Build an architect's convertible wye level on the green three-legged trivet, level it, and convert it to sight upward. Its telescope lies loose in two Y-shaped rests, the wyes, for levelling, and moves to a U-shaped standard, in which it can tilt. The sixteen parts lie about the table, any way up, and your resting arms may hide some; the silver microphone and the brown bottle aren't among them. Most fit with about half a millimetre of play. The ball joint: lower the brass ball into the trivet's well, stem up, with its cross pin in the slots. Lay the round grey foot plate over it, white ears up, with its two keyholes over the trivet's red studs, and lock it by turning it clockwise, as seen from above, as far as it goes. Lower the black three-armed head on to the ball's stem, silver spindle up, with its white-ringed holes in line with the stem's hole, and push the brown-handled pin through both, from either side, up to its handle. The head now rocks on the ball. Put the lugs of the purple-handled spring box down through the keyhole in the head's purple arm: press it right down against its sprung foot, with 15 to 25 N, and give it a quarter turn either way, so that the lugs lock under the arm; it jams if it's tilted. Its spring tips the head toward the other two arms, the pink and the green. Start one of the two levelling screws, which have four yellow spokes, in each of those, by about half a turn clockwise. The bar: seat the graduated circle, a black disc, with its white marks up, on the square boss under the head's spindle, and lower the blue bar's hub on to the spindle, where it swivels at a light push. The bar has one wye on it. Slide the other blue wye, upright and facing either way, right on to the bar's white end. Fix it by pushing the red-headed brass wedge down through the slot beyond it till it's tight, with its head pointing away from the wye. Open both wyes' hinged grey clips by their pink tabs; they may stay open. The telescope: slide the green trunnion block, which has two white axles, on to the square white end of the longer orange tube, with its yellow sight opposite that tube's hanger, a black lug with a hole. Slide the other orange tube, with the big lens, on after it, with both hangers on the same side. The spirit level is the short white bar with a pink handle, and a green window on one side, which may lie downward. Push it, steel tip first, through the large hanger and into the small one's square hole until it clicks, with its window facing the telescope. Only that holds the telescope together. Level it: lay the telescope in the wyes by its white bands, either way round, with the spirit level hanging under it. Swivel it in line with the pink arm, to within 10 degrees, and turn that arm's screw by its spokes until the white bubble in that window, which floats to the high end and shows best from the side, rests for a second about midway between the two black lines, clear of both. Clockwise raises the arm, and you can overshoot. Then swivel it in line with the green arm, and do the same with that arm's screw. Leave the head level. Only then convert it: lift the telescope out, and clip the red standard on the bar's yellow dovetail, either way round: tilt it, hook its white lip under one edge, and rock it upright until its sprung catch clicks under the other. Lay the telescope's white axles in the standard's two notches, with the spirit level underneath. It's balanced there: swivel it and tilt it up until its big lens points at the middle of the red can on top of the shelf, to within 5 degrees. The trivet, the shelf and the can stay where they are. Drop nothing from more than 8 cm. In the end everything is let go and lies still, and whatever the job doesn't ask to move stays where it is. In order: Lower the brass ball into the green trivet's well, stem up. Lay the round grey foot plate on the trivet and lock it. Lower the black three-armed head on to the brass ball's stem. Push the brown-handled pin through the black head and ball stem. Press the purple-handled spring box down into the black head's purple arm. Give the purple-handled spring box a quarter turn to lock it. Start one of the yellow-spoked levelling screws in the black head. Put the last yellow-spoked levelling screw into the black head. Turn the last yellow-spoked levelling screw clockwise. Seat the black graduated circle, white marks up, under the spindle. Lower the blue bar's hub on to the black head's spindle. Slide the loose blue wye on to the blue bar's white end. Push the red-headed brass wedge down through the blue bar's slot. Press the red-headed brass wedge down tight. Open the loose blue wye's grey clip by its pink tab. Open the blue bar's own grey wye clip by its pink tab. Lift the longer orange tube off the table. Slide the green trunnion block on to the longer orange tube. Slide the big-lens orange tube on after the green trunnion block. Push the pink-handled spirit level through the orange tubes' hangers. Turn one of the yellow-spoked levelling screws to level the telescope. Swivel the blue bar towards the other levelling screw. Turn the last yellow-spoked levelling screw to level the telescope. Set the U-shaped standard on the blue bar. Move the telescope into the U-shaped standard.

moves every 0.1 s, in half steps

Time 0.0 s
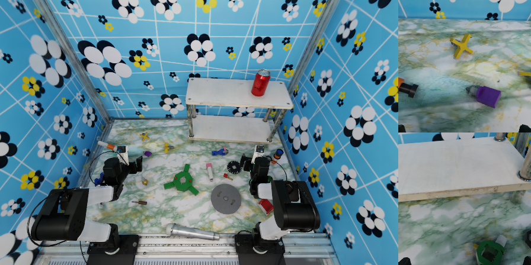C550 R571702378516539591598504481095 L414700377506541591600495495095

R500474500 L500470500
R500448500 L500438500
R493402506494496499500 L497382503492498502500
R487362517491492498500 L494336510486496503500
R478348501479486498500 L489330478473496506500
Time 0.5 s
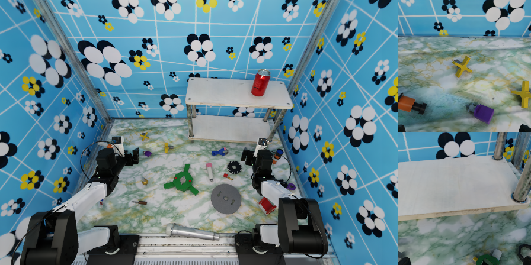C550 R571685380515538591598504482095 L414678379505539592600495496095

R470370468463482498500 L487364433457494508500
R465406424451480499500 L487414386446494508500
R464426395449480499500 L488438363444496508500
R468446376451482499500 L491462367450498507500
R471452369455482500500 L492472379459500507500
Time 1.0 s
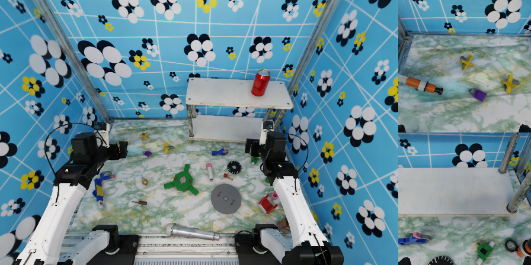C550 R566658369507553585600500492095 L412653363501555583600497500095

R477464380463486500500 L493494415470500505500
R480472394469488501500 L497506448479500505500
R486490427478490501500 L500506473489502505500
R488500456484494502500 L499494486
R493502477490496500500 L499486494
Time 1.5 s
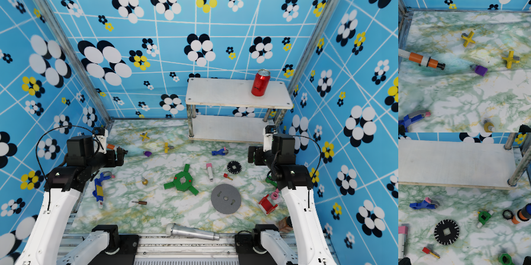C550 R564655354503565576600500497095 L411655355501565576600498500095

R493494487 L499482496
R494486493 L500480498
R495480497 L498482500
R498482500 L500490500
R500488500
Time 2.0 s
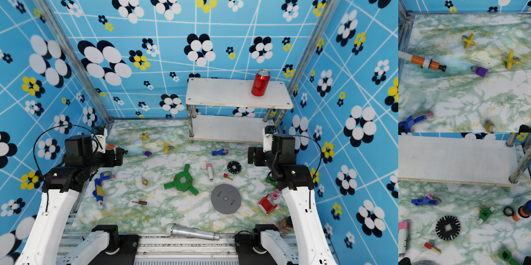C550 R563654353502566575600500498095 L411653354500564577600500500095

R500496500
hold
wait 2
L523548503479502497500
L548596504460506495500
L568644493438510495471
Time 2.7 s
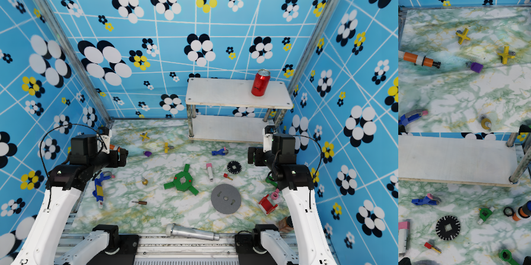C550 R563654353502566575600500498095 L416658355504570572600499495088

L573676480423506497471
L565684451417504504460
L558680428418502510471
L533650437441498511483
L512632454459494509500
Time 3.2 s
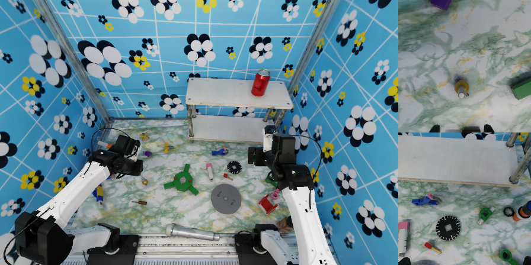C550 R563654353502566575600500498095 L431688350506594534599499487038

L493588471477490507500
L493550487489492505500
L494526493494492501500
L494524491492494502500
L493526487490494502500
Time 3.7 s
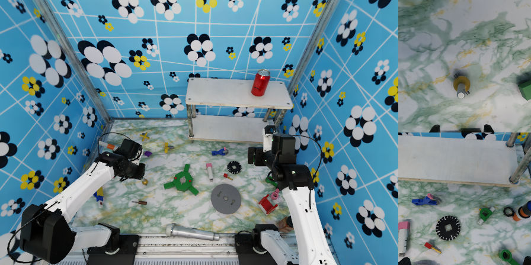C550 R563654353502566575600500498095 L430694349504595531599499489038

L493526485490494502500
L495526485490496502500
L495518487492498502500
L496508493
L497504497
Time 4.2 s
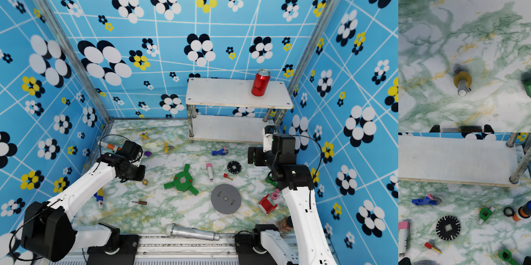C550 R563654353502566575600500498095 L430697347503596527600500491038

L499502496
L499502496
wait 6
L500514500498496500500
L501528504496492501500
L500538510496490501500
L500538520500488500500
L502536526506490499500
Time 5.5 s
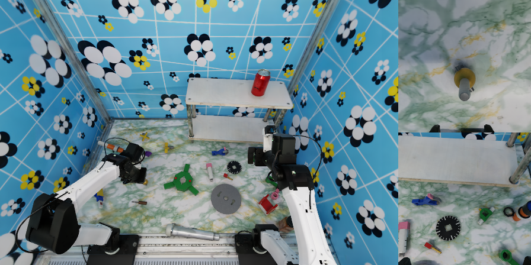C550 R563654353502566575600500498095 L429704346500598521600501494038

L504534528508492498500
L504530528510494498500
L504516528510496498500
L504512526510498498500
L504510526510498498500
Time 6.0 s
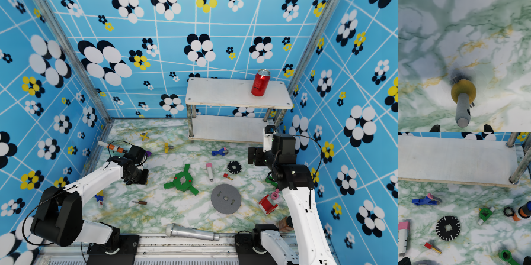C550 R563654353502566575600500498095 L430710348500598522600501496038

L501514522508498498500
L500514520506498499500
L500510518508498498500
L500508518508498498500
L500510518506498499500
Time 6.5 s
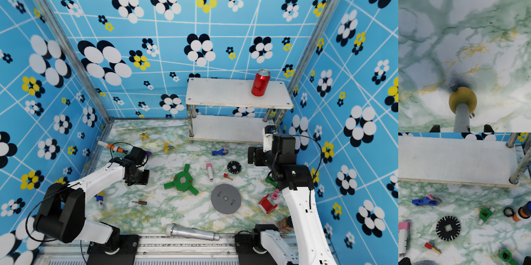C550 R563653353502566575600500498095 L430713349501598522600500496038

L500506518506498499500
L500502516506498499500
L499498515506498499500
L499496515506498499500
L499496513506498499500
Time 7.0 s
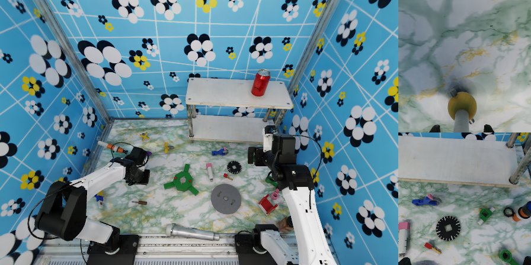C550 R563653353502566575600500498095 L430714350501597522600500496038

L499498513
L498498511
L499498506504500499463
L499498504502500500463
L500500502500500500486
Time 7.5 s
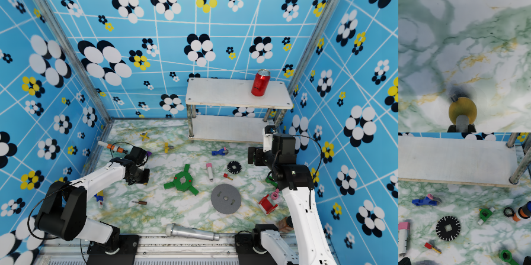C550 R563653353502566575600500498095 L430714351501597524600500497012

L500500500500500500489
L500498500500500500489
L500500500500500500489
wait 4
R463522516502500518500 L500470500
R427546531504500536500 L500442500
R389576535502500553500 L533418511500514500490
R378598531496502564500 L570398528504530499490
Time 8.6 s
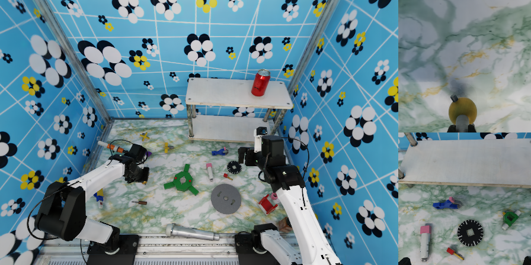C550 R551660356489564576599515502095 L431708352501597523600500495012

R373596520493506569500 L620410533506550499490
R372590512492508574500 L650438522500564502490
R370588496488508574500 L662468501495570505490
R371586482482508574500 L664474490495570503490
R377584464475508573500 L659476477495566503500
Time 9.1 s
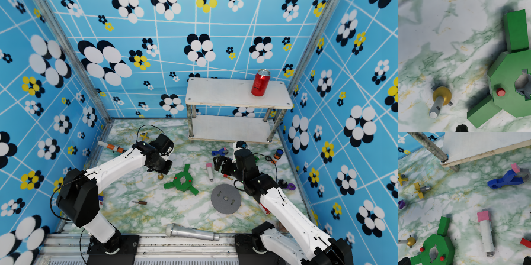C550 R524678353462560570585553500095 L462698357510597524590502456000

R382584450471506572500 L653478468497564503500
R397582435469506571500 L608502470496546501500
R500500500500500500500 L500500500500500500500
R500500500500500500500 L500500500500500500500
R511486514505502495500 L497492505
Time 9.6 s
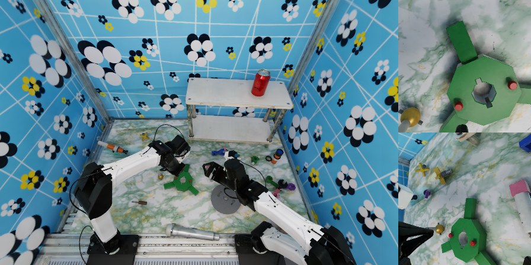C550 R513683349449556566571570496095 L474700356511597520581502442000

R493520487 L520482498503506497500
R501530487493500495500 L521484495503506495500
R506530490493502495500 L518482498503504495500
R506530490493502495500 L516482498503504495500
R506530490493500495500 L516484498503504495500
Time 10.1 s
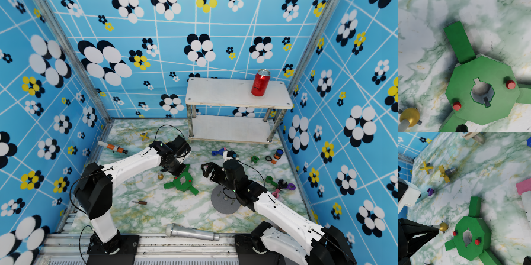C550 R512683348448555565571570497095 L475700355512597520580503441000

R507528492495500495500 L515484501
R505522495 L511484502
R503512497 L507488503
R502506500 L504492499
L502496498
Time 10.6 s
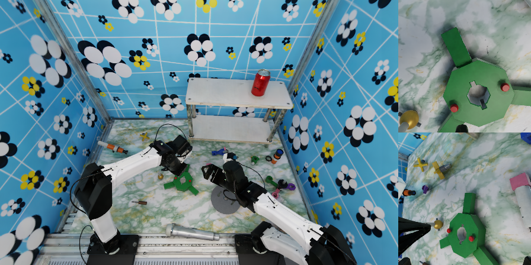C550 R512686347449557564572569496095 L477698355513597522580503440000

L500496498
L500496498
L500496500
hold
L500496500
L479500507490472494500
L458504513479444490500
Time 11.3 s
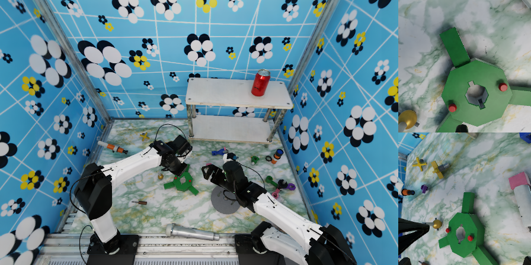C550 R512687347449558564572569496095 L476698355514597521582500443000

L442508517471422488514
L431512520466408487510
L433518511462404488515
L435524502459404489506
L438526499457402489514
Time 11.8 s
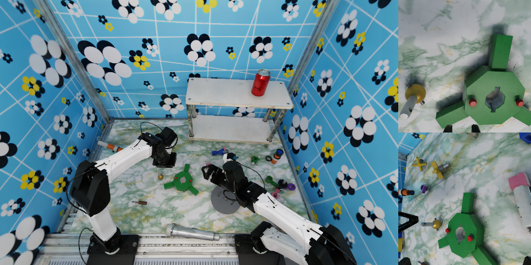C550 R512687347449558564573569496095 L464697360515598513599486494020

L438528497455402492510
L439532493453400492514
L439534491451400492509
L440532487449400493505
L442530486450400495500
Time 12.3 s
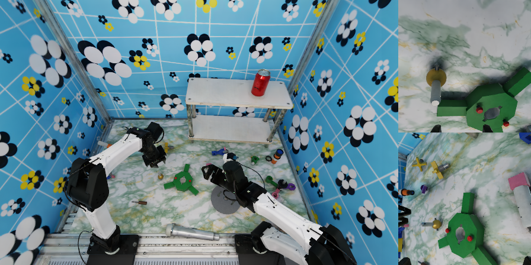C550 R512687347449558564573569496095 L452698363519598503582482554036

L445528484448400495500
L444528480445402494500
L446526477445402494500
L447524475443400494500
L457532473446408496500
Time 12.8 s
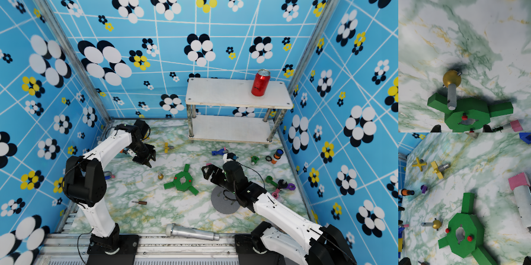C550 R512687347449558564573569496095 L442698364526596496537494593036

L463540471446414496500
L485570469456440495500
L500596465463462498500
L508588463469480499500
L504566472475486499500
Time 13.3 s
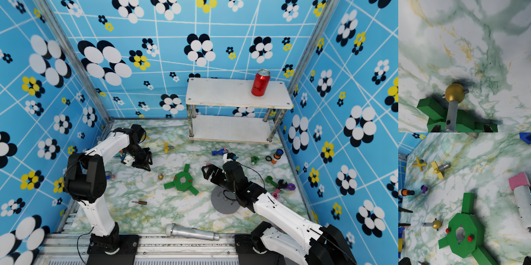C550 R512686347449558564572569496095 L439706363531595491509507599036

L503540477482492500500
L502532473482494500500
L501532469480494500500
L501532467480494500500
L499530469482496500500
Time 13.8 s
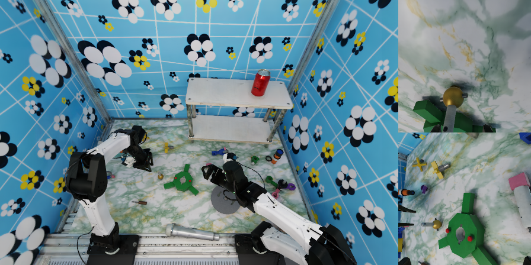C550 R512686347449558564572569496095 L439708362531594489506510599036

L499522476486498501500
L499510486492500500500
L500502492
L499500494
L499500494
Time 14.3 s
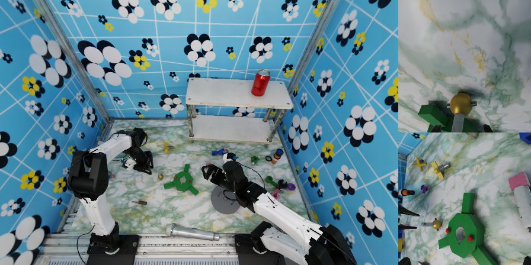C550 R512686347449558564572569496095 L439710360532594485505514599036

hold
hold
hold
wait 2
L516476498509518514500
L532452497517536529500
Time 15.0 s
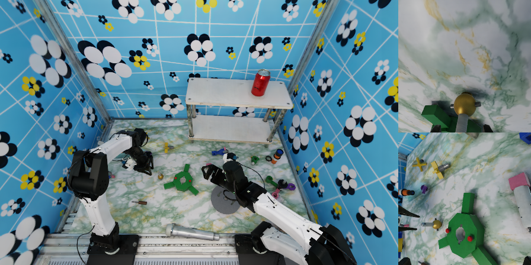C550 R512686347449558564572569496095 L441710358528594483509515598036

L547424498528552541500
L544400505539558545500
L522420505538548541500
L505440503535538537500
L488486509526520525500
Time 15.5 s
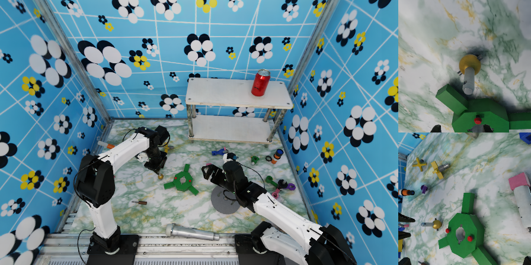C550 R512686347449558564572569496095 L452701355503600491539507592036

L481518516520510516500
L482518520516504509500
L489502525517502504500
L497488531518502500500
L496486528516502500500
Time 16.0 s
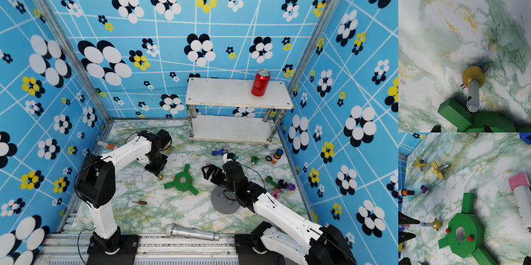C550 R512686347449558564572569496095 L451705354498600493541507591036

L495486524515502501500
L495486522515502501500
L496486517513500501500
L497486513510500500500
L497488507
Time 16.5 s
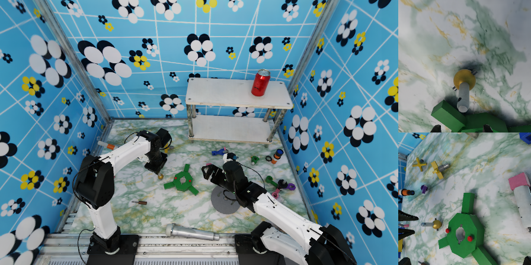C550 R512686347449558564572569496095 L450703357498600499542502591036

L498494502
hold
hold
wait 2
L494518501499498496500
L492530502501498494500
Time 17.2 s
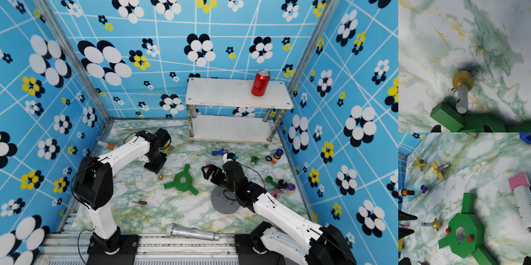C550 R512687347449558564572569496095 L449704357498600499541502591036

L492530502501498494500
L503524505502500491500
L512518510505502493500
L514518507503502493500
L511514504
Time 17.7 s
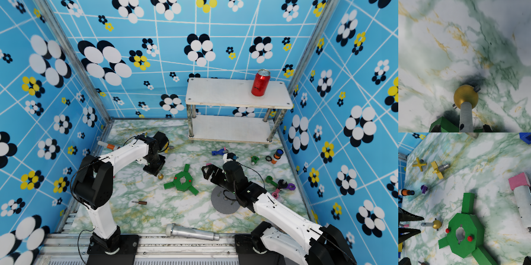C550 R512687347449558564572569496095 L448709357499600500541500591036

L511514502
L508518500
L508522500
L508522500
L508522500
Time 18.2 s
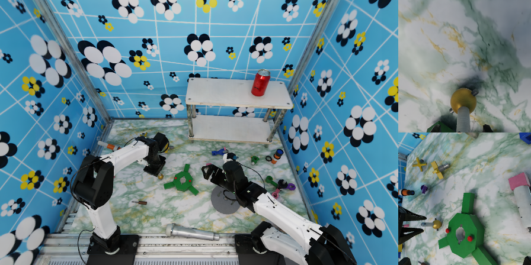C550 R512687347449558564572569496095 L448711358500600501541499591036

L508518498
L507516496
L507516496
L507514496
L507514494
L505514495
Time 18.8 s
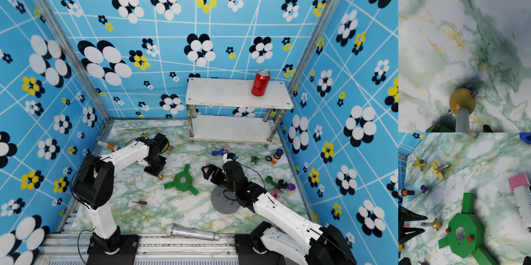C550 R512687347449558564572569496095 L448712358500600501541499591036

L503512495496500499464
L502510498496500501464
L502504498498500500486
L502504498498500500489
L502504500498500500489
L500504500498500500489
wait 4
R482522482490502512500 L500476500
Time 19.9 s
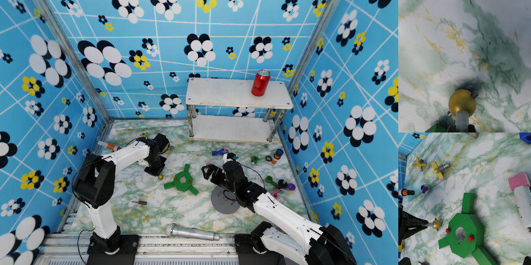C550 R512687347449557564572569496095 L449713358501600500541499591012

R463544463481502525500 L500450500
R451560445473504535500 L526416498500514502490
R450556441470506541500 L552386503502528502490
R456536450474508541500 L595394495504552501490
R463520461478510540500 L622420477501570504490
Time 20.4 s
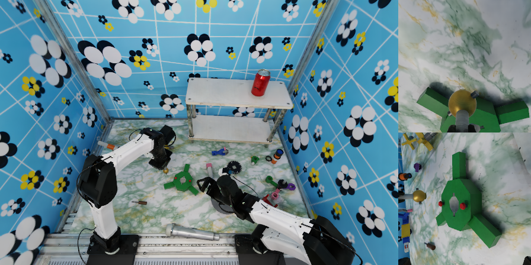C550 R505701334440559553561577483095 L460699359503600502555497583008

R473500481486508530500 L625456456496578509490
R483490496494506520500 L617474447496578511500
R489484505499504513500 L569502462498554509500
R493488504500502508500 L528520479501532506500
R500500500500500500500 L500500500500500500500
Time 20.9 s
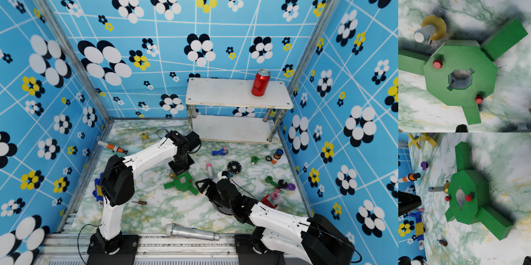C550 R503700333436555553553582478095 L480700351499600498583502556000

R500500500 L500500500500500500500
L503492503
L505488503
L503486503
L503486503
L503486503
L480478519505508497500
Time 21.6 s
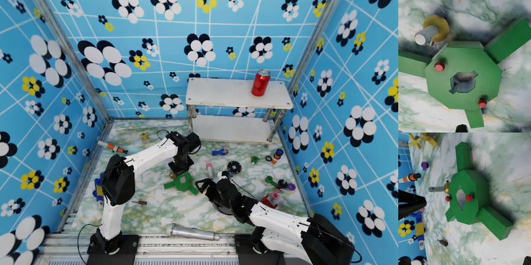C550 R503700333436555553553582478095 L480701351499600497583503556000

L454468535505516497500
L435460547507522496500
L443460537507520496500
L446464526509522496536
R498496502 L451468519509524496536
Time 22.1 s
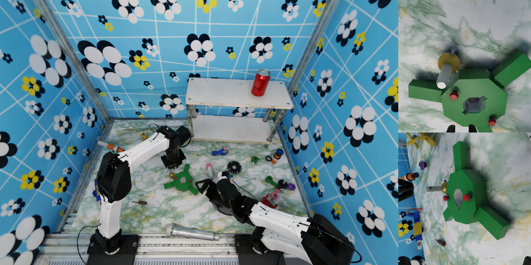C550 R503701333437556553554581478095 L470700358499600497588502548025

R498496502 L451476517509524496523
R498494502 L459478519511518495500
R498494502 L476488513511514495500
R497494503 L494494510511510495500
R496494501 L500498508509506496500
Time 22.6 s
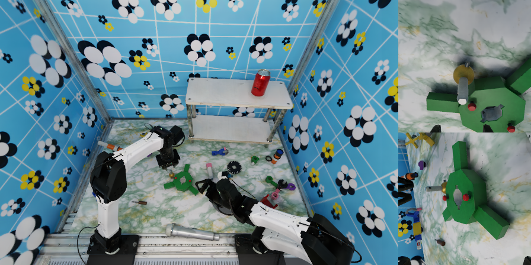C550 R503701333437557553554581478095 L464701359499600497591502541036

R496494501 L500498508509504496500
R498496502 L500498508509502496500
L497500507510502498500
L499500506509502496500
L499498506508502498500
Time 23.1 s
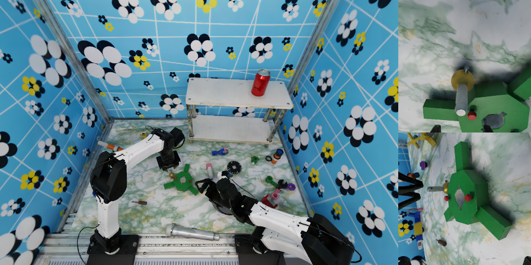C550 R503700333436556553554581478095 L464705359500600497592501540036

L500490508508502498500
L500486508508500498500
L497486507508500498500
L499486506508500498500
L497486507508500498500
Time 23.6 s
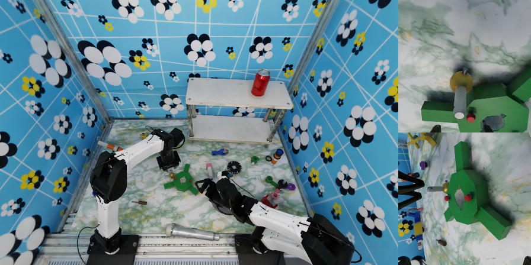C550 R503700333436556553554581478095 L465705360500600498592501540036

L497486505508500498500
L497486505506500499500
L497486505506500499500
L499486504
L498490502
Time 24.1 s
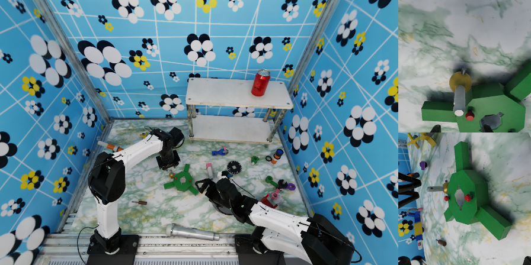C550 R503700333436556553554581478095 L464704360501600501592499540036

hold
hold
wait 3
L496522501
L494538501496500501500
L494538501
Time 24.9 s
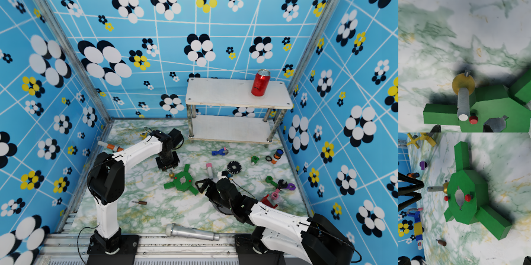C550 R503701333436556553554581478095 L463706360500600500592500540036

L499536506
L503540505
L504542501
L504536501
L502536502
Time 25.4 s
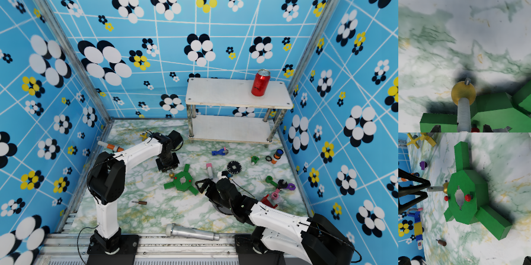C550 R503700333436556553554581478095 L463709360501600502592498540036

L502538502
L502542500494500501500
L502540500495500503500
L502540498493500504500
L502540498493500504500
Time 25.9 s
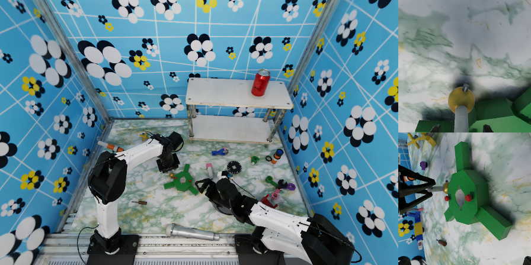C550 R503700333436556553554581478095 L464712361501600502592498540036

L500536498495500503500
L499532496494500501500
L499528496494500501500
L502524498494500501500
L502522498494500501500
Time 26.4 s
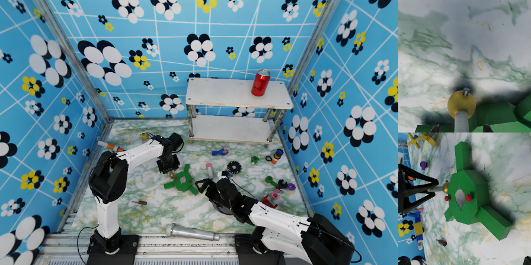C550 R503700333436556553554581478095 L464713361501600502592498540036

L500522498495500503500
L500520498494500501464
L502512498496500501464
L502504500498500500486
L502502500498500500489
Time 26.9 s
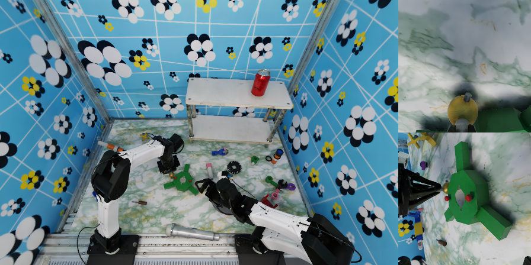C550 R503700333436556553554582478095 L463715361500600500592500539012

L502502500498500500489
L502502500498500500489
hold
hold
hold
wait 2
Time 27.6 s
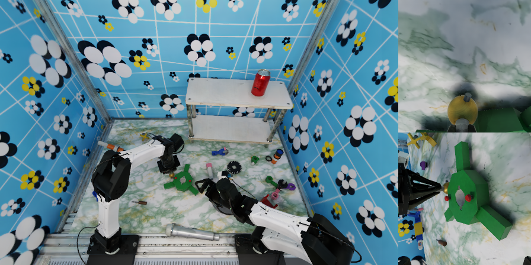C550 R503700333436556553554582478095 L463715361500600500592500539012

hold
R477498489507526515500 L500476500
R454496479516550527500 L500450500
R467514462518564543500 L504424499
R512528473518578553500 L506402499504502499490
R544508505515570548500 L525398482504518499490
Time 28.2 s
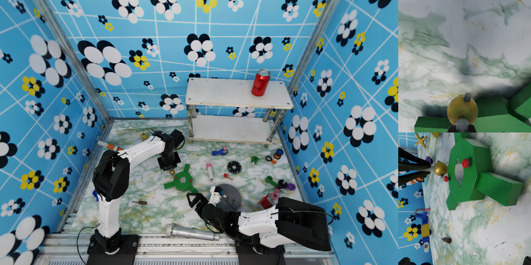C550 R493708321440546565542588477095 L465709362500600499592500539012

R541474526513554540500 L542396466502532500490
R531452536512538534500 L570420439502552502490
R528474523506524519500 L589446423502568502490
R527492512504516507500 L563492435501554504490
R528506508502512500500 L531522462501536504490
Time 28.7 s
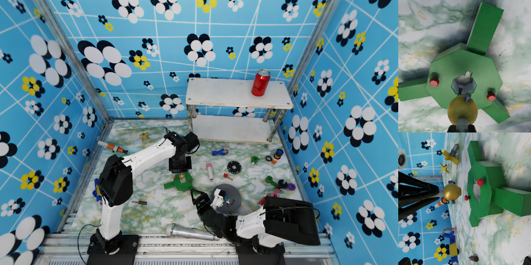C550 R495702325446532578521595476095 L480701351500600499600501508012

R526510505501508496500 L504534491502516502490
R517510502 L492540502504506501490
R508506500 L497522507506502499490
R504506499 L500502510507502496490
R502504500 L500490510507502496490
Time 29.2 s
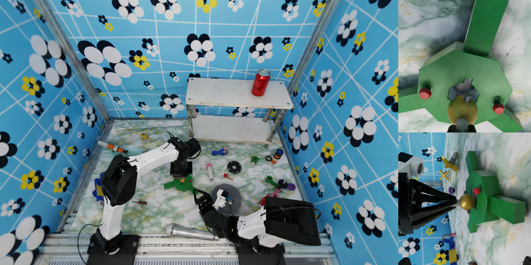C550 R497703325448532579521595476095 L480708350498600497600502504012

R502504500 L497488507506500499490
R500504500 L497488503
R500506498 L495488503
R500506498 L497488503
R500506498 L497488503
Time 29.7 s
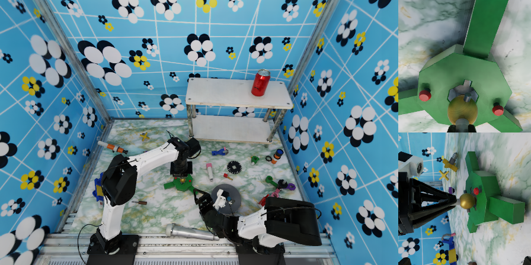C550 R498703325448532579521595476095 L480708351498600498600502503012

L497488503
L498488500
L500488500
L500486502
L502486502
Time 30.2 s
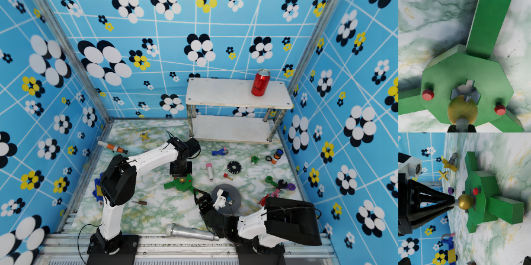C550 R498703325449532579521595476095 L479708351498600499600502504012

L502492502
hold
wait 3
L502506502502500500490
L505510503
L504510501
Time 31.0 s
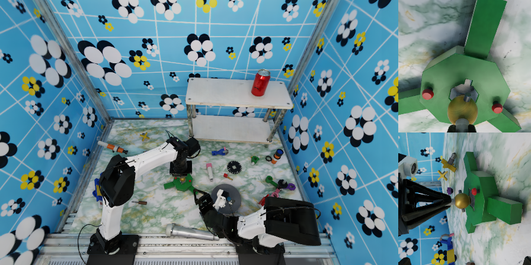C550 R498703325449533579522594475095 L479707351499600500600501504012

L504508499
L502506498
L502506498
L502506498
L502506498
L502508498
L500510498
L500512498
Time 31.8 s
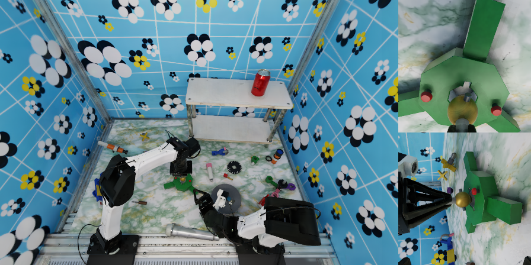C550 R498703325449533579522594475095 L480708351499600501600501504012

L500512498
L500512500
L500514500
L500518500
L500522500
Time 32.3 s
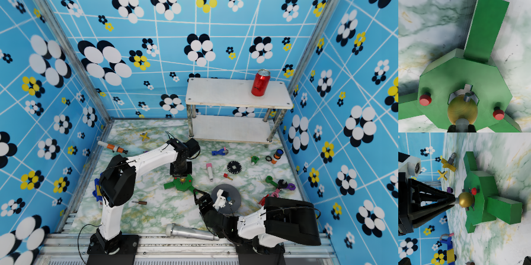C550 R498703325449533579522594475095 L479709351499600501600501504012

L500520502
L502522502
L502524502
L502526500
L500530500
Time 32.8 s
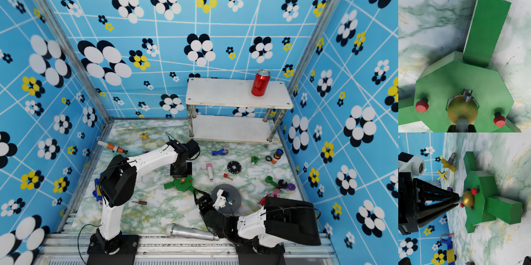C550 R498703325449533579522594475095 L480711351500600502600500504012

L500532500
L500532498
L502528500
L502524500
L500522500
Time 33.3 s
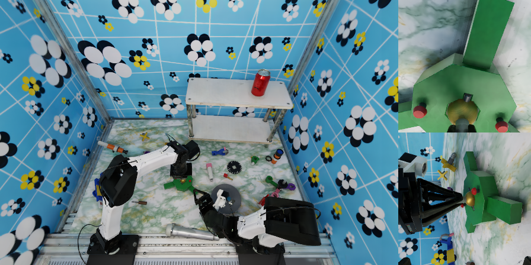C550 R498703325449533579522594475095 L479712351500600502600500504012

L500522500
L500522500
L502518498
L502510498
L500506500
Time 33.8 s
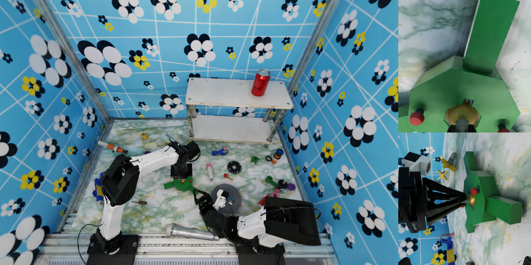C550 R498703325449533579522594475095 L479714351499600501600501504012

L500500500
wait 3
R490494512502492473500 L500500500500500500526
R479488525506484443500 L500500500500500500526
R483486533507476421494 L500500500500500500520
R498500529503468405494
R526534517497460392491 L500474500
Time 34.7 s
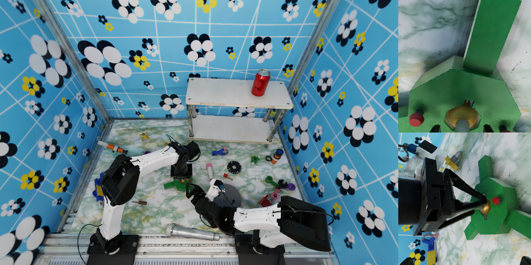C550 R493697332453544577551584483089 L479714351499600501600501504037

R543548509491456387494 L500450500
R553546500486450390490 L502438500
R556538494481446396493 L500434498
R565532488474442403491 L492444493
R571530480469440407494 L490452494
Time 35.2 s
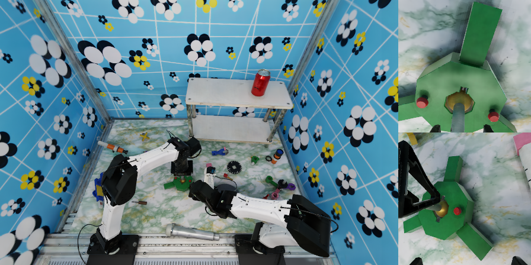C550 R500701336469573562592539500074 L480708352499600501600501504037

R583528467462434410500 L487456499503500497500
R587524456454432414500 L488458503505500495500
R594512444446428424500 L484452510508502492500
R596500434440426431500 L475444516512502489500
R601484418432424443500 L457432528517502486500
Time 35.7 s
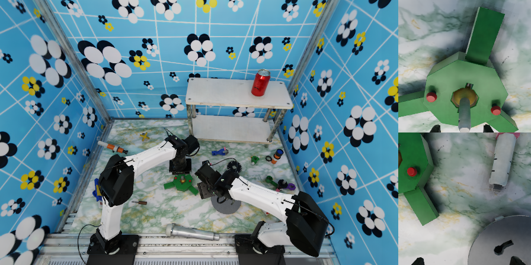C550 R513701333489594533594500533073 L478705354500600502600500505037

R600472404424422451500 L442426533521504483500
R579502413437440465500 L415412543531506481500
R559536423450458476500 L399400553538506479500
R539542438466474485500 L388394549547508479500
R531530454475488489500 L390394547551510482500
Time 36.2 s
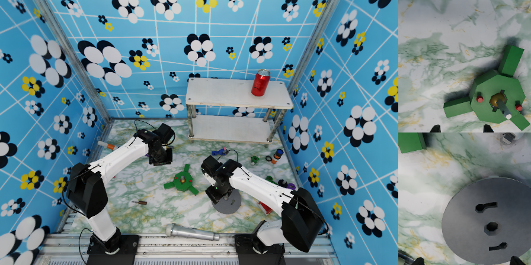C550 R522702325498600506580498560073 L458690361509598520599489508037

R522512469484496493500 L407412533546512488500
R519508473487500495500 L426426529543514492500
R519508475488502492500 L462452521532514495500
R519508475488502492500 L487470515522512497500
R520508477489502494500 L503480512516510497500
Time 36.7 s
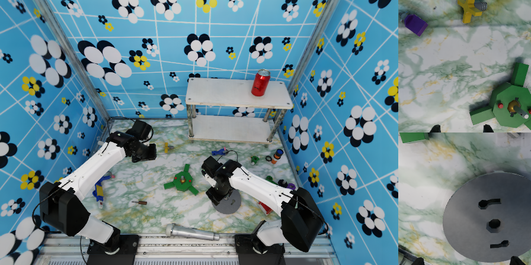C550 R523702323499600503579499562073 L445681364513593535599485503037

R515506482491502496500 L506482509514508497500
R510504488495502497500 L506484507512506497500
R503500495 L504482507511506495500
L503482505509504496500
L503484505507504496500
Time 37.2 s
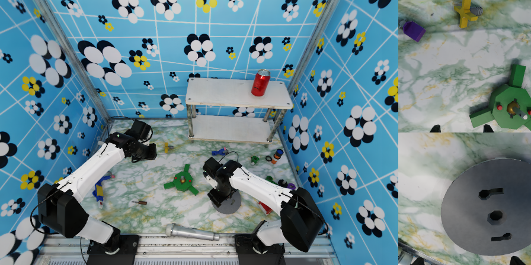C550 R525703321501600500579499561073 L445679365514591538599485500037

L503490503
hold
hold
hold
hold
R495494507500522500500
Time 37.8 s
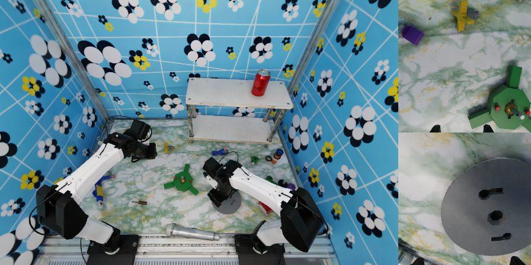C550 R525703321501600500580499560073 L446679366515591539599484498037

R490486512500544502500
R489504515500548502500
R487520517502544502500
R487542517502530502500
R490558512502518502500
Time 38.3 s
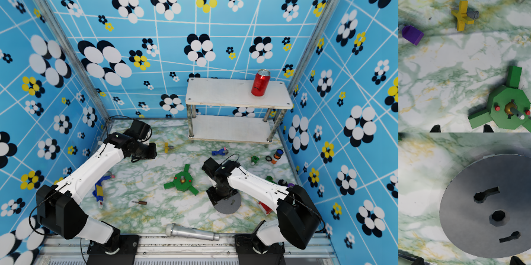C550 R524707322502600499591499541073 L446679366515591539599484498037

R492544510502510502500
R490522512505504503500
R487506517505502505500
R490502512
R494502510
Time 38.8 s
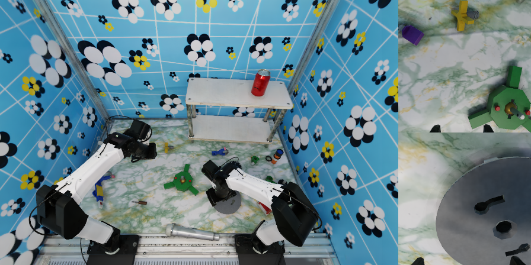C550 R524711323501600500592499539073 L446679366515591539599484498037

R495502507
R497502505
R497502505
hold
hold
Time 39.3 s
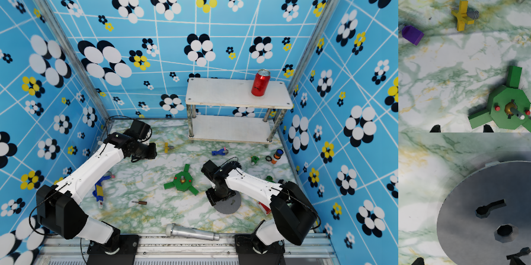C550 R523711323501600500592499539073 L446679366515591539599484498037

hold
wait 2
R500514502
R501528504
R500530502
R503524497
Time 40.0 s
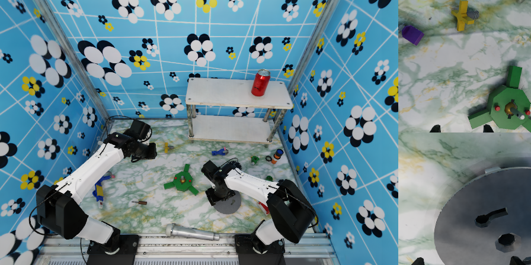C550 R523714324500600500593500538073 L446679366515591539599484498037

R502512498
R503508497
R505508495
R505506493
R503502495
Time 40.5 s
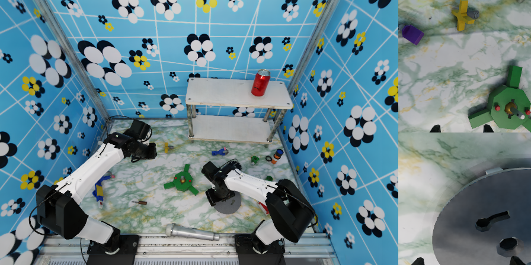C550 R523715324500600500593500538073 L446679365515591539599484499037

R502510498
R502518498
R502516498
R498516500
R497516503
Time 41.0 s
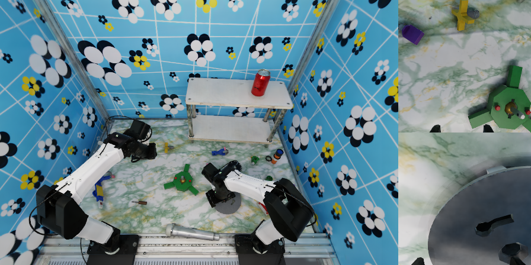C550 R524718323501600500593500538073 L446679365515591539599484499037

R498516502
R498516500
R498516502
R498514502
R498514502
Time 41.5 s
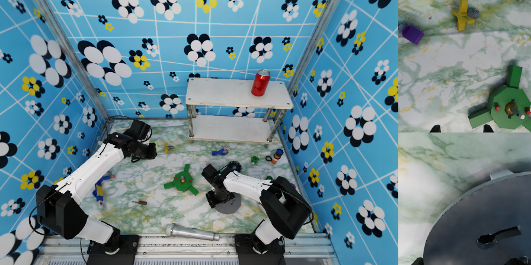C550 R524721323501600500593499538073 L446679365515591539599484499037

R498508502
R500506500
R500506498
R500506498
R500506498
R500506498
R500506498500500498460
R500506498500500498460
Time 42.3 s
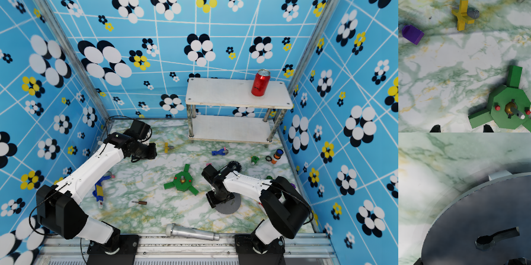C550 R524721324501600500592499538070 L446679365515591539599484499037

R500506498500500498460
R500506498500500498460
R500506498500500498460
R500506498
R500506498
R500506498
R500506498
R500506498
R500506500
R502506500
R500506498
R500496498
R500488500
R500480500
R497470503502500502490
R497462503
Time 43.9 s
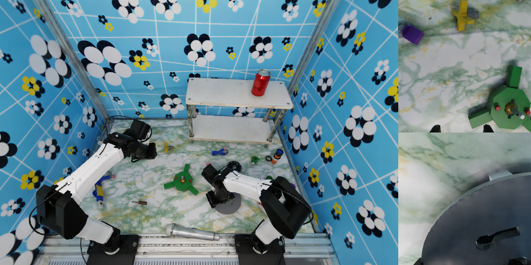C550 R524720324501600500592499538067 L446679366515591539599484499037

R495454505
R497464503502500502460
R497468505502500502460
R502472500502500500460
R507480494499502496476
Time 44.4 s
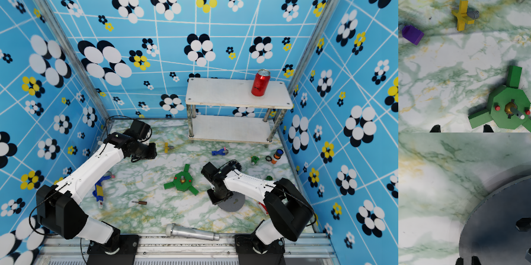C550 R523717324500600500592500538005 L446679366515591539599484499037

R504480499500502498492
R500500500500500500500
R500500500
hold
hold
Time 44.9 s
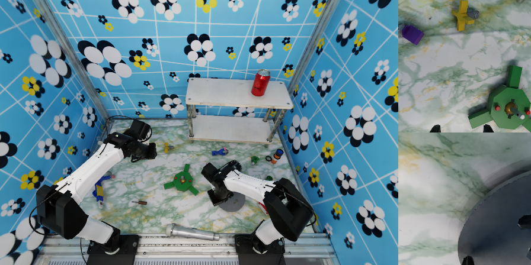C550 R523717323500600499592500538000 L446679366515591539599484499037

R500496502
R500496502
R500496500
R500496500
R500496500
R500496500
R500478500
R500460500
R498444502
R495432507
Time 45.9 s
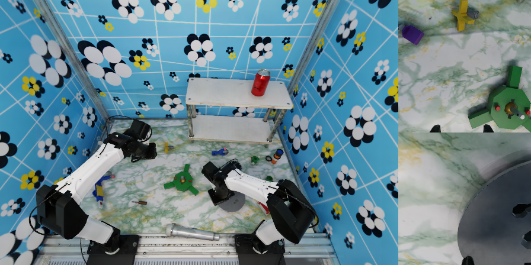C550 R523713323501600499592500539000 L446679366515591539599484499037

R505426513502500502536
R518424516500500498536
R525420521498500498522
R527418521
R529416518
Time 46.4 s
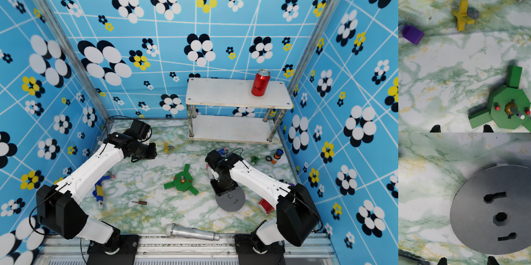C550 R526699328500600499593500537036 L446679366515591539599484499037

R530416516
R522440505
R514464497
R508484490
R503488497
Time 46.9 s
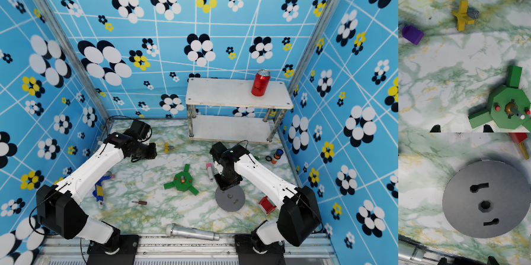C550 R530692329501600498593500538036 L446679366515591539599484499037

R500486502
R498488502
R497488505
R497490505
R498494502
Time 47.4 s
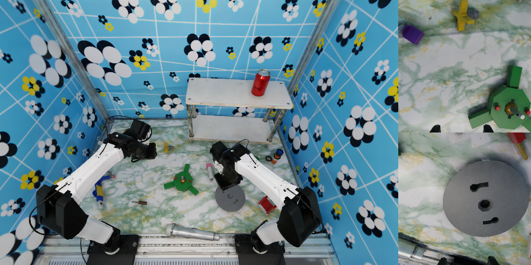C550 R529691329501600498592500538036 L446679366515591539599484499037

hold
hold
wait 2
R515480531519510510500 L547518508506496490500
R532458561537518518500 L596538516512492479500
R549436581552526523500 L644556511517488466500
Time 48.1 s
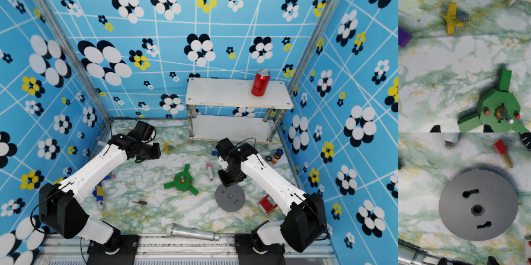C550 R533686334495600509595502532036 L454681366520589541598479499037

R556430586559526524500 L664570502517484457500
R549442573553520517500 L666564492517480449492
R541456565543516511500 L667550485518478441492
R520480543528508504500 L662542466514478435492
R507498529515502503500 L659538452509480430500
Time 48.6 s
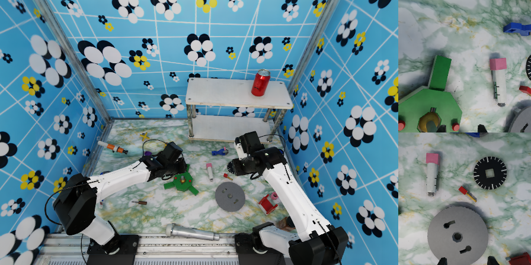C550 R543674344489592537598504519036 L485697357540580545589454503027

R498510521506500501500 L646536431502482428494
R497512515 L637532414498482425500
R497510515 L620522393491486422500
R497510515 L608514380484488420500
R499510513 L585504377478490419500
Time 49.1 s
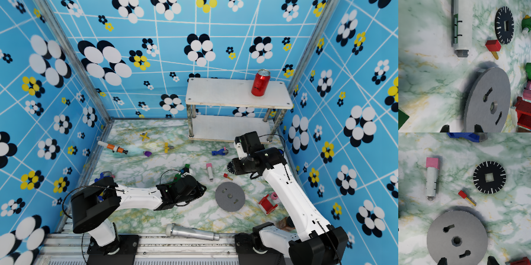C550 R542674345488591539598504519036 L508710333565564541566426512022

R498508509 L569496376474492420500
R499506506 L556508430482492438500
R501504504 L551520480492490455500
L537504510499490467500
L523482513503492475500
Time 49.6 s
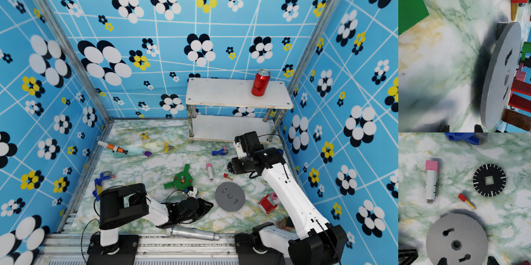C550 R542675346488591540598504519036 L516721320576554536549416523022

L521454512505496476500
L516460509506498482500
L511468506505498487500
L510470506505498487500
L507474505504498489500
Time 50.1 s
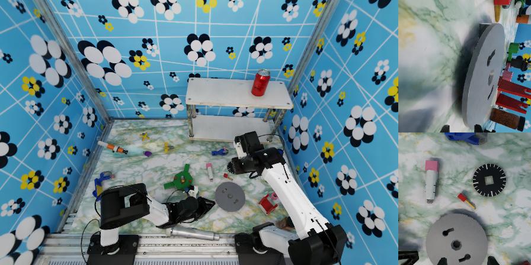C550 R542675346488591540598504519036 L518718321579549538543413522022

L505482503503500493500
L502488502
L500492500
L500494500
L500494500
L498496500
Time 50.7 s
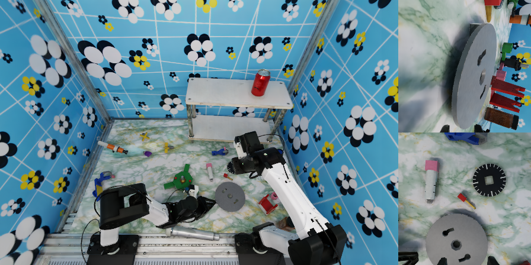C550 R542675346488591540598504519036 L518716321580546538541411522022

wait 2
L498504498
L499504496
L497504497
L497504497
L497504497
L498504498
L498506498
L498506498
L498504498
L498506498
L502508500
L505512503
L509516504502500502500
L514520507
L516522507
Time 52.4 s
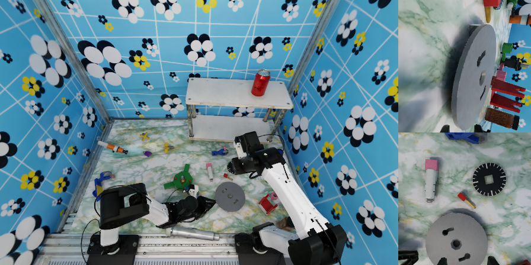C550 R542675346489591539598504519036 L518717322580547538542412521022

L518514506
L518504506
L520502508
L525506511
L527510512
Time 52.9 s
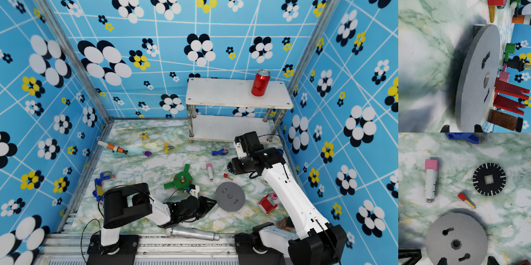C550 R542675346489591539598504519036 L520718322579547538542412521022

L523510511
L521510512
L523510511
L525510513
L525510513
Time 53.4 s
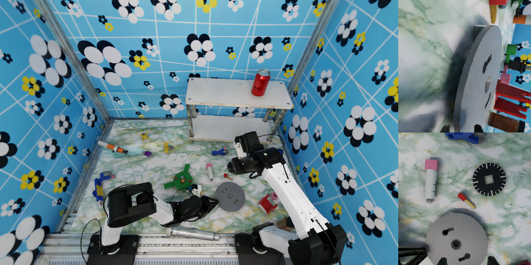C550 R542675346489591539598504519036 L522720323579547538542412521022

L526512515
L523512513
L521512512
L516510509
L514508507
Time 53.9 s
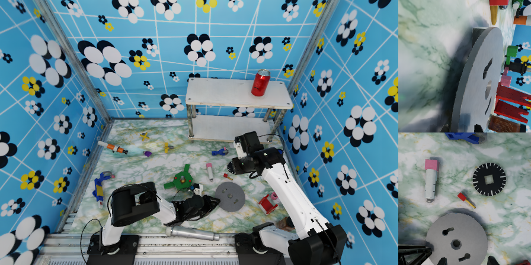C550 R542675346489591539598504519036 L524720324579547539542412521022

L514506507
L512506508
L514506507
L510506506
L507502503
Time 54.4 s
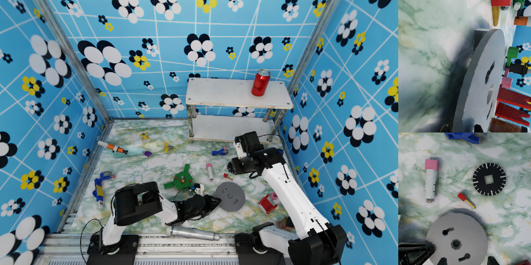C550 R542675346489591539598504519036 L525722325579547539542411521022

hold
hold
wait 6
L500496500
L502492500
L504484501
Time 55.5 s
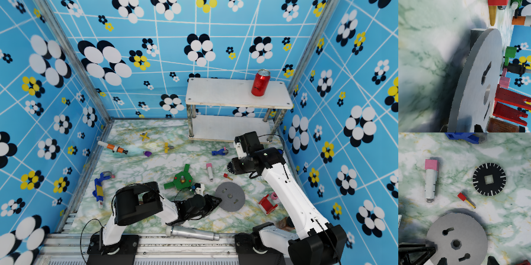C550 R542675346489591539598504519036 L526721325580545539541411520022

L505476503
L507468503
L507458503
L509448504
L509444504
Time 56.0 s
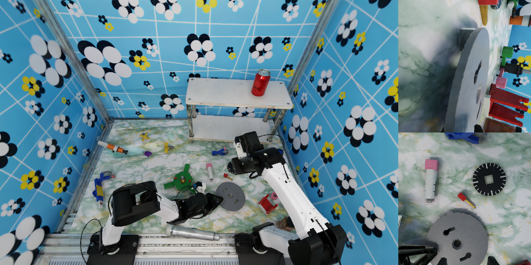C550 R542675346489591539598504519036 L528718326580546539541411520022

L507448505
L505454503
L505456503500500500495
L505454503502500498495
L505458503502500498495
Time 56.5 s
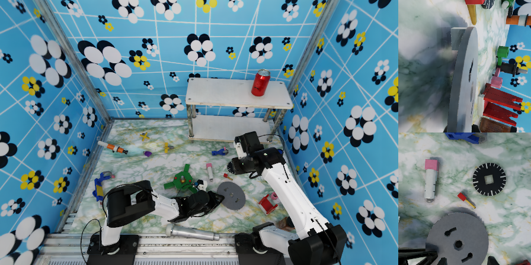C550 R542675346489591539598504519036 L529714326579548539543412521017

L503462503
L503464503
L502464502
L502462502503500493500
L502462502503500493500
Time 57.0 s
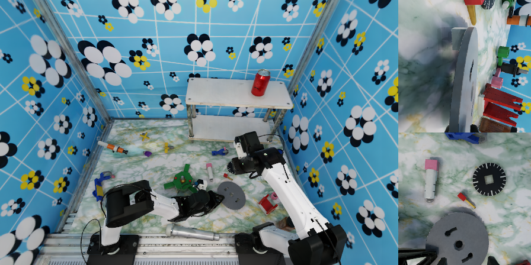C550 R542675346489591539598504519036 L529713326579548539543412521016

L502466502503500493500
L502482502
hold
L498504500
hold
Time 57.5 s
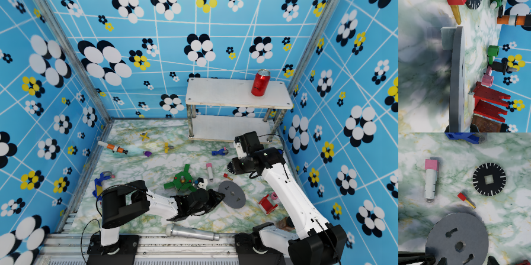C550 R542675346489591539598504519036 L529709327580546539541411520016

L500504500500500500485
L500502500500500500485
L500502500500500500495
L500502500500500500495
L500502500500500500495
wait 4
L500474500
L500446500
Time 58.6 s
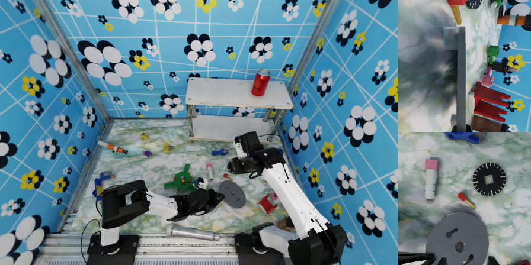C550 R542675346489591539598504519036 L529709327580546539542411520006

L493424504513506511495
L489408507529514518495
L480420513547524528495
L468446513559530542495
L458470513565536553495
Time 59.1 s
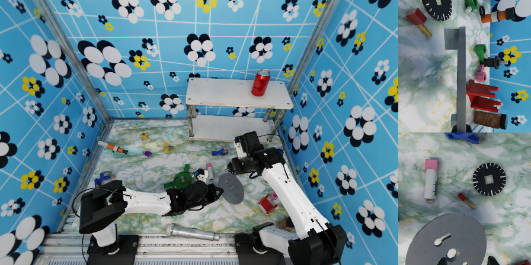C550 R542675346489591539598504519036 L526696328578549540555416496006

L456476512570540558495
L455468510572544556495
L455460510572546556495
L453458508572548556495
L451458509570548556495
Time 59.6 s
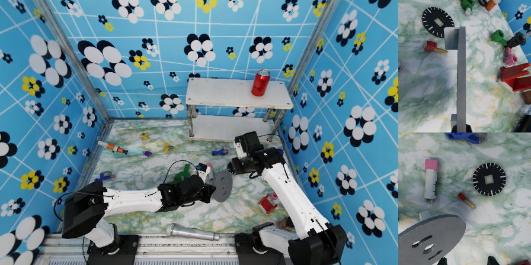C550 R542675346489591539598504519036 L517691330571558541570450450006

L446460508570550556495
L443464509568550559495
L440464507566552559495
L440464505566554559495
L437464502564556559495
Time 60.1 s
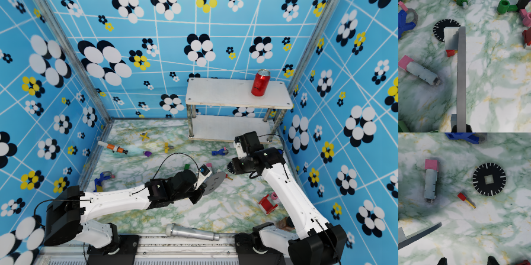C550 R542675346489591539598504519036 L507685331564565542556498417006

L434466500562556560495
L432468499561558560495
L430470499559558561495
R464510485483480508500 L427472496557560561495
R430522472467458516500 L427472494555562562495
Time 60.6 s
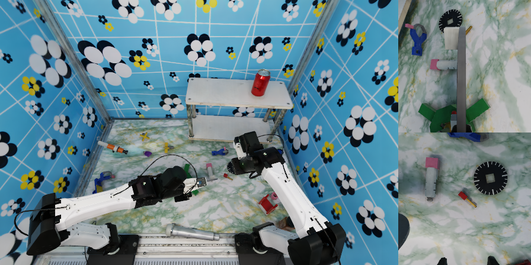C550 R541677346487593535597505522036 L495680330556570543516542411006

R401522459453442527500 L424472490553564562495
R384508448447436536500 L424474488550564561495
R379490437447436547500 L421478485548566561495
R378480429444438551500 L420480483547566563495
R379470425441442558500 L424484482542564560495
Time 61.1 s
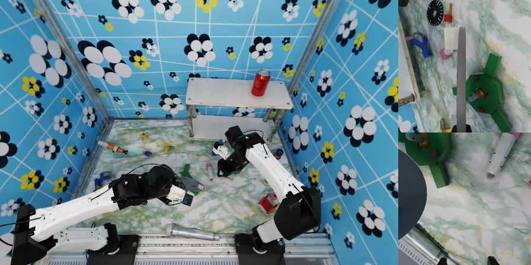C550 R522681339463593494581535547036 L481675327549575544463563432006

R378460423438446563500 L426486482537560555495
R377448427437454567500 L448492487525542539495
R380438428436462570500 L468498493514524526495
R397460431453476554500 L485500497505510515495
R415484431469488538500 L492500502502504510495
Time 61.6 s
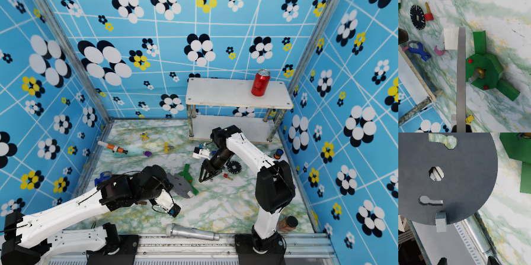C550 R502679331443569456551572547036 L474674324544579543438562452006

R445486447482494522500 L495496503
R468484468489500515500 L497498503
R482472485493502514500
R489474488492504512500 L498504500
R493474485492504510500
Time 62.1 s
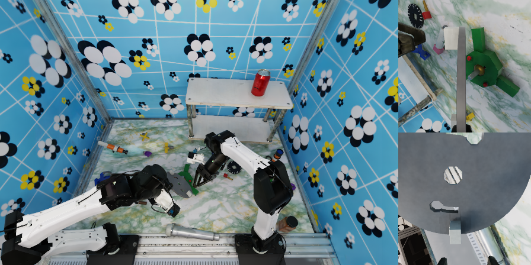C550 R497680327441565452546576546036 L473673325542579544436560452006

R495476485492502508500
R497478486493502506500
R499484488495500503500
R500490492
R501494494
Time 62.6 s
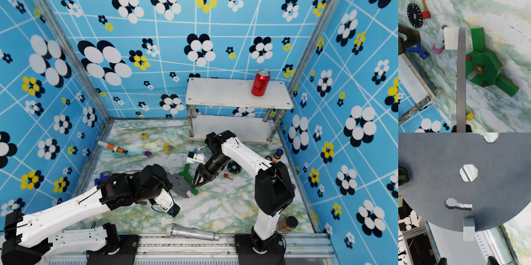C550 R496677325438561450544579543036 L473673325542579544436560452006

hold
hold
hold
hold
hold
R489512494
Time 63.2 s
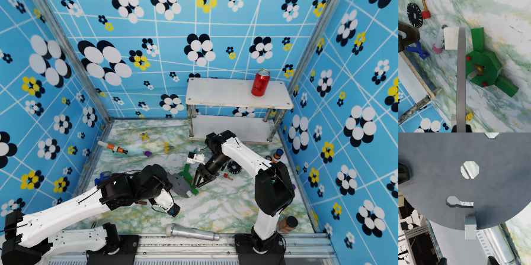C550 R496677325438561450544579542036 L473673325542579544437560451006

R481522488500500502500
R481524488
R486518491
R492510502
R495506503
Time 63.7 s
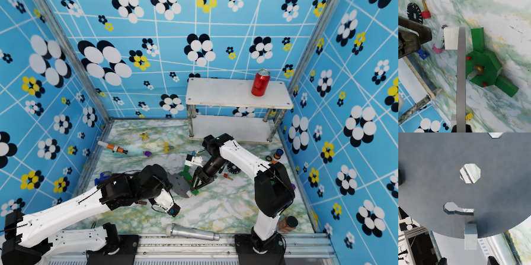C550 R494679323438561450544579542036 L473673325542579544437560451006

R496506501
R498506498
R498506498
R492510493
R486512491
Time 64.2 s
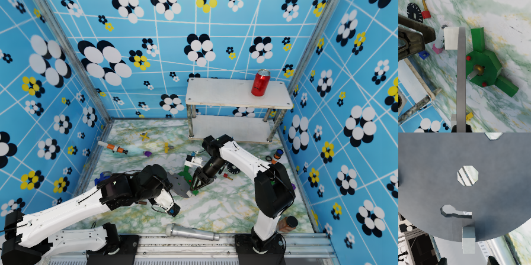C550 R494681322438560450544580542036 L473673325542579544437560451006

R488510492
R489510494
R489510496
R489510494
R489510494
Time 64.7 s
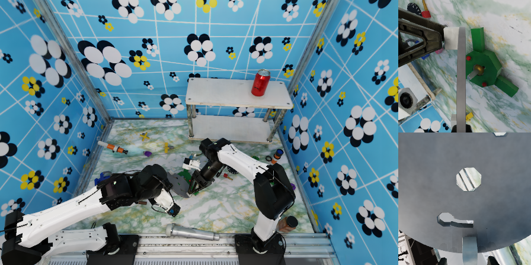C550 R491683320438560450544580542036 L473673325542580544437560451006

R489510494
R491508496
R491506498
R492504500
R494504499
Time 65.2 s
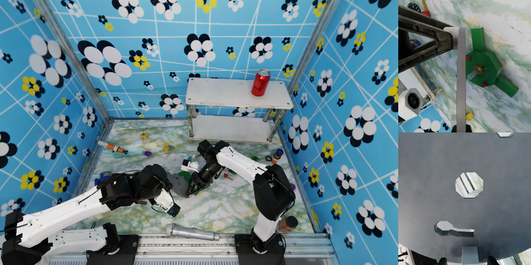C550 R490684319438560450544580542036 L473673325542580544437560451006

R498502500
hold
hold
hold
hold
R500500500500500500464
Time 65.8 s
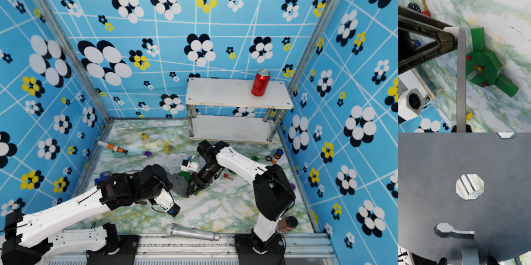C550 R490684319438561450544579542025 L473673325542580544437560451006

R500500500500498500464
R500500500500498500486
R498498500498500500490
R498498500498500500490
R498498500498500500490
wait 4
L500500502500500500515
L500500502500500500515
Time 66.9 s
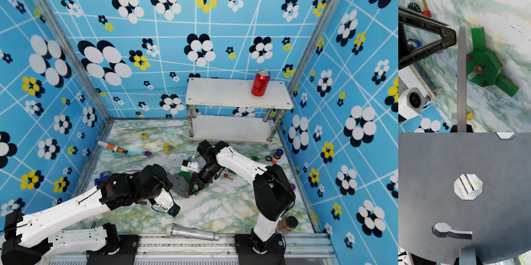C550 R490684319438561450544579542012 L473673325542579544437561451014

L500500500500500500512
R497500505 L497502497
R497502505 L490494490
R497502505 L482484485
R498502502 L472466475
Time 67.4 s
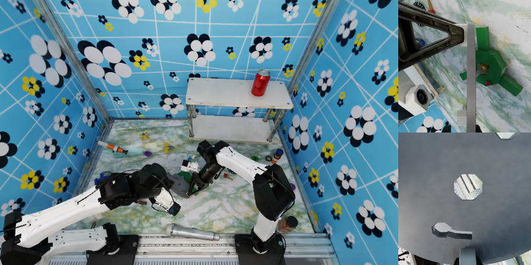C550 R490684319438560449544580541012 L474671325543578545438562452020

R498502502 L462456466
R498504502 L451436454
R500504502 L441424446
R500504502 L447454456495496505500
R502504502 L457492471494496510500
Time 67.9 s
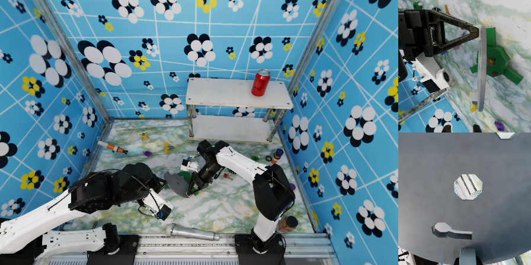C550 R489684319437560450543580541012 L469655318548575546440566455020

R502504500 L466524485491494514500
R502504500 L477526489493496514500
R502504500 L481522490494498510500
R502504500 L486518491493498508500
R502504500 L488516492495498507500
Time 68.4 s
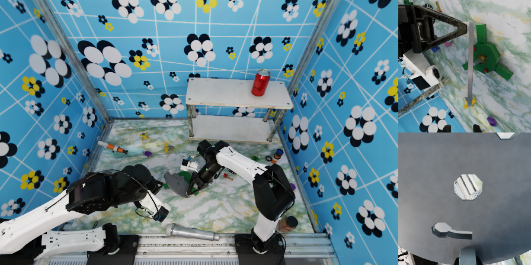C550 R489684319438560450543580542012 L466657317544578545438563452020

L491514496497500505500
L495510497
L498508498
L498506498
L498504500
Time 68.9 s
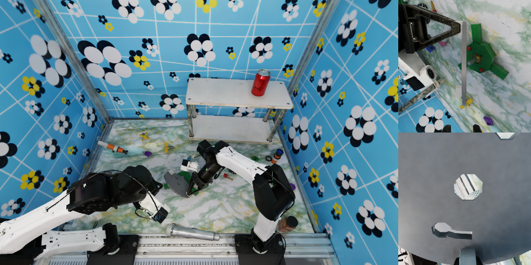C550 R489684320438560450544580542012 L465658317542579544437561451020

hold
hold
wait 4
R502514520521484495490
R503526540543470490490
R503532559561456487490
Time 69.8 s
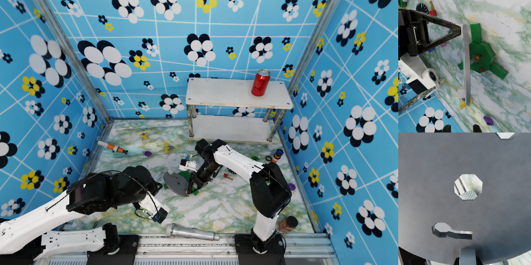C550 R489687323444567452543574553012 L465659317542579544437561452020

R509530568571446486490
R516528570572440482490 L508524510493474506500
R522526573571436478490 L517548521487450513500
R527524576568434475490 L523570528485428518500
R531520577565432471490 L523578532490414521500
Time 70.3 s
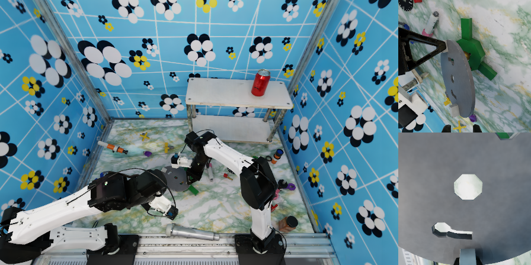C550 R489693336465589470521539590012 L469668319525585545442551436020

R534514580562430468490 L519562531507406513500
R535510582560428464490 L515542531522404505500
R535502584555426461490 L517536531539406500500
R537496584552426458490 L517540531549408499500
R534514562539444465490 L524538523564418492500
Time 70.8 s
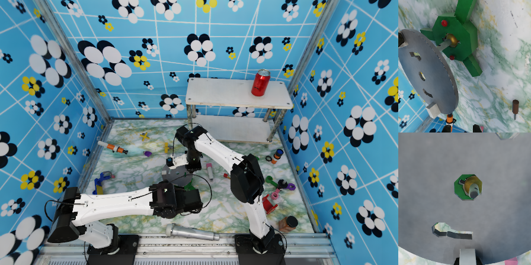C550 R491695352490599494484504599012 L475684322489580560475556421020

R533534540526462472490 L530532522575428487500
R527546521514478480490 L538528514585444477500
R520552514509488486490 L545524510592456469500
R513536511506494490490 L548520504590474464500
R508520510505498495490 L553514498585488460500
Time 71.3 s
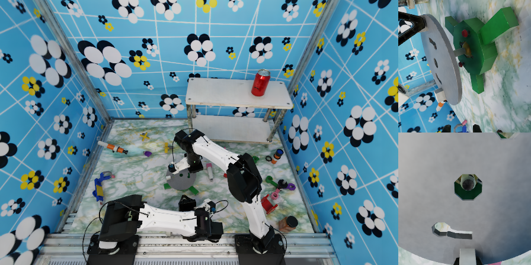C550 R494702355499600500472499596012 L485697321475549584503587450020

R506508509505498495490 L535494502563496470500
R510506506 L520476508543500480500
R511506504503500493490 L507464511526500490500
R513506501 L504466509518502498500
R510506500 L500474508513502505500
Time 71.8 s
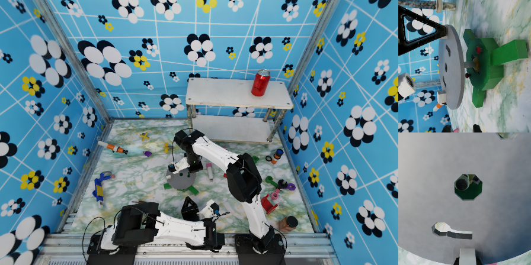C550 R494702355500600502471498596012 L489698321479535591517593468020

R508504498 L497478507510502510500
R504500501 L497484505508502510500
L495490503505502511500
L494498501502502510500
L496500501499500506500
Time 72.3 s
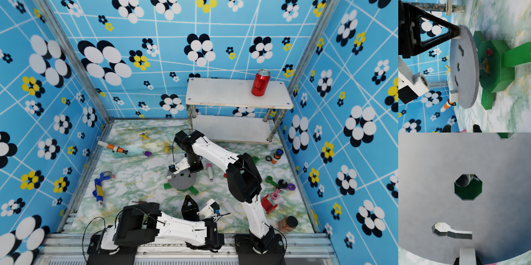C550 R495702356501600503471498596012 L489695321479531593514595472020

hold
hold
hold
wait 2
R499498496498498500490
R499496496
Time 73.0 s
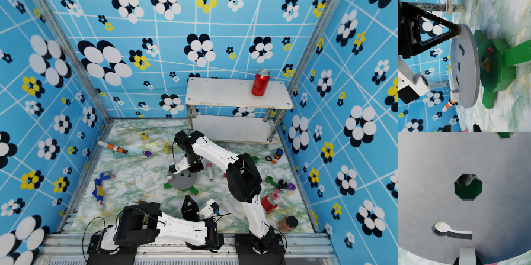C550 R495703355502600502471498596012 L488695322479530593513595472020

R497496497
R497496497
R496496499
R496496499
R496500499
R496504499
R496504499
R496504501
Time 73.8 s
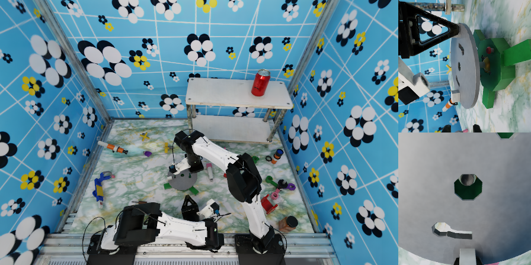C550 R495703355502600502471499596012 L488695321479531593513595471020

R496504501
R496504501
R496504501
R496504501
R496506501
R498508498
R498508498
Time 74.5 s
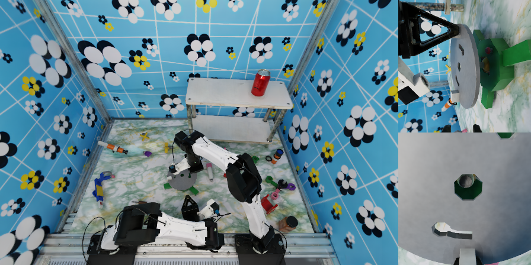C550 R495703355502600502471499596012 L488695321479531593513595471020

R500508498
R498508500
R498510498
R498512500
R498516500
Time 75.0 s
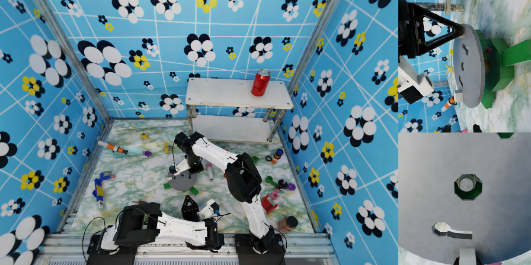C550 R495705355501600502471499596012 L488695321479531593513595471020

R498518500
R498520500
R498520500
R498518500
R498518500
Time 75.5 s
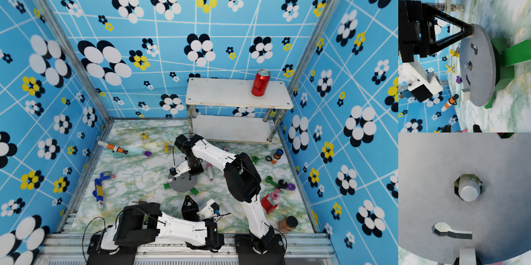C550 R495709355502600502471499596012 L488695321479531593513595471020

R496518501
R496518501
R497518503
R496518501
R498518500
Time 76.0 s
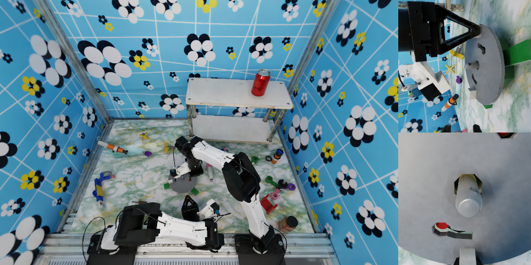C550 R495712355502600502471499596012 L488695321479531593513595471020

R498518500
R498520500
R498520502
R498514502
R498510502
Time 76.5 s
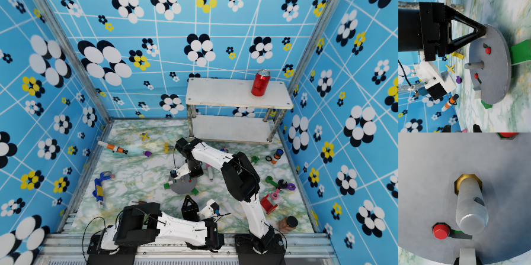C550 R495715355501600502470499595012 L488695321479531593513595471020

R498510502
R498510500
R498510500
R500508500
R500500500
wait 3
R497506503
R497510505
R497510505
R498510502
R502510498500508500490
R502510491500518500490
R503510487500526500490
R502512483500532500490
R502512481500530500490
R500512484500530500490
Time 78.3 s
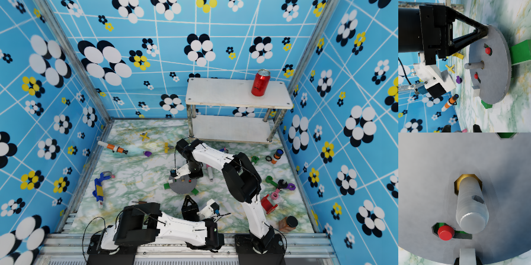C550 R496715353501600502480499598012 L488695321479531593513595471020

R501510487500524500490
R500512492498518498490
R501510496500514498490
R501510496500508498490
R501510496500506498490
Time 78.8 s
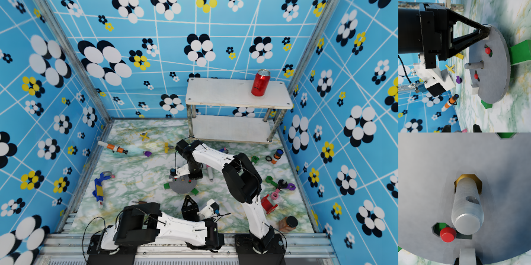C550 R496715352501600501488499599012 L488695321479531593513595471020

R501510496
R499510496
R501510496
R501510496
R499510496
R500512498
R500512498500500500490
R500512498
R500512498
R500512492500510500490
R501512485500522500490
R500512480500534500490
R499512476500542500490
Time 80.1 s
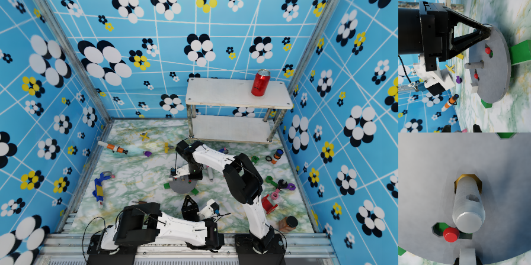C550 R496715351501600502497498600012 L488695321479531593513595471020

R498512480500534500490
R496512480500534500490
R495512479500536500490
R496512480500532500490
R496512482500530500490
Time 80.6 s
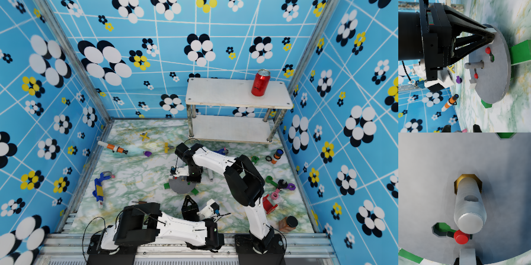C550 R496715348501600501515498599012 L488695321479531593513595471020

R495512485500528500490
R495512489500522500490
R496512491500514500490
R497512495500510498490
R497512497500506498490
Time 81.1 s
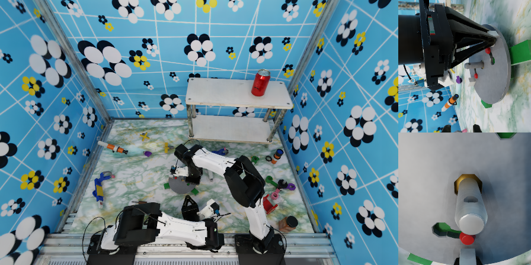C550 R495715346502600501524499597012 L488695321479531593513595471020

R498512498
R500512498
R500512498
R498512498
R500512498
R500512498
R498512498500504500526
R498512498500504500526
R500510498500504498519
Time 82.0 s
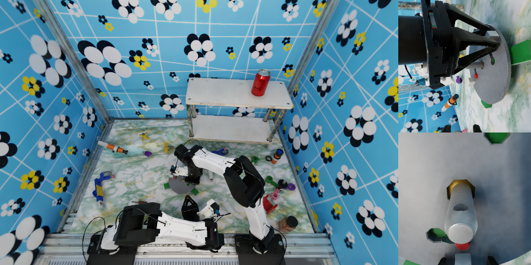C550 R495715347501600503526497597035 L488695321479531593513595471020

R498506492
R500476492
R500446490
R536428515498510500500
R573416543499522504500
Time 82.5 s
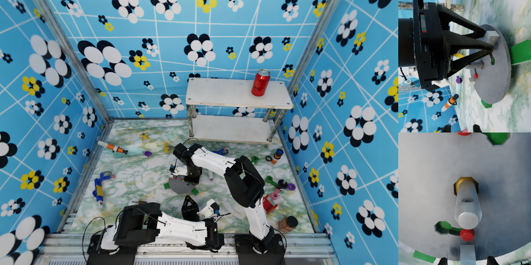C550 R496712347502600500528499596035 L488695321479531593513595471020

R623420565502536508509
R653416579507544511509
R664422566509544512513
R665434543507540511509
R665444523506540509513
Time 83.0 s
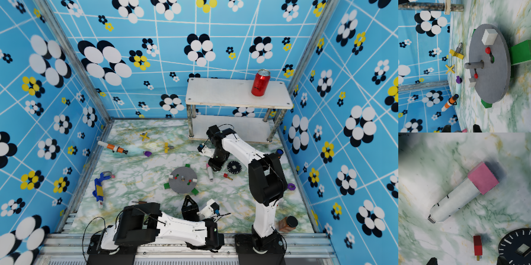C550 R527704362496600502559500581054 L488695321479531593513595471020

R665448513508540510509
R666446498510542510512
R666446490512542510508
R663448476514542509505
R658452465516542507500
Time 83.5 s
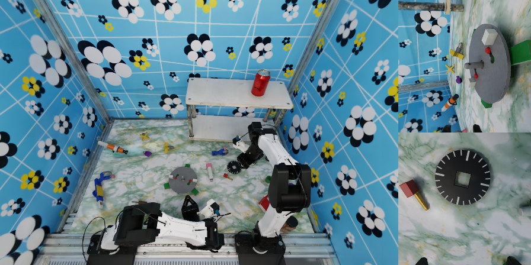C550 R562698362492599507584502554067 L488695321479531593513595471020

R654454445517544504500
R650454436519546504500
R642456419519548502500
R636458410520548500500
R613474407518544498500
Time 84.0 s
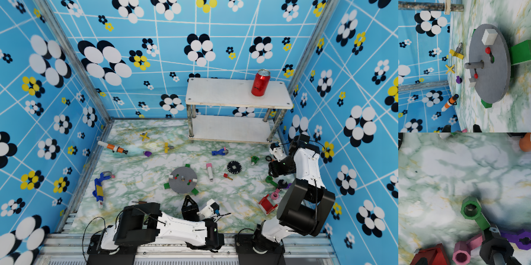C550 R594694346494598518598503517068 L488695321479531593513595471020

R595486411518540496500
R553518451513522495500
R523544491511506495500
R505532513509496494500
R506508517509494494500
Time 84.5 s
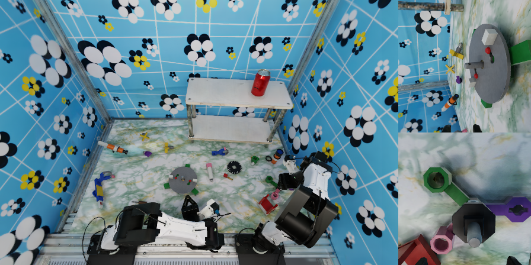C550 R602702336497598521600503502068 L488695321479531593513595471020

R512488516511496493500
R508486510507496494500
R505486505505496497500
R503486503503496497500
R502488502
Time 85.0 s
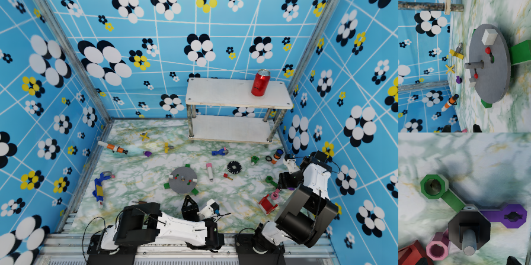C550 R603702338498597523600502503068 L488695321479531593513595471020

R503488503
R503488503
R503488503
R502488502
R502488502
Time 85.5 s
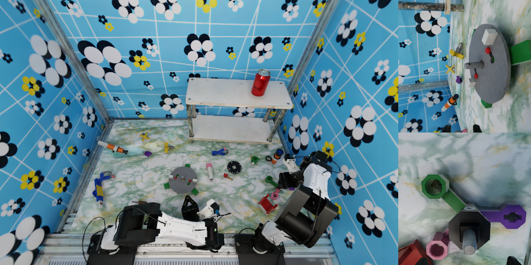C550 R603701338498597524600501504068 L488695321479531593513595471020

R502492502
R500496502
hold
hold
R501520506502502498500
R500536510
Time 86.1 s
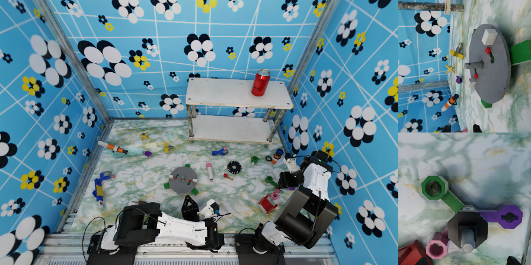C550 R603700339499597525600500504068 L488695321479531593513595471020

R502540510
R497548507
R499550504
R497554503
R498546498494504501500
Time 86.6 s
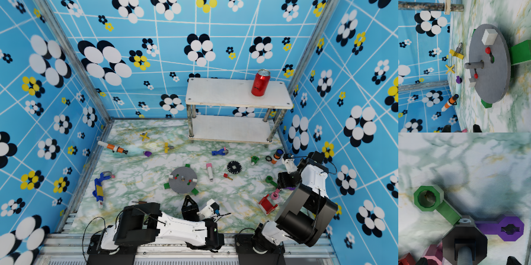C550 R603705341500596527600498505068 L488695321479531593513595471020

R498542500
R498540498
R497544497494504501500
R497544495492504502500
R499542494492502502500
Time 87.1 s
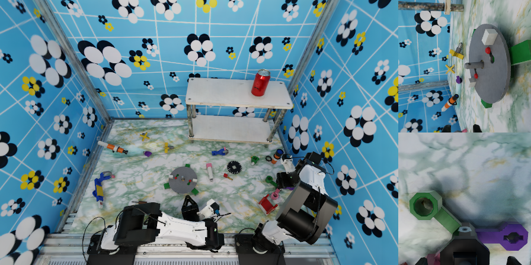C550 R604707343501596528600498504068 L488695321479531593513595471020

R499542494492502502500
R498538490492502502500
R495534489492502502500
R495530489494502501500
R495530489492502502500
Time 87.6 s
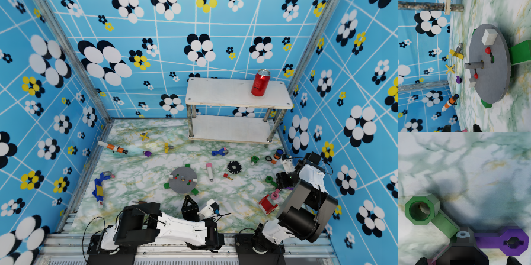C550 R604709343501596528600498504068 L488695321479531593513595471020

R493530487492502502500
R495528487492502502500
R495524489492504502460
R500516492496504501460
R502506498498502498460
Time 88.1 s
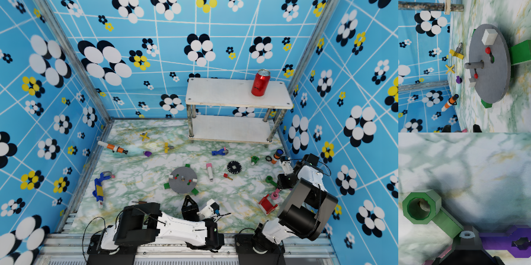C550 R603712342500597526600499504044 L488695321479531593513595471020

R502506498498502498460
R502506498498500498460
R502506498498500498460
R502506498
R502506498
R502506498
R502506498
R502506498
R502506498
R502506498
R502506498
R502476498
R501444496
R475422528498488498490
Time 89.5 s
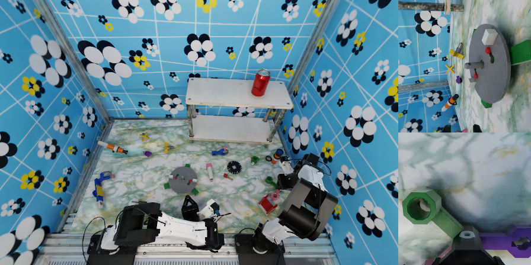C550 R602710341499597523600500504044 L488695321479531593513595471020

R453402566502474500490
R413406599506460499490
R388428605502454502490
R367452593497452505490
R361458582495454505490
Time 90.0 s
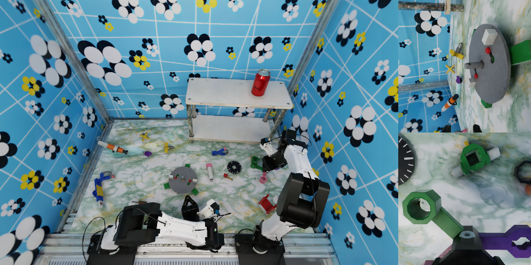C550 R582698361493597523594499535044 L488695321479531593513595471020

R358454571498456502490
R352450564500458502490
R347454548500458502490
R344458537500458502490
R340460519498460502490
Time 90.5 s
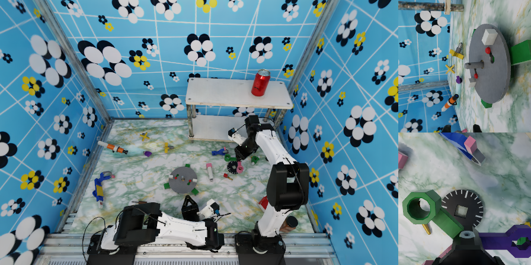C550 R549693373485597518576500565044 L488695321479531593513595471020

R340460509498460500490
R339460493500462500490
R340462482500462502490
R343466465500462502490
R345466459500462502490
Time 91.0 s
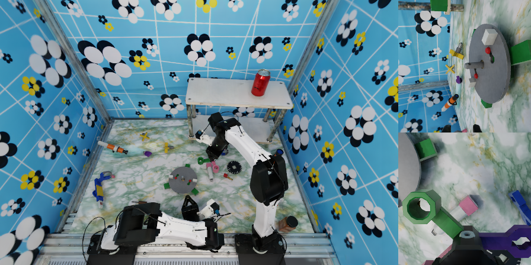C550 R513689369480597511552501585044 L488695321479531593513595471020

R348468444500462500490
R352468435500464500490
R364470424498466500490
R374470420498468502490
R415492441500478502490
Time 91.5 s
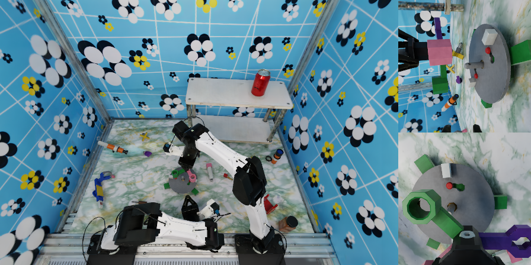C550 R482687354479598505526501596044 L488695321479531593513595471020

R451512462500486502490
R483528487
R499540504
R498522509
R494500511505502505490
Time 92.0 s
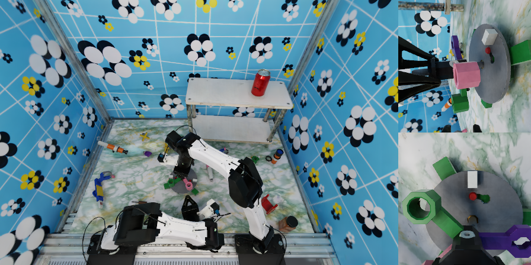C550 R479695349481598502522503598044 L488695321479531593513595471020

R493484514506502507490
R496486511503502505490
R499486506
R499486506
R499486506
R499488506
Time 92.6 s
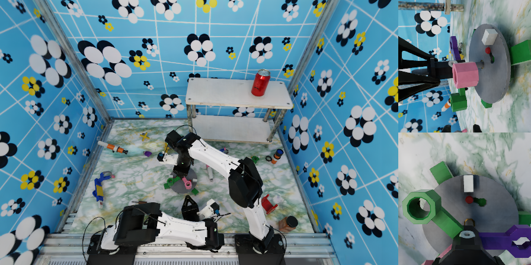C550 R478695350480598503522502597044 L488695321479531593513595471020

R499488504
R497488503
R496488501
R496488501
R496488501
R496488501
R496488501
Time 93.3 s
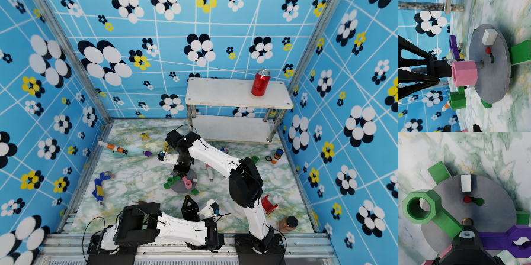C550 R479694351479598503523502597044 L488695321479531593513595471020

R498490500
R500492498
R500494498
R500496500
R500496500
R500496500
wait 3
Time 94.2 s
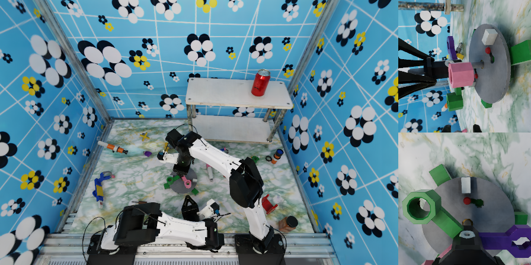C550 R478693351478597504523501597044 L488695321479531593513595471020

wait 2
R502502500
R502506500
R502508500500500502490
R504510501
R504512501
R505516497
R505520495
R505520493
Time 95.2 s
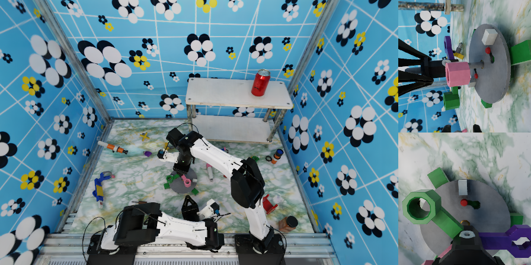C550 R478692351476597505523501597044 L488695321479531593513595471020

R505520495
R505516495
R502512498
R500508500
R500506500
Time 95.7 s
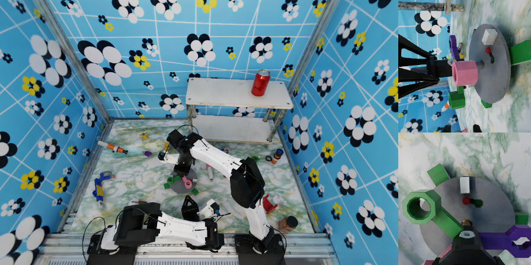C550 R479694351477597504523501597044 L488695321479531593513595471020

R500508500
R502510498
R502512500
R500514500
R500516500
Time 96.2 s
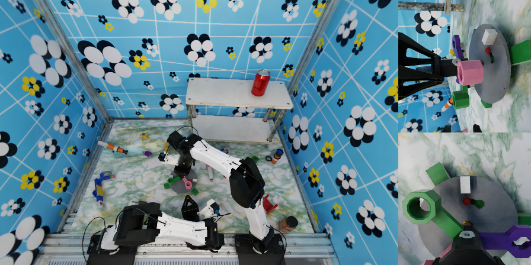C550 R479696351477597504523502597044 L488695321479531593513595471020

R498514500
R498514500
R498514502
R498514500
R498516500
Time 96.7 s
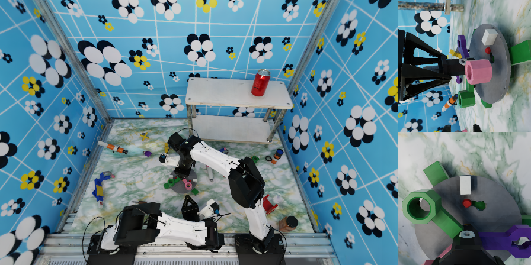C550 R479699351477597504523502597044 L488695321479531593513595471020

R498518500
R498516500
R498516500
R498518500
R498516500
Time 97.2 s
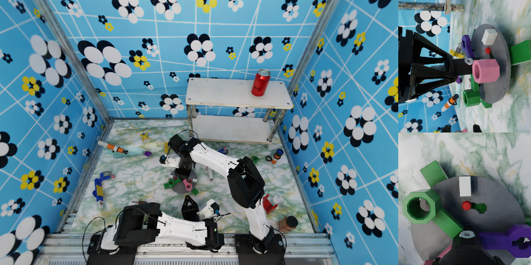C550 R479702351477597504523501597044 L488695321479531593513595471020

R498512500
R498508500
R498506500
R500506500
R500506500
R500506500
R500506500
R500506500
R500506500
R500506500
R500506500
R500506500
R500506500
R500506500
R500506500
R500506500
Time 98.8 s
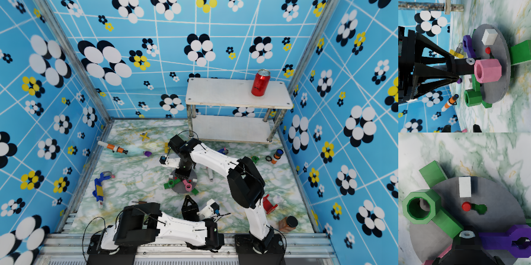C550 R479702351476597504523501597044 L488695321479531593513595471020

R500506500500500500526 L451494484495494497500
R500506500500500500526 L405490468488488492500
R500504500500500498523 L355484465480474486500
L336476465475464479500
L340474489466446469500
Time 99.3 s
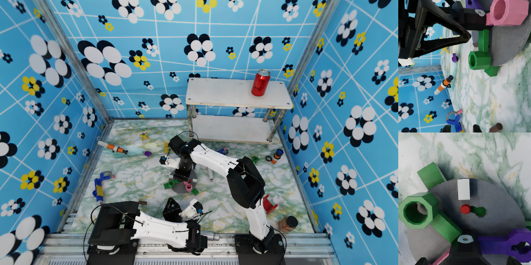C550 R478703351476597505523501597068 L468692318472540587523591466020

L346476506460434466500
L367474519454428457500
L382474520453432455500
L399468516454444449500
L413462513456452442500
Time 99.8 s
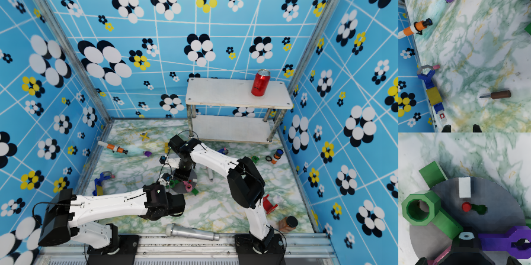C550 R479702351476597504523501597068 L441683325457570557569566470020

R508476500 L425444515468462431500
R516448498 L438428518483470422500
R487416489505500511500 L447408520505480419500
R460398478509498521500 L450396525521488420500
R415428449511496539490 L458384542544498429500
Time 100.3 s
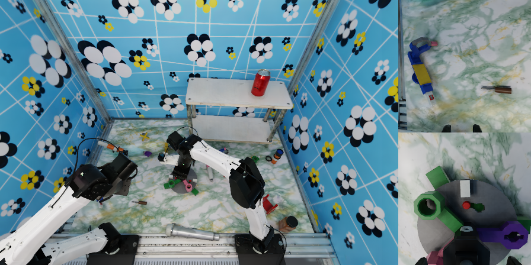C550 R476695350474596505523501597066 L419666327480586547597523498020

R377458425513494557490 L464372561562504439500
R362496397507492568485 L487402609563514459500
R363518391504492575490 L504428655558522475500
R380534410502496575484 L513454667548528487500
R395534425504496575489 L510470657543528492500
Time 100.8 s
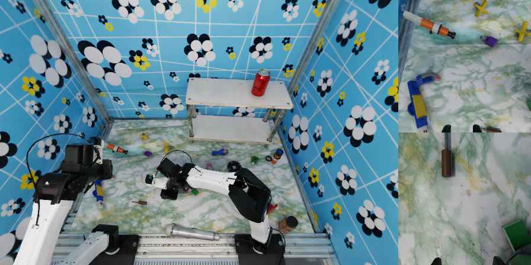C550 R459707326450586501514506599042 L410657342493576565600502509020

R406522464506500562494 L513466612538524496500
R412510491507502552500 L517454576536520498500
R425488515507502539500 L520450551533518499500
R455490510504502526500 L517456539529514500500
R479486505502502518500 L514460534524512499500
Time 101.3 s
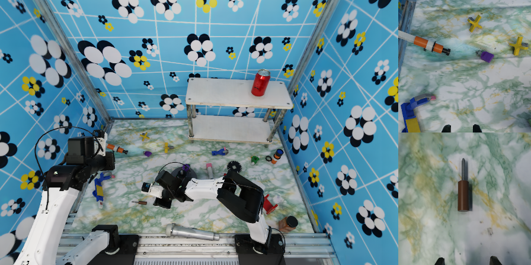C550 R448713323435576503513507599039 L410657351497572570600501504020

R484480502502500516500 L513464530522510499500
R490484500501500512500 L510466526520508500500
R493488497500500510500 L507472523518506500500
R495490497500500508500 L504478518514504499500
R496490499501500506500 L501486512508502500500
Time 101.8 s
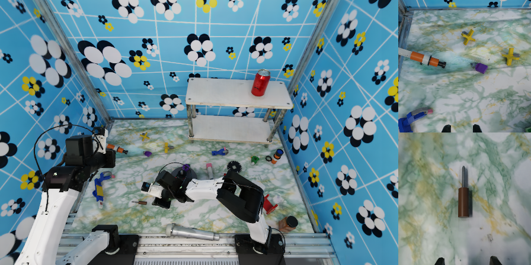C550 R447713323432573503513507599039 L412654354501566575600500499020

R496488501 L500492508
R496488501 L499498504
R498490500
R500492500
R500492500
R500492500
R500494500
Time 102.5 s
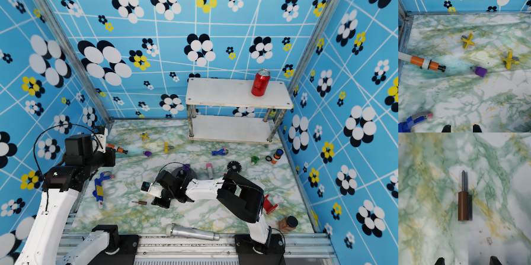C550 R447712324430572504513507599039 L412653355501564576600500499020

R500494500
hold
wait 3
R491512496
R481522490
R482522492
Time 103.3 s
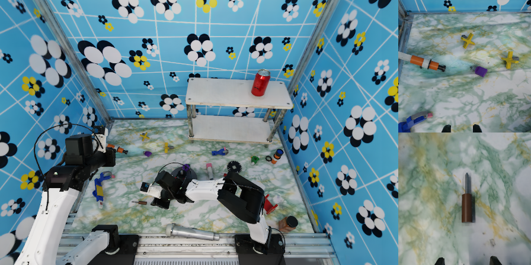C550 R446711322430571503512507599039 L412653355501565576600500499020

R485520499
R474536510
R462550515
R454556514
R464542512
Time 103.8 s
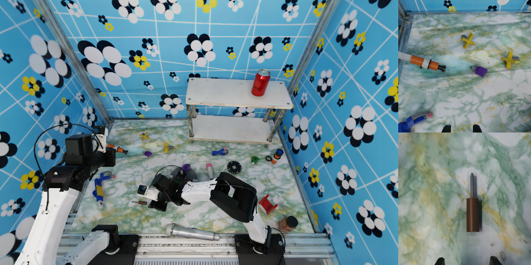C550 R442717321431572502511508599039 L412653355501565576600500499020

R466530512
R467522516
R465526516
R470532513
R472534510
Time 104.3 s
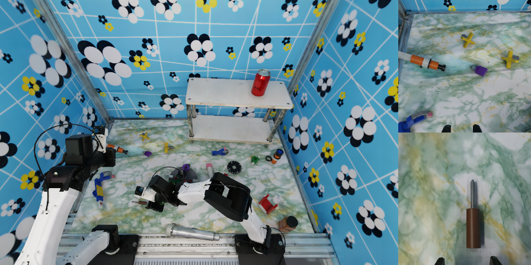C550 R438719321430572503511508599039 L412653355501565576600500499020

R472530510
R472528512
R474528512
R480526511
R484524510
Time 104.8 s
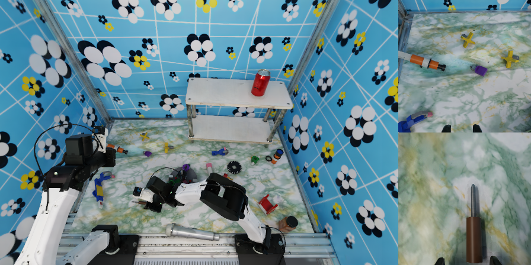C550 R436721322430572503511507599039 L412653355501565576600500499020

R486520509
R486518511
R486520511
R492518508
R495512503500502500461
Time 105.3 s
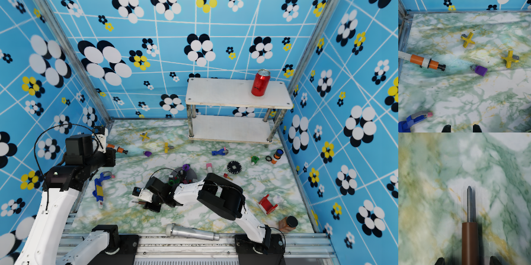C550 R435723323430572504512507599027 L412653355501565576600500499020

R498502502500500500462
R498502500500500500486
R500502500500500500488
R502502500500500500488
R502502500500500500488
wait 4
R502474500
R502446500
R529414512
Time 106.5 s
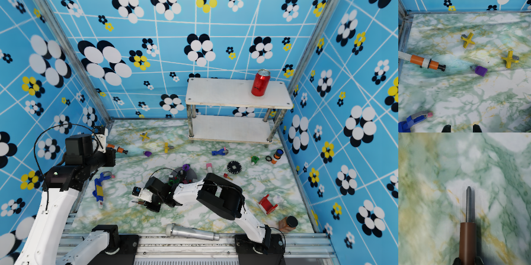C550 R435723323431572504513507599013 L412653355501565576600500499020

R555382525502500498490
R592366537
R627376547503498497490
R658412537500498492490 L536536513502520498500
R667438516499494488490 L571572525503540495500
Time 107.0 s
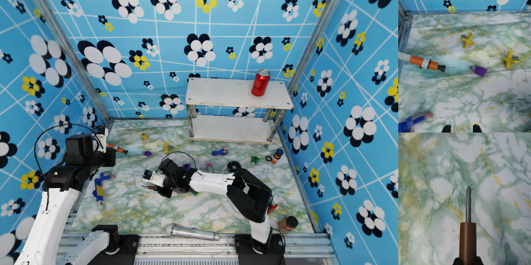C550 R453700333430571510517503598013 L413655355503565576600500496020

R672454490497492488490 L606614524505560495509
R671456478496490491490 L627628517508574492509
R672464470496490493490 L633618501518580490513
R671476466497490495490 L637604488526582486509
R666508465497490497490 L633598462529584485513
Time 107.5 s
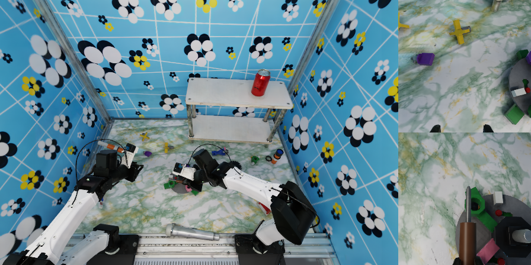C550 R486692336433573513520500598013 L435684353537566565589494456039

R657532467496490499490 L629590443533586482509
R625560489496490501490 L616580421533584480514
R590574509497490505490 L604570405534582480509
R563582525500490508490 L593548440531562481505
R549586538505490511490 L587532477527542484500
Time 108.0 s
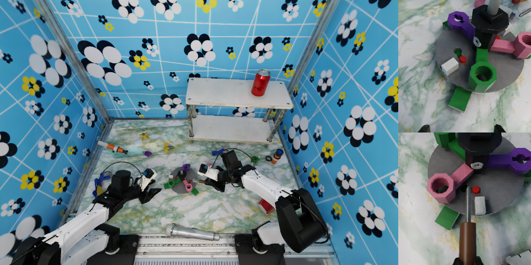C550 R510705341435574515524502597013 L454704339567557547561493421054

R502554528507490511490 L562504505524524487500
R454518516507488511490 L534492507518512490500
R431490505507488513490 L513478503516504490500
R435488502502492510490 L506486499511502493500
R464488506499500506490 L503496493505502495500
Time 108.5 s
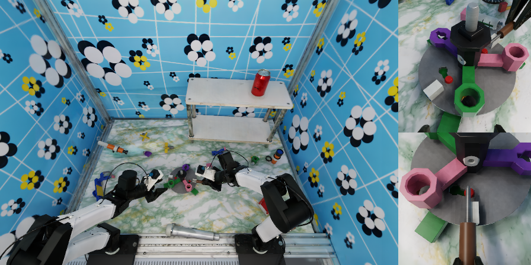C550 R505712344432572514520501598013 L459705341572551546555497417054

R477486509501500506490 L502502491
R481486508503498505490 L500504490
R483486508503498505490 L502502491
R483486508503498505490 L503500493
R483486506503498505490 L503500495
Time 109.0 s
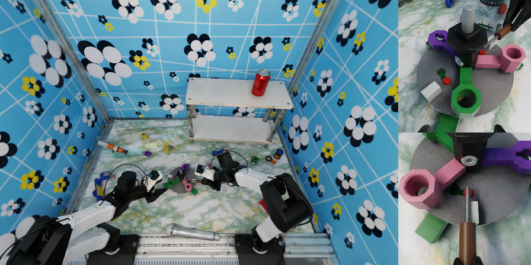C550 R504712344433573514522502598013 L459705340573550547555498417054

R483484506503496505490 L503502493
R483486506503496505490 L501502496
R483486508505496505490
R483486506505496505490
R483486506505496505490
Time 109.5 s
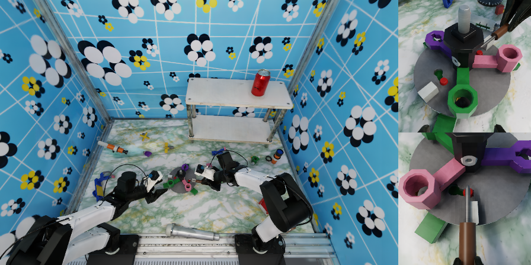C550 R504712345433573514522502598013 L460705340574550546554497416054

R483486506503496505490
R479486507505498505490 L511510506502500502500
R475486508507498505490 L521518512505502503500
R473486508507498505490 L520520514
R477486505505498505490 L515514523505496503500
R480486504506496507490 L512504528509494502500
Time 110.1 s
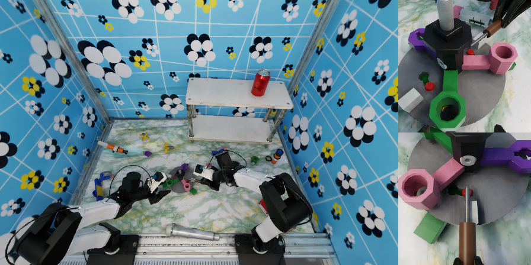C550 R503712345433573515523500597013 L463709339575551543551497414054

R482486504504496507490 L514504528506494501500
R482486504504496507490 L508498527506492501500
R482486504504496507490 L510494528508492500500
R482486504504496507490 L514492528508494498500
R482486504504496507490 L514496528506494501500
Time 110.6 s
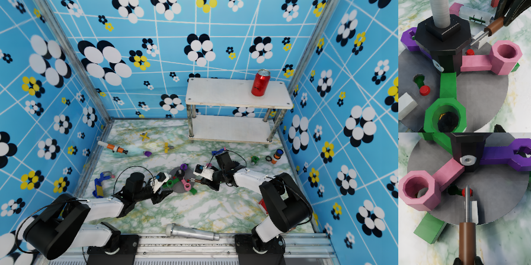C550 R503712345433573515523500597013 L465711340574552543552497414054

R482486504504496507490 L511494530506494501500
R482486504504496507490 L511490532508494498500
R482486504504496507490 L509486531508494498500
R482486504504496507490 L506486527508494498500
R482484504504496507490 L506484525508494498500
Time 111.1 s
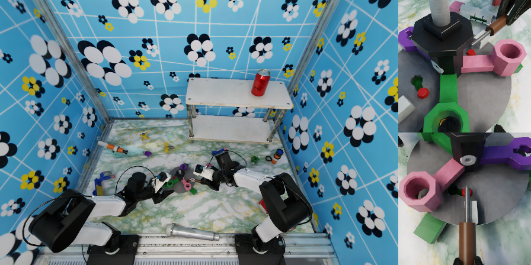C550 R503712345433573515523500597013 L466712341574552543552497415054

R482486504504496507490 L506486525508496500500
R482484504506496507490 L505488523506496501500
R482486504506496507490 L502490520506496501500
R482486504506496507490 L501494512504498501460
R482486504506496507490 L499500504502498502460
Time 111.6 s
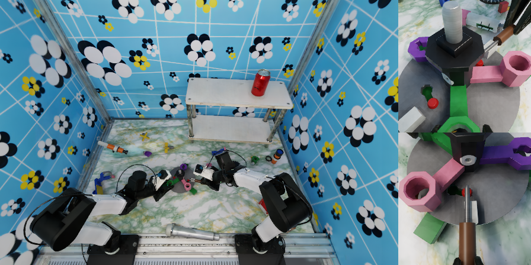C550 R503712345433573515523501597013 L467710344573550546554500416033

R482486504506496507490 L500500502500500500465
R482486504504496507490 L500500500500500500470
R482486504504496507490 L500500500500500500470
R482486504506496507490 L500500500500500500470
R482486504506496507490
R482486504506496507490
R482486504506496507490
R482486504506496507490
R482486504506496507490
R482484504506496507490
R482486504506496507490
R482486504506496507490
R486484503506496507490 L498500502500504500490
R492484502506496507490 L499500504500510500490
R496484501506494507490 L497500505500514500490
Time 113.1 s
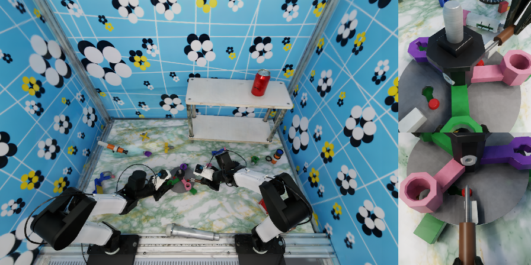C550 R503712345433573515523501597013 L467710344574550545552499415031

R500484498506494507490 L498500502500518500490
R503484497504496507490 L500500500500514502490
R505484495504494507490 L502500500500510502490
R505484495504496507490 L502500498500506502490
R504484491501494506490
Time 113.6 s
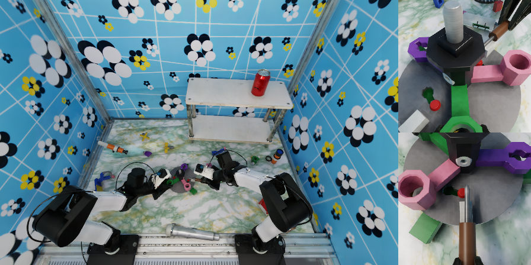C550 R504711346433572517523498597013 L467710345576550542548500412031

R503486485499494506490
R503488485497496505490
R503488485497496505490
R503488485497496505490
R503490485497496505490
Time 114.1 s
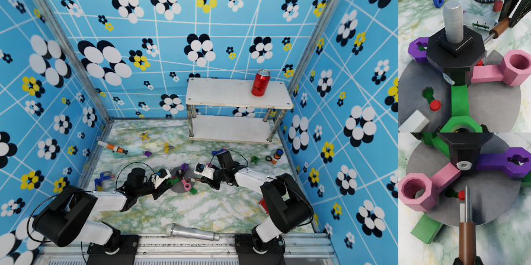C550 R503710346431571517522498598013 L467710345576550542548500412031

R503496485
R503504487
R504508489
R503506493
hold
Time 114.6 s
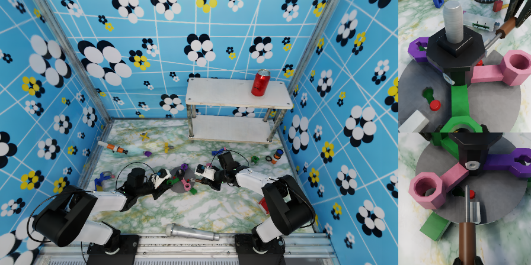C550 R504710344431570515520500598013 L467710345576550542548500412031

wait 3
R495500505
R487498507500502498490 L501500496
R487498507
R484498512 L499498496
R481498515501502496490 L499498496
R483498516 L499498496
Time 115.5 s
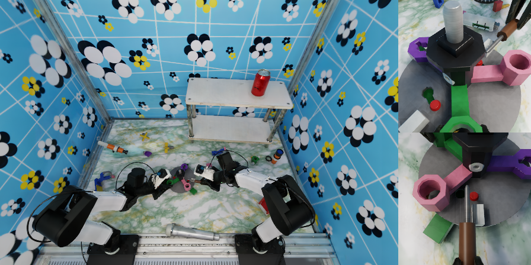C550 R503709343430570514520500598013 L467710345576550542548500412031

R480498521501504496490 L499498496
R480502523501504494490 L499498496
R482502522501504494490 L499498496
R488502521501504494490 L499498494
R494502518501506494490 L499498494
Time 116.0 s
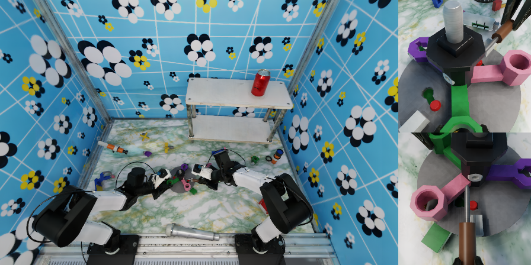C550 R500709344431571514520500598013 L466710345576550541547500412031

R494504518501504496490 L499498494
R493504516501504496490 L499500496
R493502516
R495502513 L501500496
R496500509
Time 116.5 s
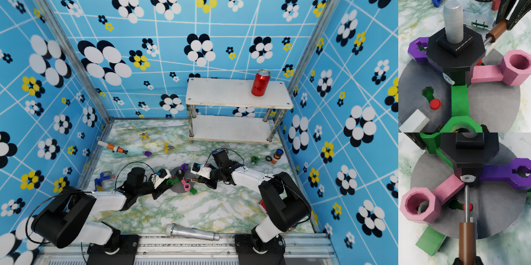C550 R500709346432572515521500598013 L466710345576551541547500412031

R499500504
hold
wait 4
R500500498
R499502494500504500490
R499502494
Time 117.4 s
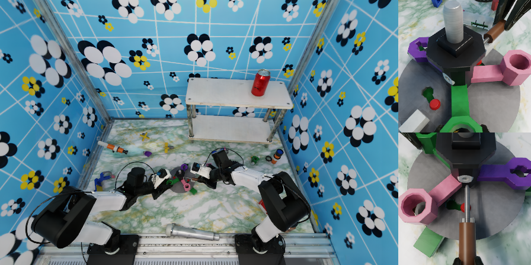C550 R499709346433573515522500598013 L466710345576551541547500412031

R501502496
R503502497
R505502497
R502502498
R498502498
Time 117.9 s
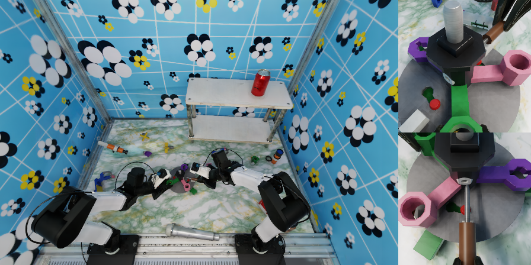C550 R499709346433573516523500597013 L466710344576550541547500412031

R497502497
R499502496
R502504498
R502504498
R502504498
R503504497
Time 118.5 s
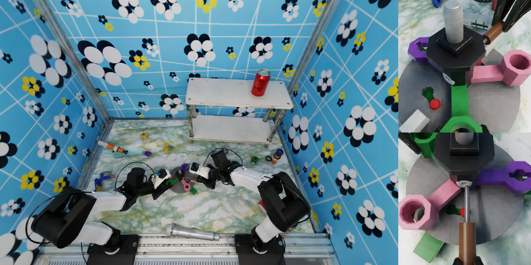C550 R498709347433572516523499597013 L466710344576550541547500412031

R501504496
R499504496
R497504497
R495502497
R494502499
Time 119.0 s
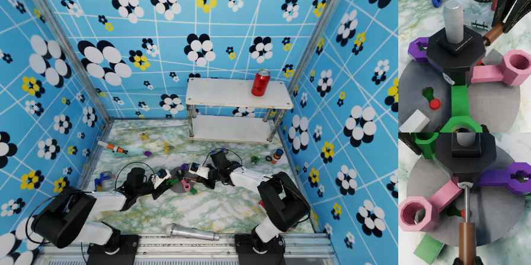C550 R498709346433572517523499597013 L466710344576550541547500412031

R492502502
R488502503
R485502505
R485500507
R481500508
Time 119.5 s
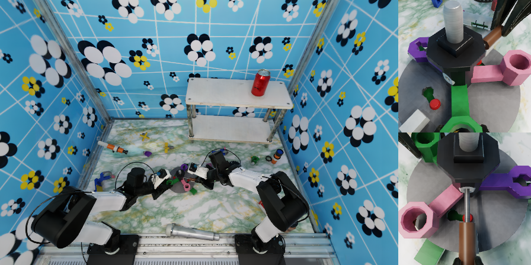C550 R496710346433572517524499597013 L466710344576550541547500412031

R479500509
R479500509
R481500506
R481500506
R483500506
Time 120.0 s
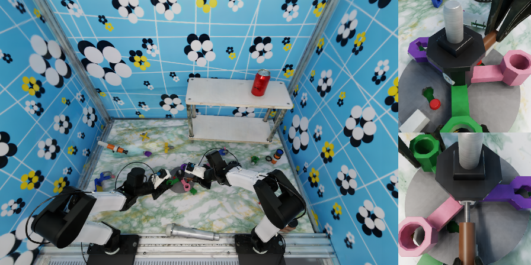C550 R493710347433572517523499597013 L466710344576550541547500412031

R481500508
R479500509
R481500508
R481500506
R481500506
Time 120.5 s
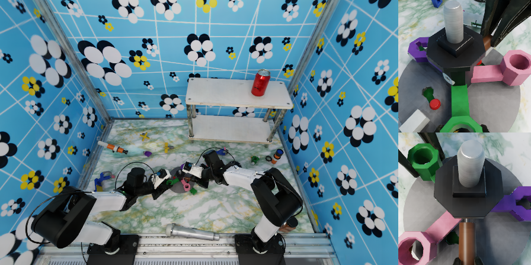C550 R490709348433572517523499597013 L466710344576550541547500412031

R481500506
R487500507
R493500506
R495500503
R495500503
R495500503
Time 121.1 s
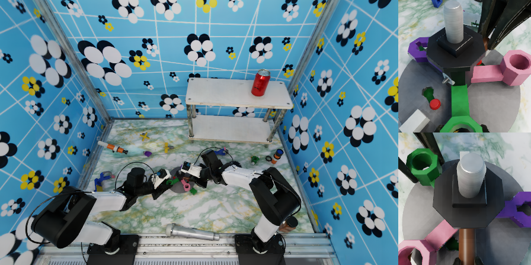C550 R489709348433572517523499597013 L466710344576550541547500412031

R495500503
R495500503
R497500503
R497500503
R497500503
R497500503500500502515 L500500502500500500514
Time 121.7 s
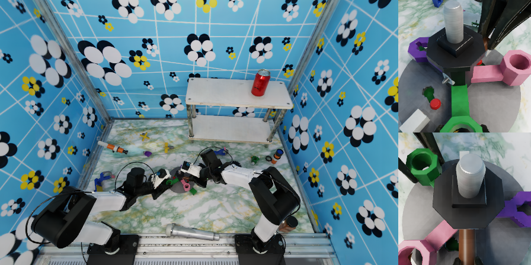C550 R489709348434573516523500597013 L466710344576550541547499412031

R497500503500500502515 L500500502500500500514
R497500503502500502512 L500500502500500500513
R497492505 L492506510503494505500
R499490504 L491508514503492505500
R501492504 L491508514504490507500
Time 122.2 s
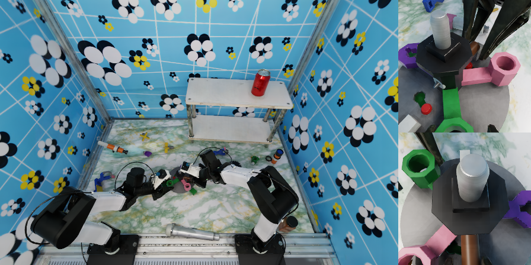C550 R488710348433573516523500597026 L467709343579548537544498410044

R500492502 L491508514501492506500
R502494502 L490506510501492506500
R518480498 L491502504
R531466493 L487498499
R548444485 L484492493
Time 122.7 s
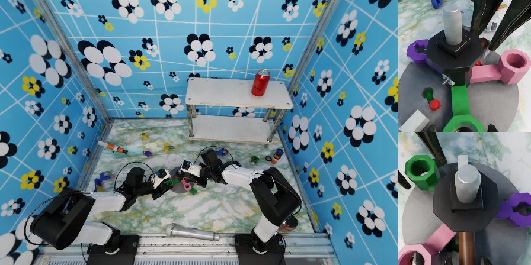C550 R489707349433572518524498597026 L466709344577550541547500412044

R561434480 L481490488
R552434474493496497500 L469486482
R535438472491494496500 L464484475
R515460474489492496500 L460482468494506499500
R509482475489492498500 L461484462492508500500
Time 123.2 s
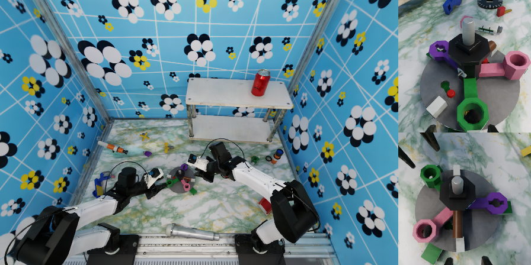C550 R496693348433571520525496597026 L459703344575548546550504414044

R509502477489494498500 L472492465488508501500
R508504482492496500500 L486496472484506500500
R505502487494496501500 L497490495477500499500
R506500489494496501500 L502472518475494497500
R504500489 L502430557465480498506
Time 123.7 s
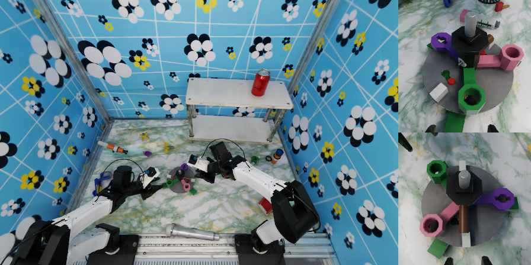C550 R497694347433573517523499597026 L456700343574552542551498414045

R502498491 L497408580451466499506
R499498496 L487412589435450502506
L475434581423438505500
L466476567413430507500
L460500558410424508500
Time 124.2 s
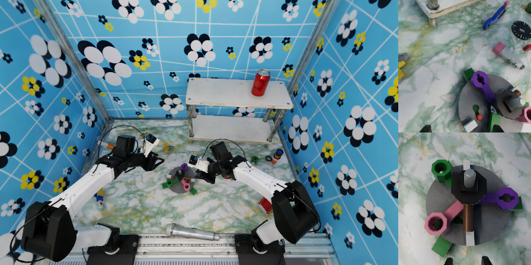C550 R497694346433572515522500597026 L455681365560566545574475437052

L455516555414420511500
L453520554419416514500
L450526552426414517500
L447532549430410518500
L444542543437408522500
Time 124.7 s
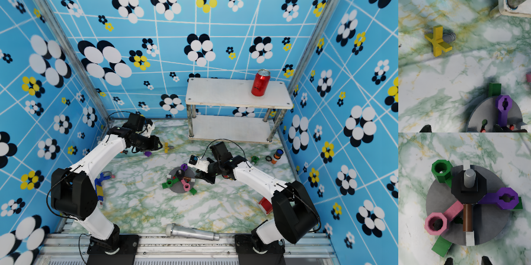C550 R497694346433572515522500597026 L448684381534587535594467493052

L441548538440406526500
L438554532445406531500
L435556529450404534500
L432560517455404539500
L428560510458404542500
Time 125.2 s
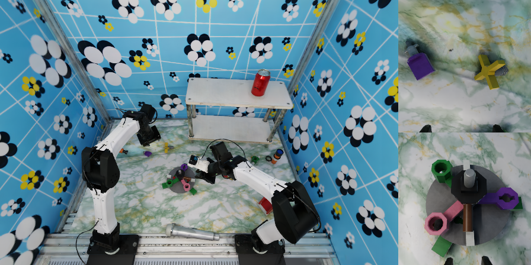C550 R497694346433572515522500597026 L440694394503598521585487550052

L427568496465410545500
L428574487469418546500
L438580471475442536500
L450582470483464524500
L465554471487480517500
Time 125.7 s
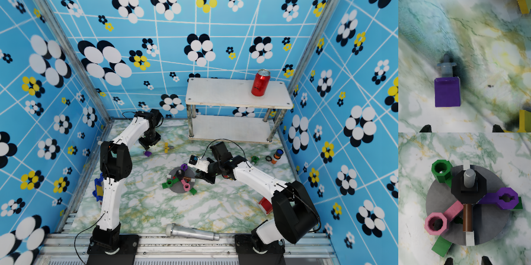C550 R497694346433572515522500597026 L431709395480598505562509578052

L477530480492488512500
L483506489498490509500
L484506485493492508500
L485506481491494506500
L485504479491494506500
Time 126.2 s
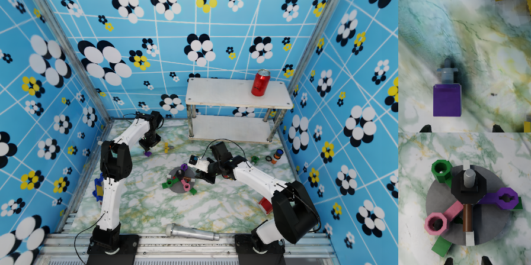C550 R497694346433572515522500597026 L431711396478597506560508580052

L487504480491496506500
L488504482491496506500
L490504484493498504500
L494504491
L497506497
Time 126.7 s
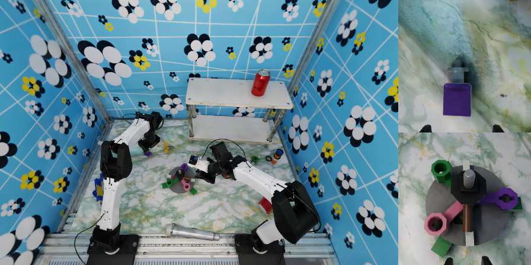C550 R497694346433572515522500597026 L430711394476597503558512580052

L498506498
L498506498
L498504500
L500504500
hold
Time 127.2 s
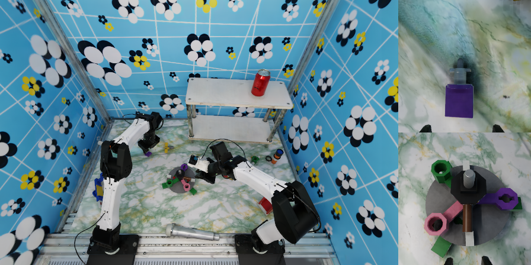C550 R497694346433572515522500597026 L429711394476597502558513581052

hold
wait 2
L496516499
L489528498502502500500
L490528500
L492518512507502496500
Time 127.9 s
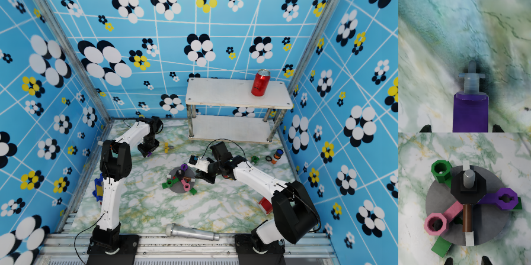C550 R497694346433572515522500597026 L427717391475597498557517580052

L497506521511504495500
L498506519509504496500
L502500516510504498500
L502498516510504498500
L501500514508504498500
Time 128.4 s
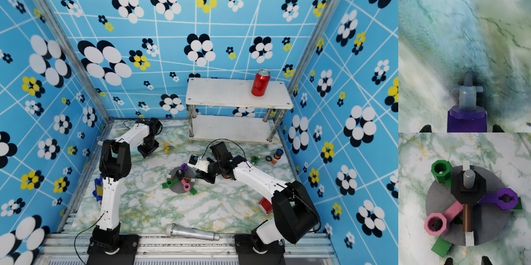C550 R497694346433572515522500597026 L426721392475597500558515580052

L499500513508504498500
L499500515508502498500
L499502513506502499500
L499496513506502499500
L500494510506502499500
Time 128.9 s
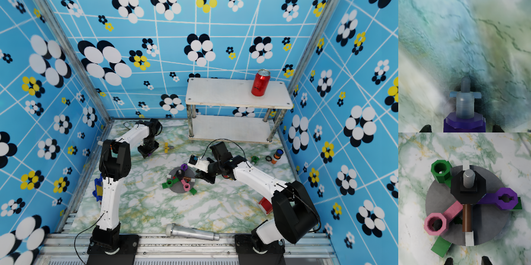C550 R497694346433572516522500597026 L426722392476597501558514580052

L500494508
L500494508
L500492510
L500492510
L500492508504502499460
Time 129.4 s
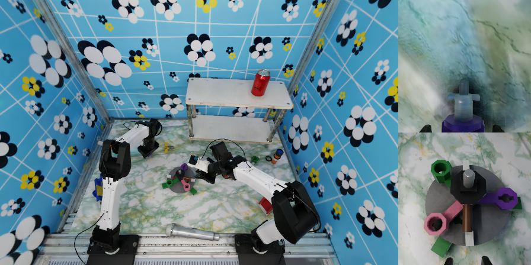C550 R497694346433572516522500597026 L426723393476597502558513580043

L501492506504502499460
L501492504502502500467
L500492502502500500471
L500492502502500500471
L500492502502500500471
L500492502
L500492502
L500492502
L500492502
L500492502
L500494502
L500494502
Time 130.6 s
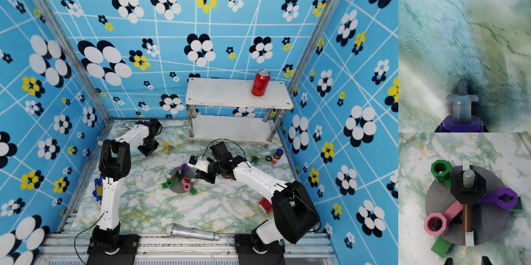C550 R497694346433572516522500597026 L426722393476597503559513580030

L500494502
L500496502
hold
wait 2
R500502516474506502500 L500472500
R498504535447512502500 L500446500
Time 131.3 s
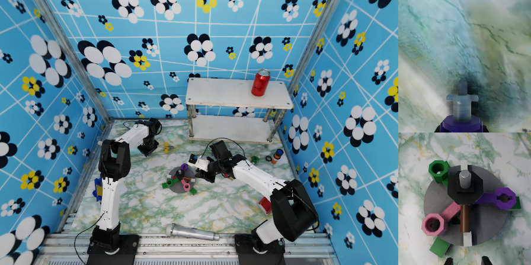C550 R497693349433573514524503597026 L426721393476597503559512580030

R498506546423518505500 L528430496502494483490
R503510530410520508500 L556424492505488468490
R507512511400522512500 L599442476504480444490
R509506502397524515500 L634464468502474426490
R511502502395528517500 L656478457497472413490
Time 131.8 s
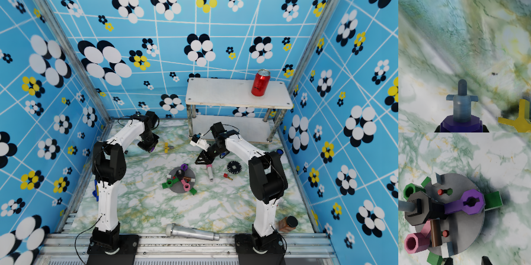C550 R498696365431572492539546580026 L436709391499600506552495585030

R513498503394530520500 L674484451491474406490
R515494503400530520500 L677474450488476400490
R515490501406528521500 L675460449485478397490
R506484482428520516500 L662446444481484398490
R497480470450510513500 L654434439477490398490
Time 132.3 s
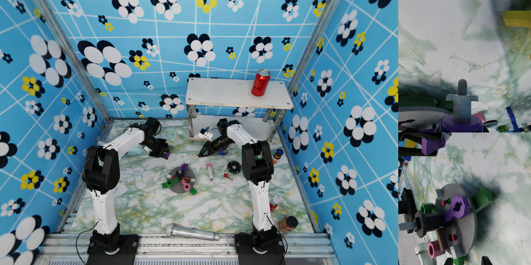C550 R502698374422559477545578544026 L462705378549587502532480593030

R491478461467504509500 L628436447479496413490
R491478469477502509500 L603442455480500427490
R490484472481500508500 L577452469485502444490
R490484474483500506500 L558460475488504457490
R493488477485500505500 L548466477490504465490
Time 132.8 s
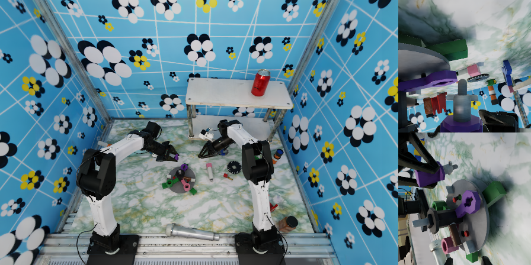C550 R501696372420554473544582536026 L474699372573568497523479595030

R497492484490500502500 L542470478491506469490
R498496490494500501500 L544468468486506466490
R499500494 L546464459485508462490
R499502496 L544474459486510464490
L539484465486510466490
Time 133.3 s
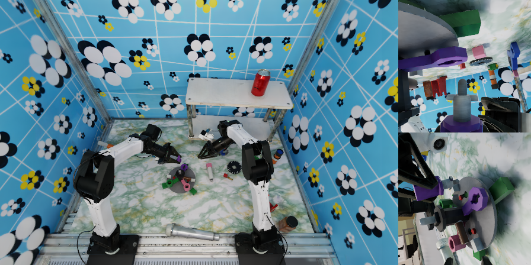C550 R501695370420552471543584533026 L478696367581558494521481596030

L534502478490508474490
L527518484491506479490
L524514488494506483490
L524508488495506485490
L522504489493508485490
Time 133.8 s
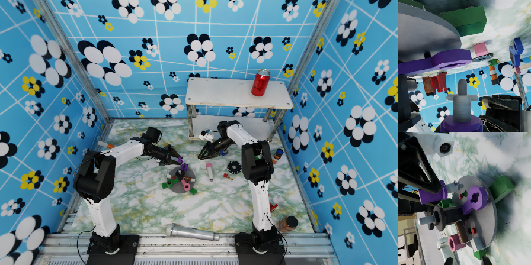C550 R501695370420552471543584532026 L479697366583555494520480596030

L522504487491508486490
L522504487491508486490
L522506487491506488490
L518508488492506490490
L512510489492504492490
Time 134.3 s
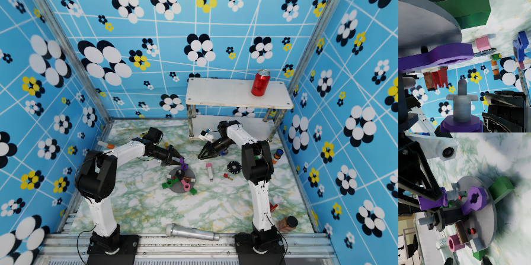C550 R501695370420552471543584532026 L481697365586551491522481596030

L505508493493502495490
L502502498
hold
hold
hold
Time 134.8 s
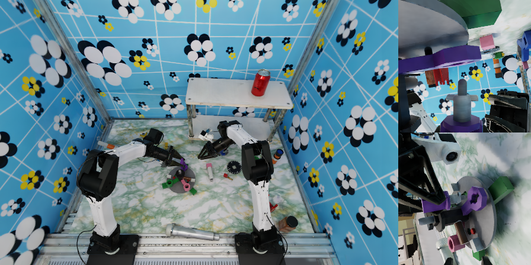C550 R501695370420552471543584532026 L482698364586549489522483596030

hold
L502500502500502502490
L504500501501504504490
L508500500501508506490
L510496500502510508490
L506494501503508505490
L502496500503504505490
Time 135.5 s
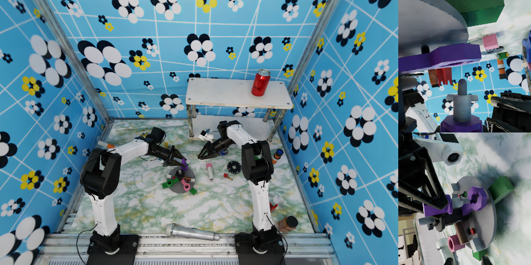C550 R501695370420552471543584532026 L484698364585550485526485595030

L496500499503502505490
hold
L498502502505502503490
L499506504
L499508504
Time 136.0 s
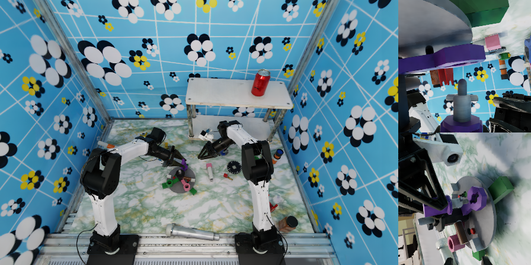C550 R501695370420552471543584533026 L483698364585550484526485595030

L499512504
L499510504
L499508504
L499506504
L499506504
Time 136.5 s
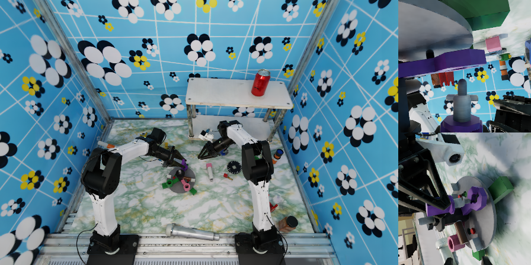C550 R501695370420552471543584533026 L483699364585550484527485595030

L499506504
L499506504
L498506502
L498506500
L500504500
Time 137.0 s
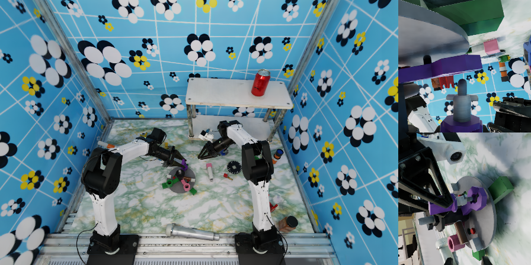C550 R501695370420552471543584533026 L483700364585551485527483595030

L500506500
L500510498
L500512498
L499512496
L499514496
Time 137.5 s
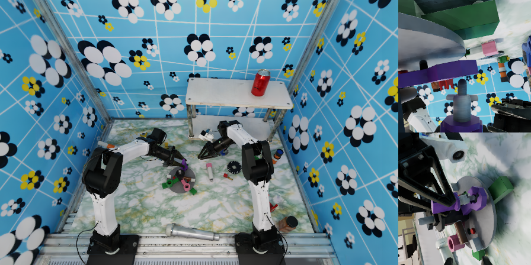C550 R501695370420552471543584533026 L483701365585551486527482595030

L497512495
L499510494
L497508495
L497506495
L499506494
L497506495
L499504494
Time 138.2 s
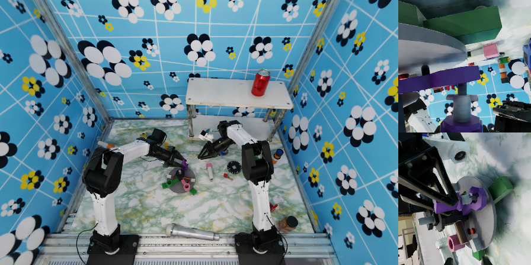C550 R501695370420552471543584533026 L483702365584551485527483595030

L499502496
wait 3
L498502502
L499502504
L497504507
L498502509500500502490
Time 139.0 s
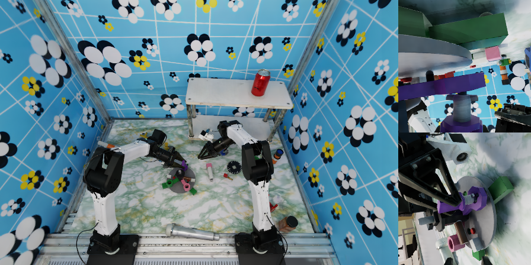C550 R501695370420552471543584533026 L483703364584552485527484595030

L498498509
L498494509
L498492509
L498492509
L498492509
L500490508
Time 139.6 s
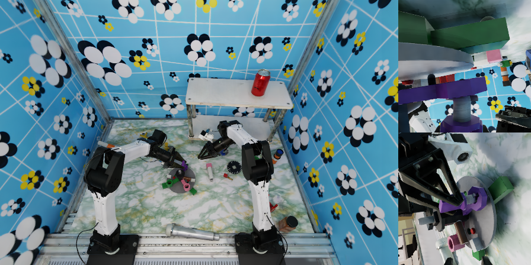C550 R501695370420552471543584533026 L483704364584552484528484595030

L501494506
L501502504
L500506502
L500508502
L500506502
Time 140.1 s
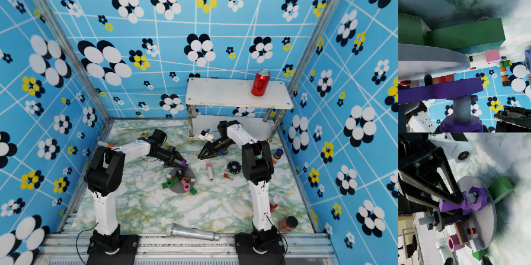C550 R501695370420552471543584533026 L483704365584552484528484595030

L500504502
L500504500
hold
L500504498
L499506494
L498504492
L498504490
L498506490
L498504490
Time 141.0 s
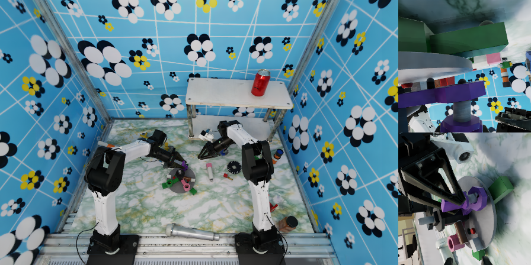C550 R501695370420552471543584533026 L483705365584553484528484595030

L496504493
L497504495
L497506495
L499506496
L499508496
L500508498
L500510500
L500510500
L500510500
L500510500
L500510500
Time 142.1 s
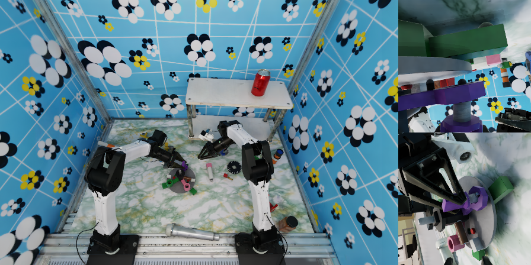C550 R501695370420552471543584533026 L483705365584552484528484595030

L500510500
L500510498
L500508498
L498508498
L498508498
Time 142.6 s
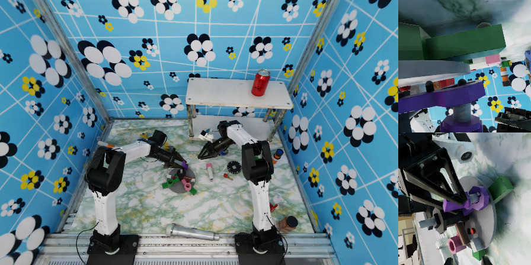C550 R501695370420552471543584533026 L483705365584552485528483595030

L498508498
R527470484509502494500 L498508498498500500514
R554442467517506486500 L498506498498500502510
R584416461533512472500 L498508498498500502509
R607404474549520461500 L497500497
R613424500555530453500 L489486498
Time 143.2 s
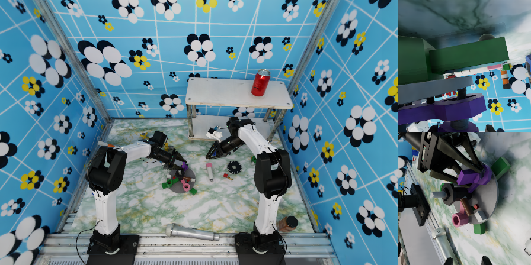C550 R513680362426566486555571543026 L483707365584552485528484595040

R609450521554538447500 L484480500
R597472540546542451500 L478478501
R591480549541544456500 L478474503
R564494547528532469500 L477466505
R542502540518522482500 L475460506
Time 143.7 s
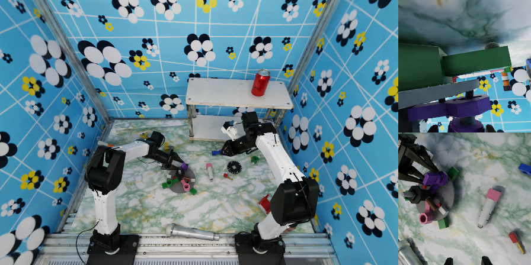C550 R528672363445581518578543545026 L479708364583553484528486595040

R522508534510512490500 L459446511
R515512529507508494500 L448434516
R510506526505506497500 L471394508521514510500
R508504525505506497500 L499362496538530522500
R507506521 L520370479553546535500
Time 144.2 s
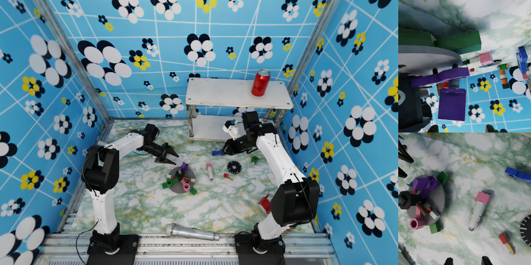C550 R529672365448583523581539543026 L474697369578560485535477591040

R503506516 L523396458561554544500
R502506510 L509450447558556551506
R499506506 L496486454557556555506
R498504502 L489498470561558554507
L488492484567562551500
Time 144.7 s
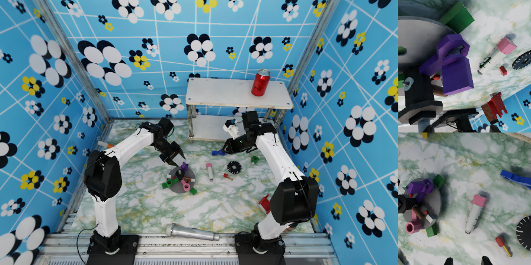C550 R530673367449583524582538542026 L479693361551585485573466560048

L489484494568564548505
L488476501570566548500
L490464508570566548500
L490458512570568548500
L492450518570568548500
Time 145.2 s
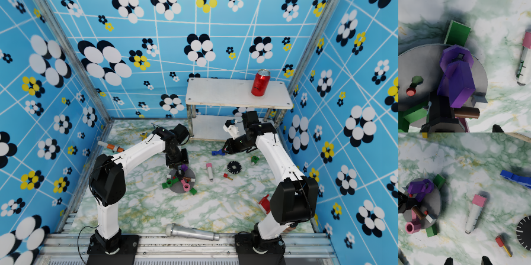C550 R530673367449583524582538542026 L481697358520598501597480511051

L492442520569568550500
L492464530555550537500
L492488539542532523500
L490488537529516512500
L488484529522508505500
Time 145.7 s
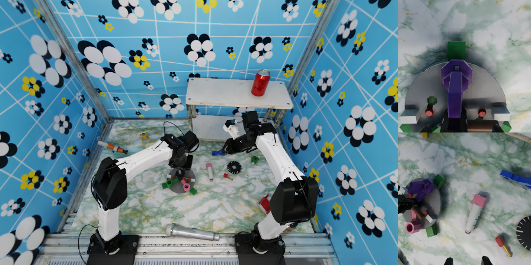C550 R530673367449583524582538542026 L481698360505598519598499481051

L493474524516504500500
L494472518514502499500
L493472514512500499500
L493472514512498499500
L494472511510498498500
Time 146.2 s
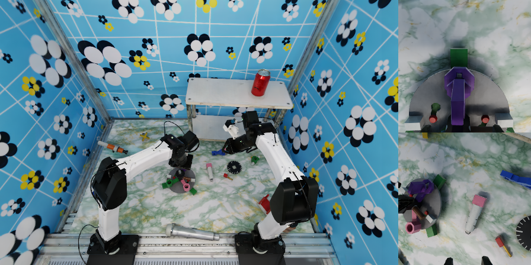C550 R530673367449583524582538542026 L481698362504597523598501479051

L495474507508498498500
L497484505
L500494502
hold
hold
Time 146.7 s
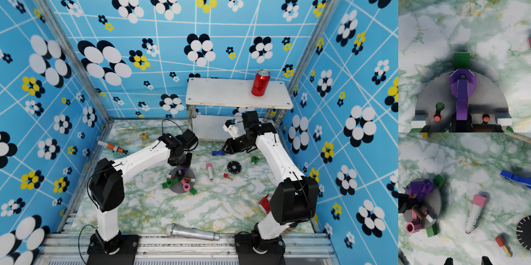C550 R530673367449583524582538542026 L480695363505596526598501480051

hold
L503518505498504500500
L502530510498506500500
L502532510498506500500
L502542508496506501500
L505546503496504501500
L507548503494504501500
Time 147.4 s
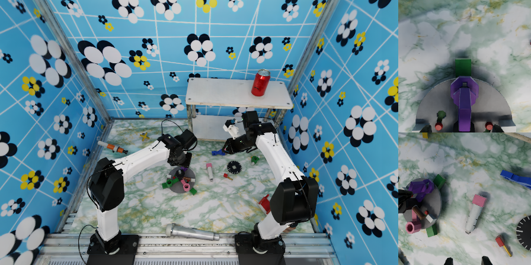C550 R530673367449583524582538542026 L480697364506596528597500478051

L506544501494504501500
L507544503494502501500
L504548501492502502500
L504550501492502502500
L504550499492502502500
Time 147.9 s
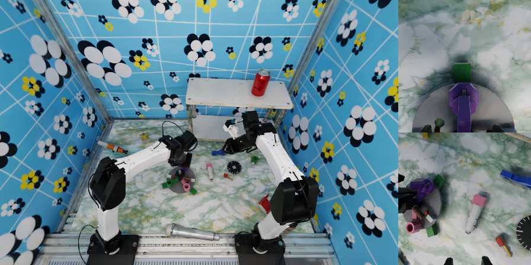C550 R530673367449583524582538542026 L481699366506596529597500478051

L503548497492502502500
L505542497492502502500
L505538497492502502500
L503536495492502502500
L503534495492502502500
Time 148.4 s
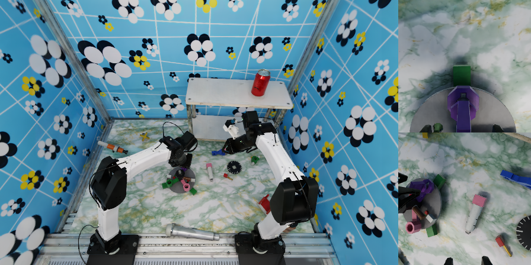C550 R530673367449583524582538542026 L481701366507596529597500477051

L503534493492502502500
L501530494493502504500
L501518496494502501460
L502506498498500500460
L502498500500500500468
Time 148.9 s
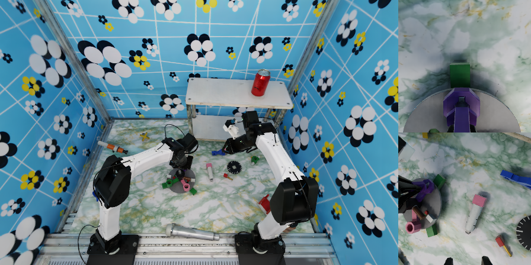C550 R530673367449583524582538542026 L481705365506597525597500477011

L500496500500500500488
L500496500500500500490
L500496500500500500491
L500496500500500500491
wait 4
L500498502496500501491
L500498502490500502490
L503498503486502503491
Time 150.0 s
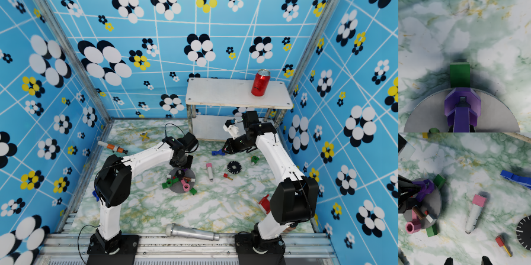C550 R530673367449583524582538542026 L481705366505597523597500477011

L503500503484502503491
L502500502484502503490
L500498502484502503490
L502500502484502503491
L502500502482502504490
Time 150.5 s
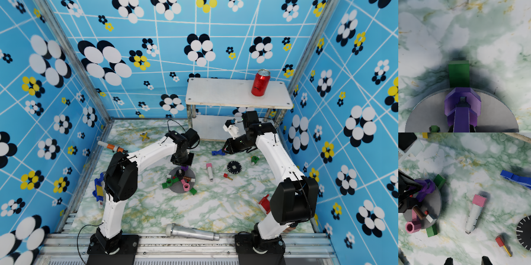C550 R530673367449583524582538542026 L482705366502599512597501476011

L502500502482502504491
L502500502484502503491
L502500500484502503490
L502500502484502503490
L497508497486502503491
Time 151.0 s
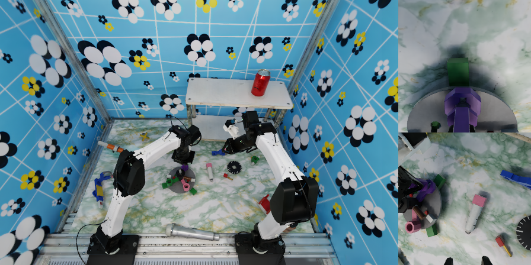C550 R530673367449583524582538542026 L482705367499600502597501475011

L494516491488502503490
L489522486491500504490
L488528482489500507491
L485536477488500509490
L479542472484500510490
L479548470482500512491
L476552466480500513490
L474556465481500515490
L473560461479500515491
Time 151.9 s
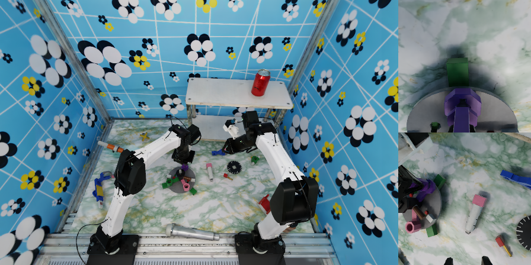C550 R530673367449583524582538542026 L482706367500600501597500474011

L472564459479500515491
L470564457477500515491
L470562457477500515491
L470558457477500515490
L470558457477500517491
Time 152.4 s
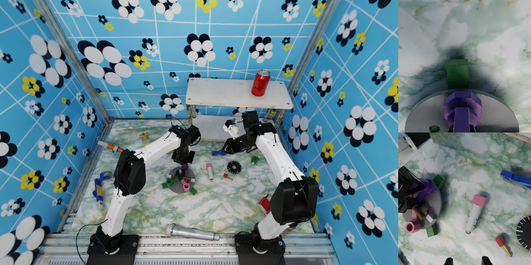C550 R530673367449583524582538542026 L482707367500600501597500474011

L470558457475500518491
L470558457475500518491
L470558457477500517490
L470558457477500517491
L470558457475500518491
L470558457475500518491
L470558457477500517490
L467564452473500518491
L464572447470500521491
L464570447470500521491
L461576443468500521491
L458580440466500524491
L455582436464500524491
L452584433463500527491
L449586429461500527491
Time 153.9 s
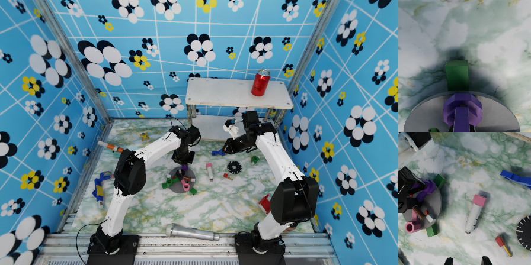C550 R530673367449583524582538542026 L482707367500600501597500474011

L449588425459502528491
L449588425459502528491
L449584425459500530491
L449584425461500529491
L449584425461500529491
L449584425461500529491
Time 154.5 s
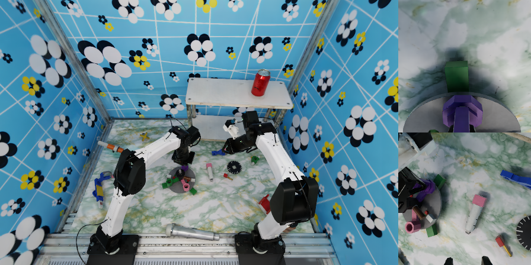C550 R530673367449583524582538542026 L482708367501600501597500474011

L449584425459500530491
L449584425459500530490
L449584425459500530491
L449584425459500530491
L449584425459500530491
L449584425459512528491
L449584425459524528490
L449586425459534526491
L449588425459538526490
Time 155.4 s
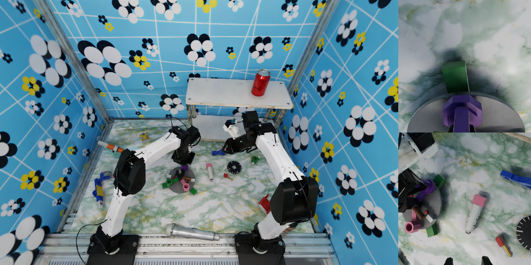C550 R530673367449583524582538542026 L482708367501600501593500464011

L449590427459540526491
L449590425459542526490
L449590427459542526491
L449592427459544526490
L449592427459544526490
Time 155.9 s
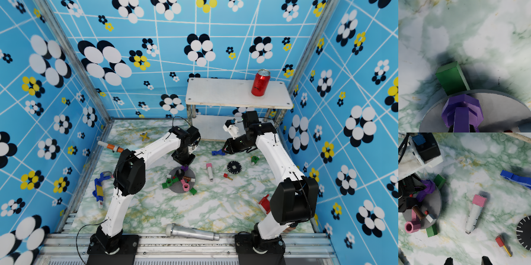C550 R530673367449583524582538542026 L482708367501600501582500443011

L449594427459544526491
L449594427459544526490
L449594427459544526490
L449594427459544526490
L449596427459544526490
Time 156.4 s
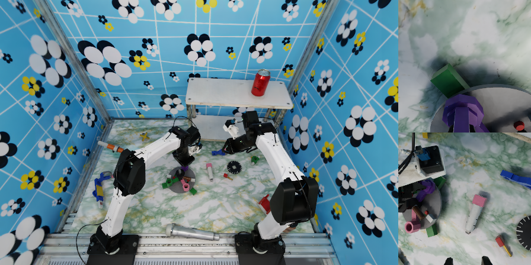C550 R530673367449583524582538542026 L482708367501600501565500424011

L449596427459544526490
L449596427459544526490
L449596427459544526490
L449596427459544526490
L449598427459544526491
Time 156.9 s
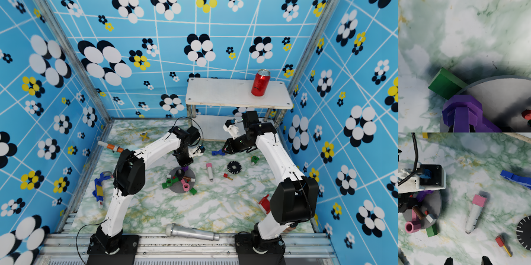C550 R530673367449583524582538542026 L482708367501600501543501410011

L449598427459544526491
L449598427459544526491
L449598427457544526491
L449598427457544526491
L449598427457544526491
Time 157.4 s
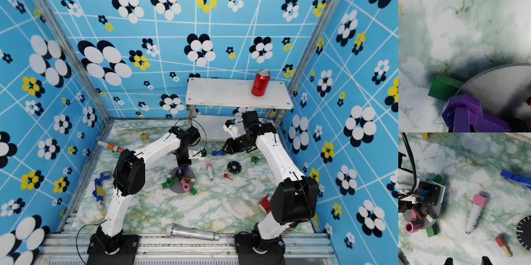C550 R530673367449583524582538542026 L482708367501600501519501402011

L449598427459544526491
L449600427459544526491
L449600427457544526491
L449600427457544526491
L449600427457544526491
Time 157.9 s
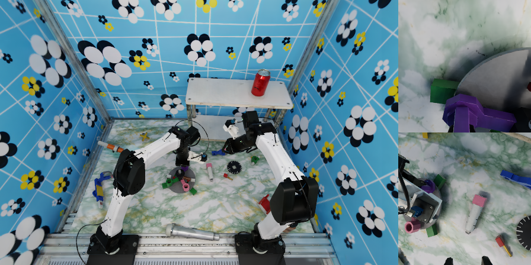C550 R530673367449583524582538542026 L483708367501600501493501400011

L449600427457544526491
L449600427459532528491
L449600427459520528491
L449600427459510530491
L449600427459506530491
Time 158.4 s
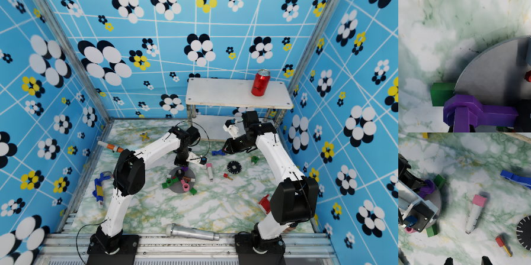C550 R530673367449583524582538542026 L483708367501600501479502402011

L449600427459504530491
L449600427459502530491
L500500500500500500491
hold
L500504498
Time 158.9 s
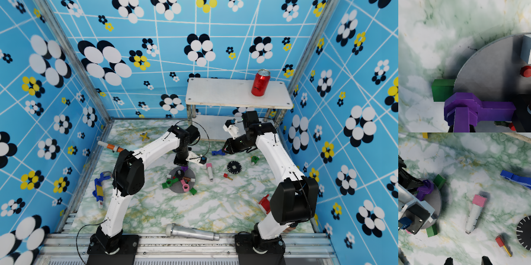C550 R530673367449583524582538542026 L482706367502600501478502402011

L497518497
L498518498
L498518498
L498518498
L498518498
L497518497
L498518498
L498518498
L498518498
L498518498497500503516
L498518498497500503516
L500518498498500502513
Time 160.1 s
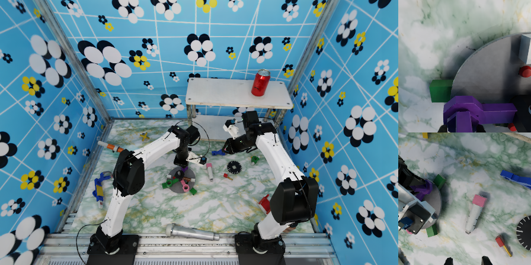C550 R530673367449583524582538542026 L482707366501600500478501402026

L500514500
L498510498
L498508498
L498508498
L500506498
L500506498
L498506500
L498506500
L498506500
L500506500
L500506500
L498506500
L498506498
L498496498
L498488498
L498482500
L498476500
L498466500
L500456500
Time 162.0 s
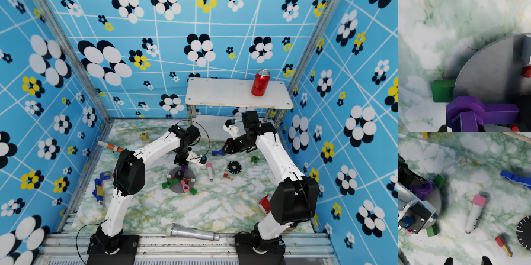C550 R530673367449583524582538542026 L483706367501600501478501403026

L497438497
L494424493
L487428515493490485500
L481438535489478470500
L465460565484466448507
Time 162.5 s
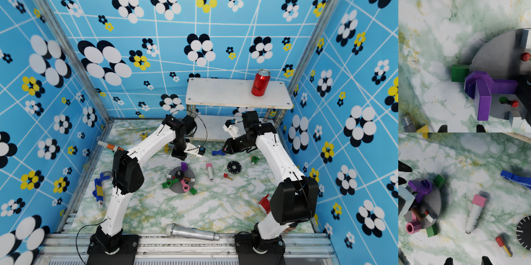C550 R530673367449583524582538542026 L480695373510600502485503401027

L461472582481460433507
L461482599488462419510
L464488604494464409506
L455504602505468405509
L447502604517470400506
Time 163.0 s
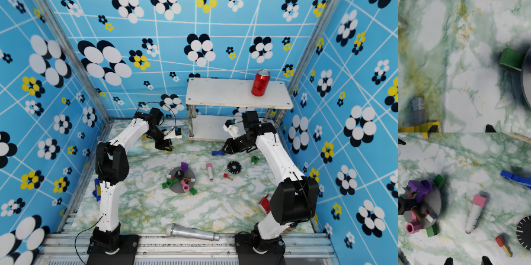C550 R530673367449583524582538542026 L462703392549587501516492402042

L433508585530476403510
L422496575542478405507
L428488543550484413500
L432474525556488422500
L488466529553498443500
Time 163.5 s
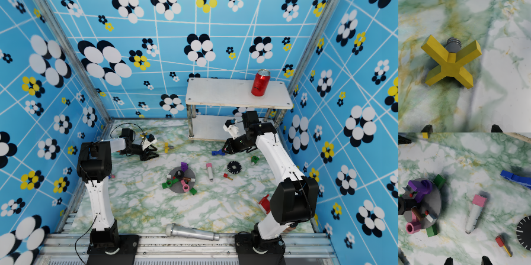C550 R530673367449583524582538542026 L439721396579556523536488407050

L536460543547506463500
L555450545538510477500
L548462524523512483500
L528472508511508485500
L517476502507506486500
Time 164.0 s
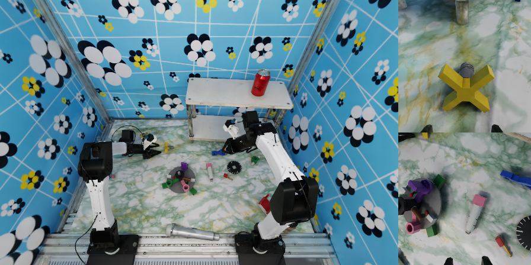C550 R530673367449583524582538542026 L444718401584545531534501406050

L513478501506506489500
L514480497504506489500
L512484497502506491500
L508488498501504494500
L504492499
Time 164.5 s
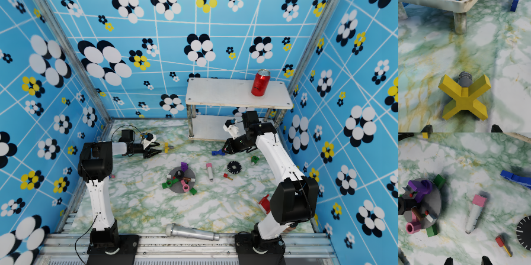C550 R530673367449583524582538542026 L445716401586540530532501405050

L502496502
hold
hold
hold
hold
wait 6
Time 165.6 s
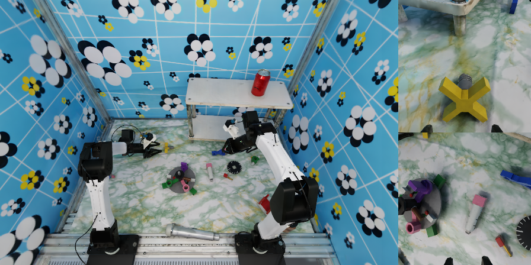C550 R530673367449583524582538542026 L445715402587540530532501405050

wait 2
L515504503498502500500
L528506506
L530508506
L532510505
L525510509
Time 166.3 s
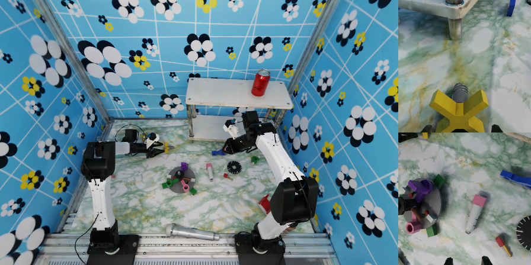C550 R530673367449583524582538542026 L450716402588539527530499405050

L519510512
L513508511
L513506511
L513506513
L515506513
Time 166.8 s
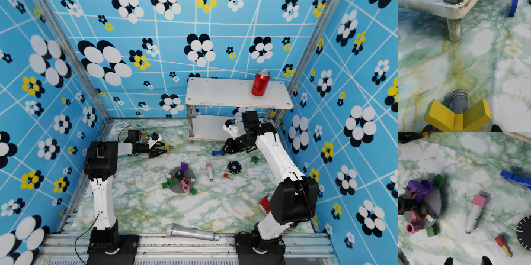C550 R530673367449583524582538542026 L453718403588539527530499405050

L515508513
L513506511
L507504511
L504502509
L502500508
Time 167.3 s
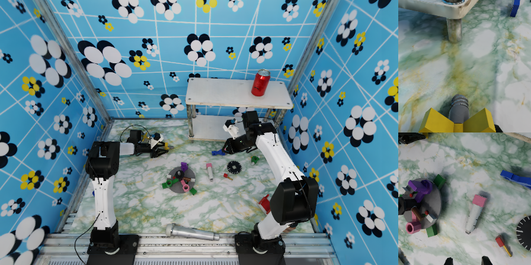C550 R530673367449583524582538542026 L455718403588539527530499405050

L502500508
L502502508
L502502508
L501502506502500502460
L501500504500500502460
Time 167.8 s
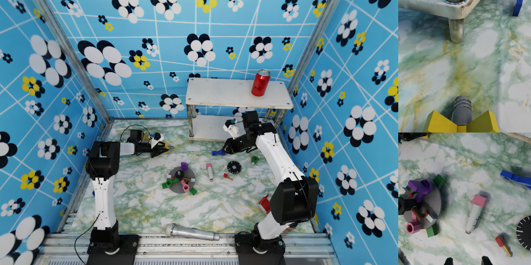C550 R530673367449583524582538542026 L455719404587540528531500405036

L500500502500500500465
L500500498500500500465
L500500498498500500465
L502500498
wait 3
R481538480480482513500 L500472498
R460576458460466523500 L499442496
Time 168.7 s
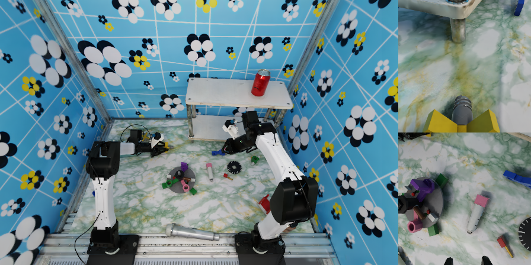C550 R528674366446582520579541545026 L455718404587540528531499405036

R443602437440454536500 L522418489480496502490
R438610422428452547500 L546392484466490503490
R436586416427460559500 L574382475446480508490
R434560416429470569500 L585392460431472511490
R441536429434484572500 L581410441418462516490
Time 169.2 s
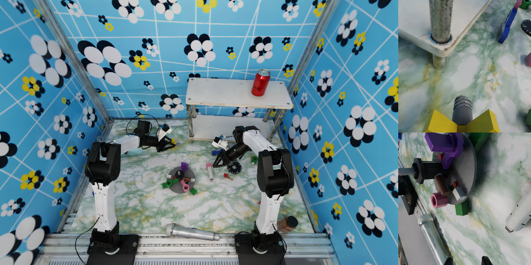C550 R518695356426562473551578537026 L468704400583551521537476410036

R446524442438496571500 L570426427411454522490
R464504459454502551500 L554428410410446528490
R477490470468504532500 L547420399413442534490
R489480478479504517500 L532412386420436538490
R494484481482504510500 L522408376425432541490
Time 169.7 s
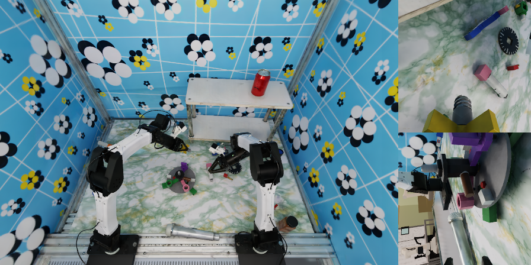C550 R513698352414537464530592524026 L485692382567574508565447445036

R498490482483504506500 L500412363432426546490
R498494480482502502500 L487416357437422549490
R500496482482502500500 L467426354446416553490
R501498485485500499500 L453432355453412557490
R502500491490500500500 L441454362466408561490
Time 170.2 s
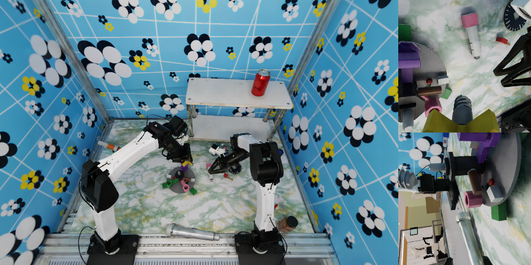C550 R513696350413533463528594518026 L488678353540592502592461494036

R501504494 L435470373477406562490
R502506498 L449528407490408557490
R500506498 L466576438502410553490
R500504500 L473600471507426541490
L478600495511442530490
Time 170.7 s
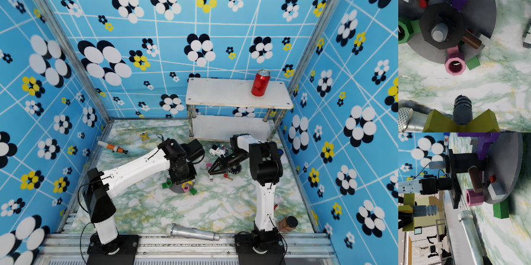C550 R513696350413532462528595516026 L486686334507600505593491536036

L485582516512462516490
L486568521510474510490
L485542518508484507490
L487524515505490505490
L484516510503494505490
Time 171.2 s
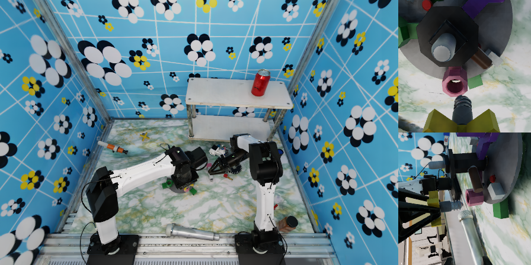C550 R513696350413532462528595515026 L487695336505599510588491547036

L479514505502494508490
L476514501500496510490
L474514502500496510490
L478510501500496508490
L484508500499498506490
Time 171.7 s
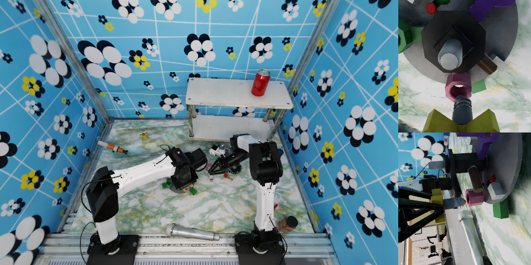C550 R513696350413532462528595515026 L485697336502599511588493548036

L490502500
L492500500
L494500499
L496500499
hold
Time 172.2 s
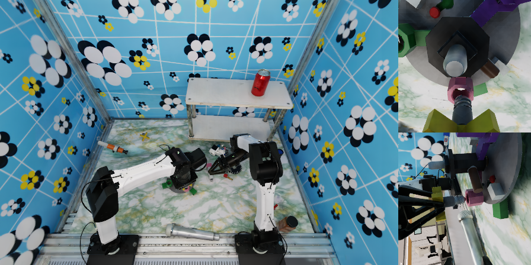C550 R513696350413532462528595516026 L484697336501599511587494548036

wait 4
L500502500
L498508500
L498506500
hold
L505496503
L507496505
L507496505
L507496503
L505498503
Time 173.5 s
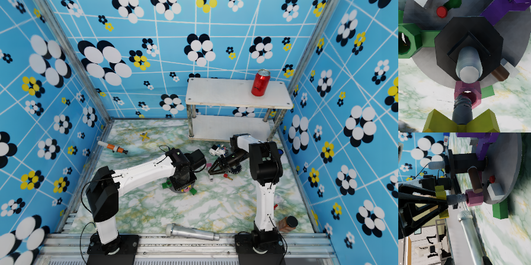C550 R513696350413532462528595516026 L483698336500599510587495549036

L505498503
L505502503
L502504502
L500506500
L500510500
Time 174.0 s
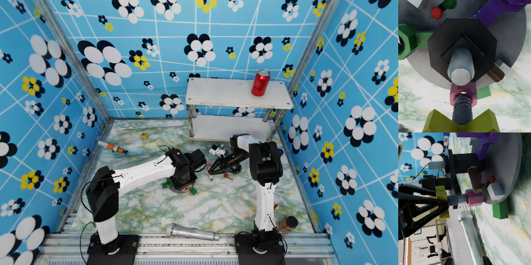C550 R513696350413532462528595516026 L484699336501599511587494549036

L500514500
L500518500
L500522500
L500524500
L500524500
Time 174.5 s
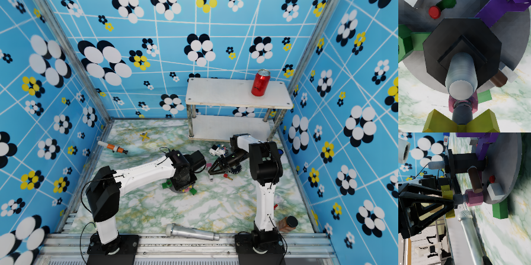C550 R513696350413532462528595516026 L484701337501599511587493549036

L500524502
L500526502
L500528502
L500526500
L500522500
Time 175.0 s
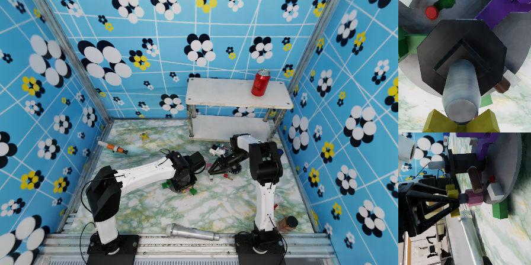C550 R513696350413532462528595516026 L484703337502599512587492549036

L500518500
L500516498
L500518498
L500518498
L500514498
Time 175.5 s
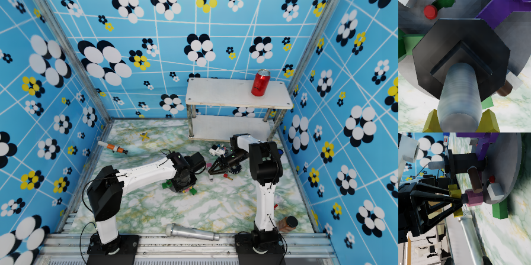C550 R513696350413532462528595516026 L484705337502599512587493549036

L498508498
L500500500500500500490
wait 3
L500500500501546504490
L500502500502592510490
L500502500505630513490
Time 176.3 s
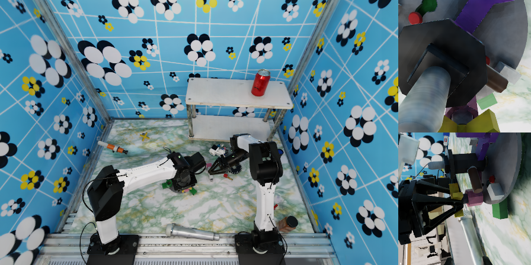C550 R513696350413532462528595516026 L484705337502599511596495527036

L500502500505648515490
L500502498505658515490
L500502498503662516490
L500502498503666516490
L500502498503666516490
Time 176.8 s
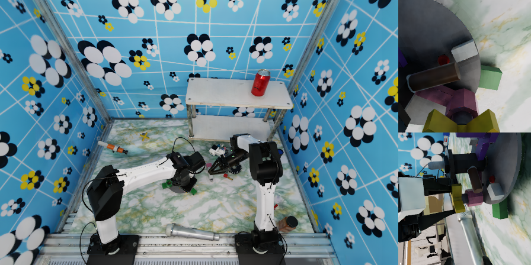C550 R513696350413532462528595516026 L485705338503599510578504438036

L500500498505668515490
L500500498505668515490
L500500498505668515490
L500500498503666516490
L498500498504666518490
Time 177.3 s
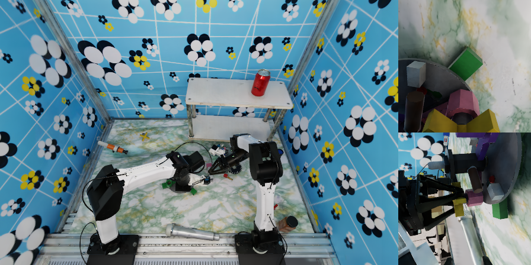C550 R513696350413532462528595516026 L485706337504599509489510401036

L498500498504666518490
L498498500504666518490
L498500500504668520490
L498500498501622514490
L498500500500576510490
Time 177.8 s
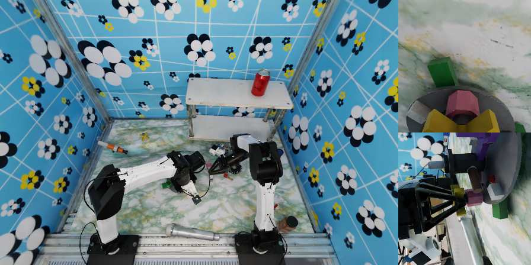C550 R513696350413532462528595516026 L486706337504600508415507448036

L498500500499538506490
L500498500499520504490
L500498500498510502490
L500498502498506502515
L500498502498502502515
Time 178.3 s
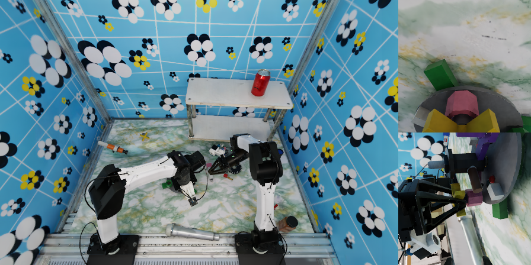C550 R513696350413532462528595516026 L485706337503600507409505459043

L500498500498500500514
L502492500
L504486501
L506486501
L504488499
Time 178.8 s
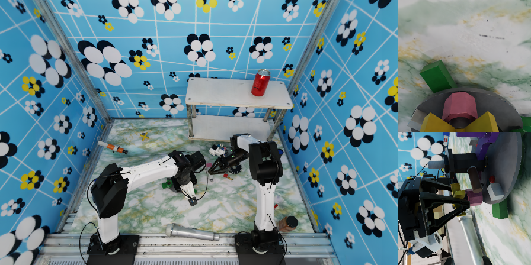C550 R513696350413532462528595516026 L485707337501600507409504460050

L504490499
L504492499
L504492499
L504492499
L504492499
L502492500
L502494500
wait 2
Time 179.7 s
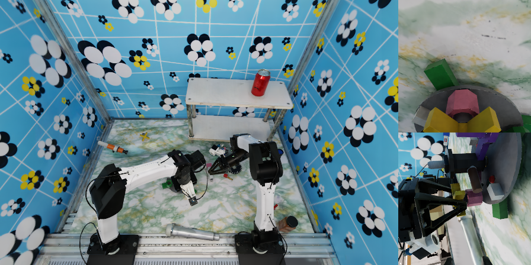C550 R513696350413532462528595516026 L486705337503600507409505459050

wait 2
L500492498
L500482498
L500476498
L497476497
L497474495
L494474493
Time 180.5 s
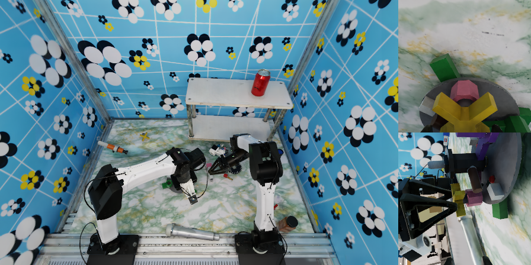C550 R513696350413532462528595516026 L486701337503600507409506459050

L493458497502496502500
L492446500502492500500
L476420520511468495500
L460402540519444492500
L448410561524426488500
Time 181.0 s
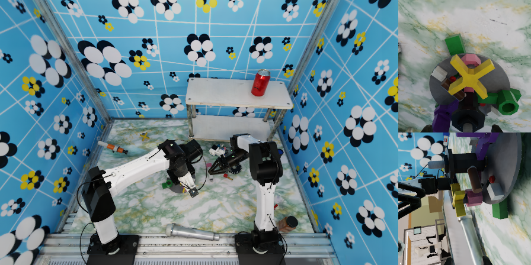C550 R513696350413532462528595516026 L483686341507599514418514445050

L447426573528416486500
L458466587529412483500
L469494599529410481500
L481512615532410477500
L485526624535410472500
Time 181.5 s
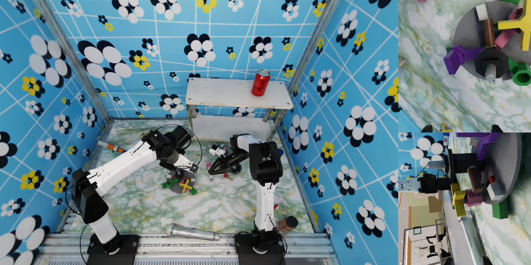C550 R513696350413532462528595516026 L475678357507594533460533415050

L484542629534410470500
L482550633536410467500
L481556635537410465500
L477560636539410463500
L468562632540412460500
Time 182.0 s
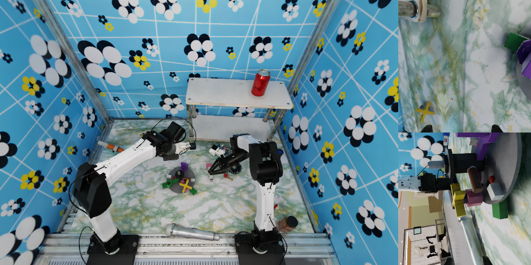C550 R513696350413532462528595516026 L469685377502586551517551415050

L461558630544414457500
L454556623545414455500
L449552620549416454500
L441550612551416452500
L433548605553418451500
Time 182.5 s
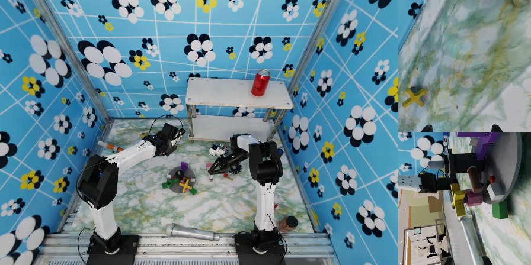C550 R513696350413532462528595516026 L457695396491574567566554448050

L425544595554418449500
L419540586556420449500
L412536573558420448500
L408534566560422448500
L403530552564424447500
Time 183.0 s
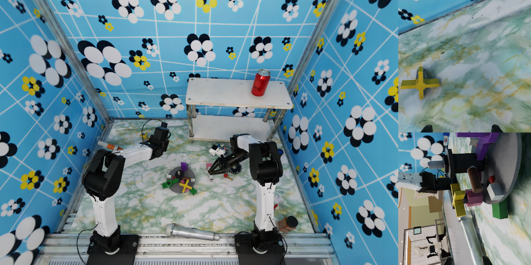C550 R513696350413532462528595516026 L441704408477560577593536500050

L399528543566424448500
L397528533565430451500
L398526529565432453500
L418536537550452466500
L441546546536470480500
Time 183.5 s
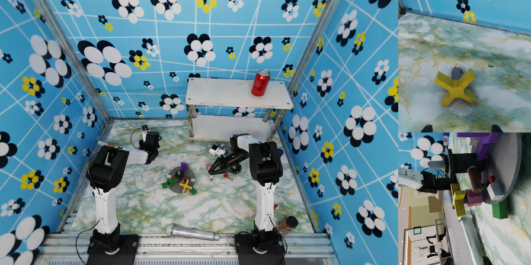C550 R513696350413532462528595516026 L423711414461546580591505541050

L467536536525484490500
L487512525520490496500
L498488519518494498500
L500484516516494498500
L499488513515496501500
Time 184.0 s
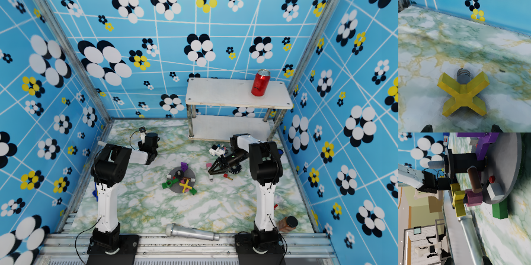C550 R513696350413532462528595516026 L420715416459544580589500545050

L498492511513496501500
L497496507511496502500
L497502505507496503500
L498502502
hold
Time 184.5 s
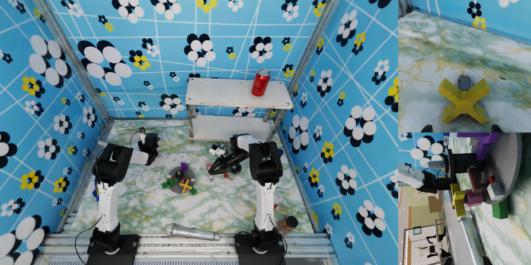C550 R513696350413532462528595516026 L419715417457540581588498547050

hold
hold
hold
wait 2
L493506514
L487510525
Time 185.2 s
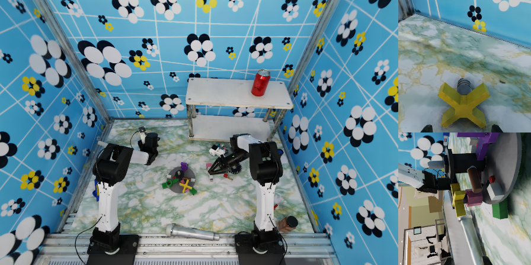C550 R513696350413532462528595516026 L419714419457539581588498548050

L489512525
L486518520
L485518518
L490518519
L492514512
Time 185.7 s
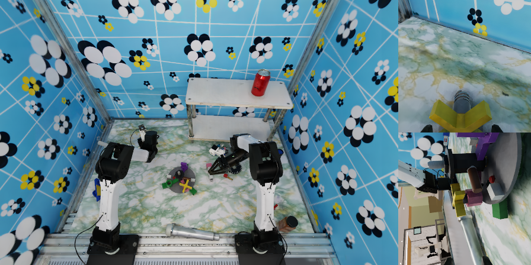C550 R513696350413532462528595516026 L417716423456538581588498548050

L494514510
L494516510
L491516514
L490516512
L492516510
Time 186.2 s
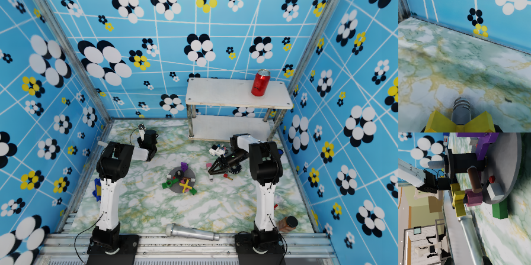C550 R513696350413532462528595516026 L416717426456538581588498548050

L495514505
L498512502
L498510500
L498510500
L498510500
L498510500
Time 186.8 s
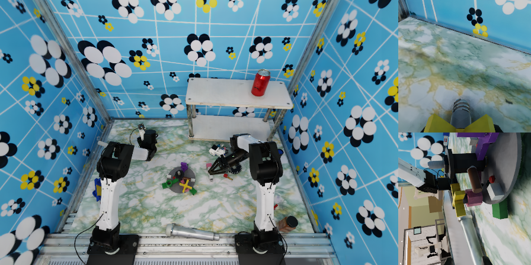C550 R513696350413532462528595516026 L415717426457538582588498548050

L498510500496502501460
L500508498496500501460
L500506498496500501468
L499508496496500501472
L499508496496500501473
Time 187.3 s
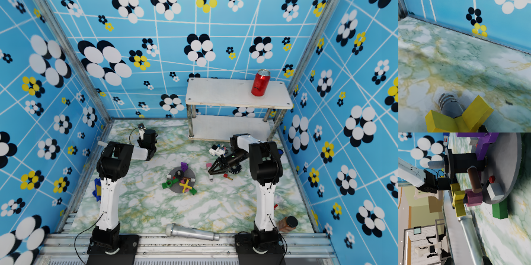C550 R513696350413532462528595516026 L415717427457539582588498547029

L499508496496500501473
L499508496
L499508496
L499508496
L499508496
L499508496
L499508496
L499508496
L499508496
L499506496
L499506496
L499508496
R491490477524486497500 L499478496
R480478455550472493500 L499448496
R476480438572462490500 L530412487492504492490
R477482433589458493500 L559376481492510481490
R484500446595460493500 L595346467493514469490
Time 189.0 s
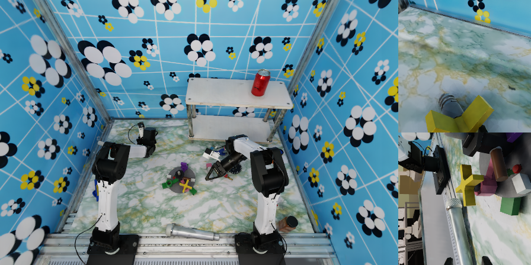C550 R509693338422547458525584548026 L417714422459550576589504545028

R490520457595462493500 L624320458499514457490
R491528469597464495500 L629320434495512452490
R489526478600466498500 L618336412491508449490
R487520489603470502500 L598364386481504451490
R485514499604472506500 L585384368475500452490
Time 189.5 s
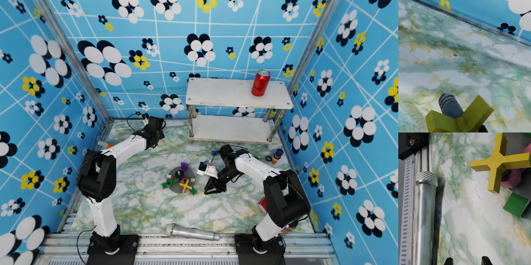C550 R507698326432568472511546588026 L439690407480568570592488538028

R484508510606474507500 L580404351471496453490
R481502516607476511500 L575416342467492454490
R477496526607482513500 L567440333463488455490
R472486531608484517500 L563458332459482456490
R467474538610488523500 L558488329452476461490
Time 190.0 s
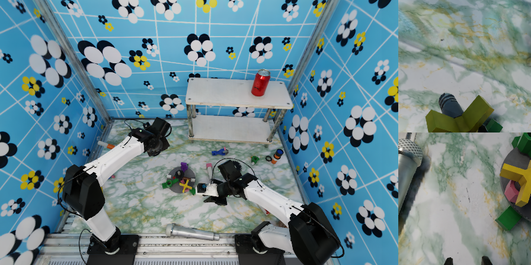C550 R506702320432573501493492599026 L453683376495588546587481546028

R462462541611492529500 L559508331449472464490
R455448547611498537500 L551520335446468471490
R445434549610500543500 L543524335446464477490
R425434560599504548500 L526528369458466485490
R408434567589508550500 L515530402469470489490
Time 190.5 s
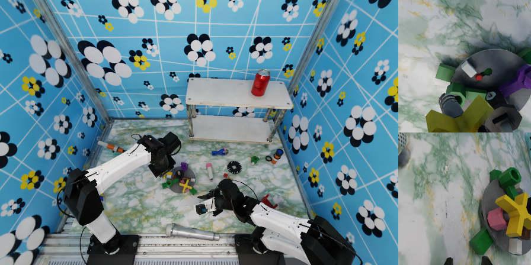C550 R499705320422556528488443581026 L461691347499599511577494563028

R425426566568510546500 L509528449485478489490
R449420556552512540500 L510528479498486490490
R469402546544510539500 L513512495506492489490
R477404536534508535500 L517498504510494488490
R485426524526506527500 L518488508510496490490
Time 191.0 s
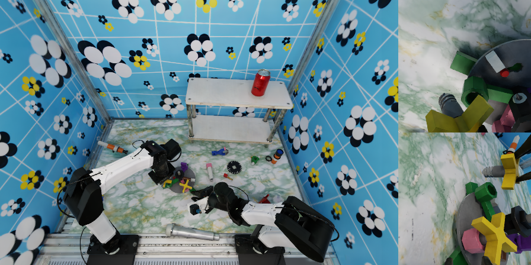C550 R492704326418543538496430571026 L460697341498600503573499569028

R490440519521504522500 L516484507510496490490
R491446516518504518500 L515484505510496490490
R492452512516504517500 L515484505510496492490
R494460510513502513500 L511486504508498492490
R495470507508502510500 L507490503507498494490
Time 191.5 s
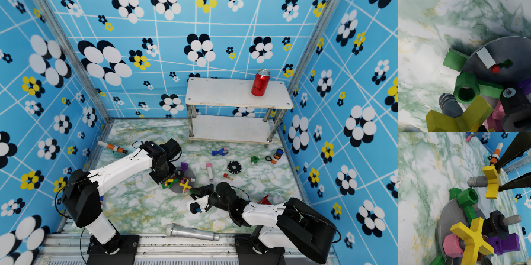C550 R491699328416535542501425566026 L462696342502600507572494569028

R497482505506500507500 L502496502
R497490503
R498496500
hold
R500504500
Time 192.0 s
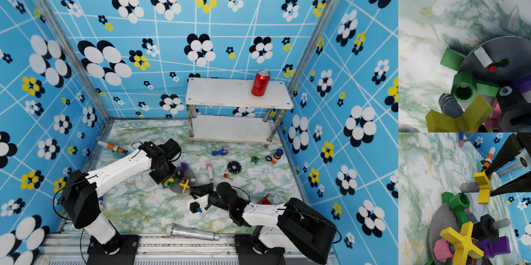C550 R491696328415532543504423564026 L463696342503600508571492570028

R502506500
R500506500
R500504498
R500504498
R500506498
R500504498
R500504498
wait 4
L498496500505500495490
L500492500512500489490
L500488502517500484490
L506484507522500481490
L511486512524500480490
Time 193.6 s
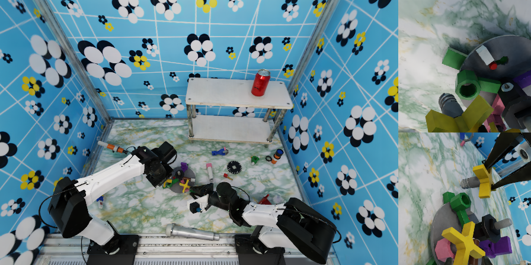C550 R491697328415532542503423564026 L461695340509598515570483569028

L513490513524500478490
L516492517524500478490
L516492519526500478490
L517492521525500476490
L519492520527500475490
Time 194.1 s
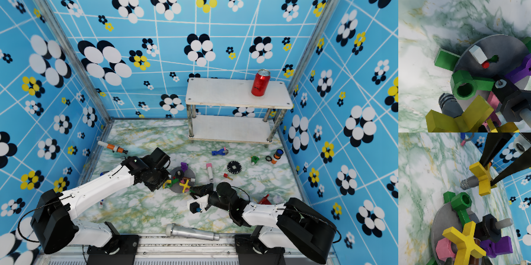C550 R491697328415532542503424564026 L460695339519595527568468566028

L521492522527500475490
L524492523527500475490
L524488525522500479490
L524484525517500484490
L522482526513500487490
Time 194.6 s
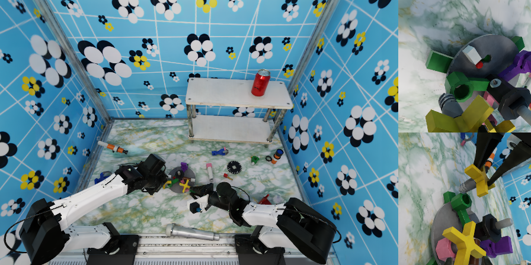C550 R491697328415532542503424564026 L460697339526590535565457563028

L522484524512500489490
L522484524510500490490
L522484524510500490490
L522484524510500490490
L522484524510500490490
L521484522510500490490
L521484522510500490490
L506488507510500492490
L493492495510500492490
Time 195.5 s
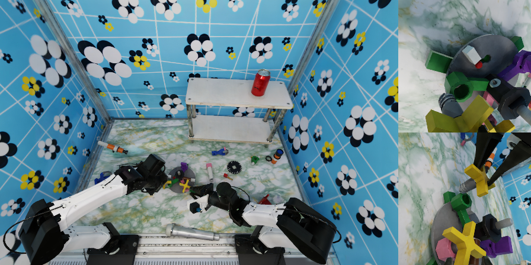C550 R491697328415532542503424564026 L460697339527589536565456562028

L490494492508500492490
L492486492505500495490
L489484488
L486494483493502506490
L484498483493502508490
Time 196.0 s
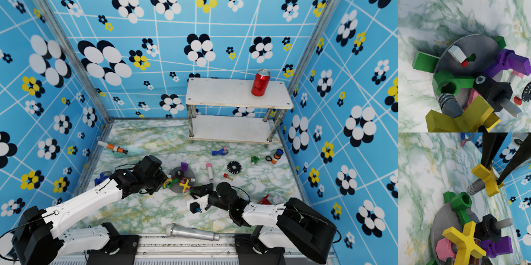C550 R491697328415532542503424564026 L461694340532585542562448559028

L486498483492502508490
L484498483492502508490
L489498488493502508490
L494500491493502508490
L499500496493502506490
L500506500492502508490
L498508498492502508490
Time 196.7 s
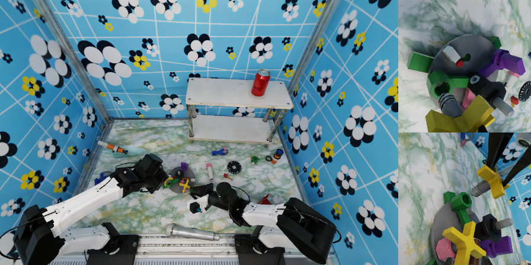C550 R491697328415532542503424564026 L462692341532585542562448559028

L500510498492502508490
L500508498493502508490
L502508500493502506490
L500506500493502506490
L498506498495502505490
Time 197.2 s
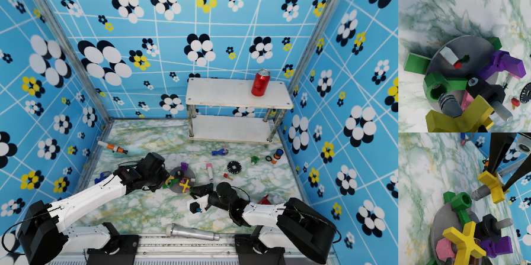C550 R491697328415532542503424564026 L463693343531586541562449559028

L499504496495502505490
L497504495495502505490
L496504493495502505490
L494506493495502505490
L494506493495502505490
L494506493493502506490
L494506493493502506490
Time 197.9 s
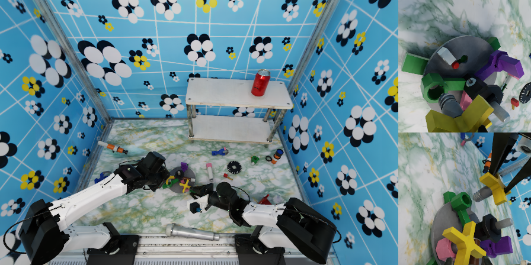C550 R491697328415532542503424564026 L464693343531586541563449559028

L494506491495500505490
L494506491
L497506495
L497504497
L498502498
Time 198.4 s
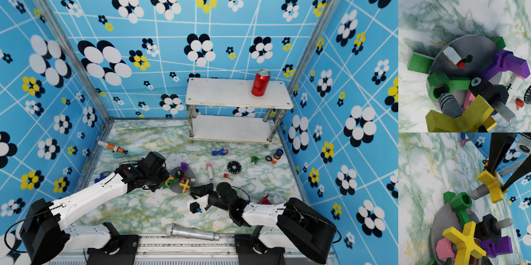C550 R491697328415532542503424564026 L463693342530587539564452560028

hold
L498504500
L498508500
L498512502
L497514503
L497518503
L497522503
L498520502
L498516502
L500512502
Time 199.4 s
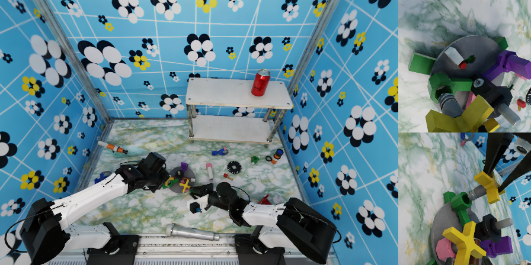C550 R491697328415532542503424564026 L463694342529587539564452560028

L498512502
L498512502
L498512502
L498512500
L500510502
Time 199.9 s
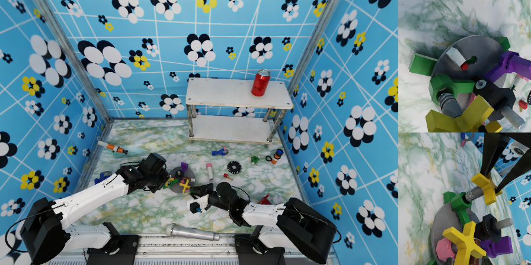C550 R491697328415532542503424564026 L463696342529587539564452560028

L500506502
L501506504
L500506502
L498510502
L498514502
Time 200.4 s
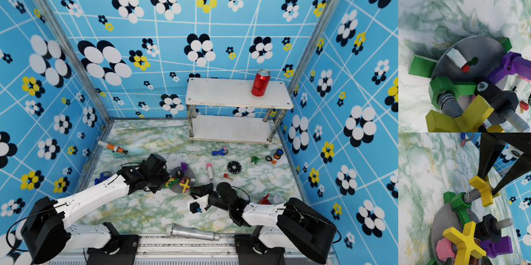C550 R491697328415532542503424564026 L463697342530587539564452560028

L498516502
L498518502
L498518502
L498518502
L498518502
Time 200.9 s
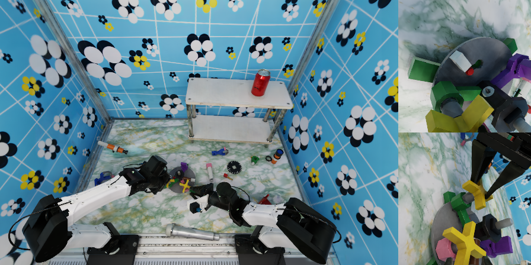C550 R491697328415532542503424564026 L463701342530587539564451560028

L498518502
L498518502
L498514502
L498508502
L498506500
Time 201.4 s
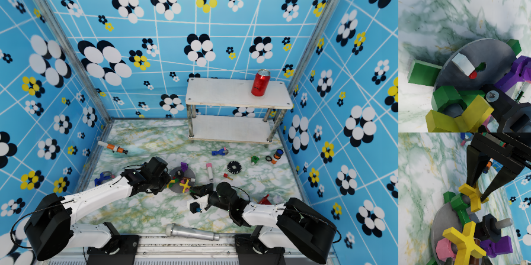C550 R491697328415532542503424564026 L463703343530587539564451560028

L498506500
L498506500
L498506500
L498506500
L500500500
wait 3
R505462523492510502500 L500500500500500500523
R513424548484522502500 L500500500500500500523
R535398584473540506500 L500500500500500500520
R562408605461556507500
R592456609443566502500 L494486491
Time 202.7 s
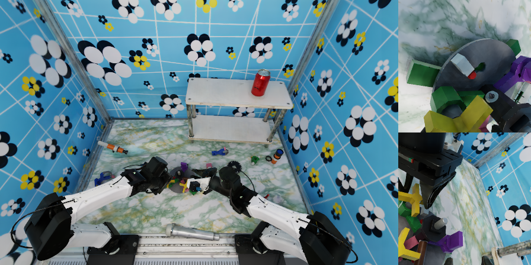C550 R494676343422529556523430568026 L464703343530587539563451560050

R607486601435570504500 L489472486
R618492587437572510500 L483454477
R624492577440572515500 L479438472
R604524553452560513500 L490432482485498514500
R583554533461546511500 L501434496467498528500
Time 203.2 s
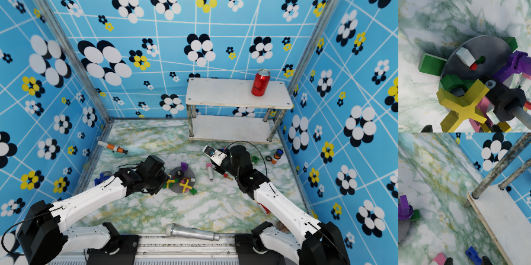C550 R515671361448543574559455568026 L462695341528589537565454561050

R547562510473528506500 L507446505448496542500
R527548500482516502500 L496468493434494554500
R515532495490508500500 L479514472444494545500
R511524495494506499500 L468544458460494531500
R511522495493504497500 L462540449472496521500
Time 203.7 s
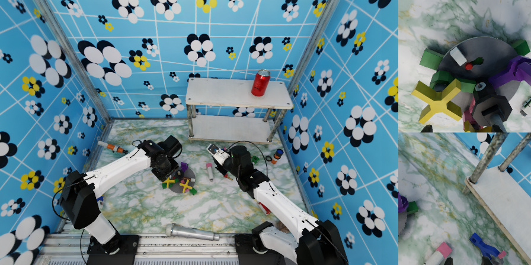C550 R518675362452548574565463566026 L466693346507599514571485569050

R511522495495504497500 L473520463482496512500
R510516498 L485506477488496509500
R506512499 L487504478489496507500
R504504499 L487504478489496507500
L487502480491496506500
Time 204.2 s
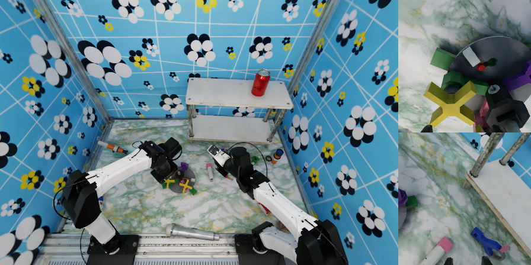C550 R519677361454550574566463566026 L464695344505599511571489570050

L490502482493498506500
L493500487495498503500
L496500493
hold
hold
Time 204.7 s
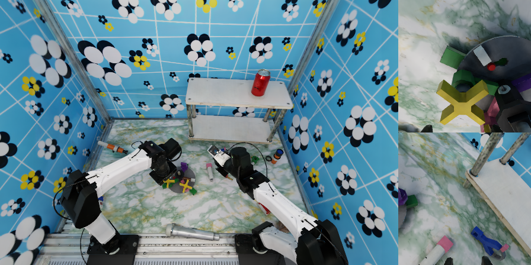C550 R519678361454550574566463566026 L463695342503600508570492571050

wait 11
L502514502502502502500
L503528503
L501530504
L503534503
L504530507
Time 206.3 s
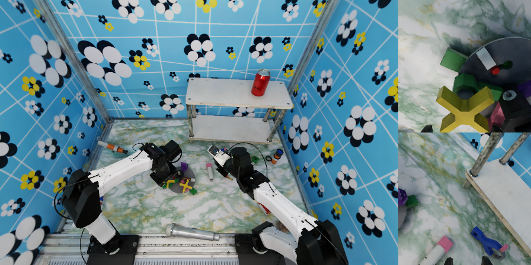C550 R519677361454550574566463566026 L463698342503600508570493571050

L504530507
L504524507
L504522507
L501522506
L501526504
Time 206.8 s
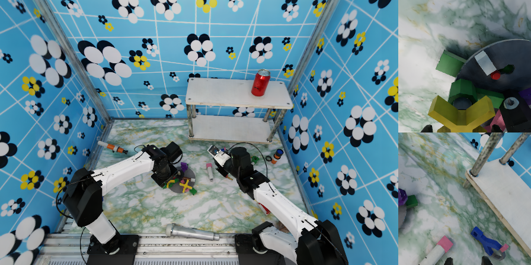C550 R519677361454550574566463566026 L463702342503600508570492571050

L499524504
L499522506
L501516506
L499514504
L498512502
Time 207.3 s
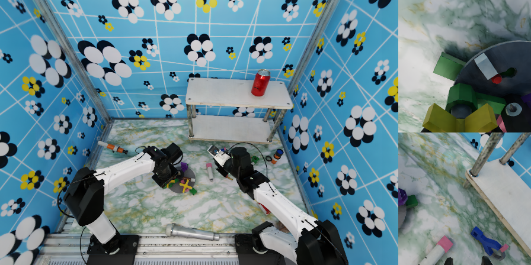C550 R519677361454550574566463566026 L464704343503600508570492571050

L497510503
L497510503
L497510503
L496508501501502504460
L498506502501502504460
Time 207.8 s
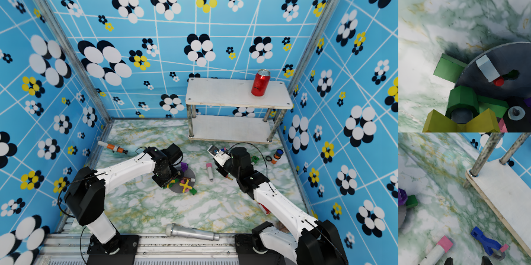C550 R519677361454550574566463566026 L463705343503600508570492571036

L498502502502502502465
L498502502502502502465
L498502502502502502465
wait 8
L498502502503548505490
L498502502505594511490
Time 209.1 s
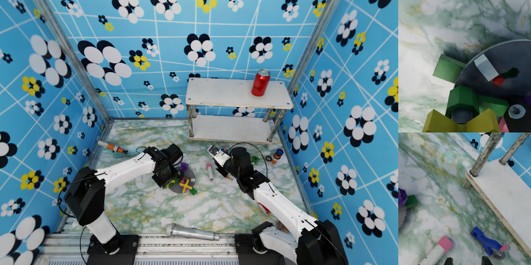C550 R519677361454550574566463566026 L463705343503600508576493564036

L498504502507630515490
L498504502507650515490
L499504504508660517490
L499502504508664517490
L501502504508668517490
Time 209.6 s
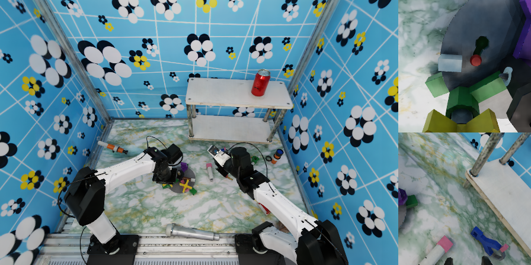C550 R519677361454550574566463566026 L463705343502600508598499482036

L501502504507668515490
L503502503507670515490
L503502503507670515490
L505502503505670515490
L505502503505670515490
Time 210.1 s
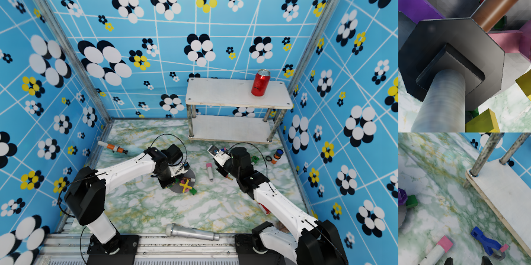C550 R519677361454550574566463566026 L464705343502600509537507407036

L505502503505670513490
L505500503505668515490
L505500503505668515490
L505500503505668515490
L504500501502622510490
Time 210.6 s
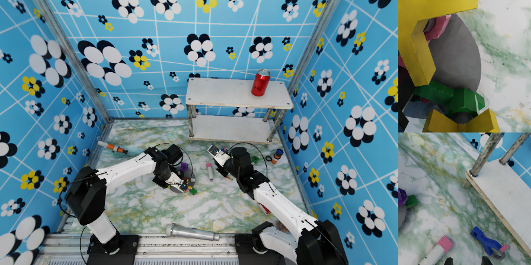C550 R519677361454550574566463566026 L464706343502600509442509419036

L504500501501576506490
L504500501498540502490
L504500501498522500490
L504500501498512500490
L504500501498506498490
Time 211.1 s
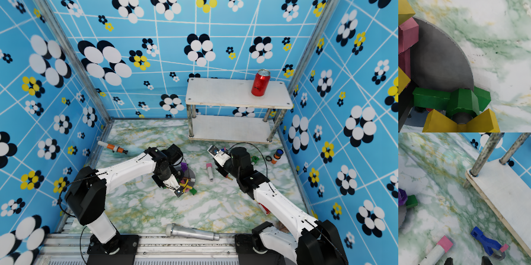C550 R519677361454550574566463566026 L464706343502600509424507435036

L504500501
L504500499
L504500501
L504500501500498498514
L504500499500498498510
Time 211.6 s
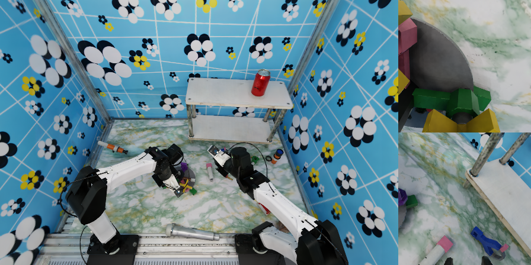C550 R519677361454550574566463566026 L464706343501600508423506436041

L504498499500498498509
L504494501
L502490502
L503490503
L503490503
L503490503
L502490502
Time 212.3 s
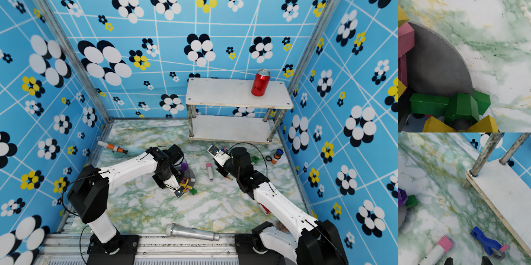C550 R519677361454550574566463566026 L465707343501600507423506436046

L502490502
L502490502
L502492502
L502494502
hold
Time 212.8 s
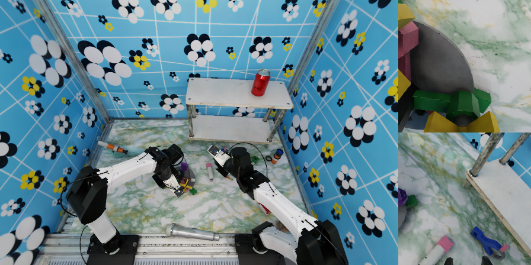C550 R519677361454550574566463566026 L465706343502600508424507436046

hold
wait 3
R529530520476514495500 L498490500
R558562540451528490500 L498478500
R586590546428542487523 L498474498
R598600536417548488523 L494478493
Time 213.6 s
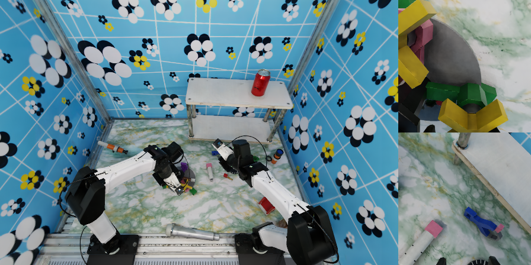C550 R529685369467566567574473562043 L466702344504599510424510436046

R606602507411550489534 L489482488
R610602490410552489524 L489482488495500505500
R605602473412550491534 L489470488
R596604460416548492523 L491458488
R559604460439532493511 L489454486
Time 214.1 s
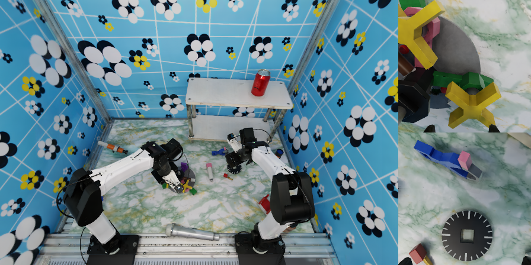C550 R549703372487593536590496543093 L466696344504599510424510436046

R528602469460518495500 L487454487495500503500
R505568476477508497500 L486450485495500505500
R502544481485504497500 L486446483493500506500
R500526484489502498500 L486462483493502506500
R500522484489502498500 L486484483493500506500
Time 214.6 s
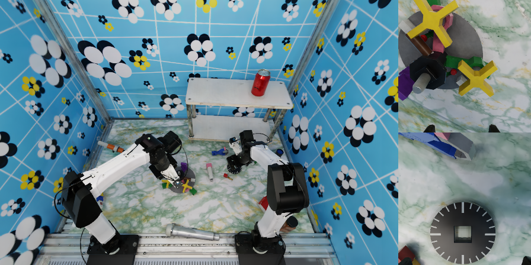C550 R551711372489595529592499538093 L466685344505599512424512436046

R502522479487502497500 L485504481492500508500
R501522477487500497500 L489508486493502506500
R501522477487500497500 L492508490495500505500
R502518479489500498500 L494508491495502505500
R501512485491500498500 L494508491495502503500
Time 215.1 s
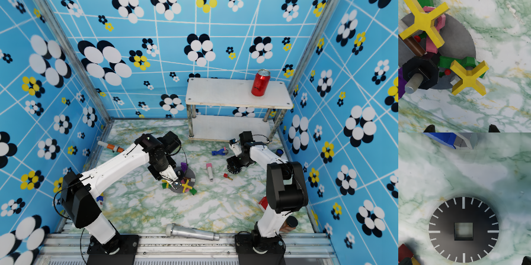C550 R551713370490596525593499538093 L465685343504599510424509436046

R500504492 L496506493
L497506497
L500506498
R499496504 L500506498
R499496504 L500506498
R499496504 L500506498
R499496504 L500506498
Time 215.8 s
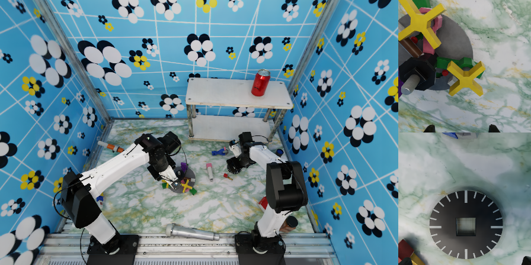C550 R551714368491597523593500538093 L464685342503600509424508436046

R499496504 L500506498
R499496504 L500506498
R499496504 L500506498
R499496504 L500504500
R499496504
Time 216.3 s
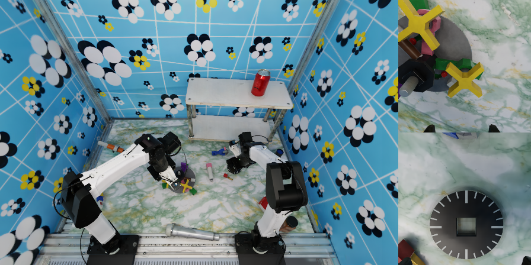C550 R551714368491597523593500538093 L464685342503600508424507436046

R499496504
R501496504
R501496504
R501496504
R501496504
R501498504
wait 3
R497516507
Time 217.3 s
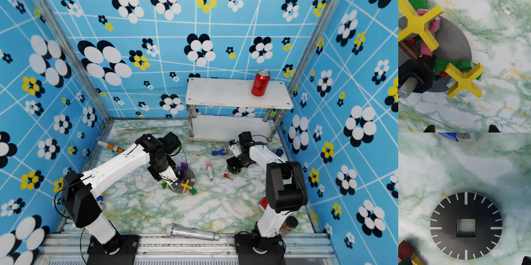C550 R551714369491597523593500538093 L464686342503600508424507436046

R494528510
R494530510
R493534508
R495532503
R496532501
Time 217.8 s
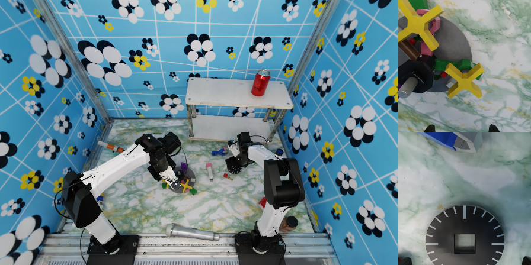C550 R550717372491597525593499538093 L464686342503600508424507436046

R497528497
R499530494
R498532490
R498536490
R497536488
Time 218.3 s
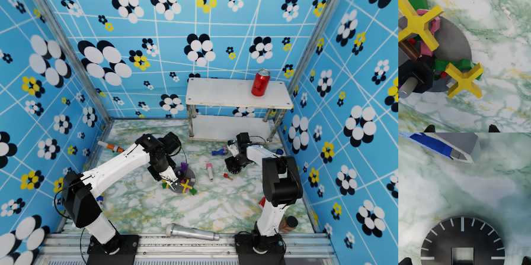C550 R550720374491596526593499538093 L464686342503600508424507436046

R499534486
R498530484
R500526482
R500524480
R500524480494500499500
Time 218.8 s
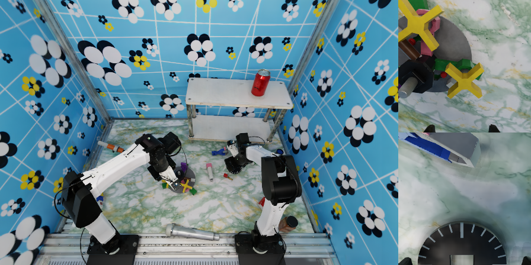C550 R550721374491596526593499538093 L464686342503600508424507436046

R500522480494500499500
R500522480494500499500
R500518484494500499460
R500512490496500501460
R499504496498500500460
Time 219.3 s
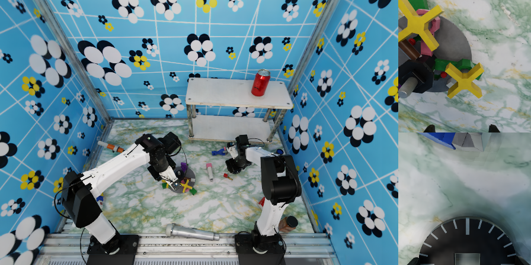C550 R550723372491597524593499538079 L464686342503600508424507436046

R501504496498500500460
R501504496498500500460
R499504496
R501504496
R501504496
R501504496
R499504496
R499504496
R501504496
R501504496
R499504496 L496498499502472489500
R499504496 L492494500503446477500
R499504496 L489492496502424465500
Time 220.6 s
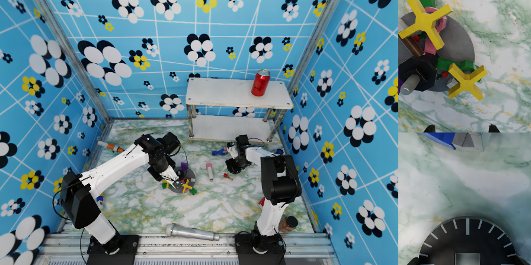C550 R550723372491597524593499538079 L464686342506599509432510427046

R501504496 L485486495503412456500
R501504496 L491482498500408453500
R501504496 L498484500499408449500
R499478496 L500486502494408446500
R499450496 L500488500492408444500
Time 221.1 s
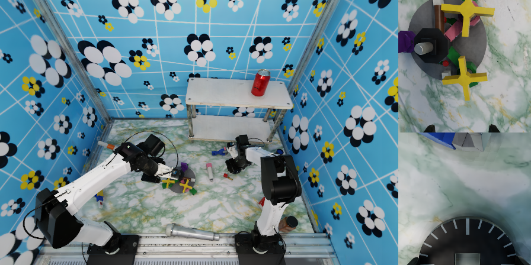C550 R550723372491597524593500538079 L460684341524596516484520403046

R472420502500490498490 L500484502491408443500
R443388513502482498490 L503482503489410441500
R401372524510468498490 L503480505486412438500
R374370524512458497490 L503480505486414436500
R366380503510454498490 L503482505483416432500
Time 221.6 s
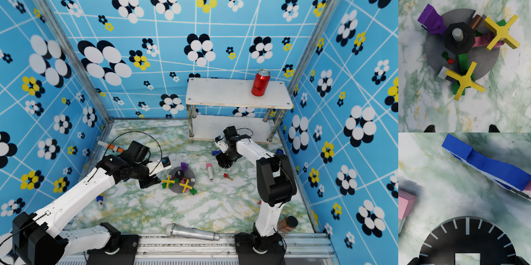C550 R533709374488597522584499554079 L456683339541587526542507410046

R365390491507452496490 L503480503480418431500
R371404473503452493490 L503478505478422429500
R375412464502454491490 L503476505478424427500
R380420449502454491490 L503476505475428426500
R382420438503454493490 L503476503474430422500
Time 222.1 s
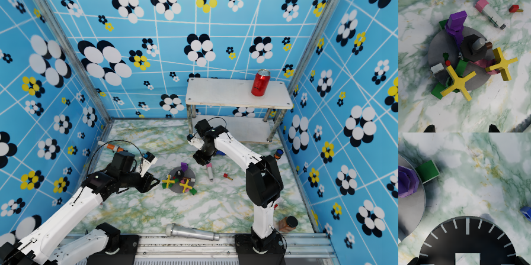C550 R503693368483596520562495578079 L454683337556574537576471442046

R387420427505452493490 L503476503472434420500
R390422420505452493490 L502478502472438418500
R401438413505454495490 L502476502471442416500
R409454412505456495490 L502476500469446415500
R441484435505468495490 L502476498469452415500
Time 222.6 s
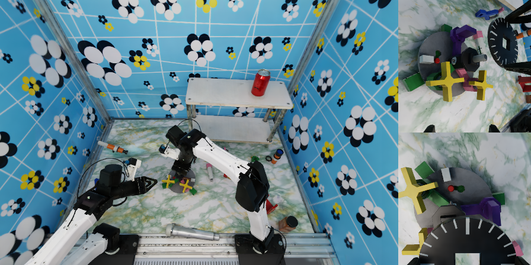C550 R479684351480597515534492594079 L451684334568555548568428486046

R463504463505478497490 L502476498469456415500
R486516491506488499490 L501480496470464421500
R500526510504496501490 L502478498473472426500
R499512513505498503490 L502478502484482448500
R497496513507498505490 L505476505497492466500
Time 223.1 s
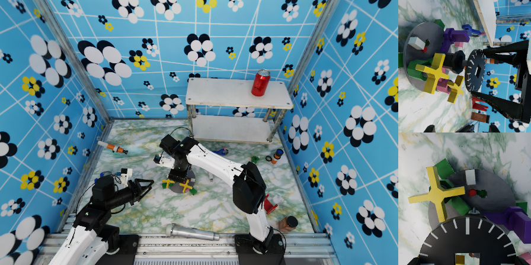C550 R476690346482597513527492596079 L450684331575538555535408516046

R495484515508498507490 L508472507506498480500
R499484513505498505490 L504478507510498488500
R500484510505498503490 L501484506510498492500
R502484510 L501486506511500493500
R502484508 L501488506511500495500
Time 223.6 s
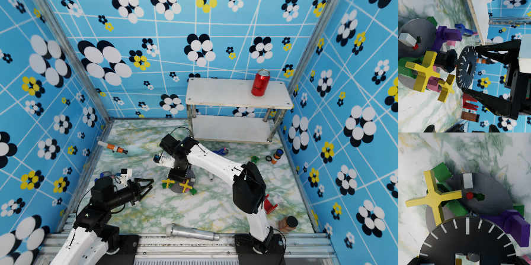C550 R476690347481597514526491596079 L451683332576533556529406517046

R499484506 L501488506510500498500
R499484504 L501490504508500498500
R498486502 L500494502
R498486502
R498486502
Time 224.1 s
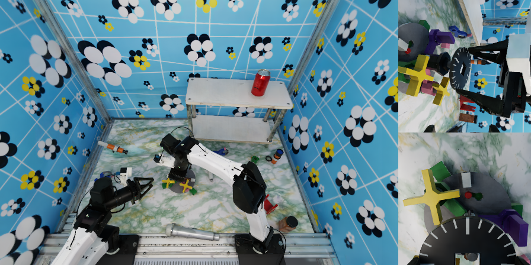C550 R476690348481597514526491596079 L451681332577530557528405513046

R497486503
R497486503
R498488502
R500492500
R502494500
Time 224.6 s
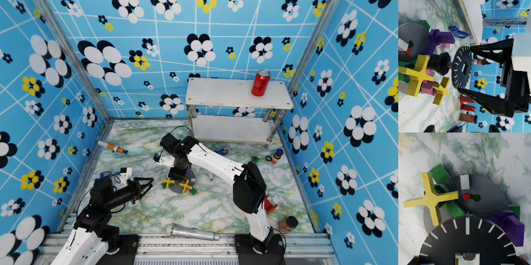C550 R476689348480597515526490596079 L451681332577530557528405513046

R502494500
R502496498
hold
hold
hold
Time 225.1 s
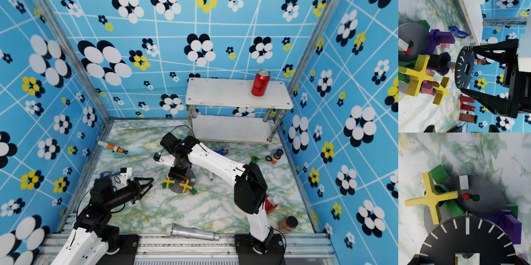C550 R476688348479597516526490596079 L451681332577530557528405513046

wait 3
R500510500
R500514502
R500520502498502500490
R501524504
R503530503
R503530503
R503532503
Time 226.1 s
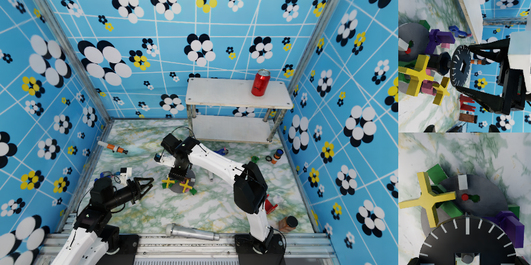C550 R476691349479597516527490596079 L451681332577530557528405513046

R501530504
R501526504
R498522502
R498524500
R500524500
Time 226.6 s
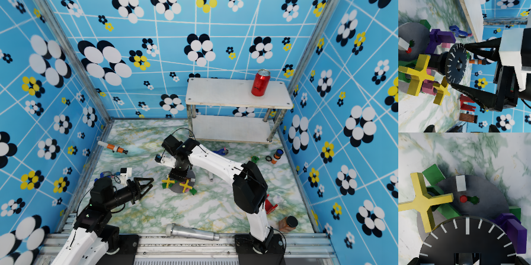C550 R476693349479596516527490596079 L451681332577530557528405513046

R500522500
R502520498
R502518498
R502518498
R502516498
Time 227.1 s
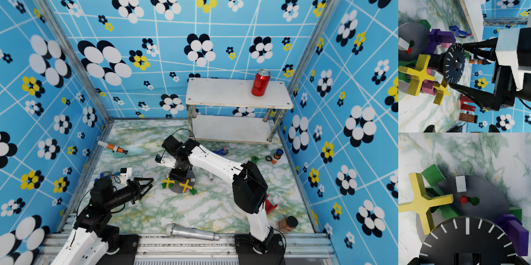C550 R476694349479596516527490596079 L451681332577530557528405513046

R502516498
R502516498
R500514500
R498512500
R498512500
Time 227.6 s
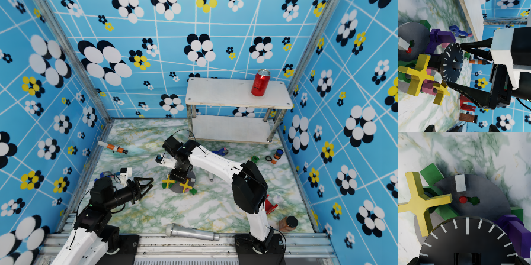C550 R477695350479596516528490596079 L451681332577530557528405513046

R500516498
R500518498
R500518498
R498518500
R498516500
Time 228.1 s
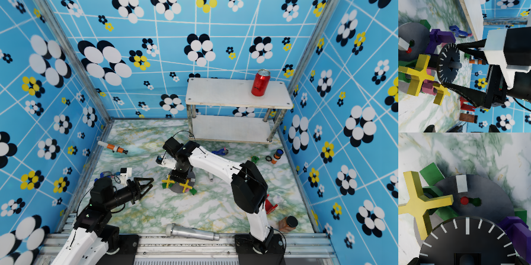C550 R477697349478596516528491596079 L451681332577530557528405513046

R500512500
R500510500
R500510500
R500510502
R500510502
R500510500
R500508500
R500508500
R500508500
R500508500
R500508500
R500506500
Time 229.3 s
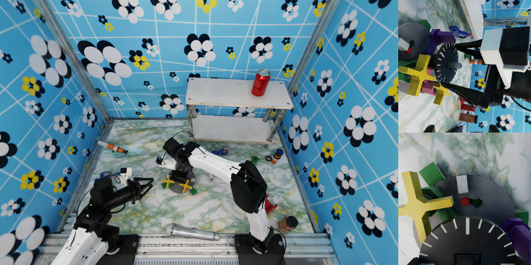C550 R476698349479596515527491596079 L451681332577530557528405513046

hold
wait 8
R500502500500500500516 L476496532507496529500
R500502500500500500516 L454494561513490559500
R500502500500500500515 L433488585514492583500
R502494500 L421484589519498594500
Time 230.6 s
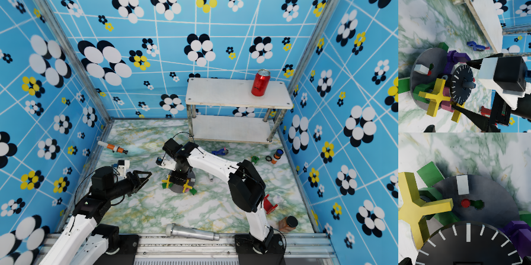C550 R476700349480597515527491596093 L445680342564547561551415512046

R507464496 L409498580512508600495
R512444491 L404514566505516603495
R518412488 L400520555494528604495
R518378490503500505500 L397522545486536602500
R515360493506500509500 L393520536479544597500
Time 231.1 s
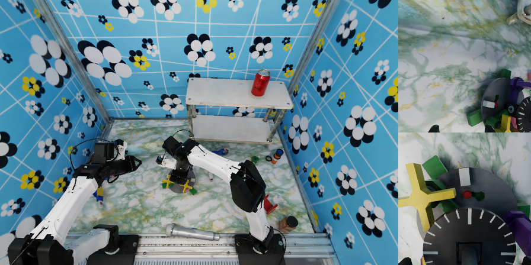C550 R478694349481597513527492596093 L428682357532578554591460504039

R516364490506500507500 L393522528473550592500
R519404484 L395526515464556586500
R516440482 L395526505456560579500
R517464484 L393522497451566572500
R512466489 L393522491445568566500
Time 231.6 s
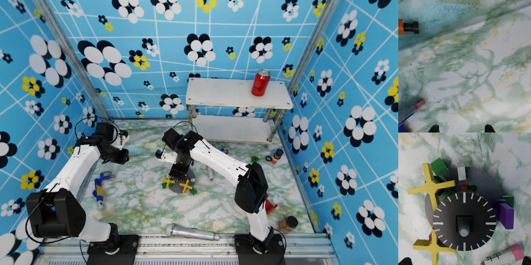C550 R479684348481597514527492596093 L409686365503595531596506474039

R507464492503500505500 L396520484437572557500
R505462495503500505500 L399520477432574552500
R503464495504500507500 L401518471428574543500
R500468498506500507500 L402514462424576535500
R500480498 L403512458420576526500
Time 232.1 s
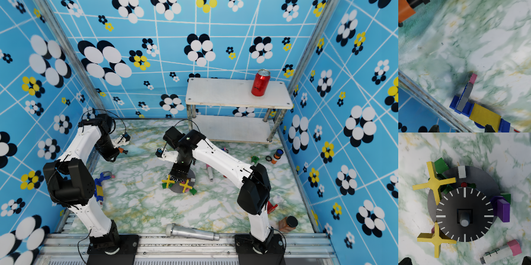C550 R480679347479597515527491596093 L391691368481598499572513431039

R498494500 L406510455416576521500
R496504501 L428528453431556513500
R496508501 L449546448446538508500
R496508501 L473534453464522504500
R496508501 L485522462476512501500
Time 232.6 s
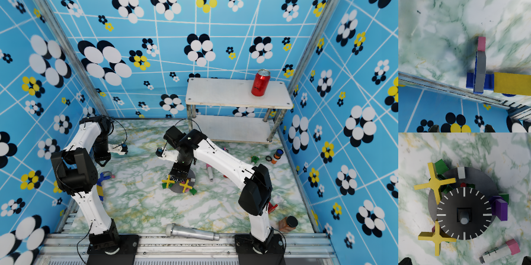C550 R480678347478596516528490596093 L380697365471593480548496412039

R496506501 L490510475484504500500
R496506501 L493508477485500499500
R498506500 L494508475486498501500
R498506500 L497508476486498501500
R498506500 L497508476485498499500
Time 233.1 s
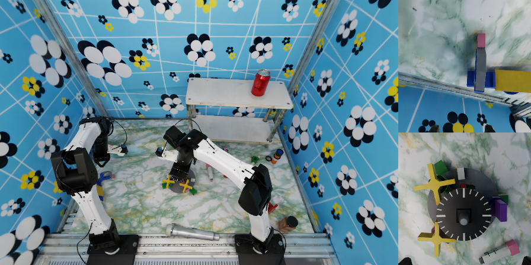C550 R480678347478596516528490596093 L379697364470593478546494411039

R498508500 L499506478487498499500
R500508498 L500502484492498500500
R500508500 L502498489
R500508500 L503498495
R502508500
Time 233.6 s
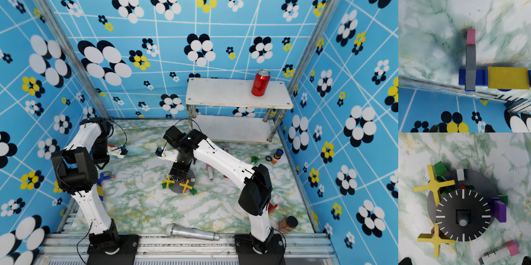C550 R480678348478596516528490596093 L379698362470592474547490412039

R502508498
R502506498
R502506498
R502506500
R502504498
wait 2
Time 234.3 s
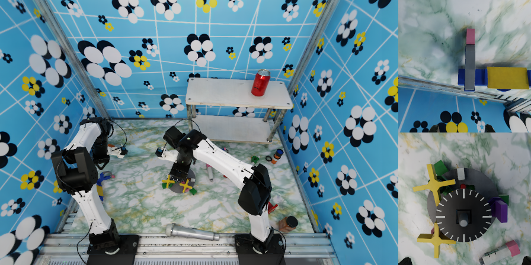C550 R480679348478596516528490596093 L379698362470592473547490412039

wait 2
L495516489499498494500
L491534477495498489500
L494530481498498490500
L493514497503500493500
L491528504507502496500
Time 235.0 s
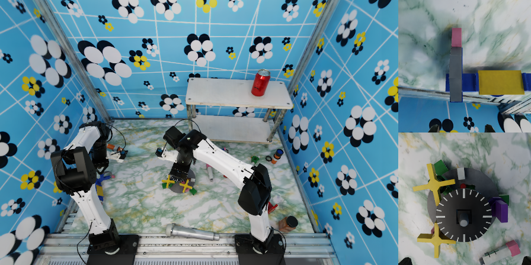C550 R480679348478596516528490596093 L378703357473591468548484414039

L487548497507502496500
L483562489507502496500
L484542502510502498500
L483530514514504499500
L485526518514504499500
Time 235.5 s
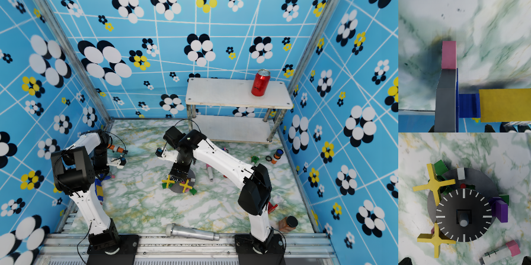C550 R480679348478596516528490596093 L376713353474591467548483414039

L486528509510502498500
L487524507510502498500
L490522508508502498500
L492516508508502498500
L492514508508502498500
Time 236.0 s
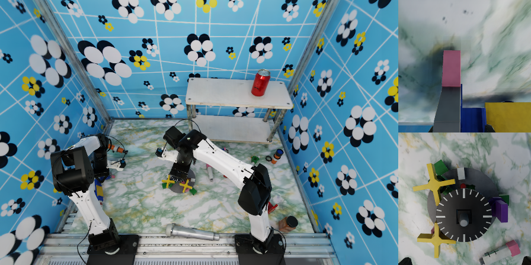C550 R480679347478596516528490596093 L374717353474591469549485414039

L491516506506502499500
L493518504505502497500
L491518506506504499500
L493512506
L493508508
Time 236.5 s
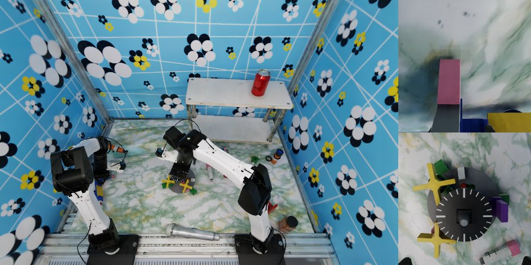C550 R480679347478596516528491596093 L374720352474592470548485414039

L494502510
L494502510
L495502507
L495502507
L497500505502500498462
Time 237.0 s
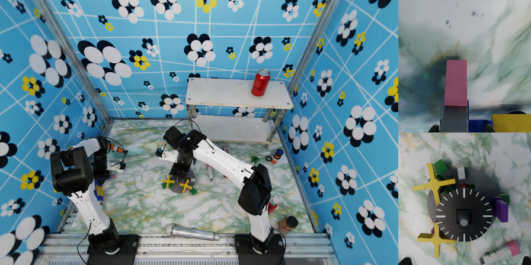C550 R480679347478596516528491596093 L373720353474592471548486413028

L499500504502500498462
L501500504502500498485
L501500504500500498489
L500500502500500500489
L498498502500500500489
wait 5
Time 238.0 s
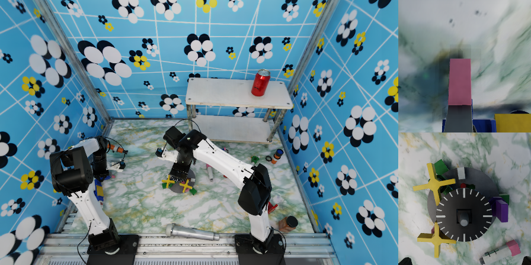C550 R480679347478596516528491596093 L373720353475593472547486413012

hold
hold
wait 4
R500508508487518515500 L502470498
R501516514474536532500 L502440498
R502518520463550547500 L524402515510498498490
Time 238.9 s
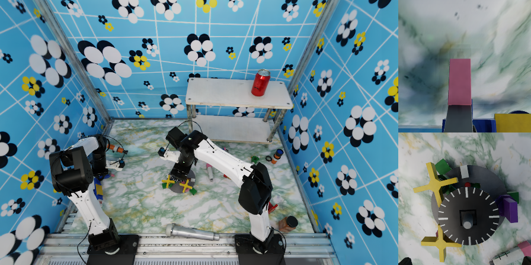C550 R481684347476597509537501593093 L373717354475592471547486413012

R500500527462558560500 L548372530522496497490
R492478526464558567500 L591376551543494490490
R485466524463556574500 L632392567556492484490
R486464521461552574500 L659420569559488472490
R492466518459550575500 L665436570562486466490
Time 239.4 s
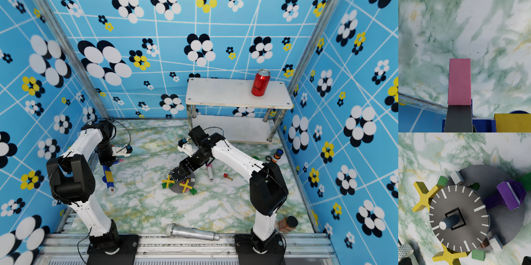C550 R487689351448585498564541565093 L392698365481598495547504412012

R499466513457546573500 L669440567562486457490
R506462509455542576500 L672438562561486452490
R517456502454538578500 L676432553558490446490
R525452494454534578500 L680426546556492440490
R531448483455526576500 L683420531551496435490
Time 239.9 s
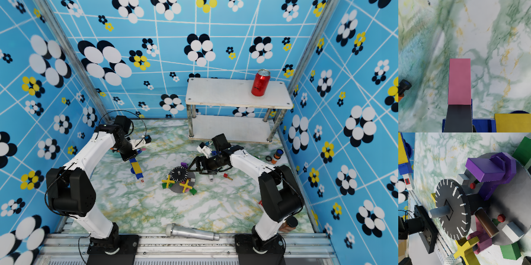C550 R495692349419559495557580520093 L424689371506597523552516416012

R533442474461518574500 L685410520548500430490
R517440484480508556500 L684404506543504427490
R501442496497500540500 L685400494538508424490
R487446505508494525500 L672410482533512425490
R491458504510494518500 L658418475529514428490
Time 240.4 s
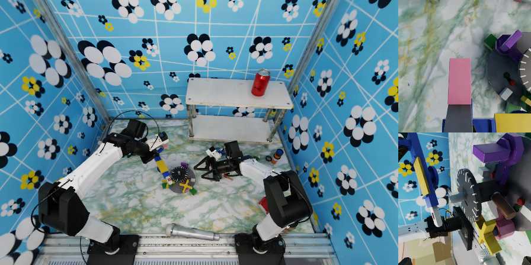C550 R499689347407537495537593500093 L455679366540585535552510415012

R492468502509494512500 L623438481523512439490
R494470501510496510500 L596452489521510448490
R496476501510496508500 L568456503521506458490
R498482502508498507500 L553456507523506464490
R498492502 L544456513524506470490
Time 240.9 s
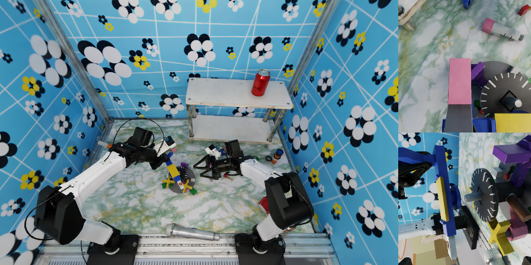C550 R498685347406532494532595505093 L465681362554577534551502414012

L538460514525506474490
L534472515523506476490
R502504502 L534482515522506479490
R502504500 L529480512520504481490
R502504500 L525480511517504484490
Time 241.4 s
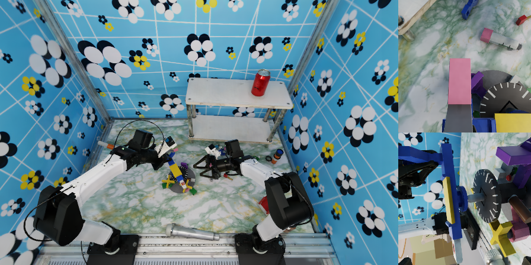C550 R498684347405532494532595505093 L468682363559573536550502414012

R502504500 L521478510516502488490
R502504500 L518478508516502488490
R502504500 L518480508516502488490
R502504500 L516478509514504491490
R502504500 L516478507514504491490
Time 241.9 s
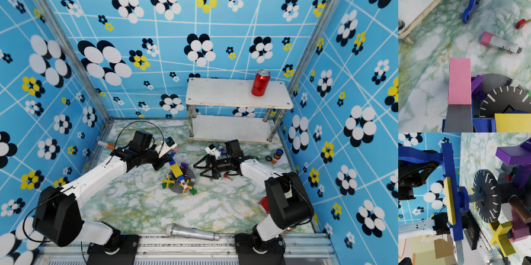C550 R498684347405532494532595505093 L469682363560571537550502414012

L514480507513502493490
L510480508511502493490
L506480509509502494490
L504480509507500494490
L502482508505500497490
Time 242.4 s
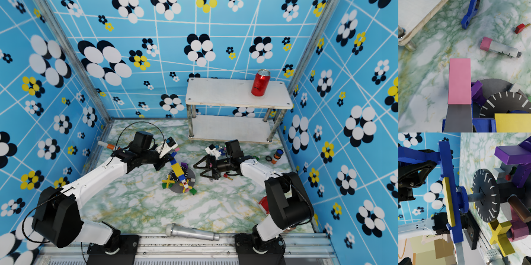C550 R498684347405532494532595505093 L470681363562568539550504413012

L501486504
L501488504
L501490504
L502492502
L502492502
L502492502
L502492502
L502492502
L502492502
L500494502
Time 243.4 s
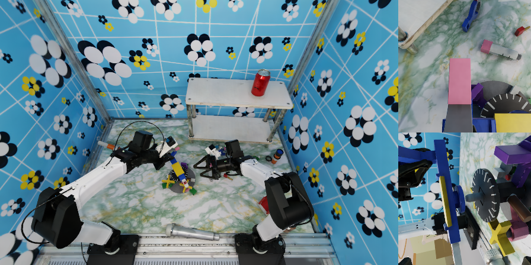C550 R498684347405532494532595505093 L470680364562567540550505413012

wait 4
L502504500
L502508500
L502510498
L502514500
L502514500
L500514498
L500516498
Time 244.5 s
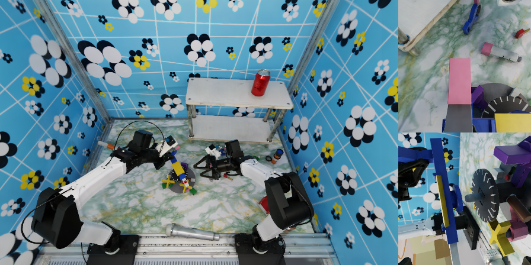C550 R498685347406532494532595505093 L471679364563566540549506413012

L499516496
L499518496
L499518496
L499520496
L499522494
L499520496
L500518498
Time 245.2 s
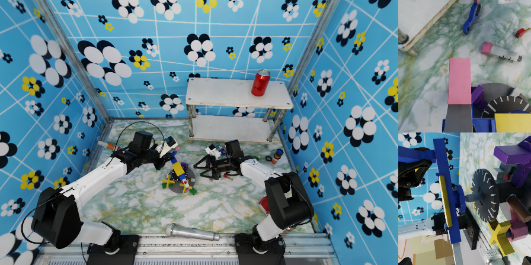C550 R498685347406532494532595505093 L471680364563566540549506413012

L500520498
L500524498
L500528498
L500532498
L500532498
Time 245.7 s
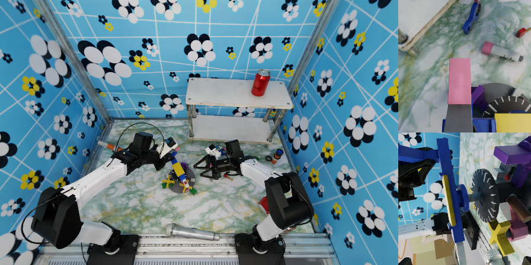C550 R498685347406532494532595505093 L471682364563566541549506413012

L500534500
L500536502
L498536502
L498538502
L499540504
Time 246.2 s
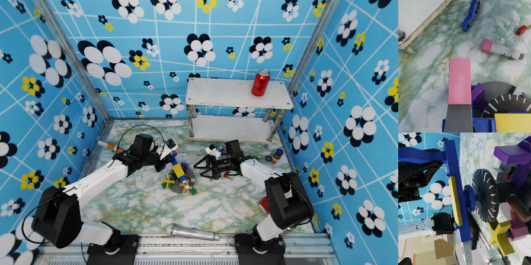C550 R498685347406532494532595505093 L471684364564566541549506413012

L499538504
L499534504
L499528504
L498524502
L498524502
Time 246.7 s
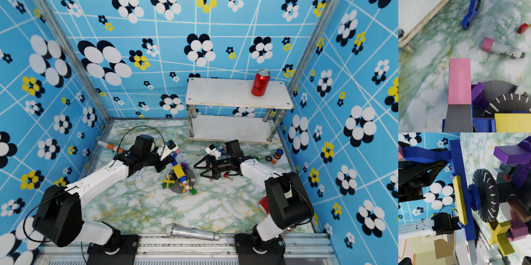C550 R498685347406532494532595505093 L471686364563566541549506413012

L498524502
L498520502
L498512502
L498506500
L498506500
R516506537527496492500 L498506500498500502525
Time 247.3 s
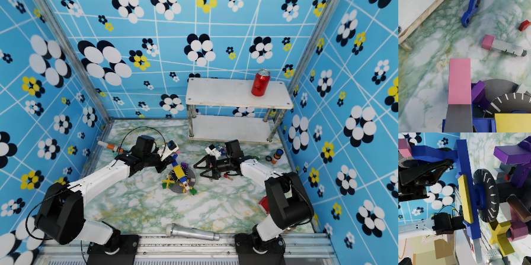C550 R498685347406533494532594505093 L471687364563567540549505413014

R535510574552494484500 L498506500498500502525
R552514605573488478486 L498506498498500502520
R564518611584480473486 L495504497
R572526595585470469478 L481486488
R580530583584464465485 L469472478
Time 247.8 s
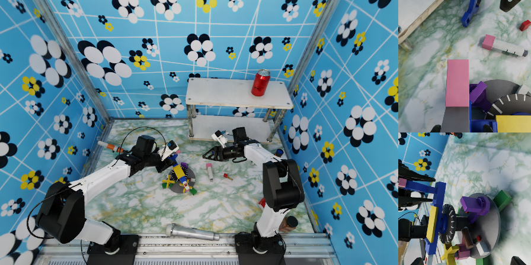C550 R510687368411545506543578546071 L471688364563567540549505413036

R585532569582456463477 L463462471
R592530562580452462484 L460454468
R596530552574444463478 L471464470
R598532544570438464485 L477474472
R597532542566432467492 L483480477496502501500
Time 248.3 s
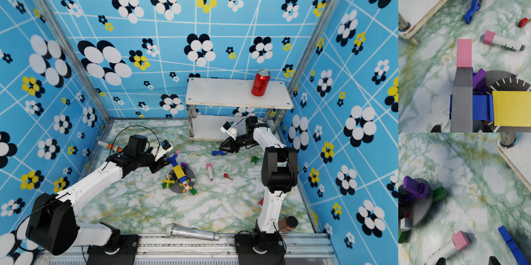C550 R530692385420560511537533586038 L465683361562567541550506414036

R596534536561428470500 L484476481496500501500
R581542531552430474500 L478468482498496500500
R563552525542432478500 L472460484500492498500
R518566500524450487500 L455444481500484498500
R482574484507466494500 L440434480500476500500
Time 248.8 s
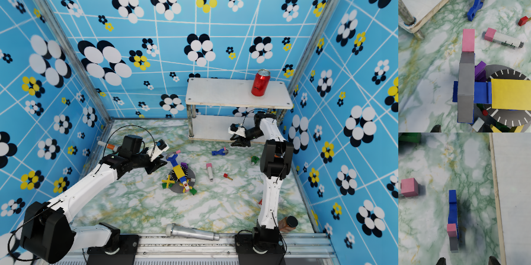C550 R545700396427568507507497600037 L460679359560567543554506416036

R474554473496482499500 L417434504498454498500
R478534484496490501500 L398438529496434499500
R483520489496494501500 L398452549493426497500
R490516490494496501500 L407464553495428497500
R489514488492498500500 L438474534497450497500
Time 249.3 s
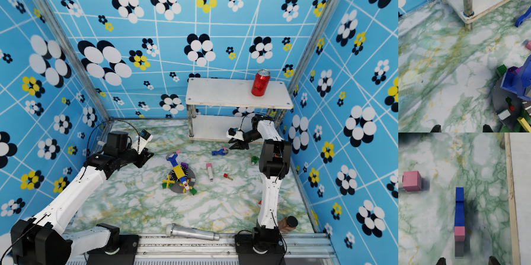C550 R543704394427569505502495600037 L444671365542567561580504440036

R491514488490498500500 L461480519498468498500
R491514488490498500500 L480482511500484500500
R493512489490498502500 L487480507502490500500
R496508491492500502500 L489482507502492500500
R499500496 L491482506502494500500
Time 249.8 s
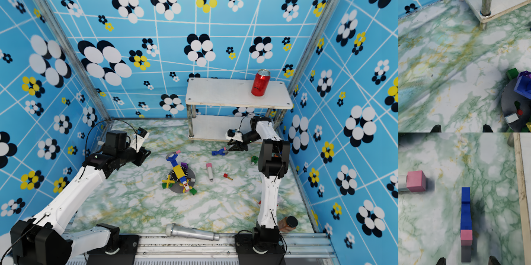C550 R542706393427568501501499600037 L441671367537568564585504448036

R500494500 L493484504
R500494500 L494490499
R500494502 L497498497
R498494502 L499502496
R498494502
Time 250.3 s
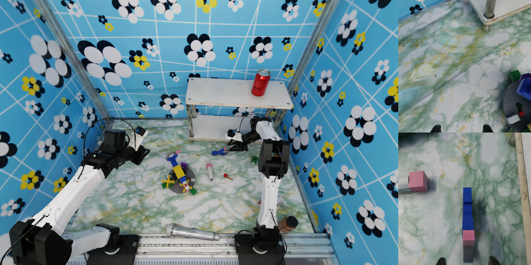C550 R542706393427568501501500600037 L440669367535568565586504449036

R498494502
R498494502
R498494502
R500496502
R500496502
R498494502
R498496502
R498496502
R500496502
R500496502
R500496502
R500496502
R500496502
R500496502
R482510502
R467520501
R465522500
R467522499
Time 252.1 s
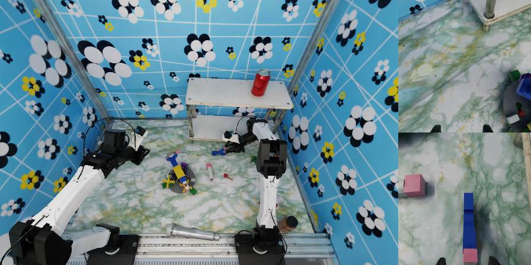C550 R538710392427569500500500600037 L440669367535568565586504449036

R475516506
R479516505
R486508503
R488506503
R485506499
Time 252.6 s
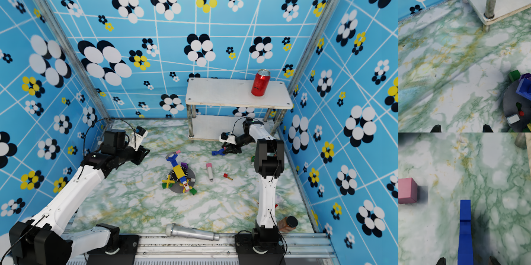C550 R535713393427569501501499600037 L440669367535568565586504449036

R485508497
R485508497
R485506499
R487506499
R491502498
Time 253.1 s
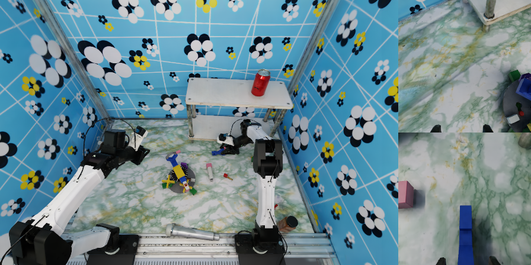C550 R532715393428569501501499600037 L440669367535568565586504449036

R493500497
R496496499
R497496497
R497496497
R497496497
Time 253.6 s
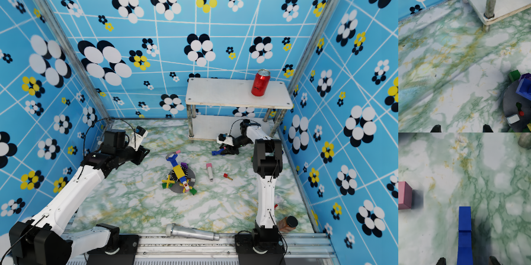C550 R532716393428569501501499600037 L440669367535568565586504449036

R497496497498500500463
R498496498498500500463
R498496498500500500487
R500496498500500500490
R500496498500500500490
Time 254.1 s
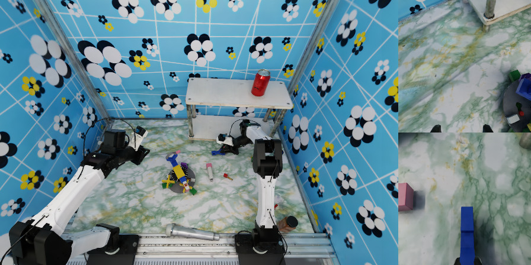C550 R532715393427569501501500600011 L440669367535568565586504449036

R500496500500500500490
hold
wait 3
R500472500 L531512473498520500500
R500442500 L564524445498540500500
R495420466489508498490 L589538411496560499500
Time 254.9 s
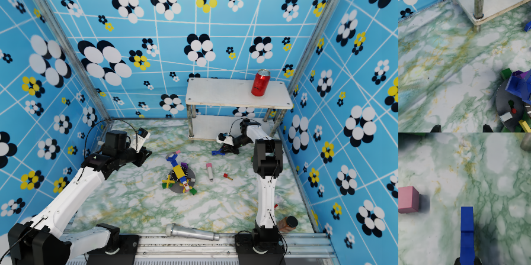C550 R532712392427569500501502600011 L445670363542567561581503441036

R490406435479516497490 L600550390496570499500
R473418397457532491490 L596552378496576499500
R459442382438544487490 L591552373497578497500
R453468390426554482490 L580546370499578494500
R454484404421562477490 L571544367499576494500
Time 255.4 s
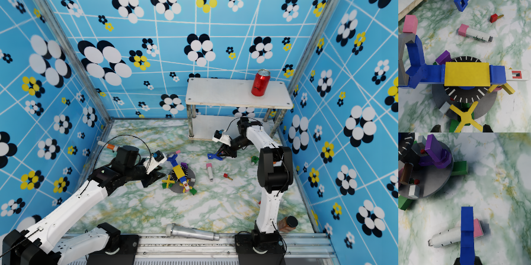C550 R523694372429570495520527594012 L463678341566567535546501411036

R463488416420568473490 L556536381498566492500
R466486421422572470490 L541530397498558492500
R471482426426576469490 L522524434497538495500
R473482426427578467490 L511518459498524498500
R478484427429580467490 L505514476496514501500
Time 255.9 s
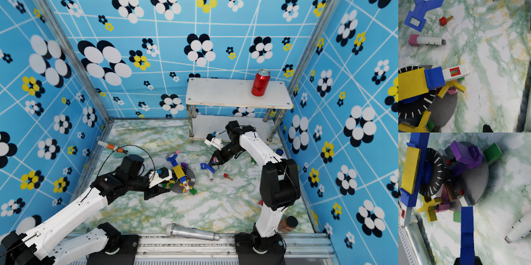C550 R512685354436576488557558558012 L470681327575563517521501402036

R480486429431580466490 L504514481496510501500
R486490429433582466490 L502516483494506501500
R489492431435584465490 L500516484494506501500
R492494434437586465490 L499514488494504501500
R492496436441588464490 L500510492
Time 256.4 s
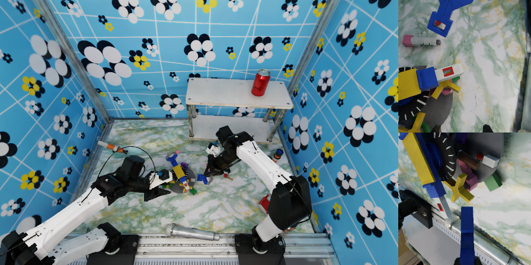C550 R506679337443580483581558501011 L470682326576563514518501402036

R495500440443590464490 L499508494
R498504443445590463490 L499508496
R497510449449592464490 L497506497
R496516456451594464490 L500504498
R479534470454594467490 L500504498
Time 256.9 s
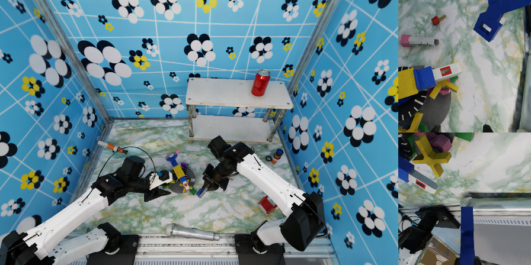C550 R504676320449584481576533444011 L470682325576563514518500402036

R462548488456594469490 L498504498
R449558518468580474490
R440558544479566480490
R447546567493544485490
R458534577502528489490
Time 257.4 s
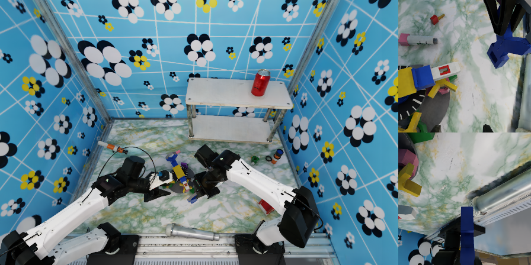C550 R496684318454587479552507415011 L470682325576564513517499402036

R470516566509516494490
R477504554512510499490
R487506542512506497490
R490510537512504497490
R490510537512504497490
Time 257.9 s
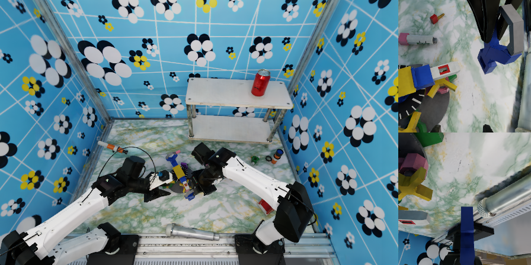C550 R494684321454587481549507413011 L470682325576564513517499402036

R492510537512504497490
R493510532510502498490
R495506524508502498490
R497502515
R499500506
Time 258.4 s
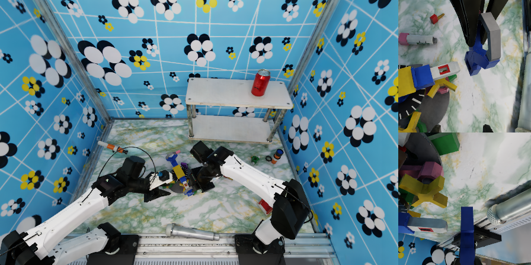C550 R493685325455588486547510413011 L470682325576564513517499402036

hold
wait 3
R498498500498500498490
R497498505
R495496507495500497490
R497496505495500497490
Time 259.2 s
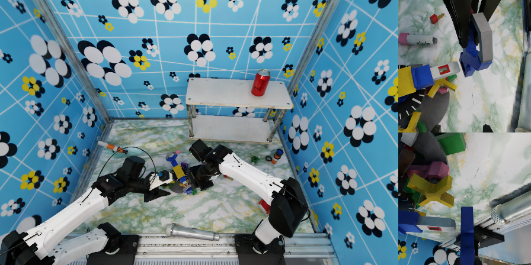C550 R491685327455588486547510412012 L470683325576564513517499402036

R498496502495498495490
R500496500495498495490
R502498498495498495490
R505500495
R507502492
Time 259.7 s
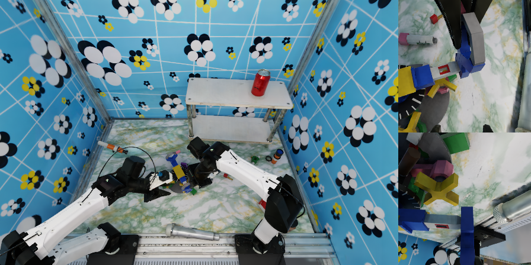C550 R490684328456589485547509412012 L470683325576564513517499402036

R507502492
R505500495
R505500495
R502500498
hold
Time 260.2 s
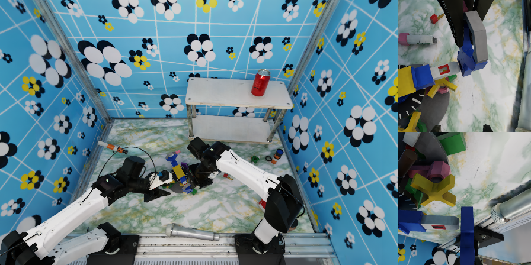C550 R491684328457589484548507412012 L470683325576564513517499402036

R498500500
R497500503
R495500505
R495500507
R494500511
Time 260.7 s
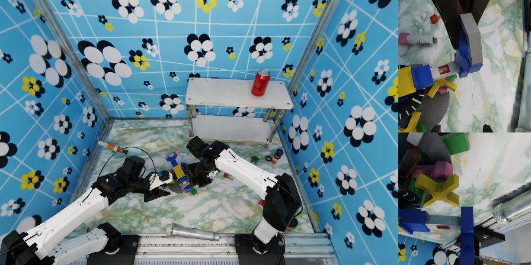C550 R490684329457589484548507412012 L470683325576564513517499402036

R493498514
R492500512
R492500510
R492500510
R492500512
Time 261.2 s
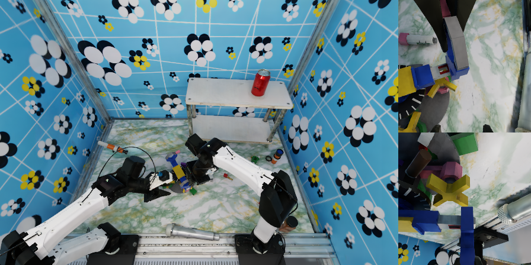C550 R489684332457589484548507412012 L470683325576564513517499402036

R492500512
R490500512
R492498510
R492498512
R492500512
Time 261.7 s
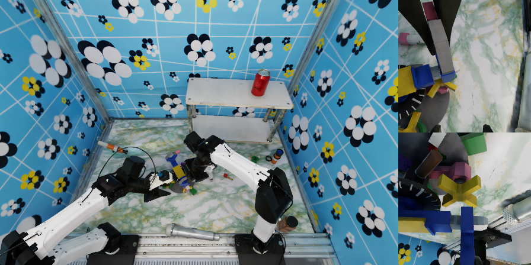C550 R487684335457589484548507412012 L470683325576564513517499402036

R492500512
R492500510
R490500510
R492500510
R493500506
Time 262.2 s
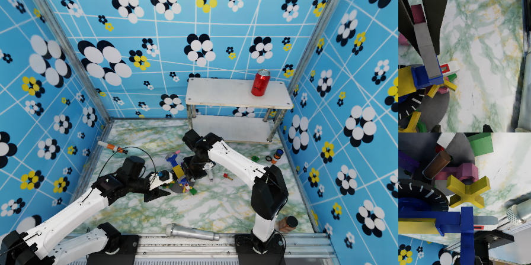C550 R486684337458589484548506412012 L470683325576564513517499402036

R495500505
R497498503
R497498503
R497498503
R497498503
R497498503
R497498503
R497498503
R497500503
R497498503
R497500503
R497500503
R497500503
R497500503
R497500503
R497500503
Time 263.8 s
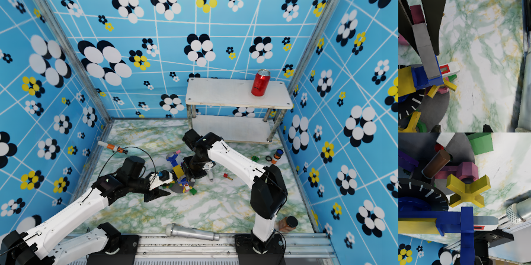C550 R486684337458589483548506412012 L470683325576564513517499402036

R499500504
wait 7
R500500502500500500522
R500500500500500500522
R502500498500500498517
R509504486495498495500
R512504481492498493500
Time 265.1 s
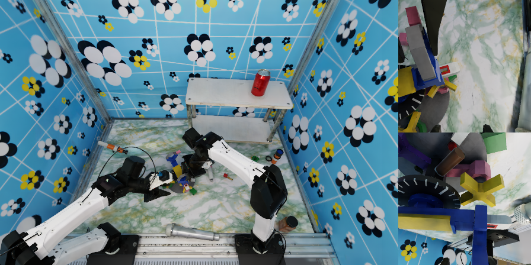C550 R484683339455588486548510413031 L470683325576564513517499402036

R512504481492498492500
R516494482492500492500
R521486485492500493500
R524484487492500493500
R524484487492500493500
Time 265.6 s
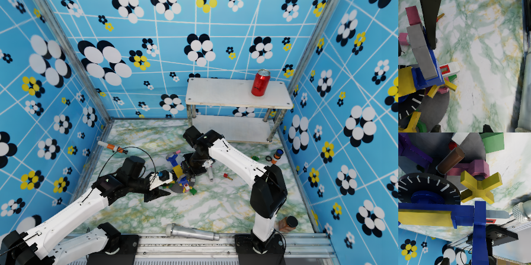C550 R485681340455588486548510413031 L470683325576564513517499402036

R523480485492500493500
R525478484492498493500
R528474486492498493500
R530472487492498493500
R528478486492498493500
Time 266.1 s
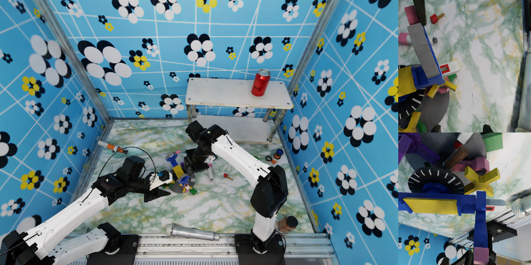C550 R488675341455588487548511413031 L470683325576564513517499402036

R525486482492496493500
R525488484496488491500
R525484490500482490500
R535486500510468488500
R547494508517454484500
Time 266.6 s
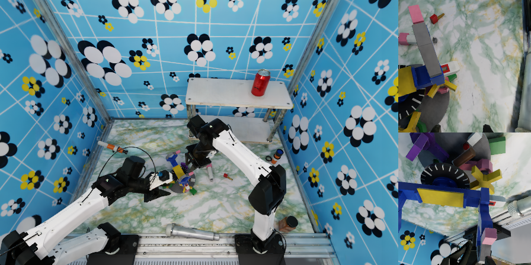C550 R490670344457589488556516419031 L470683325576564513517499402036

R562514513524436478500
R569530515527422474500
R575542516526412472500
R576546518526406472500
R576544518523404472500
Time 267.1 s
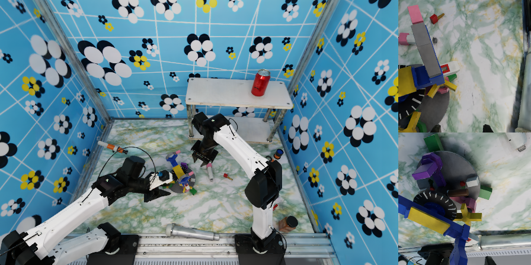C550 R500675351473596491587521456031 L470683325576564513517499402036

R577544516521402473500
R577544514514398472500
R578546511510398471500
R581552506501396469500
R583552504497396470500
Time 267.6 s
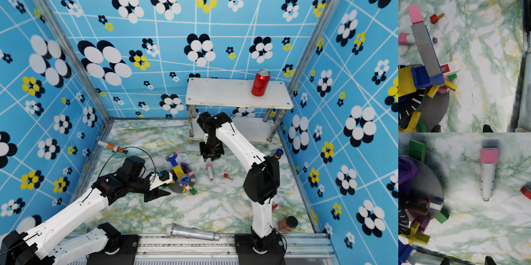C550 R512682358490599494598511515031 L470683325576564513517499402036

R584554498491396469500
R585556495487396470500
R583560494483396471500
R583564494479396472500
R576592491478406474500
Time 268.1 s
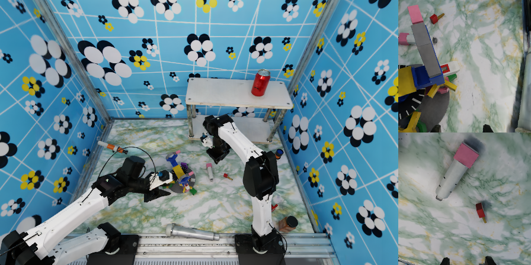C550 R525691362509599493573499568031 L470683325576564513517499402036

R571616486476416477500
R553620482480442482500
R535610484487464489500
R520568487492482493500
R513534487495490495500
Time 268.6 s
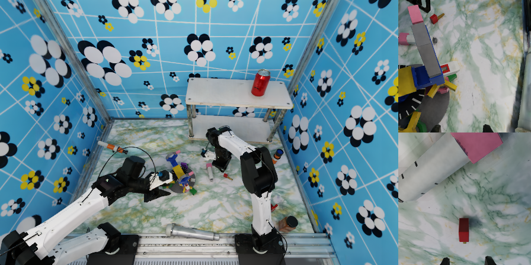C550 R532710362518598490550499586031 L470683325576564513517499402036

R511514485495494495500
R513510477490498494500
R516508470489498494500
R517508466486500493500
R515506468488500492500
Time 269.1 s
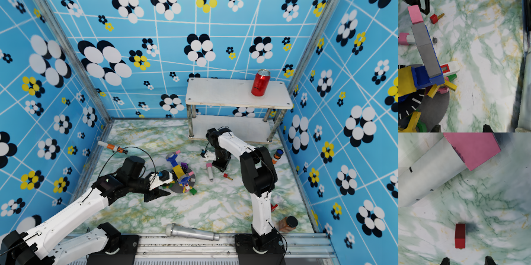C550 R533712362519598491549499587031 L470683325576564513517499402036

R511502477490500494500
R507498484493500497500
R504498491
R503498493
hold
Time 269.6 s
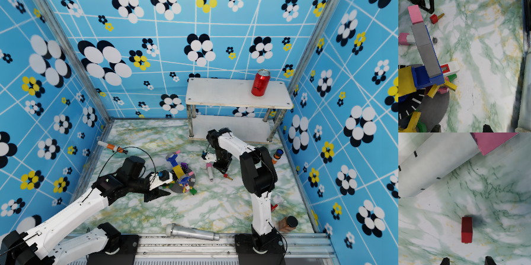C550 R534712359521597487549501587031 L470683325576564513517499402036

hold
hold
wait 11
R502514502504502499500
R506528501504504501500
R506528501506504501500
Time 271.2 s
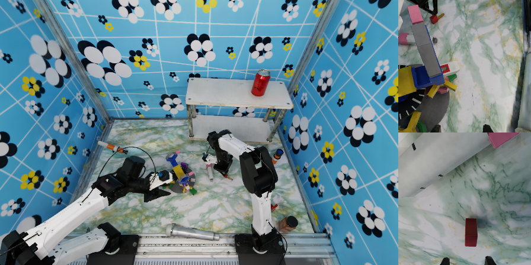C550 R535714357521597486549502587031 L470683325576564513517499402036

R504526507507504503500
R499520513509502502500
R497518513509502502500
R496514511506502501500
R498514511506502501500
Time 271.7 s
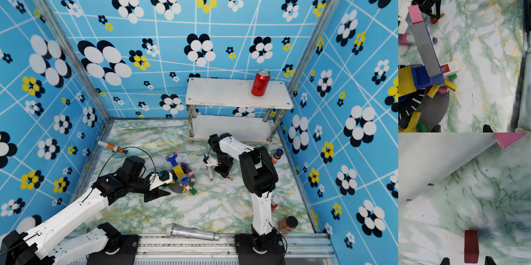C550 R536718357521597487550501587031 L470683325576564513517499402036

R500516508
R501520506
R502518508
R500516508
R500514508
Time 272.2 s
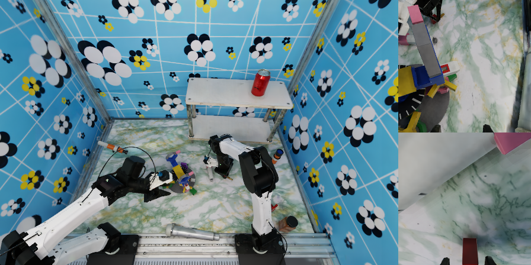C550 R536720357520597488550500587031 L470683325576564513517499402036

R501512506
R499508506
R499508506
R501508506
R501508506
R501506504500500500469
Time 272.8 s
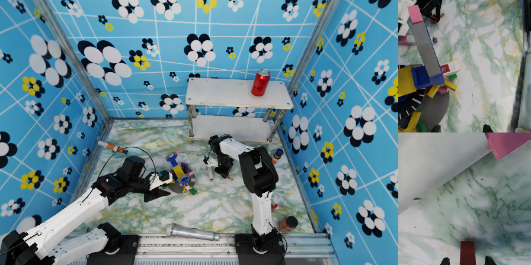C550 R536721358520597489550499587022 L470683325576564513517499402036

R500506502500500500469
R500506500498500498489
R500506500498500498491
R500506500498500500491
R500506500498500500491
R500506500
R500506500
R500506500
R500506500
R500506500
R500506500
R500506500
R500506500
R500476500 L499502506526514498500
R500448500 L497504513554526494500
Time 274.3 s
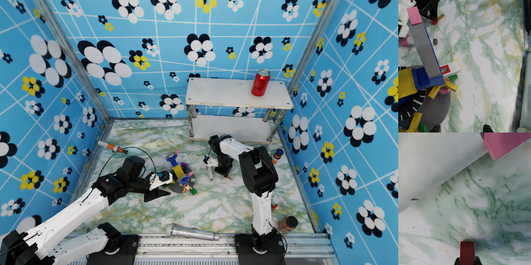C550 R536720358520597489550500587011 L470683325576563514515504401036

R497398484506500499491 L493506516576536493500
R491358469514498499491 L492500518590542492500
R480330447534496498491 L496490519599544494500
R465314436553492500491 L498486519603544495500
R444340443573494504491 L497486515606544499500
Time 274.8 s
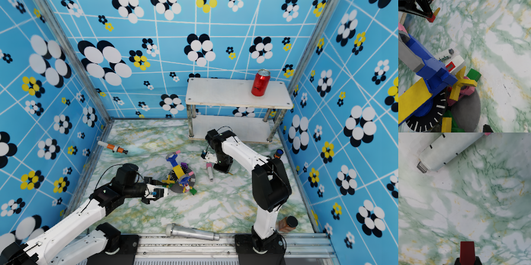C550 R532696353519598508546484587011 L467687327581553525493552415036

R436376451580498509491 L495484515607542501500
R426408471584504520491 L494482511605538503500
R416416490589508533491 L494482510604534506500
R409406496591512551491 L495482505595530505500
R405392495590514566491 L495482503587526505500
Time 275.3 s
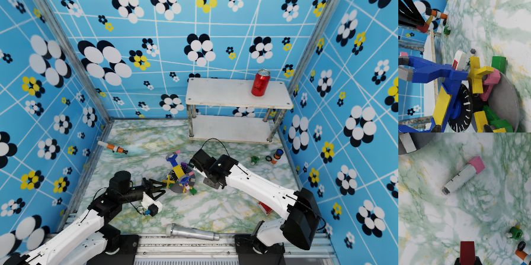C550 R517683341507586551544452576011 L465687328585538535477589460036

R407386486583518580491 L498482502562518503500
R409382479578518591491 L502482502539512502500
R418386471565518600491 L504482501522508499500
R425388467556518606491 L502488500512506497500
R439398475543518599491 L502492500506504499500
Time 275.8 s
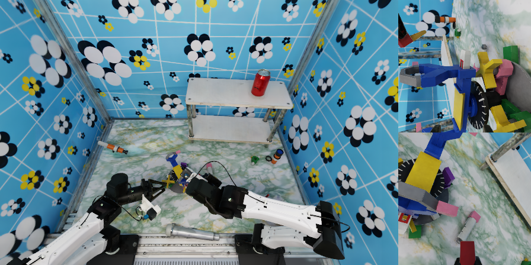C550 R501672332476558578566451557011 L465685329587532537473594481036

R451408480533516591491 L502494498
R465420489524514579491 L502496498
R474430492519512567491 L500496500
R469442490517510568491
R462454488514508571491
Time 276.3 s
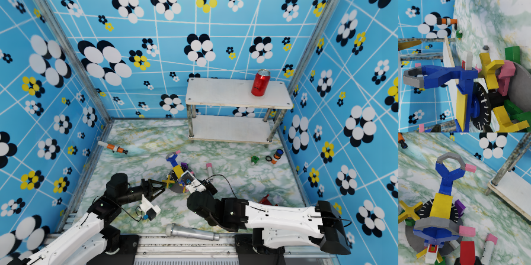C550 R494669328464541584580468550011 L465685329588531537473595482036

R460482495513506569490
R455496502511506567490
R460496505509504559490
R466480503509504557490
R474456502510502553490
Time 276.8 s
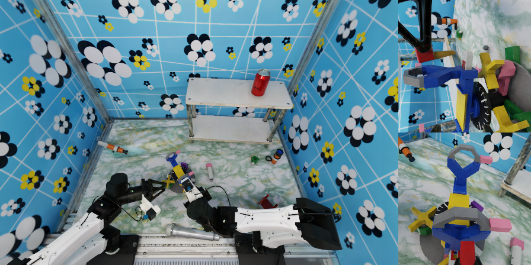C550 R489680328459532585585480548011 L465685329588531537473595482036

R482452502508502547490
R488460501507502539490
R492472500505502534490
R494488499504502528490
R494496501504502526490
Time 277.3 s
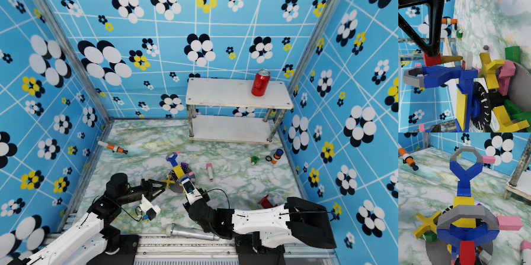C550 R487682329457527586587486548011 L465685329588531537473595482036

R494484501504502526490
R495478497503500524490
R497478497502500520490
R499478496502500518490
R497478497502500516490
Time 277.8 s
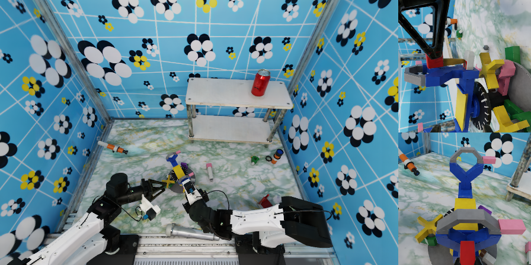C550 R487683329456524586587490547011 L465685329588531537473595482036

R499478496502500516490
R499478496501500514490
R500478498501500512490
R500480500502500510490
R500482500502500508490
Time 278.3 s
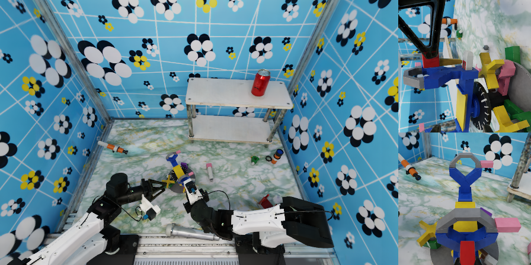C550 R487681329455522587588494547011 L465685329588531537473595482036

R500488500
R500492500
R498496500
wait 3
R498502502
R497504505
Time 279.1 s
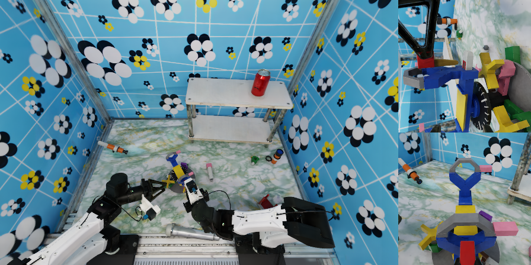C550 R487680329455521587588495547011 L465685329588531537473595482036

R496506509502500502490
R494510510
R495512507
R499512504
R498510502
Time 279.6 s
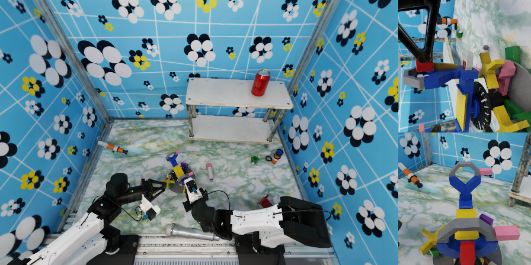C550 R486679330455519587588497547011 L465685329588531537473595482036

R498512502
R500516502499496494490
R500518502
R498516498
R491512496
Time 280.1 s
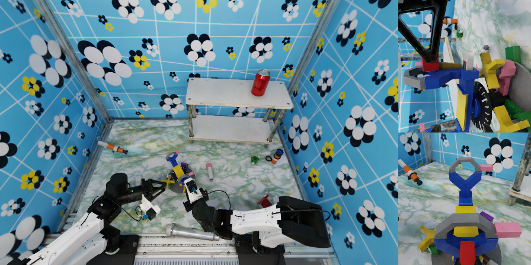C550 R486681330454520587588496547011 L465685329588531537473595482036

R493510495
R493506497
R502502502
R507504505
R507504503
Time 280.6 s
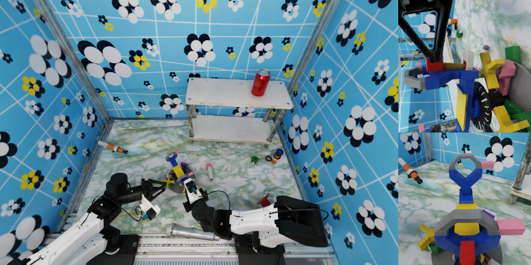C550 R486683330454520587588496548011 L465685329588531537473595482036

R507502503
hold
R495498497
R490498494
R490498494
R491500496
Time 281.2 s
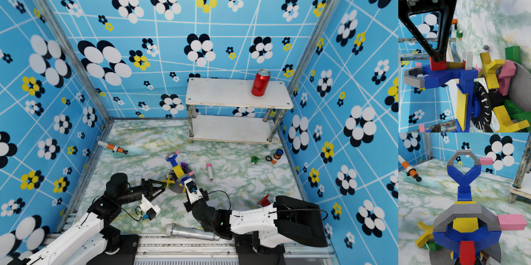C550 R486684330454521586588495548011 L465685329588531537473595482036

R493496497
R498496500
R503496503
R502500502
R498504498
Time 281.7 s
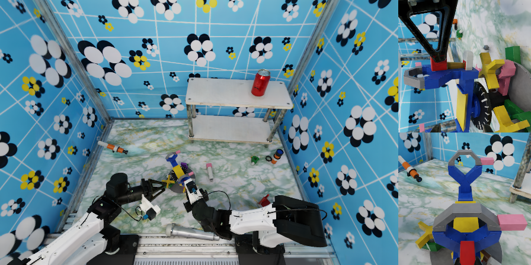C550 R486684330454520586588495548011 L465685329588531537473595482036

R498510498
R498516498
R500514500
R500514500
R498514500
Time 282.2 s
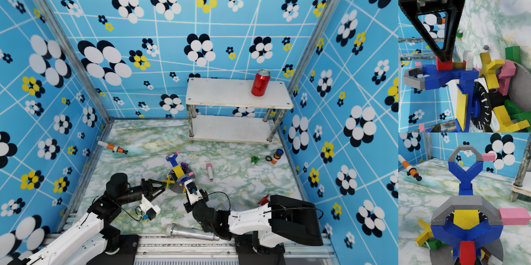C550 R486686330454520586588496548011 L465685329588531537473595482036

R498514500
R500512500
R500510500
R500508500
R500508500
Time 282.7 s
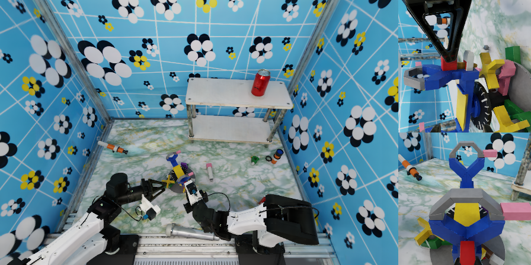C550 R486687330454520586588496548011 L465685329588531537473595482036

R500506500
R500506500
R500506500
R500506500
R500506500
R502504500
hold
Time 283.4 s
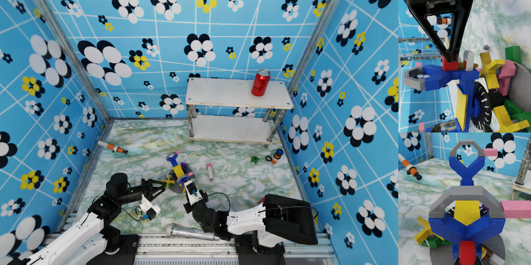C550 R486688330454520586588496548011 L465685329588531537473595482036

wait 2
R500502500500500500514
R498500500502500500511
R498500500502500500509
R496496501
R496488501
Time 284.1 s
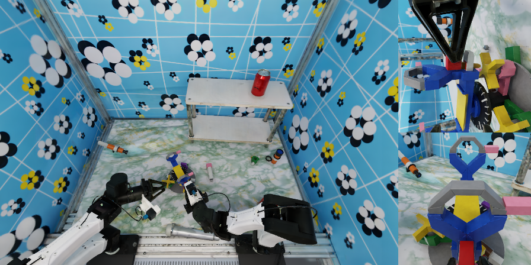C550 R486689330454520586587494548021 L465685329588531537473595482036

R495480503
R493476504
R493474504
R491466504
R489460505501502506500
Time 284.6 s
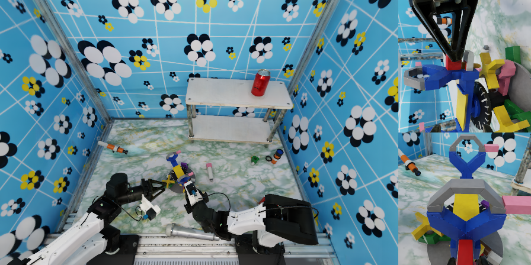C550 R486689330454521586587493548021 L465685329588531537473595482036

R487456505502500508500
R487458505502502508500
R489460505501500506500
R487458507
R487456507501502506500
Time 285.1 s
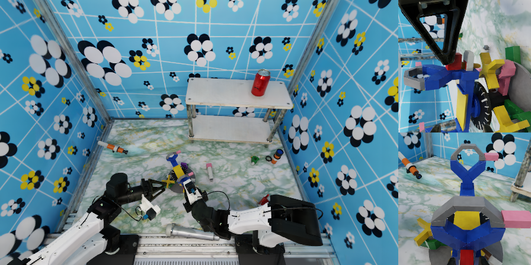C550 R486685331454521586587494548021 L465685329588531537473595482036

R487458507501502506500
R489464505501500506500
R493470504501500506500
R493470504501500506500
R493472504502502508500
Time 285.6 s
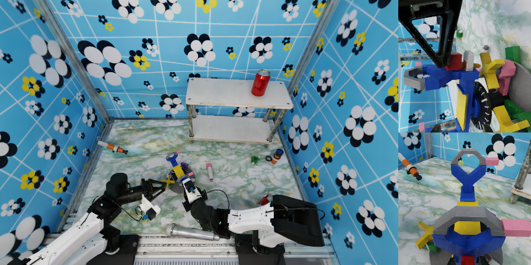C550 R485684331454521586587493548021 L465685329588531537473595482036

R492470502502502508479
R493472504502502508479
R497480503501502506494
R500492500
hold
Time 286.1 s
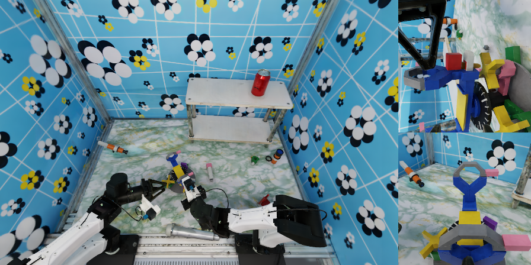C550 R484680331453519586587496548000 L465685329588531537473595482036

hold
R502504500
R500508500
R500512500
R500516500
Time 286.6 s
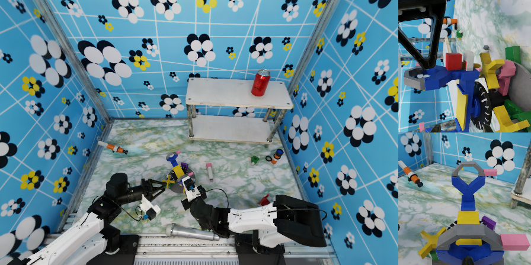C550 R484680332454519587588496548000 L465685329588531537473595482036

R500522500
R500526500
R504530499499500496500
R508534498498498492500
R512538497496498491500
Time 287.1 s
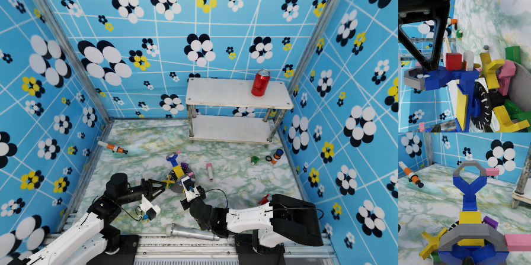C550 R483681332454519587588496548000 L465685329588531537473595482036

R514542497495498487500
R514546497495498487500
R513550495495498485500
R515552495494498483500
R513548495495498485500
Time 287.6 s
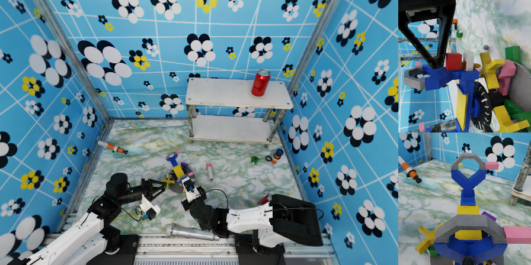C550 R484683332454521587588494548000 L465685329588531537473595482036

R513550495494498483500
R513552495494498483500
R515556495494498481500
R515560495493498479500
R517564494493498477500
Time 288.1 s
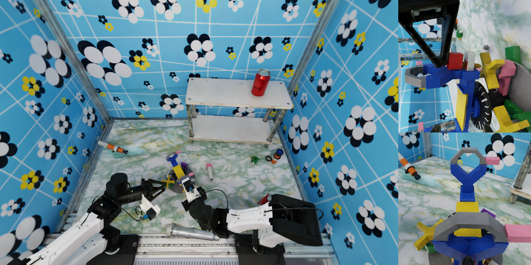C550 R485684332455522587588492548000 L465685329588531537473595482036

R519570494492498475500
R521574491492496473500
R521574491492496473500
R523580491492496471500
R525586490491496467500
R526590490490496465500
R528596490489496461500
R530602489489496459500
R532608489488496457500
R500500500500500500500
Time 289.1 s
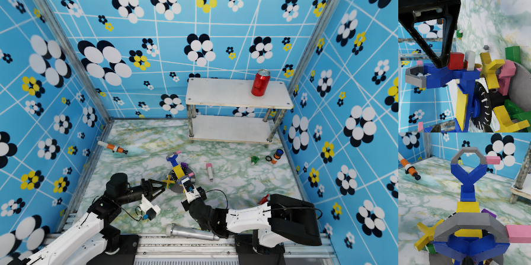C550 R484685332455521587588493548000 L465685329588531537473595482036

hold
hold
R500506500
R500506500
R510488479 L511458514482494500500
R520472459 L523416530463488500500
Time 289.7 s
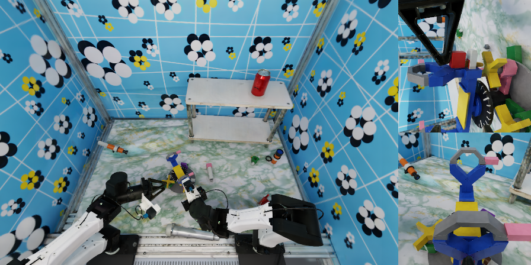C550 R485684331455522587588492548000 L466680330587532537474594479036

R564460474495506495500 L533382536445478500500
R602460498492514490500 L535396529425472502500
R627472556485526479500 L530448514408466508500
R627492591479532468500 L525486509399460514500
R610504609469528464500 L523516503398454519500
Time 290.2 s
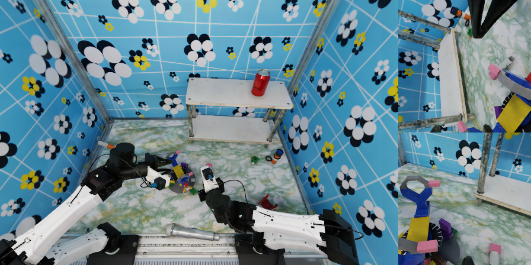C550 R506669339470525592594493532000 L475656339582546535481578441036

R595506604464520467500 L522528499400450522500
R595500594462512476500 L522530497409444522500
R593496586461508482500 L522532497413440525500
R595496569461506488500 L521540495420436528500
R593494557464504494500 L521544493425432533500
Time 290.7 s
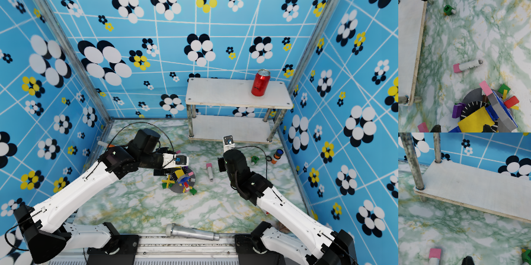C550 R532662361495544589599489512000 L483657340564571527499536407036

R578498538469498499500 L520548489432426536500
R561500525474496502500 L520548487439424538500
R523510509480490502500 L516550482448418542500
R496514501486488503500 L514550479455416545500
R481516498490488502500 L503564487469436538500
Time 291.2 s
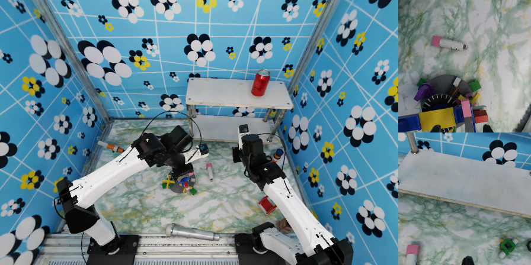C550 R545660365498555584599491508000 L493662339538590523536508407036

R482512502494490501500 L493580495482456529500
R484506503498492500500 L481566498490474521500
R487502505500492502500 L483546498495486515500
R489500507 L490532500496494511500
R493498506 L493528497496498509500
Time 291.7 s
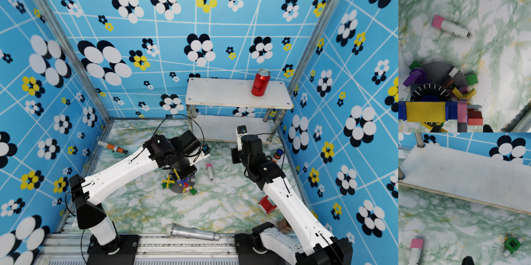C550 R543662365495557582599491513000 L493668339528593523550506413036

R495498505 L493528497496500509500
R497494505 L495528495496500509500
R499494504 L495528495498500509500
L495520497497500507500
L498508498
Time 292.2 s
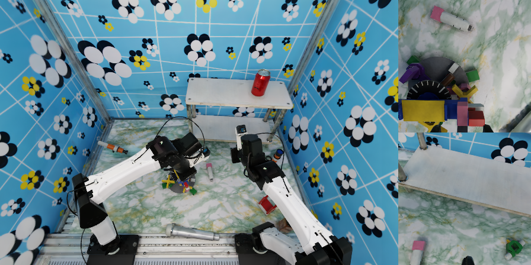C550 R542661366493556583599492513000 L491672339524595521550507414036

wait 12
L503508503
L504516509498498498500
L505518511
L507524511
L508530510
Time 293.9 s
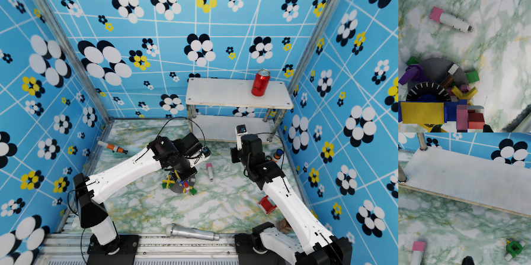C550 R542661366493556583599492513000 L492672339524595521550507414036

L508532510
L508532510
L508530510
L507524511
L507522511
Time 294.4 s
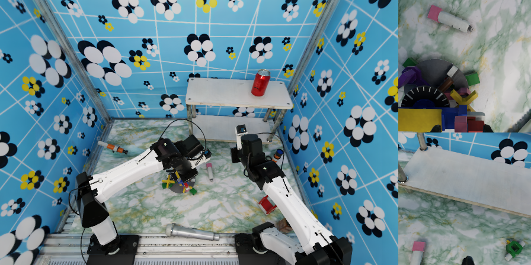C550 R542661366493556583599492513000 L493676340524595521550506414036

L506520509
L504520507
L504518507
L504516507
L502516508
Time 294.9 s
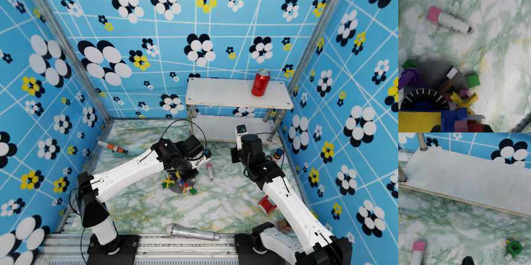C550 R542661366493556583599492513000 L493676340524595521550507414036

L501514506
L501512506
L501508504500500498495
L500504502500500498495
L500500500500500498495
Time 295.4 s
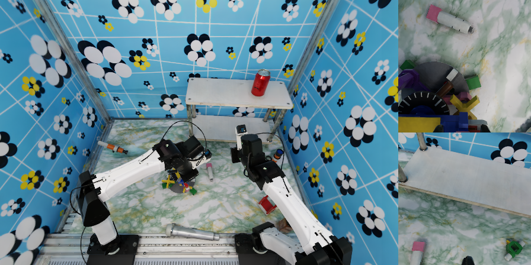C550 R542661366494556583599492513000 L493679341524595521551506414032

L500496500500500498495
L500494500500500498495
L500496500500500500495
L500496500502500500495
L500496500502500500495
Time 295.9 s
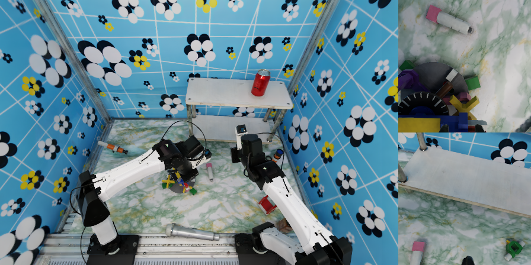C550 R542661366494556583599492513000 L494679341525595520551505414023

L500496500502500500495
L500496500502500500495
L500496500502500500495
L500496500502500500495
L500496500502500500495
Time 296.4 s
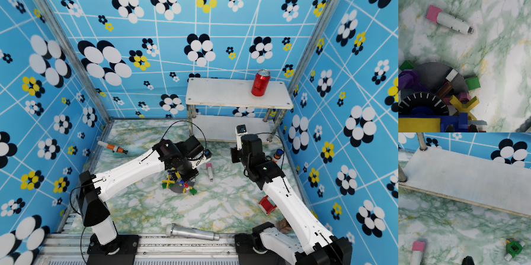C550 R542661366494556583599492513000 L494679341525595520551505414014

L500496500502500500495
L500496500500500500495
L498496500500500500495
L498496498500500500495
L500496498500500500495
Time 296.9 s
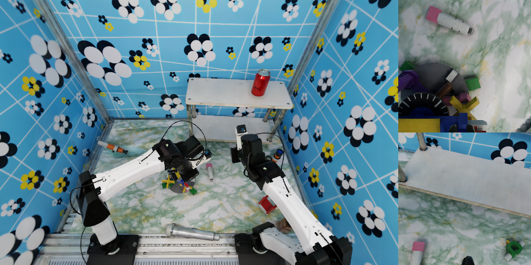C550 R542661366494556583599492513000 L494679341525595520551505414009

L500496498500500500495
L498496498500500500509
L498496498
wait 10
L500490498508502488500
L499480496513502477500
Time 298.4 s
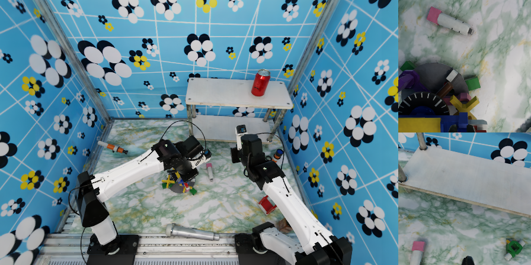C550 R542661366494556583599492513000 L493678341527594522551506414010

L499476496521504465500
L504472499523504458500
L506476501525504456500
L509480504523502454500
L509482504523502454500
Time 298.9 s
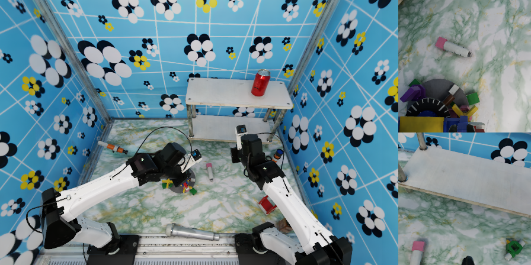C550 R542661366494556583599492513000 L491671338550579535550507414010

L509484504525504454500
L509484504524504452500
L507482503524504452500
L504480501524504452500
L502480500526506451500
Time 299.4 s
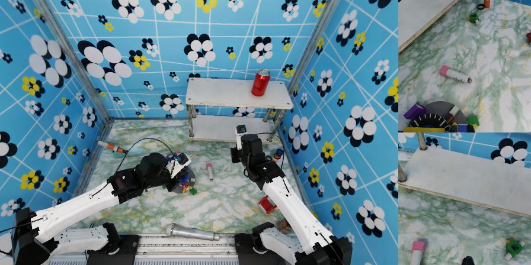C550 R542661366494556583599492513000 L488666336571554545551506414010

L495478497526506451500
L488476492525506454500
L483478489520504461500
L477480487517504466500
L474486485512502473500
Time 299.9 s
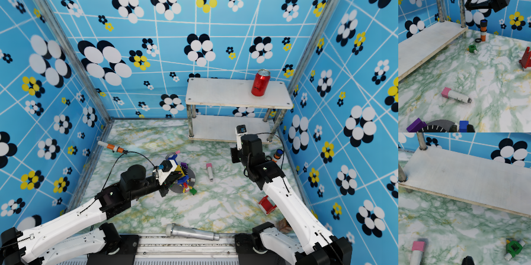C550 R542661366494556583599492513000 L482663333581530550550506414010

L471492482509502477500
L483496489505502485500
L486500491504504489500
L488502492504504489500
L485504489504504491500
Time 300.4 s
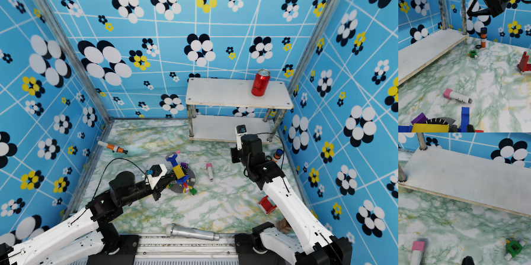C550 R542661366494556583599492513000 L476662330583523551551506414010

L492502492502504491500
L497504495503504493500
L497504495503504493500
L496506493503504493500
L494508493503504493500
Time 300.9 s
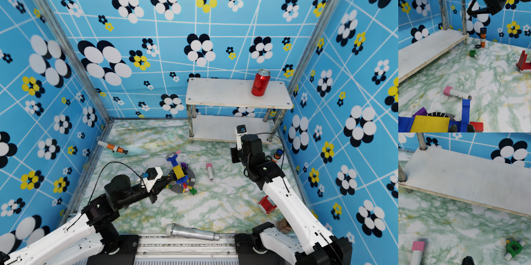C550 R542661366494556583599492513000 L473664329583522551551505414010

L494508493503504495500
L497506497501504496500
L502504498501504496500
L506502499501504496500
L506502501503504495500
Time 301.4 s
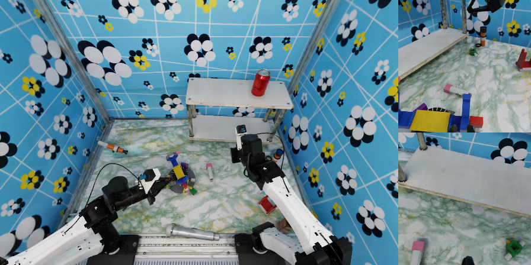C550 R542661366494556583599492513000 L472664328583522551551505414010

L506500501503504495500
L508500500503504495500
L508500500503504495500
L506498501503504495500
L506494499
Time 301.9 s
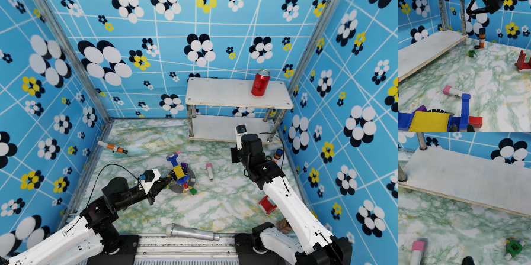C550 R542661366494556583599492513000 L472665328584520550551505414010

L504492499
L504492499
L504492499
L504492499
L502492500
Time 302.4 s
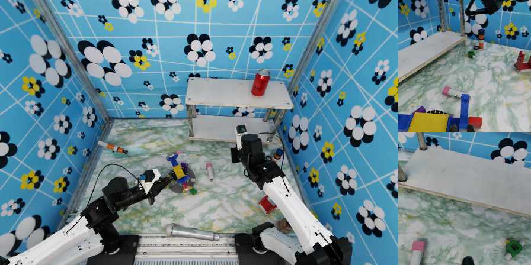C550 R542661366494556583599492513000 L472665328584520550550505414010

L502492500
L502494500
L502494500
L502494500
L500494500
L500494500
L500494500
L500494500
L500494500
L500494500
L500496500
L502496500
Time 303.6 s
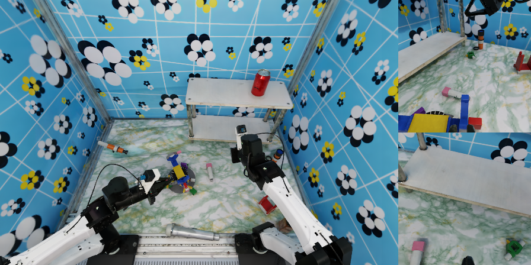C550 R542661366494556583599492513000 L472664328585519550550505413010

L502496500500500500521
L500496500500498500521
L497500503498496500512
L495508505497494503500
L495512505497494505500
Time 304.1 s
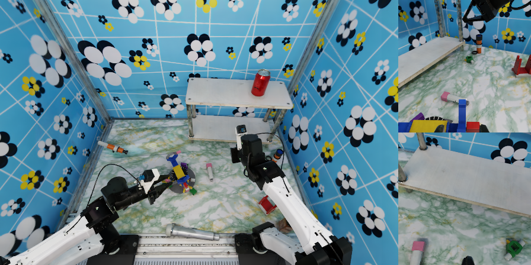C550 R542661366494556583599492513000 L473663327586517549549505413030

L495510505497496505500
L497510503497496505500
L497510503497498505500
L497508503
L498506500
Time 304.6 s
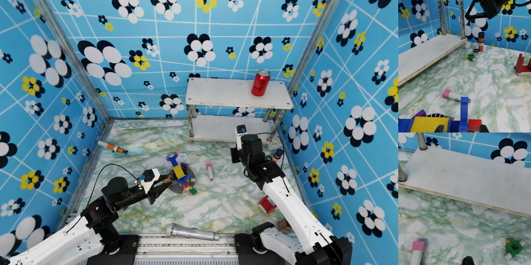C550 R542661366494556583599492513000 L472664328585518550550505414030

hold
hold
hold
hold
hold
L479494486
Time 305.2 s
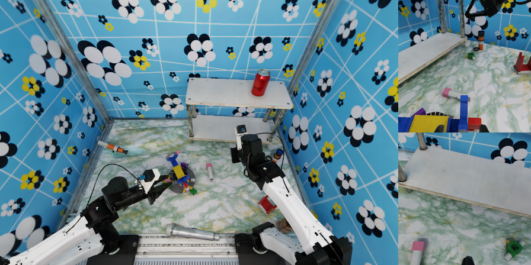C550 R542661366494556583599492513000 L472664328584519550550505414030

L457490475
L438488462
L432488454
L464484484486502520500
L495482515471500535500
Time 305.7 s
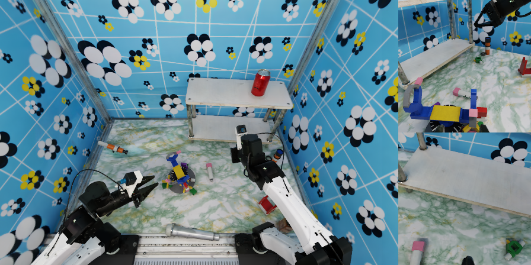C550 R542661366494556583599492513000 L461655324582517555554507416030

L524472560459498554500
L533478591452494568500
L535506611449494577500
L531532612451496583500
L523572603449500585500
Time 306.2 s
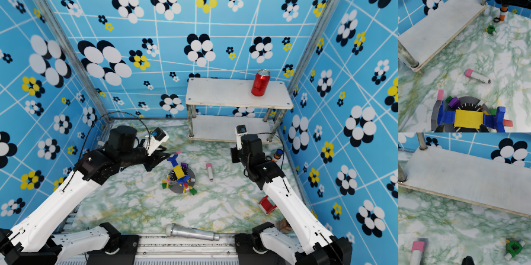C550 R542661366494556583599492513000 L472645350565561547555505417030

L517592593450504587500
L506612572451508585500
L496626556451512583500
L486628521461510562500
L483616496470508541500
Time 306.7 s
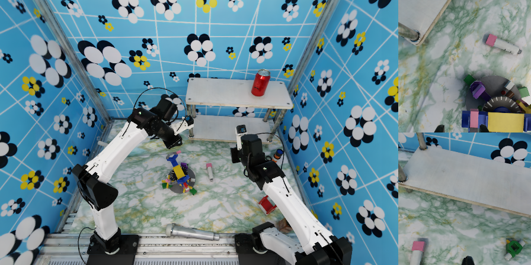C550 R542661366494556583599492513000 L479662370533590527550508414030

L477578472479506525500
L486546474487504515500
L489532480490504512500
L489532480490504510500
L489532480490502510500
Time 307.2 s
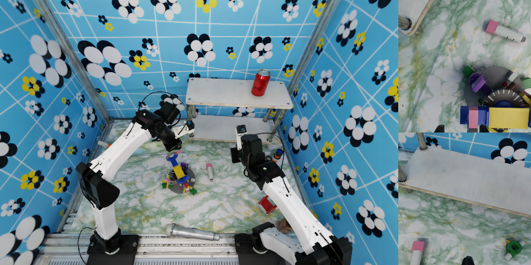C550 R542661366494556583599492513000 L478666369529593524548508413030

L489532480490502510500
L492524481492502508500
L493512487493502506500
L494506493
L497502497
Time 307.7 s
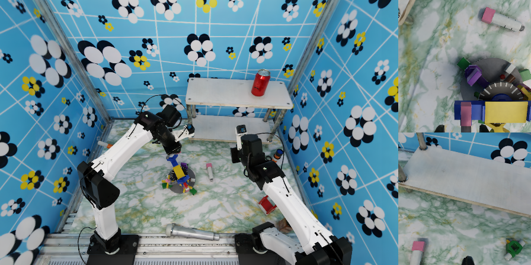C550 R542661366494556583599492513000 L477669367525595520547506412030

hold
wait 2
L503500503
L503498503
L503498503
L503498503
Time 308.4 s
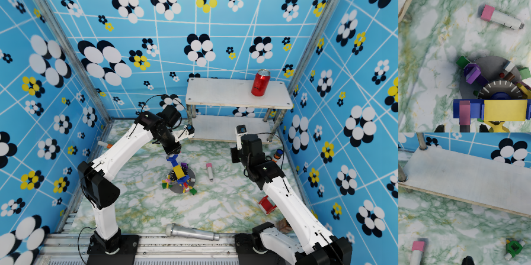C550 R542661366494556583599492513000 L476670366525595519547506412030

L501498504
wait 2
L507510503
L511518504502500500500
L513520503
L513526503
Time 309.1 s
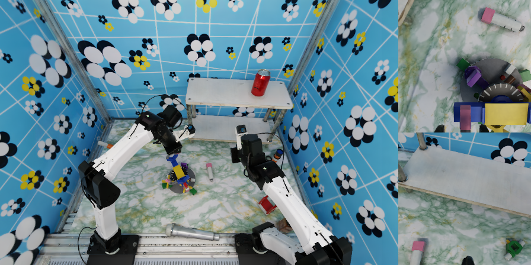C550 R542661366494556583599492513000 L477670367525595520547506412030

L511530504
L508528507
L508528507
L508528507
L507526505
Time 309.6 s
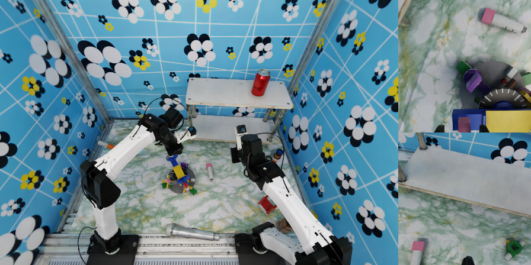C550 R542661366494556583599492513000 L478673367526595520546506412030

L507524505
L507522503
L504520501
L502518500
L502516502
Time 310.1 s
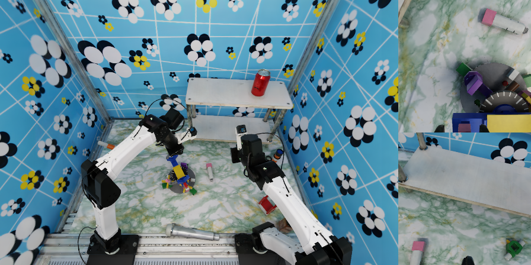C550 R542661366494556583599492513000 L479674368526594521546507412030

L502516500
L502516500
L502512500
L502504502500498500495
L500502502502498498495
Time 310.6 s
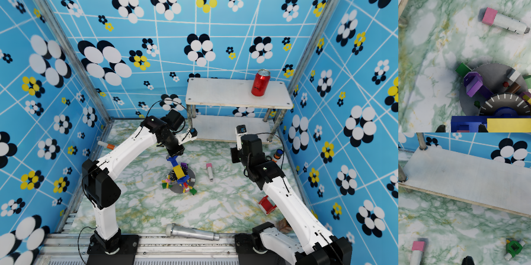C550 R542661366494556583599492513000 L479676368525595521547507412028

L500502500500500500495
L500500498500500500495
L500492500502500498495
L500492500502500498495
L500494500502500498495
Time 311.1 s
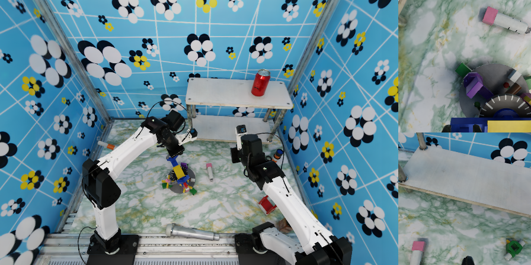C550 R542661366494556583599492513000 L479677368525595520547506412019

L500494500500500500495
L500494500500500500495
L500494498500500500495
L500494498500500500495
L500494500500500500495
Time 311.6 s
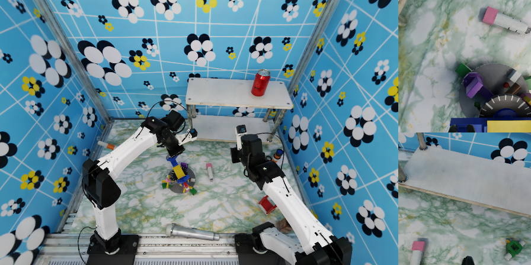C550 R542661366494556583599492513000 L479677368525595520547506412010

L500494500500500500495
L500494500502500500495
L498494500500500500495
L498496500500500500509
L498496500
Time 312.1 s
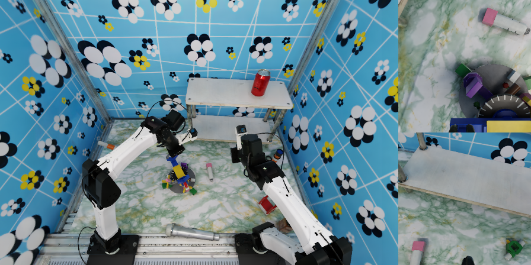C550 R542661366494556583599492513000 L479677368525595520547506412010

hold
hold
L498492500508502488500
L496484501513502477500
L498476498520504463500
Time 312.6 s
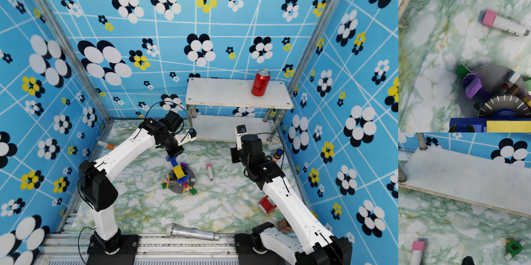C550 R542661366494556583599492513000 L479676367530593523548507412010

L502464498525504454500
L502464500526506451500
L502466498526508451500
L500468498526508451500
L499468496526508451500
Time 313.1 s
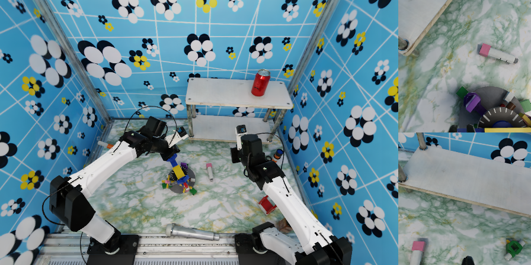C550 R542661366494556583599492513000 L478670366555576536549506413010

L497470495526508451500
L495470495526508451500
L492472493526508451500
L492472492526508453500
L490474490526508453500
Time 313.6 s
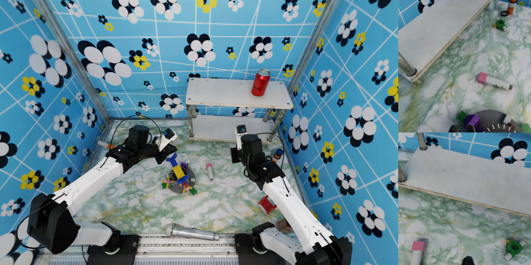C550 R542661366494556583599492513000 L475665365574550544548506413010

L487474489526508451500
L483476487528508451500
L478476484528508451500
L471478480528508453500
L466480477527508455500
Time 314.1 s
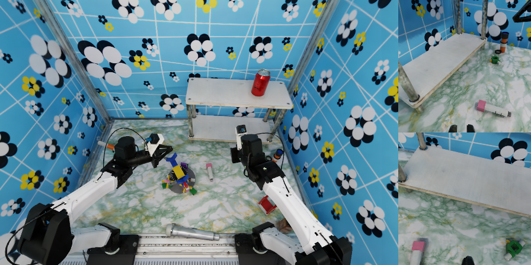C550 R542661366494556583599492513000 L471661363586519548548505412010

L459484472524506462500
L455490471521504467500
L466496477514502479500
L467502479511502485500
L469506480508502490500
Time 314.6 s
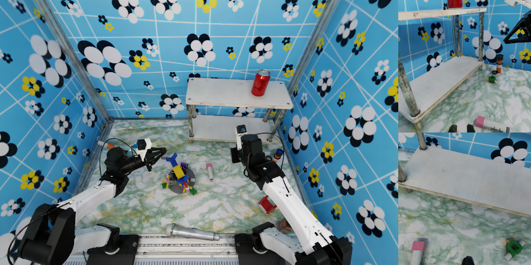C550 R542661366494556583599492513000 L465659360588500547547504412010

L467510479510502490500
L476510483508500492500
L478512484507500494500
L480514486505500497500
L479516486505500497500
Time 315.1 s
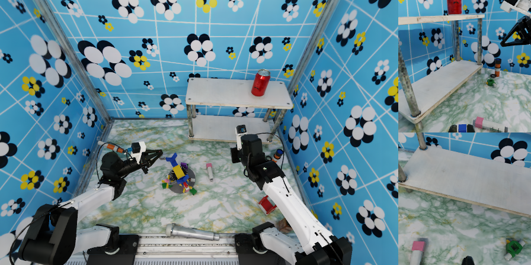C550 R542661366494556583599492513000 L461660358589496546546504411010

L479518486505500497500
L479520486505498497500
L481518488
L486516491
L488516492
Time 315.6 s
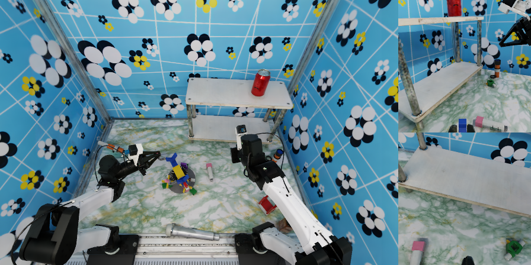C550 R542661366494556583599492513000 L459660356589494546546504411010

L490514494
L490514494
L491514496
L493514495
L496512499
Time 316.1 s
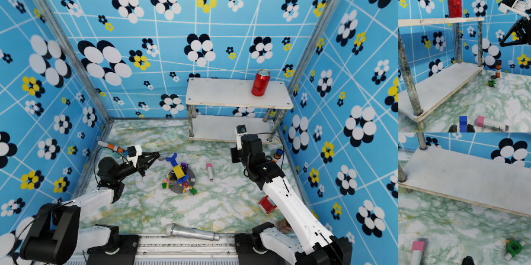C550 R542661366494556583599492513000 L458661356588492546547506412010

L498510498
L500508500
L500508500
L502506500
L502506500
L502506500
L502506500
L502506500
L502506500
L502506500
L502506500
L502504500
L502504500
L502504500
L500504500
L500504500
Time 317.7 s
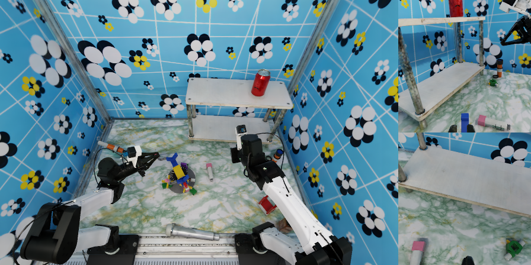C550 R542661366494556583599492513000 L458662356588492547548506412010

hold
L502504498498502500521
L502504500498502500521
L502494500502502500512
L500476498510502498500
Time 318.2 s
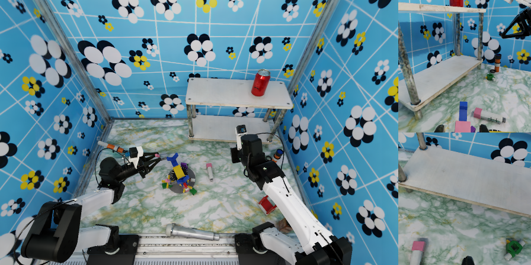C550 R542661366494556583599492513000 L458666356588497547547501412030

L500472498512500497500
L500472500512500497500
L500472500512500497500
L500474500512500497500
L500478500510500498500
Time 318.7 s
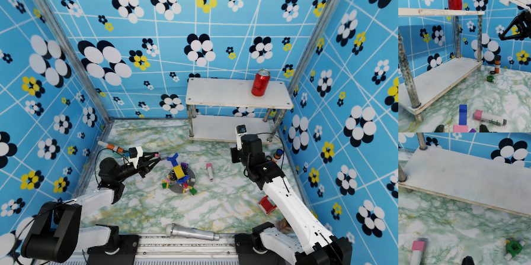C550 R542661366494556583599492513000 L458664356588495546547504412030

L500482500506500499500
L500486502
L500492502
hold
L500504502
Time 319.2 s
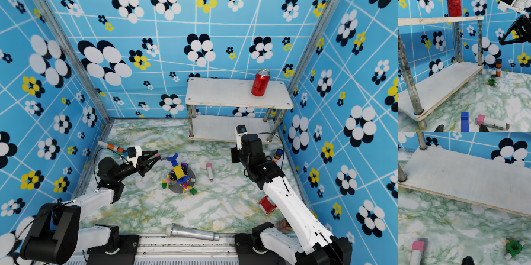C550 R542661366494556583599492513000 L458662356588493546547507412030

L500506502
L500506502
L498506502
L500506502
L500506502
L500504500
L500506502
L500504502
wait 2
L479504490
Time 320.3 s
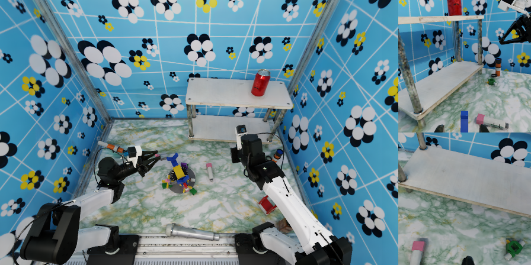C550 R542661366494556583599492513000 L458662356588493546547506412030

L461506480
L456506477498498500500
L464508469496500499500
L471514472487498497505
L469520480476490493505
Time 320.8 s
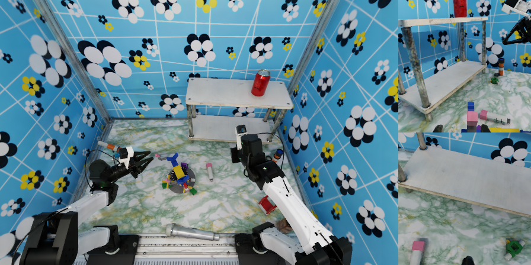C550 R542661366494556583599492513000 L450661354587493549550504413034

L460528503458478485509
L450532525442466478506
L442544562426454473509
L440550589417444469506
L436550608419438469509
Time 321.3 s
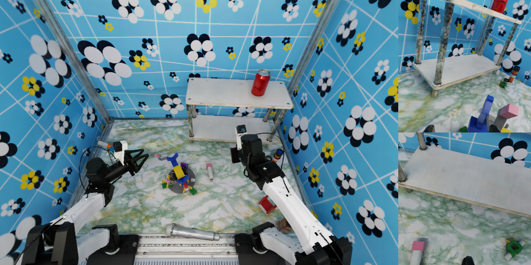C550 R542661366494556583599492513000 L441664362574503568565469431048

L431554616420432471506
L428568610420428473500
L430574602423426476500
L426582590426422480500
L422586583429418485500
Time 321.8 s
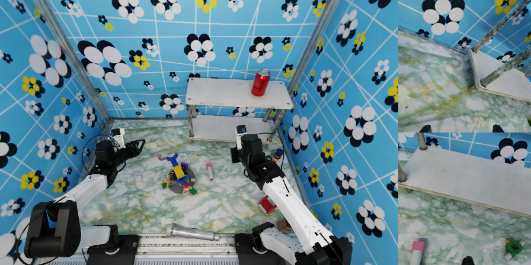C550 R542661366494556583599492513000 L430675384542532585576437486052

L417590568434414490500
L413590558438410495500
L409590541441406503500
L406586529445404510500
L404580511453402521500
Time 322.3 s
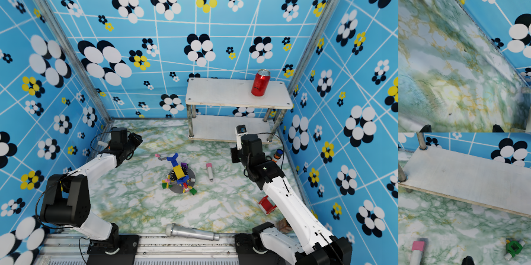C550 R542661366494556583599492513000 L417690397500563578566441547052

L401574497457402530500
L402564483464402541500
L402552473471402552500
L402558462479410560500
L401570452486416567500
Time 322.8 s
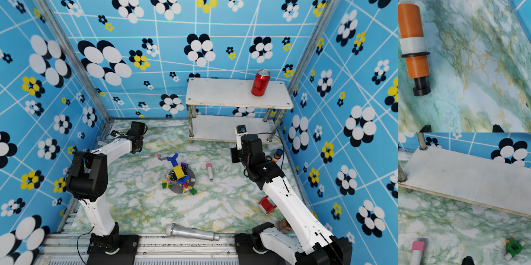C550 R542661366494556583599492513000 L404703399449569551538465586052

L407578459489442554500
L414572474494464538500
L439532485499480525500
L457506489502488518500
L472502484499492515500
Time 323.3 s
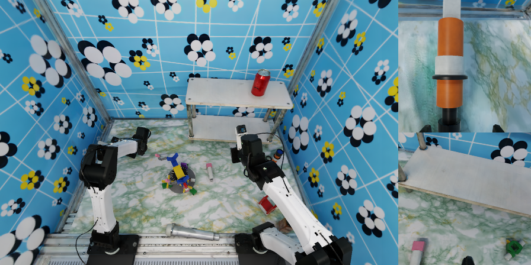C550 R542661366494556583599492513000 L395713398431561539527472592052

L482506482495494513500
L483508477492496512500
L483510477492496512500
L485512479492496510500
L488510484493498508500
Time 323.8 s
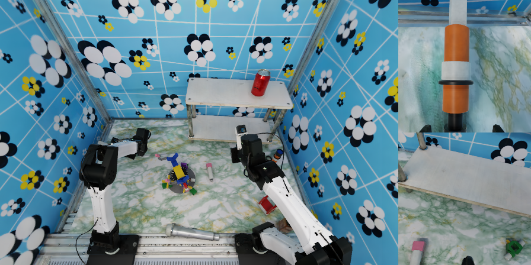C550 R542661366494556583599492513000 L394713397428558538527473593052

L494506491495500505500
L496504493
L497502497
hold
hold
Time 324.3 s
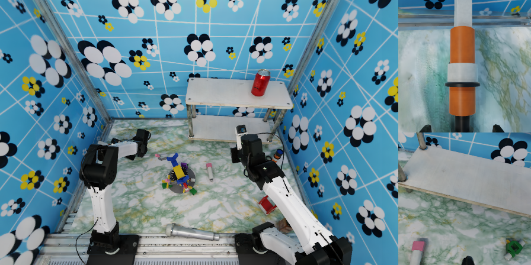C550 R542661366494556583599492513000 L393714395426557536527476593052

hold
hold
hold
L487508505499500496500
L474516510
L474518512
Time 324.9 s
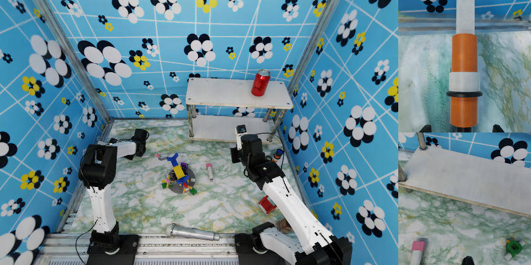C550 R542661366494556583599492513000 L389714396426557535526476594052

L481524515
L491524516499504494500
L495522515501504494500
L497516515501504494500
L499512515501504494500
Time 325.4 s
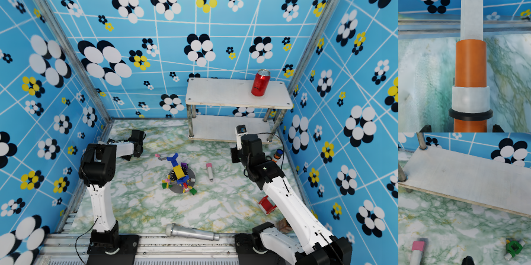C550 R542661366494556583599492513000 L386717397425557534525477594052

L500512516501504494500
L498514517503504493500
L498510517503504493500
L500508518503504495500
L502508518503504495500
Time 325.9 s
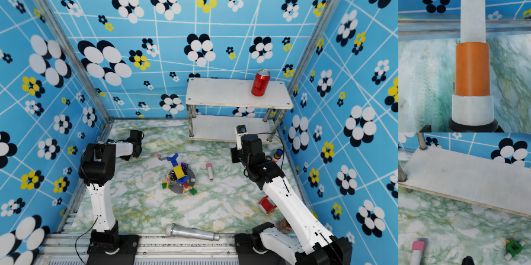C550 R542661366494556583599492513000 L384719397425557534525478594052

L503508516503504495500
L503504516503504493500
L505500515503504493500
L507500513503504493500
L507500513503502495500
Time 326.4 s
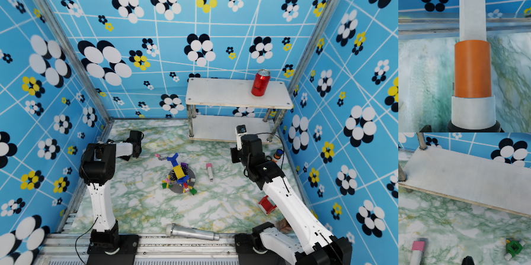C550 R542661366494556583599492513000 L383720398426558534526478594052

L507500513505502495500
L507498513505502495460
L507498513503502497460
L504498509503502497468
L504498507502500498473
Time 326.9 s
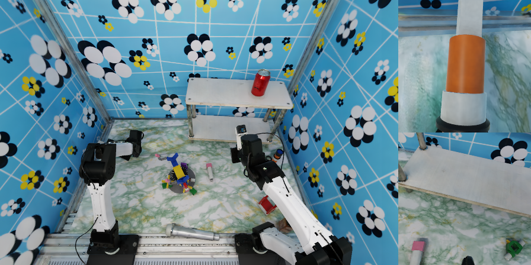C550 R542661366494556583599492513000 L384720399427559535526477594028

L503498503502500500473
L503498503502500500473
hold
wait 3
R517538513491520506500 L500474498
R534574525482540512500 L500452498
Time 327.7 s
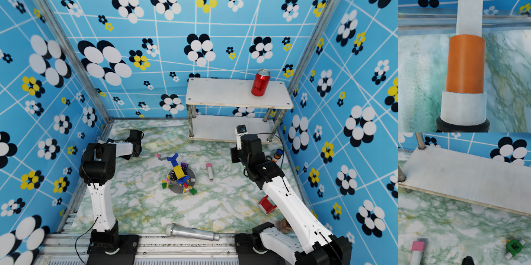C550 R543663366496557582599493510000 L384720399428559536527476593028

R552614531477562517514 L498416498
R568632530476576520510 L498380500
R580630519484584518516 L498362502
R587620513491590516508 L498360502509498502490
R592616500499592513515 L497402495
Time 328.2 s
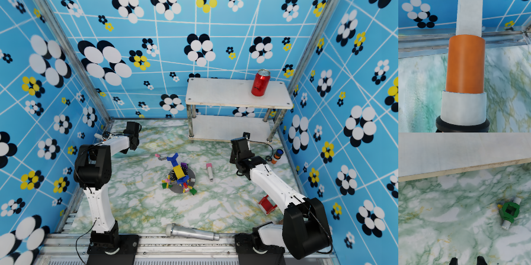C550 R554690371523572566595499468021 L384705401428559536527475593028

R594614491502594508510 L495444487
R591608486507584503515 L495466485
R587600487508574498511 L497468488
R571582498510550498506 L496466493
R558568512512532497500 L497466495
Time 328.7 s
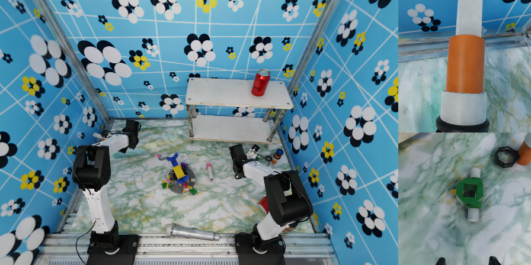C550 R567712370547574549573499432038 L384703399428560535527478594028

R538536512510518498500 L497466497
R524516507507510496500 L498470498
R515502501505506495500 L498482498
R513502495501506496500 L496494499
R514506489499506494500 L496500499
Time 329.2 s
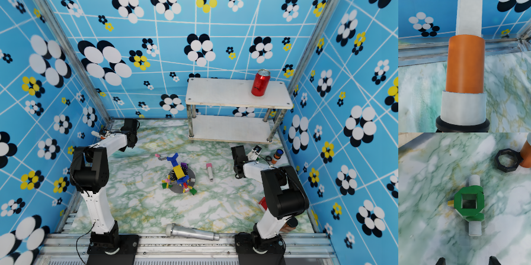C550 R569714373548571552571504429038 L384699399428559536526475593028

R515508486497506495500
R513508487497506495500
R510506490497504497500
R507506492
R505506495
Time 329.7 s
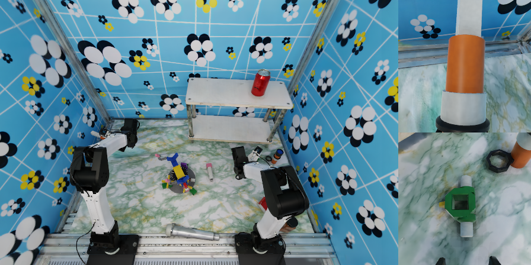C550 R571715372550570550569502428038 L384699399427558536526475593028

R502504498
hold
hold
L500504502
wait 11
R507508513
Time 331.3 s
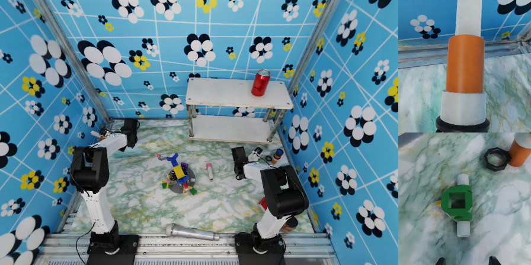C550 R571716371551571549569501427038 L384699399427558536526475593028

R513516522
R514516526500498502500
R513510530
R506502536507496505500
R504502536507496505500
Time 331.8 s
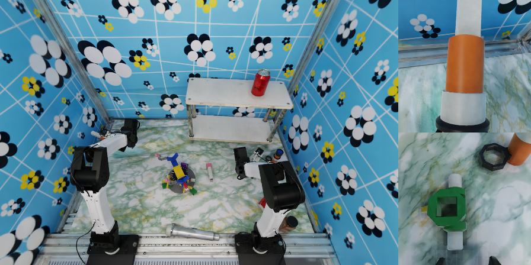C550 R575720372552572546568498426038 L384699399427558536526475593028

R501500531507496505500
R500500529507494505500
R502500526507494505500
R504504528507496503500
R503504524505496503500
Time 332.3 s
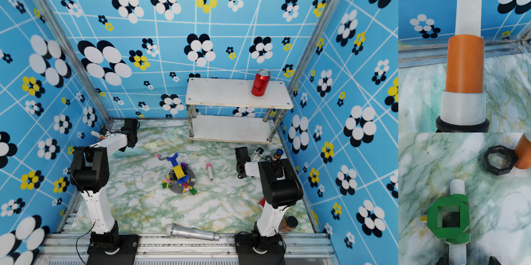C550 R576722374552572547568499427038 L384699399427558536526476593028

R501502524505496503500
R499496525507496505500
R499492523507496505500
R496492519505496503500
R496492517505496503500
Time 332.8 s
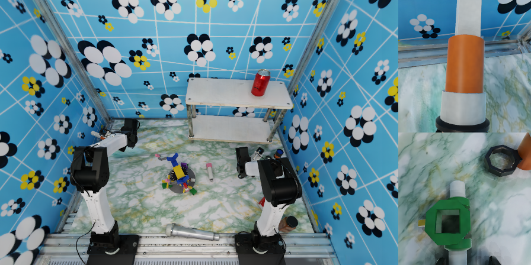C550 R577723375552572547568499427038 L384699399427558536526476593028

R496492517505496503500
R496494517505496503500
R497494515505498503462
R498496511503498503462
R499498504502498502485
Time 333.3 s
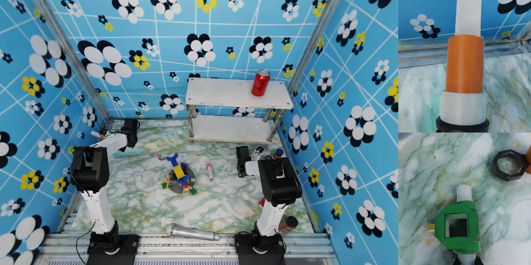C550 R576722377550572549569501428013 L384699399427558536526476593028

R500500502502500500488
R500500500500500500488
R500500500500500500488
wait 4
R500470498 L538484514508528490490
R500442498 L574470531516556480490
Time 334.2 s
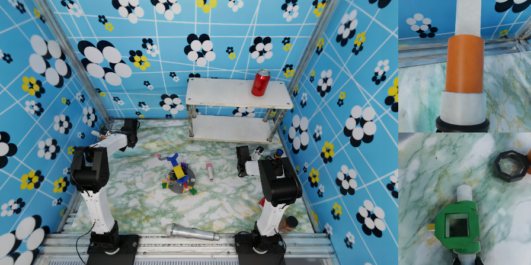C550 R576722377550572549569501428013 L385700400430559539530475592028

R473404516502490502490 L606444534524578478490
R446374535507478505490 L628410541536592478490
R410368547508462507490 L636382541546598486490
R381382545504448507490 L638376533552600493490
R368392531499442506490 L638374514556600504490
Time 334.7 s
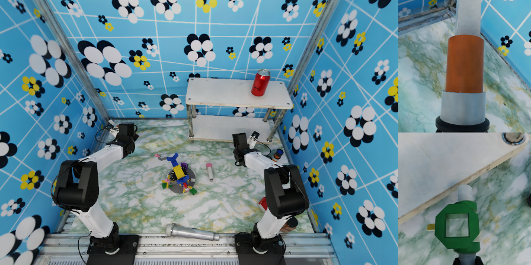C550 R563700387537570561581508442013 L404689403465556575567459562028

R366392522499440506490 L640368502561600509490
R366380507503440505490 L638358484567596518490
R367370499505440505490 L636344468575594522490
R369364484509440504490 L631338446582590527490
R371362473510440506490 L627336427587586530490
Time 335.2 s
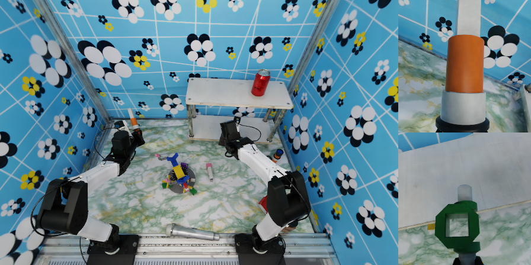C550 R537678391509568573596512476013 L425674397506529595590458507028

R376362458511438506490 L618340406591582533490
R380360449511438506490 L615344388596578536490
R385358435513438505490 L606352368600572537490
R387356425515438505490 L600360351605570538490
R394358411517436504490 L590372334607564540490
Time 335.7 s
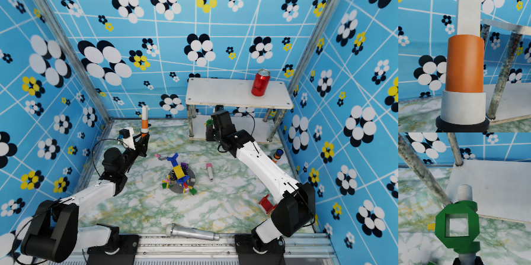C550 R513653383478562576598516515013 L442657379543493590589486456028

R400358401519436504490 L581380322610560541490
R410360391522436505490 L568398327602550537490
R415360384522436505490 L556416338595544532490
R421362376524436507490 L539440381570530521490
R426364369526434507490 L525458419546522514490
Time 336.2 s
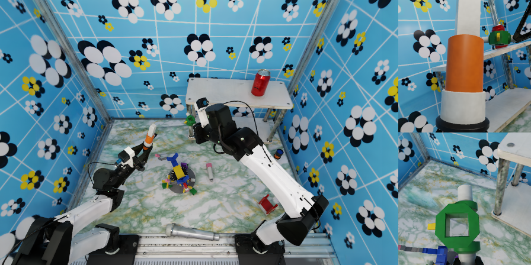C550 R495629364448552568584514553013 L451645357566467568575527439028

R423374367528432508490 L517470447530516508490
R422382370529432510490 L511478459521512503490
R428404389527440510490 L509486465517510502490
R437422410525448509490 L507490468513510501490
R444450433520458508490 L507492474509508502490
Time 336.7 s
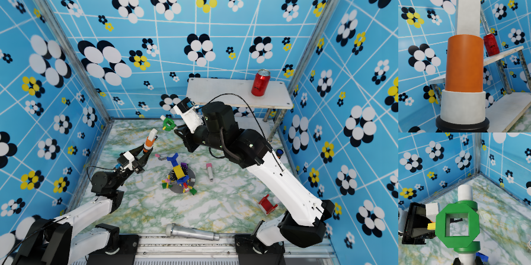C550 R481612345424540552558507581013 L452643353570463562572534439028

R445468447518464508490 L504492481506506501490
R452496468512474508490 L502494489
R460510484510484508490
R474510493506490507490 L500506502
R484494491506492509490 L499506504
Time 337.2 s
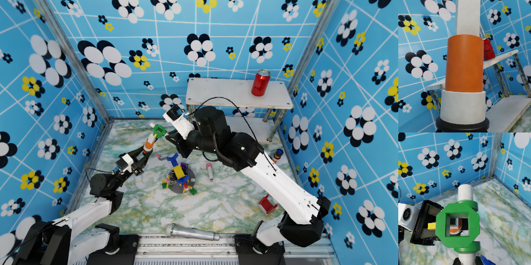C550 R474615342419539544549503587013 L453641350571462559570536439028

R491478488507494511490 L499502504
R491480488506494509490 L499502504
R493482487504494507490 L499502504
R495482487504494507490 L499502504
R495484489504494507490 L499502504
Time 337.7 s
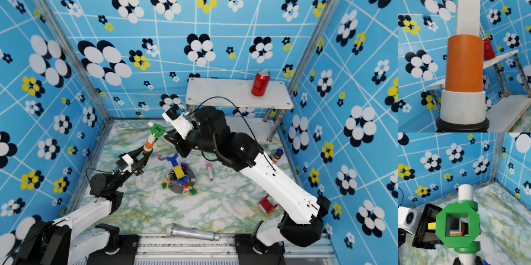C550 R473614341418536544548503588013 L453641350571462559570536439028

R498488490503496505490 L501502504
R502488491 L501502504
R505488493 L499502504
R505490497
R504496499
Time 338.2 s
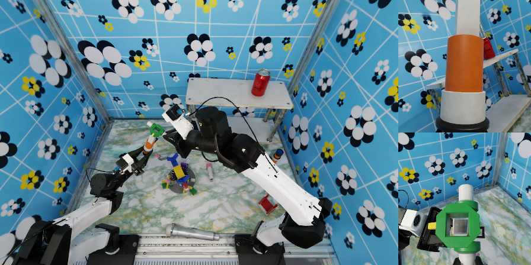C550 R473612340416534543546503589013 L453642351571462559570536438028

hold
R500504502
R500504502
R500504502
R500504502
R498504502
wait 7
R497506503500502500507
R495508505
R493510506498502500500
R491506506
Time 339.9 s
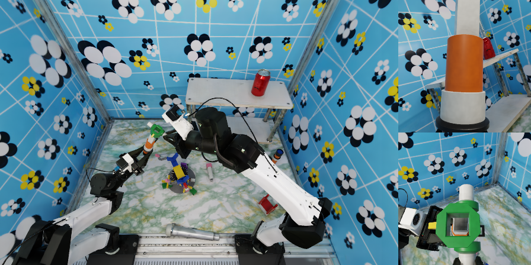C550 R473613340416534543547503588013 L453642351571462559570535438028

R489506507499500504500
R487508507
R489508507
R491502504
R492498502
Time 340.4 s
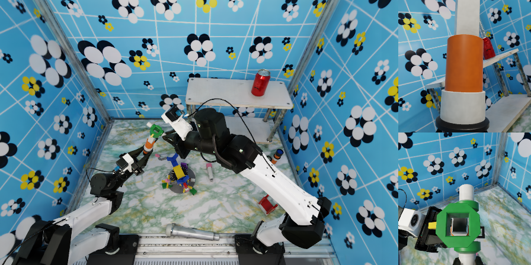C550 R472614341416534543547503588013 L453642351571462559570535438028

R492500502
R494502501
R494502501
R494504501
R494506501
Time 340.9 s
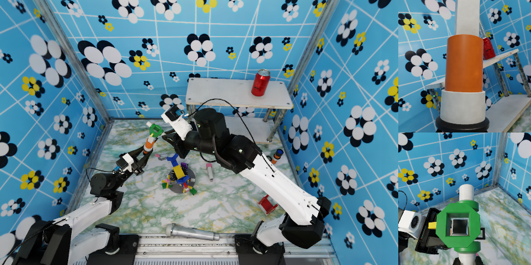C550 R472614341416533543547504588013 L453642351571462559570535438028

R494508501
R494508501
R494508501
R497508503
R495512503
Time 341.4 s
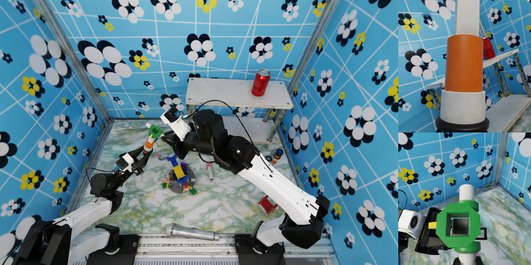C550 R471615341416533543547504588013 L453642351571462559570535438028

R493514504
R493514504
R494516501
R494514501
R494514501
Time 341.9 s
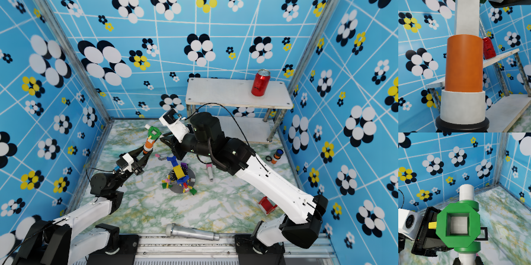C550 R469618342416532543547505588013 L453642351571462560571535439028

R494516499
R494520499 L503498495
R493524497 L503498495
R500500500500500500500 L503496495
R500500500 L503496493
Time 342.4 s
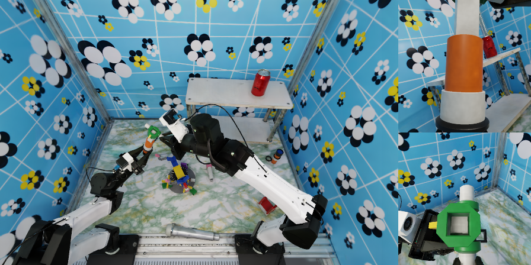C550 R469618343416530545548504588013 L452642352570463561571534438028

L503496493
L503496493
R496508501504500509500 L503494495
R490516502506500517500 L503496495
R489520505508498510500 L503496495
R487524507505496497500 L501494496
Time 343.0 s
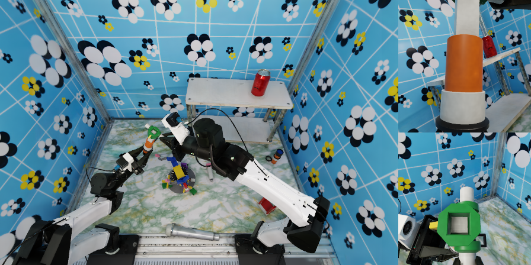C550 R469619343414523546548503588013 L452642352570463561571534438028

R487528507495496479500 L501494496
R489534505486494466500 L503494495
R490542502478496466500 L503496493
R493552495471498472500 L506496490505504503490
R490562494477500489500 L508498488505504505490
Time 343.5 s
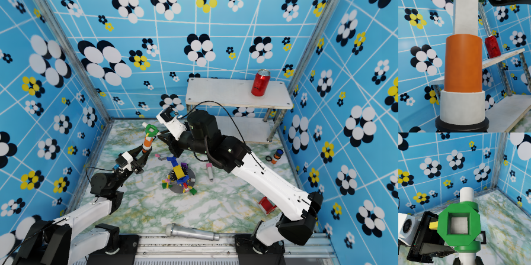C550 R467617345416531544547503588013 L452642353568462563573532439028

R485570495482500504500 L508498488505504505490
R480574500494498510500 L508498490507504505490
R473574506501496512500 L506492489509504502490
R470574511501494496500 L502488489508502500490
R471578515500492482500 L502488489508502500490
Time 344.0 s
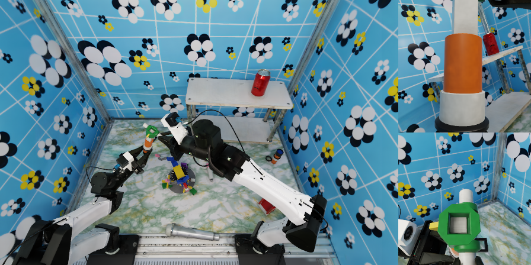C550 R467619345413519546548504588013 L452643353569464563572532439028

R479578507488492464500 L505488487509504502490
R490580500479492453500 L509488484509504502490
R494582493470494456500 L510488481511506502490
R497584488465498461500 L512488481511508504490
R493582489469500480500 L512488481511508504490
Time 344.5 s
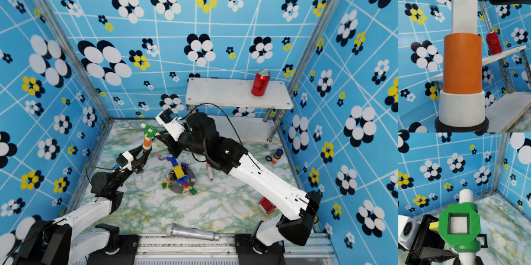C550 R465619345415529544547502588013 L451643354568464564573531439028

R486582491474500495500 L510488481511506504490
R481580498487500505500 L509488484511506504490
R476576503495498507500 L509486484511506502490
R478572503492496492500 L505484485510504500490
R484572502484496475500 L505484485510504500490
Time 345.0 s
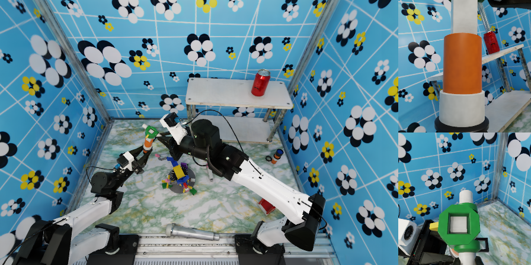C550 R466620345413520546547504588013 L452644353569465563572532439028

R485568499479496470500 L505484485510504500490
R489564498481496471500 L507484484510504500490
R491566498482496475500 L507484484511504502490
R491566496485496479500 L507484484513504501490
R489566498485496479500 L507484484513504501490
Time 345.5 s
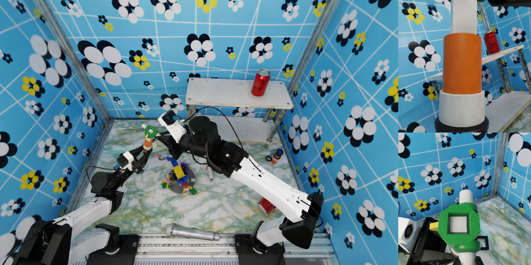C550 R466619345414524545547504588013 L452644353569465563573531439028

R489566498485496479500 L507484484511504502490
R489566498485496481500 L507484484511504502490
R489566498485496481500 L505484485511504502490
R489566498485496481500 L505484485511504502490
R489566498485496481500 L507484484511504502490
R491550498488496484490 L504488489508504500490
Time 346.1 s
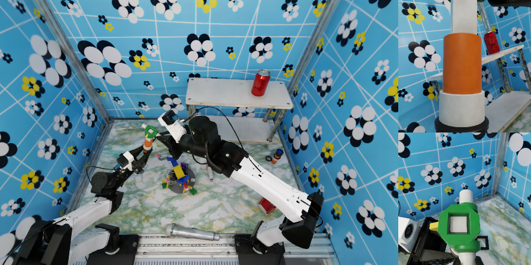C550 R466619345414524545547504588013 L452644353569465563573531439028

R494538499491498488490 L502490491506502501490
R496528499494498491490 L501492494
R496520499494498493490 L501494496504502499490
R498514498497498495490 L499494496502502500490
R498508500497500497490 L500496498
R498502500500500498490 L498498500500500500490
hold
R498502500500500498514
R498502500500500498510
R498502500500500498507
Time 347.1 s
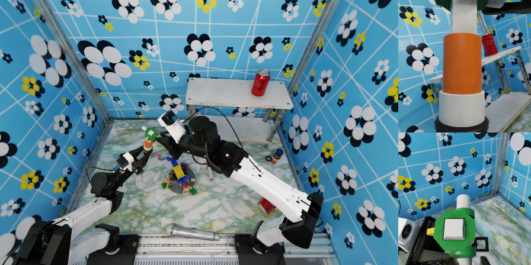C550 R465620345414525544547504588023 L452643352570464561571533438028

L495502507
R501498504 L494506510493498497490
R503496503 L494506510493498497490
R503496503 L494506510493496497490
R500498502 L494506510493496497490
R498500502 L494506510493496497490
R498504502 L494506510493496497490
R499502504 L495506507496496499490
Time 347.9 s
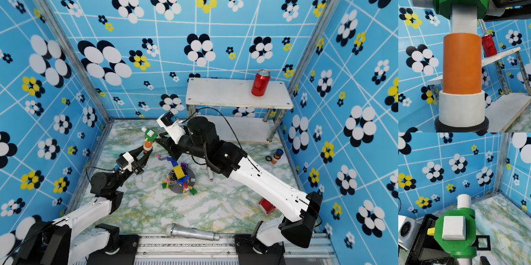C550 R465621345414526544546504589023 L452643352570464561571533438028

L495506507
L497506507
L497506507
L497504505
L497504505
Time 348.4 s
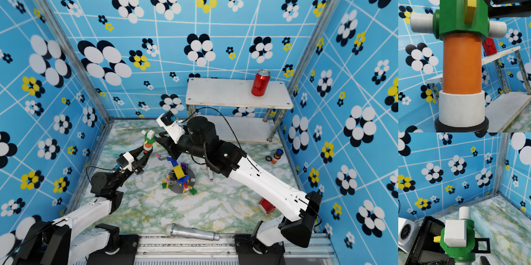C550 R465620345414525544547504588023 L452643352570464562571533438028

R502504500 L497502505
R502506498 L497500503
R502508498 L497500503
R502504498
hold
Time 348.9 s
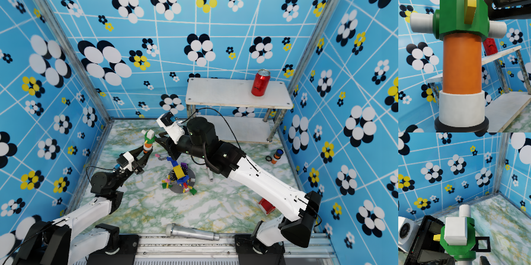C550 R465621345414525544547504588023 L452643353570464562571532438028

R503498497
R503498497
R503498497
R503496497
R503494497
R503494497
R503494497
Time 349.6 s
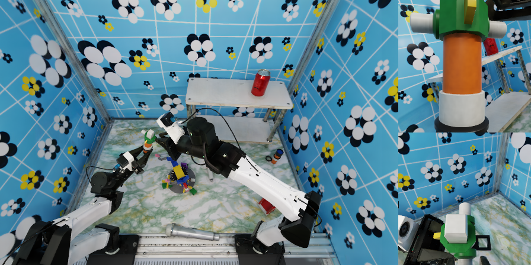C550 R465622345414526544547504588023 L452643353570464562572532438028

R502496498
hold
hold
hold
hold
R500500500500500500512
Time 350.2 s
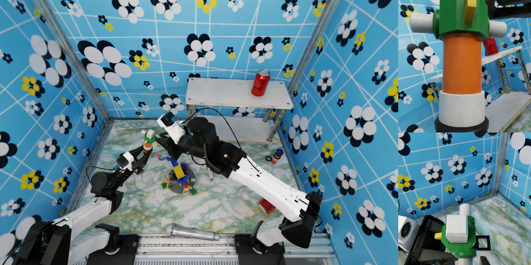C550 R465621345414525544547504588025 L452643353570464562572532438028

R500500500500500500512
R500500498500500500507
hold
R502500498
R503500497
R527492484
R553488472
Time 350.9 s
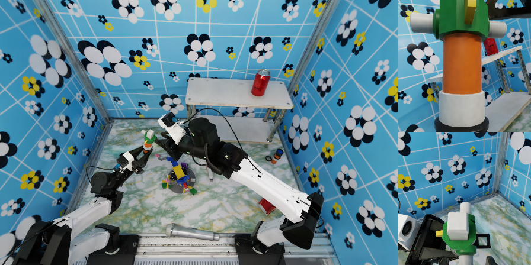C550 R467621344414525545547504588033 L452643353570464562572532438028

R582502502498508492500
R598518536497518486500
R605550583491528477507
R603586602485530469507
R607602605480532466511
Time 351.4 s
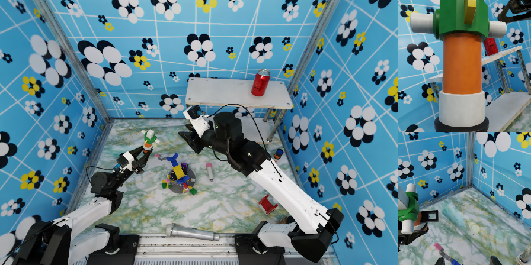C550 R488621355425529560562500578041 L452643353570464562572532438028

R610604600478530466507
R617606591475530469510
R623606583473530471507
R631604573472528474510
R633604565470528476507
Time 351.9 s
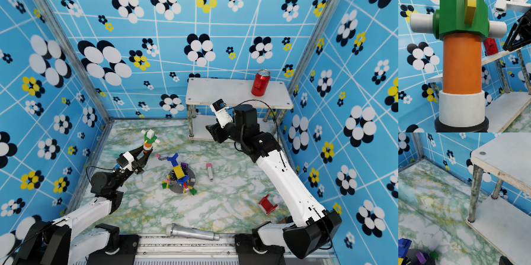C550 R516635374450547573581496559057 L452643353570464562572532438028

R635604556469528478500
R638606547467526481500
R639606537466526483500
R642606530466526485500
R641608518465526489500
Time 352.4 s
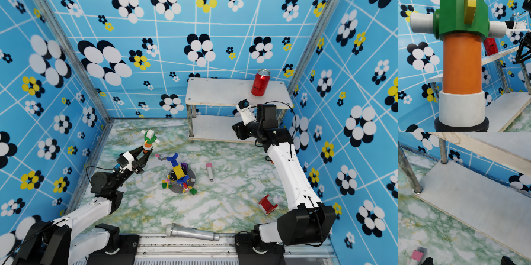C550 R547649384474562575592493538058 L452643353570464562572532438028

R644608511463526492500
R644610501464524496500
R642610493463524498500
R639612479464524502500
R637610472464524504500
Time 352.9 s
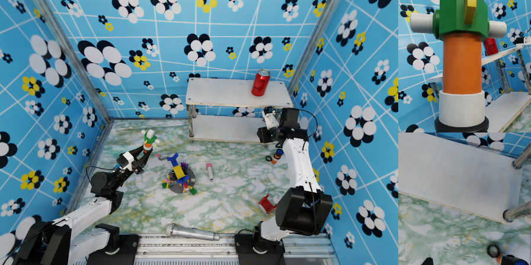C550 R580664384495574567598493516058 L452643353570464562572532438028

R634612458465524508500
R630610451465524510500
R613612446468520513500
R595614448471516515500
R549616473478508513500
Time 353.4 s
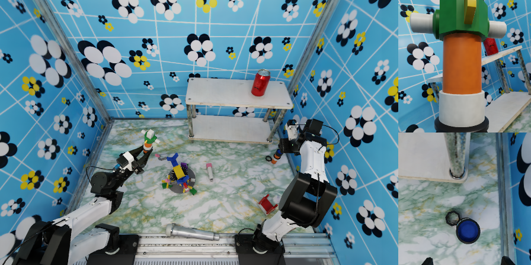C550 R607681376506584554600496496058 L452643353570464562572532438028

R515612501484500512500
R494580511492496510500
R493548514495494507500
R493526506497496507500
R492522502497496507500
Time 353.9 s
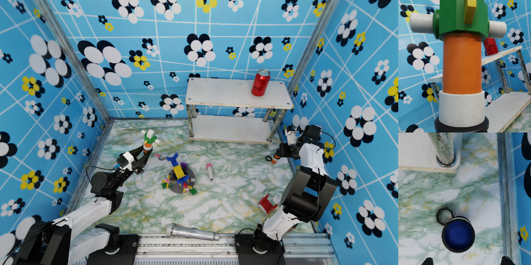C550 R609690377505585552600497496058 L452643353570464562572532438028

R489524498493496508500
R489526496493496508500
R489526496493496508500
R491520496493498508500
R490514494495498505500
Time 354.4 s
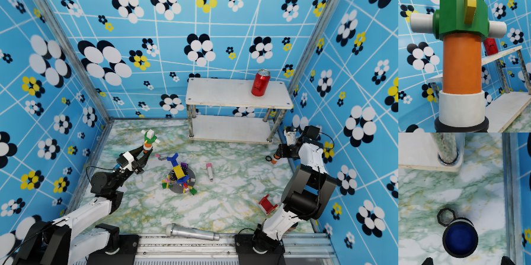C550 R609693377503586551600499497058 L452643353570464562572532438028

R495506495
R497502495
R497502497
hold
hold
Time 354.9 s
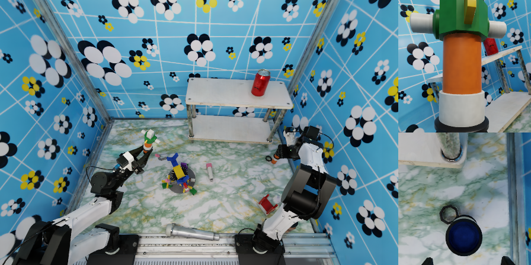C550 R608693376501587550600500498058 L452643353570464562572532438028

hold
R488470482497514503500
R476442466493526506500
R472422455493532504517
R477404454496536499517
R495418468499528496509
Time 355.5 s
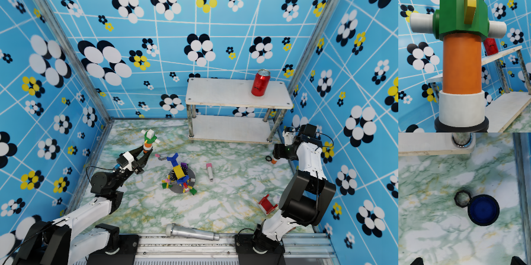C550 R602687371502590544599504487075 L452643353570464562572532438028

R508444482501522496500
R514468491501514496500
R513474495503510495500
R514472499505508493500
R515472501505508493500
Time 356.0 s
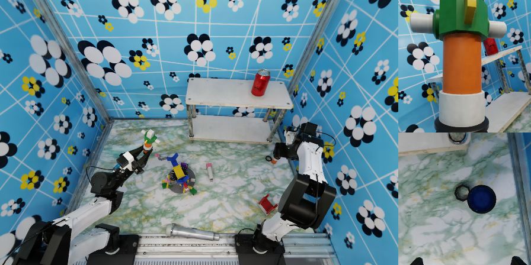C550 R601685369504591542598504482075 L452643353570464562572532438028

R513472503507506492500
R509474504507504494500
R505480503505502497500
R503490503
hold
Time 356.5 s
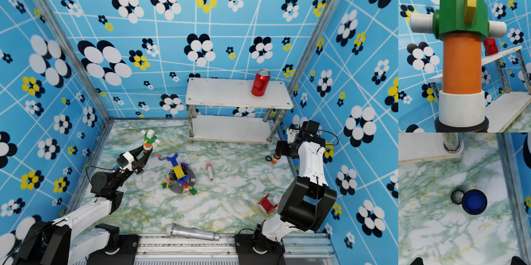C550 R603681369507589544598502480075 L452643353570464562572532438028

hold
hold
R511502502502490498484
R518502500505480497485
R527502500509470496492
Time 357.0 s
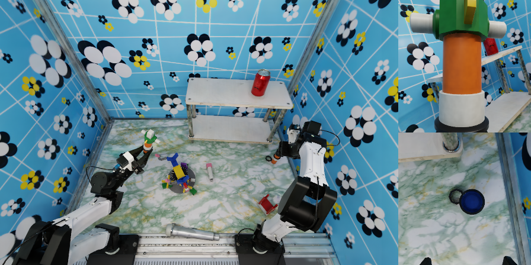C550 R604681368507589545599501483061 L452643353570464562572532438028

R530504504511464495500
R516504509509470496500
R503508512506478499500
R495510513502484502500
R496512511501490504500
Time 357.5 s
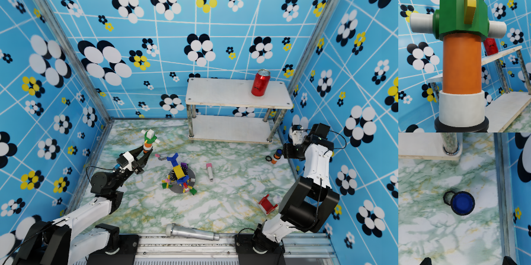C550 R608680368505587549600498494061 L452643353570464562572532438028

R497538525501492504500
R499564541501494504500
R499570541499496504500
R494580538
R493576534
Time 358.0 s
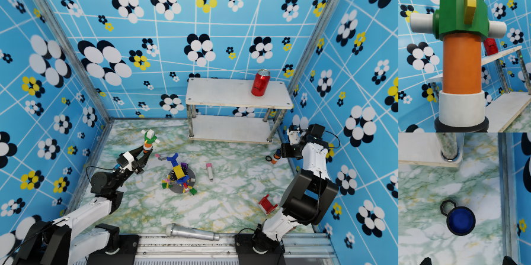C550 R609687374503586550600498496061 L452643353570464562572532438028

R495570532
R497566525
R497560521
R497556515
R494554511
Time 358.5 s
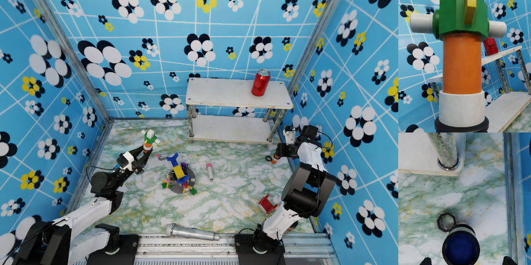C550 R609694379503586552600499497061 L452643353570464562572532438028

R495550507
R495548503
R495548503495502503500
R494548501495502503500
R494550501493500504500
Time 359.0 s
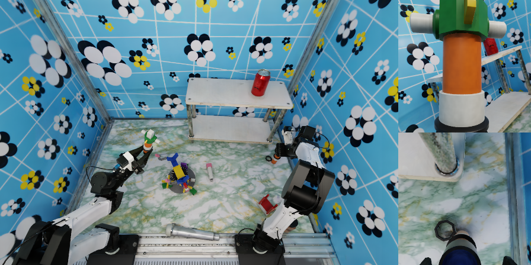C550 R609697382503585553600499497061 L452643353570464562572532438028

R493546497493500504500
R493540495493502504500
R492534493495502503500
R492534492493502504500
R493534489493502504500
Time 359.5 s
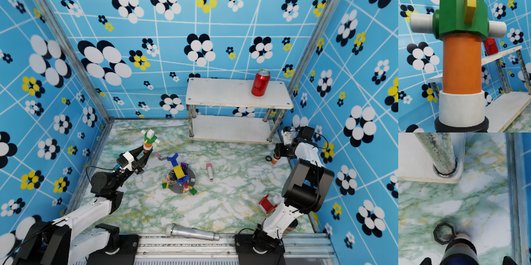C550 R609699383503585553600499497061 L452643353570464562572532438028

R493534489493500504500
R494530491493500504460
R495520495494500501460
R498508498498500500460
R498506498498500500466
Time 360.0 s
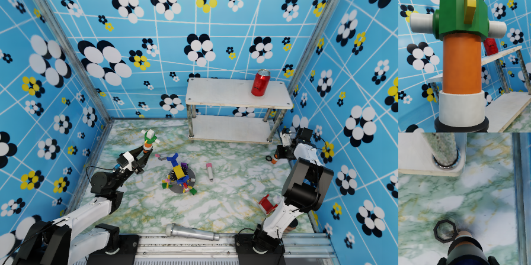C550 R608702382502586551600500497036 L452643353570464562572532438028

R499506496498500500466
R497506497498500500466
R497506497
R499506496
R499506496
R499506496
R499506496
R499506496
R499506496
R499506496
R499478496 L505492521514490517490
R497448497 L508482543530480534490
R475404491502506508490 L512474565543472548490
R455360492507512515490 L512468573551468556490
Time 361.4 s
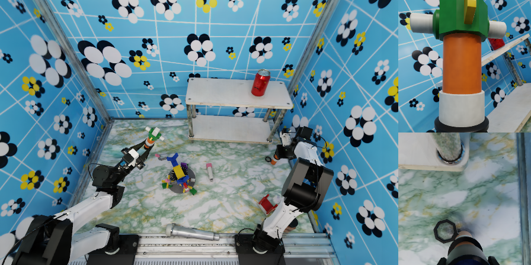C550 R606700380500588547600503495036 L454641359570466563570550449028

R426326492516522525490 L513472577553466562490
R403304487523530532490 L514472581555464564490
R384308493526536543490 L521476596553464564490
R370322498523540556490 L527480611553464564490
R364336508519544567490 L536488623545468556490
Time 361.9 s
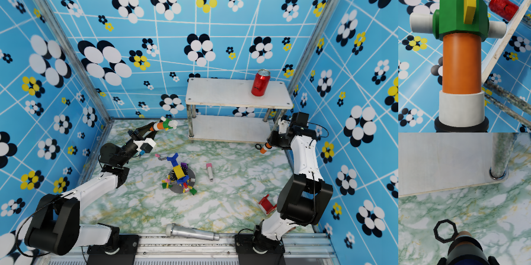C550 R586673381491583555595524479036 L458635376570471565550585485028

R363344510515546575490 L543494628538472549490
R360346507512546579490 L541502610529478537490
R357340503508546582490 L536504590523482528490
R355338493505544585490 L520500553516488517490
R355336483501542588490 L508492529510492508490
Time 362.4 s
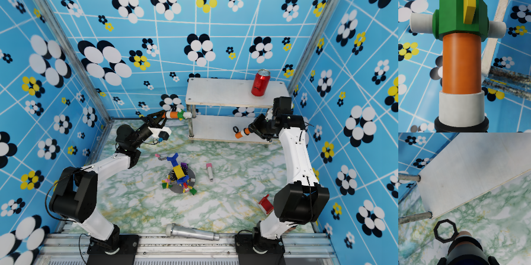C550 R558653385471576559567560456036 L465638394569476568531595502028

R356342471493540590490 L500486510507494503490
R358344460487538591490 L502482508506496501490
R363346446481534590490 L501482506
R370352439476530587490 L501482506
R396378445479524572490 L501486506
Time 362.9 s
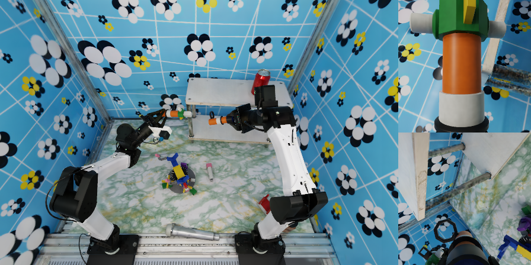C550 R530632380449564557521574436036 L465636395568475569530595506028

R414400456482518557490 L501494504
R439434477490512539490
R451450492499508525490 L500504502
R471456500507504515490 L500504502
R487454505512504510490
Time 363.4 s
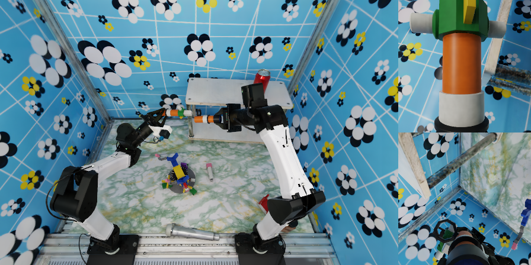C550 R518629376441562552504567426036 L465636395568474569530595506028

R499452506516504507490
R503450505518502506490
R503448505520500506490
R503450503519500504490
R502452502517500504490
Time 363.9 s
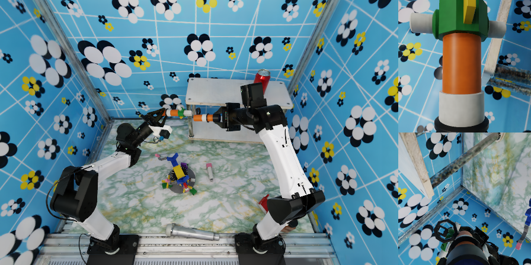C550 R517627376441560554502568427036 L465636395568474569530595506028

R502460500515500503490
R503470497511500502490
R503482495506500501490
R505486493
R505490493
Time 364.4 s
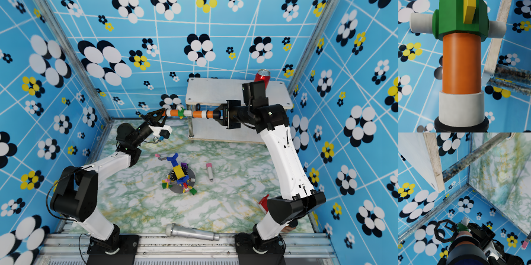C550 R517624377440556557501572430036 L465636395568474569530595506028

R503492493
R503496495
hold
R500504502
R500506502
R500506502
R500506502
R500506502
R498504500
R498504500
R498504500
R498504500
R498504500
R494504501500500498507
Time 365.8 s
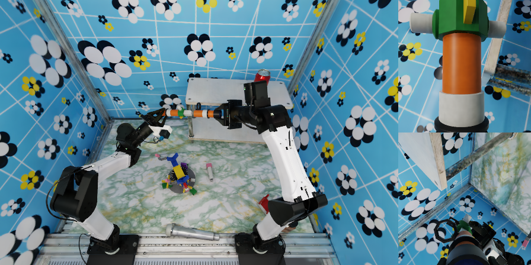C550 R518622376440556558502573432036 L465636395568474569530595506028

R490504502
R486504503
R484502503
R484502503
R489502507
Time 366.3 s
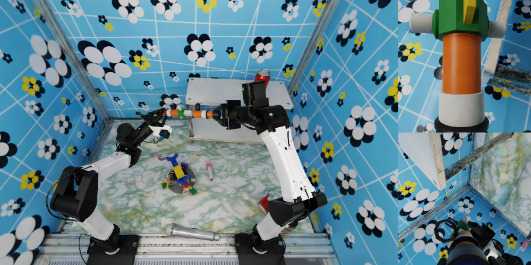C550 R517623376441556558503573432036 L465636395568474569530595506028

R493502508
R493500508
R493500508
R493500508
R493504506
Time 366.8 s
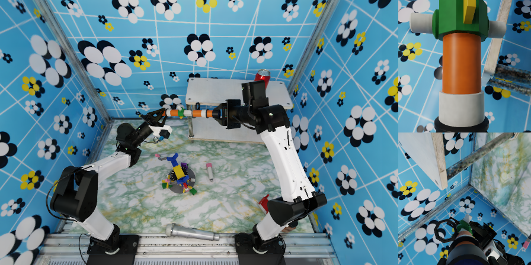C550 R517622376441556558502573432036 L465636395568474569530595506028

R493506506
R493504504
R493502504
R493502504
R491502504
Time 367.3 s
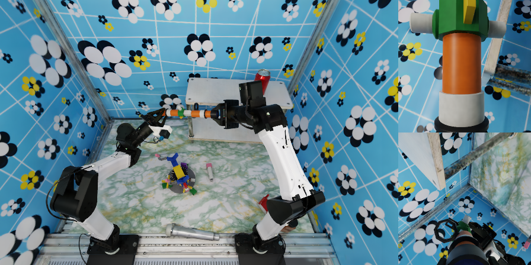C550 R515623377441556558502573431036 L465636395568474569530595506028

R489502507
R485504507
R485506507
R485506507
R485506505
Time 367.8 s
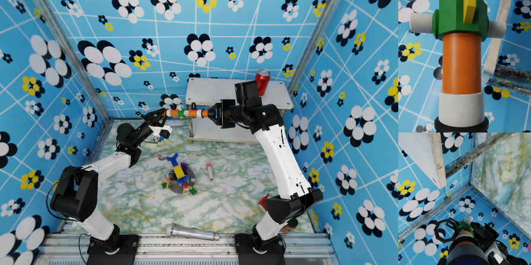C550 R512623378441556558502573432036 L465636395568475569530595505028

R483508508
R483506508
R483506508
R485506507
R485506507
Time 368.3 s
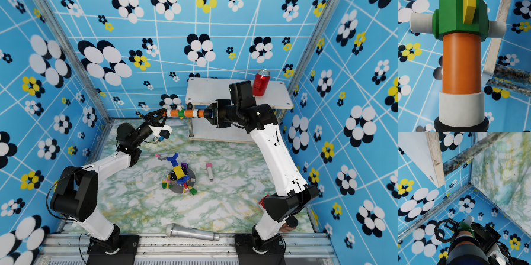C550 R508625379441556558502573432036 L466636395568475569530595505028

R487506507
R485506505
R491504504
R495504503
R495504503
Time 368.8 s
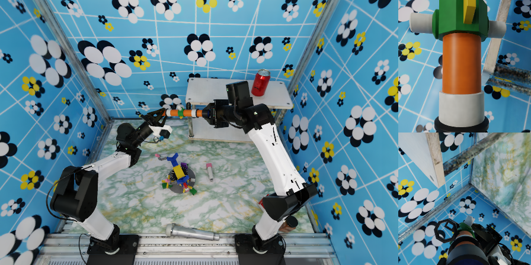C550 R507625380441556559502573432036 L465636395568475569530595505028

R495504503
R494504501
R494504501
R494504501
R494504501
R496504501
R496504501
R496504499
R496504499
R498504498
R498504498 L503498497
R498504498
R498502498
R498504498
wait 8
R498502500500500500514 L490458474510508488490
R500502502500500500512 L479416449519514475490
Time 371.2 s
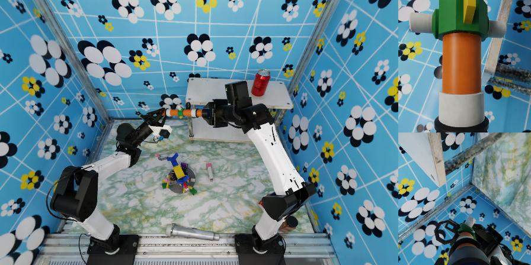C550 R505625380440555558502574432044 L466635394569473567532595506028

R502502502498500498507 L463378416529522465490
R517500504 L442356396536524457490
R523494501502508498500 L429376403515514458490
R525494503501508496500 L428396414497508458490
R544478484501508496500 L438474469463488473490
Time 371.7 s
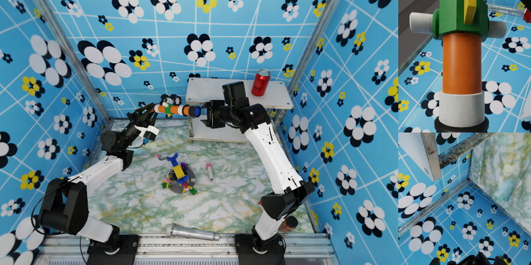C550 R503626380438555556503573432047 L460611376569449551552584514028

R564460465501510496500 L447556530434470488490
R567492459501498475500 L451640583407454504490
R572520455505488456500 L448700608389444517490
R564564455506472435500 L438722592384444522490
R559600460505460421500 L425718566386444523490
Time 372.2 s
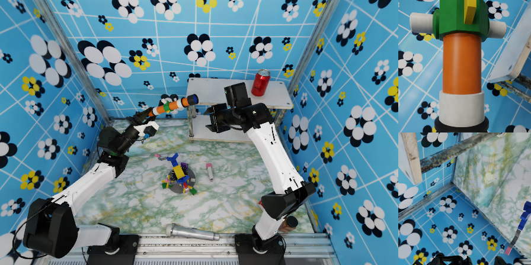C550 R508632376443566549523570433047 L455626384558480579550586485028

R556628467501452414500 L410666545394452503490
R552644474497444411500 L401614532403456480490
R544656486491438412500 L402546528423462460490
R541662493489432414500 L400492528441462446490
R542668497486428419500 L426484518463472455490
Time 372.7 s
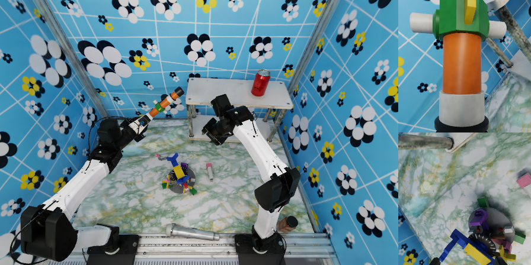C550 R509661374464589529574546451047 L443640390542515589565563458028

R541666499485424421500 L453496508475480471490
R539664500482422428506 L472516502482488485490
R540666497479420431506 L474516502489490494490
R545660490476424440500 L474506504493492497490
R548652487478428446500 L474502504496492499490
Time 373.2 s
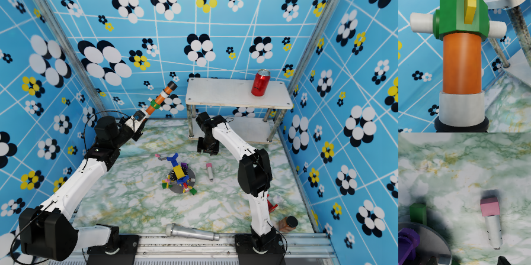C550 R508697374490599505599510493052 L440641390540520590572553456028

R549624489485450460500 L477500505498492500490
R545598492492470473500 L484496503
R542550497498486482500 L492492502
R537516502501496485500 L496490501
R535496502499500488500 L496490501
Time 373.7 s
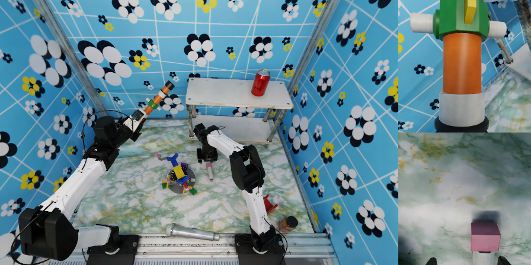C550 R509713374497600501599502510052 L438642391537521590574552457028

R538494496497502486500 L498492500
R539496491495502485500 L498494498
R540496487493502485500 L500498498
R536496486493502487500
R528496486493502489500
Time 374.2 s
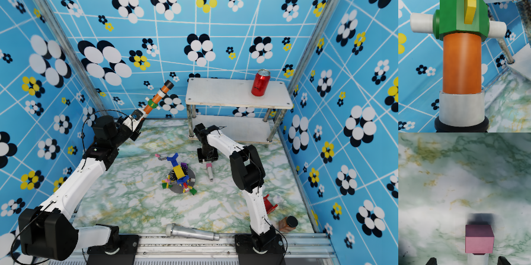C550 R511713374501600502599499511052 L438641391537520591574553458028

R520494489494502493500
R513494493
R505494497
R500494502
R497494505
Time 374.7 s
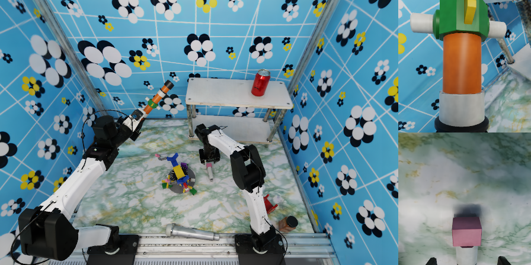C550 R514713372504600499599496510052 L438641391537520591574553458028

R495494505
R495496505
R495496505
R495496505
R497496505
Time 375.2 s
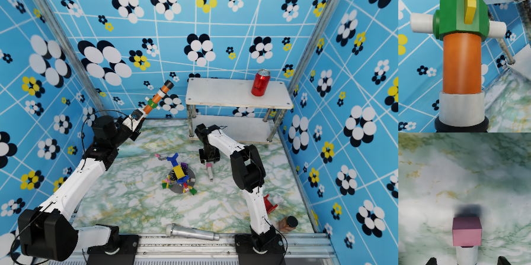C550 R514713373504600499599496510052 L438641391537520591574553458028

R497496503
hold
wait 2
R498514502
R501528504501500504500
R502530502
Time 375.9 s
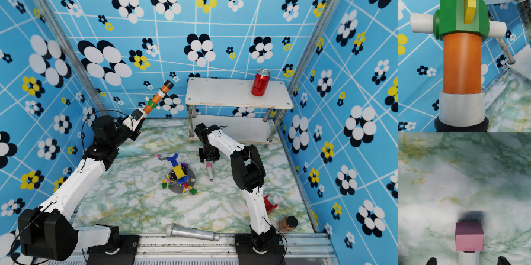C550 R513713374503600502599497510052 L438641391537520591574553458028

R505538495
R505540493
R502542489
R504536489
R505538487493500497500
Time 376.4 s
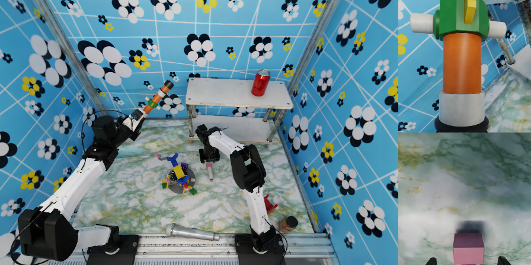C550 R513716375502600503599498510052 L438641391537520591574553458028

R505542487493500497500
R507546484491500498500
R507546484491500498500
R507544484491500496500
R507540484491500496500
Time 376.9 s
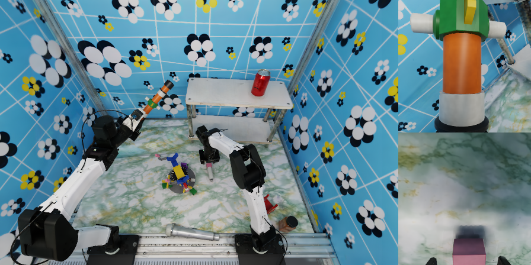C550 R513718375501600503599498510052 L438641391537520591574553458028

R507536484491500496500
R506534482491500496500
R508534482491500496500
R508532482491500496500
R507528484491500496500
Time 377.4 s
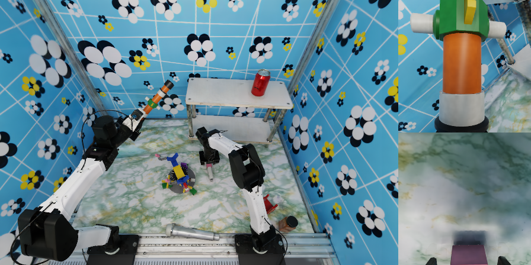C550 R514721374502600502599498510052 L438641391537520591574553458028

R504516489495500497460
R501506496498500500460
R500500498500500500467
R500498498500500500473
R500498498500500500473
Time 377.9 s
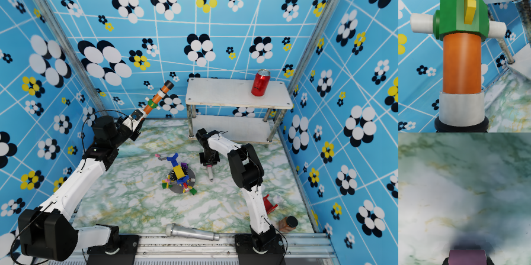C550 R514723374503600500599497510029 L438641391537520591574553458028

R500498498500500500473
hold
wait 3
R502468498 L533494480496510472490
R502438498 L565490461492520446490
R500384498504504507490 L588482437485530423490
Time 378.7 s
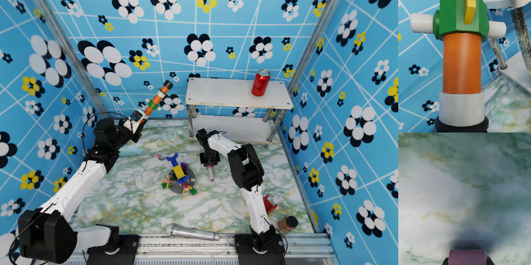C550 R515722372504600498599496510029 L441643388542518589578542454028

R495332505512508516490 L602468426483536414490
R495290507520514526490 L598458417480540410490
R502272500524518534490 L591458412476542409490
R508278482522522536490 L586464407468546413490
R511292469521522538490 L581468402463548416490
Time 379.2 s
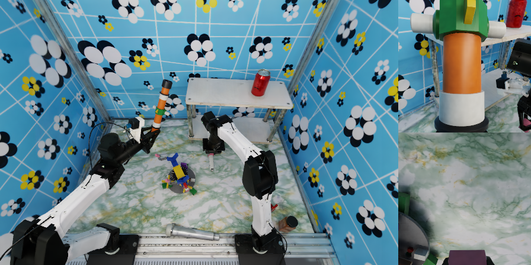C550 R515688372489599509599511503029 L459640371568501574573492433028

R497300476523524550490 L573472396458552423490
R484300491530528563490 L568474391455554426490
R464306524537528576490 L559478387450558433490
R451310548544526587490 L554482382449560438490
R438310573549520593490 L545488379445562445490
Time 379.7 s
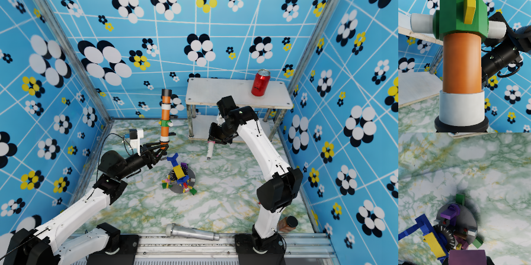C550 R513658372458586528588546489029 L471639350586485549534445424028

R431304587555512598490 L540492374444566451490
R433298587558502602490 L531496374441568458490
R438292579561492601490 L525500372438568462490
R451282558567480598490 L516504380443564472490
R463268537572470593490 L508504388446560477490
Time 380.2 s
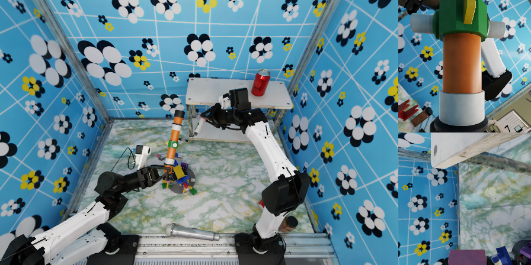C550 R504636388424545546550586499029 L477640324595474517487417445028

R477282507570468577490 L503500432462540486490
R486298485567468561490 L503500467476522493490
R493336469557472543490 L505498495487508499490
R498362462550478530490 L505504503492502500490
R505378458546480525490 L506506507494500501490
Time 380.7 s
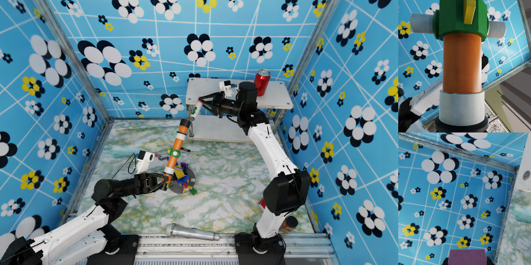C550 R501618391409510541521595522029 L477639317595470506476413458028

R509386457546482521490 L506506509
R513386448548478520490 L506508509
R518384441552476521490 L506508509
R515398439547480518490 L504506509
R512410442542484513490 L502504510
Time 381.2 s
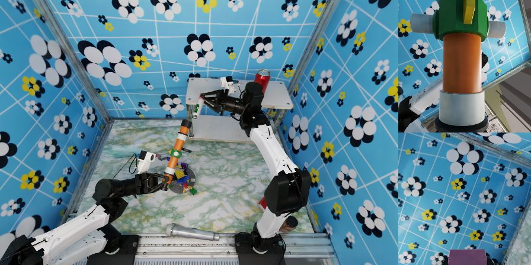C550 R503611387405497531508594534029 L477640317596471506476412459028

R506422445537490508490 L502502508
R505432448532496507490 L501500506
R500446445528498506490 L501502504
R497454441526500505490
R495458440524500505490
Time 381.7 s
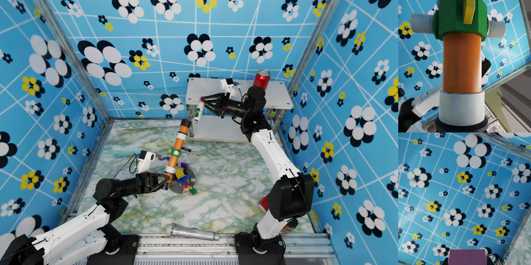C550 R503611381404494527505592538029 L477640318595471507476412459028

R490460439526502505490
R492458446526504507490
R497454458528504506490
R501450467528506506490
R502450471528506506490
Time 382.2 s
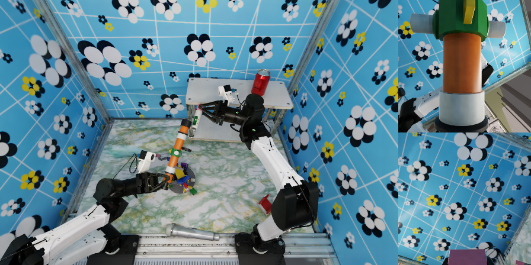C550 R501614375403494526505593538029 L477640318596471507477412459028

R498456462526506507490
R494460454526506507490
R491466441526506507490
R489470431528506506490
R490468435528506506490
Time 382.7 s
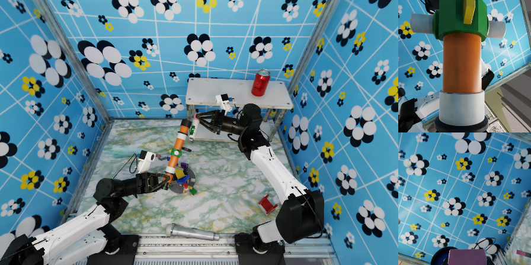C550 R498619366403495525505593537029 L477640318596471507477412459028

R491464443528506508490
R498456466528506508490
R504452481526508508490
R506446490526508508490
R506446490526506507490
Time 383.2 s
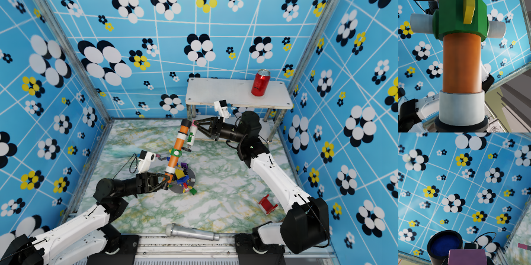C550 R496621361404495526505592538029 L477640318596471507477412459028

R506444489526506507490
R505444487526504507490
R505448487522504507490
R504456491518502506490
R503468495511502504490
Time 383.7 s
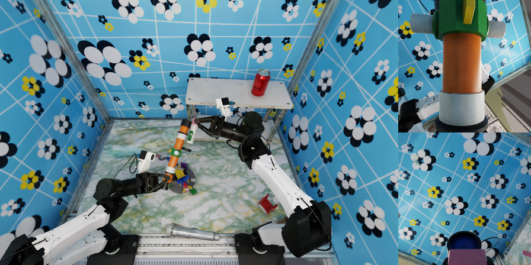C550 R497616360404490527504589546029 L477640318596471507477412459028

R500482500507500503490
R500490502
hold
hold
R498504502
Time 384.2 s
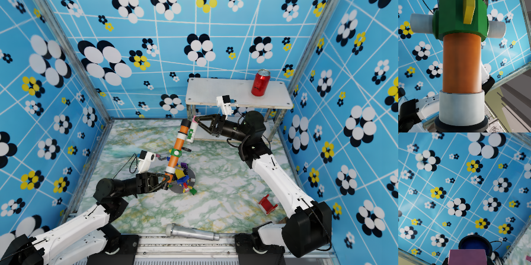C550 R497613360404488527503587549029 L477640318596471507477412459028

R498506502
R498506502
R498506502
R498506502
R498506502
R498506502
R498506502
R498506502
R498506502
R498504502
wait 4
R499504496498502498490
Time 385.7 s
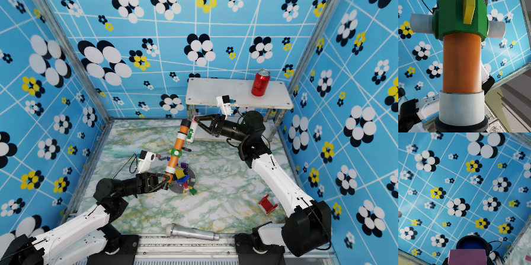C550 R497614360404489527503588548029 L477640318596471507477412459028

R501506494
R500508492
R502508489500504498490
R501510487
R503512485500506498490
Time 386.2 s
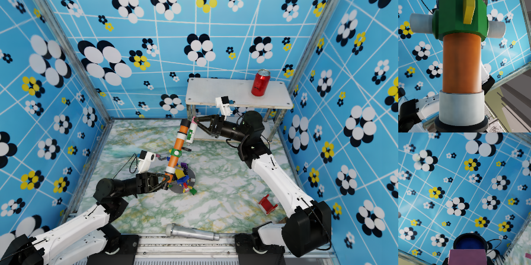C550 R496615360404490527504588547029 L477640318596471507477412459028

R503512487500506498490
R504512489
R505512493
R505512495
R505512495
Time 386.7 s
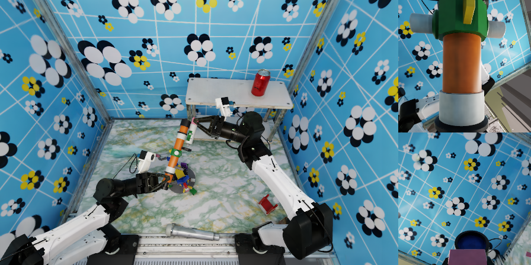C550 R496615359404490528504589546029 L477640318596471507477412459028

R505510495
R503508493
R501502494
R501502494
R499504496
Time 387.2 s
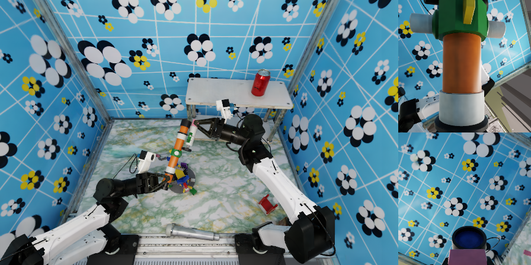C550 R496616358405491529506588546029 L477640318596471507477412459028

R499506494
R496506493
R495506489
R497506486
R497506484
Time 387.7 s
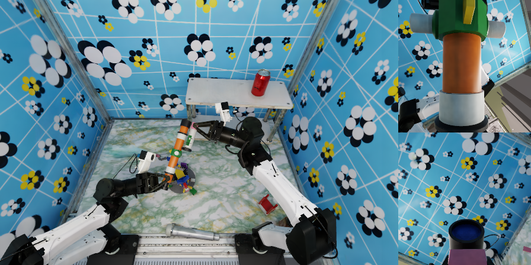C550 R496618356405491529506589546029 L477640318596471507477412459028

R497504488
R495502489
R495504487
R495506485
R497504486
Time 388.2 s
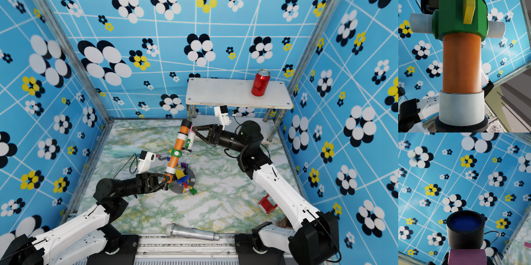C550 R495620353405492530506589545029 L478640318596472507477412459028

R497504488
R495504487
R494506483
R495504487
R495504489
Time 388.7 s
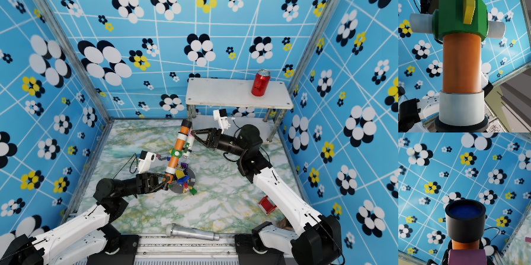C550 R494621350405492530507589545029 L478640318596472507477412459028

R495504489
R495504485
R497502488
R497502488
R495502487
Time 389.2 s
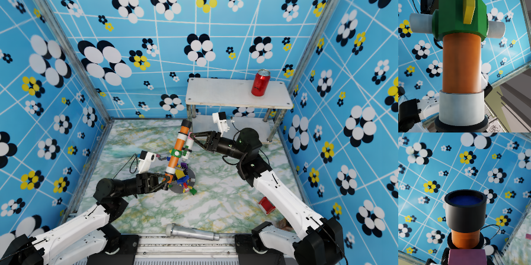C550 R493622348405492530507589545029 L478640318596472507477412459028

R494506483
R495504487
R498500492
R499498496
hold
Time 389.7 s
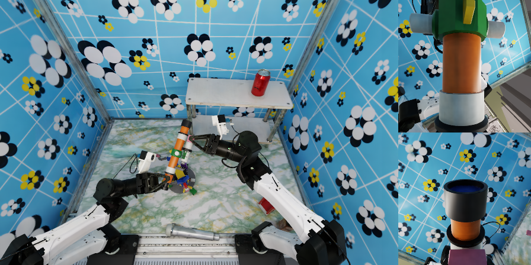C550 R492624346405492530507589545029 L478640318596472507477412459028

hold
hold
hold
hold
hold
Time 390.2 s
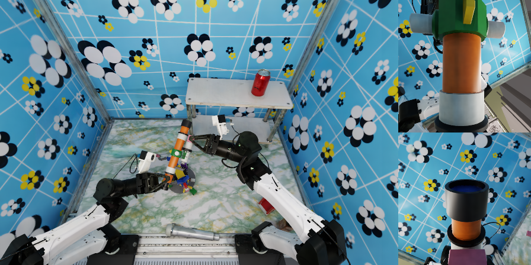C550 R492623346405491530507589546029 L478640318596472507477412459028

R499498496
R499500494500500502490
R498502492
R498504490
R500502490
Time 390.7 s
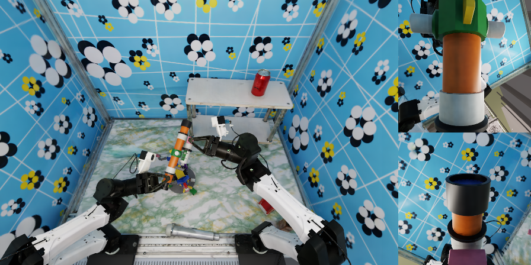C550 R492624345405491529506588547029 L478640318596471507477412459028

R500502492
R501502494
R499502496
R499500496
R499500496
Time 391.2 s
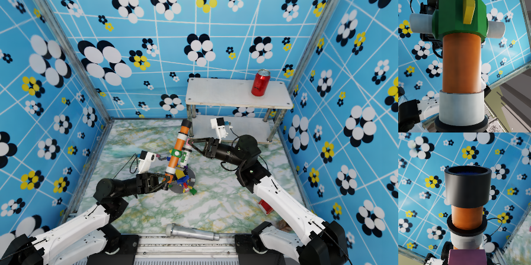C550 R491625343405491529505588547029 L478640318596471507476412459028

R499500496
R502502498
R502502498
R502502498
R499502496
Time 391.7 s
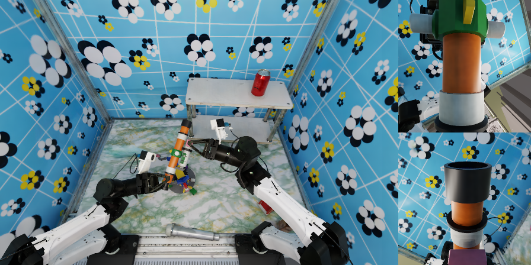C550 R491625342405490529505588547029 L478640318596471507476412459028

R499502496
R499502496
R499504496
R499502496
hold
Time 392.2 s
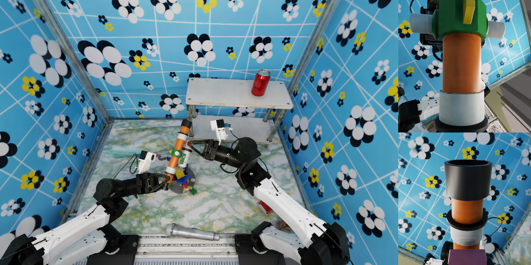C550 R491625342405490530506588547029 L478640318596471507476412459028

hold
hold
hold
hold
R500504500
R498504500
R500504500
R500504500
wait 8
R490520475493486495490 L492488520499488496490
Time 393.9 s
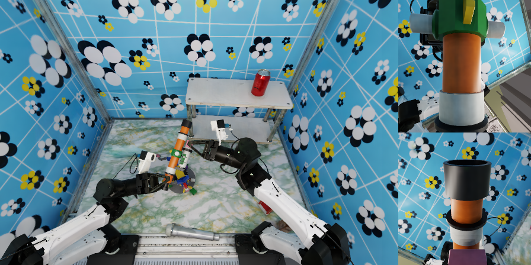C550 R491625342405490530506588547029 L478640317596471506476412459028

R481536453486472491490 L485476536498478490490
R474550430481460488490 L479464554497468484490
R467560407478446484490 L470450568499458478490
R461572388473436481490 L463440582498450474490
R455582371470424478490 L458430597499440469490
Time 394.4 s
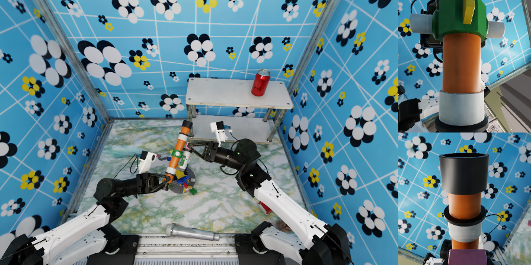C550 R491627341405492530506589545029 L478641318596472507477411461028

R455582371470426478490 L458430595499442469490
R455582373470426478490 L458430595499442469490
R457580372472426477490 L458432595499442469490
R457580372472426477490 L458432595499442469490
R457578372472426477490 L458432595499442469490
R455578373472426477490 L458430595499442469490
R455578373472426477490 L457430594499442469490
R457578372472426477490 L458430595499442469490
R455578373472426477490 L458430595499442469490
R455578373472426477490 L458430595499442469490
R455578373472426477490 L458430595499442469490
R455578373472426477490 L458430595499442469490
R457578372472426477490 L458430595499442469490
R500500500500500500490 L500500500500500500490
hold
R497504495 L499498504
R496504493 L499498504
R494504493500496498514 L499498504
R494504493500496498512 L499498504
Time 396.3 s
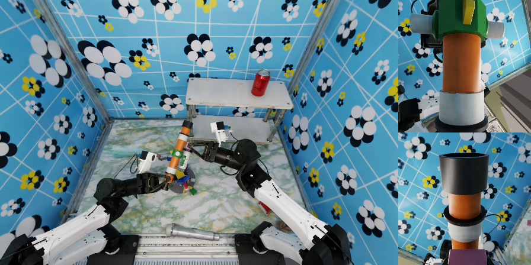C550 R491627341405492530506590544034 L478641318596472507477411461028

R494504493498496498511 L499498504
hold
R503498503
R503496503
R503496503
R503496503
R504496501
R504496501
R521498495
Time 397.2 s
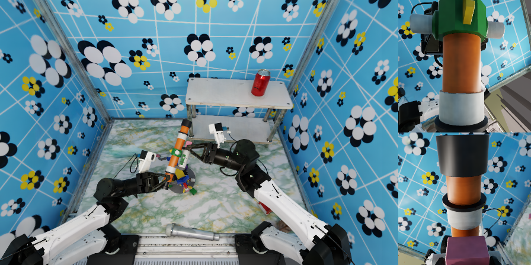C550 R490628340404493528506590542039 L478641318596472509477411461028

R537500492
R552502486
R553502482
R545534490493494489500
R537566500483490477500
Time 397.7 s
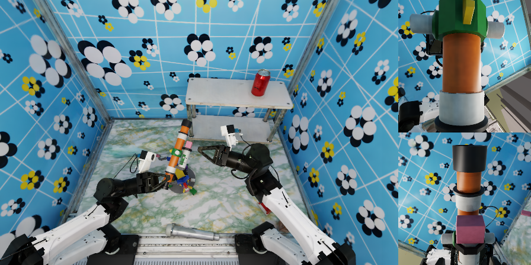C550 R501629338405493529507589545039 L478641318596472508477411461028

R522618507465480461500
R512656510450470450500
R489666515438460452500 L521466530483496506490
R477654515436454459500 L542436560465490510490
R469630509443458472500 L561404581443480521490
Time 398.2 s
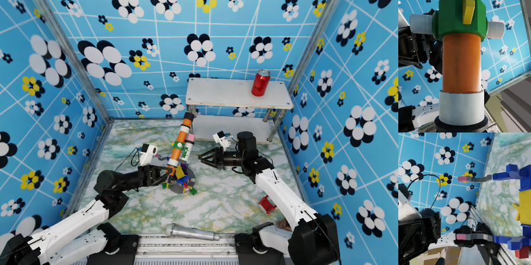C550 R501657345404527510529595516039 L481631323596473511479409464028

R469596501455464481500 L567406590425472531490
R479546488474474492500 L551440571410466547490
R486510485487482499500 L533482558402460559490
R494490483495488503500 L507544531401456571490
R495486489497492505500 L490584510403454581490
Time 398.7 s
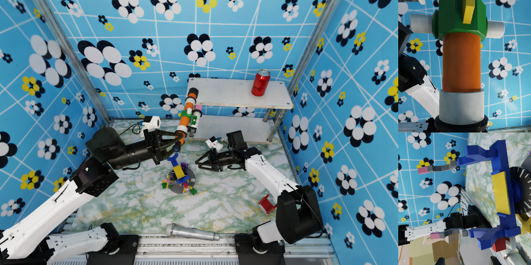C550 R498668346406535496535594505039 L489604331594499534500400499028

R496484491497492505500 L472632496414454591490
R496484491497492505500 L459656491425454597490
R496488493497494505500 L453682492441454601490
R497496495 L451692492452456605490
R498504498 L460698497469458607490
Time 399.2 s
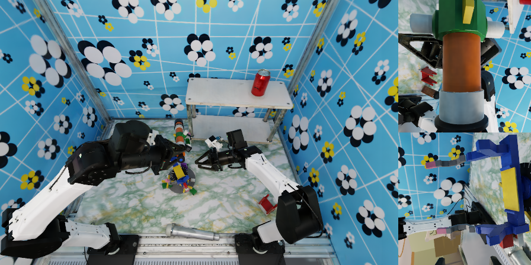C550 R498666344406533493532594506039 L488624330569558543545419537028

R498504500 L466694503483462606490
R500504502 L468680505499466607490
L467664507513470606490
L462632504526478599490
L456606504533484595490
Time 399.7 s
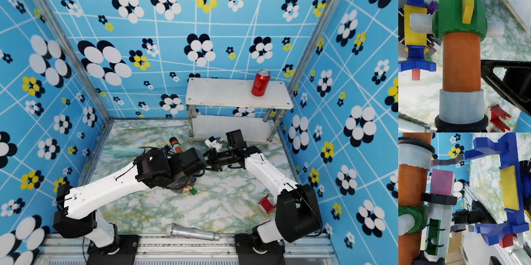C550 R498666344406533492532594505039 L493656329521585548579456544028

L445586510530486569490
L440576515523486548490
L436566516518488533490
L441558513514490526490
L447532510513490520490
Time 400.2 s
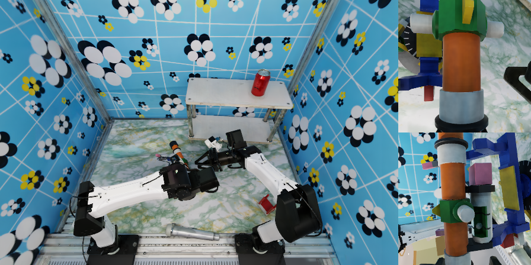C550 R498666344406533492532594505039 L493670329506583555585467542028

L446512508510490518490
L443512502507492523490
L443512502507492523490
L441512501507492523490
L441514501506492525490
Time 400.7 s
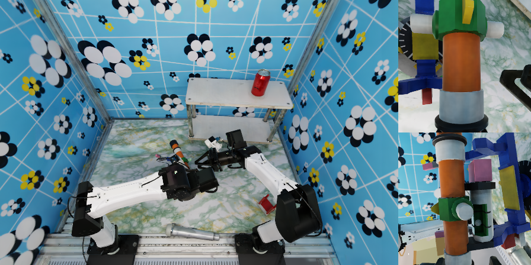C550 R498666344406533492532594505039 L493670330506582557584465542028

L442512498505492523490
L452510498503494522490
L462506496502496516490
L475496497500498510490
L485496497501500506490
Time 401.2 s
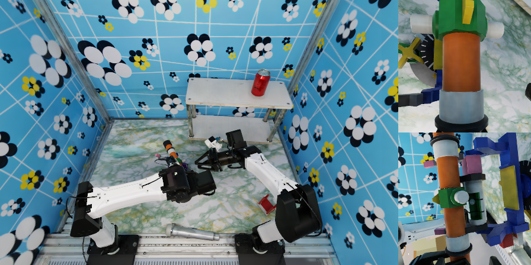C550 R498666344406533492532594505039 L487672330497581558585471544028

L491496498
hold
hold
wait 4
L502508500500500502490
L504514499
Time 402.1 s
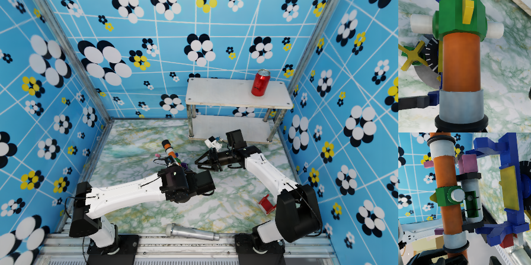C550 R498666344406533492532594505039 L485671330496581559586473544028

L504518499501502504490
L506514501
L510514500
L512516499502502502490
L512522497
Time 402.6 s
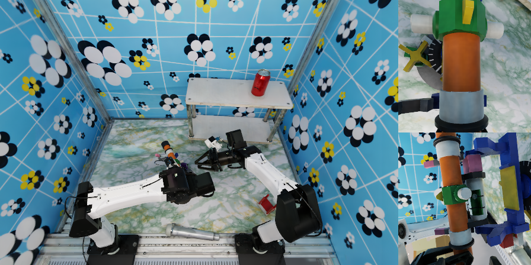C550 R498666344406533492532594505039 L485674330494581559586474544028

L512518497
L512518499
L513516501
L513518501
L511518502
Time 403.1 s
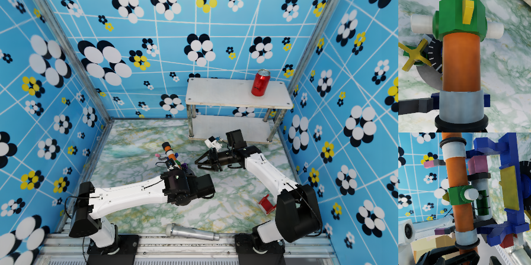C550 R498666344406533492532594505039 L485676330494581559586475543028

L511514502
L511510502
L511508502
L511508502
L511508502
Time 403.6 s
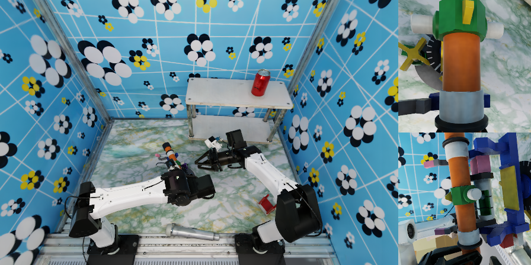C550 R498666344406533492532594505039 L485677330495581559586474543028

L508508500
L506510501
L504512499
L504512499
L502510500
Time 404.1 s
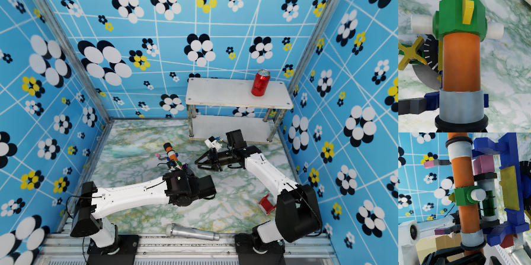C550 R498666344406533492532594505039 L486678330495580559586474543028

L500510500
L500512500
L500516500
L500516502
L500518502
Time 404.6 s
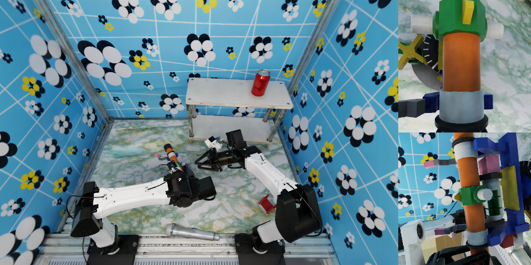C550 R498666344406533492532594505039 L486680330495580559586474543028

L500518502
L500512502
L500506502
L500506500
L500506500
L500506500
L500506500
L502506498
L502506498
L502504498
L502504498
L502504498
L502504498
L502504498
L502504498
L502504498
L502504498
L500500500500500500490
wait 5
L500500500500500500514
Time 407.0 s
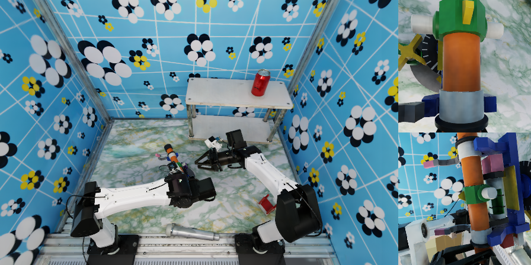C550 R498666344406533493532594505039 L486681330495580560587474543028

L500498500500500500505
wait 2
L496498499
L496498499
L496498499
L500498500500494500500
L503498503500488500500
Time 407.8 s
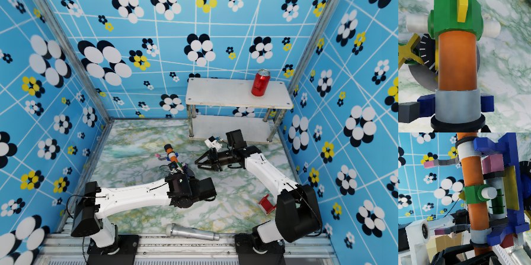C550 R498666344406533493532594505039 L487682331494580560587474542033

L507496505500484498500
L510490506501484496500
L505486505501488496500
L503484503503492495500
L503486503503494495500
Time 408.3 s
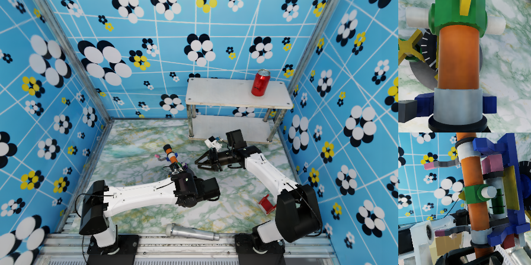C550 R498666344406533493532594505039 L488683331491580559584475548033

L503486503
L503486503
L503488503
L502492502
L502496502
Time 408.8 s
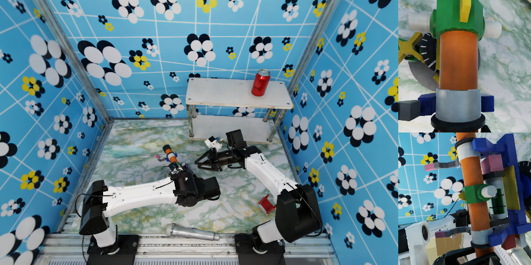C550 R498666344406533493532594505039 L488681331491580560583473549033

hold
hold
hold
hold
R501550506504498491500 L500498498500502500511
R505600513507494484500 L501496496500502500511
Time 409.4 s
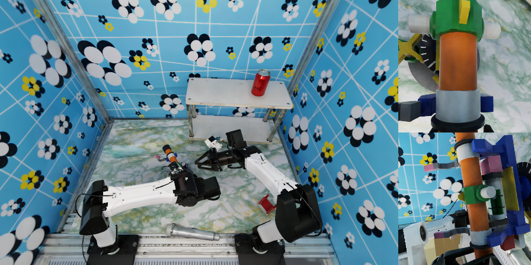C550 R498668345406534493533594507039 L488681331491580560583472549040

R510654510507488476481 L502488489500500500506
R517692502506486470481 L501480485
R517680484506484472470 L500480484
R513650477509482475479 L498486482
R493602479509486486494 L495486479
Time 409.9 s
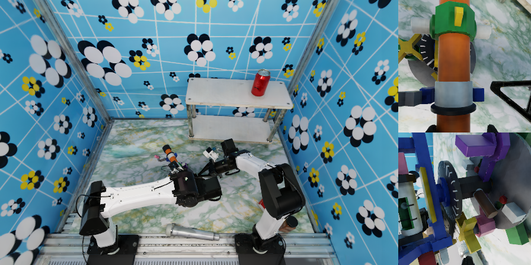C550 R499696346413548487547588512000 L489677330492579561582471549043

R473572479507490492500 L497482476
R475548479501494496500 L498468466
R489534486 L499456457
R502530491493502497500 L490472455507512486500
R508530490491502496500 L480496455515522468500
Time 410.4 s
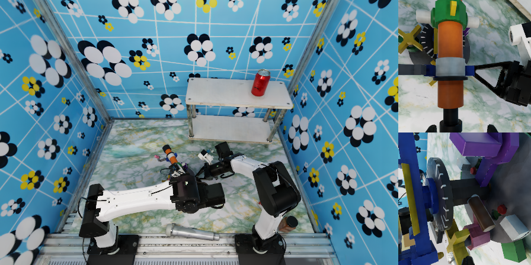C550 R495699345414550487547586520000 L490672323496578562583468546043

R509532486489502496500 L480504466529522446500
R509532484489502494500 L510482481540518421500
R507528486489502496500 L529466492547512406500
R505514493493502497500 L530464495547506399500
R502504498 L503466495542496396500
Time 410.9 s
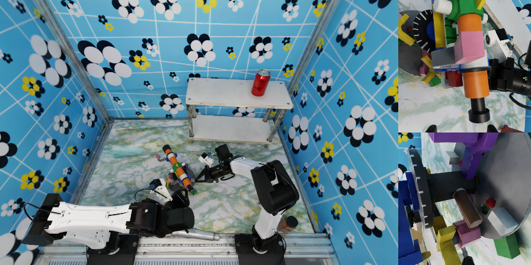C550 R495703343415551485549586516000 L483676318530557577567430526043

L481462496539490391500
L447480502531484393500
L422500507524478394500
L421510512513478411500
L433510511508482426500
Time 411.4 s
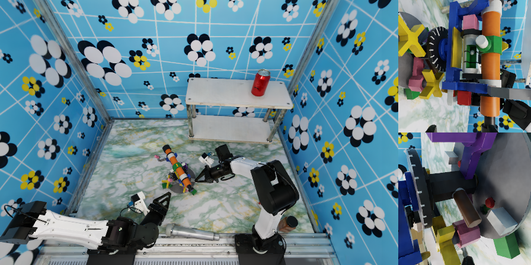C550 R496703343415551485549586515000 L468683318542523588522404514043

L464490506502488446500
L486484501500494463500
L502478498498500474500
L505488497498502482500
L505492497499504486500
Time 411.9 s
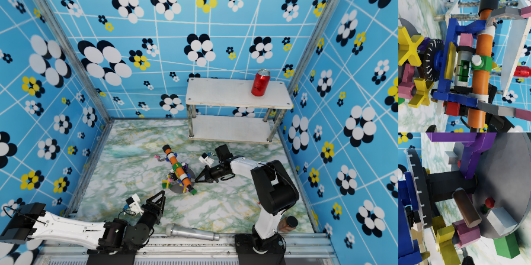C550 R496703343415551485549586515000 L465681320540515591505401514043

L505494495499506488500
L505498495498506490500
L503502495499506496500
L505504497
L505504497
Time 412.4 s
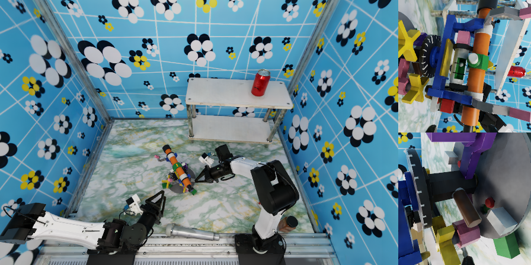C550 R496703343415551485549586515000 L465680319542513590500401514043

L503504497
hold
hold
hold
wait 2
R490500494
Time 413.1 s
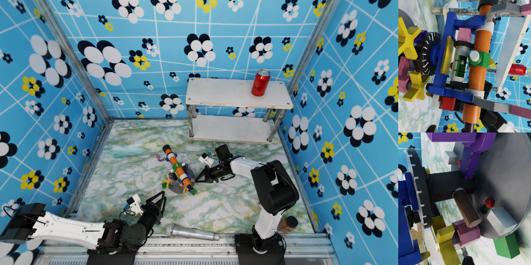C550 R496704343415551485549586515000 L465681319543513589500401514043

R481500488500504502500
R481498488
R484492493
R489486505
R491490506
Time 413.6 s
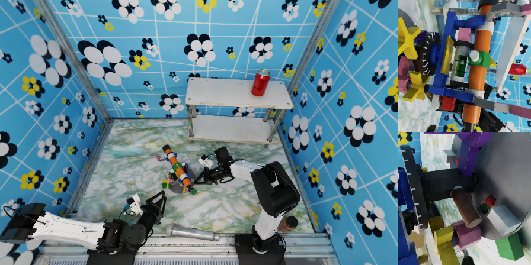C550 R494704341415550487549586513000 L465681319543513589500401514043

R492492502
R494492501
R489494498
R484494500504500501500
R481496496
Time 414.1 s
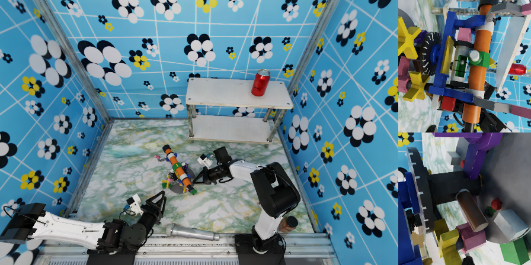C550 R493704341414550487549586514000 L465681319543513589500401514043

R482498494
R485500495
R485500499
R489498496502506500500
R494498493502510502500
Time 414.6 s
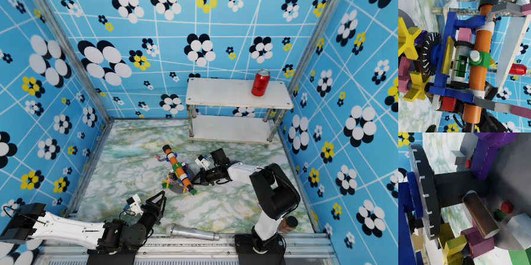C550 R490704340414550488549586514000 L465681319543513589501401514043

R498498490500512502500
R498498492503512503500
R497498495503512503500
R497498495502512502500
R494498491500512502500
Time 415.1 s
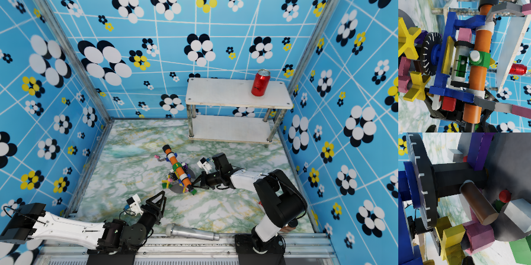C550 R491704337414550496550586511000 L465681319543513589501401514043

R491498486500510502500
R489500480498508502500
R487500476497506503500
R487500478
R487502478
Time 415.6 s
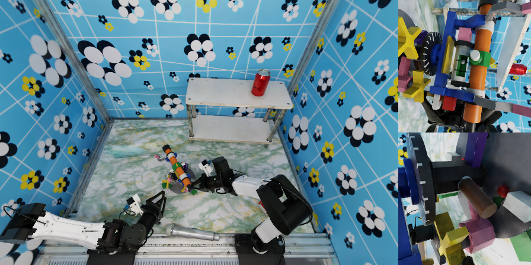C550 R490704336414551503551586508000 L465681319543513589501401514043

R489502478
R488504476497494503500
R488504474497494503500
R488504474497494503500
R490504475497492503500
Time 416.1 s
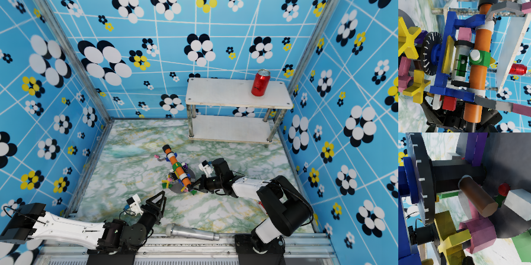C550 R490704336414550505550586507000 L465681319543513589501401514043

R491504477496492501500
R491502477494492501500
R493504477494490501500
R495504477494486501500
R496504482496486501500
R497502486496488501500
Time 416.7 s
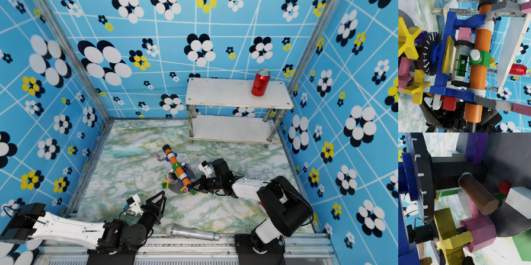C550 R490704335414550504551586508000 L465681319543513590501401514043

R497500488494490501500
R496498493494490501500
R495498495497492503500
R496496499497492503500
R495494503499494504500
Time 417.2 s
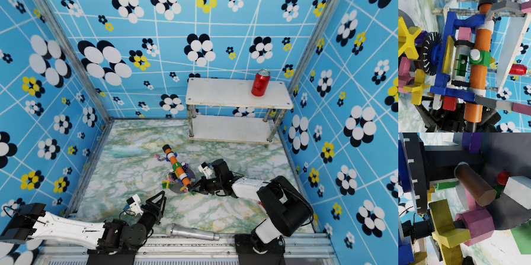C550 R490705333414551501551586507000 L465681319543513590501401514043

R495494503499494504500
R495494505
R495494505
R497494507
R497494507
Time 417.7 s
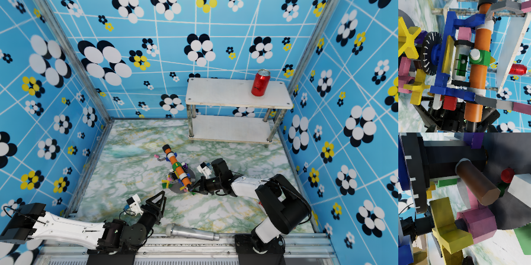C550 R490705333413550498550586507000 L465681319543513590501401514043

R497494507
R497496507
R499498506
R499498504
R499498504
R499498504
R499498504
hold
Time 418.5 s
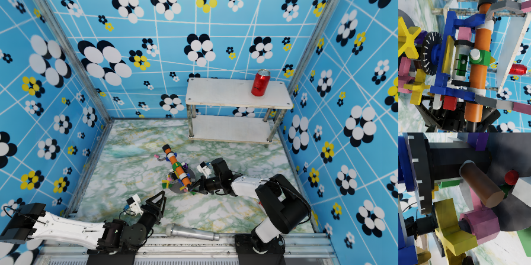C550 R489704333413549498549587508000 L465681319543513590501401514043

hold
hold
hold
hold
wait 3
R508504498497500495500
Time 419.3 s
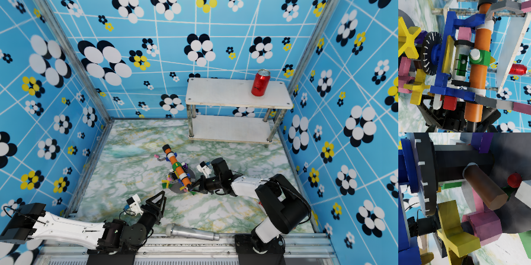C550 R489704333413549498548587509000 L465681319543513590501401514043

R515506495492498492500
R519504492494498491500
R524504488497498495500
R529504483
R531500481
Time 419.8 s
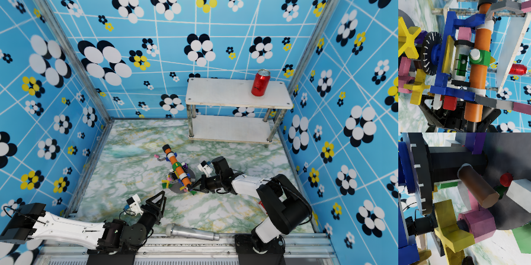C550 R491704334414551498550586509000 L465681319543513590501401514043

R529504475
R529512467495496497500
R527516474493492495500
R525514482492490493500
R523510495493490495500
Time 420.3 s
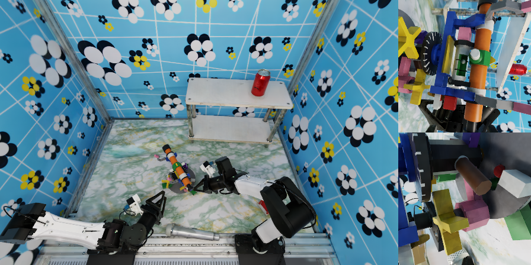C550 R494703333414551496551586510000 L465681319543513590501401514043

R517506504493490497500
R514508509493490497500
R511510506491488496500
R509510504491488496500
R509508502491488498500
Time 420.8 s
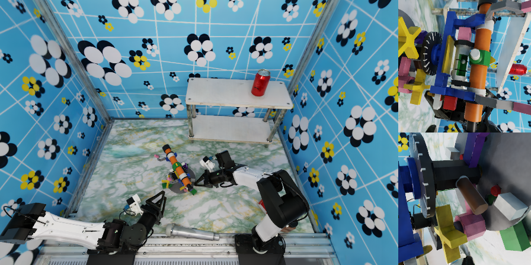C550 R495703339415552493551585513000 L465681319543513590501401514043

R505510505489486496500
R499508513489484496500
R490508519489482496500
R485506516489484496500
R492508500489488496500
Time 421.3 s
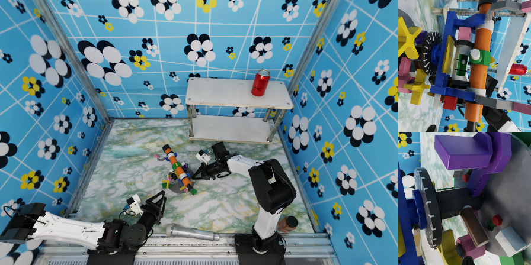C550 R491702347416553486550585518000 L465681319543513590501401514043

R492508492487490499500
R491510486487490499500
R488508490489490498500
R486508491489490498500
R489506486489492498500
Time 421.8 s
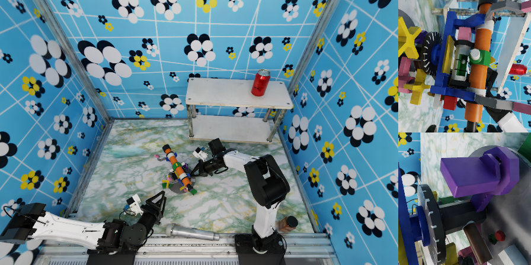C550 R489702350417553484550584520000 L465681319543513590501401514043

R493508477489494498500
R497510468489496498500
R499510469489496498500
R502510473489498498500
R507510474489498498500
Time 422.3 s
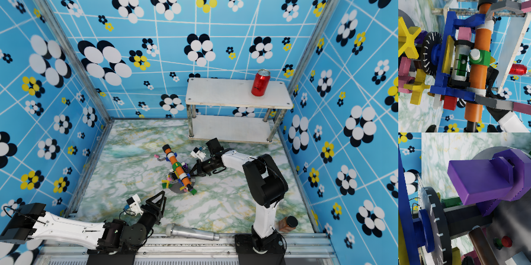C550 R487702349417553482549585521000 L465681319543513590501401514043

R507510476489498498500
R508512474487498499500
R508512474487498499500
R504510472489500498500
R501506475491500498500
R498500484
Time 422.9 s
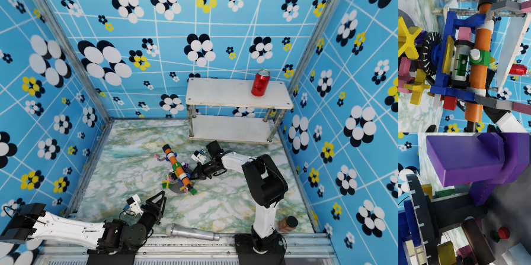C550 R487704346418553479550585517000 L465681319543513590501401514043

R497492495
R498490498
R500490498
R500490500
R500490500
R500490500
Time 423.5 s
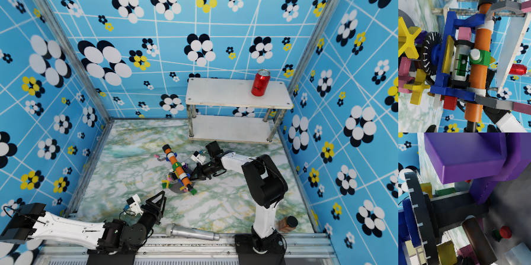C550 R487704345418553479550585516000 L465681319543513590501401514043

R500492500
R500494500
hold
hold
R498502492
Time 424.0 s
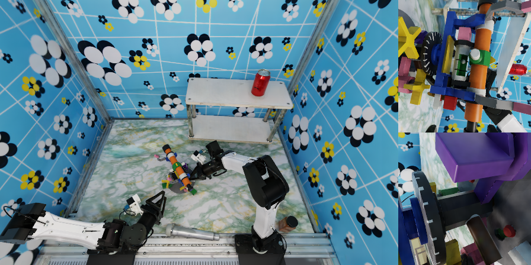C550 R487703345417552480550585517000 L465681319543513590501401514043

R495502487
R495502485
R494498491
R498500492502504500500
R504502491500508500500
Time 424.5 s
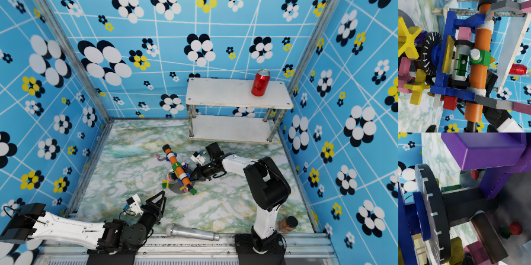C550 R487703344416552481549586517000 L465681319543513590501401514043

R508504488500510500500
R511506485498510498500
R511508483495510497500
R512510481493510495500
R512512479491510496500
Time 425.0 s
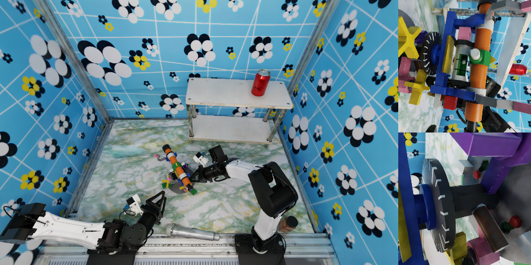C550 R488702343414550488548586517000 L465681319543513590501401514043

R511514477491510496500
R509514477491510496500
R506514480493510495500
R503514479493510495500
R503516479493510495500
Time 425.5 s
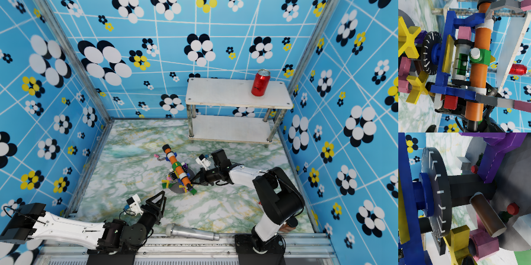C550 R490702340413550494549586514000 L465681319543513590501401514043

R502516473491510496500
R501518469489508496500
R499518469489504494500
R499520478490502494500
R499520478490500494500
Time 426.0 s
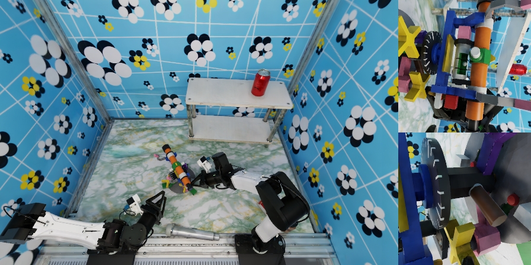C550 R490701338413549498549587511000 L465681319543513590501401514043

R499520476490500494500
R500522473490500494500
R501522475490498494500
R501522475490496494500
R501522475490496494500
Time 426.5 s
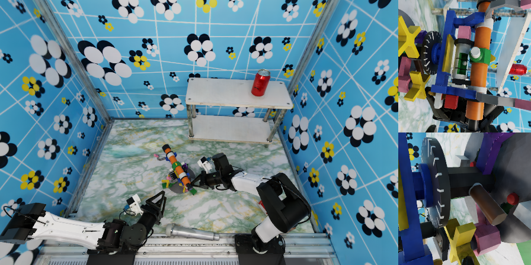C550 R490701338413550500549586511000 L465681319543513590501401514043

R499522476490496494500
R501522475489494494500
R503522475489492494500
R502522479490492494500
R502520483490492494500
R503520485489492494500
R501520485489492494500
R500520484489494494500
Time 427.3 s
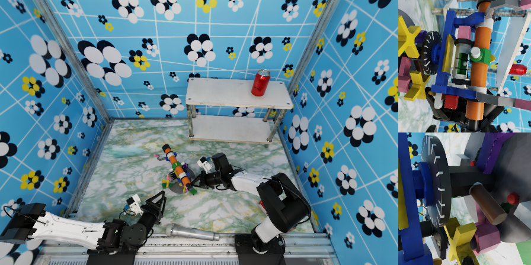C550 R490702338413550499550586512000 L465681319543513590501401514043

R500520484487494497500
R503520485487494497500
R500520484487494497500
R501518485489496496500
R501516485489496496500
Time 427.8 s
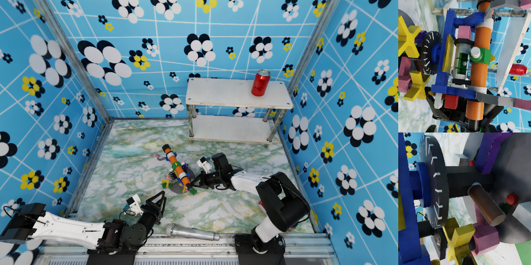C550 R490702338414550499550586512000 L465681319543513590501401514043

R501514485489496496500
R501514485489496498500
R503516485487490495500
R507518484482486494500
R506518490484484493500
R509516494487486497500
R508512500491488498500
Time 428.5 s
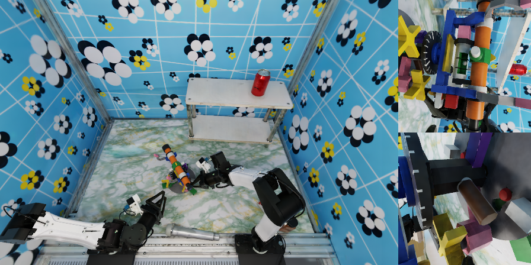C550 R490704337416553490552585510000 L465681319543513590501401514043

R505504505494492501500
R500498516
R498494527
R496492528505502505500
R498492527507502505500
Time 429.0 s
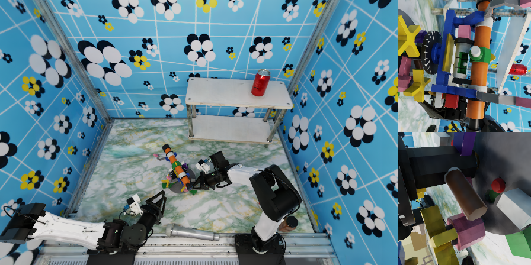C550 R491706335417553484553585507000 L465681319543513590501401514043

R498490529509502504500
R498490529509504504500
R497490531511504504500
R497490533511504504500
R495490532511504504500
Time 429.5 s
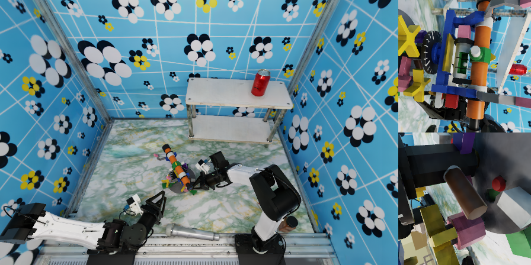C550 R491706335417553484553585507000 L465681319543513590501401514043

R496490528511502504500
R497490523509502504500
R501494512506502501500
R501500504
hold
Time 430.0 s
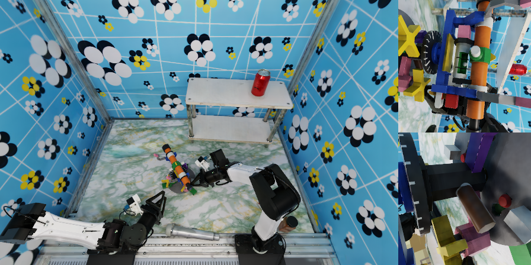C550 R490704339415552487551586510000 L465681319543513590501401514043

hold
hold
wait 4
R503502495498502498500 L494456499502498518500
R507502492498504498500 L485414499503496534500
R514502491 L462388513506494554500
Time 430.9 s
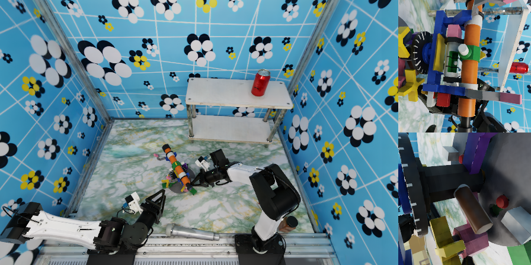C550 R490705339416553487552585510000 L466672319542515590506401514043

R522502489 L435396529506490572500
R527498494 L419456549503492598500
R531494501 L420494563499494613500
R543478501 L429520569491502615500
R553460500 L444524570484512610500
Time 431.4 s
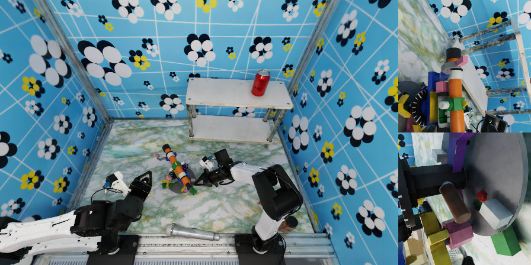C550 R496706340417555490554584508000 L450659331519530593549414518043

R535404502508494500500 L450524579478522605500
R508356500516490498500 L452520587475530600500
R494340481535482490500 L447510592475540592500
R495356460548478477500 L447498592477548583500
R503418448558476465500 L457486575484550565500
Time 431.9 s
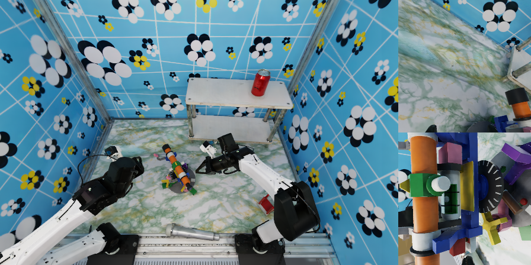C550 R496677342419558498554577533000 L432664351497553585587460528043

R510464455565478459500 L471476562493550551500
R507504466555484463500 L498472537500544529500
R499518478546490469500 L515466521507534515500
R488528482528496479500 L523460511511524504500
R480536486516500488500 L519458512514514499500
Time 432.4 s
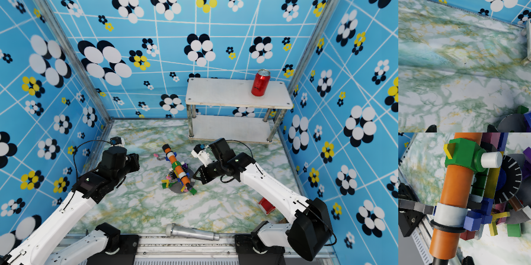C550 R494676333430571508560553560000 L429667355501560580597479514043

R487526497509504494500 L513458513514508497500
R495514503506506499500 L511458514513506495500
R500504508502506502500 L508462510513504495500
R501504504 L506476507509502496500
R500504502 L500490502
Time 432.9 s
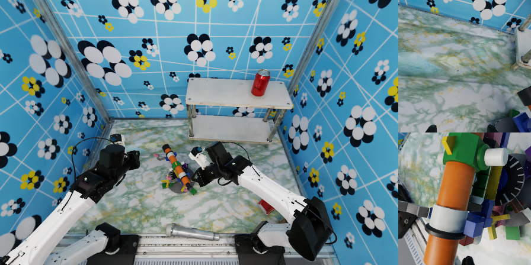C550 R492678333431572510561550561000 L431662357505556583597477510043

R500504500 L498494500
hold
hold
hold
hold
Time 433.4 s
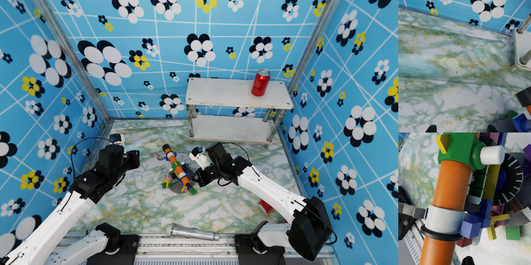C550 R492679333431572510562551560000 L431661357505555584597477509043

hold
R490498492502502500500
R480502484
R463502473500514500500
R452502470500526500500
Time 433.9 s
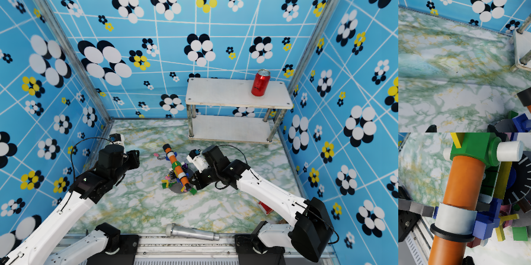C550 R489679330432572512563550559000 L430661357505555584597477509043

R443502476500536502500
R440498487501544504500
R440498505501548504500
R438500514501552504500
R434504527498552502500
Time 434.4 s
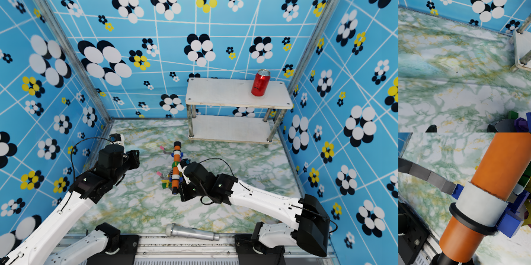C550 R477681322436573524574549546000 L430661357505555584597477509043

R428496535501552504500
R425478548504550507500
R429472549506546509500
R447474547508538508500
R459476544508534508500
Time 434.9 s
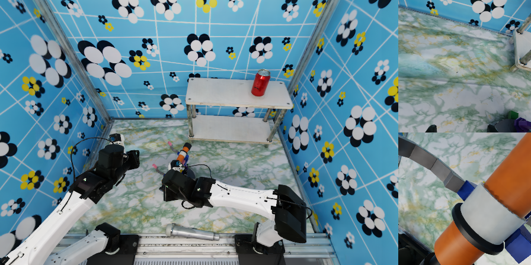C550 R465683325444574536583549528000 L430661357505555584597477509043

R467478544508530507500
R466480542507526505500
R471484537507522503500
R477486534507520503500
R480488529506518501500
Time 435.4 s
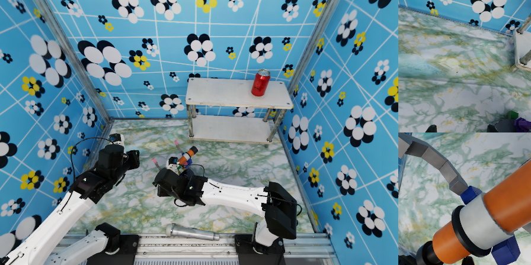C550 R461681330447572544584551518000 L430661357505555584597477509043

R480490529504516501500
R479492527504514499500
R483494524504512499500
R488496519503510497500
R491496514503508497500
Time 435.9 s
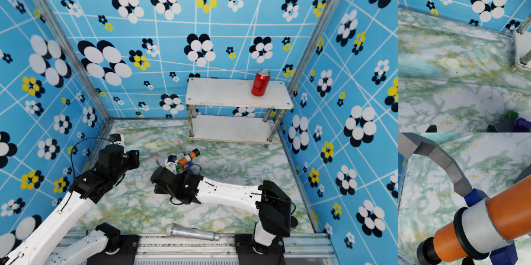C550 R459681332449572547585551513000 L430661357505555584597477509043

R492496512503506497500
R492496512503504497500
R492496512503504497500
R492496510505504497500
R494496510
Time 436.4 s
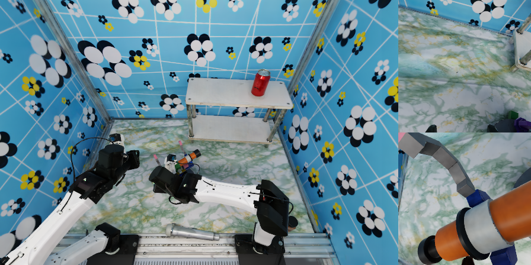C550 R458680333450572549585551512000 L430661357505555584597477509043

R497498505
hold
hold
hold
hold
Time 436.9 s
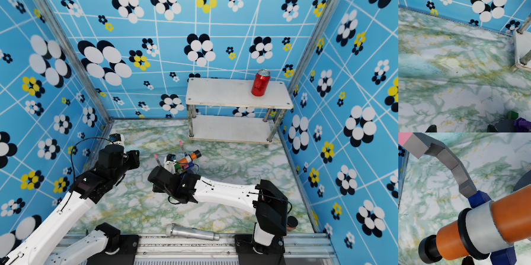C550 R458680334451571550586550512000 L430661357505555584597477509043

R515492474 L495546489476500493500
R528482449 L490592475454500486500
R558494446517482494500 L490630455431498476490
R588506456537466490500 L498648437417498469490
R585522485558454483500 L506646417411496460483
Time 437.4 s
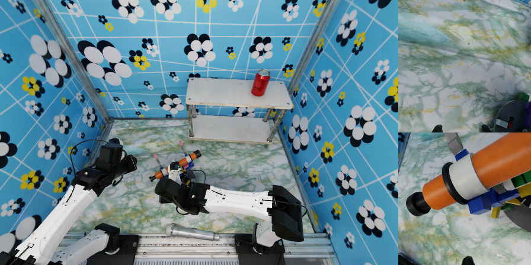C550 R466682325450570551586543526000 L426676354508575565593471523031

R552520511572446484500 L511634401412492454488
R517512529580442482500 L519614393413488448483
R506508536586444481500 L528602387414484445489
R504492538592446482500 L537586389413480441483
R504480536594450481500 L546572392415476439489
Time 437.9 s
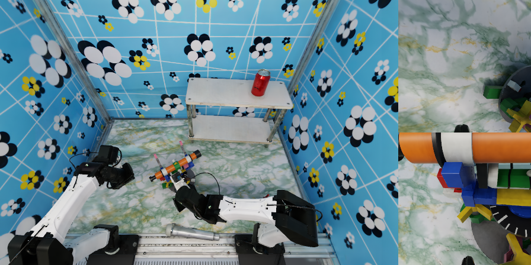C550 R474693328442556559575507566000 L426692341527592530578461549001

R510470535598454480500 L552554402417470439500
R515462531600458480500 L558540409416468437500
R526462525601464475500 L566530428416464437500
R531464522600470472500 L569522444416460437500
R540458516602476469500 L586520471417458439500
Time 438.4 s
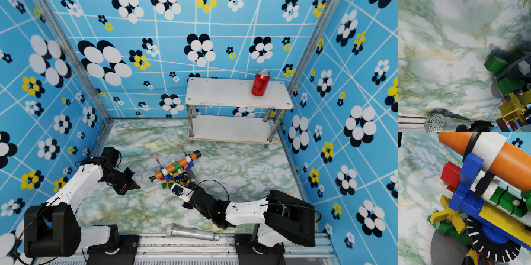C550 R479694333435533568552454572000 L434699333554584501551467579000

R550454511601480467500 L595518495415456439500
R554446504595486469500 L600522506420460446500
R555442500590490472500 L600522515430464454500
R536446496566492485500 L588518501451476466500
R522458497542494495500 L574516490466484477500
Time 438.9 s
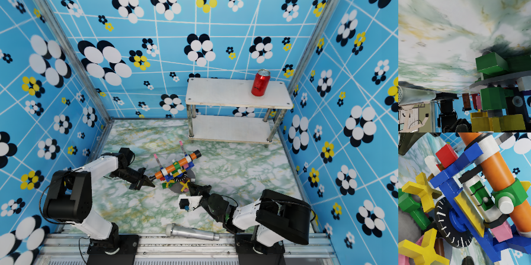C550 R488690335434513574532416543000 L449706338573568487528488595000

R509466496523496503500 L549508481476490483500
R509476494513496505500 L530508471477492487500
R509486494507496505500 L517508466475494489500
R509492494505496503500 L514508462475496491500
R507494494 L511506459475498491500
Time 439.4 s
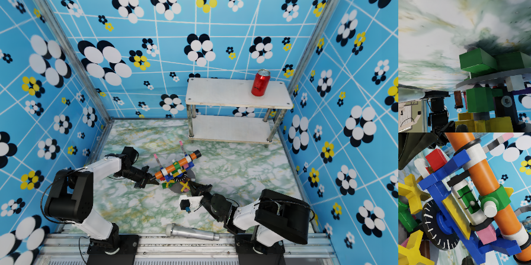C550 R489687335434507575532413537000 L452706340575565490524487596000

R503494495 L513506456475500491500
R501492496 L510504463480502492500
R502494498 L508502474485502495500
R500494498 L502502483489500496500
L499502488494500499500
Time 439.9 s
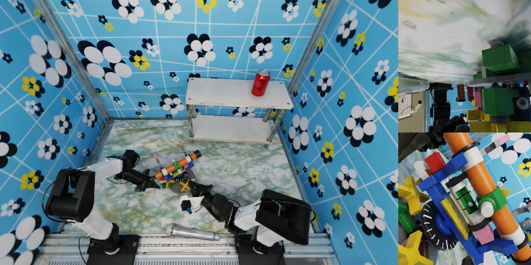C550 R489686334433506574533413537000 L454707335578561485523495597000

L499502494
hold
hold
hold
L508500508
L516500515
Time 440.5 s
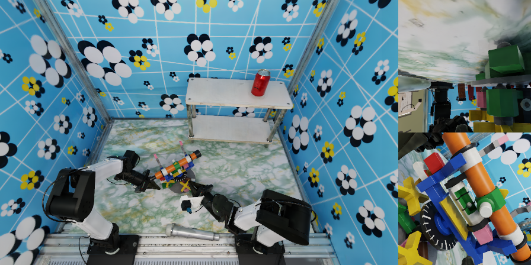C550 R489686334433506574533413537000 L454707334578561483524497597000

L514498515
L509496521
L505492523508498500500
L503492524508498500500
L503492524510500500500
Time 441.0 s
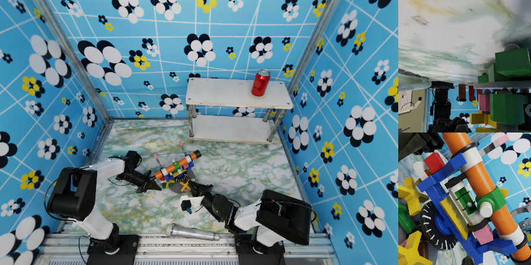C550 R489686334433506574533413537000 L455707334577561482523500597000

L503492522510500500500
L508494525508500500500
L511496522
L515498519
L514500515
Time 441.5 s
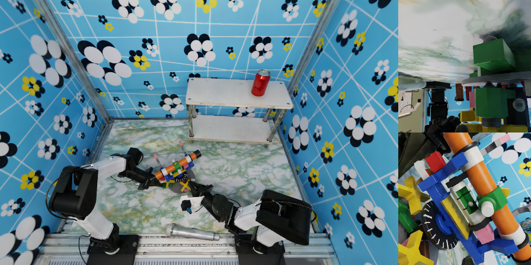C550 R489687334433506574533413537000 L457706337577561483524496597000

L510500510
L508500507500500500500
L500500508500506500500
L494500510502510500500
L492498512502512502500
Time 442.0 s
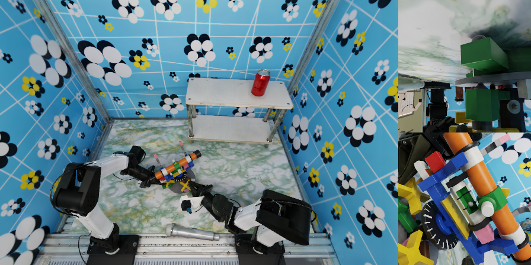C550 R489687334433506574533413537000 L459706339577561481526497596000

L489498507500512502500
L489498513502512502500
L488498519504512501500
L487500523506512501500
L488500527506512501500
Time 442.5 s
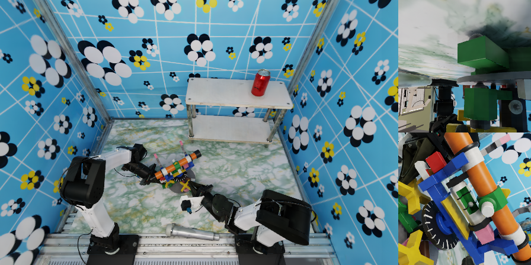C550 R489687334433506574533413537000 L459706340575560473533501594000

L490500531509510502500
L491500535511510502500
L496500536513510501500
L499502531511510502500
L502502526511510502500
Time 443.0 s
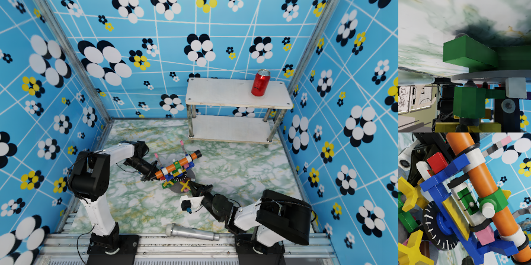C550 R489687334433506574533413537000 L459706343574559468539502592000

L508502529513512501500
L511500532516512500500
L514500534516512500500
L512502528516510498500
L512502528516508497500
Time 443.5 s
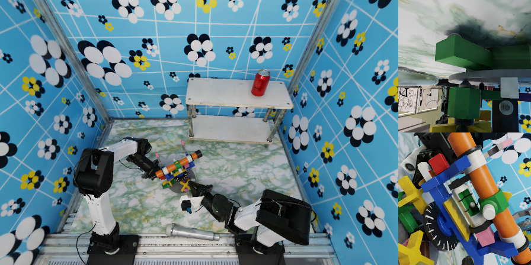C550 R489686334433506574533413537000 L460705345570561463544504590000

L512502528517506494500
L514502528517506494500
L517502529517506494500
L514502528517504494500
L514500526515504495500
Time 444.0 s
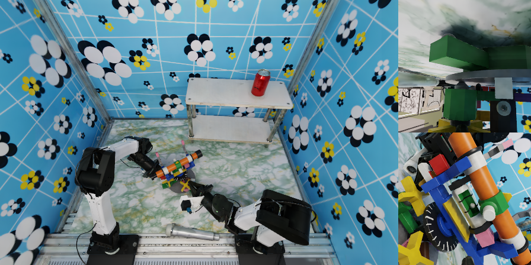C550 R489686334433506574533413537000 L460706346569562463545503589000

L511500522515502495500
L511500522515502495500
L509500521515502495500
L506498519513500495500
L503498512509498496500
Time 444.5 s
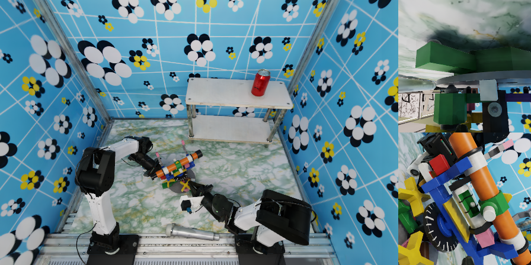C550 R489686334433506574533413537000 L461706349570563466545497589000

L499496504505498497500
L498496500
L497494497
L497494495
L497494495
L497494495
L499494494
L498494492
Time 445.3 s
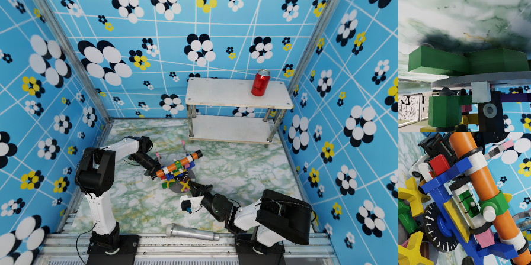C550 R489686334433506574533413537000 L461707349571563468545495589000

L498494492
L499492494
L499494496
L499494496
L499496496
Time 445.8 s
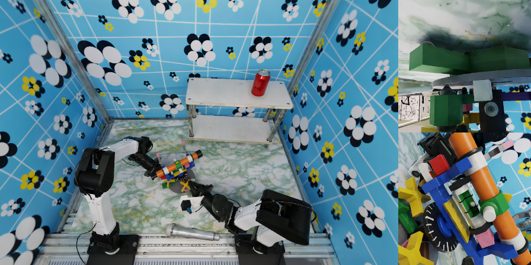C550 R489686334433506574533413537000 L461706349571563468545494589000

L499496496
L499498496
hold
hold
hold
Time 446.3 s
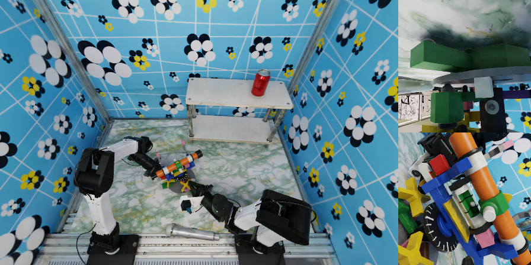C550 R489686334433506574533413537000 L461706349571562468545495589000

L496500499495500505500
L491500498492500510500
L490500508494502510500
L486500521497502507500
L484506530501502506500
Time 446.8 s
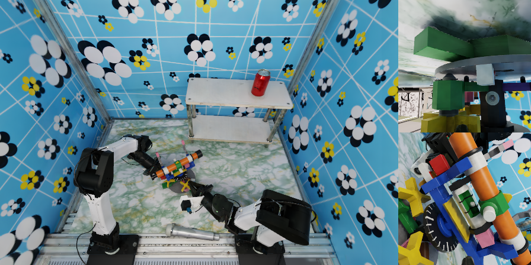C550 R489686334433506574533413537000 L461703349571562467545497589000

L480518529500502508500
L481526525498502509500
L483526526500502508500
L474526512502496508500
L465528500502492508500
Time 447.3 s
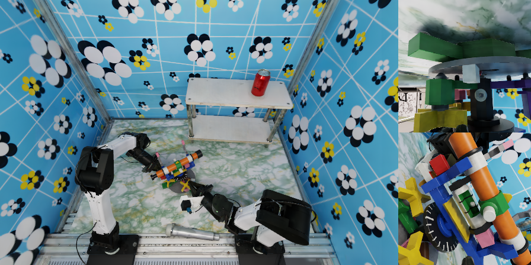C550 R489686334433506574533413537000 L458703352572561468543497590000

L461528482502488508500
L464520475504486507500
L474512475508484507500
L483510477508482507500
L493514477505482505500
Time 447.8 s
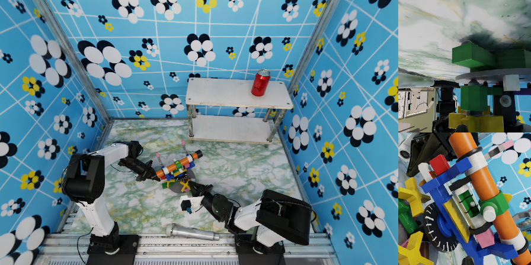C550 R489686334433506574533413537000 L453704343574562474534499594000

L500514482505482505500
L501514496505486503500
L506512501505488503500
L507512505505490503500
L508512498503492503500
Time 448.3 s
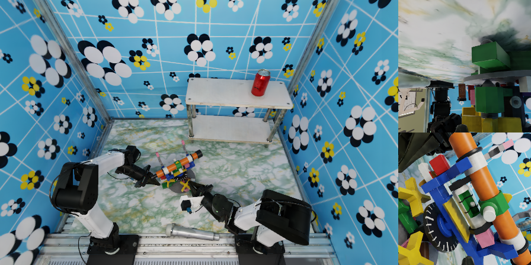C550 R489686334433506574533413537000 L453705338576562480526499597000

L510510498503494503500
L510510498503496503500
L508510498503496503500
L509510502503500503500
L511510506503502505500
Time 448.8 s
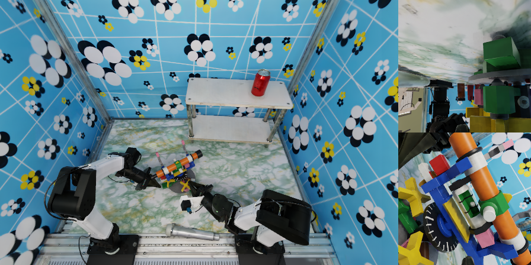C550 R489686334433506574533413537000 L455705336576562481524500597000

L508510510503502505500
L505510511505502505500
L501510514505500505500
L501510514505500503500
L501510514505500503500
L501510514505500505500
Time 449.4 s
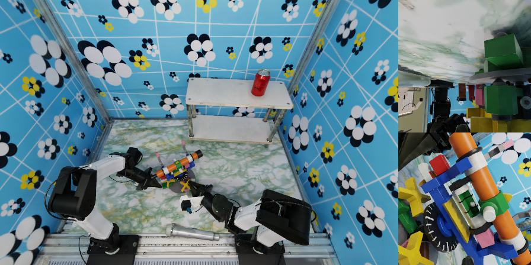C550 R489686334433506574533413537000 L456705336576562481525500597000

L501510512
L500510510
L497510507
L497508505
L497506503
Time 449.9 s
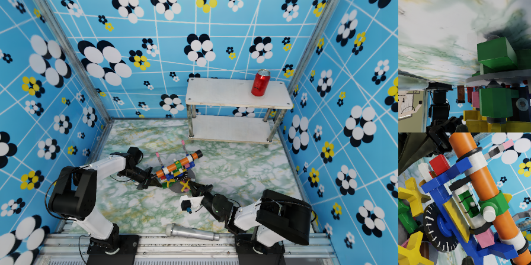C550 R489686334433506574533413537000 L456706337575563482525498597000

L498504502
hold
hold
hold
L505498505
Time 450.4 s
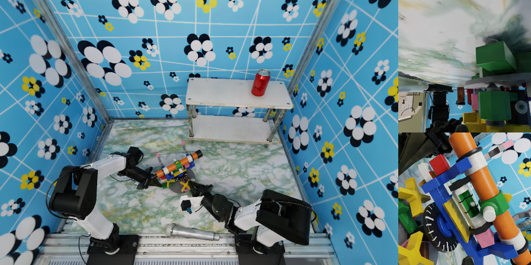C550 R489686334433506574533413537000 L456706337575564482525498597000

L510498510
L513498511
L513500513
L512500508
L509500504500502498500
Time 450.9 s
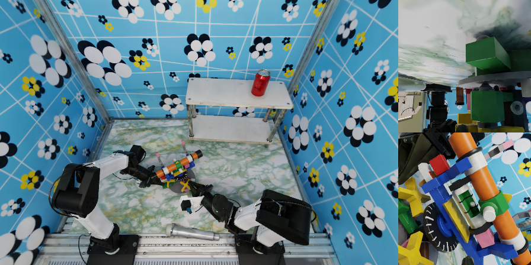C550 R489686334433506574533413537000 L458706339574564481526499597000

L503498503500506498500
L495498507500510498500
L492498508500512498500
L490496512502512498500
L491496516504512499500
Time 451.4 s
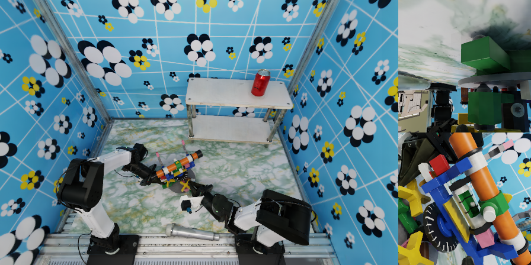C550 R489686334433506574533413537000 L459706340573564475531502595000

L490496519504510499500
L489498525506510499500
L491498525506508499500
L491498525506506499500
L491500523508504498500
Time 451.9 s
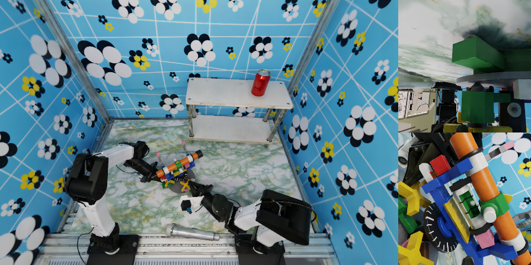C550 R489686334433506574533413537000 L458706342571563469537504593000

L493500526510502498500
L494500528512500497500
L495500532512500497500
L494500530512500497500
L494500528512498497500
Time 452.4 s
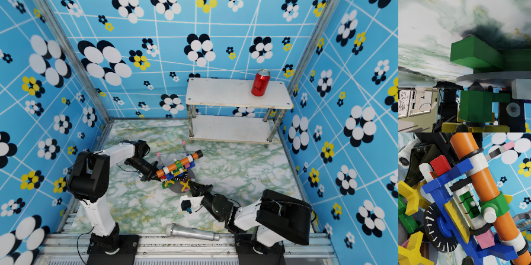C550 R489686334433506574533413537000 L459706343570563468539504592000

L493500524512498497500
L493502522512498497500
L494502520512496497500
L497500513510496498500
L498500502505496497500
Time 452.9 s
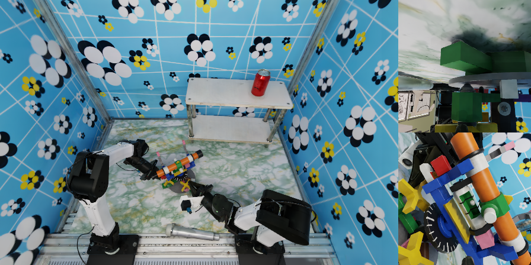C550 R489686334433506574533413537000 L458706345571564470537501593000

L497500497
L499498496
L501494494
L502492491
L502492491
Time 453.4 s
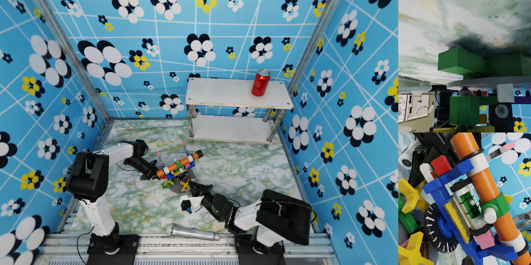C550 R489686334433506574533413537000 L457707346571564472537499593000

L502492491
L502492491
L503492493
L503494493
L502496491
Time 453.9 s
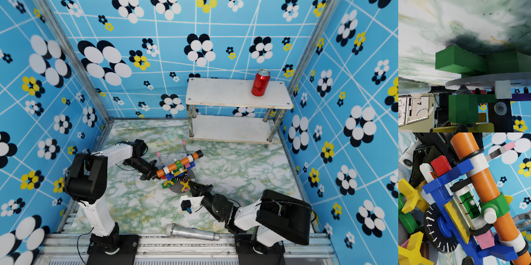C550 R489686334433506574533413537000 L457706346572565474536497593000

L502496491
L501496494
L501498494
L501498494
L501500494
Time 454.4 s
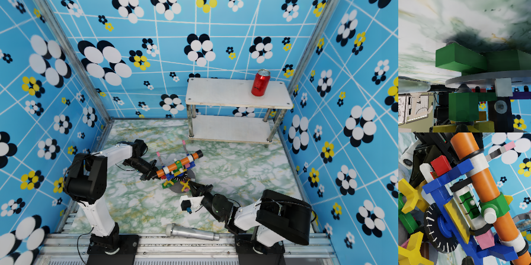C550 R489686334433506574533413537000 L458706345573564474536497593000

L499500494
L499500494
L499502496
hold
hold
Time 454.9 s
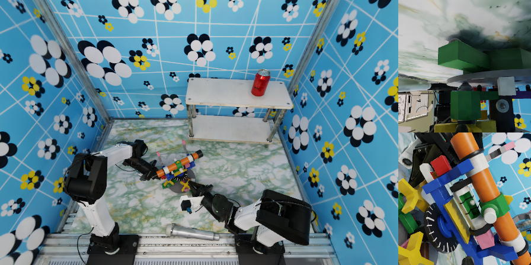C550 R489686334433506574533413537000 L458706345573563473536498593000

hold
R512464528480512504500 L499502496499498504500
R525428556461524509500 L496504493497498507500
R567408561444538515521 L488504492
R605444550428544508521 L481502496501500504500
R635544534411548495536 L475502499
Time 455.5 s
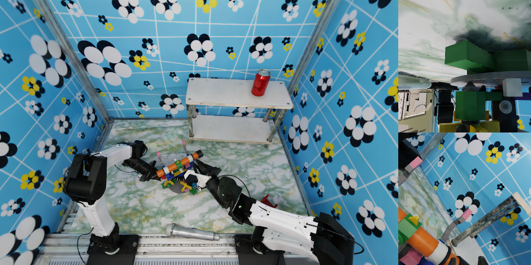C550 R498658344444504583557429542025 L457706344573563473534501594000

R647602527400552492522 L470502503503500503500
R651622514400558500532 L459484509503502505500
R648614500408562510522 L448466516505502505500
R638604486418564518532 L452442517505504505500
R635592480423568523522 L464426512505506505500
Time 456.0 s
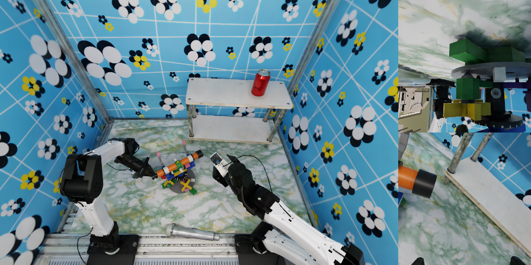C550 R526669349476544586579458544078 L450700347574563475531500595000

R626584470430570528511 L479444498503508505500
R621576463438572532500 L488466492501506506500
R610574453442574533500 L490488492501506506500
R607570446446578533500 L489498498501504506500
R597560438450578534500 L490498502505504505500
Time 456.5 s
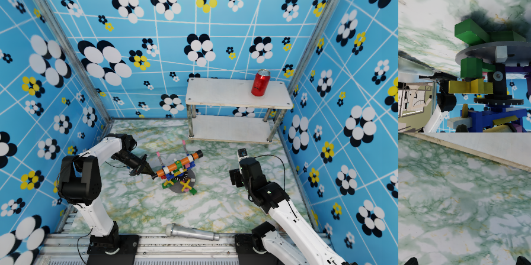C550 R549679345503568573599486509083 L449695346573563473533501594000

R594560434452580533500 L491500504505504505500
R587556423452582533500 L493498506505502505500
R582554416454584533500 L495498505
R572548408456586530500 L497498503
R567544403457586530500
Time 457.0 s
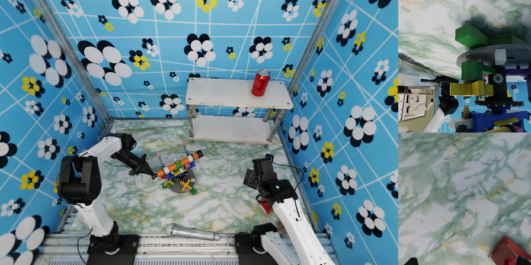C550 R566685335520584551590504457083 L448695346571565473534501594000

R557538395459586528500
R551532390459588528500
R540538395462582523500
R531546401464574520500
R520568426469550515500
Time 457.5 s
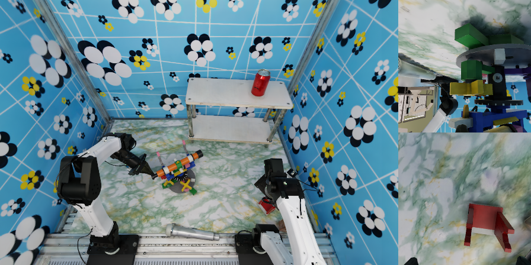C550 R577689322526593527556508417083 L447694346571565474534500594000

R515588446474528510500
R505578458477512507500
R498550472482504504500
R498524482486502503500
R497522478486500503500
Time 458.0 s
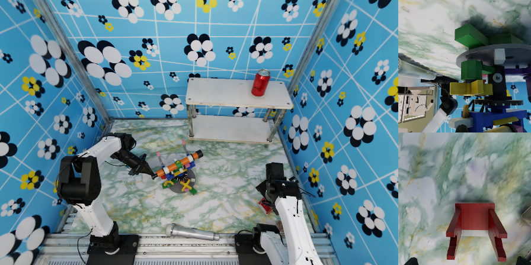C550 R578696320526594521548507413083 L447694346571565474534500594000

R496522472482500504500
R495522470482500504500
R498520472482500502500
R498516474486500501500
R498508482492500500500
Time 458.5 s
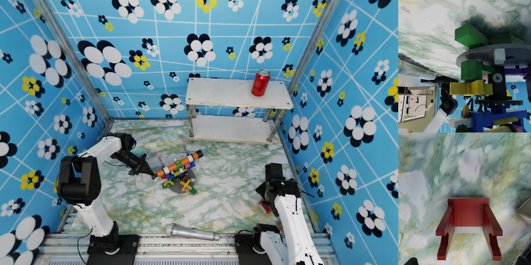C550 R578699317525596515548502412083 L447694346571565474534500594000

R500504490
hold
hold
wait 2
R503522505
R506540509
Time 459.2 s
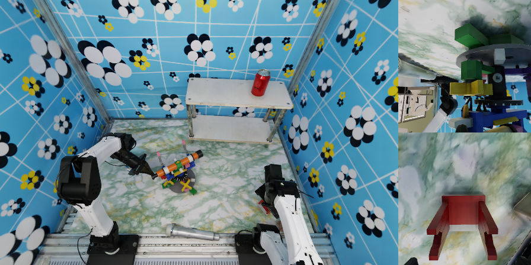C550 R577701316524596513548500412084 L447694346571565474534500594000

R507540511
R510532518
R513526524507500496500
R513526524505500497500
R511518520505498497500
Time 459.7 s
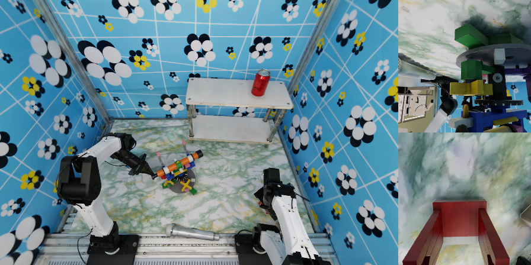C550 R579709316525596511547498412084 L447694346571565474534500594000

R511512520506498499500
R510512518508498498500
R507514515
R505514515
R505514515
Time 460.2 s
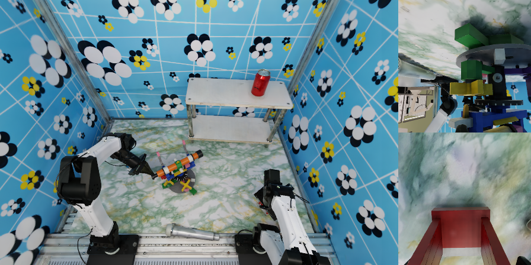C550 R580712317525596513547499412084 L447694346571565474534500594000

R507514515
R505510513
R503504514
R501498514
R501498512
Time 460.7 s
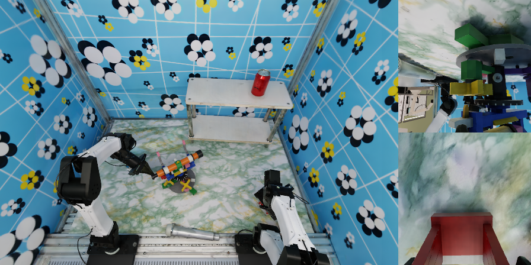C550 R581714318526596513548500412084 L447694346571565474534500594000

R500498510
R500498508
R499498506502500500460
R499498504500500500460
R500498502500500500460
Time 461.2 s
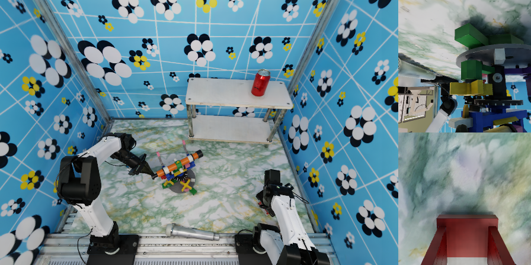C550 R581714318526596515548500412060 L447694346571565474534500594000

R500498502500500500460
R500498502500500500460
R500498502500500500460
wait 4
R500476502 L475480462508508500500
R500452502 L451458425516514500500
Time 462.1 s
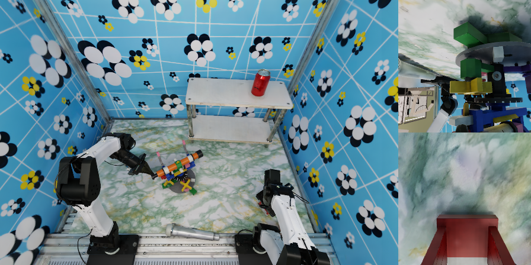C550 R581713318525596513548500412060 L446692345572565476535496594000

R500416502 L437440391529528500514
R500394502 L438438370533542503513
R499396494 L464450402542560505523
R497410484 L481460434547570508513
R495448477494500501490 L499464476553576509520
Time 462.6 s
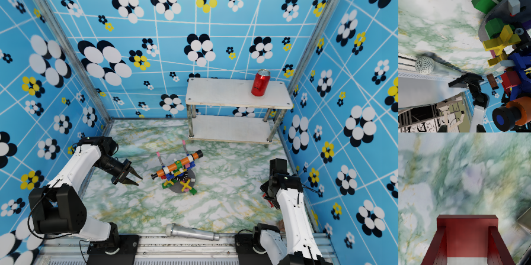C550 R581695321526595516548502412060 L438678331567572481555468577029

R495472479494500501490 L509460504559580507514
R496490482 L520454518563580506521
R498490490 L526456525563578506514
R499488496 L533458529563578506507
R500488498 L536462535561576507500
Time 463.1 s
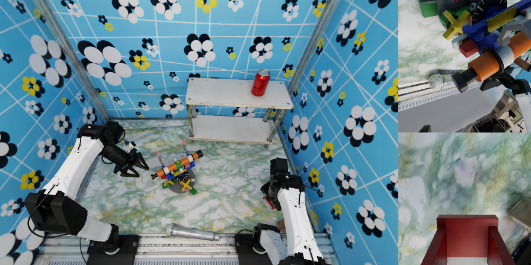C550 R581694318525596512548499412060 L445665336559580487580444522052

R500488500 L544464539561576507500
R500490502 L548466543563576506500
R500494502 L557468543565576506500
L561470544567574506500
L571480550569574505500
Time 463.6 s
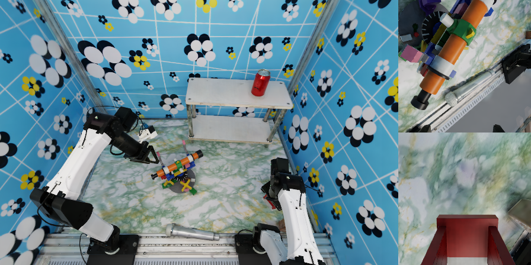C550 R581693318525596513548500412060 L458653341555583493575446462052

L579488558573572504500
L586526573568564503500
L589558587564556504500
L573574588550540503500
L559578581540528503500
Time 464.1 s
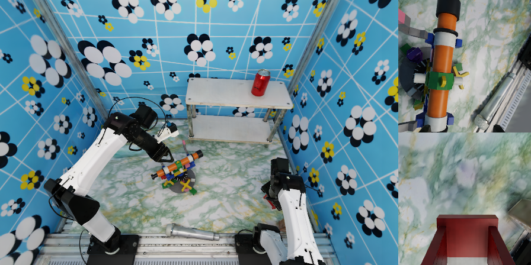C550 R581693318525596513548500412060 L472657348555584499554464424052

L542564569531516503500
L535548556527512502500
L530538544521508502500
L529538539517506502500
L532550534513504503500
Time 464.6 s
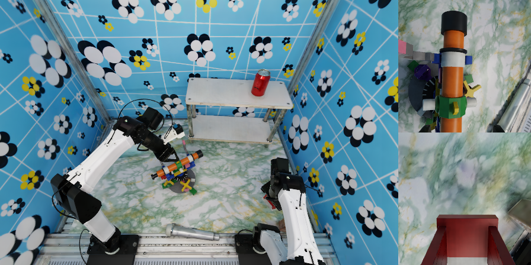C550 R581693318525596513548500412060 L477662352556583503549470418052

L536560533511502504500
L530552532509502504500
L522540534509500504500
L516526533509498504500
L512522528509498504500
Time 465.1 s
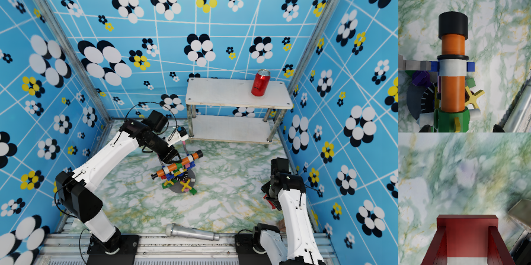C550 R581693318525596513548500412060 L479666353555583503548471417052

L512524526509498504500
L512522526509498502500
L511522522507498503500
L507516515
L504506509
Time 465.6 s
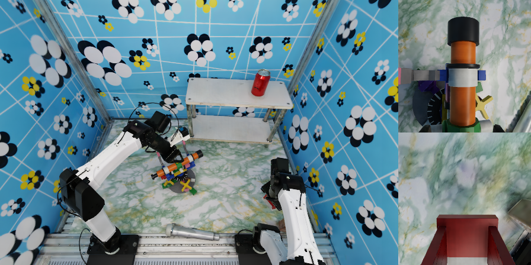C550 R581693318525596513548500412060 L481669356554584506549474417052

hold
hold
hold
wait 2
L510514498
L520524498
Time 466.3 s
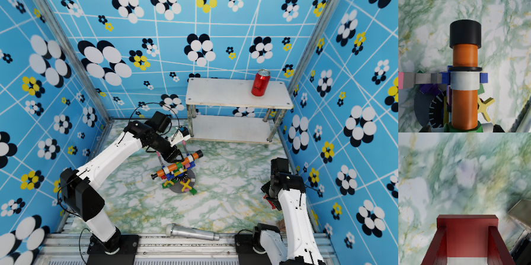C550 R581693318525596514548500412060 L481670356554584506549475416052

L520526498500502500500
L521524503
L518522508
L516522507
L511518506
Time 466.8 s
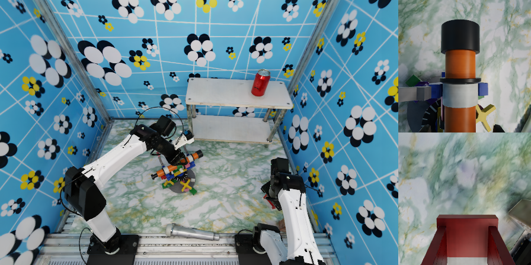C550 R581693319525596514548500412060 L485675356554584506548475416052

L511514504
L511514506
L513516503
L511516502
L509514502
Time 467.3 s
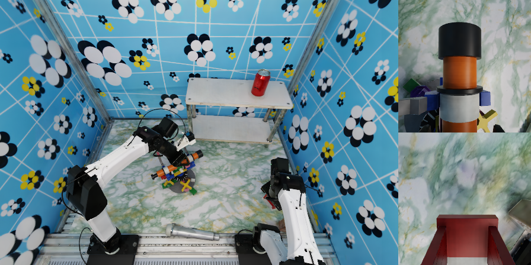C550 R581693319525596514548500412060 L486677356554584506548475416052

L507512503
L507510503
L505508503
L502506502
L502504502
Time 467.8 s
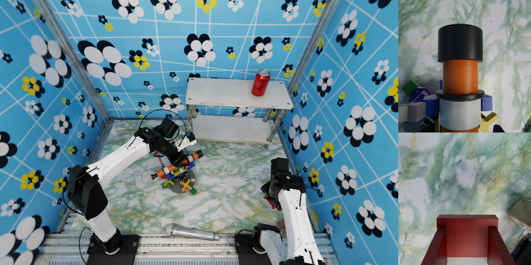C550 R581693319525596514548500412060 L487678356554584506548475416052

L502504502
L502504502
L502504500498500500460
L500502500500500500460
L500500500500500500467
L500500498500500500474
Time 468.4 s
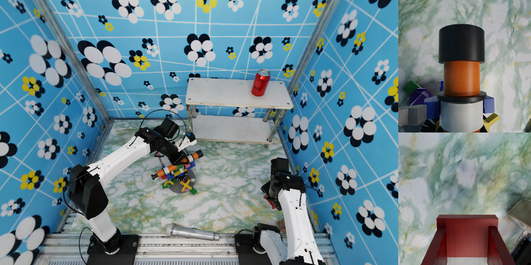C550 R581693319525596514548500412060 L487679357554584506548475416028

L500500498500502500474
L500500498500502500474
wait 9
L500480498
L500460498
R485462526503484497490 L500452498
R471424552505468495490 L502444502
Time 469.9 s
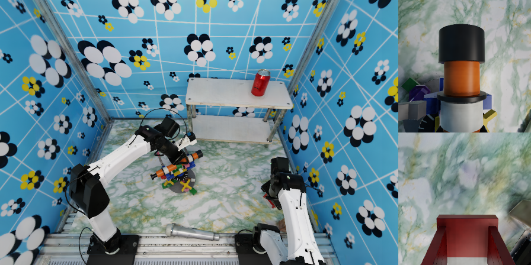C550 R579690321525595517551502414060 L487677356552585504548474416028

R440402573510444492490 L503446503
R420408571511430487490 L505450503503498495490
R398428549509420484490 L503450503503498495490
R389432537511418483490 L505448505505498495490
R383432526515418484490 L505434505505498495490
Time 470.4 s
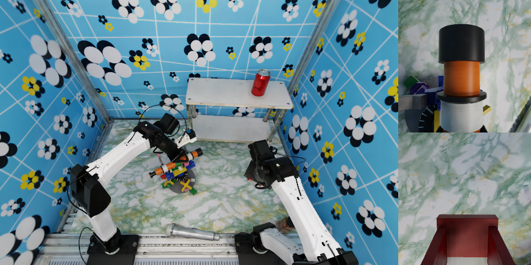C550 R558671335515591539587506452060 L487672356552585504549474417028

R377436519517420484490 L505422505505498495490
R370438506519420485490 L484410491505498495490
R365438499522422489490 L462406476505496495490
R360446496523426491490 L422410444502492498490
R354450498523430495490 L390398420505490497490
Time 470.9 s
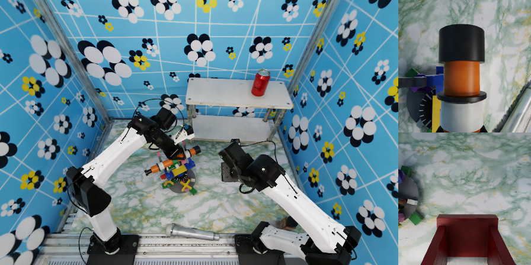C550 R528660334493585551600503508060 L482663353551586503550474417028

R347468505524438499490 L363394408510480498490
R341478511525444501490 L352408404508474500490
R349500530521458503490 L348438435504454509490
R356514544520468508490 L346460473500436516490
R386518550516480509490 L353476510498420521490
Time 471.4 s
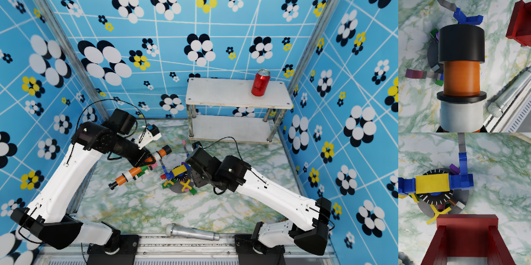C550 R500662335478582552591498541060 L454649341545587519569479431028

R410514545515486511490 L359482531499412523490
R434506535513490511490 L382496557502416520490
R448502526511492512490 L396504576506420517490
R461500517508494510490 L432516583509440512490
R468504511506496507490 L460528589512456508490
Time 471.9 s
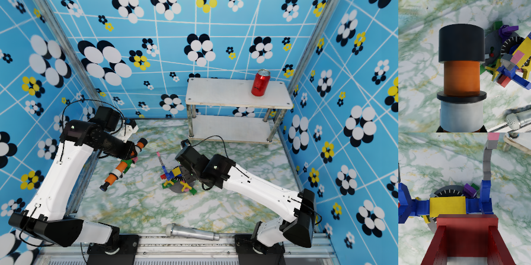C550 R491665341473579555590499545060 L435653350522593530594488468028

R470510511505496505490 L480520568513472503490
R470514511505494503490 L486500546513482501490
R461520517505494505490 L487480532514486499490
R451528521505492505490 L488476521514488499490
R449546520505492505490 L490476519514490499490
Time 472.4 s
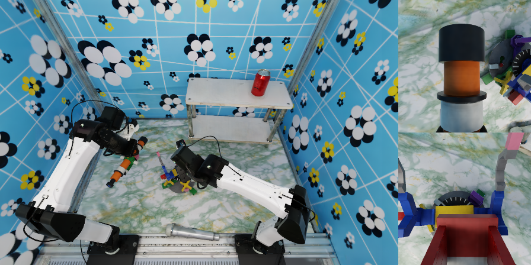C550 R485668343472578556589499546060 L434657355519593531596489474028

R452562517503492503490 L490478519512490499490
R465562510503494505490 L491478514512492499490
R475556506503494505490 L494480510510494500490
R480532504504496507490 L497482507508498500490
R482514502504496507490 L498482502506500499490
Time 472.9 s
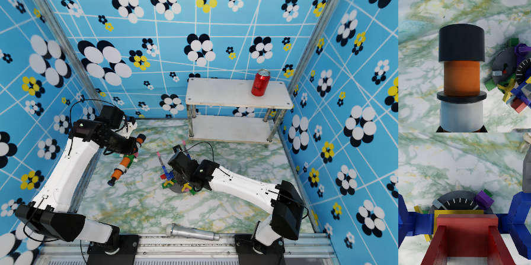C550 R482678345472578555588498548060 L432656358517592535597490477028

R484504502504496507490 L500486500
R487506499501496506490 L500492498
R489508498 L501498496
R491510498 L501498496
R493508497
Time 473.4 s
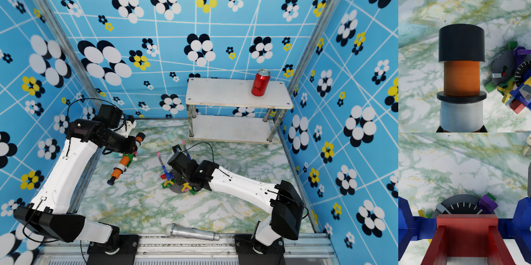C550 R481679345470577556587499548060 L432655358518591537597490478028

R495504497
R496500499
hold
hold
hold
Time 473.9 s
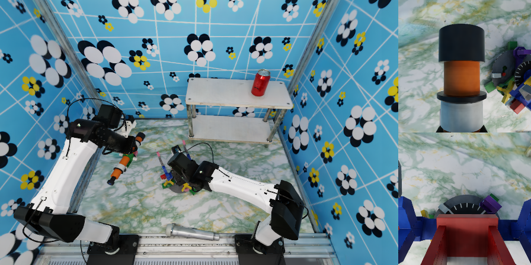C550 R480679345469577556587500549060 L432655358518591537597490478028

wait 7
R500504500
R498510498498502500490
R498512498
R498516498
R498518498
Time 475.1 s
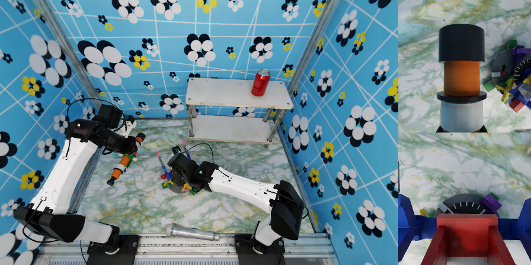C550 R480680345469577555587500549060 L432655357518591536597490477028

R498516500
R496512501
R496508501
R494508501
R496508501
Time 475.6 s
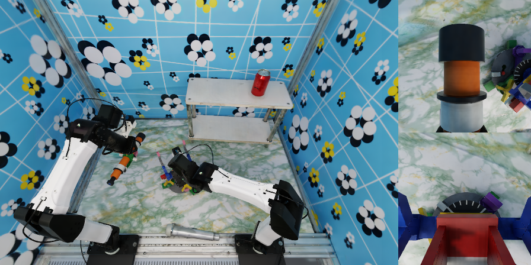C550 R480681345469577555587500549060 L432655357518591536597490477028

R496510501
R496510501
R495508503
R493506506500500500490
R492502510
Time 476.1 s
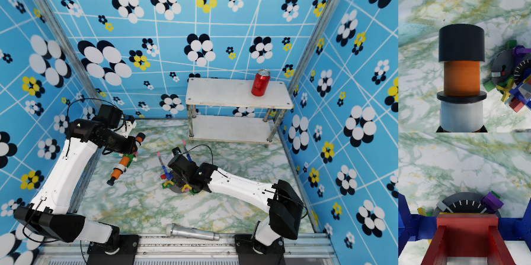C550 R480682345469578555587499549060 L432655357518591536597490477028

R490498512
R489496515498502500490
R485496514
R488500511495500497490
R495504507490500494490
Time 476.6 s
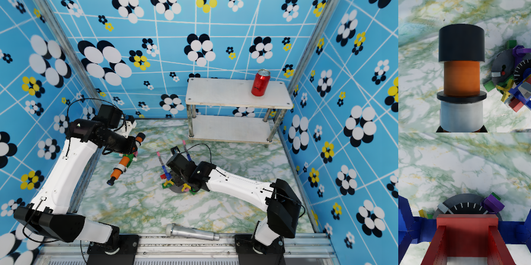C550 R479682345470578555587499550060 L432655357518591536597490477028

R497506507484500491490
R499508506477500489490
R497506507477500489490
R497506507479500490490
R498508502481500490490
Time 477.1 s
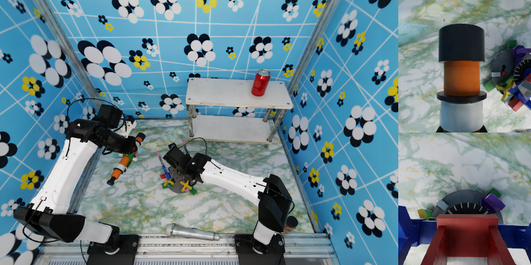C550 R478681347475585547587499550060 L432655357518591536597490477028

R500508502481500490490
R500508502481500490490
R500510500479500490490
R505512497477500489490
R507514494477500487490
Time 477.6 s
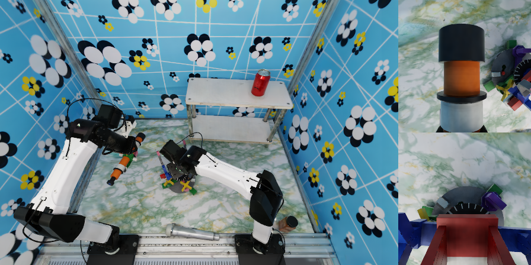C550 R477681349478589540587499549060 L432655357518591536597490477028

R508516492472500484490
R512518491469500482490
R511520493467500481490
R509520494469500480490
R507520496474500485490
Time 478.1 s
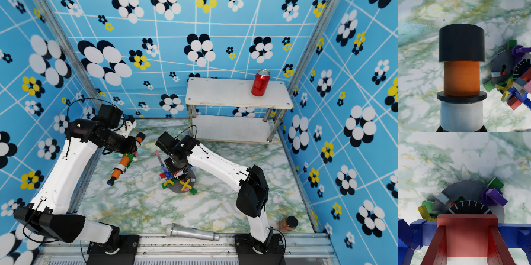C550 R476680350485594529587499549060 L432655357518591536597490477028

R507520496481500488490
R505518497484500491490
R500520502488500492490
R503522503490500494490
R506520501490500494490
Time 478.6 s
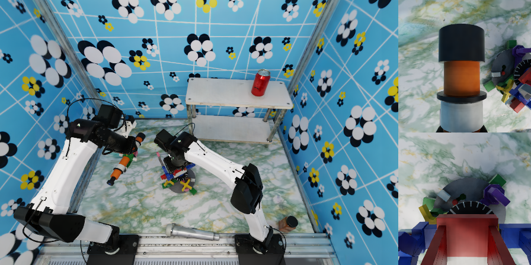C550 R475680350486596525587500549060 L432655357518591536597490477028

R506520501493500495490
R506520499493500495490
R506520501493502495490
R506520501493502495490
R506520501493502495490
R506520501492502493490
R506520499492500493490
R506520499492500493490
R506518499495500495490
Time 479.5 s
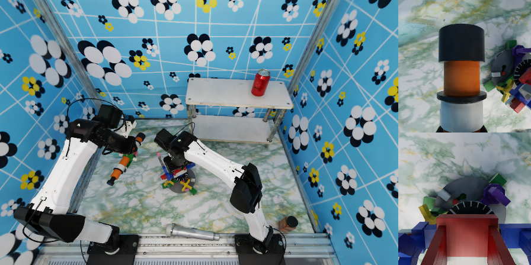C550 R475680351486596524587500549060 L432655357518591536597490477028

R506518499495500495490
R506518499495500495490
R501502504505498503490
R497486507516496509490
R497486505521496512490
R497484505526498515490
R499484504528500514490
R501482504528500514490
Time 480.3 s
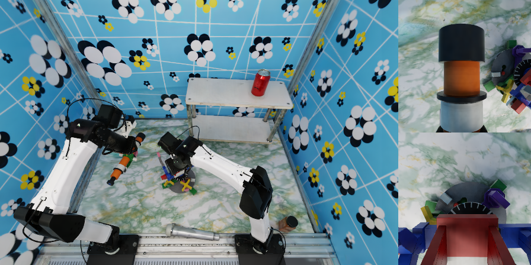C550 R476680350480593532586502551060 L432655357518591536597490477028

R503484503528502514490
R504484501528502514490
R506484501525502513490
R506486499525502511490
R506488499525502511490
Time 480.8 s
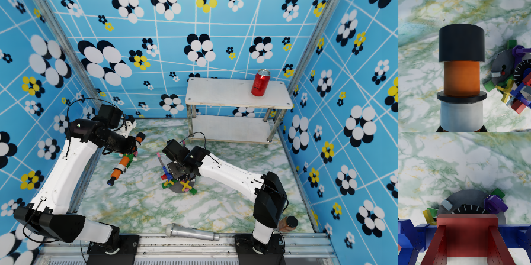C550 R477679348473586543586502551060 L432655357518591536597490477028

R507488496525504511490
R509490494523504511490
R511492493521504512490
R511494495516504509490
R511498493511502504490
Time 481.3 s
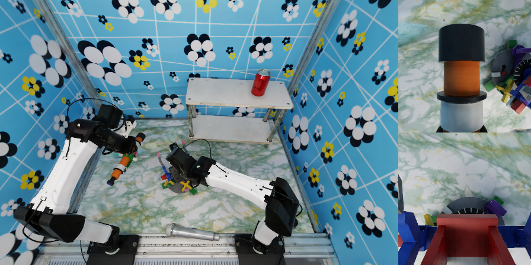C550 R478679347467579552586502551060 L432655357518591536597490477028

R513502493506502501490
R516506490
R517510486
R517510486
R516510488
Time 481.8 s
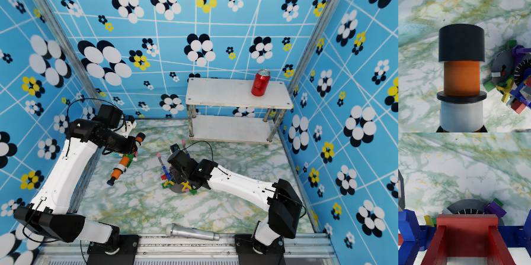C550 R478679346466577554586502551060 L432655357518591536597490477028

R516510488
R516510488
R516510488
R516510488
R516510490
R513508493
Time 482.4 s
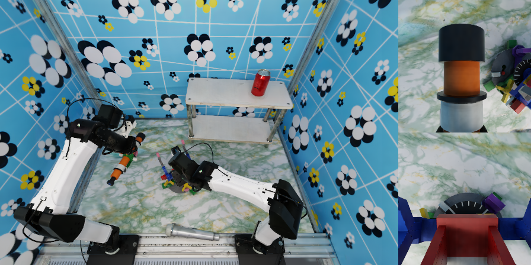C550 R480682345468579553586500551060 L432655357518591536597490477028

R504492499
R498484502
R498484502
R498484502
R497484505
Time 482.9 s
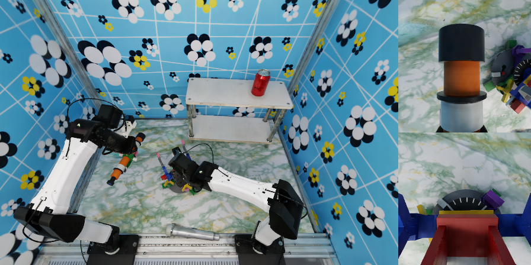C550 R481682344469579553586500551060 L432655357518591536597490477028

R497484505
R495484505
R495486505
R495486505
R495486505
R495488505
R493488504
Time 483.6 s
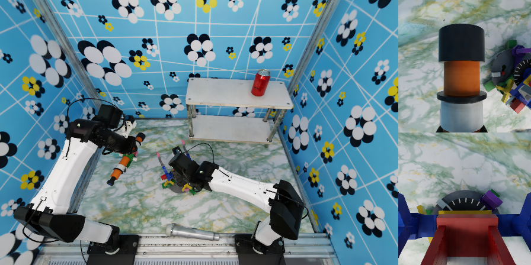C550 R481681345469579553586500551060 L432655357518591536597490477028

R495492503
R495496503
hold
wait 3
R494502501503496503490
R493504504505494505490
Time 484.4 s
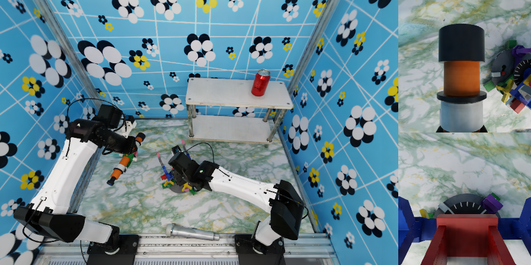C550 R480680345467577555586501551060 L432655357518591536597490477028

R494510501502496502490
R502520498
R505526495497498495490
R507528494497498495490
R507528496496498493490
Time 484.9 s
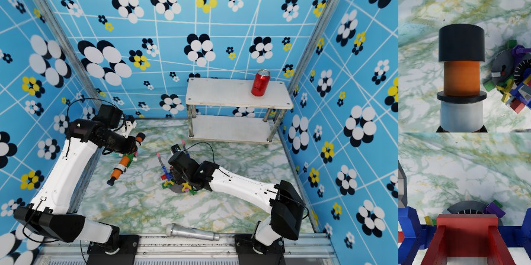C550 R478679346465575556586502551060 L432655357518591536597490477028

R506528499496498493490
R504526501496498493490
R503524505496498493490
R502522508496498493490
R498520511496498493490
R498520511494498493490
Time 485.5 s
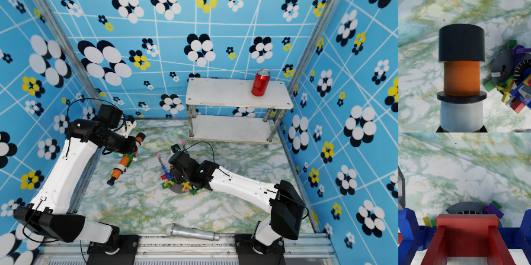C550 R478678347465575557586501552060 L432655357518591536597490477028

R496520509495498495490
R499524504494498493490
R500526500494498493490
R498526500494498493490
R500526500494498493490
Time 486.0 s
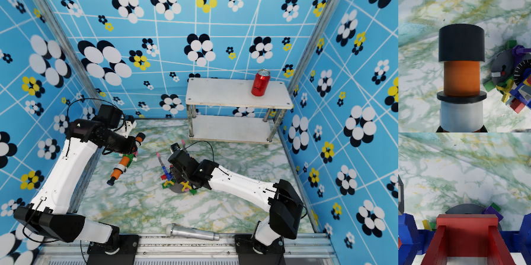C550 R478678348465575557586501551060 L432655357518591536597490477028

R500522500495498495490
R500520500495498495490
R500520498495498495490
R502520498495498497490
R502520498
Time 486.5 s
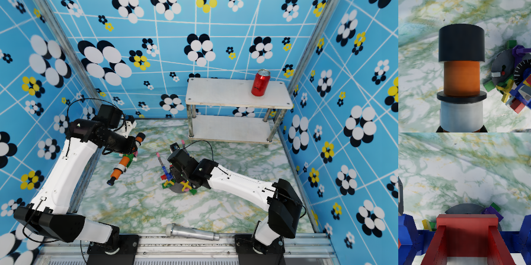C550 R478678348465575556585501552060 L432655357518591536597490477028

R502520498
R503512495
R504504491499498496490
R507508486497498497490
R508512480495498495490
R508512480495498495490
R510516479492498493490
R512520479490498492490
R510524479490498492490
R508526482490498494490
R509530484490498494490
R509532484490498494490
R508532482490498492490
R508532482490498492490
R508532482490498492490
R508532482490498494490
R508532482490498492490
R508532482492498493490
R509532484492498493490
R511532485492498493490
R508516490495498495490
R507502494499498496490
R505496497500498498490
R505488497502498500490
R505488495
R505486493
R508490488498498498490
R509494484
R512498481495498497490
R514502479495498495490
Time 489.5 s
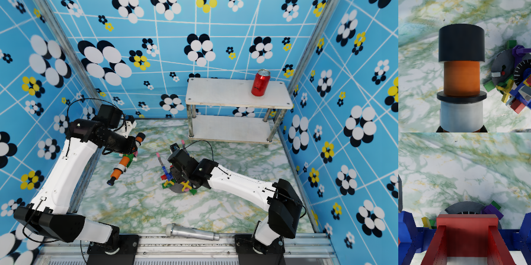C550 R478679347466576555585500553060 L432655357518591536597490477028

R512502479495498497490
R512500481
R511502485
R510506488
R510508490495500497490
R510512490
R510512490
R510512490
R510512490
R510512490
R510512490
R510512490
R510512490
R508512490
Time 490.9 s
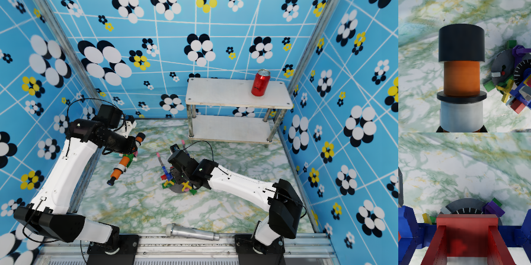C550 R479679346466577554585500553060 L432655357518591536597490477028

R508512492
R508512492
R508506492
R510502492498500498490
R510498492
R512496491
R511496493
R511494493
R503480503507502505490
R499476506509502504490
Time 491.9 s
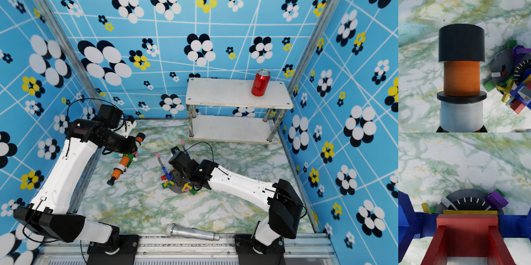C550 R480682344467580550584501554060 L432655357518591536597490477028

R502476508509502504490
R502476508509502504490
R502476508509502504490
R502476508507502505490
R500478508507502505490
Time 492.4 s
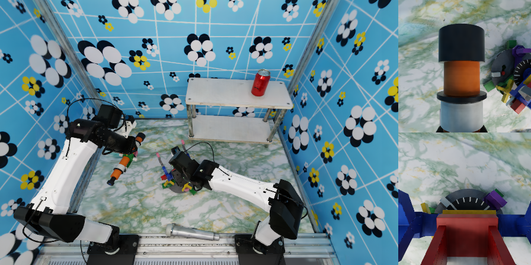C550 R480681344467580551584501554060 L432655357518591536597490477028

R498480509507502505490
R497484507505502503490
R495488507
R495490505
R495490503
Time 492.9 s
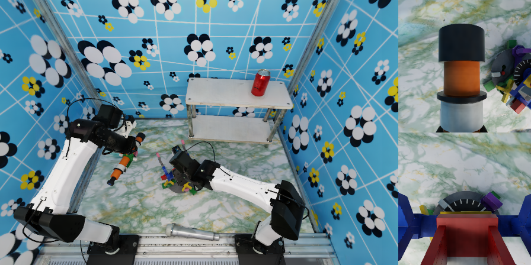C550 R481680345467579552585500553060 L432655357518591536597490477028

R495490503
R495492503
R495492503
R495492503
R495492503
R497494503
hold
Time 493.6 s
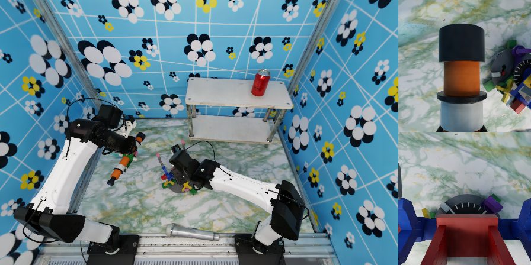C550 R480679345466578553585501553060 L432655357518591536597490477028

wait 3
R500508498
R498514500
R500516500
R502522500497498497490
R502528500497498495490
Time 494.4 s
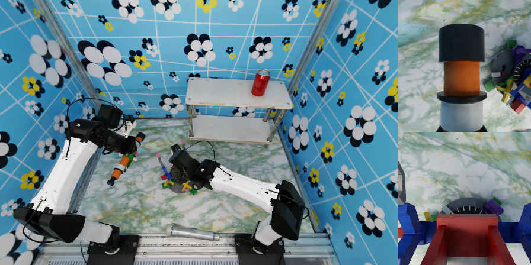C550 R479678346465577554585501553060 L432655357518591536597490477028

R503532497497498495490
R503536495495498495490
R505536495494498493490
R507538494494498493490
R507538494494498491490
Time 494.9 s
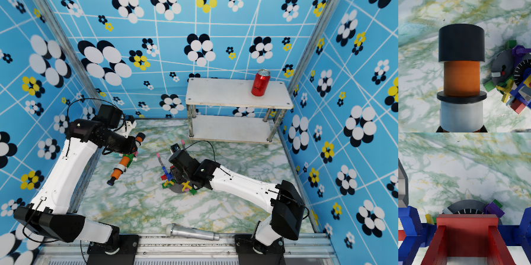C550 R479678346464576554584502553060 L432655357518591536597490477028

R507538492494498491490
R507538492492498492490
R507536494492498493490
R503528495495498495490
R503516497
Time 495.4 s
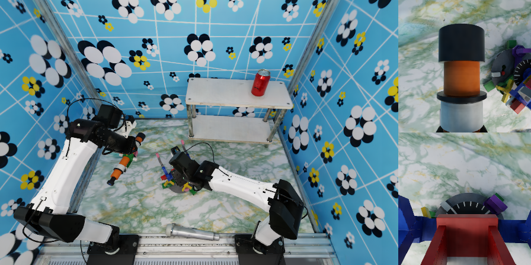C550 R479682345466578552584501554060 L432655357518591536597490477028

R500506500
R502506500
R502506500
R502504500
R502504500
R502504500
R502504500
R502504500
R502504500
R502504500
R502504500
R502504500
R502504500
R502504500
R502504500
R502504500
R502504500
R502504500
R502504500
R502504500
R502504500
R500500502500504498490
R499496504500510498490
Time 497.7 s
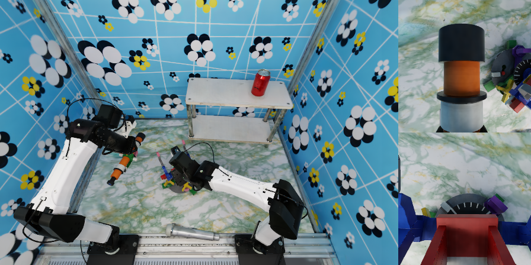C550 R479682345465578552584501554060 L432655357518591536597490477028

R499496506500510498490
R499494506500508498490
R499496506500506498490
R497496507502506498490
R498496509502506498490
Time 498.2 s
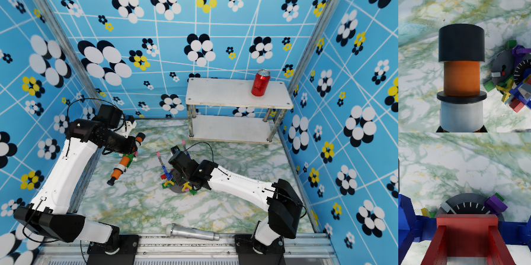C550 R479682345466579552585501553060 L432655357518591536597490477028

R496498509
R496498511
R496500511
R496498511
R496500511
R496500511
R496498511
R496498511
R496500511
R496498511
R496498511
R496500511
R496500511
R496498511
R496498511
R500496508502502500490
R501492506502498500490
R500492508
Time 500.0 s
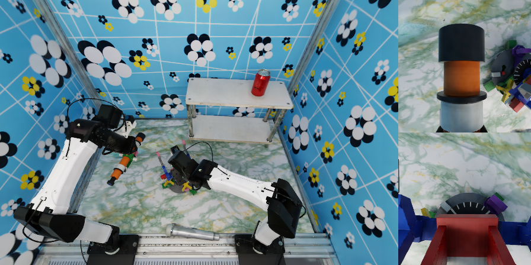C550 R479682345467579552585501553060 L432655357518591536597490477028

R498492509
R498492511
R496492511
R498492511
R496492511
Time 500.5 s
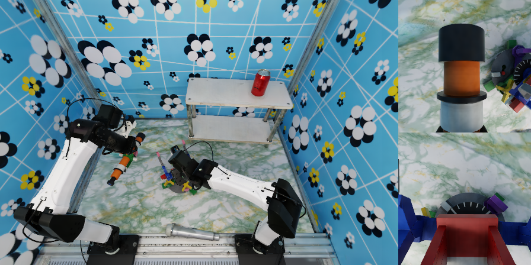C550 R479682346466579551584501554060 L432655357518591536597490477028

R496492511
R496492511
R498492511
R496492511
R496492511
R498492511
R496492511
R496492511
R498492511
R498492511
R496492511
R496492511
R498492511
R498488511
R498488511
R498488511
R498488511
R499480506
R501478506
R501478506
R501476506
R501476506
R499476506
R500474508
R500474508
R498476509
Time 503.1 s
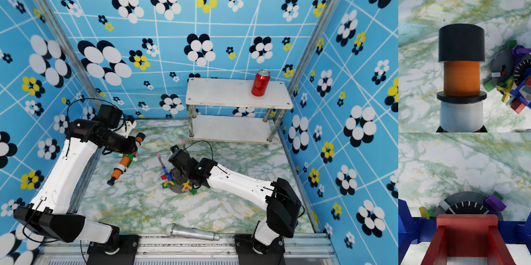C550 R480682346468580550584500554060 L432655357518591536597490477028

R496478509505502503490
R493478508507502503490
R493478508507502503490
R493478508505502503490
R493478508505502503490
R495478507505502503490
R495478505507502505490
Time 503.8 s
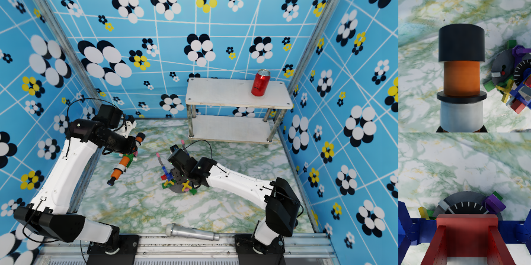C550 R480682346469581550584500554060 L432655357518591536597490477028

R495478505507502505490
R493482506505500505490
R493486506505500505490
R491490506505500505490
R500500500500500500490
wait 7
R498500500
R497502503
R495504505
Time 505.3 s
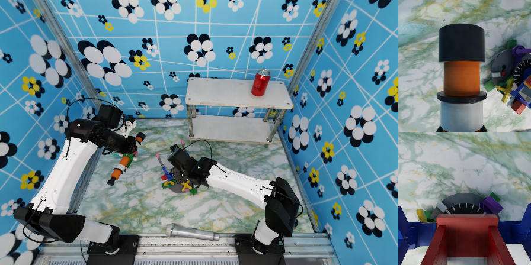C550 R480681347469580551585499553060 L432655357518591536597490477028

R493506506
R493506506
R493506506
R493506508
R495504507
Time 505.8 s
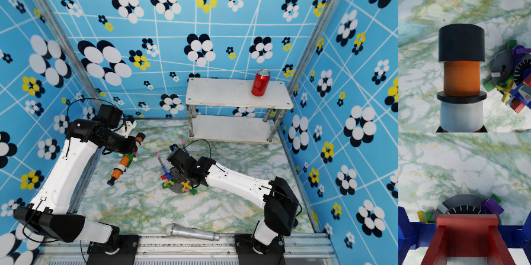C550 R479681347469580551585499553060 L432655357518591536597490477028

R495504507
R495504507
R495504507
R495504507
R497504507
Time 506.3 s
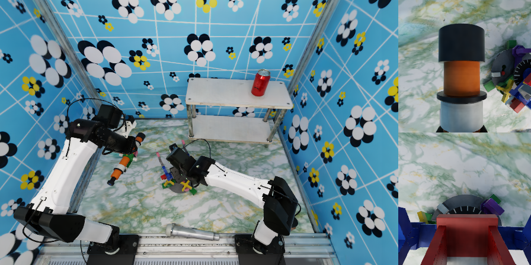C550 R479681348469580551585499553060 L432655357518591536597490477028

R497504505
R497504505
R497504505
R497504505
R497502505
R499502504
R498500502
R500500500
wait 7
R498500502498502500490
R499500504494502501490
R497500505492502500490
R497500507491502498490
R495502507491502496490
R495502507490502494490
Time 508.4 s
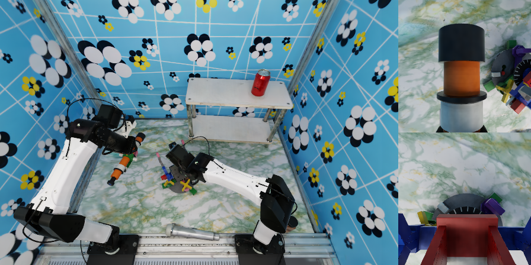C550 R478681348471583547585500553060 L432655357518591536597490477028

R495502507489502494490
R495502507486502493490
R495502507486502493490
R497502507486502493490
R497502507486502493490
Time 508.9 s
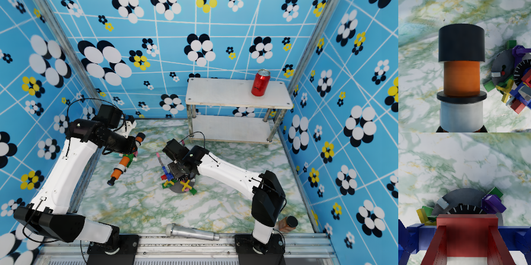C550 R478681349475589540585500553060 L432655357518591536597490477028

R497502505486502493490
R497502505486502493490
R499504504486502493490
R498504502486502491490
R498504502486502491490
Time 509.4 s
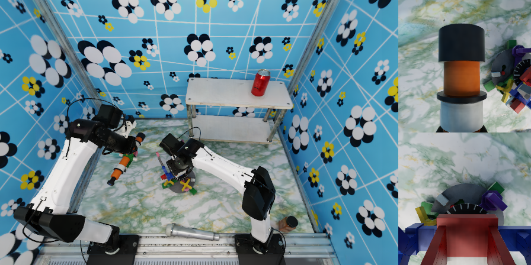C550 R477681351480593532585500553060 L432655357518591536597490477028

R498504502486502491490
R500506502486502491490
R500506500486500493490
R500506500486500493490
R500504500489500494490
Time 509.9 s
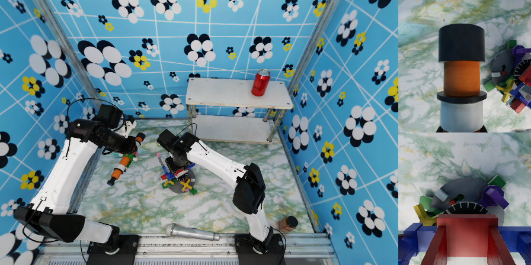C550 R477682351485596524585500552060 L432655357518591536597490477028

R500502500490500494490
R502502498495500495490
R502504498
R502504498
R502504498
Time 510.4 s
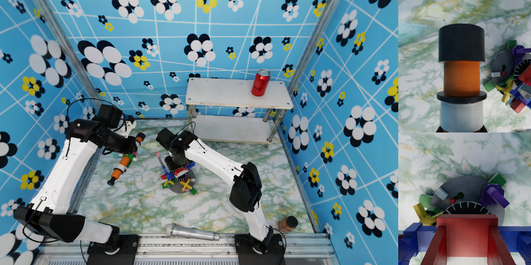C550 R476682352487597522585500552060 L432655357518591536597490477028

R502504498
R502504498
R502504498
R502506498
R500500500500500500490
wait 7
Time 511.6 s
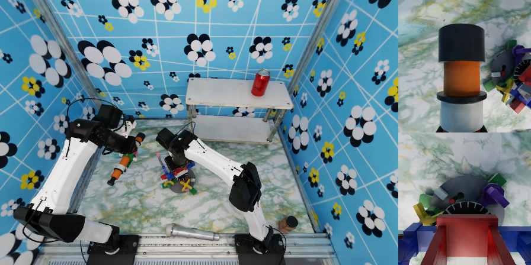C550 R476682352487597521585500552060 L432655357518591536597490477028

R500500500500500500514
R500500500500500500506
R500500500500500500505
R503496495
R504490491
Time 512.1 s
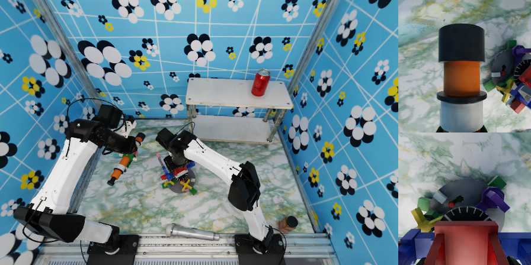C550 R476683353487597522586500552066 L432655357518591536597490477028

R504490491
R504490491
R504490491
R504490491
R507464486
R511440483
R511426483
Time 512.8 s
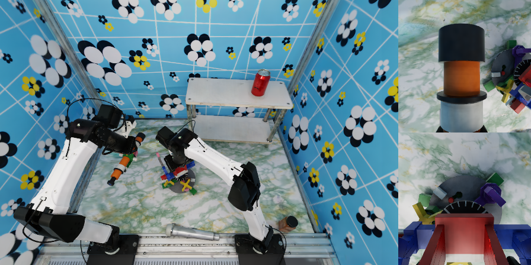C550 R477679352487597522586500552066 L432655357518591536597490477028

R512430481
R517434476
R520432471
R521442485491514514500
R525464501482528529500
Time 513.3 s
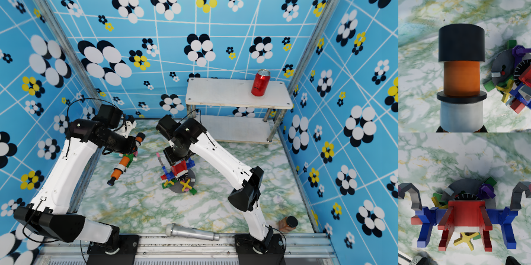C550 R479662350481595524586505550066 L432655357518591536597490477028

R527488510472538547500 L499474467500488502490
R530478524472548568500 L497446433499478504490
R526464525478548585500 L525436456504452507490
R513450524484546596500 L553436490510430510490
R514448515486540602500 L584464535518416506490
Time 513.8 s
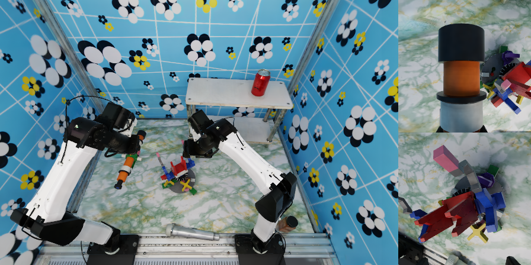C550 R492661352455587519589542515066 L441644352511590543599492492028

R517450511489534605500 L594498565521406503490
R531458493489528609500 L579516562523412501490
R540458477494520610500 L562506550530424497490
R538462459500510600500 L557496534539432491490
R530460452508500590500 L568490530546438488490
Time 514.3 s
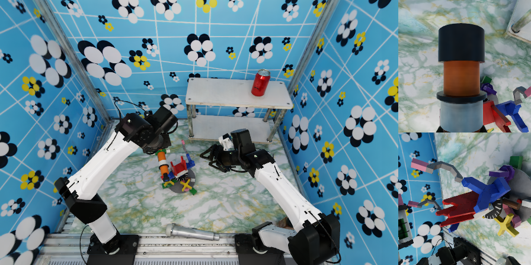C550 R507662347421554529553584488066 L461648359492585552595490531028

R505458468510490565500 L567506524542450487490
R489458486512486543500 L556524522538458487490
R480460500512486524500 L527526519531466491490
R484478500509488514500 L509526514526474496490
R490490500506492509500 L499512515522480497490
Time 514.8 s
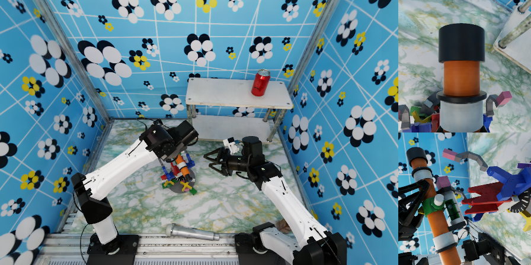C550 R508657344411535529534593492066 L472655360487578561587479545028

R492494500506492507500 L496502511518486498490
R494500499503494505500 L492498508516490500490
R496504501 L489502507515494503490
R498506500 L486512503513494503490
L488514501513496503490
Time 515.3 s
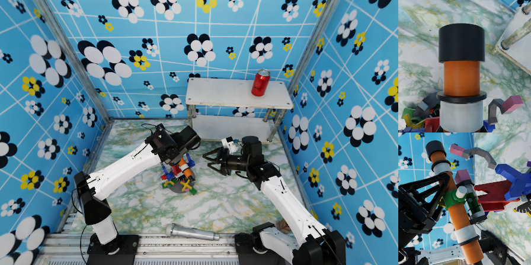C550 R507657344409532527532595495066 L473662361486577562585477548028

L488506503515496501490
L490498502515496501490
L491492504515496501490
L489492505513496501490
L486488503513496503490
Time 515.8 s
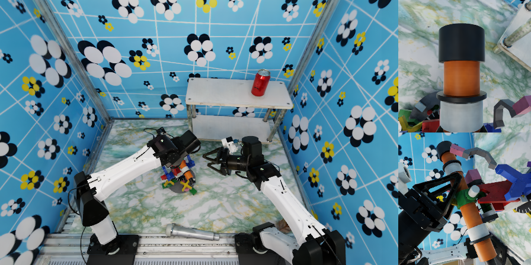C550 R507657344409532527532595495066 L473666361486577563585476547028

L486484501513496503490
L486480501513496503490
L484480500511496504490
L484480500511496506490
L484480500511496506490
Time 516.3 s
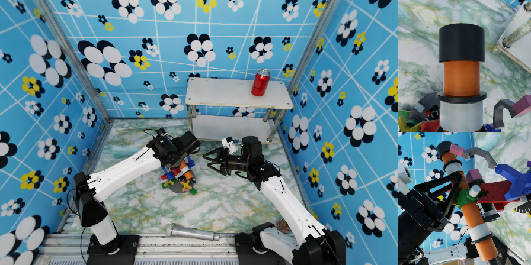C550 R507657344409532527532595495066 L473666361487576564585475547028

L484482502509496504490
L488486503507496505490
L492494502
L496500501
hold
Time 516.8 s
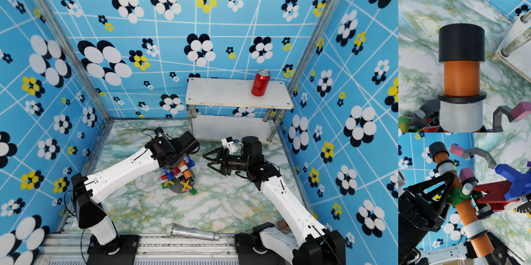C550 R507657344409532527532595495066 L471663362484572567584474548028

L500504498
L500504498
L500504498
L500504498
L502504498
L502504500
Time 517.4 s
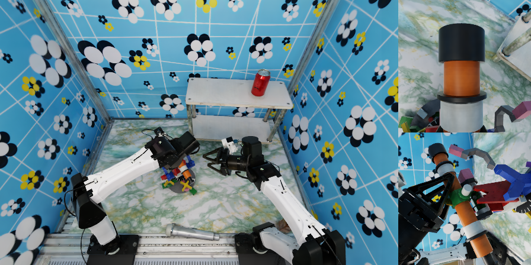C550 R507657344409532527532595494066 L471664361484572567584475548028

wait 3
L503504497500502498490
L503504493502504498490
L504506489501504496490
L505502487505506493490
L507490492506504490490
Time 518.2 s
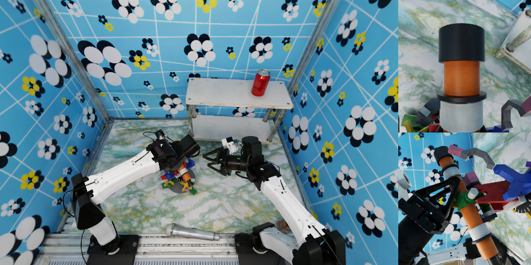C550 R507657344409532527532595494066 L471666360484573567585476547028

L505486497506502490490
L506486501505502493490
L504490501503502493490
L504490501503502495490
L504490501503502495490
L504490501503502495490
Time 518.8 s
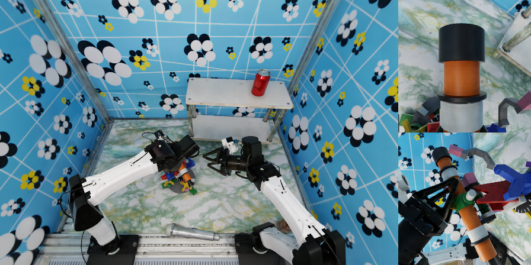C550 R507657344409532527532595494066 L472665360486572568585474546028

L502492500
hold
hold
L502504500
L502504500
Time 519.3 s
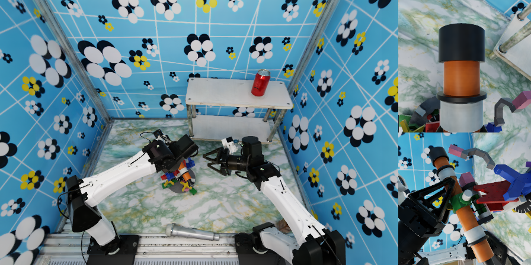C550 R507657344409532527532595494066 L472664360487572569585472545028

L502504500
L502504500
L502504500
L502504500
L502504500
L502504500
L502504500
L502504500
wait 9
L498502502
L497502505500498500490
L497502505
L497502505
L497502505
L497502505
L499502504
hold
hold
L498502500
L498504500
L498504500
L498504500
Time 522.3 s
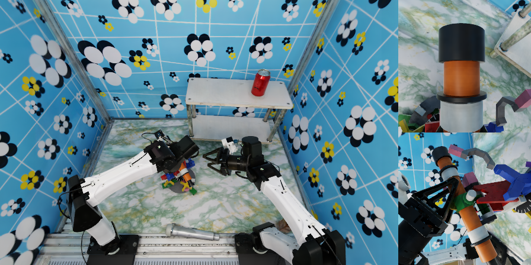C550 R507657344409532527532595494066 L472665360487572568585473545028

L498506502
L498510500
L498512500
L498508502
L498506502
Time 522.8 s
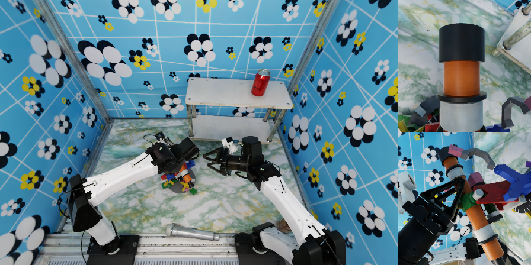C550 R507657344409532527532595494066 L472669360487572568585473545028

L498506500
L498506500
L498504500
L498506500
L498508498
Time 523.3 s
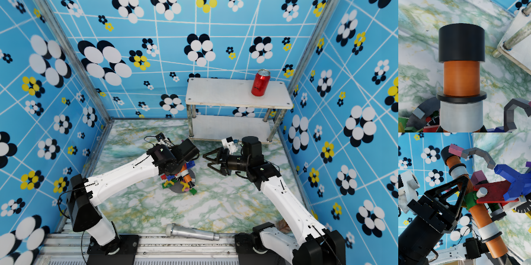C550 R507657344409532527532595494066 L472670360486571569585472545028

L500500500500500500490
hold
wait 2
L509498504500512500490
L518496508502522500490
L522494507504532501490
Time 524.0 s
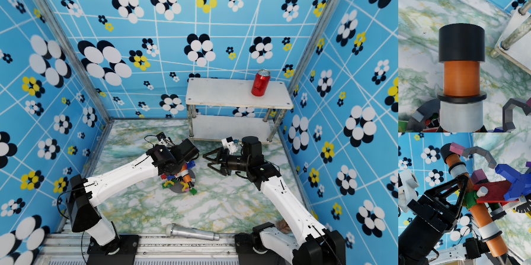C550 R507657344409532527532595494066 L473670361488570570587474541028

L524494507503536497490
L524494505503538497490
L524492505502540498490
L525492503503540497490
L525492503503540497490
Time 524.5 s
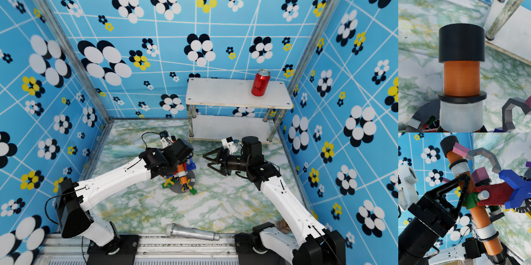C550 R507657344409532527532595494066 L475670362502569572594474522028

L525492501503542497490
L527492500503542497490
L527490500503542497490
L526490498505542497490
L526490498505542495490
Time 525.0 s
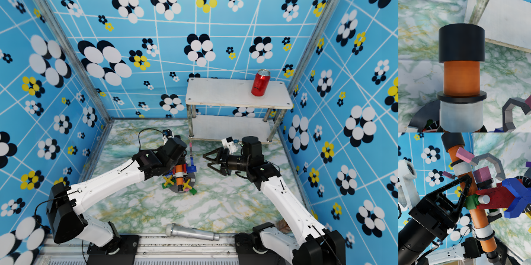C550 R507657344409532527532595494066 L477670362517569570597475502028

L526488496505542495490
L525488494505542495490
L525488494507542496490
L525486492507544496490
L527486492507544494490
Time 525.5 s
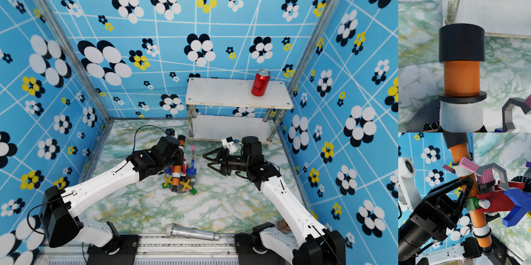C550 R507657344409532527532595494066 L479670362531569566595475481028

L525486490507544494490
L525486490507544494490
L524486488507544494490
L524486488507544494490
L524486487509544494490
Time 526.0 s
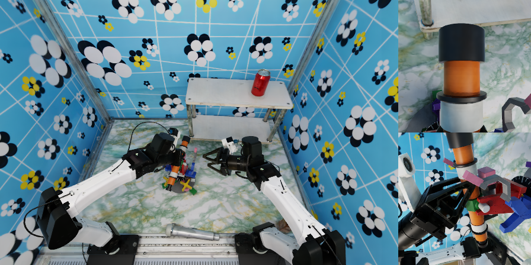C550 R507657344409532527532595494066 L482670361545568558589475461028

L524484487509542494490
L521484485509542494490
L521484485508542492490
L521484485508544492490
L523484483508544492490
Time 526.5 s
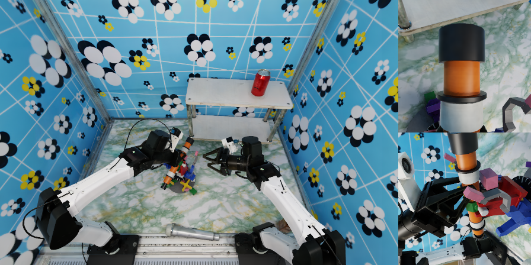C550 R507657344409532527532595494066 L483670360556567548579475444028

L523486483508544492490
L523490483508546492490
L523492483508544490490
L523492483506544490490
L521494485507542492490
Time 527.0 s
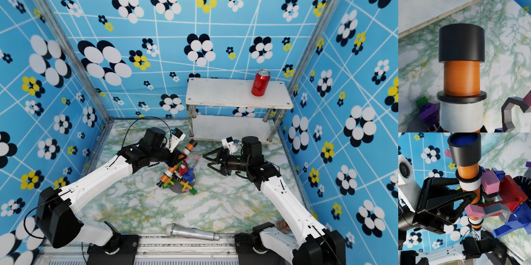C550 R507657344409532527532595494066 L485669359566565537565475429028

L519494485505538493490
L516492490503532495490
L513492495503524495490
L511490495501518496490
L511490495501514496490
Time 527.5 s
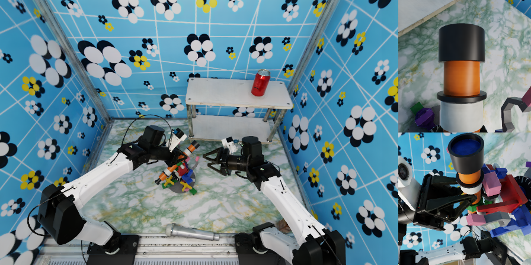C550 R507657344409532527532595494066 L486669358571564530556475421028

L510490498501512496490
L510490498501510496490
L510490498501508496490
L510488498501508496490
L500500500500500500490
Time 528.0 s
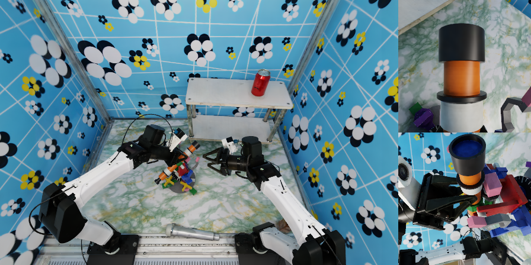C550 R507657344409532527532595494066 L486669358572564528554474420028

L500500500
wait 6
L498500500502500498490
L498498500
L500496500505500495490
L500494498507500492490
L500494498505500495490
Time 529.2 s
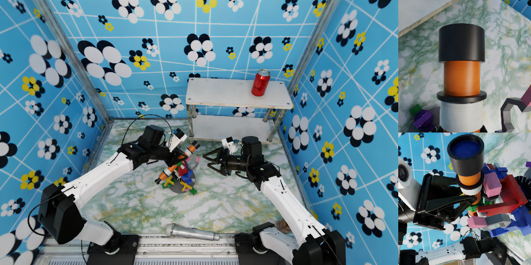C550 R507657344409532527532595494066 L486669358572563529554475420028

L500494500
L500494500
L500494500
L500494500
L500494500
L500494500
L500492500
L500500500500500500490
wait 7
L500500500500500500521
L500500500500500500521
L500500500500500500519
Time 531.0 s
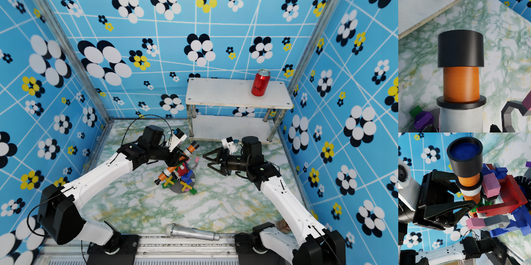C550 R507657344409532527532595494066 L486669358573562530554475420048

hold
hold
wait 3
L486478491
L474456483
L443430472
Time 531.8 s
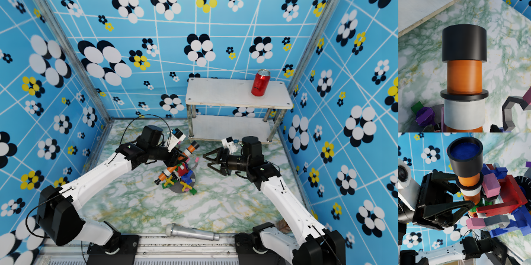C550 R507657344409532527532595494066 L483667357572563530555474421048

L420408464
L428422463
L451452464500508500500
L476484466495510503500
L484496475493510504500
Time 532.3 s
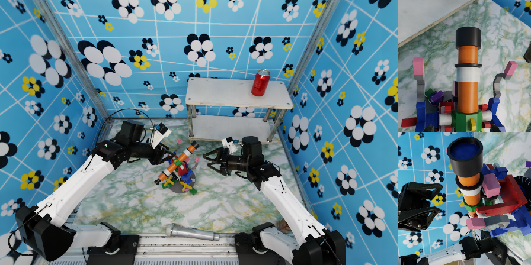C550 R507657344409532527532595494066 L472657354572562532556475421048

L485490479497508503500
L486482483500506500500
L486476483502506500500
L488474482503506497500
L493476485503506497500
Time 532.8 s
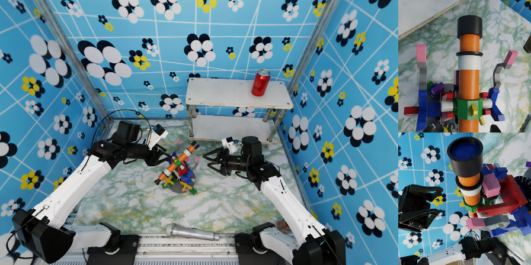C550 R507657344409532527532595494066 L469656352571563531556475421048

L497480488502506498500
L500484490502506498500
L500486492
L502484491
L502486491
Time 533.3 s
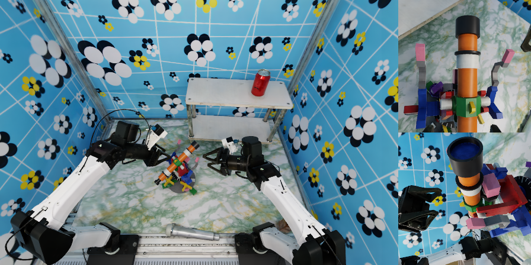C550 R507657344409532527532595494066 L468656352572563530555474421048

L501486494
L501488496
L500494498
L500498498
hold
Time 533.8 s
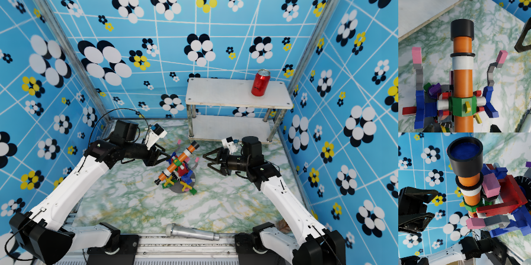C550 R507657344409532527532595494066 L469654351573562529554475420048

hold
hold
hold
hold
hold
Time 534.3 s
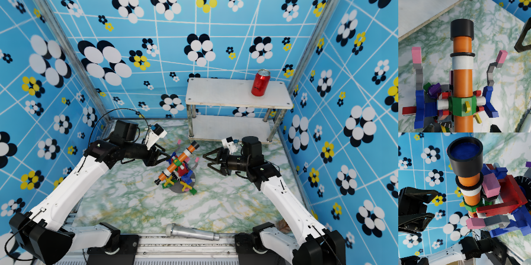C550 R507657344409532527532595494066 L469654351573562529554475420048

hold
hold
hold
hold
hold
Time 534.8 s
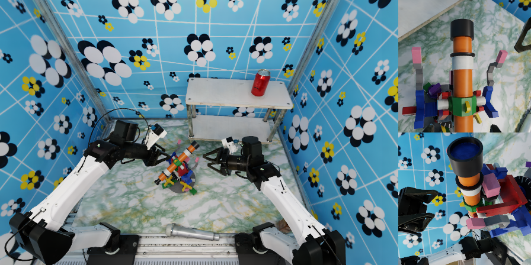C550 R507657344409532527532595494066 L469654351573562529554475420048

done
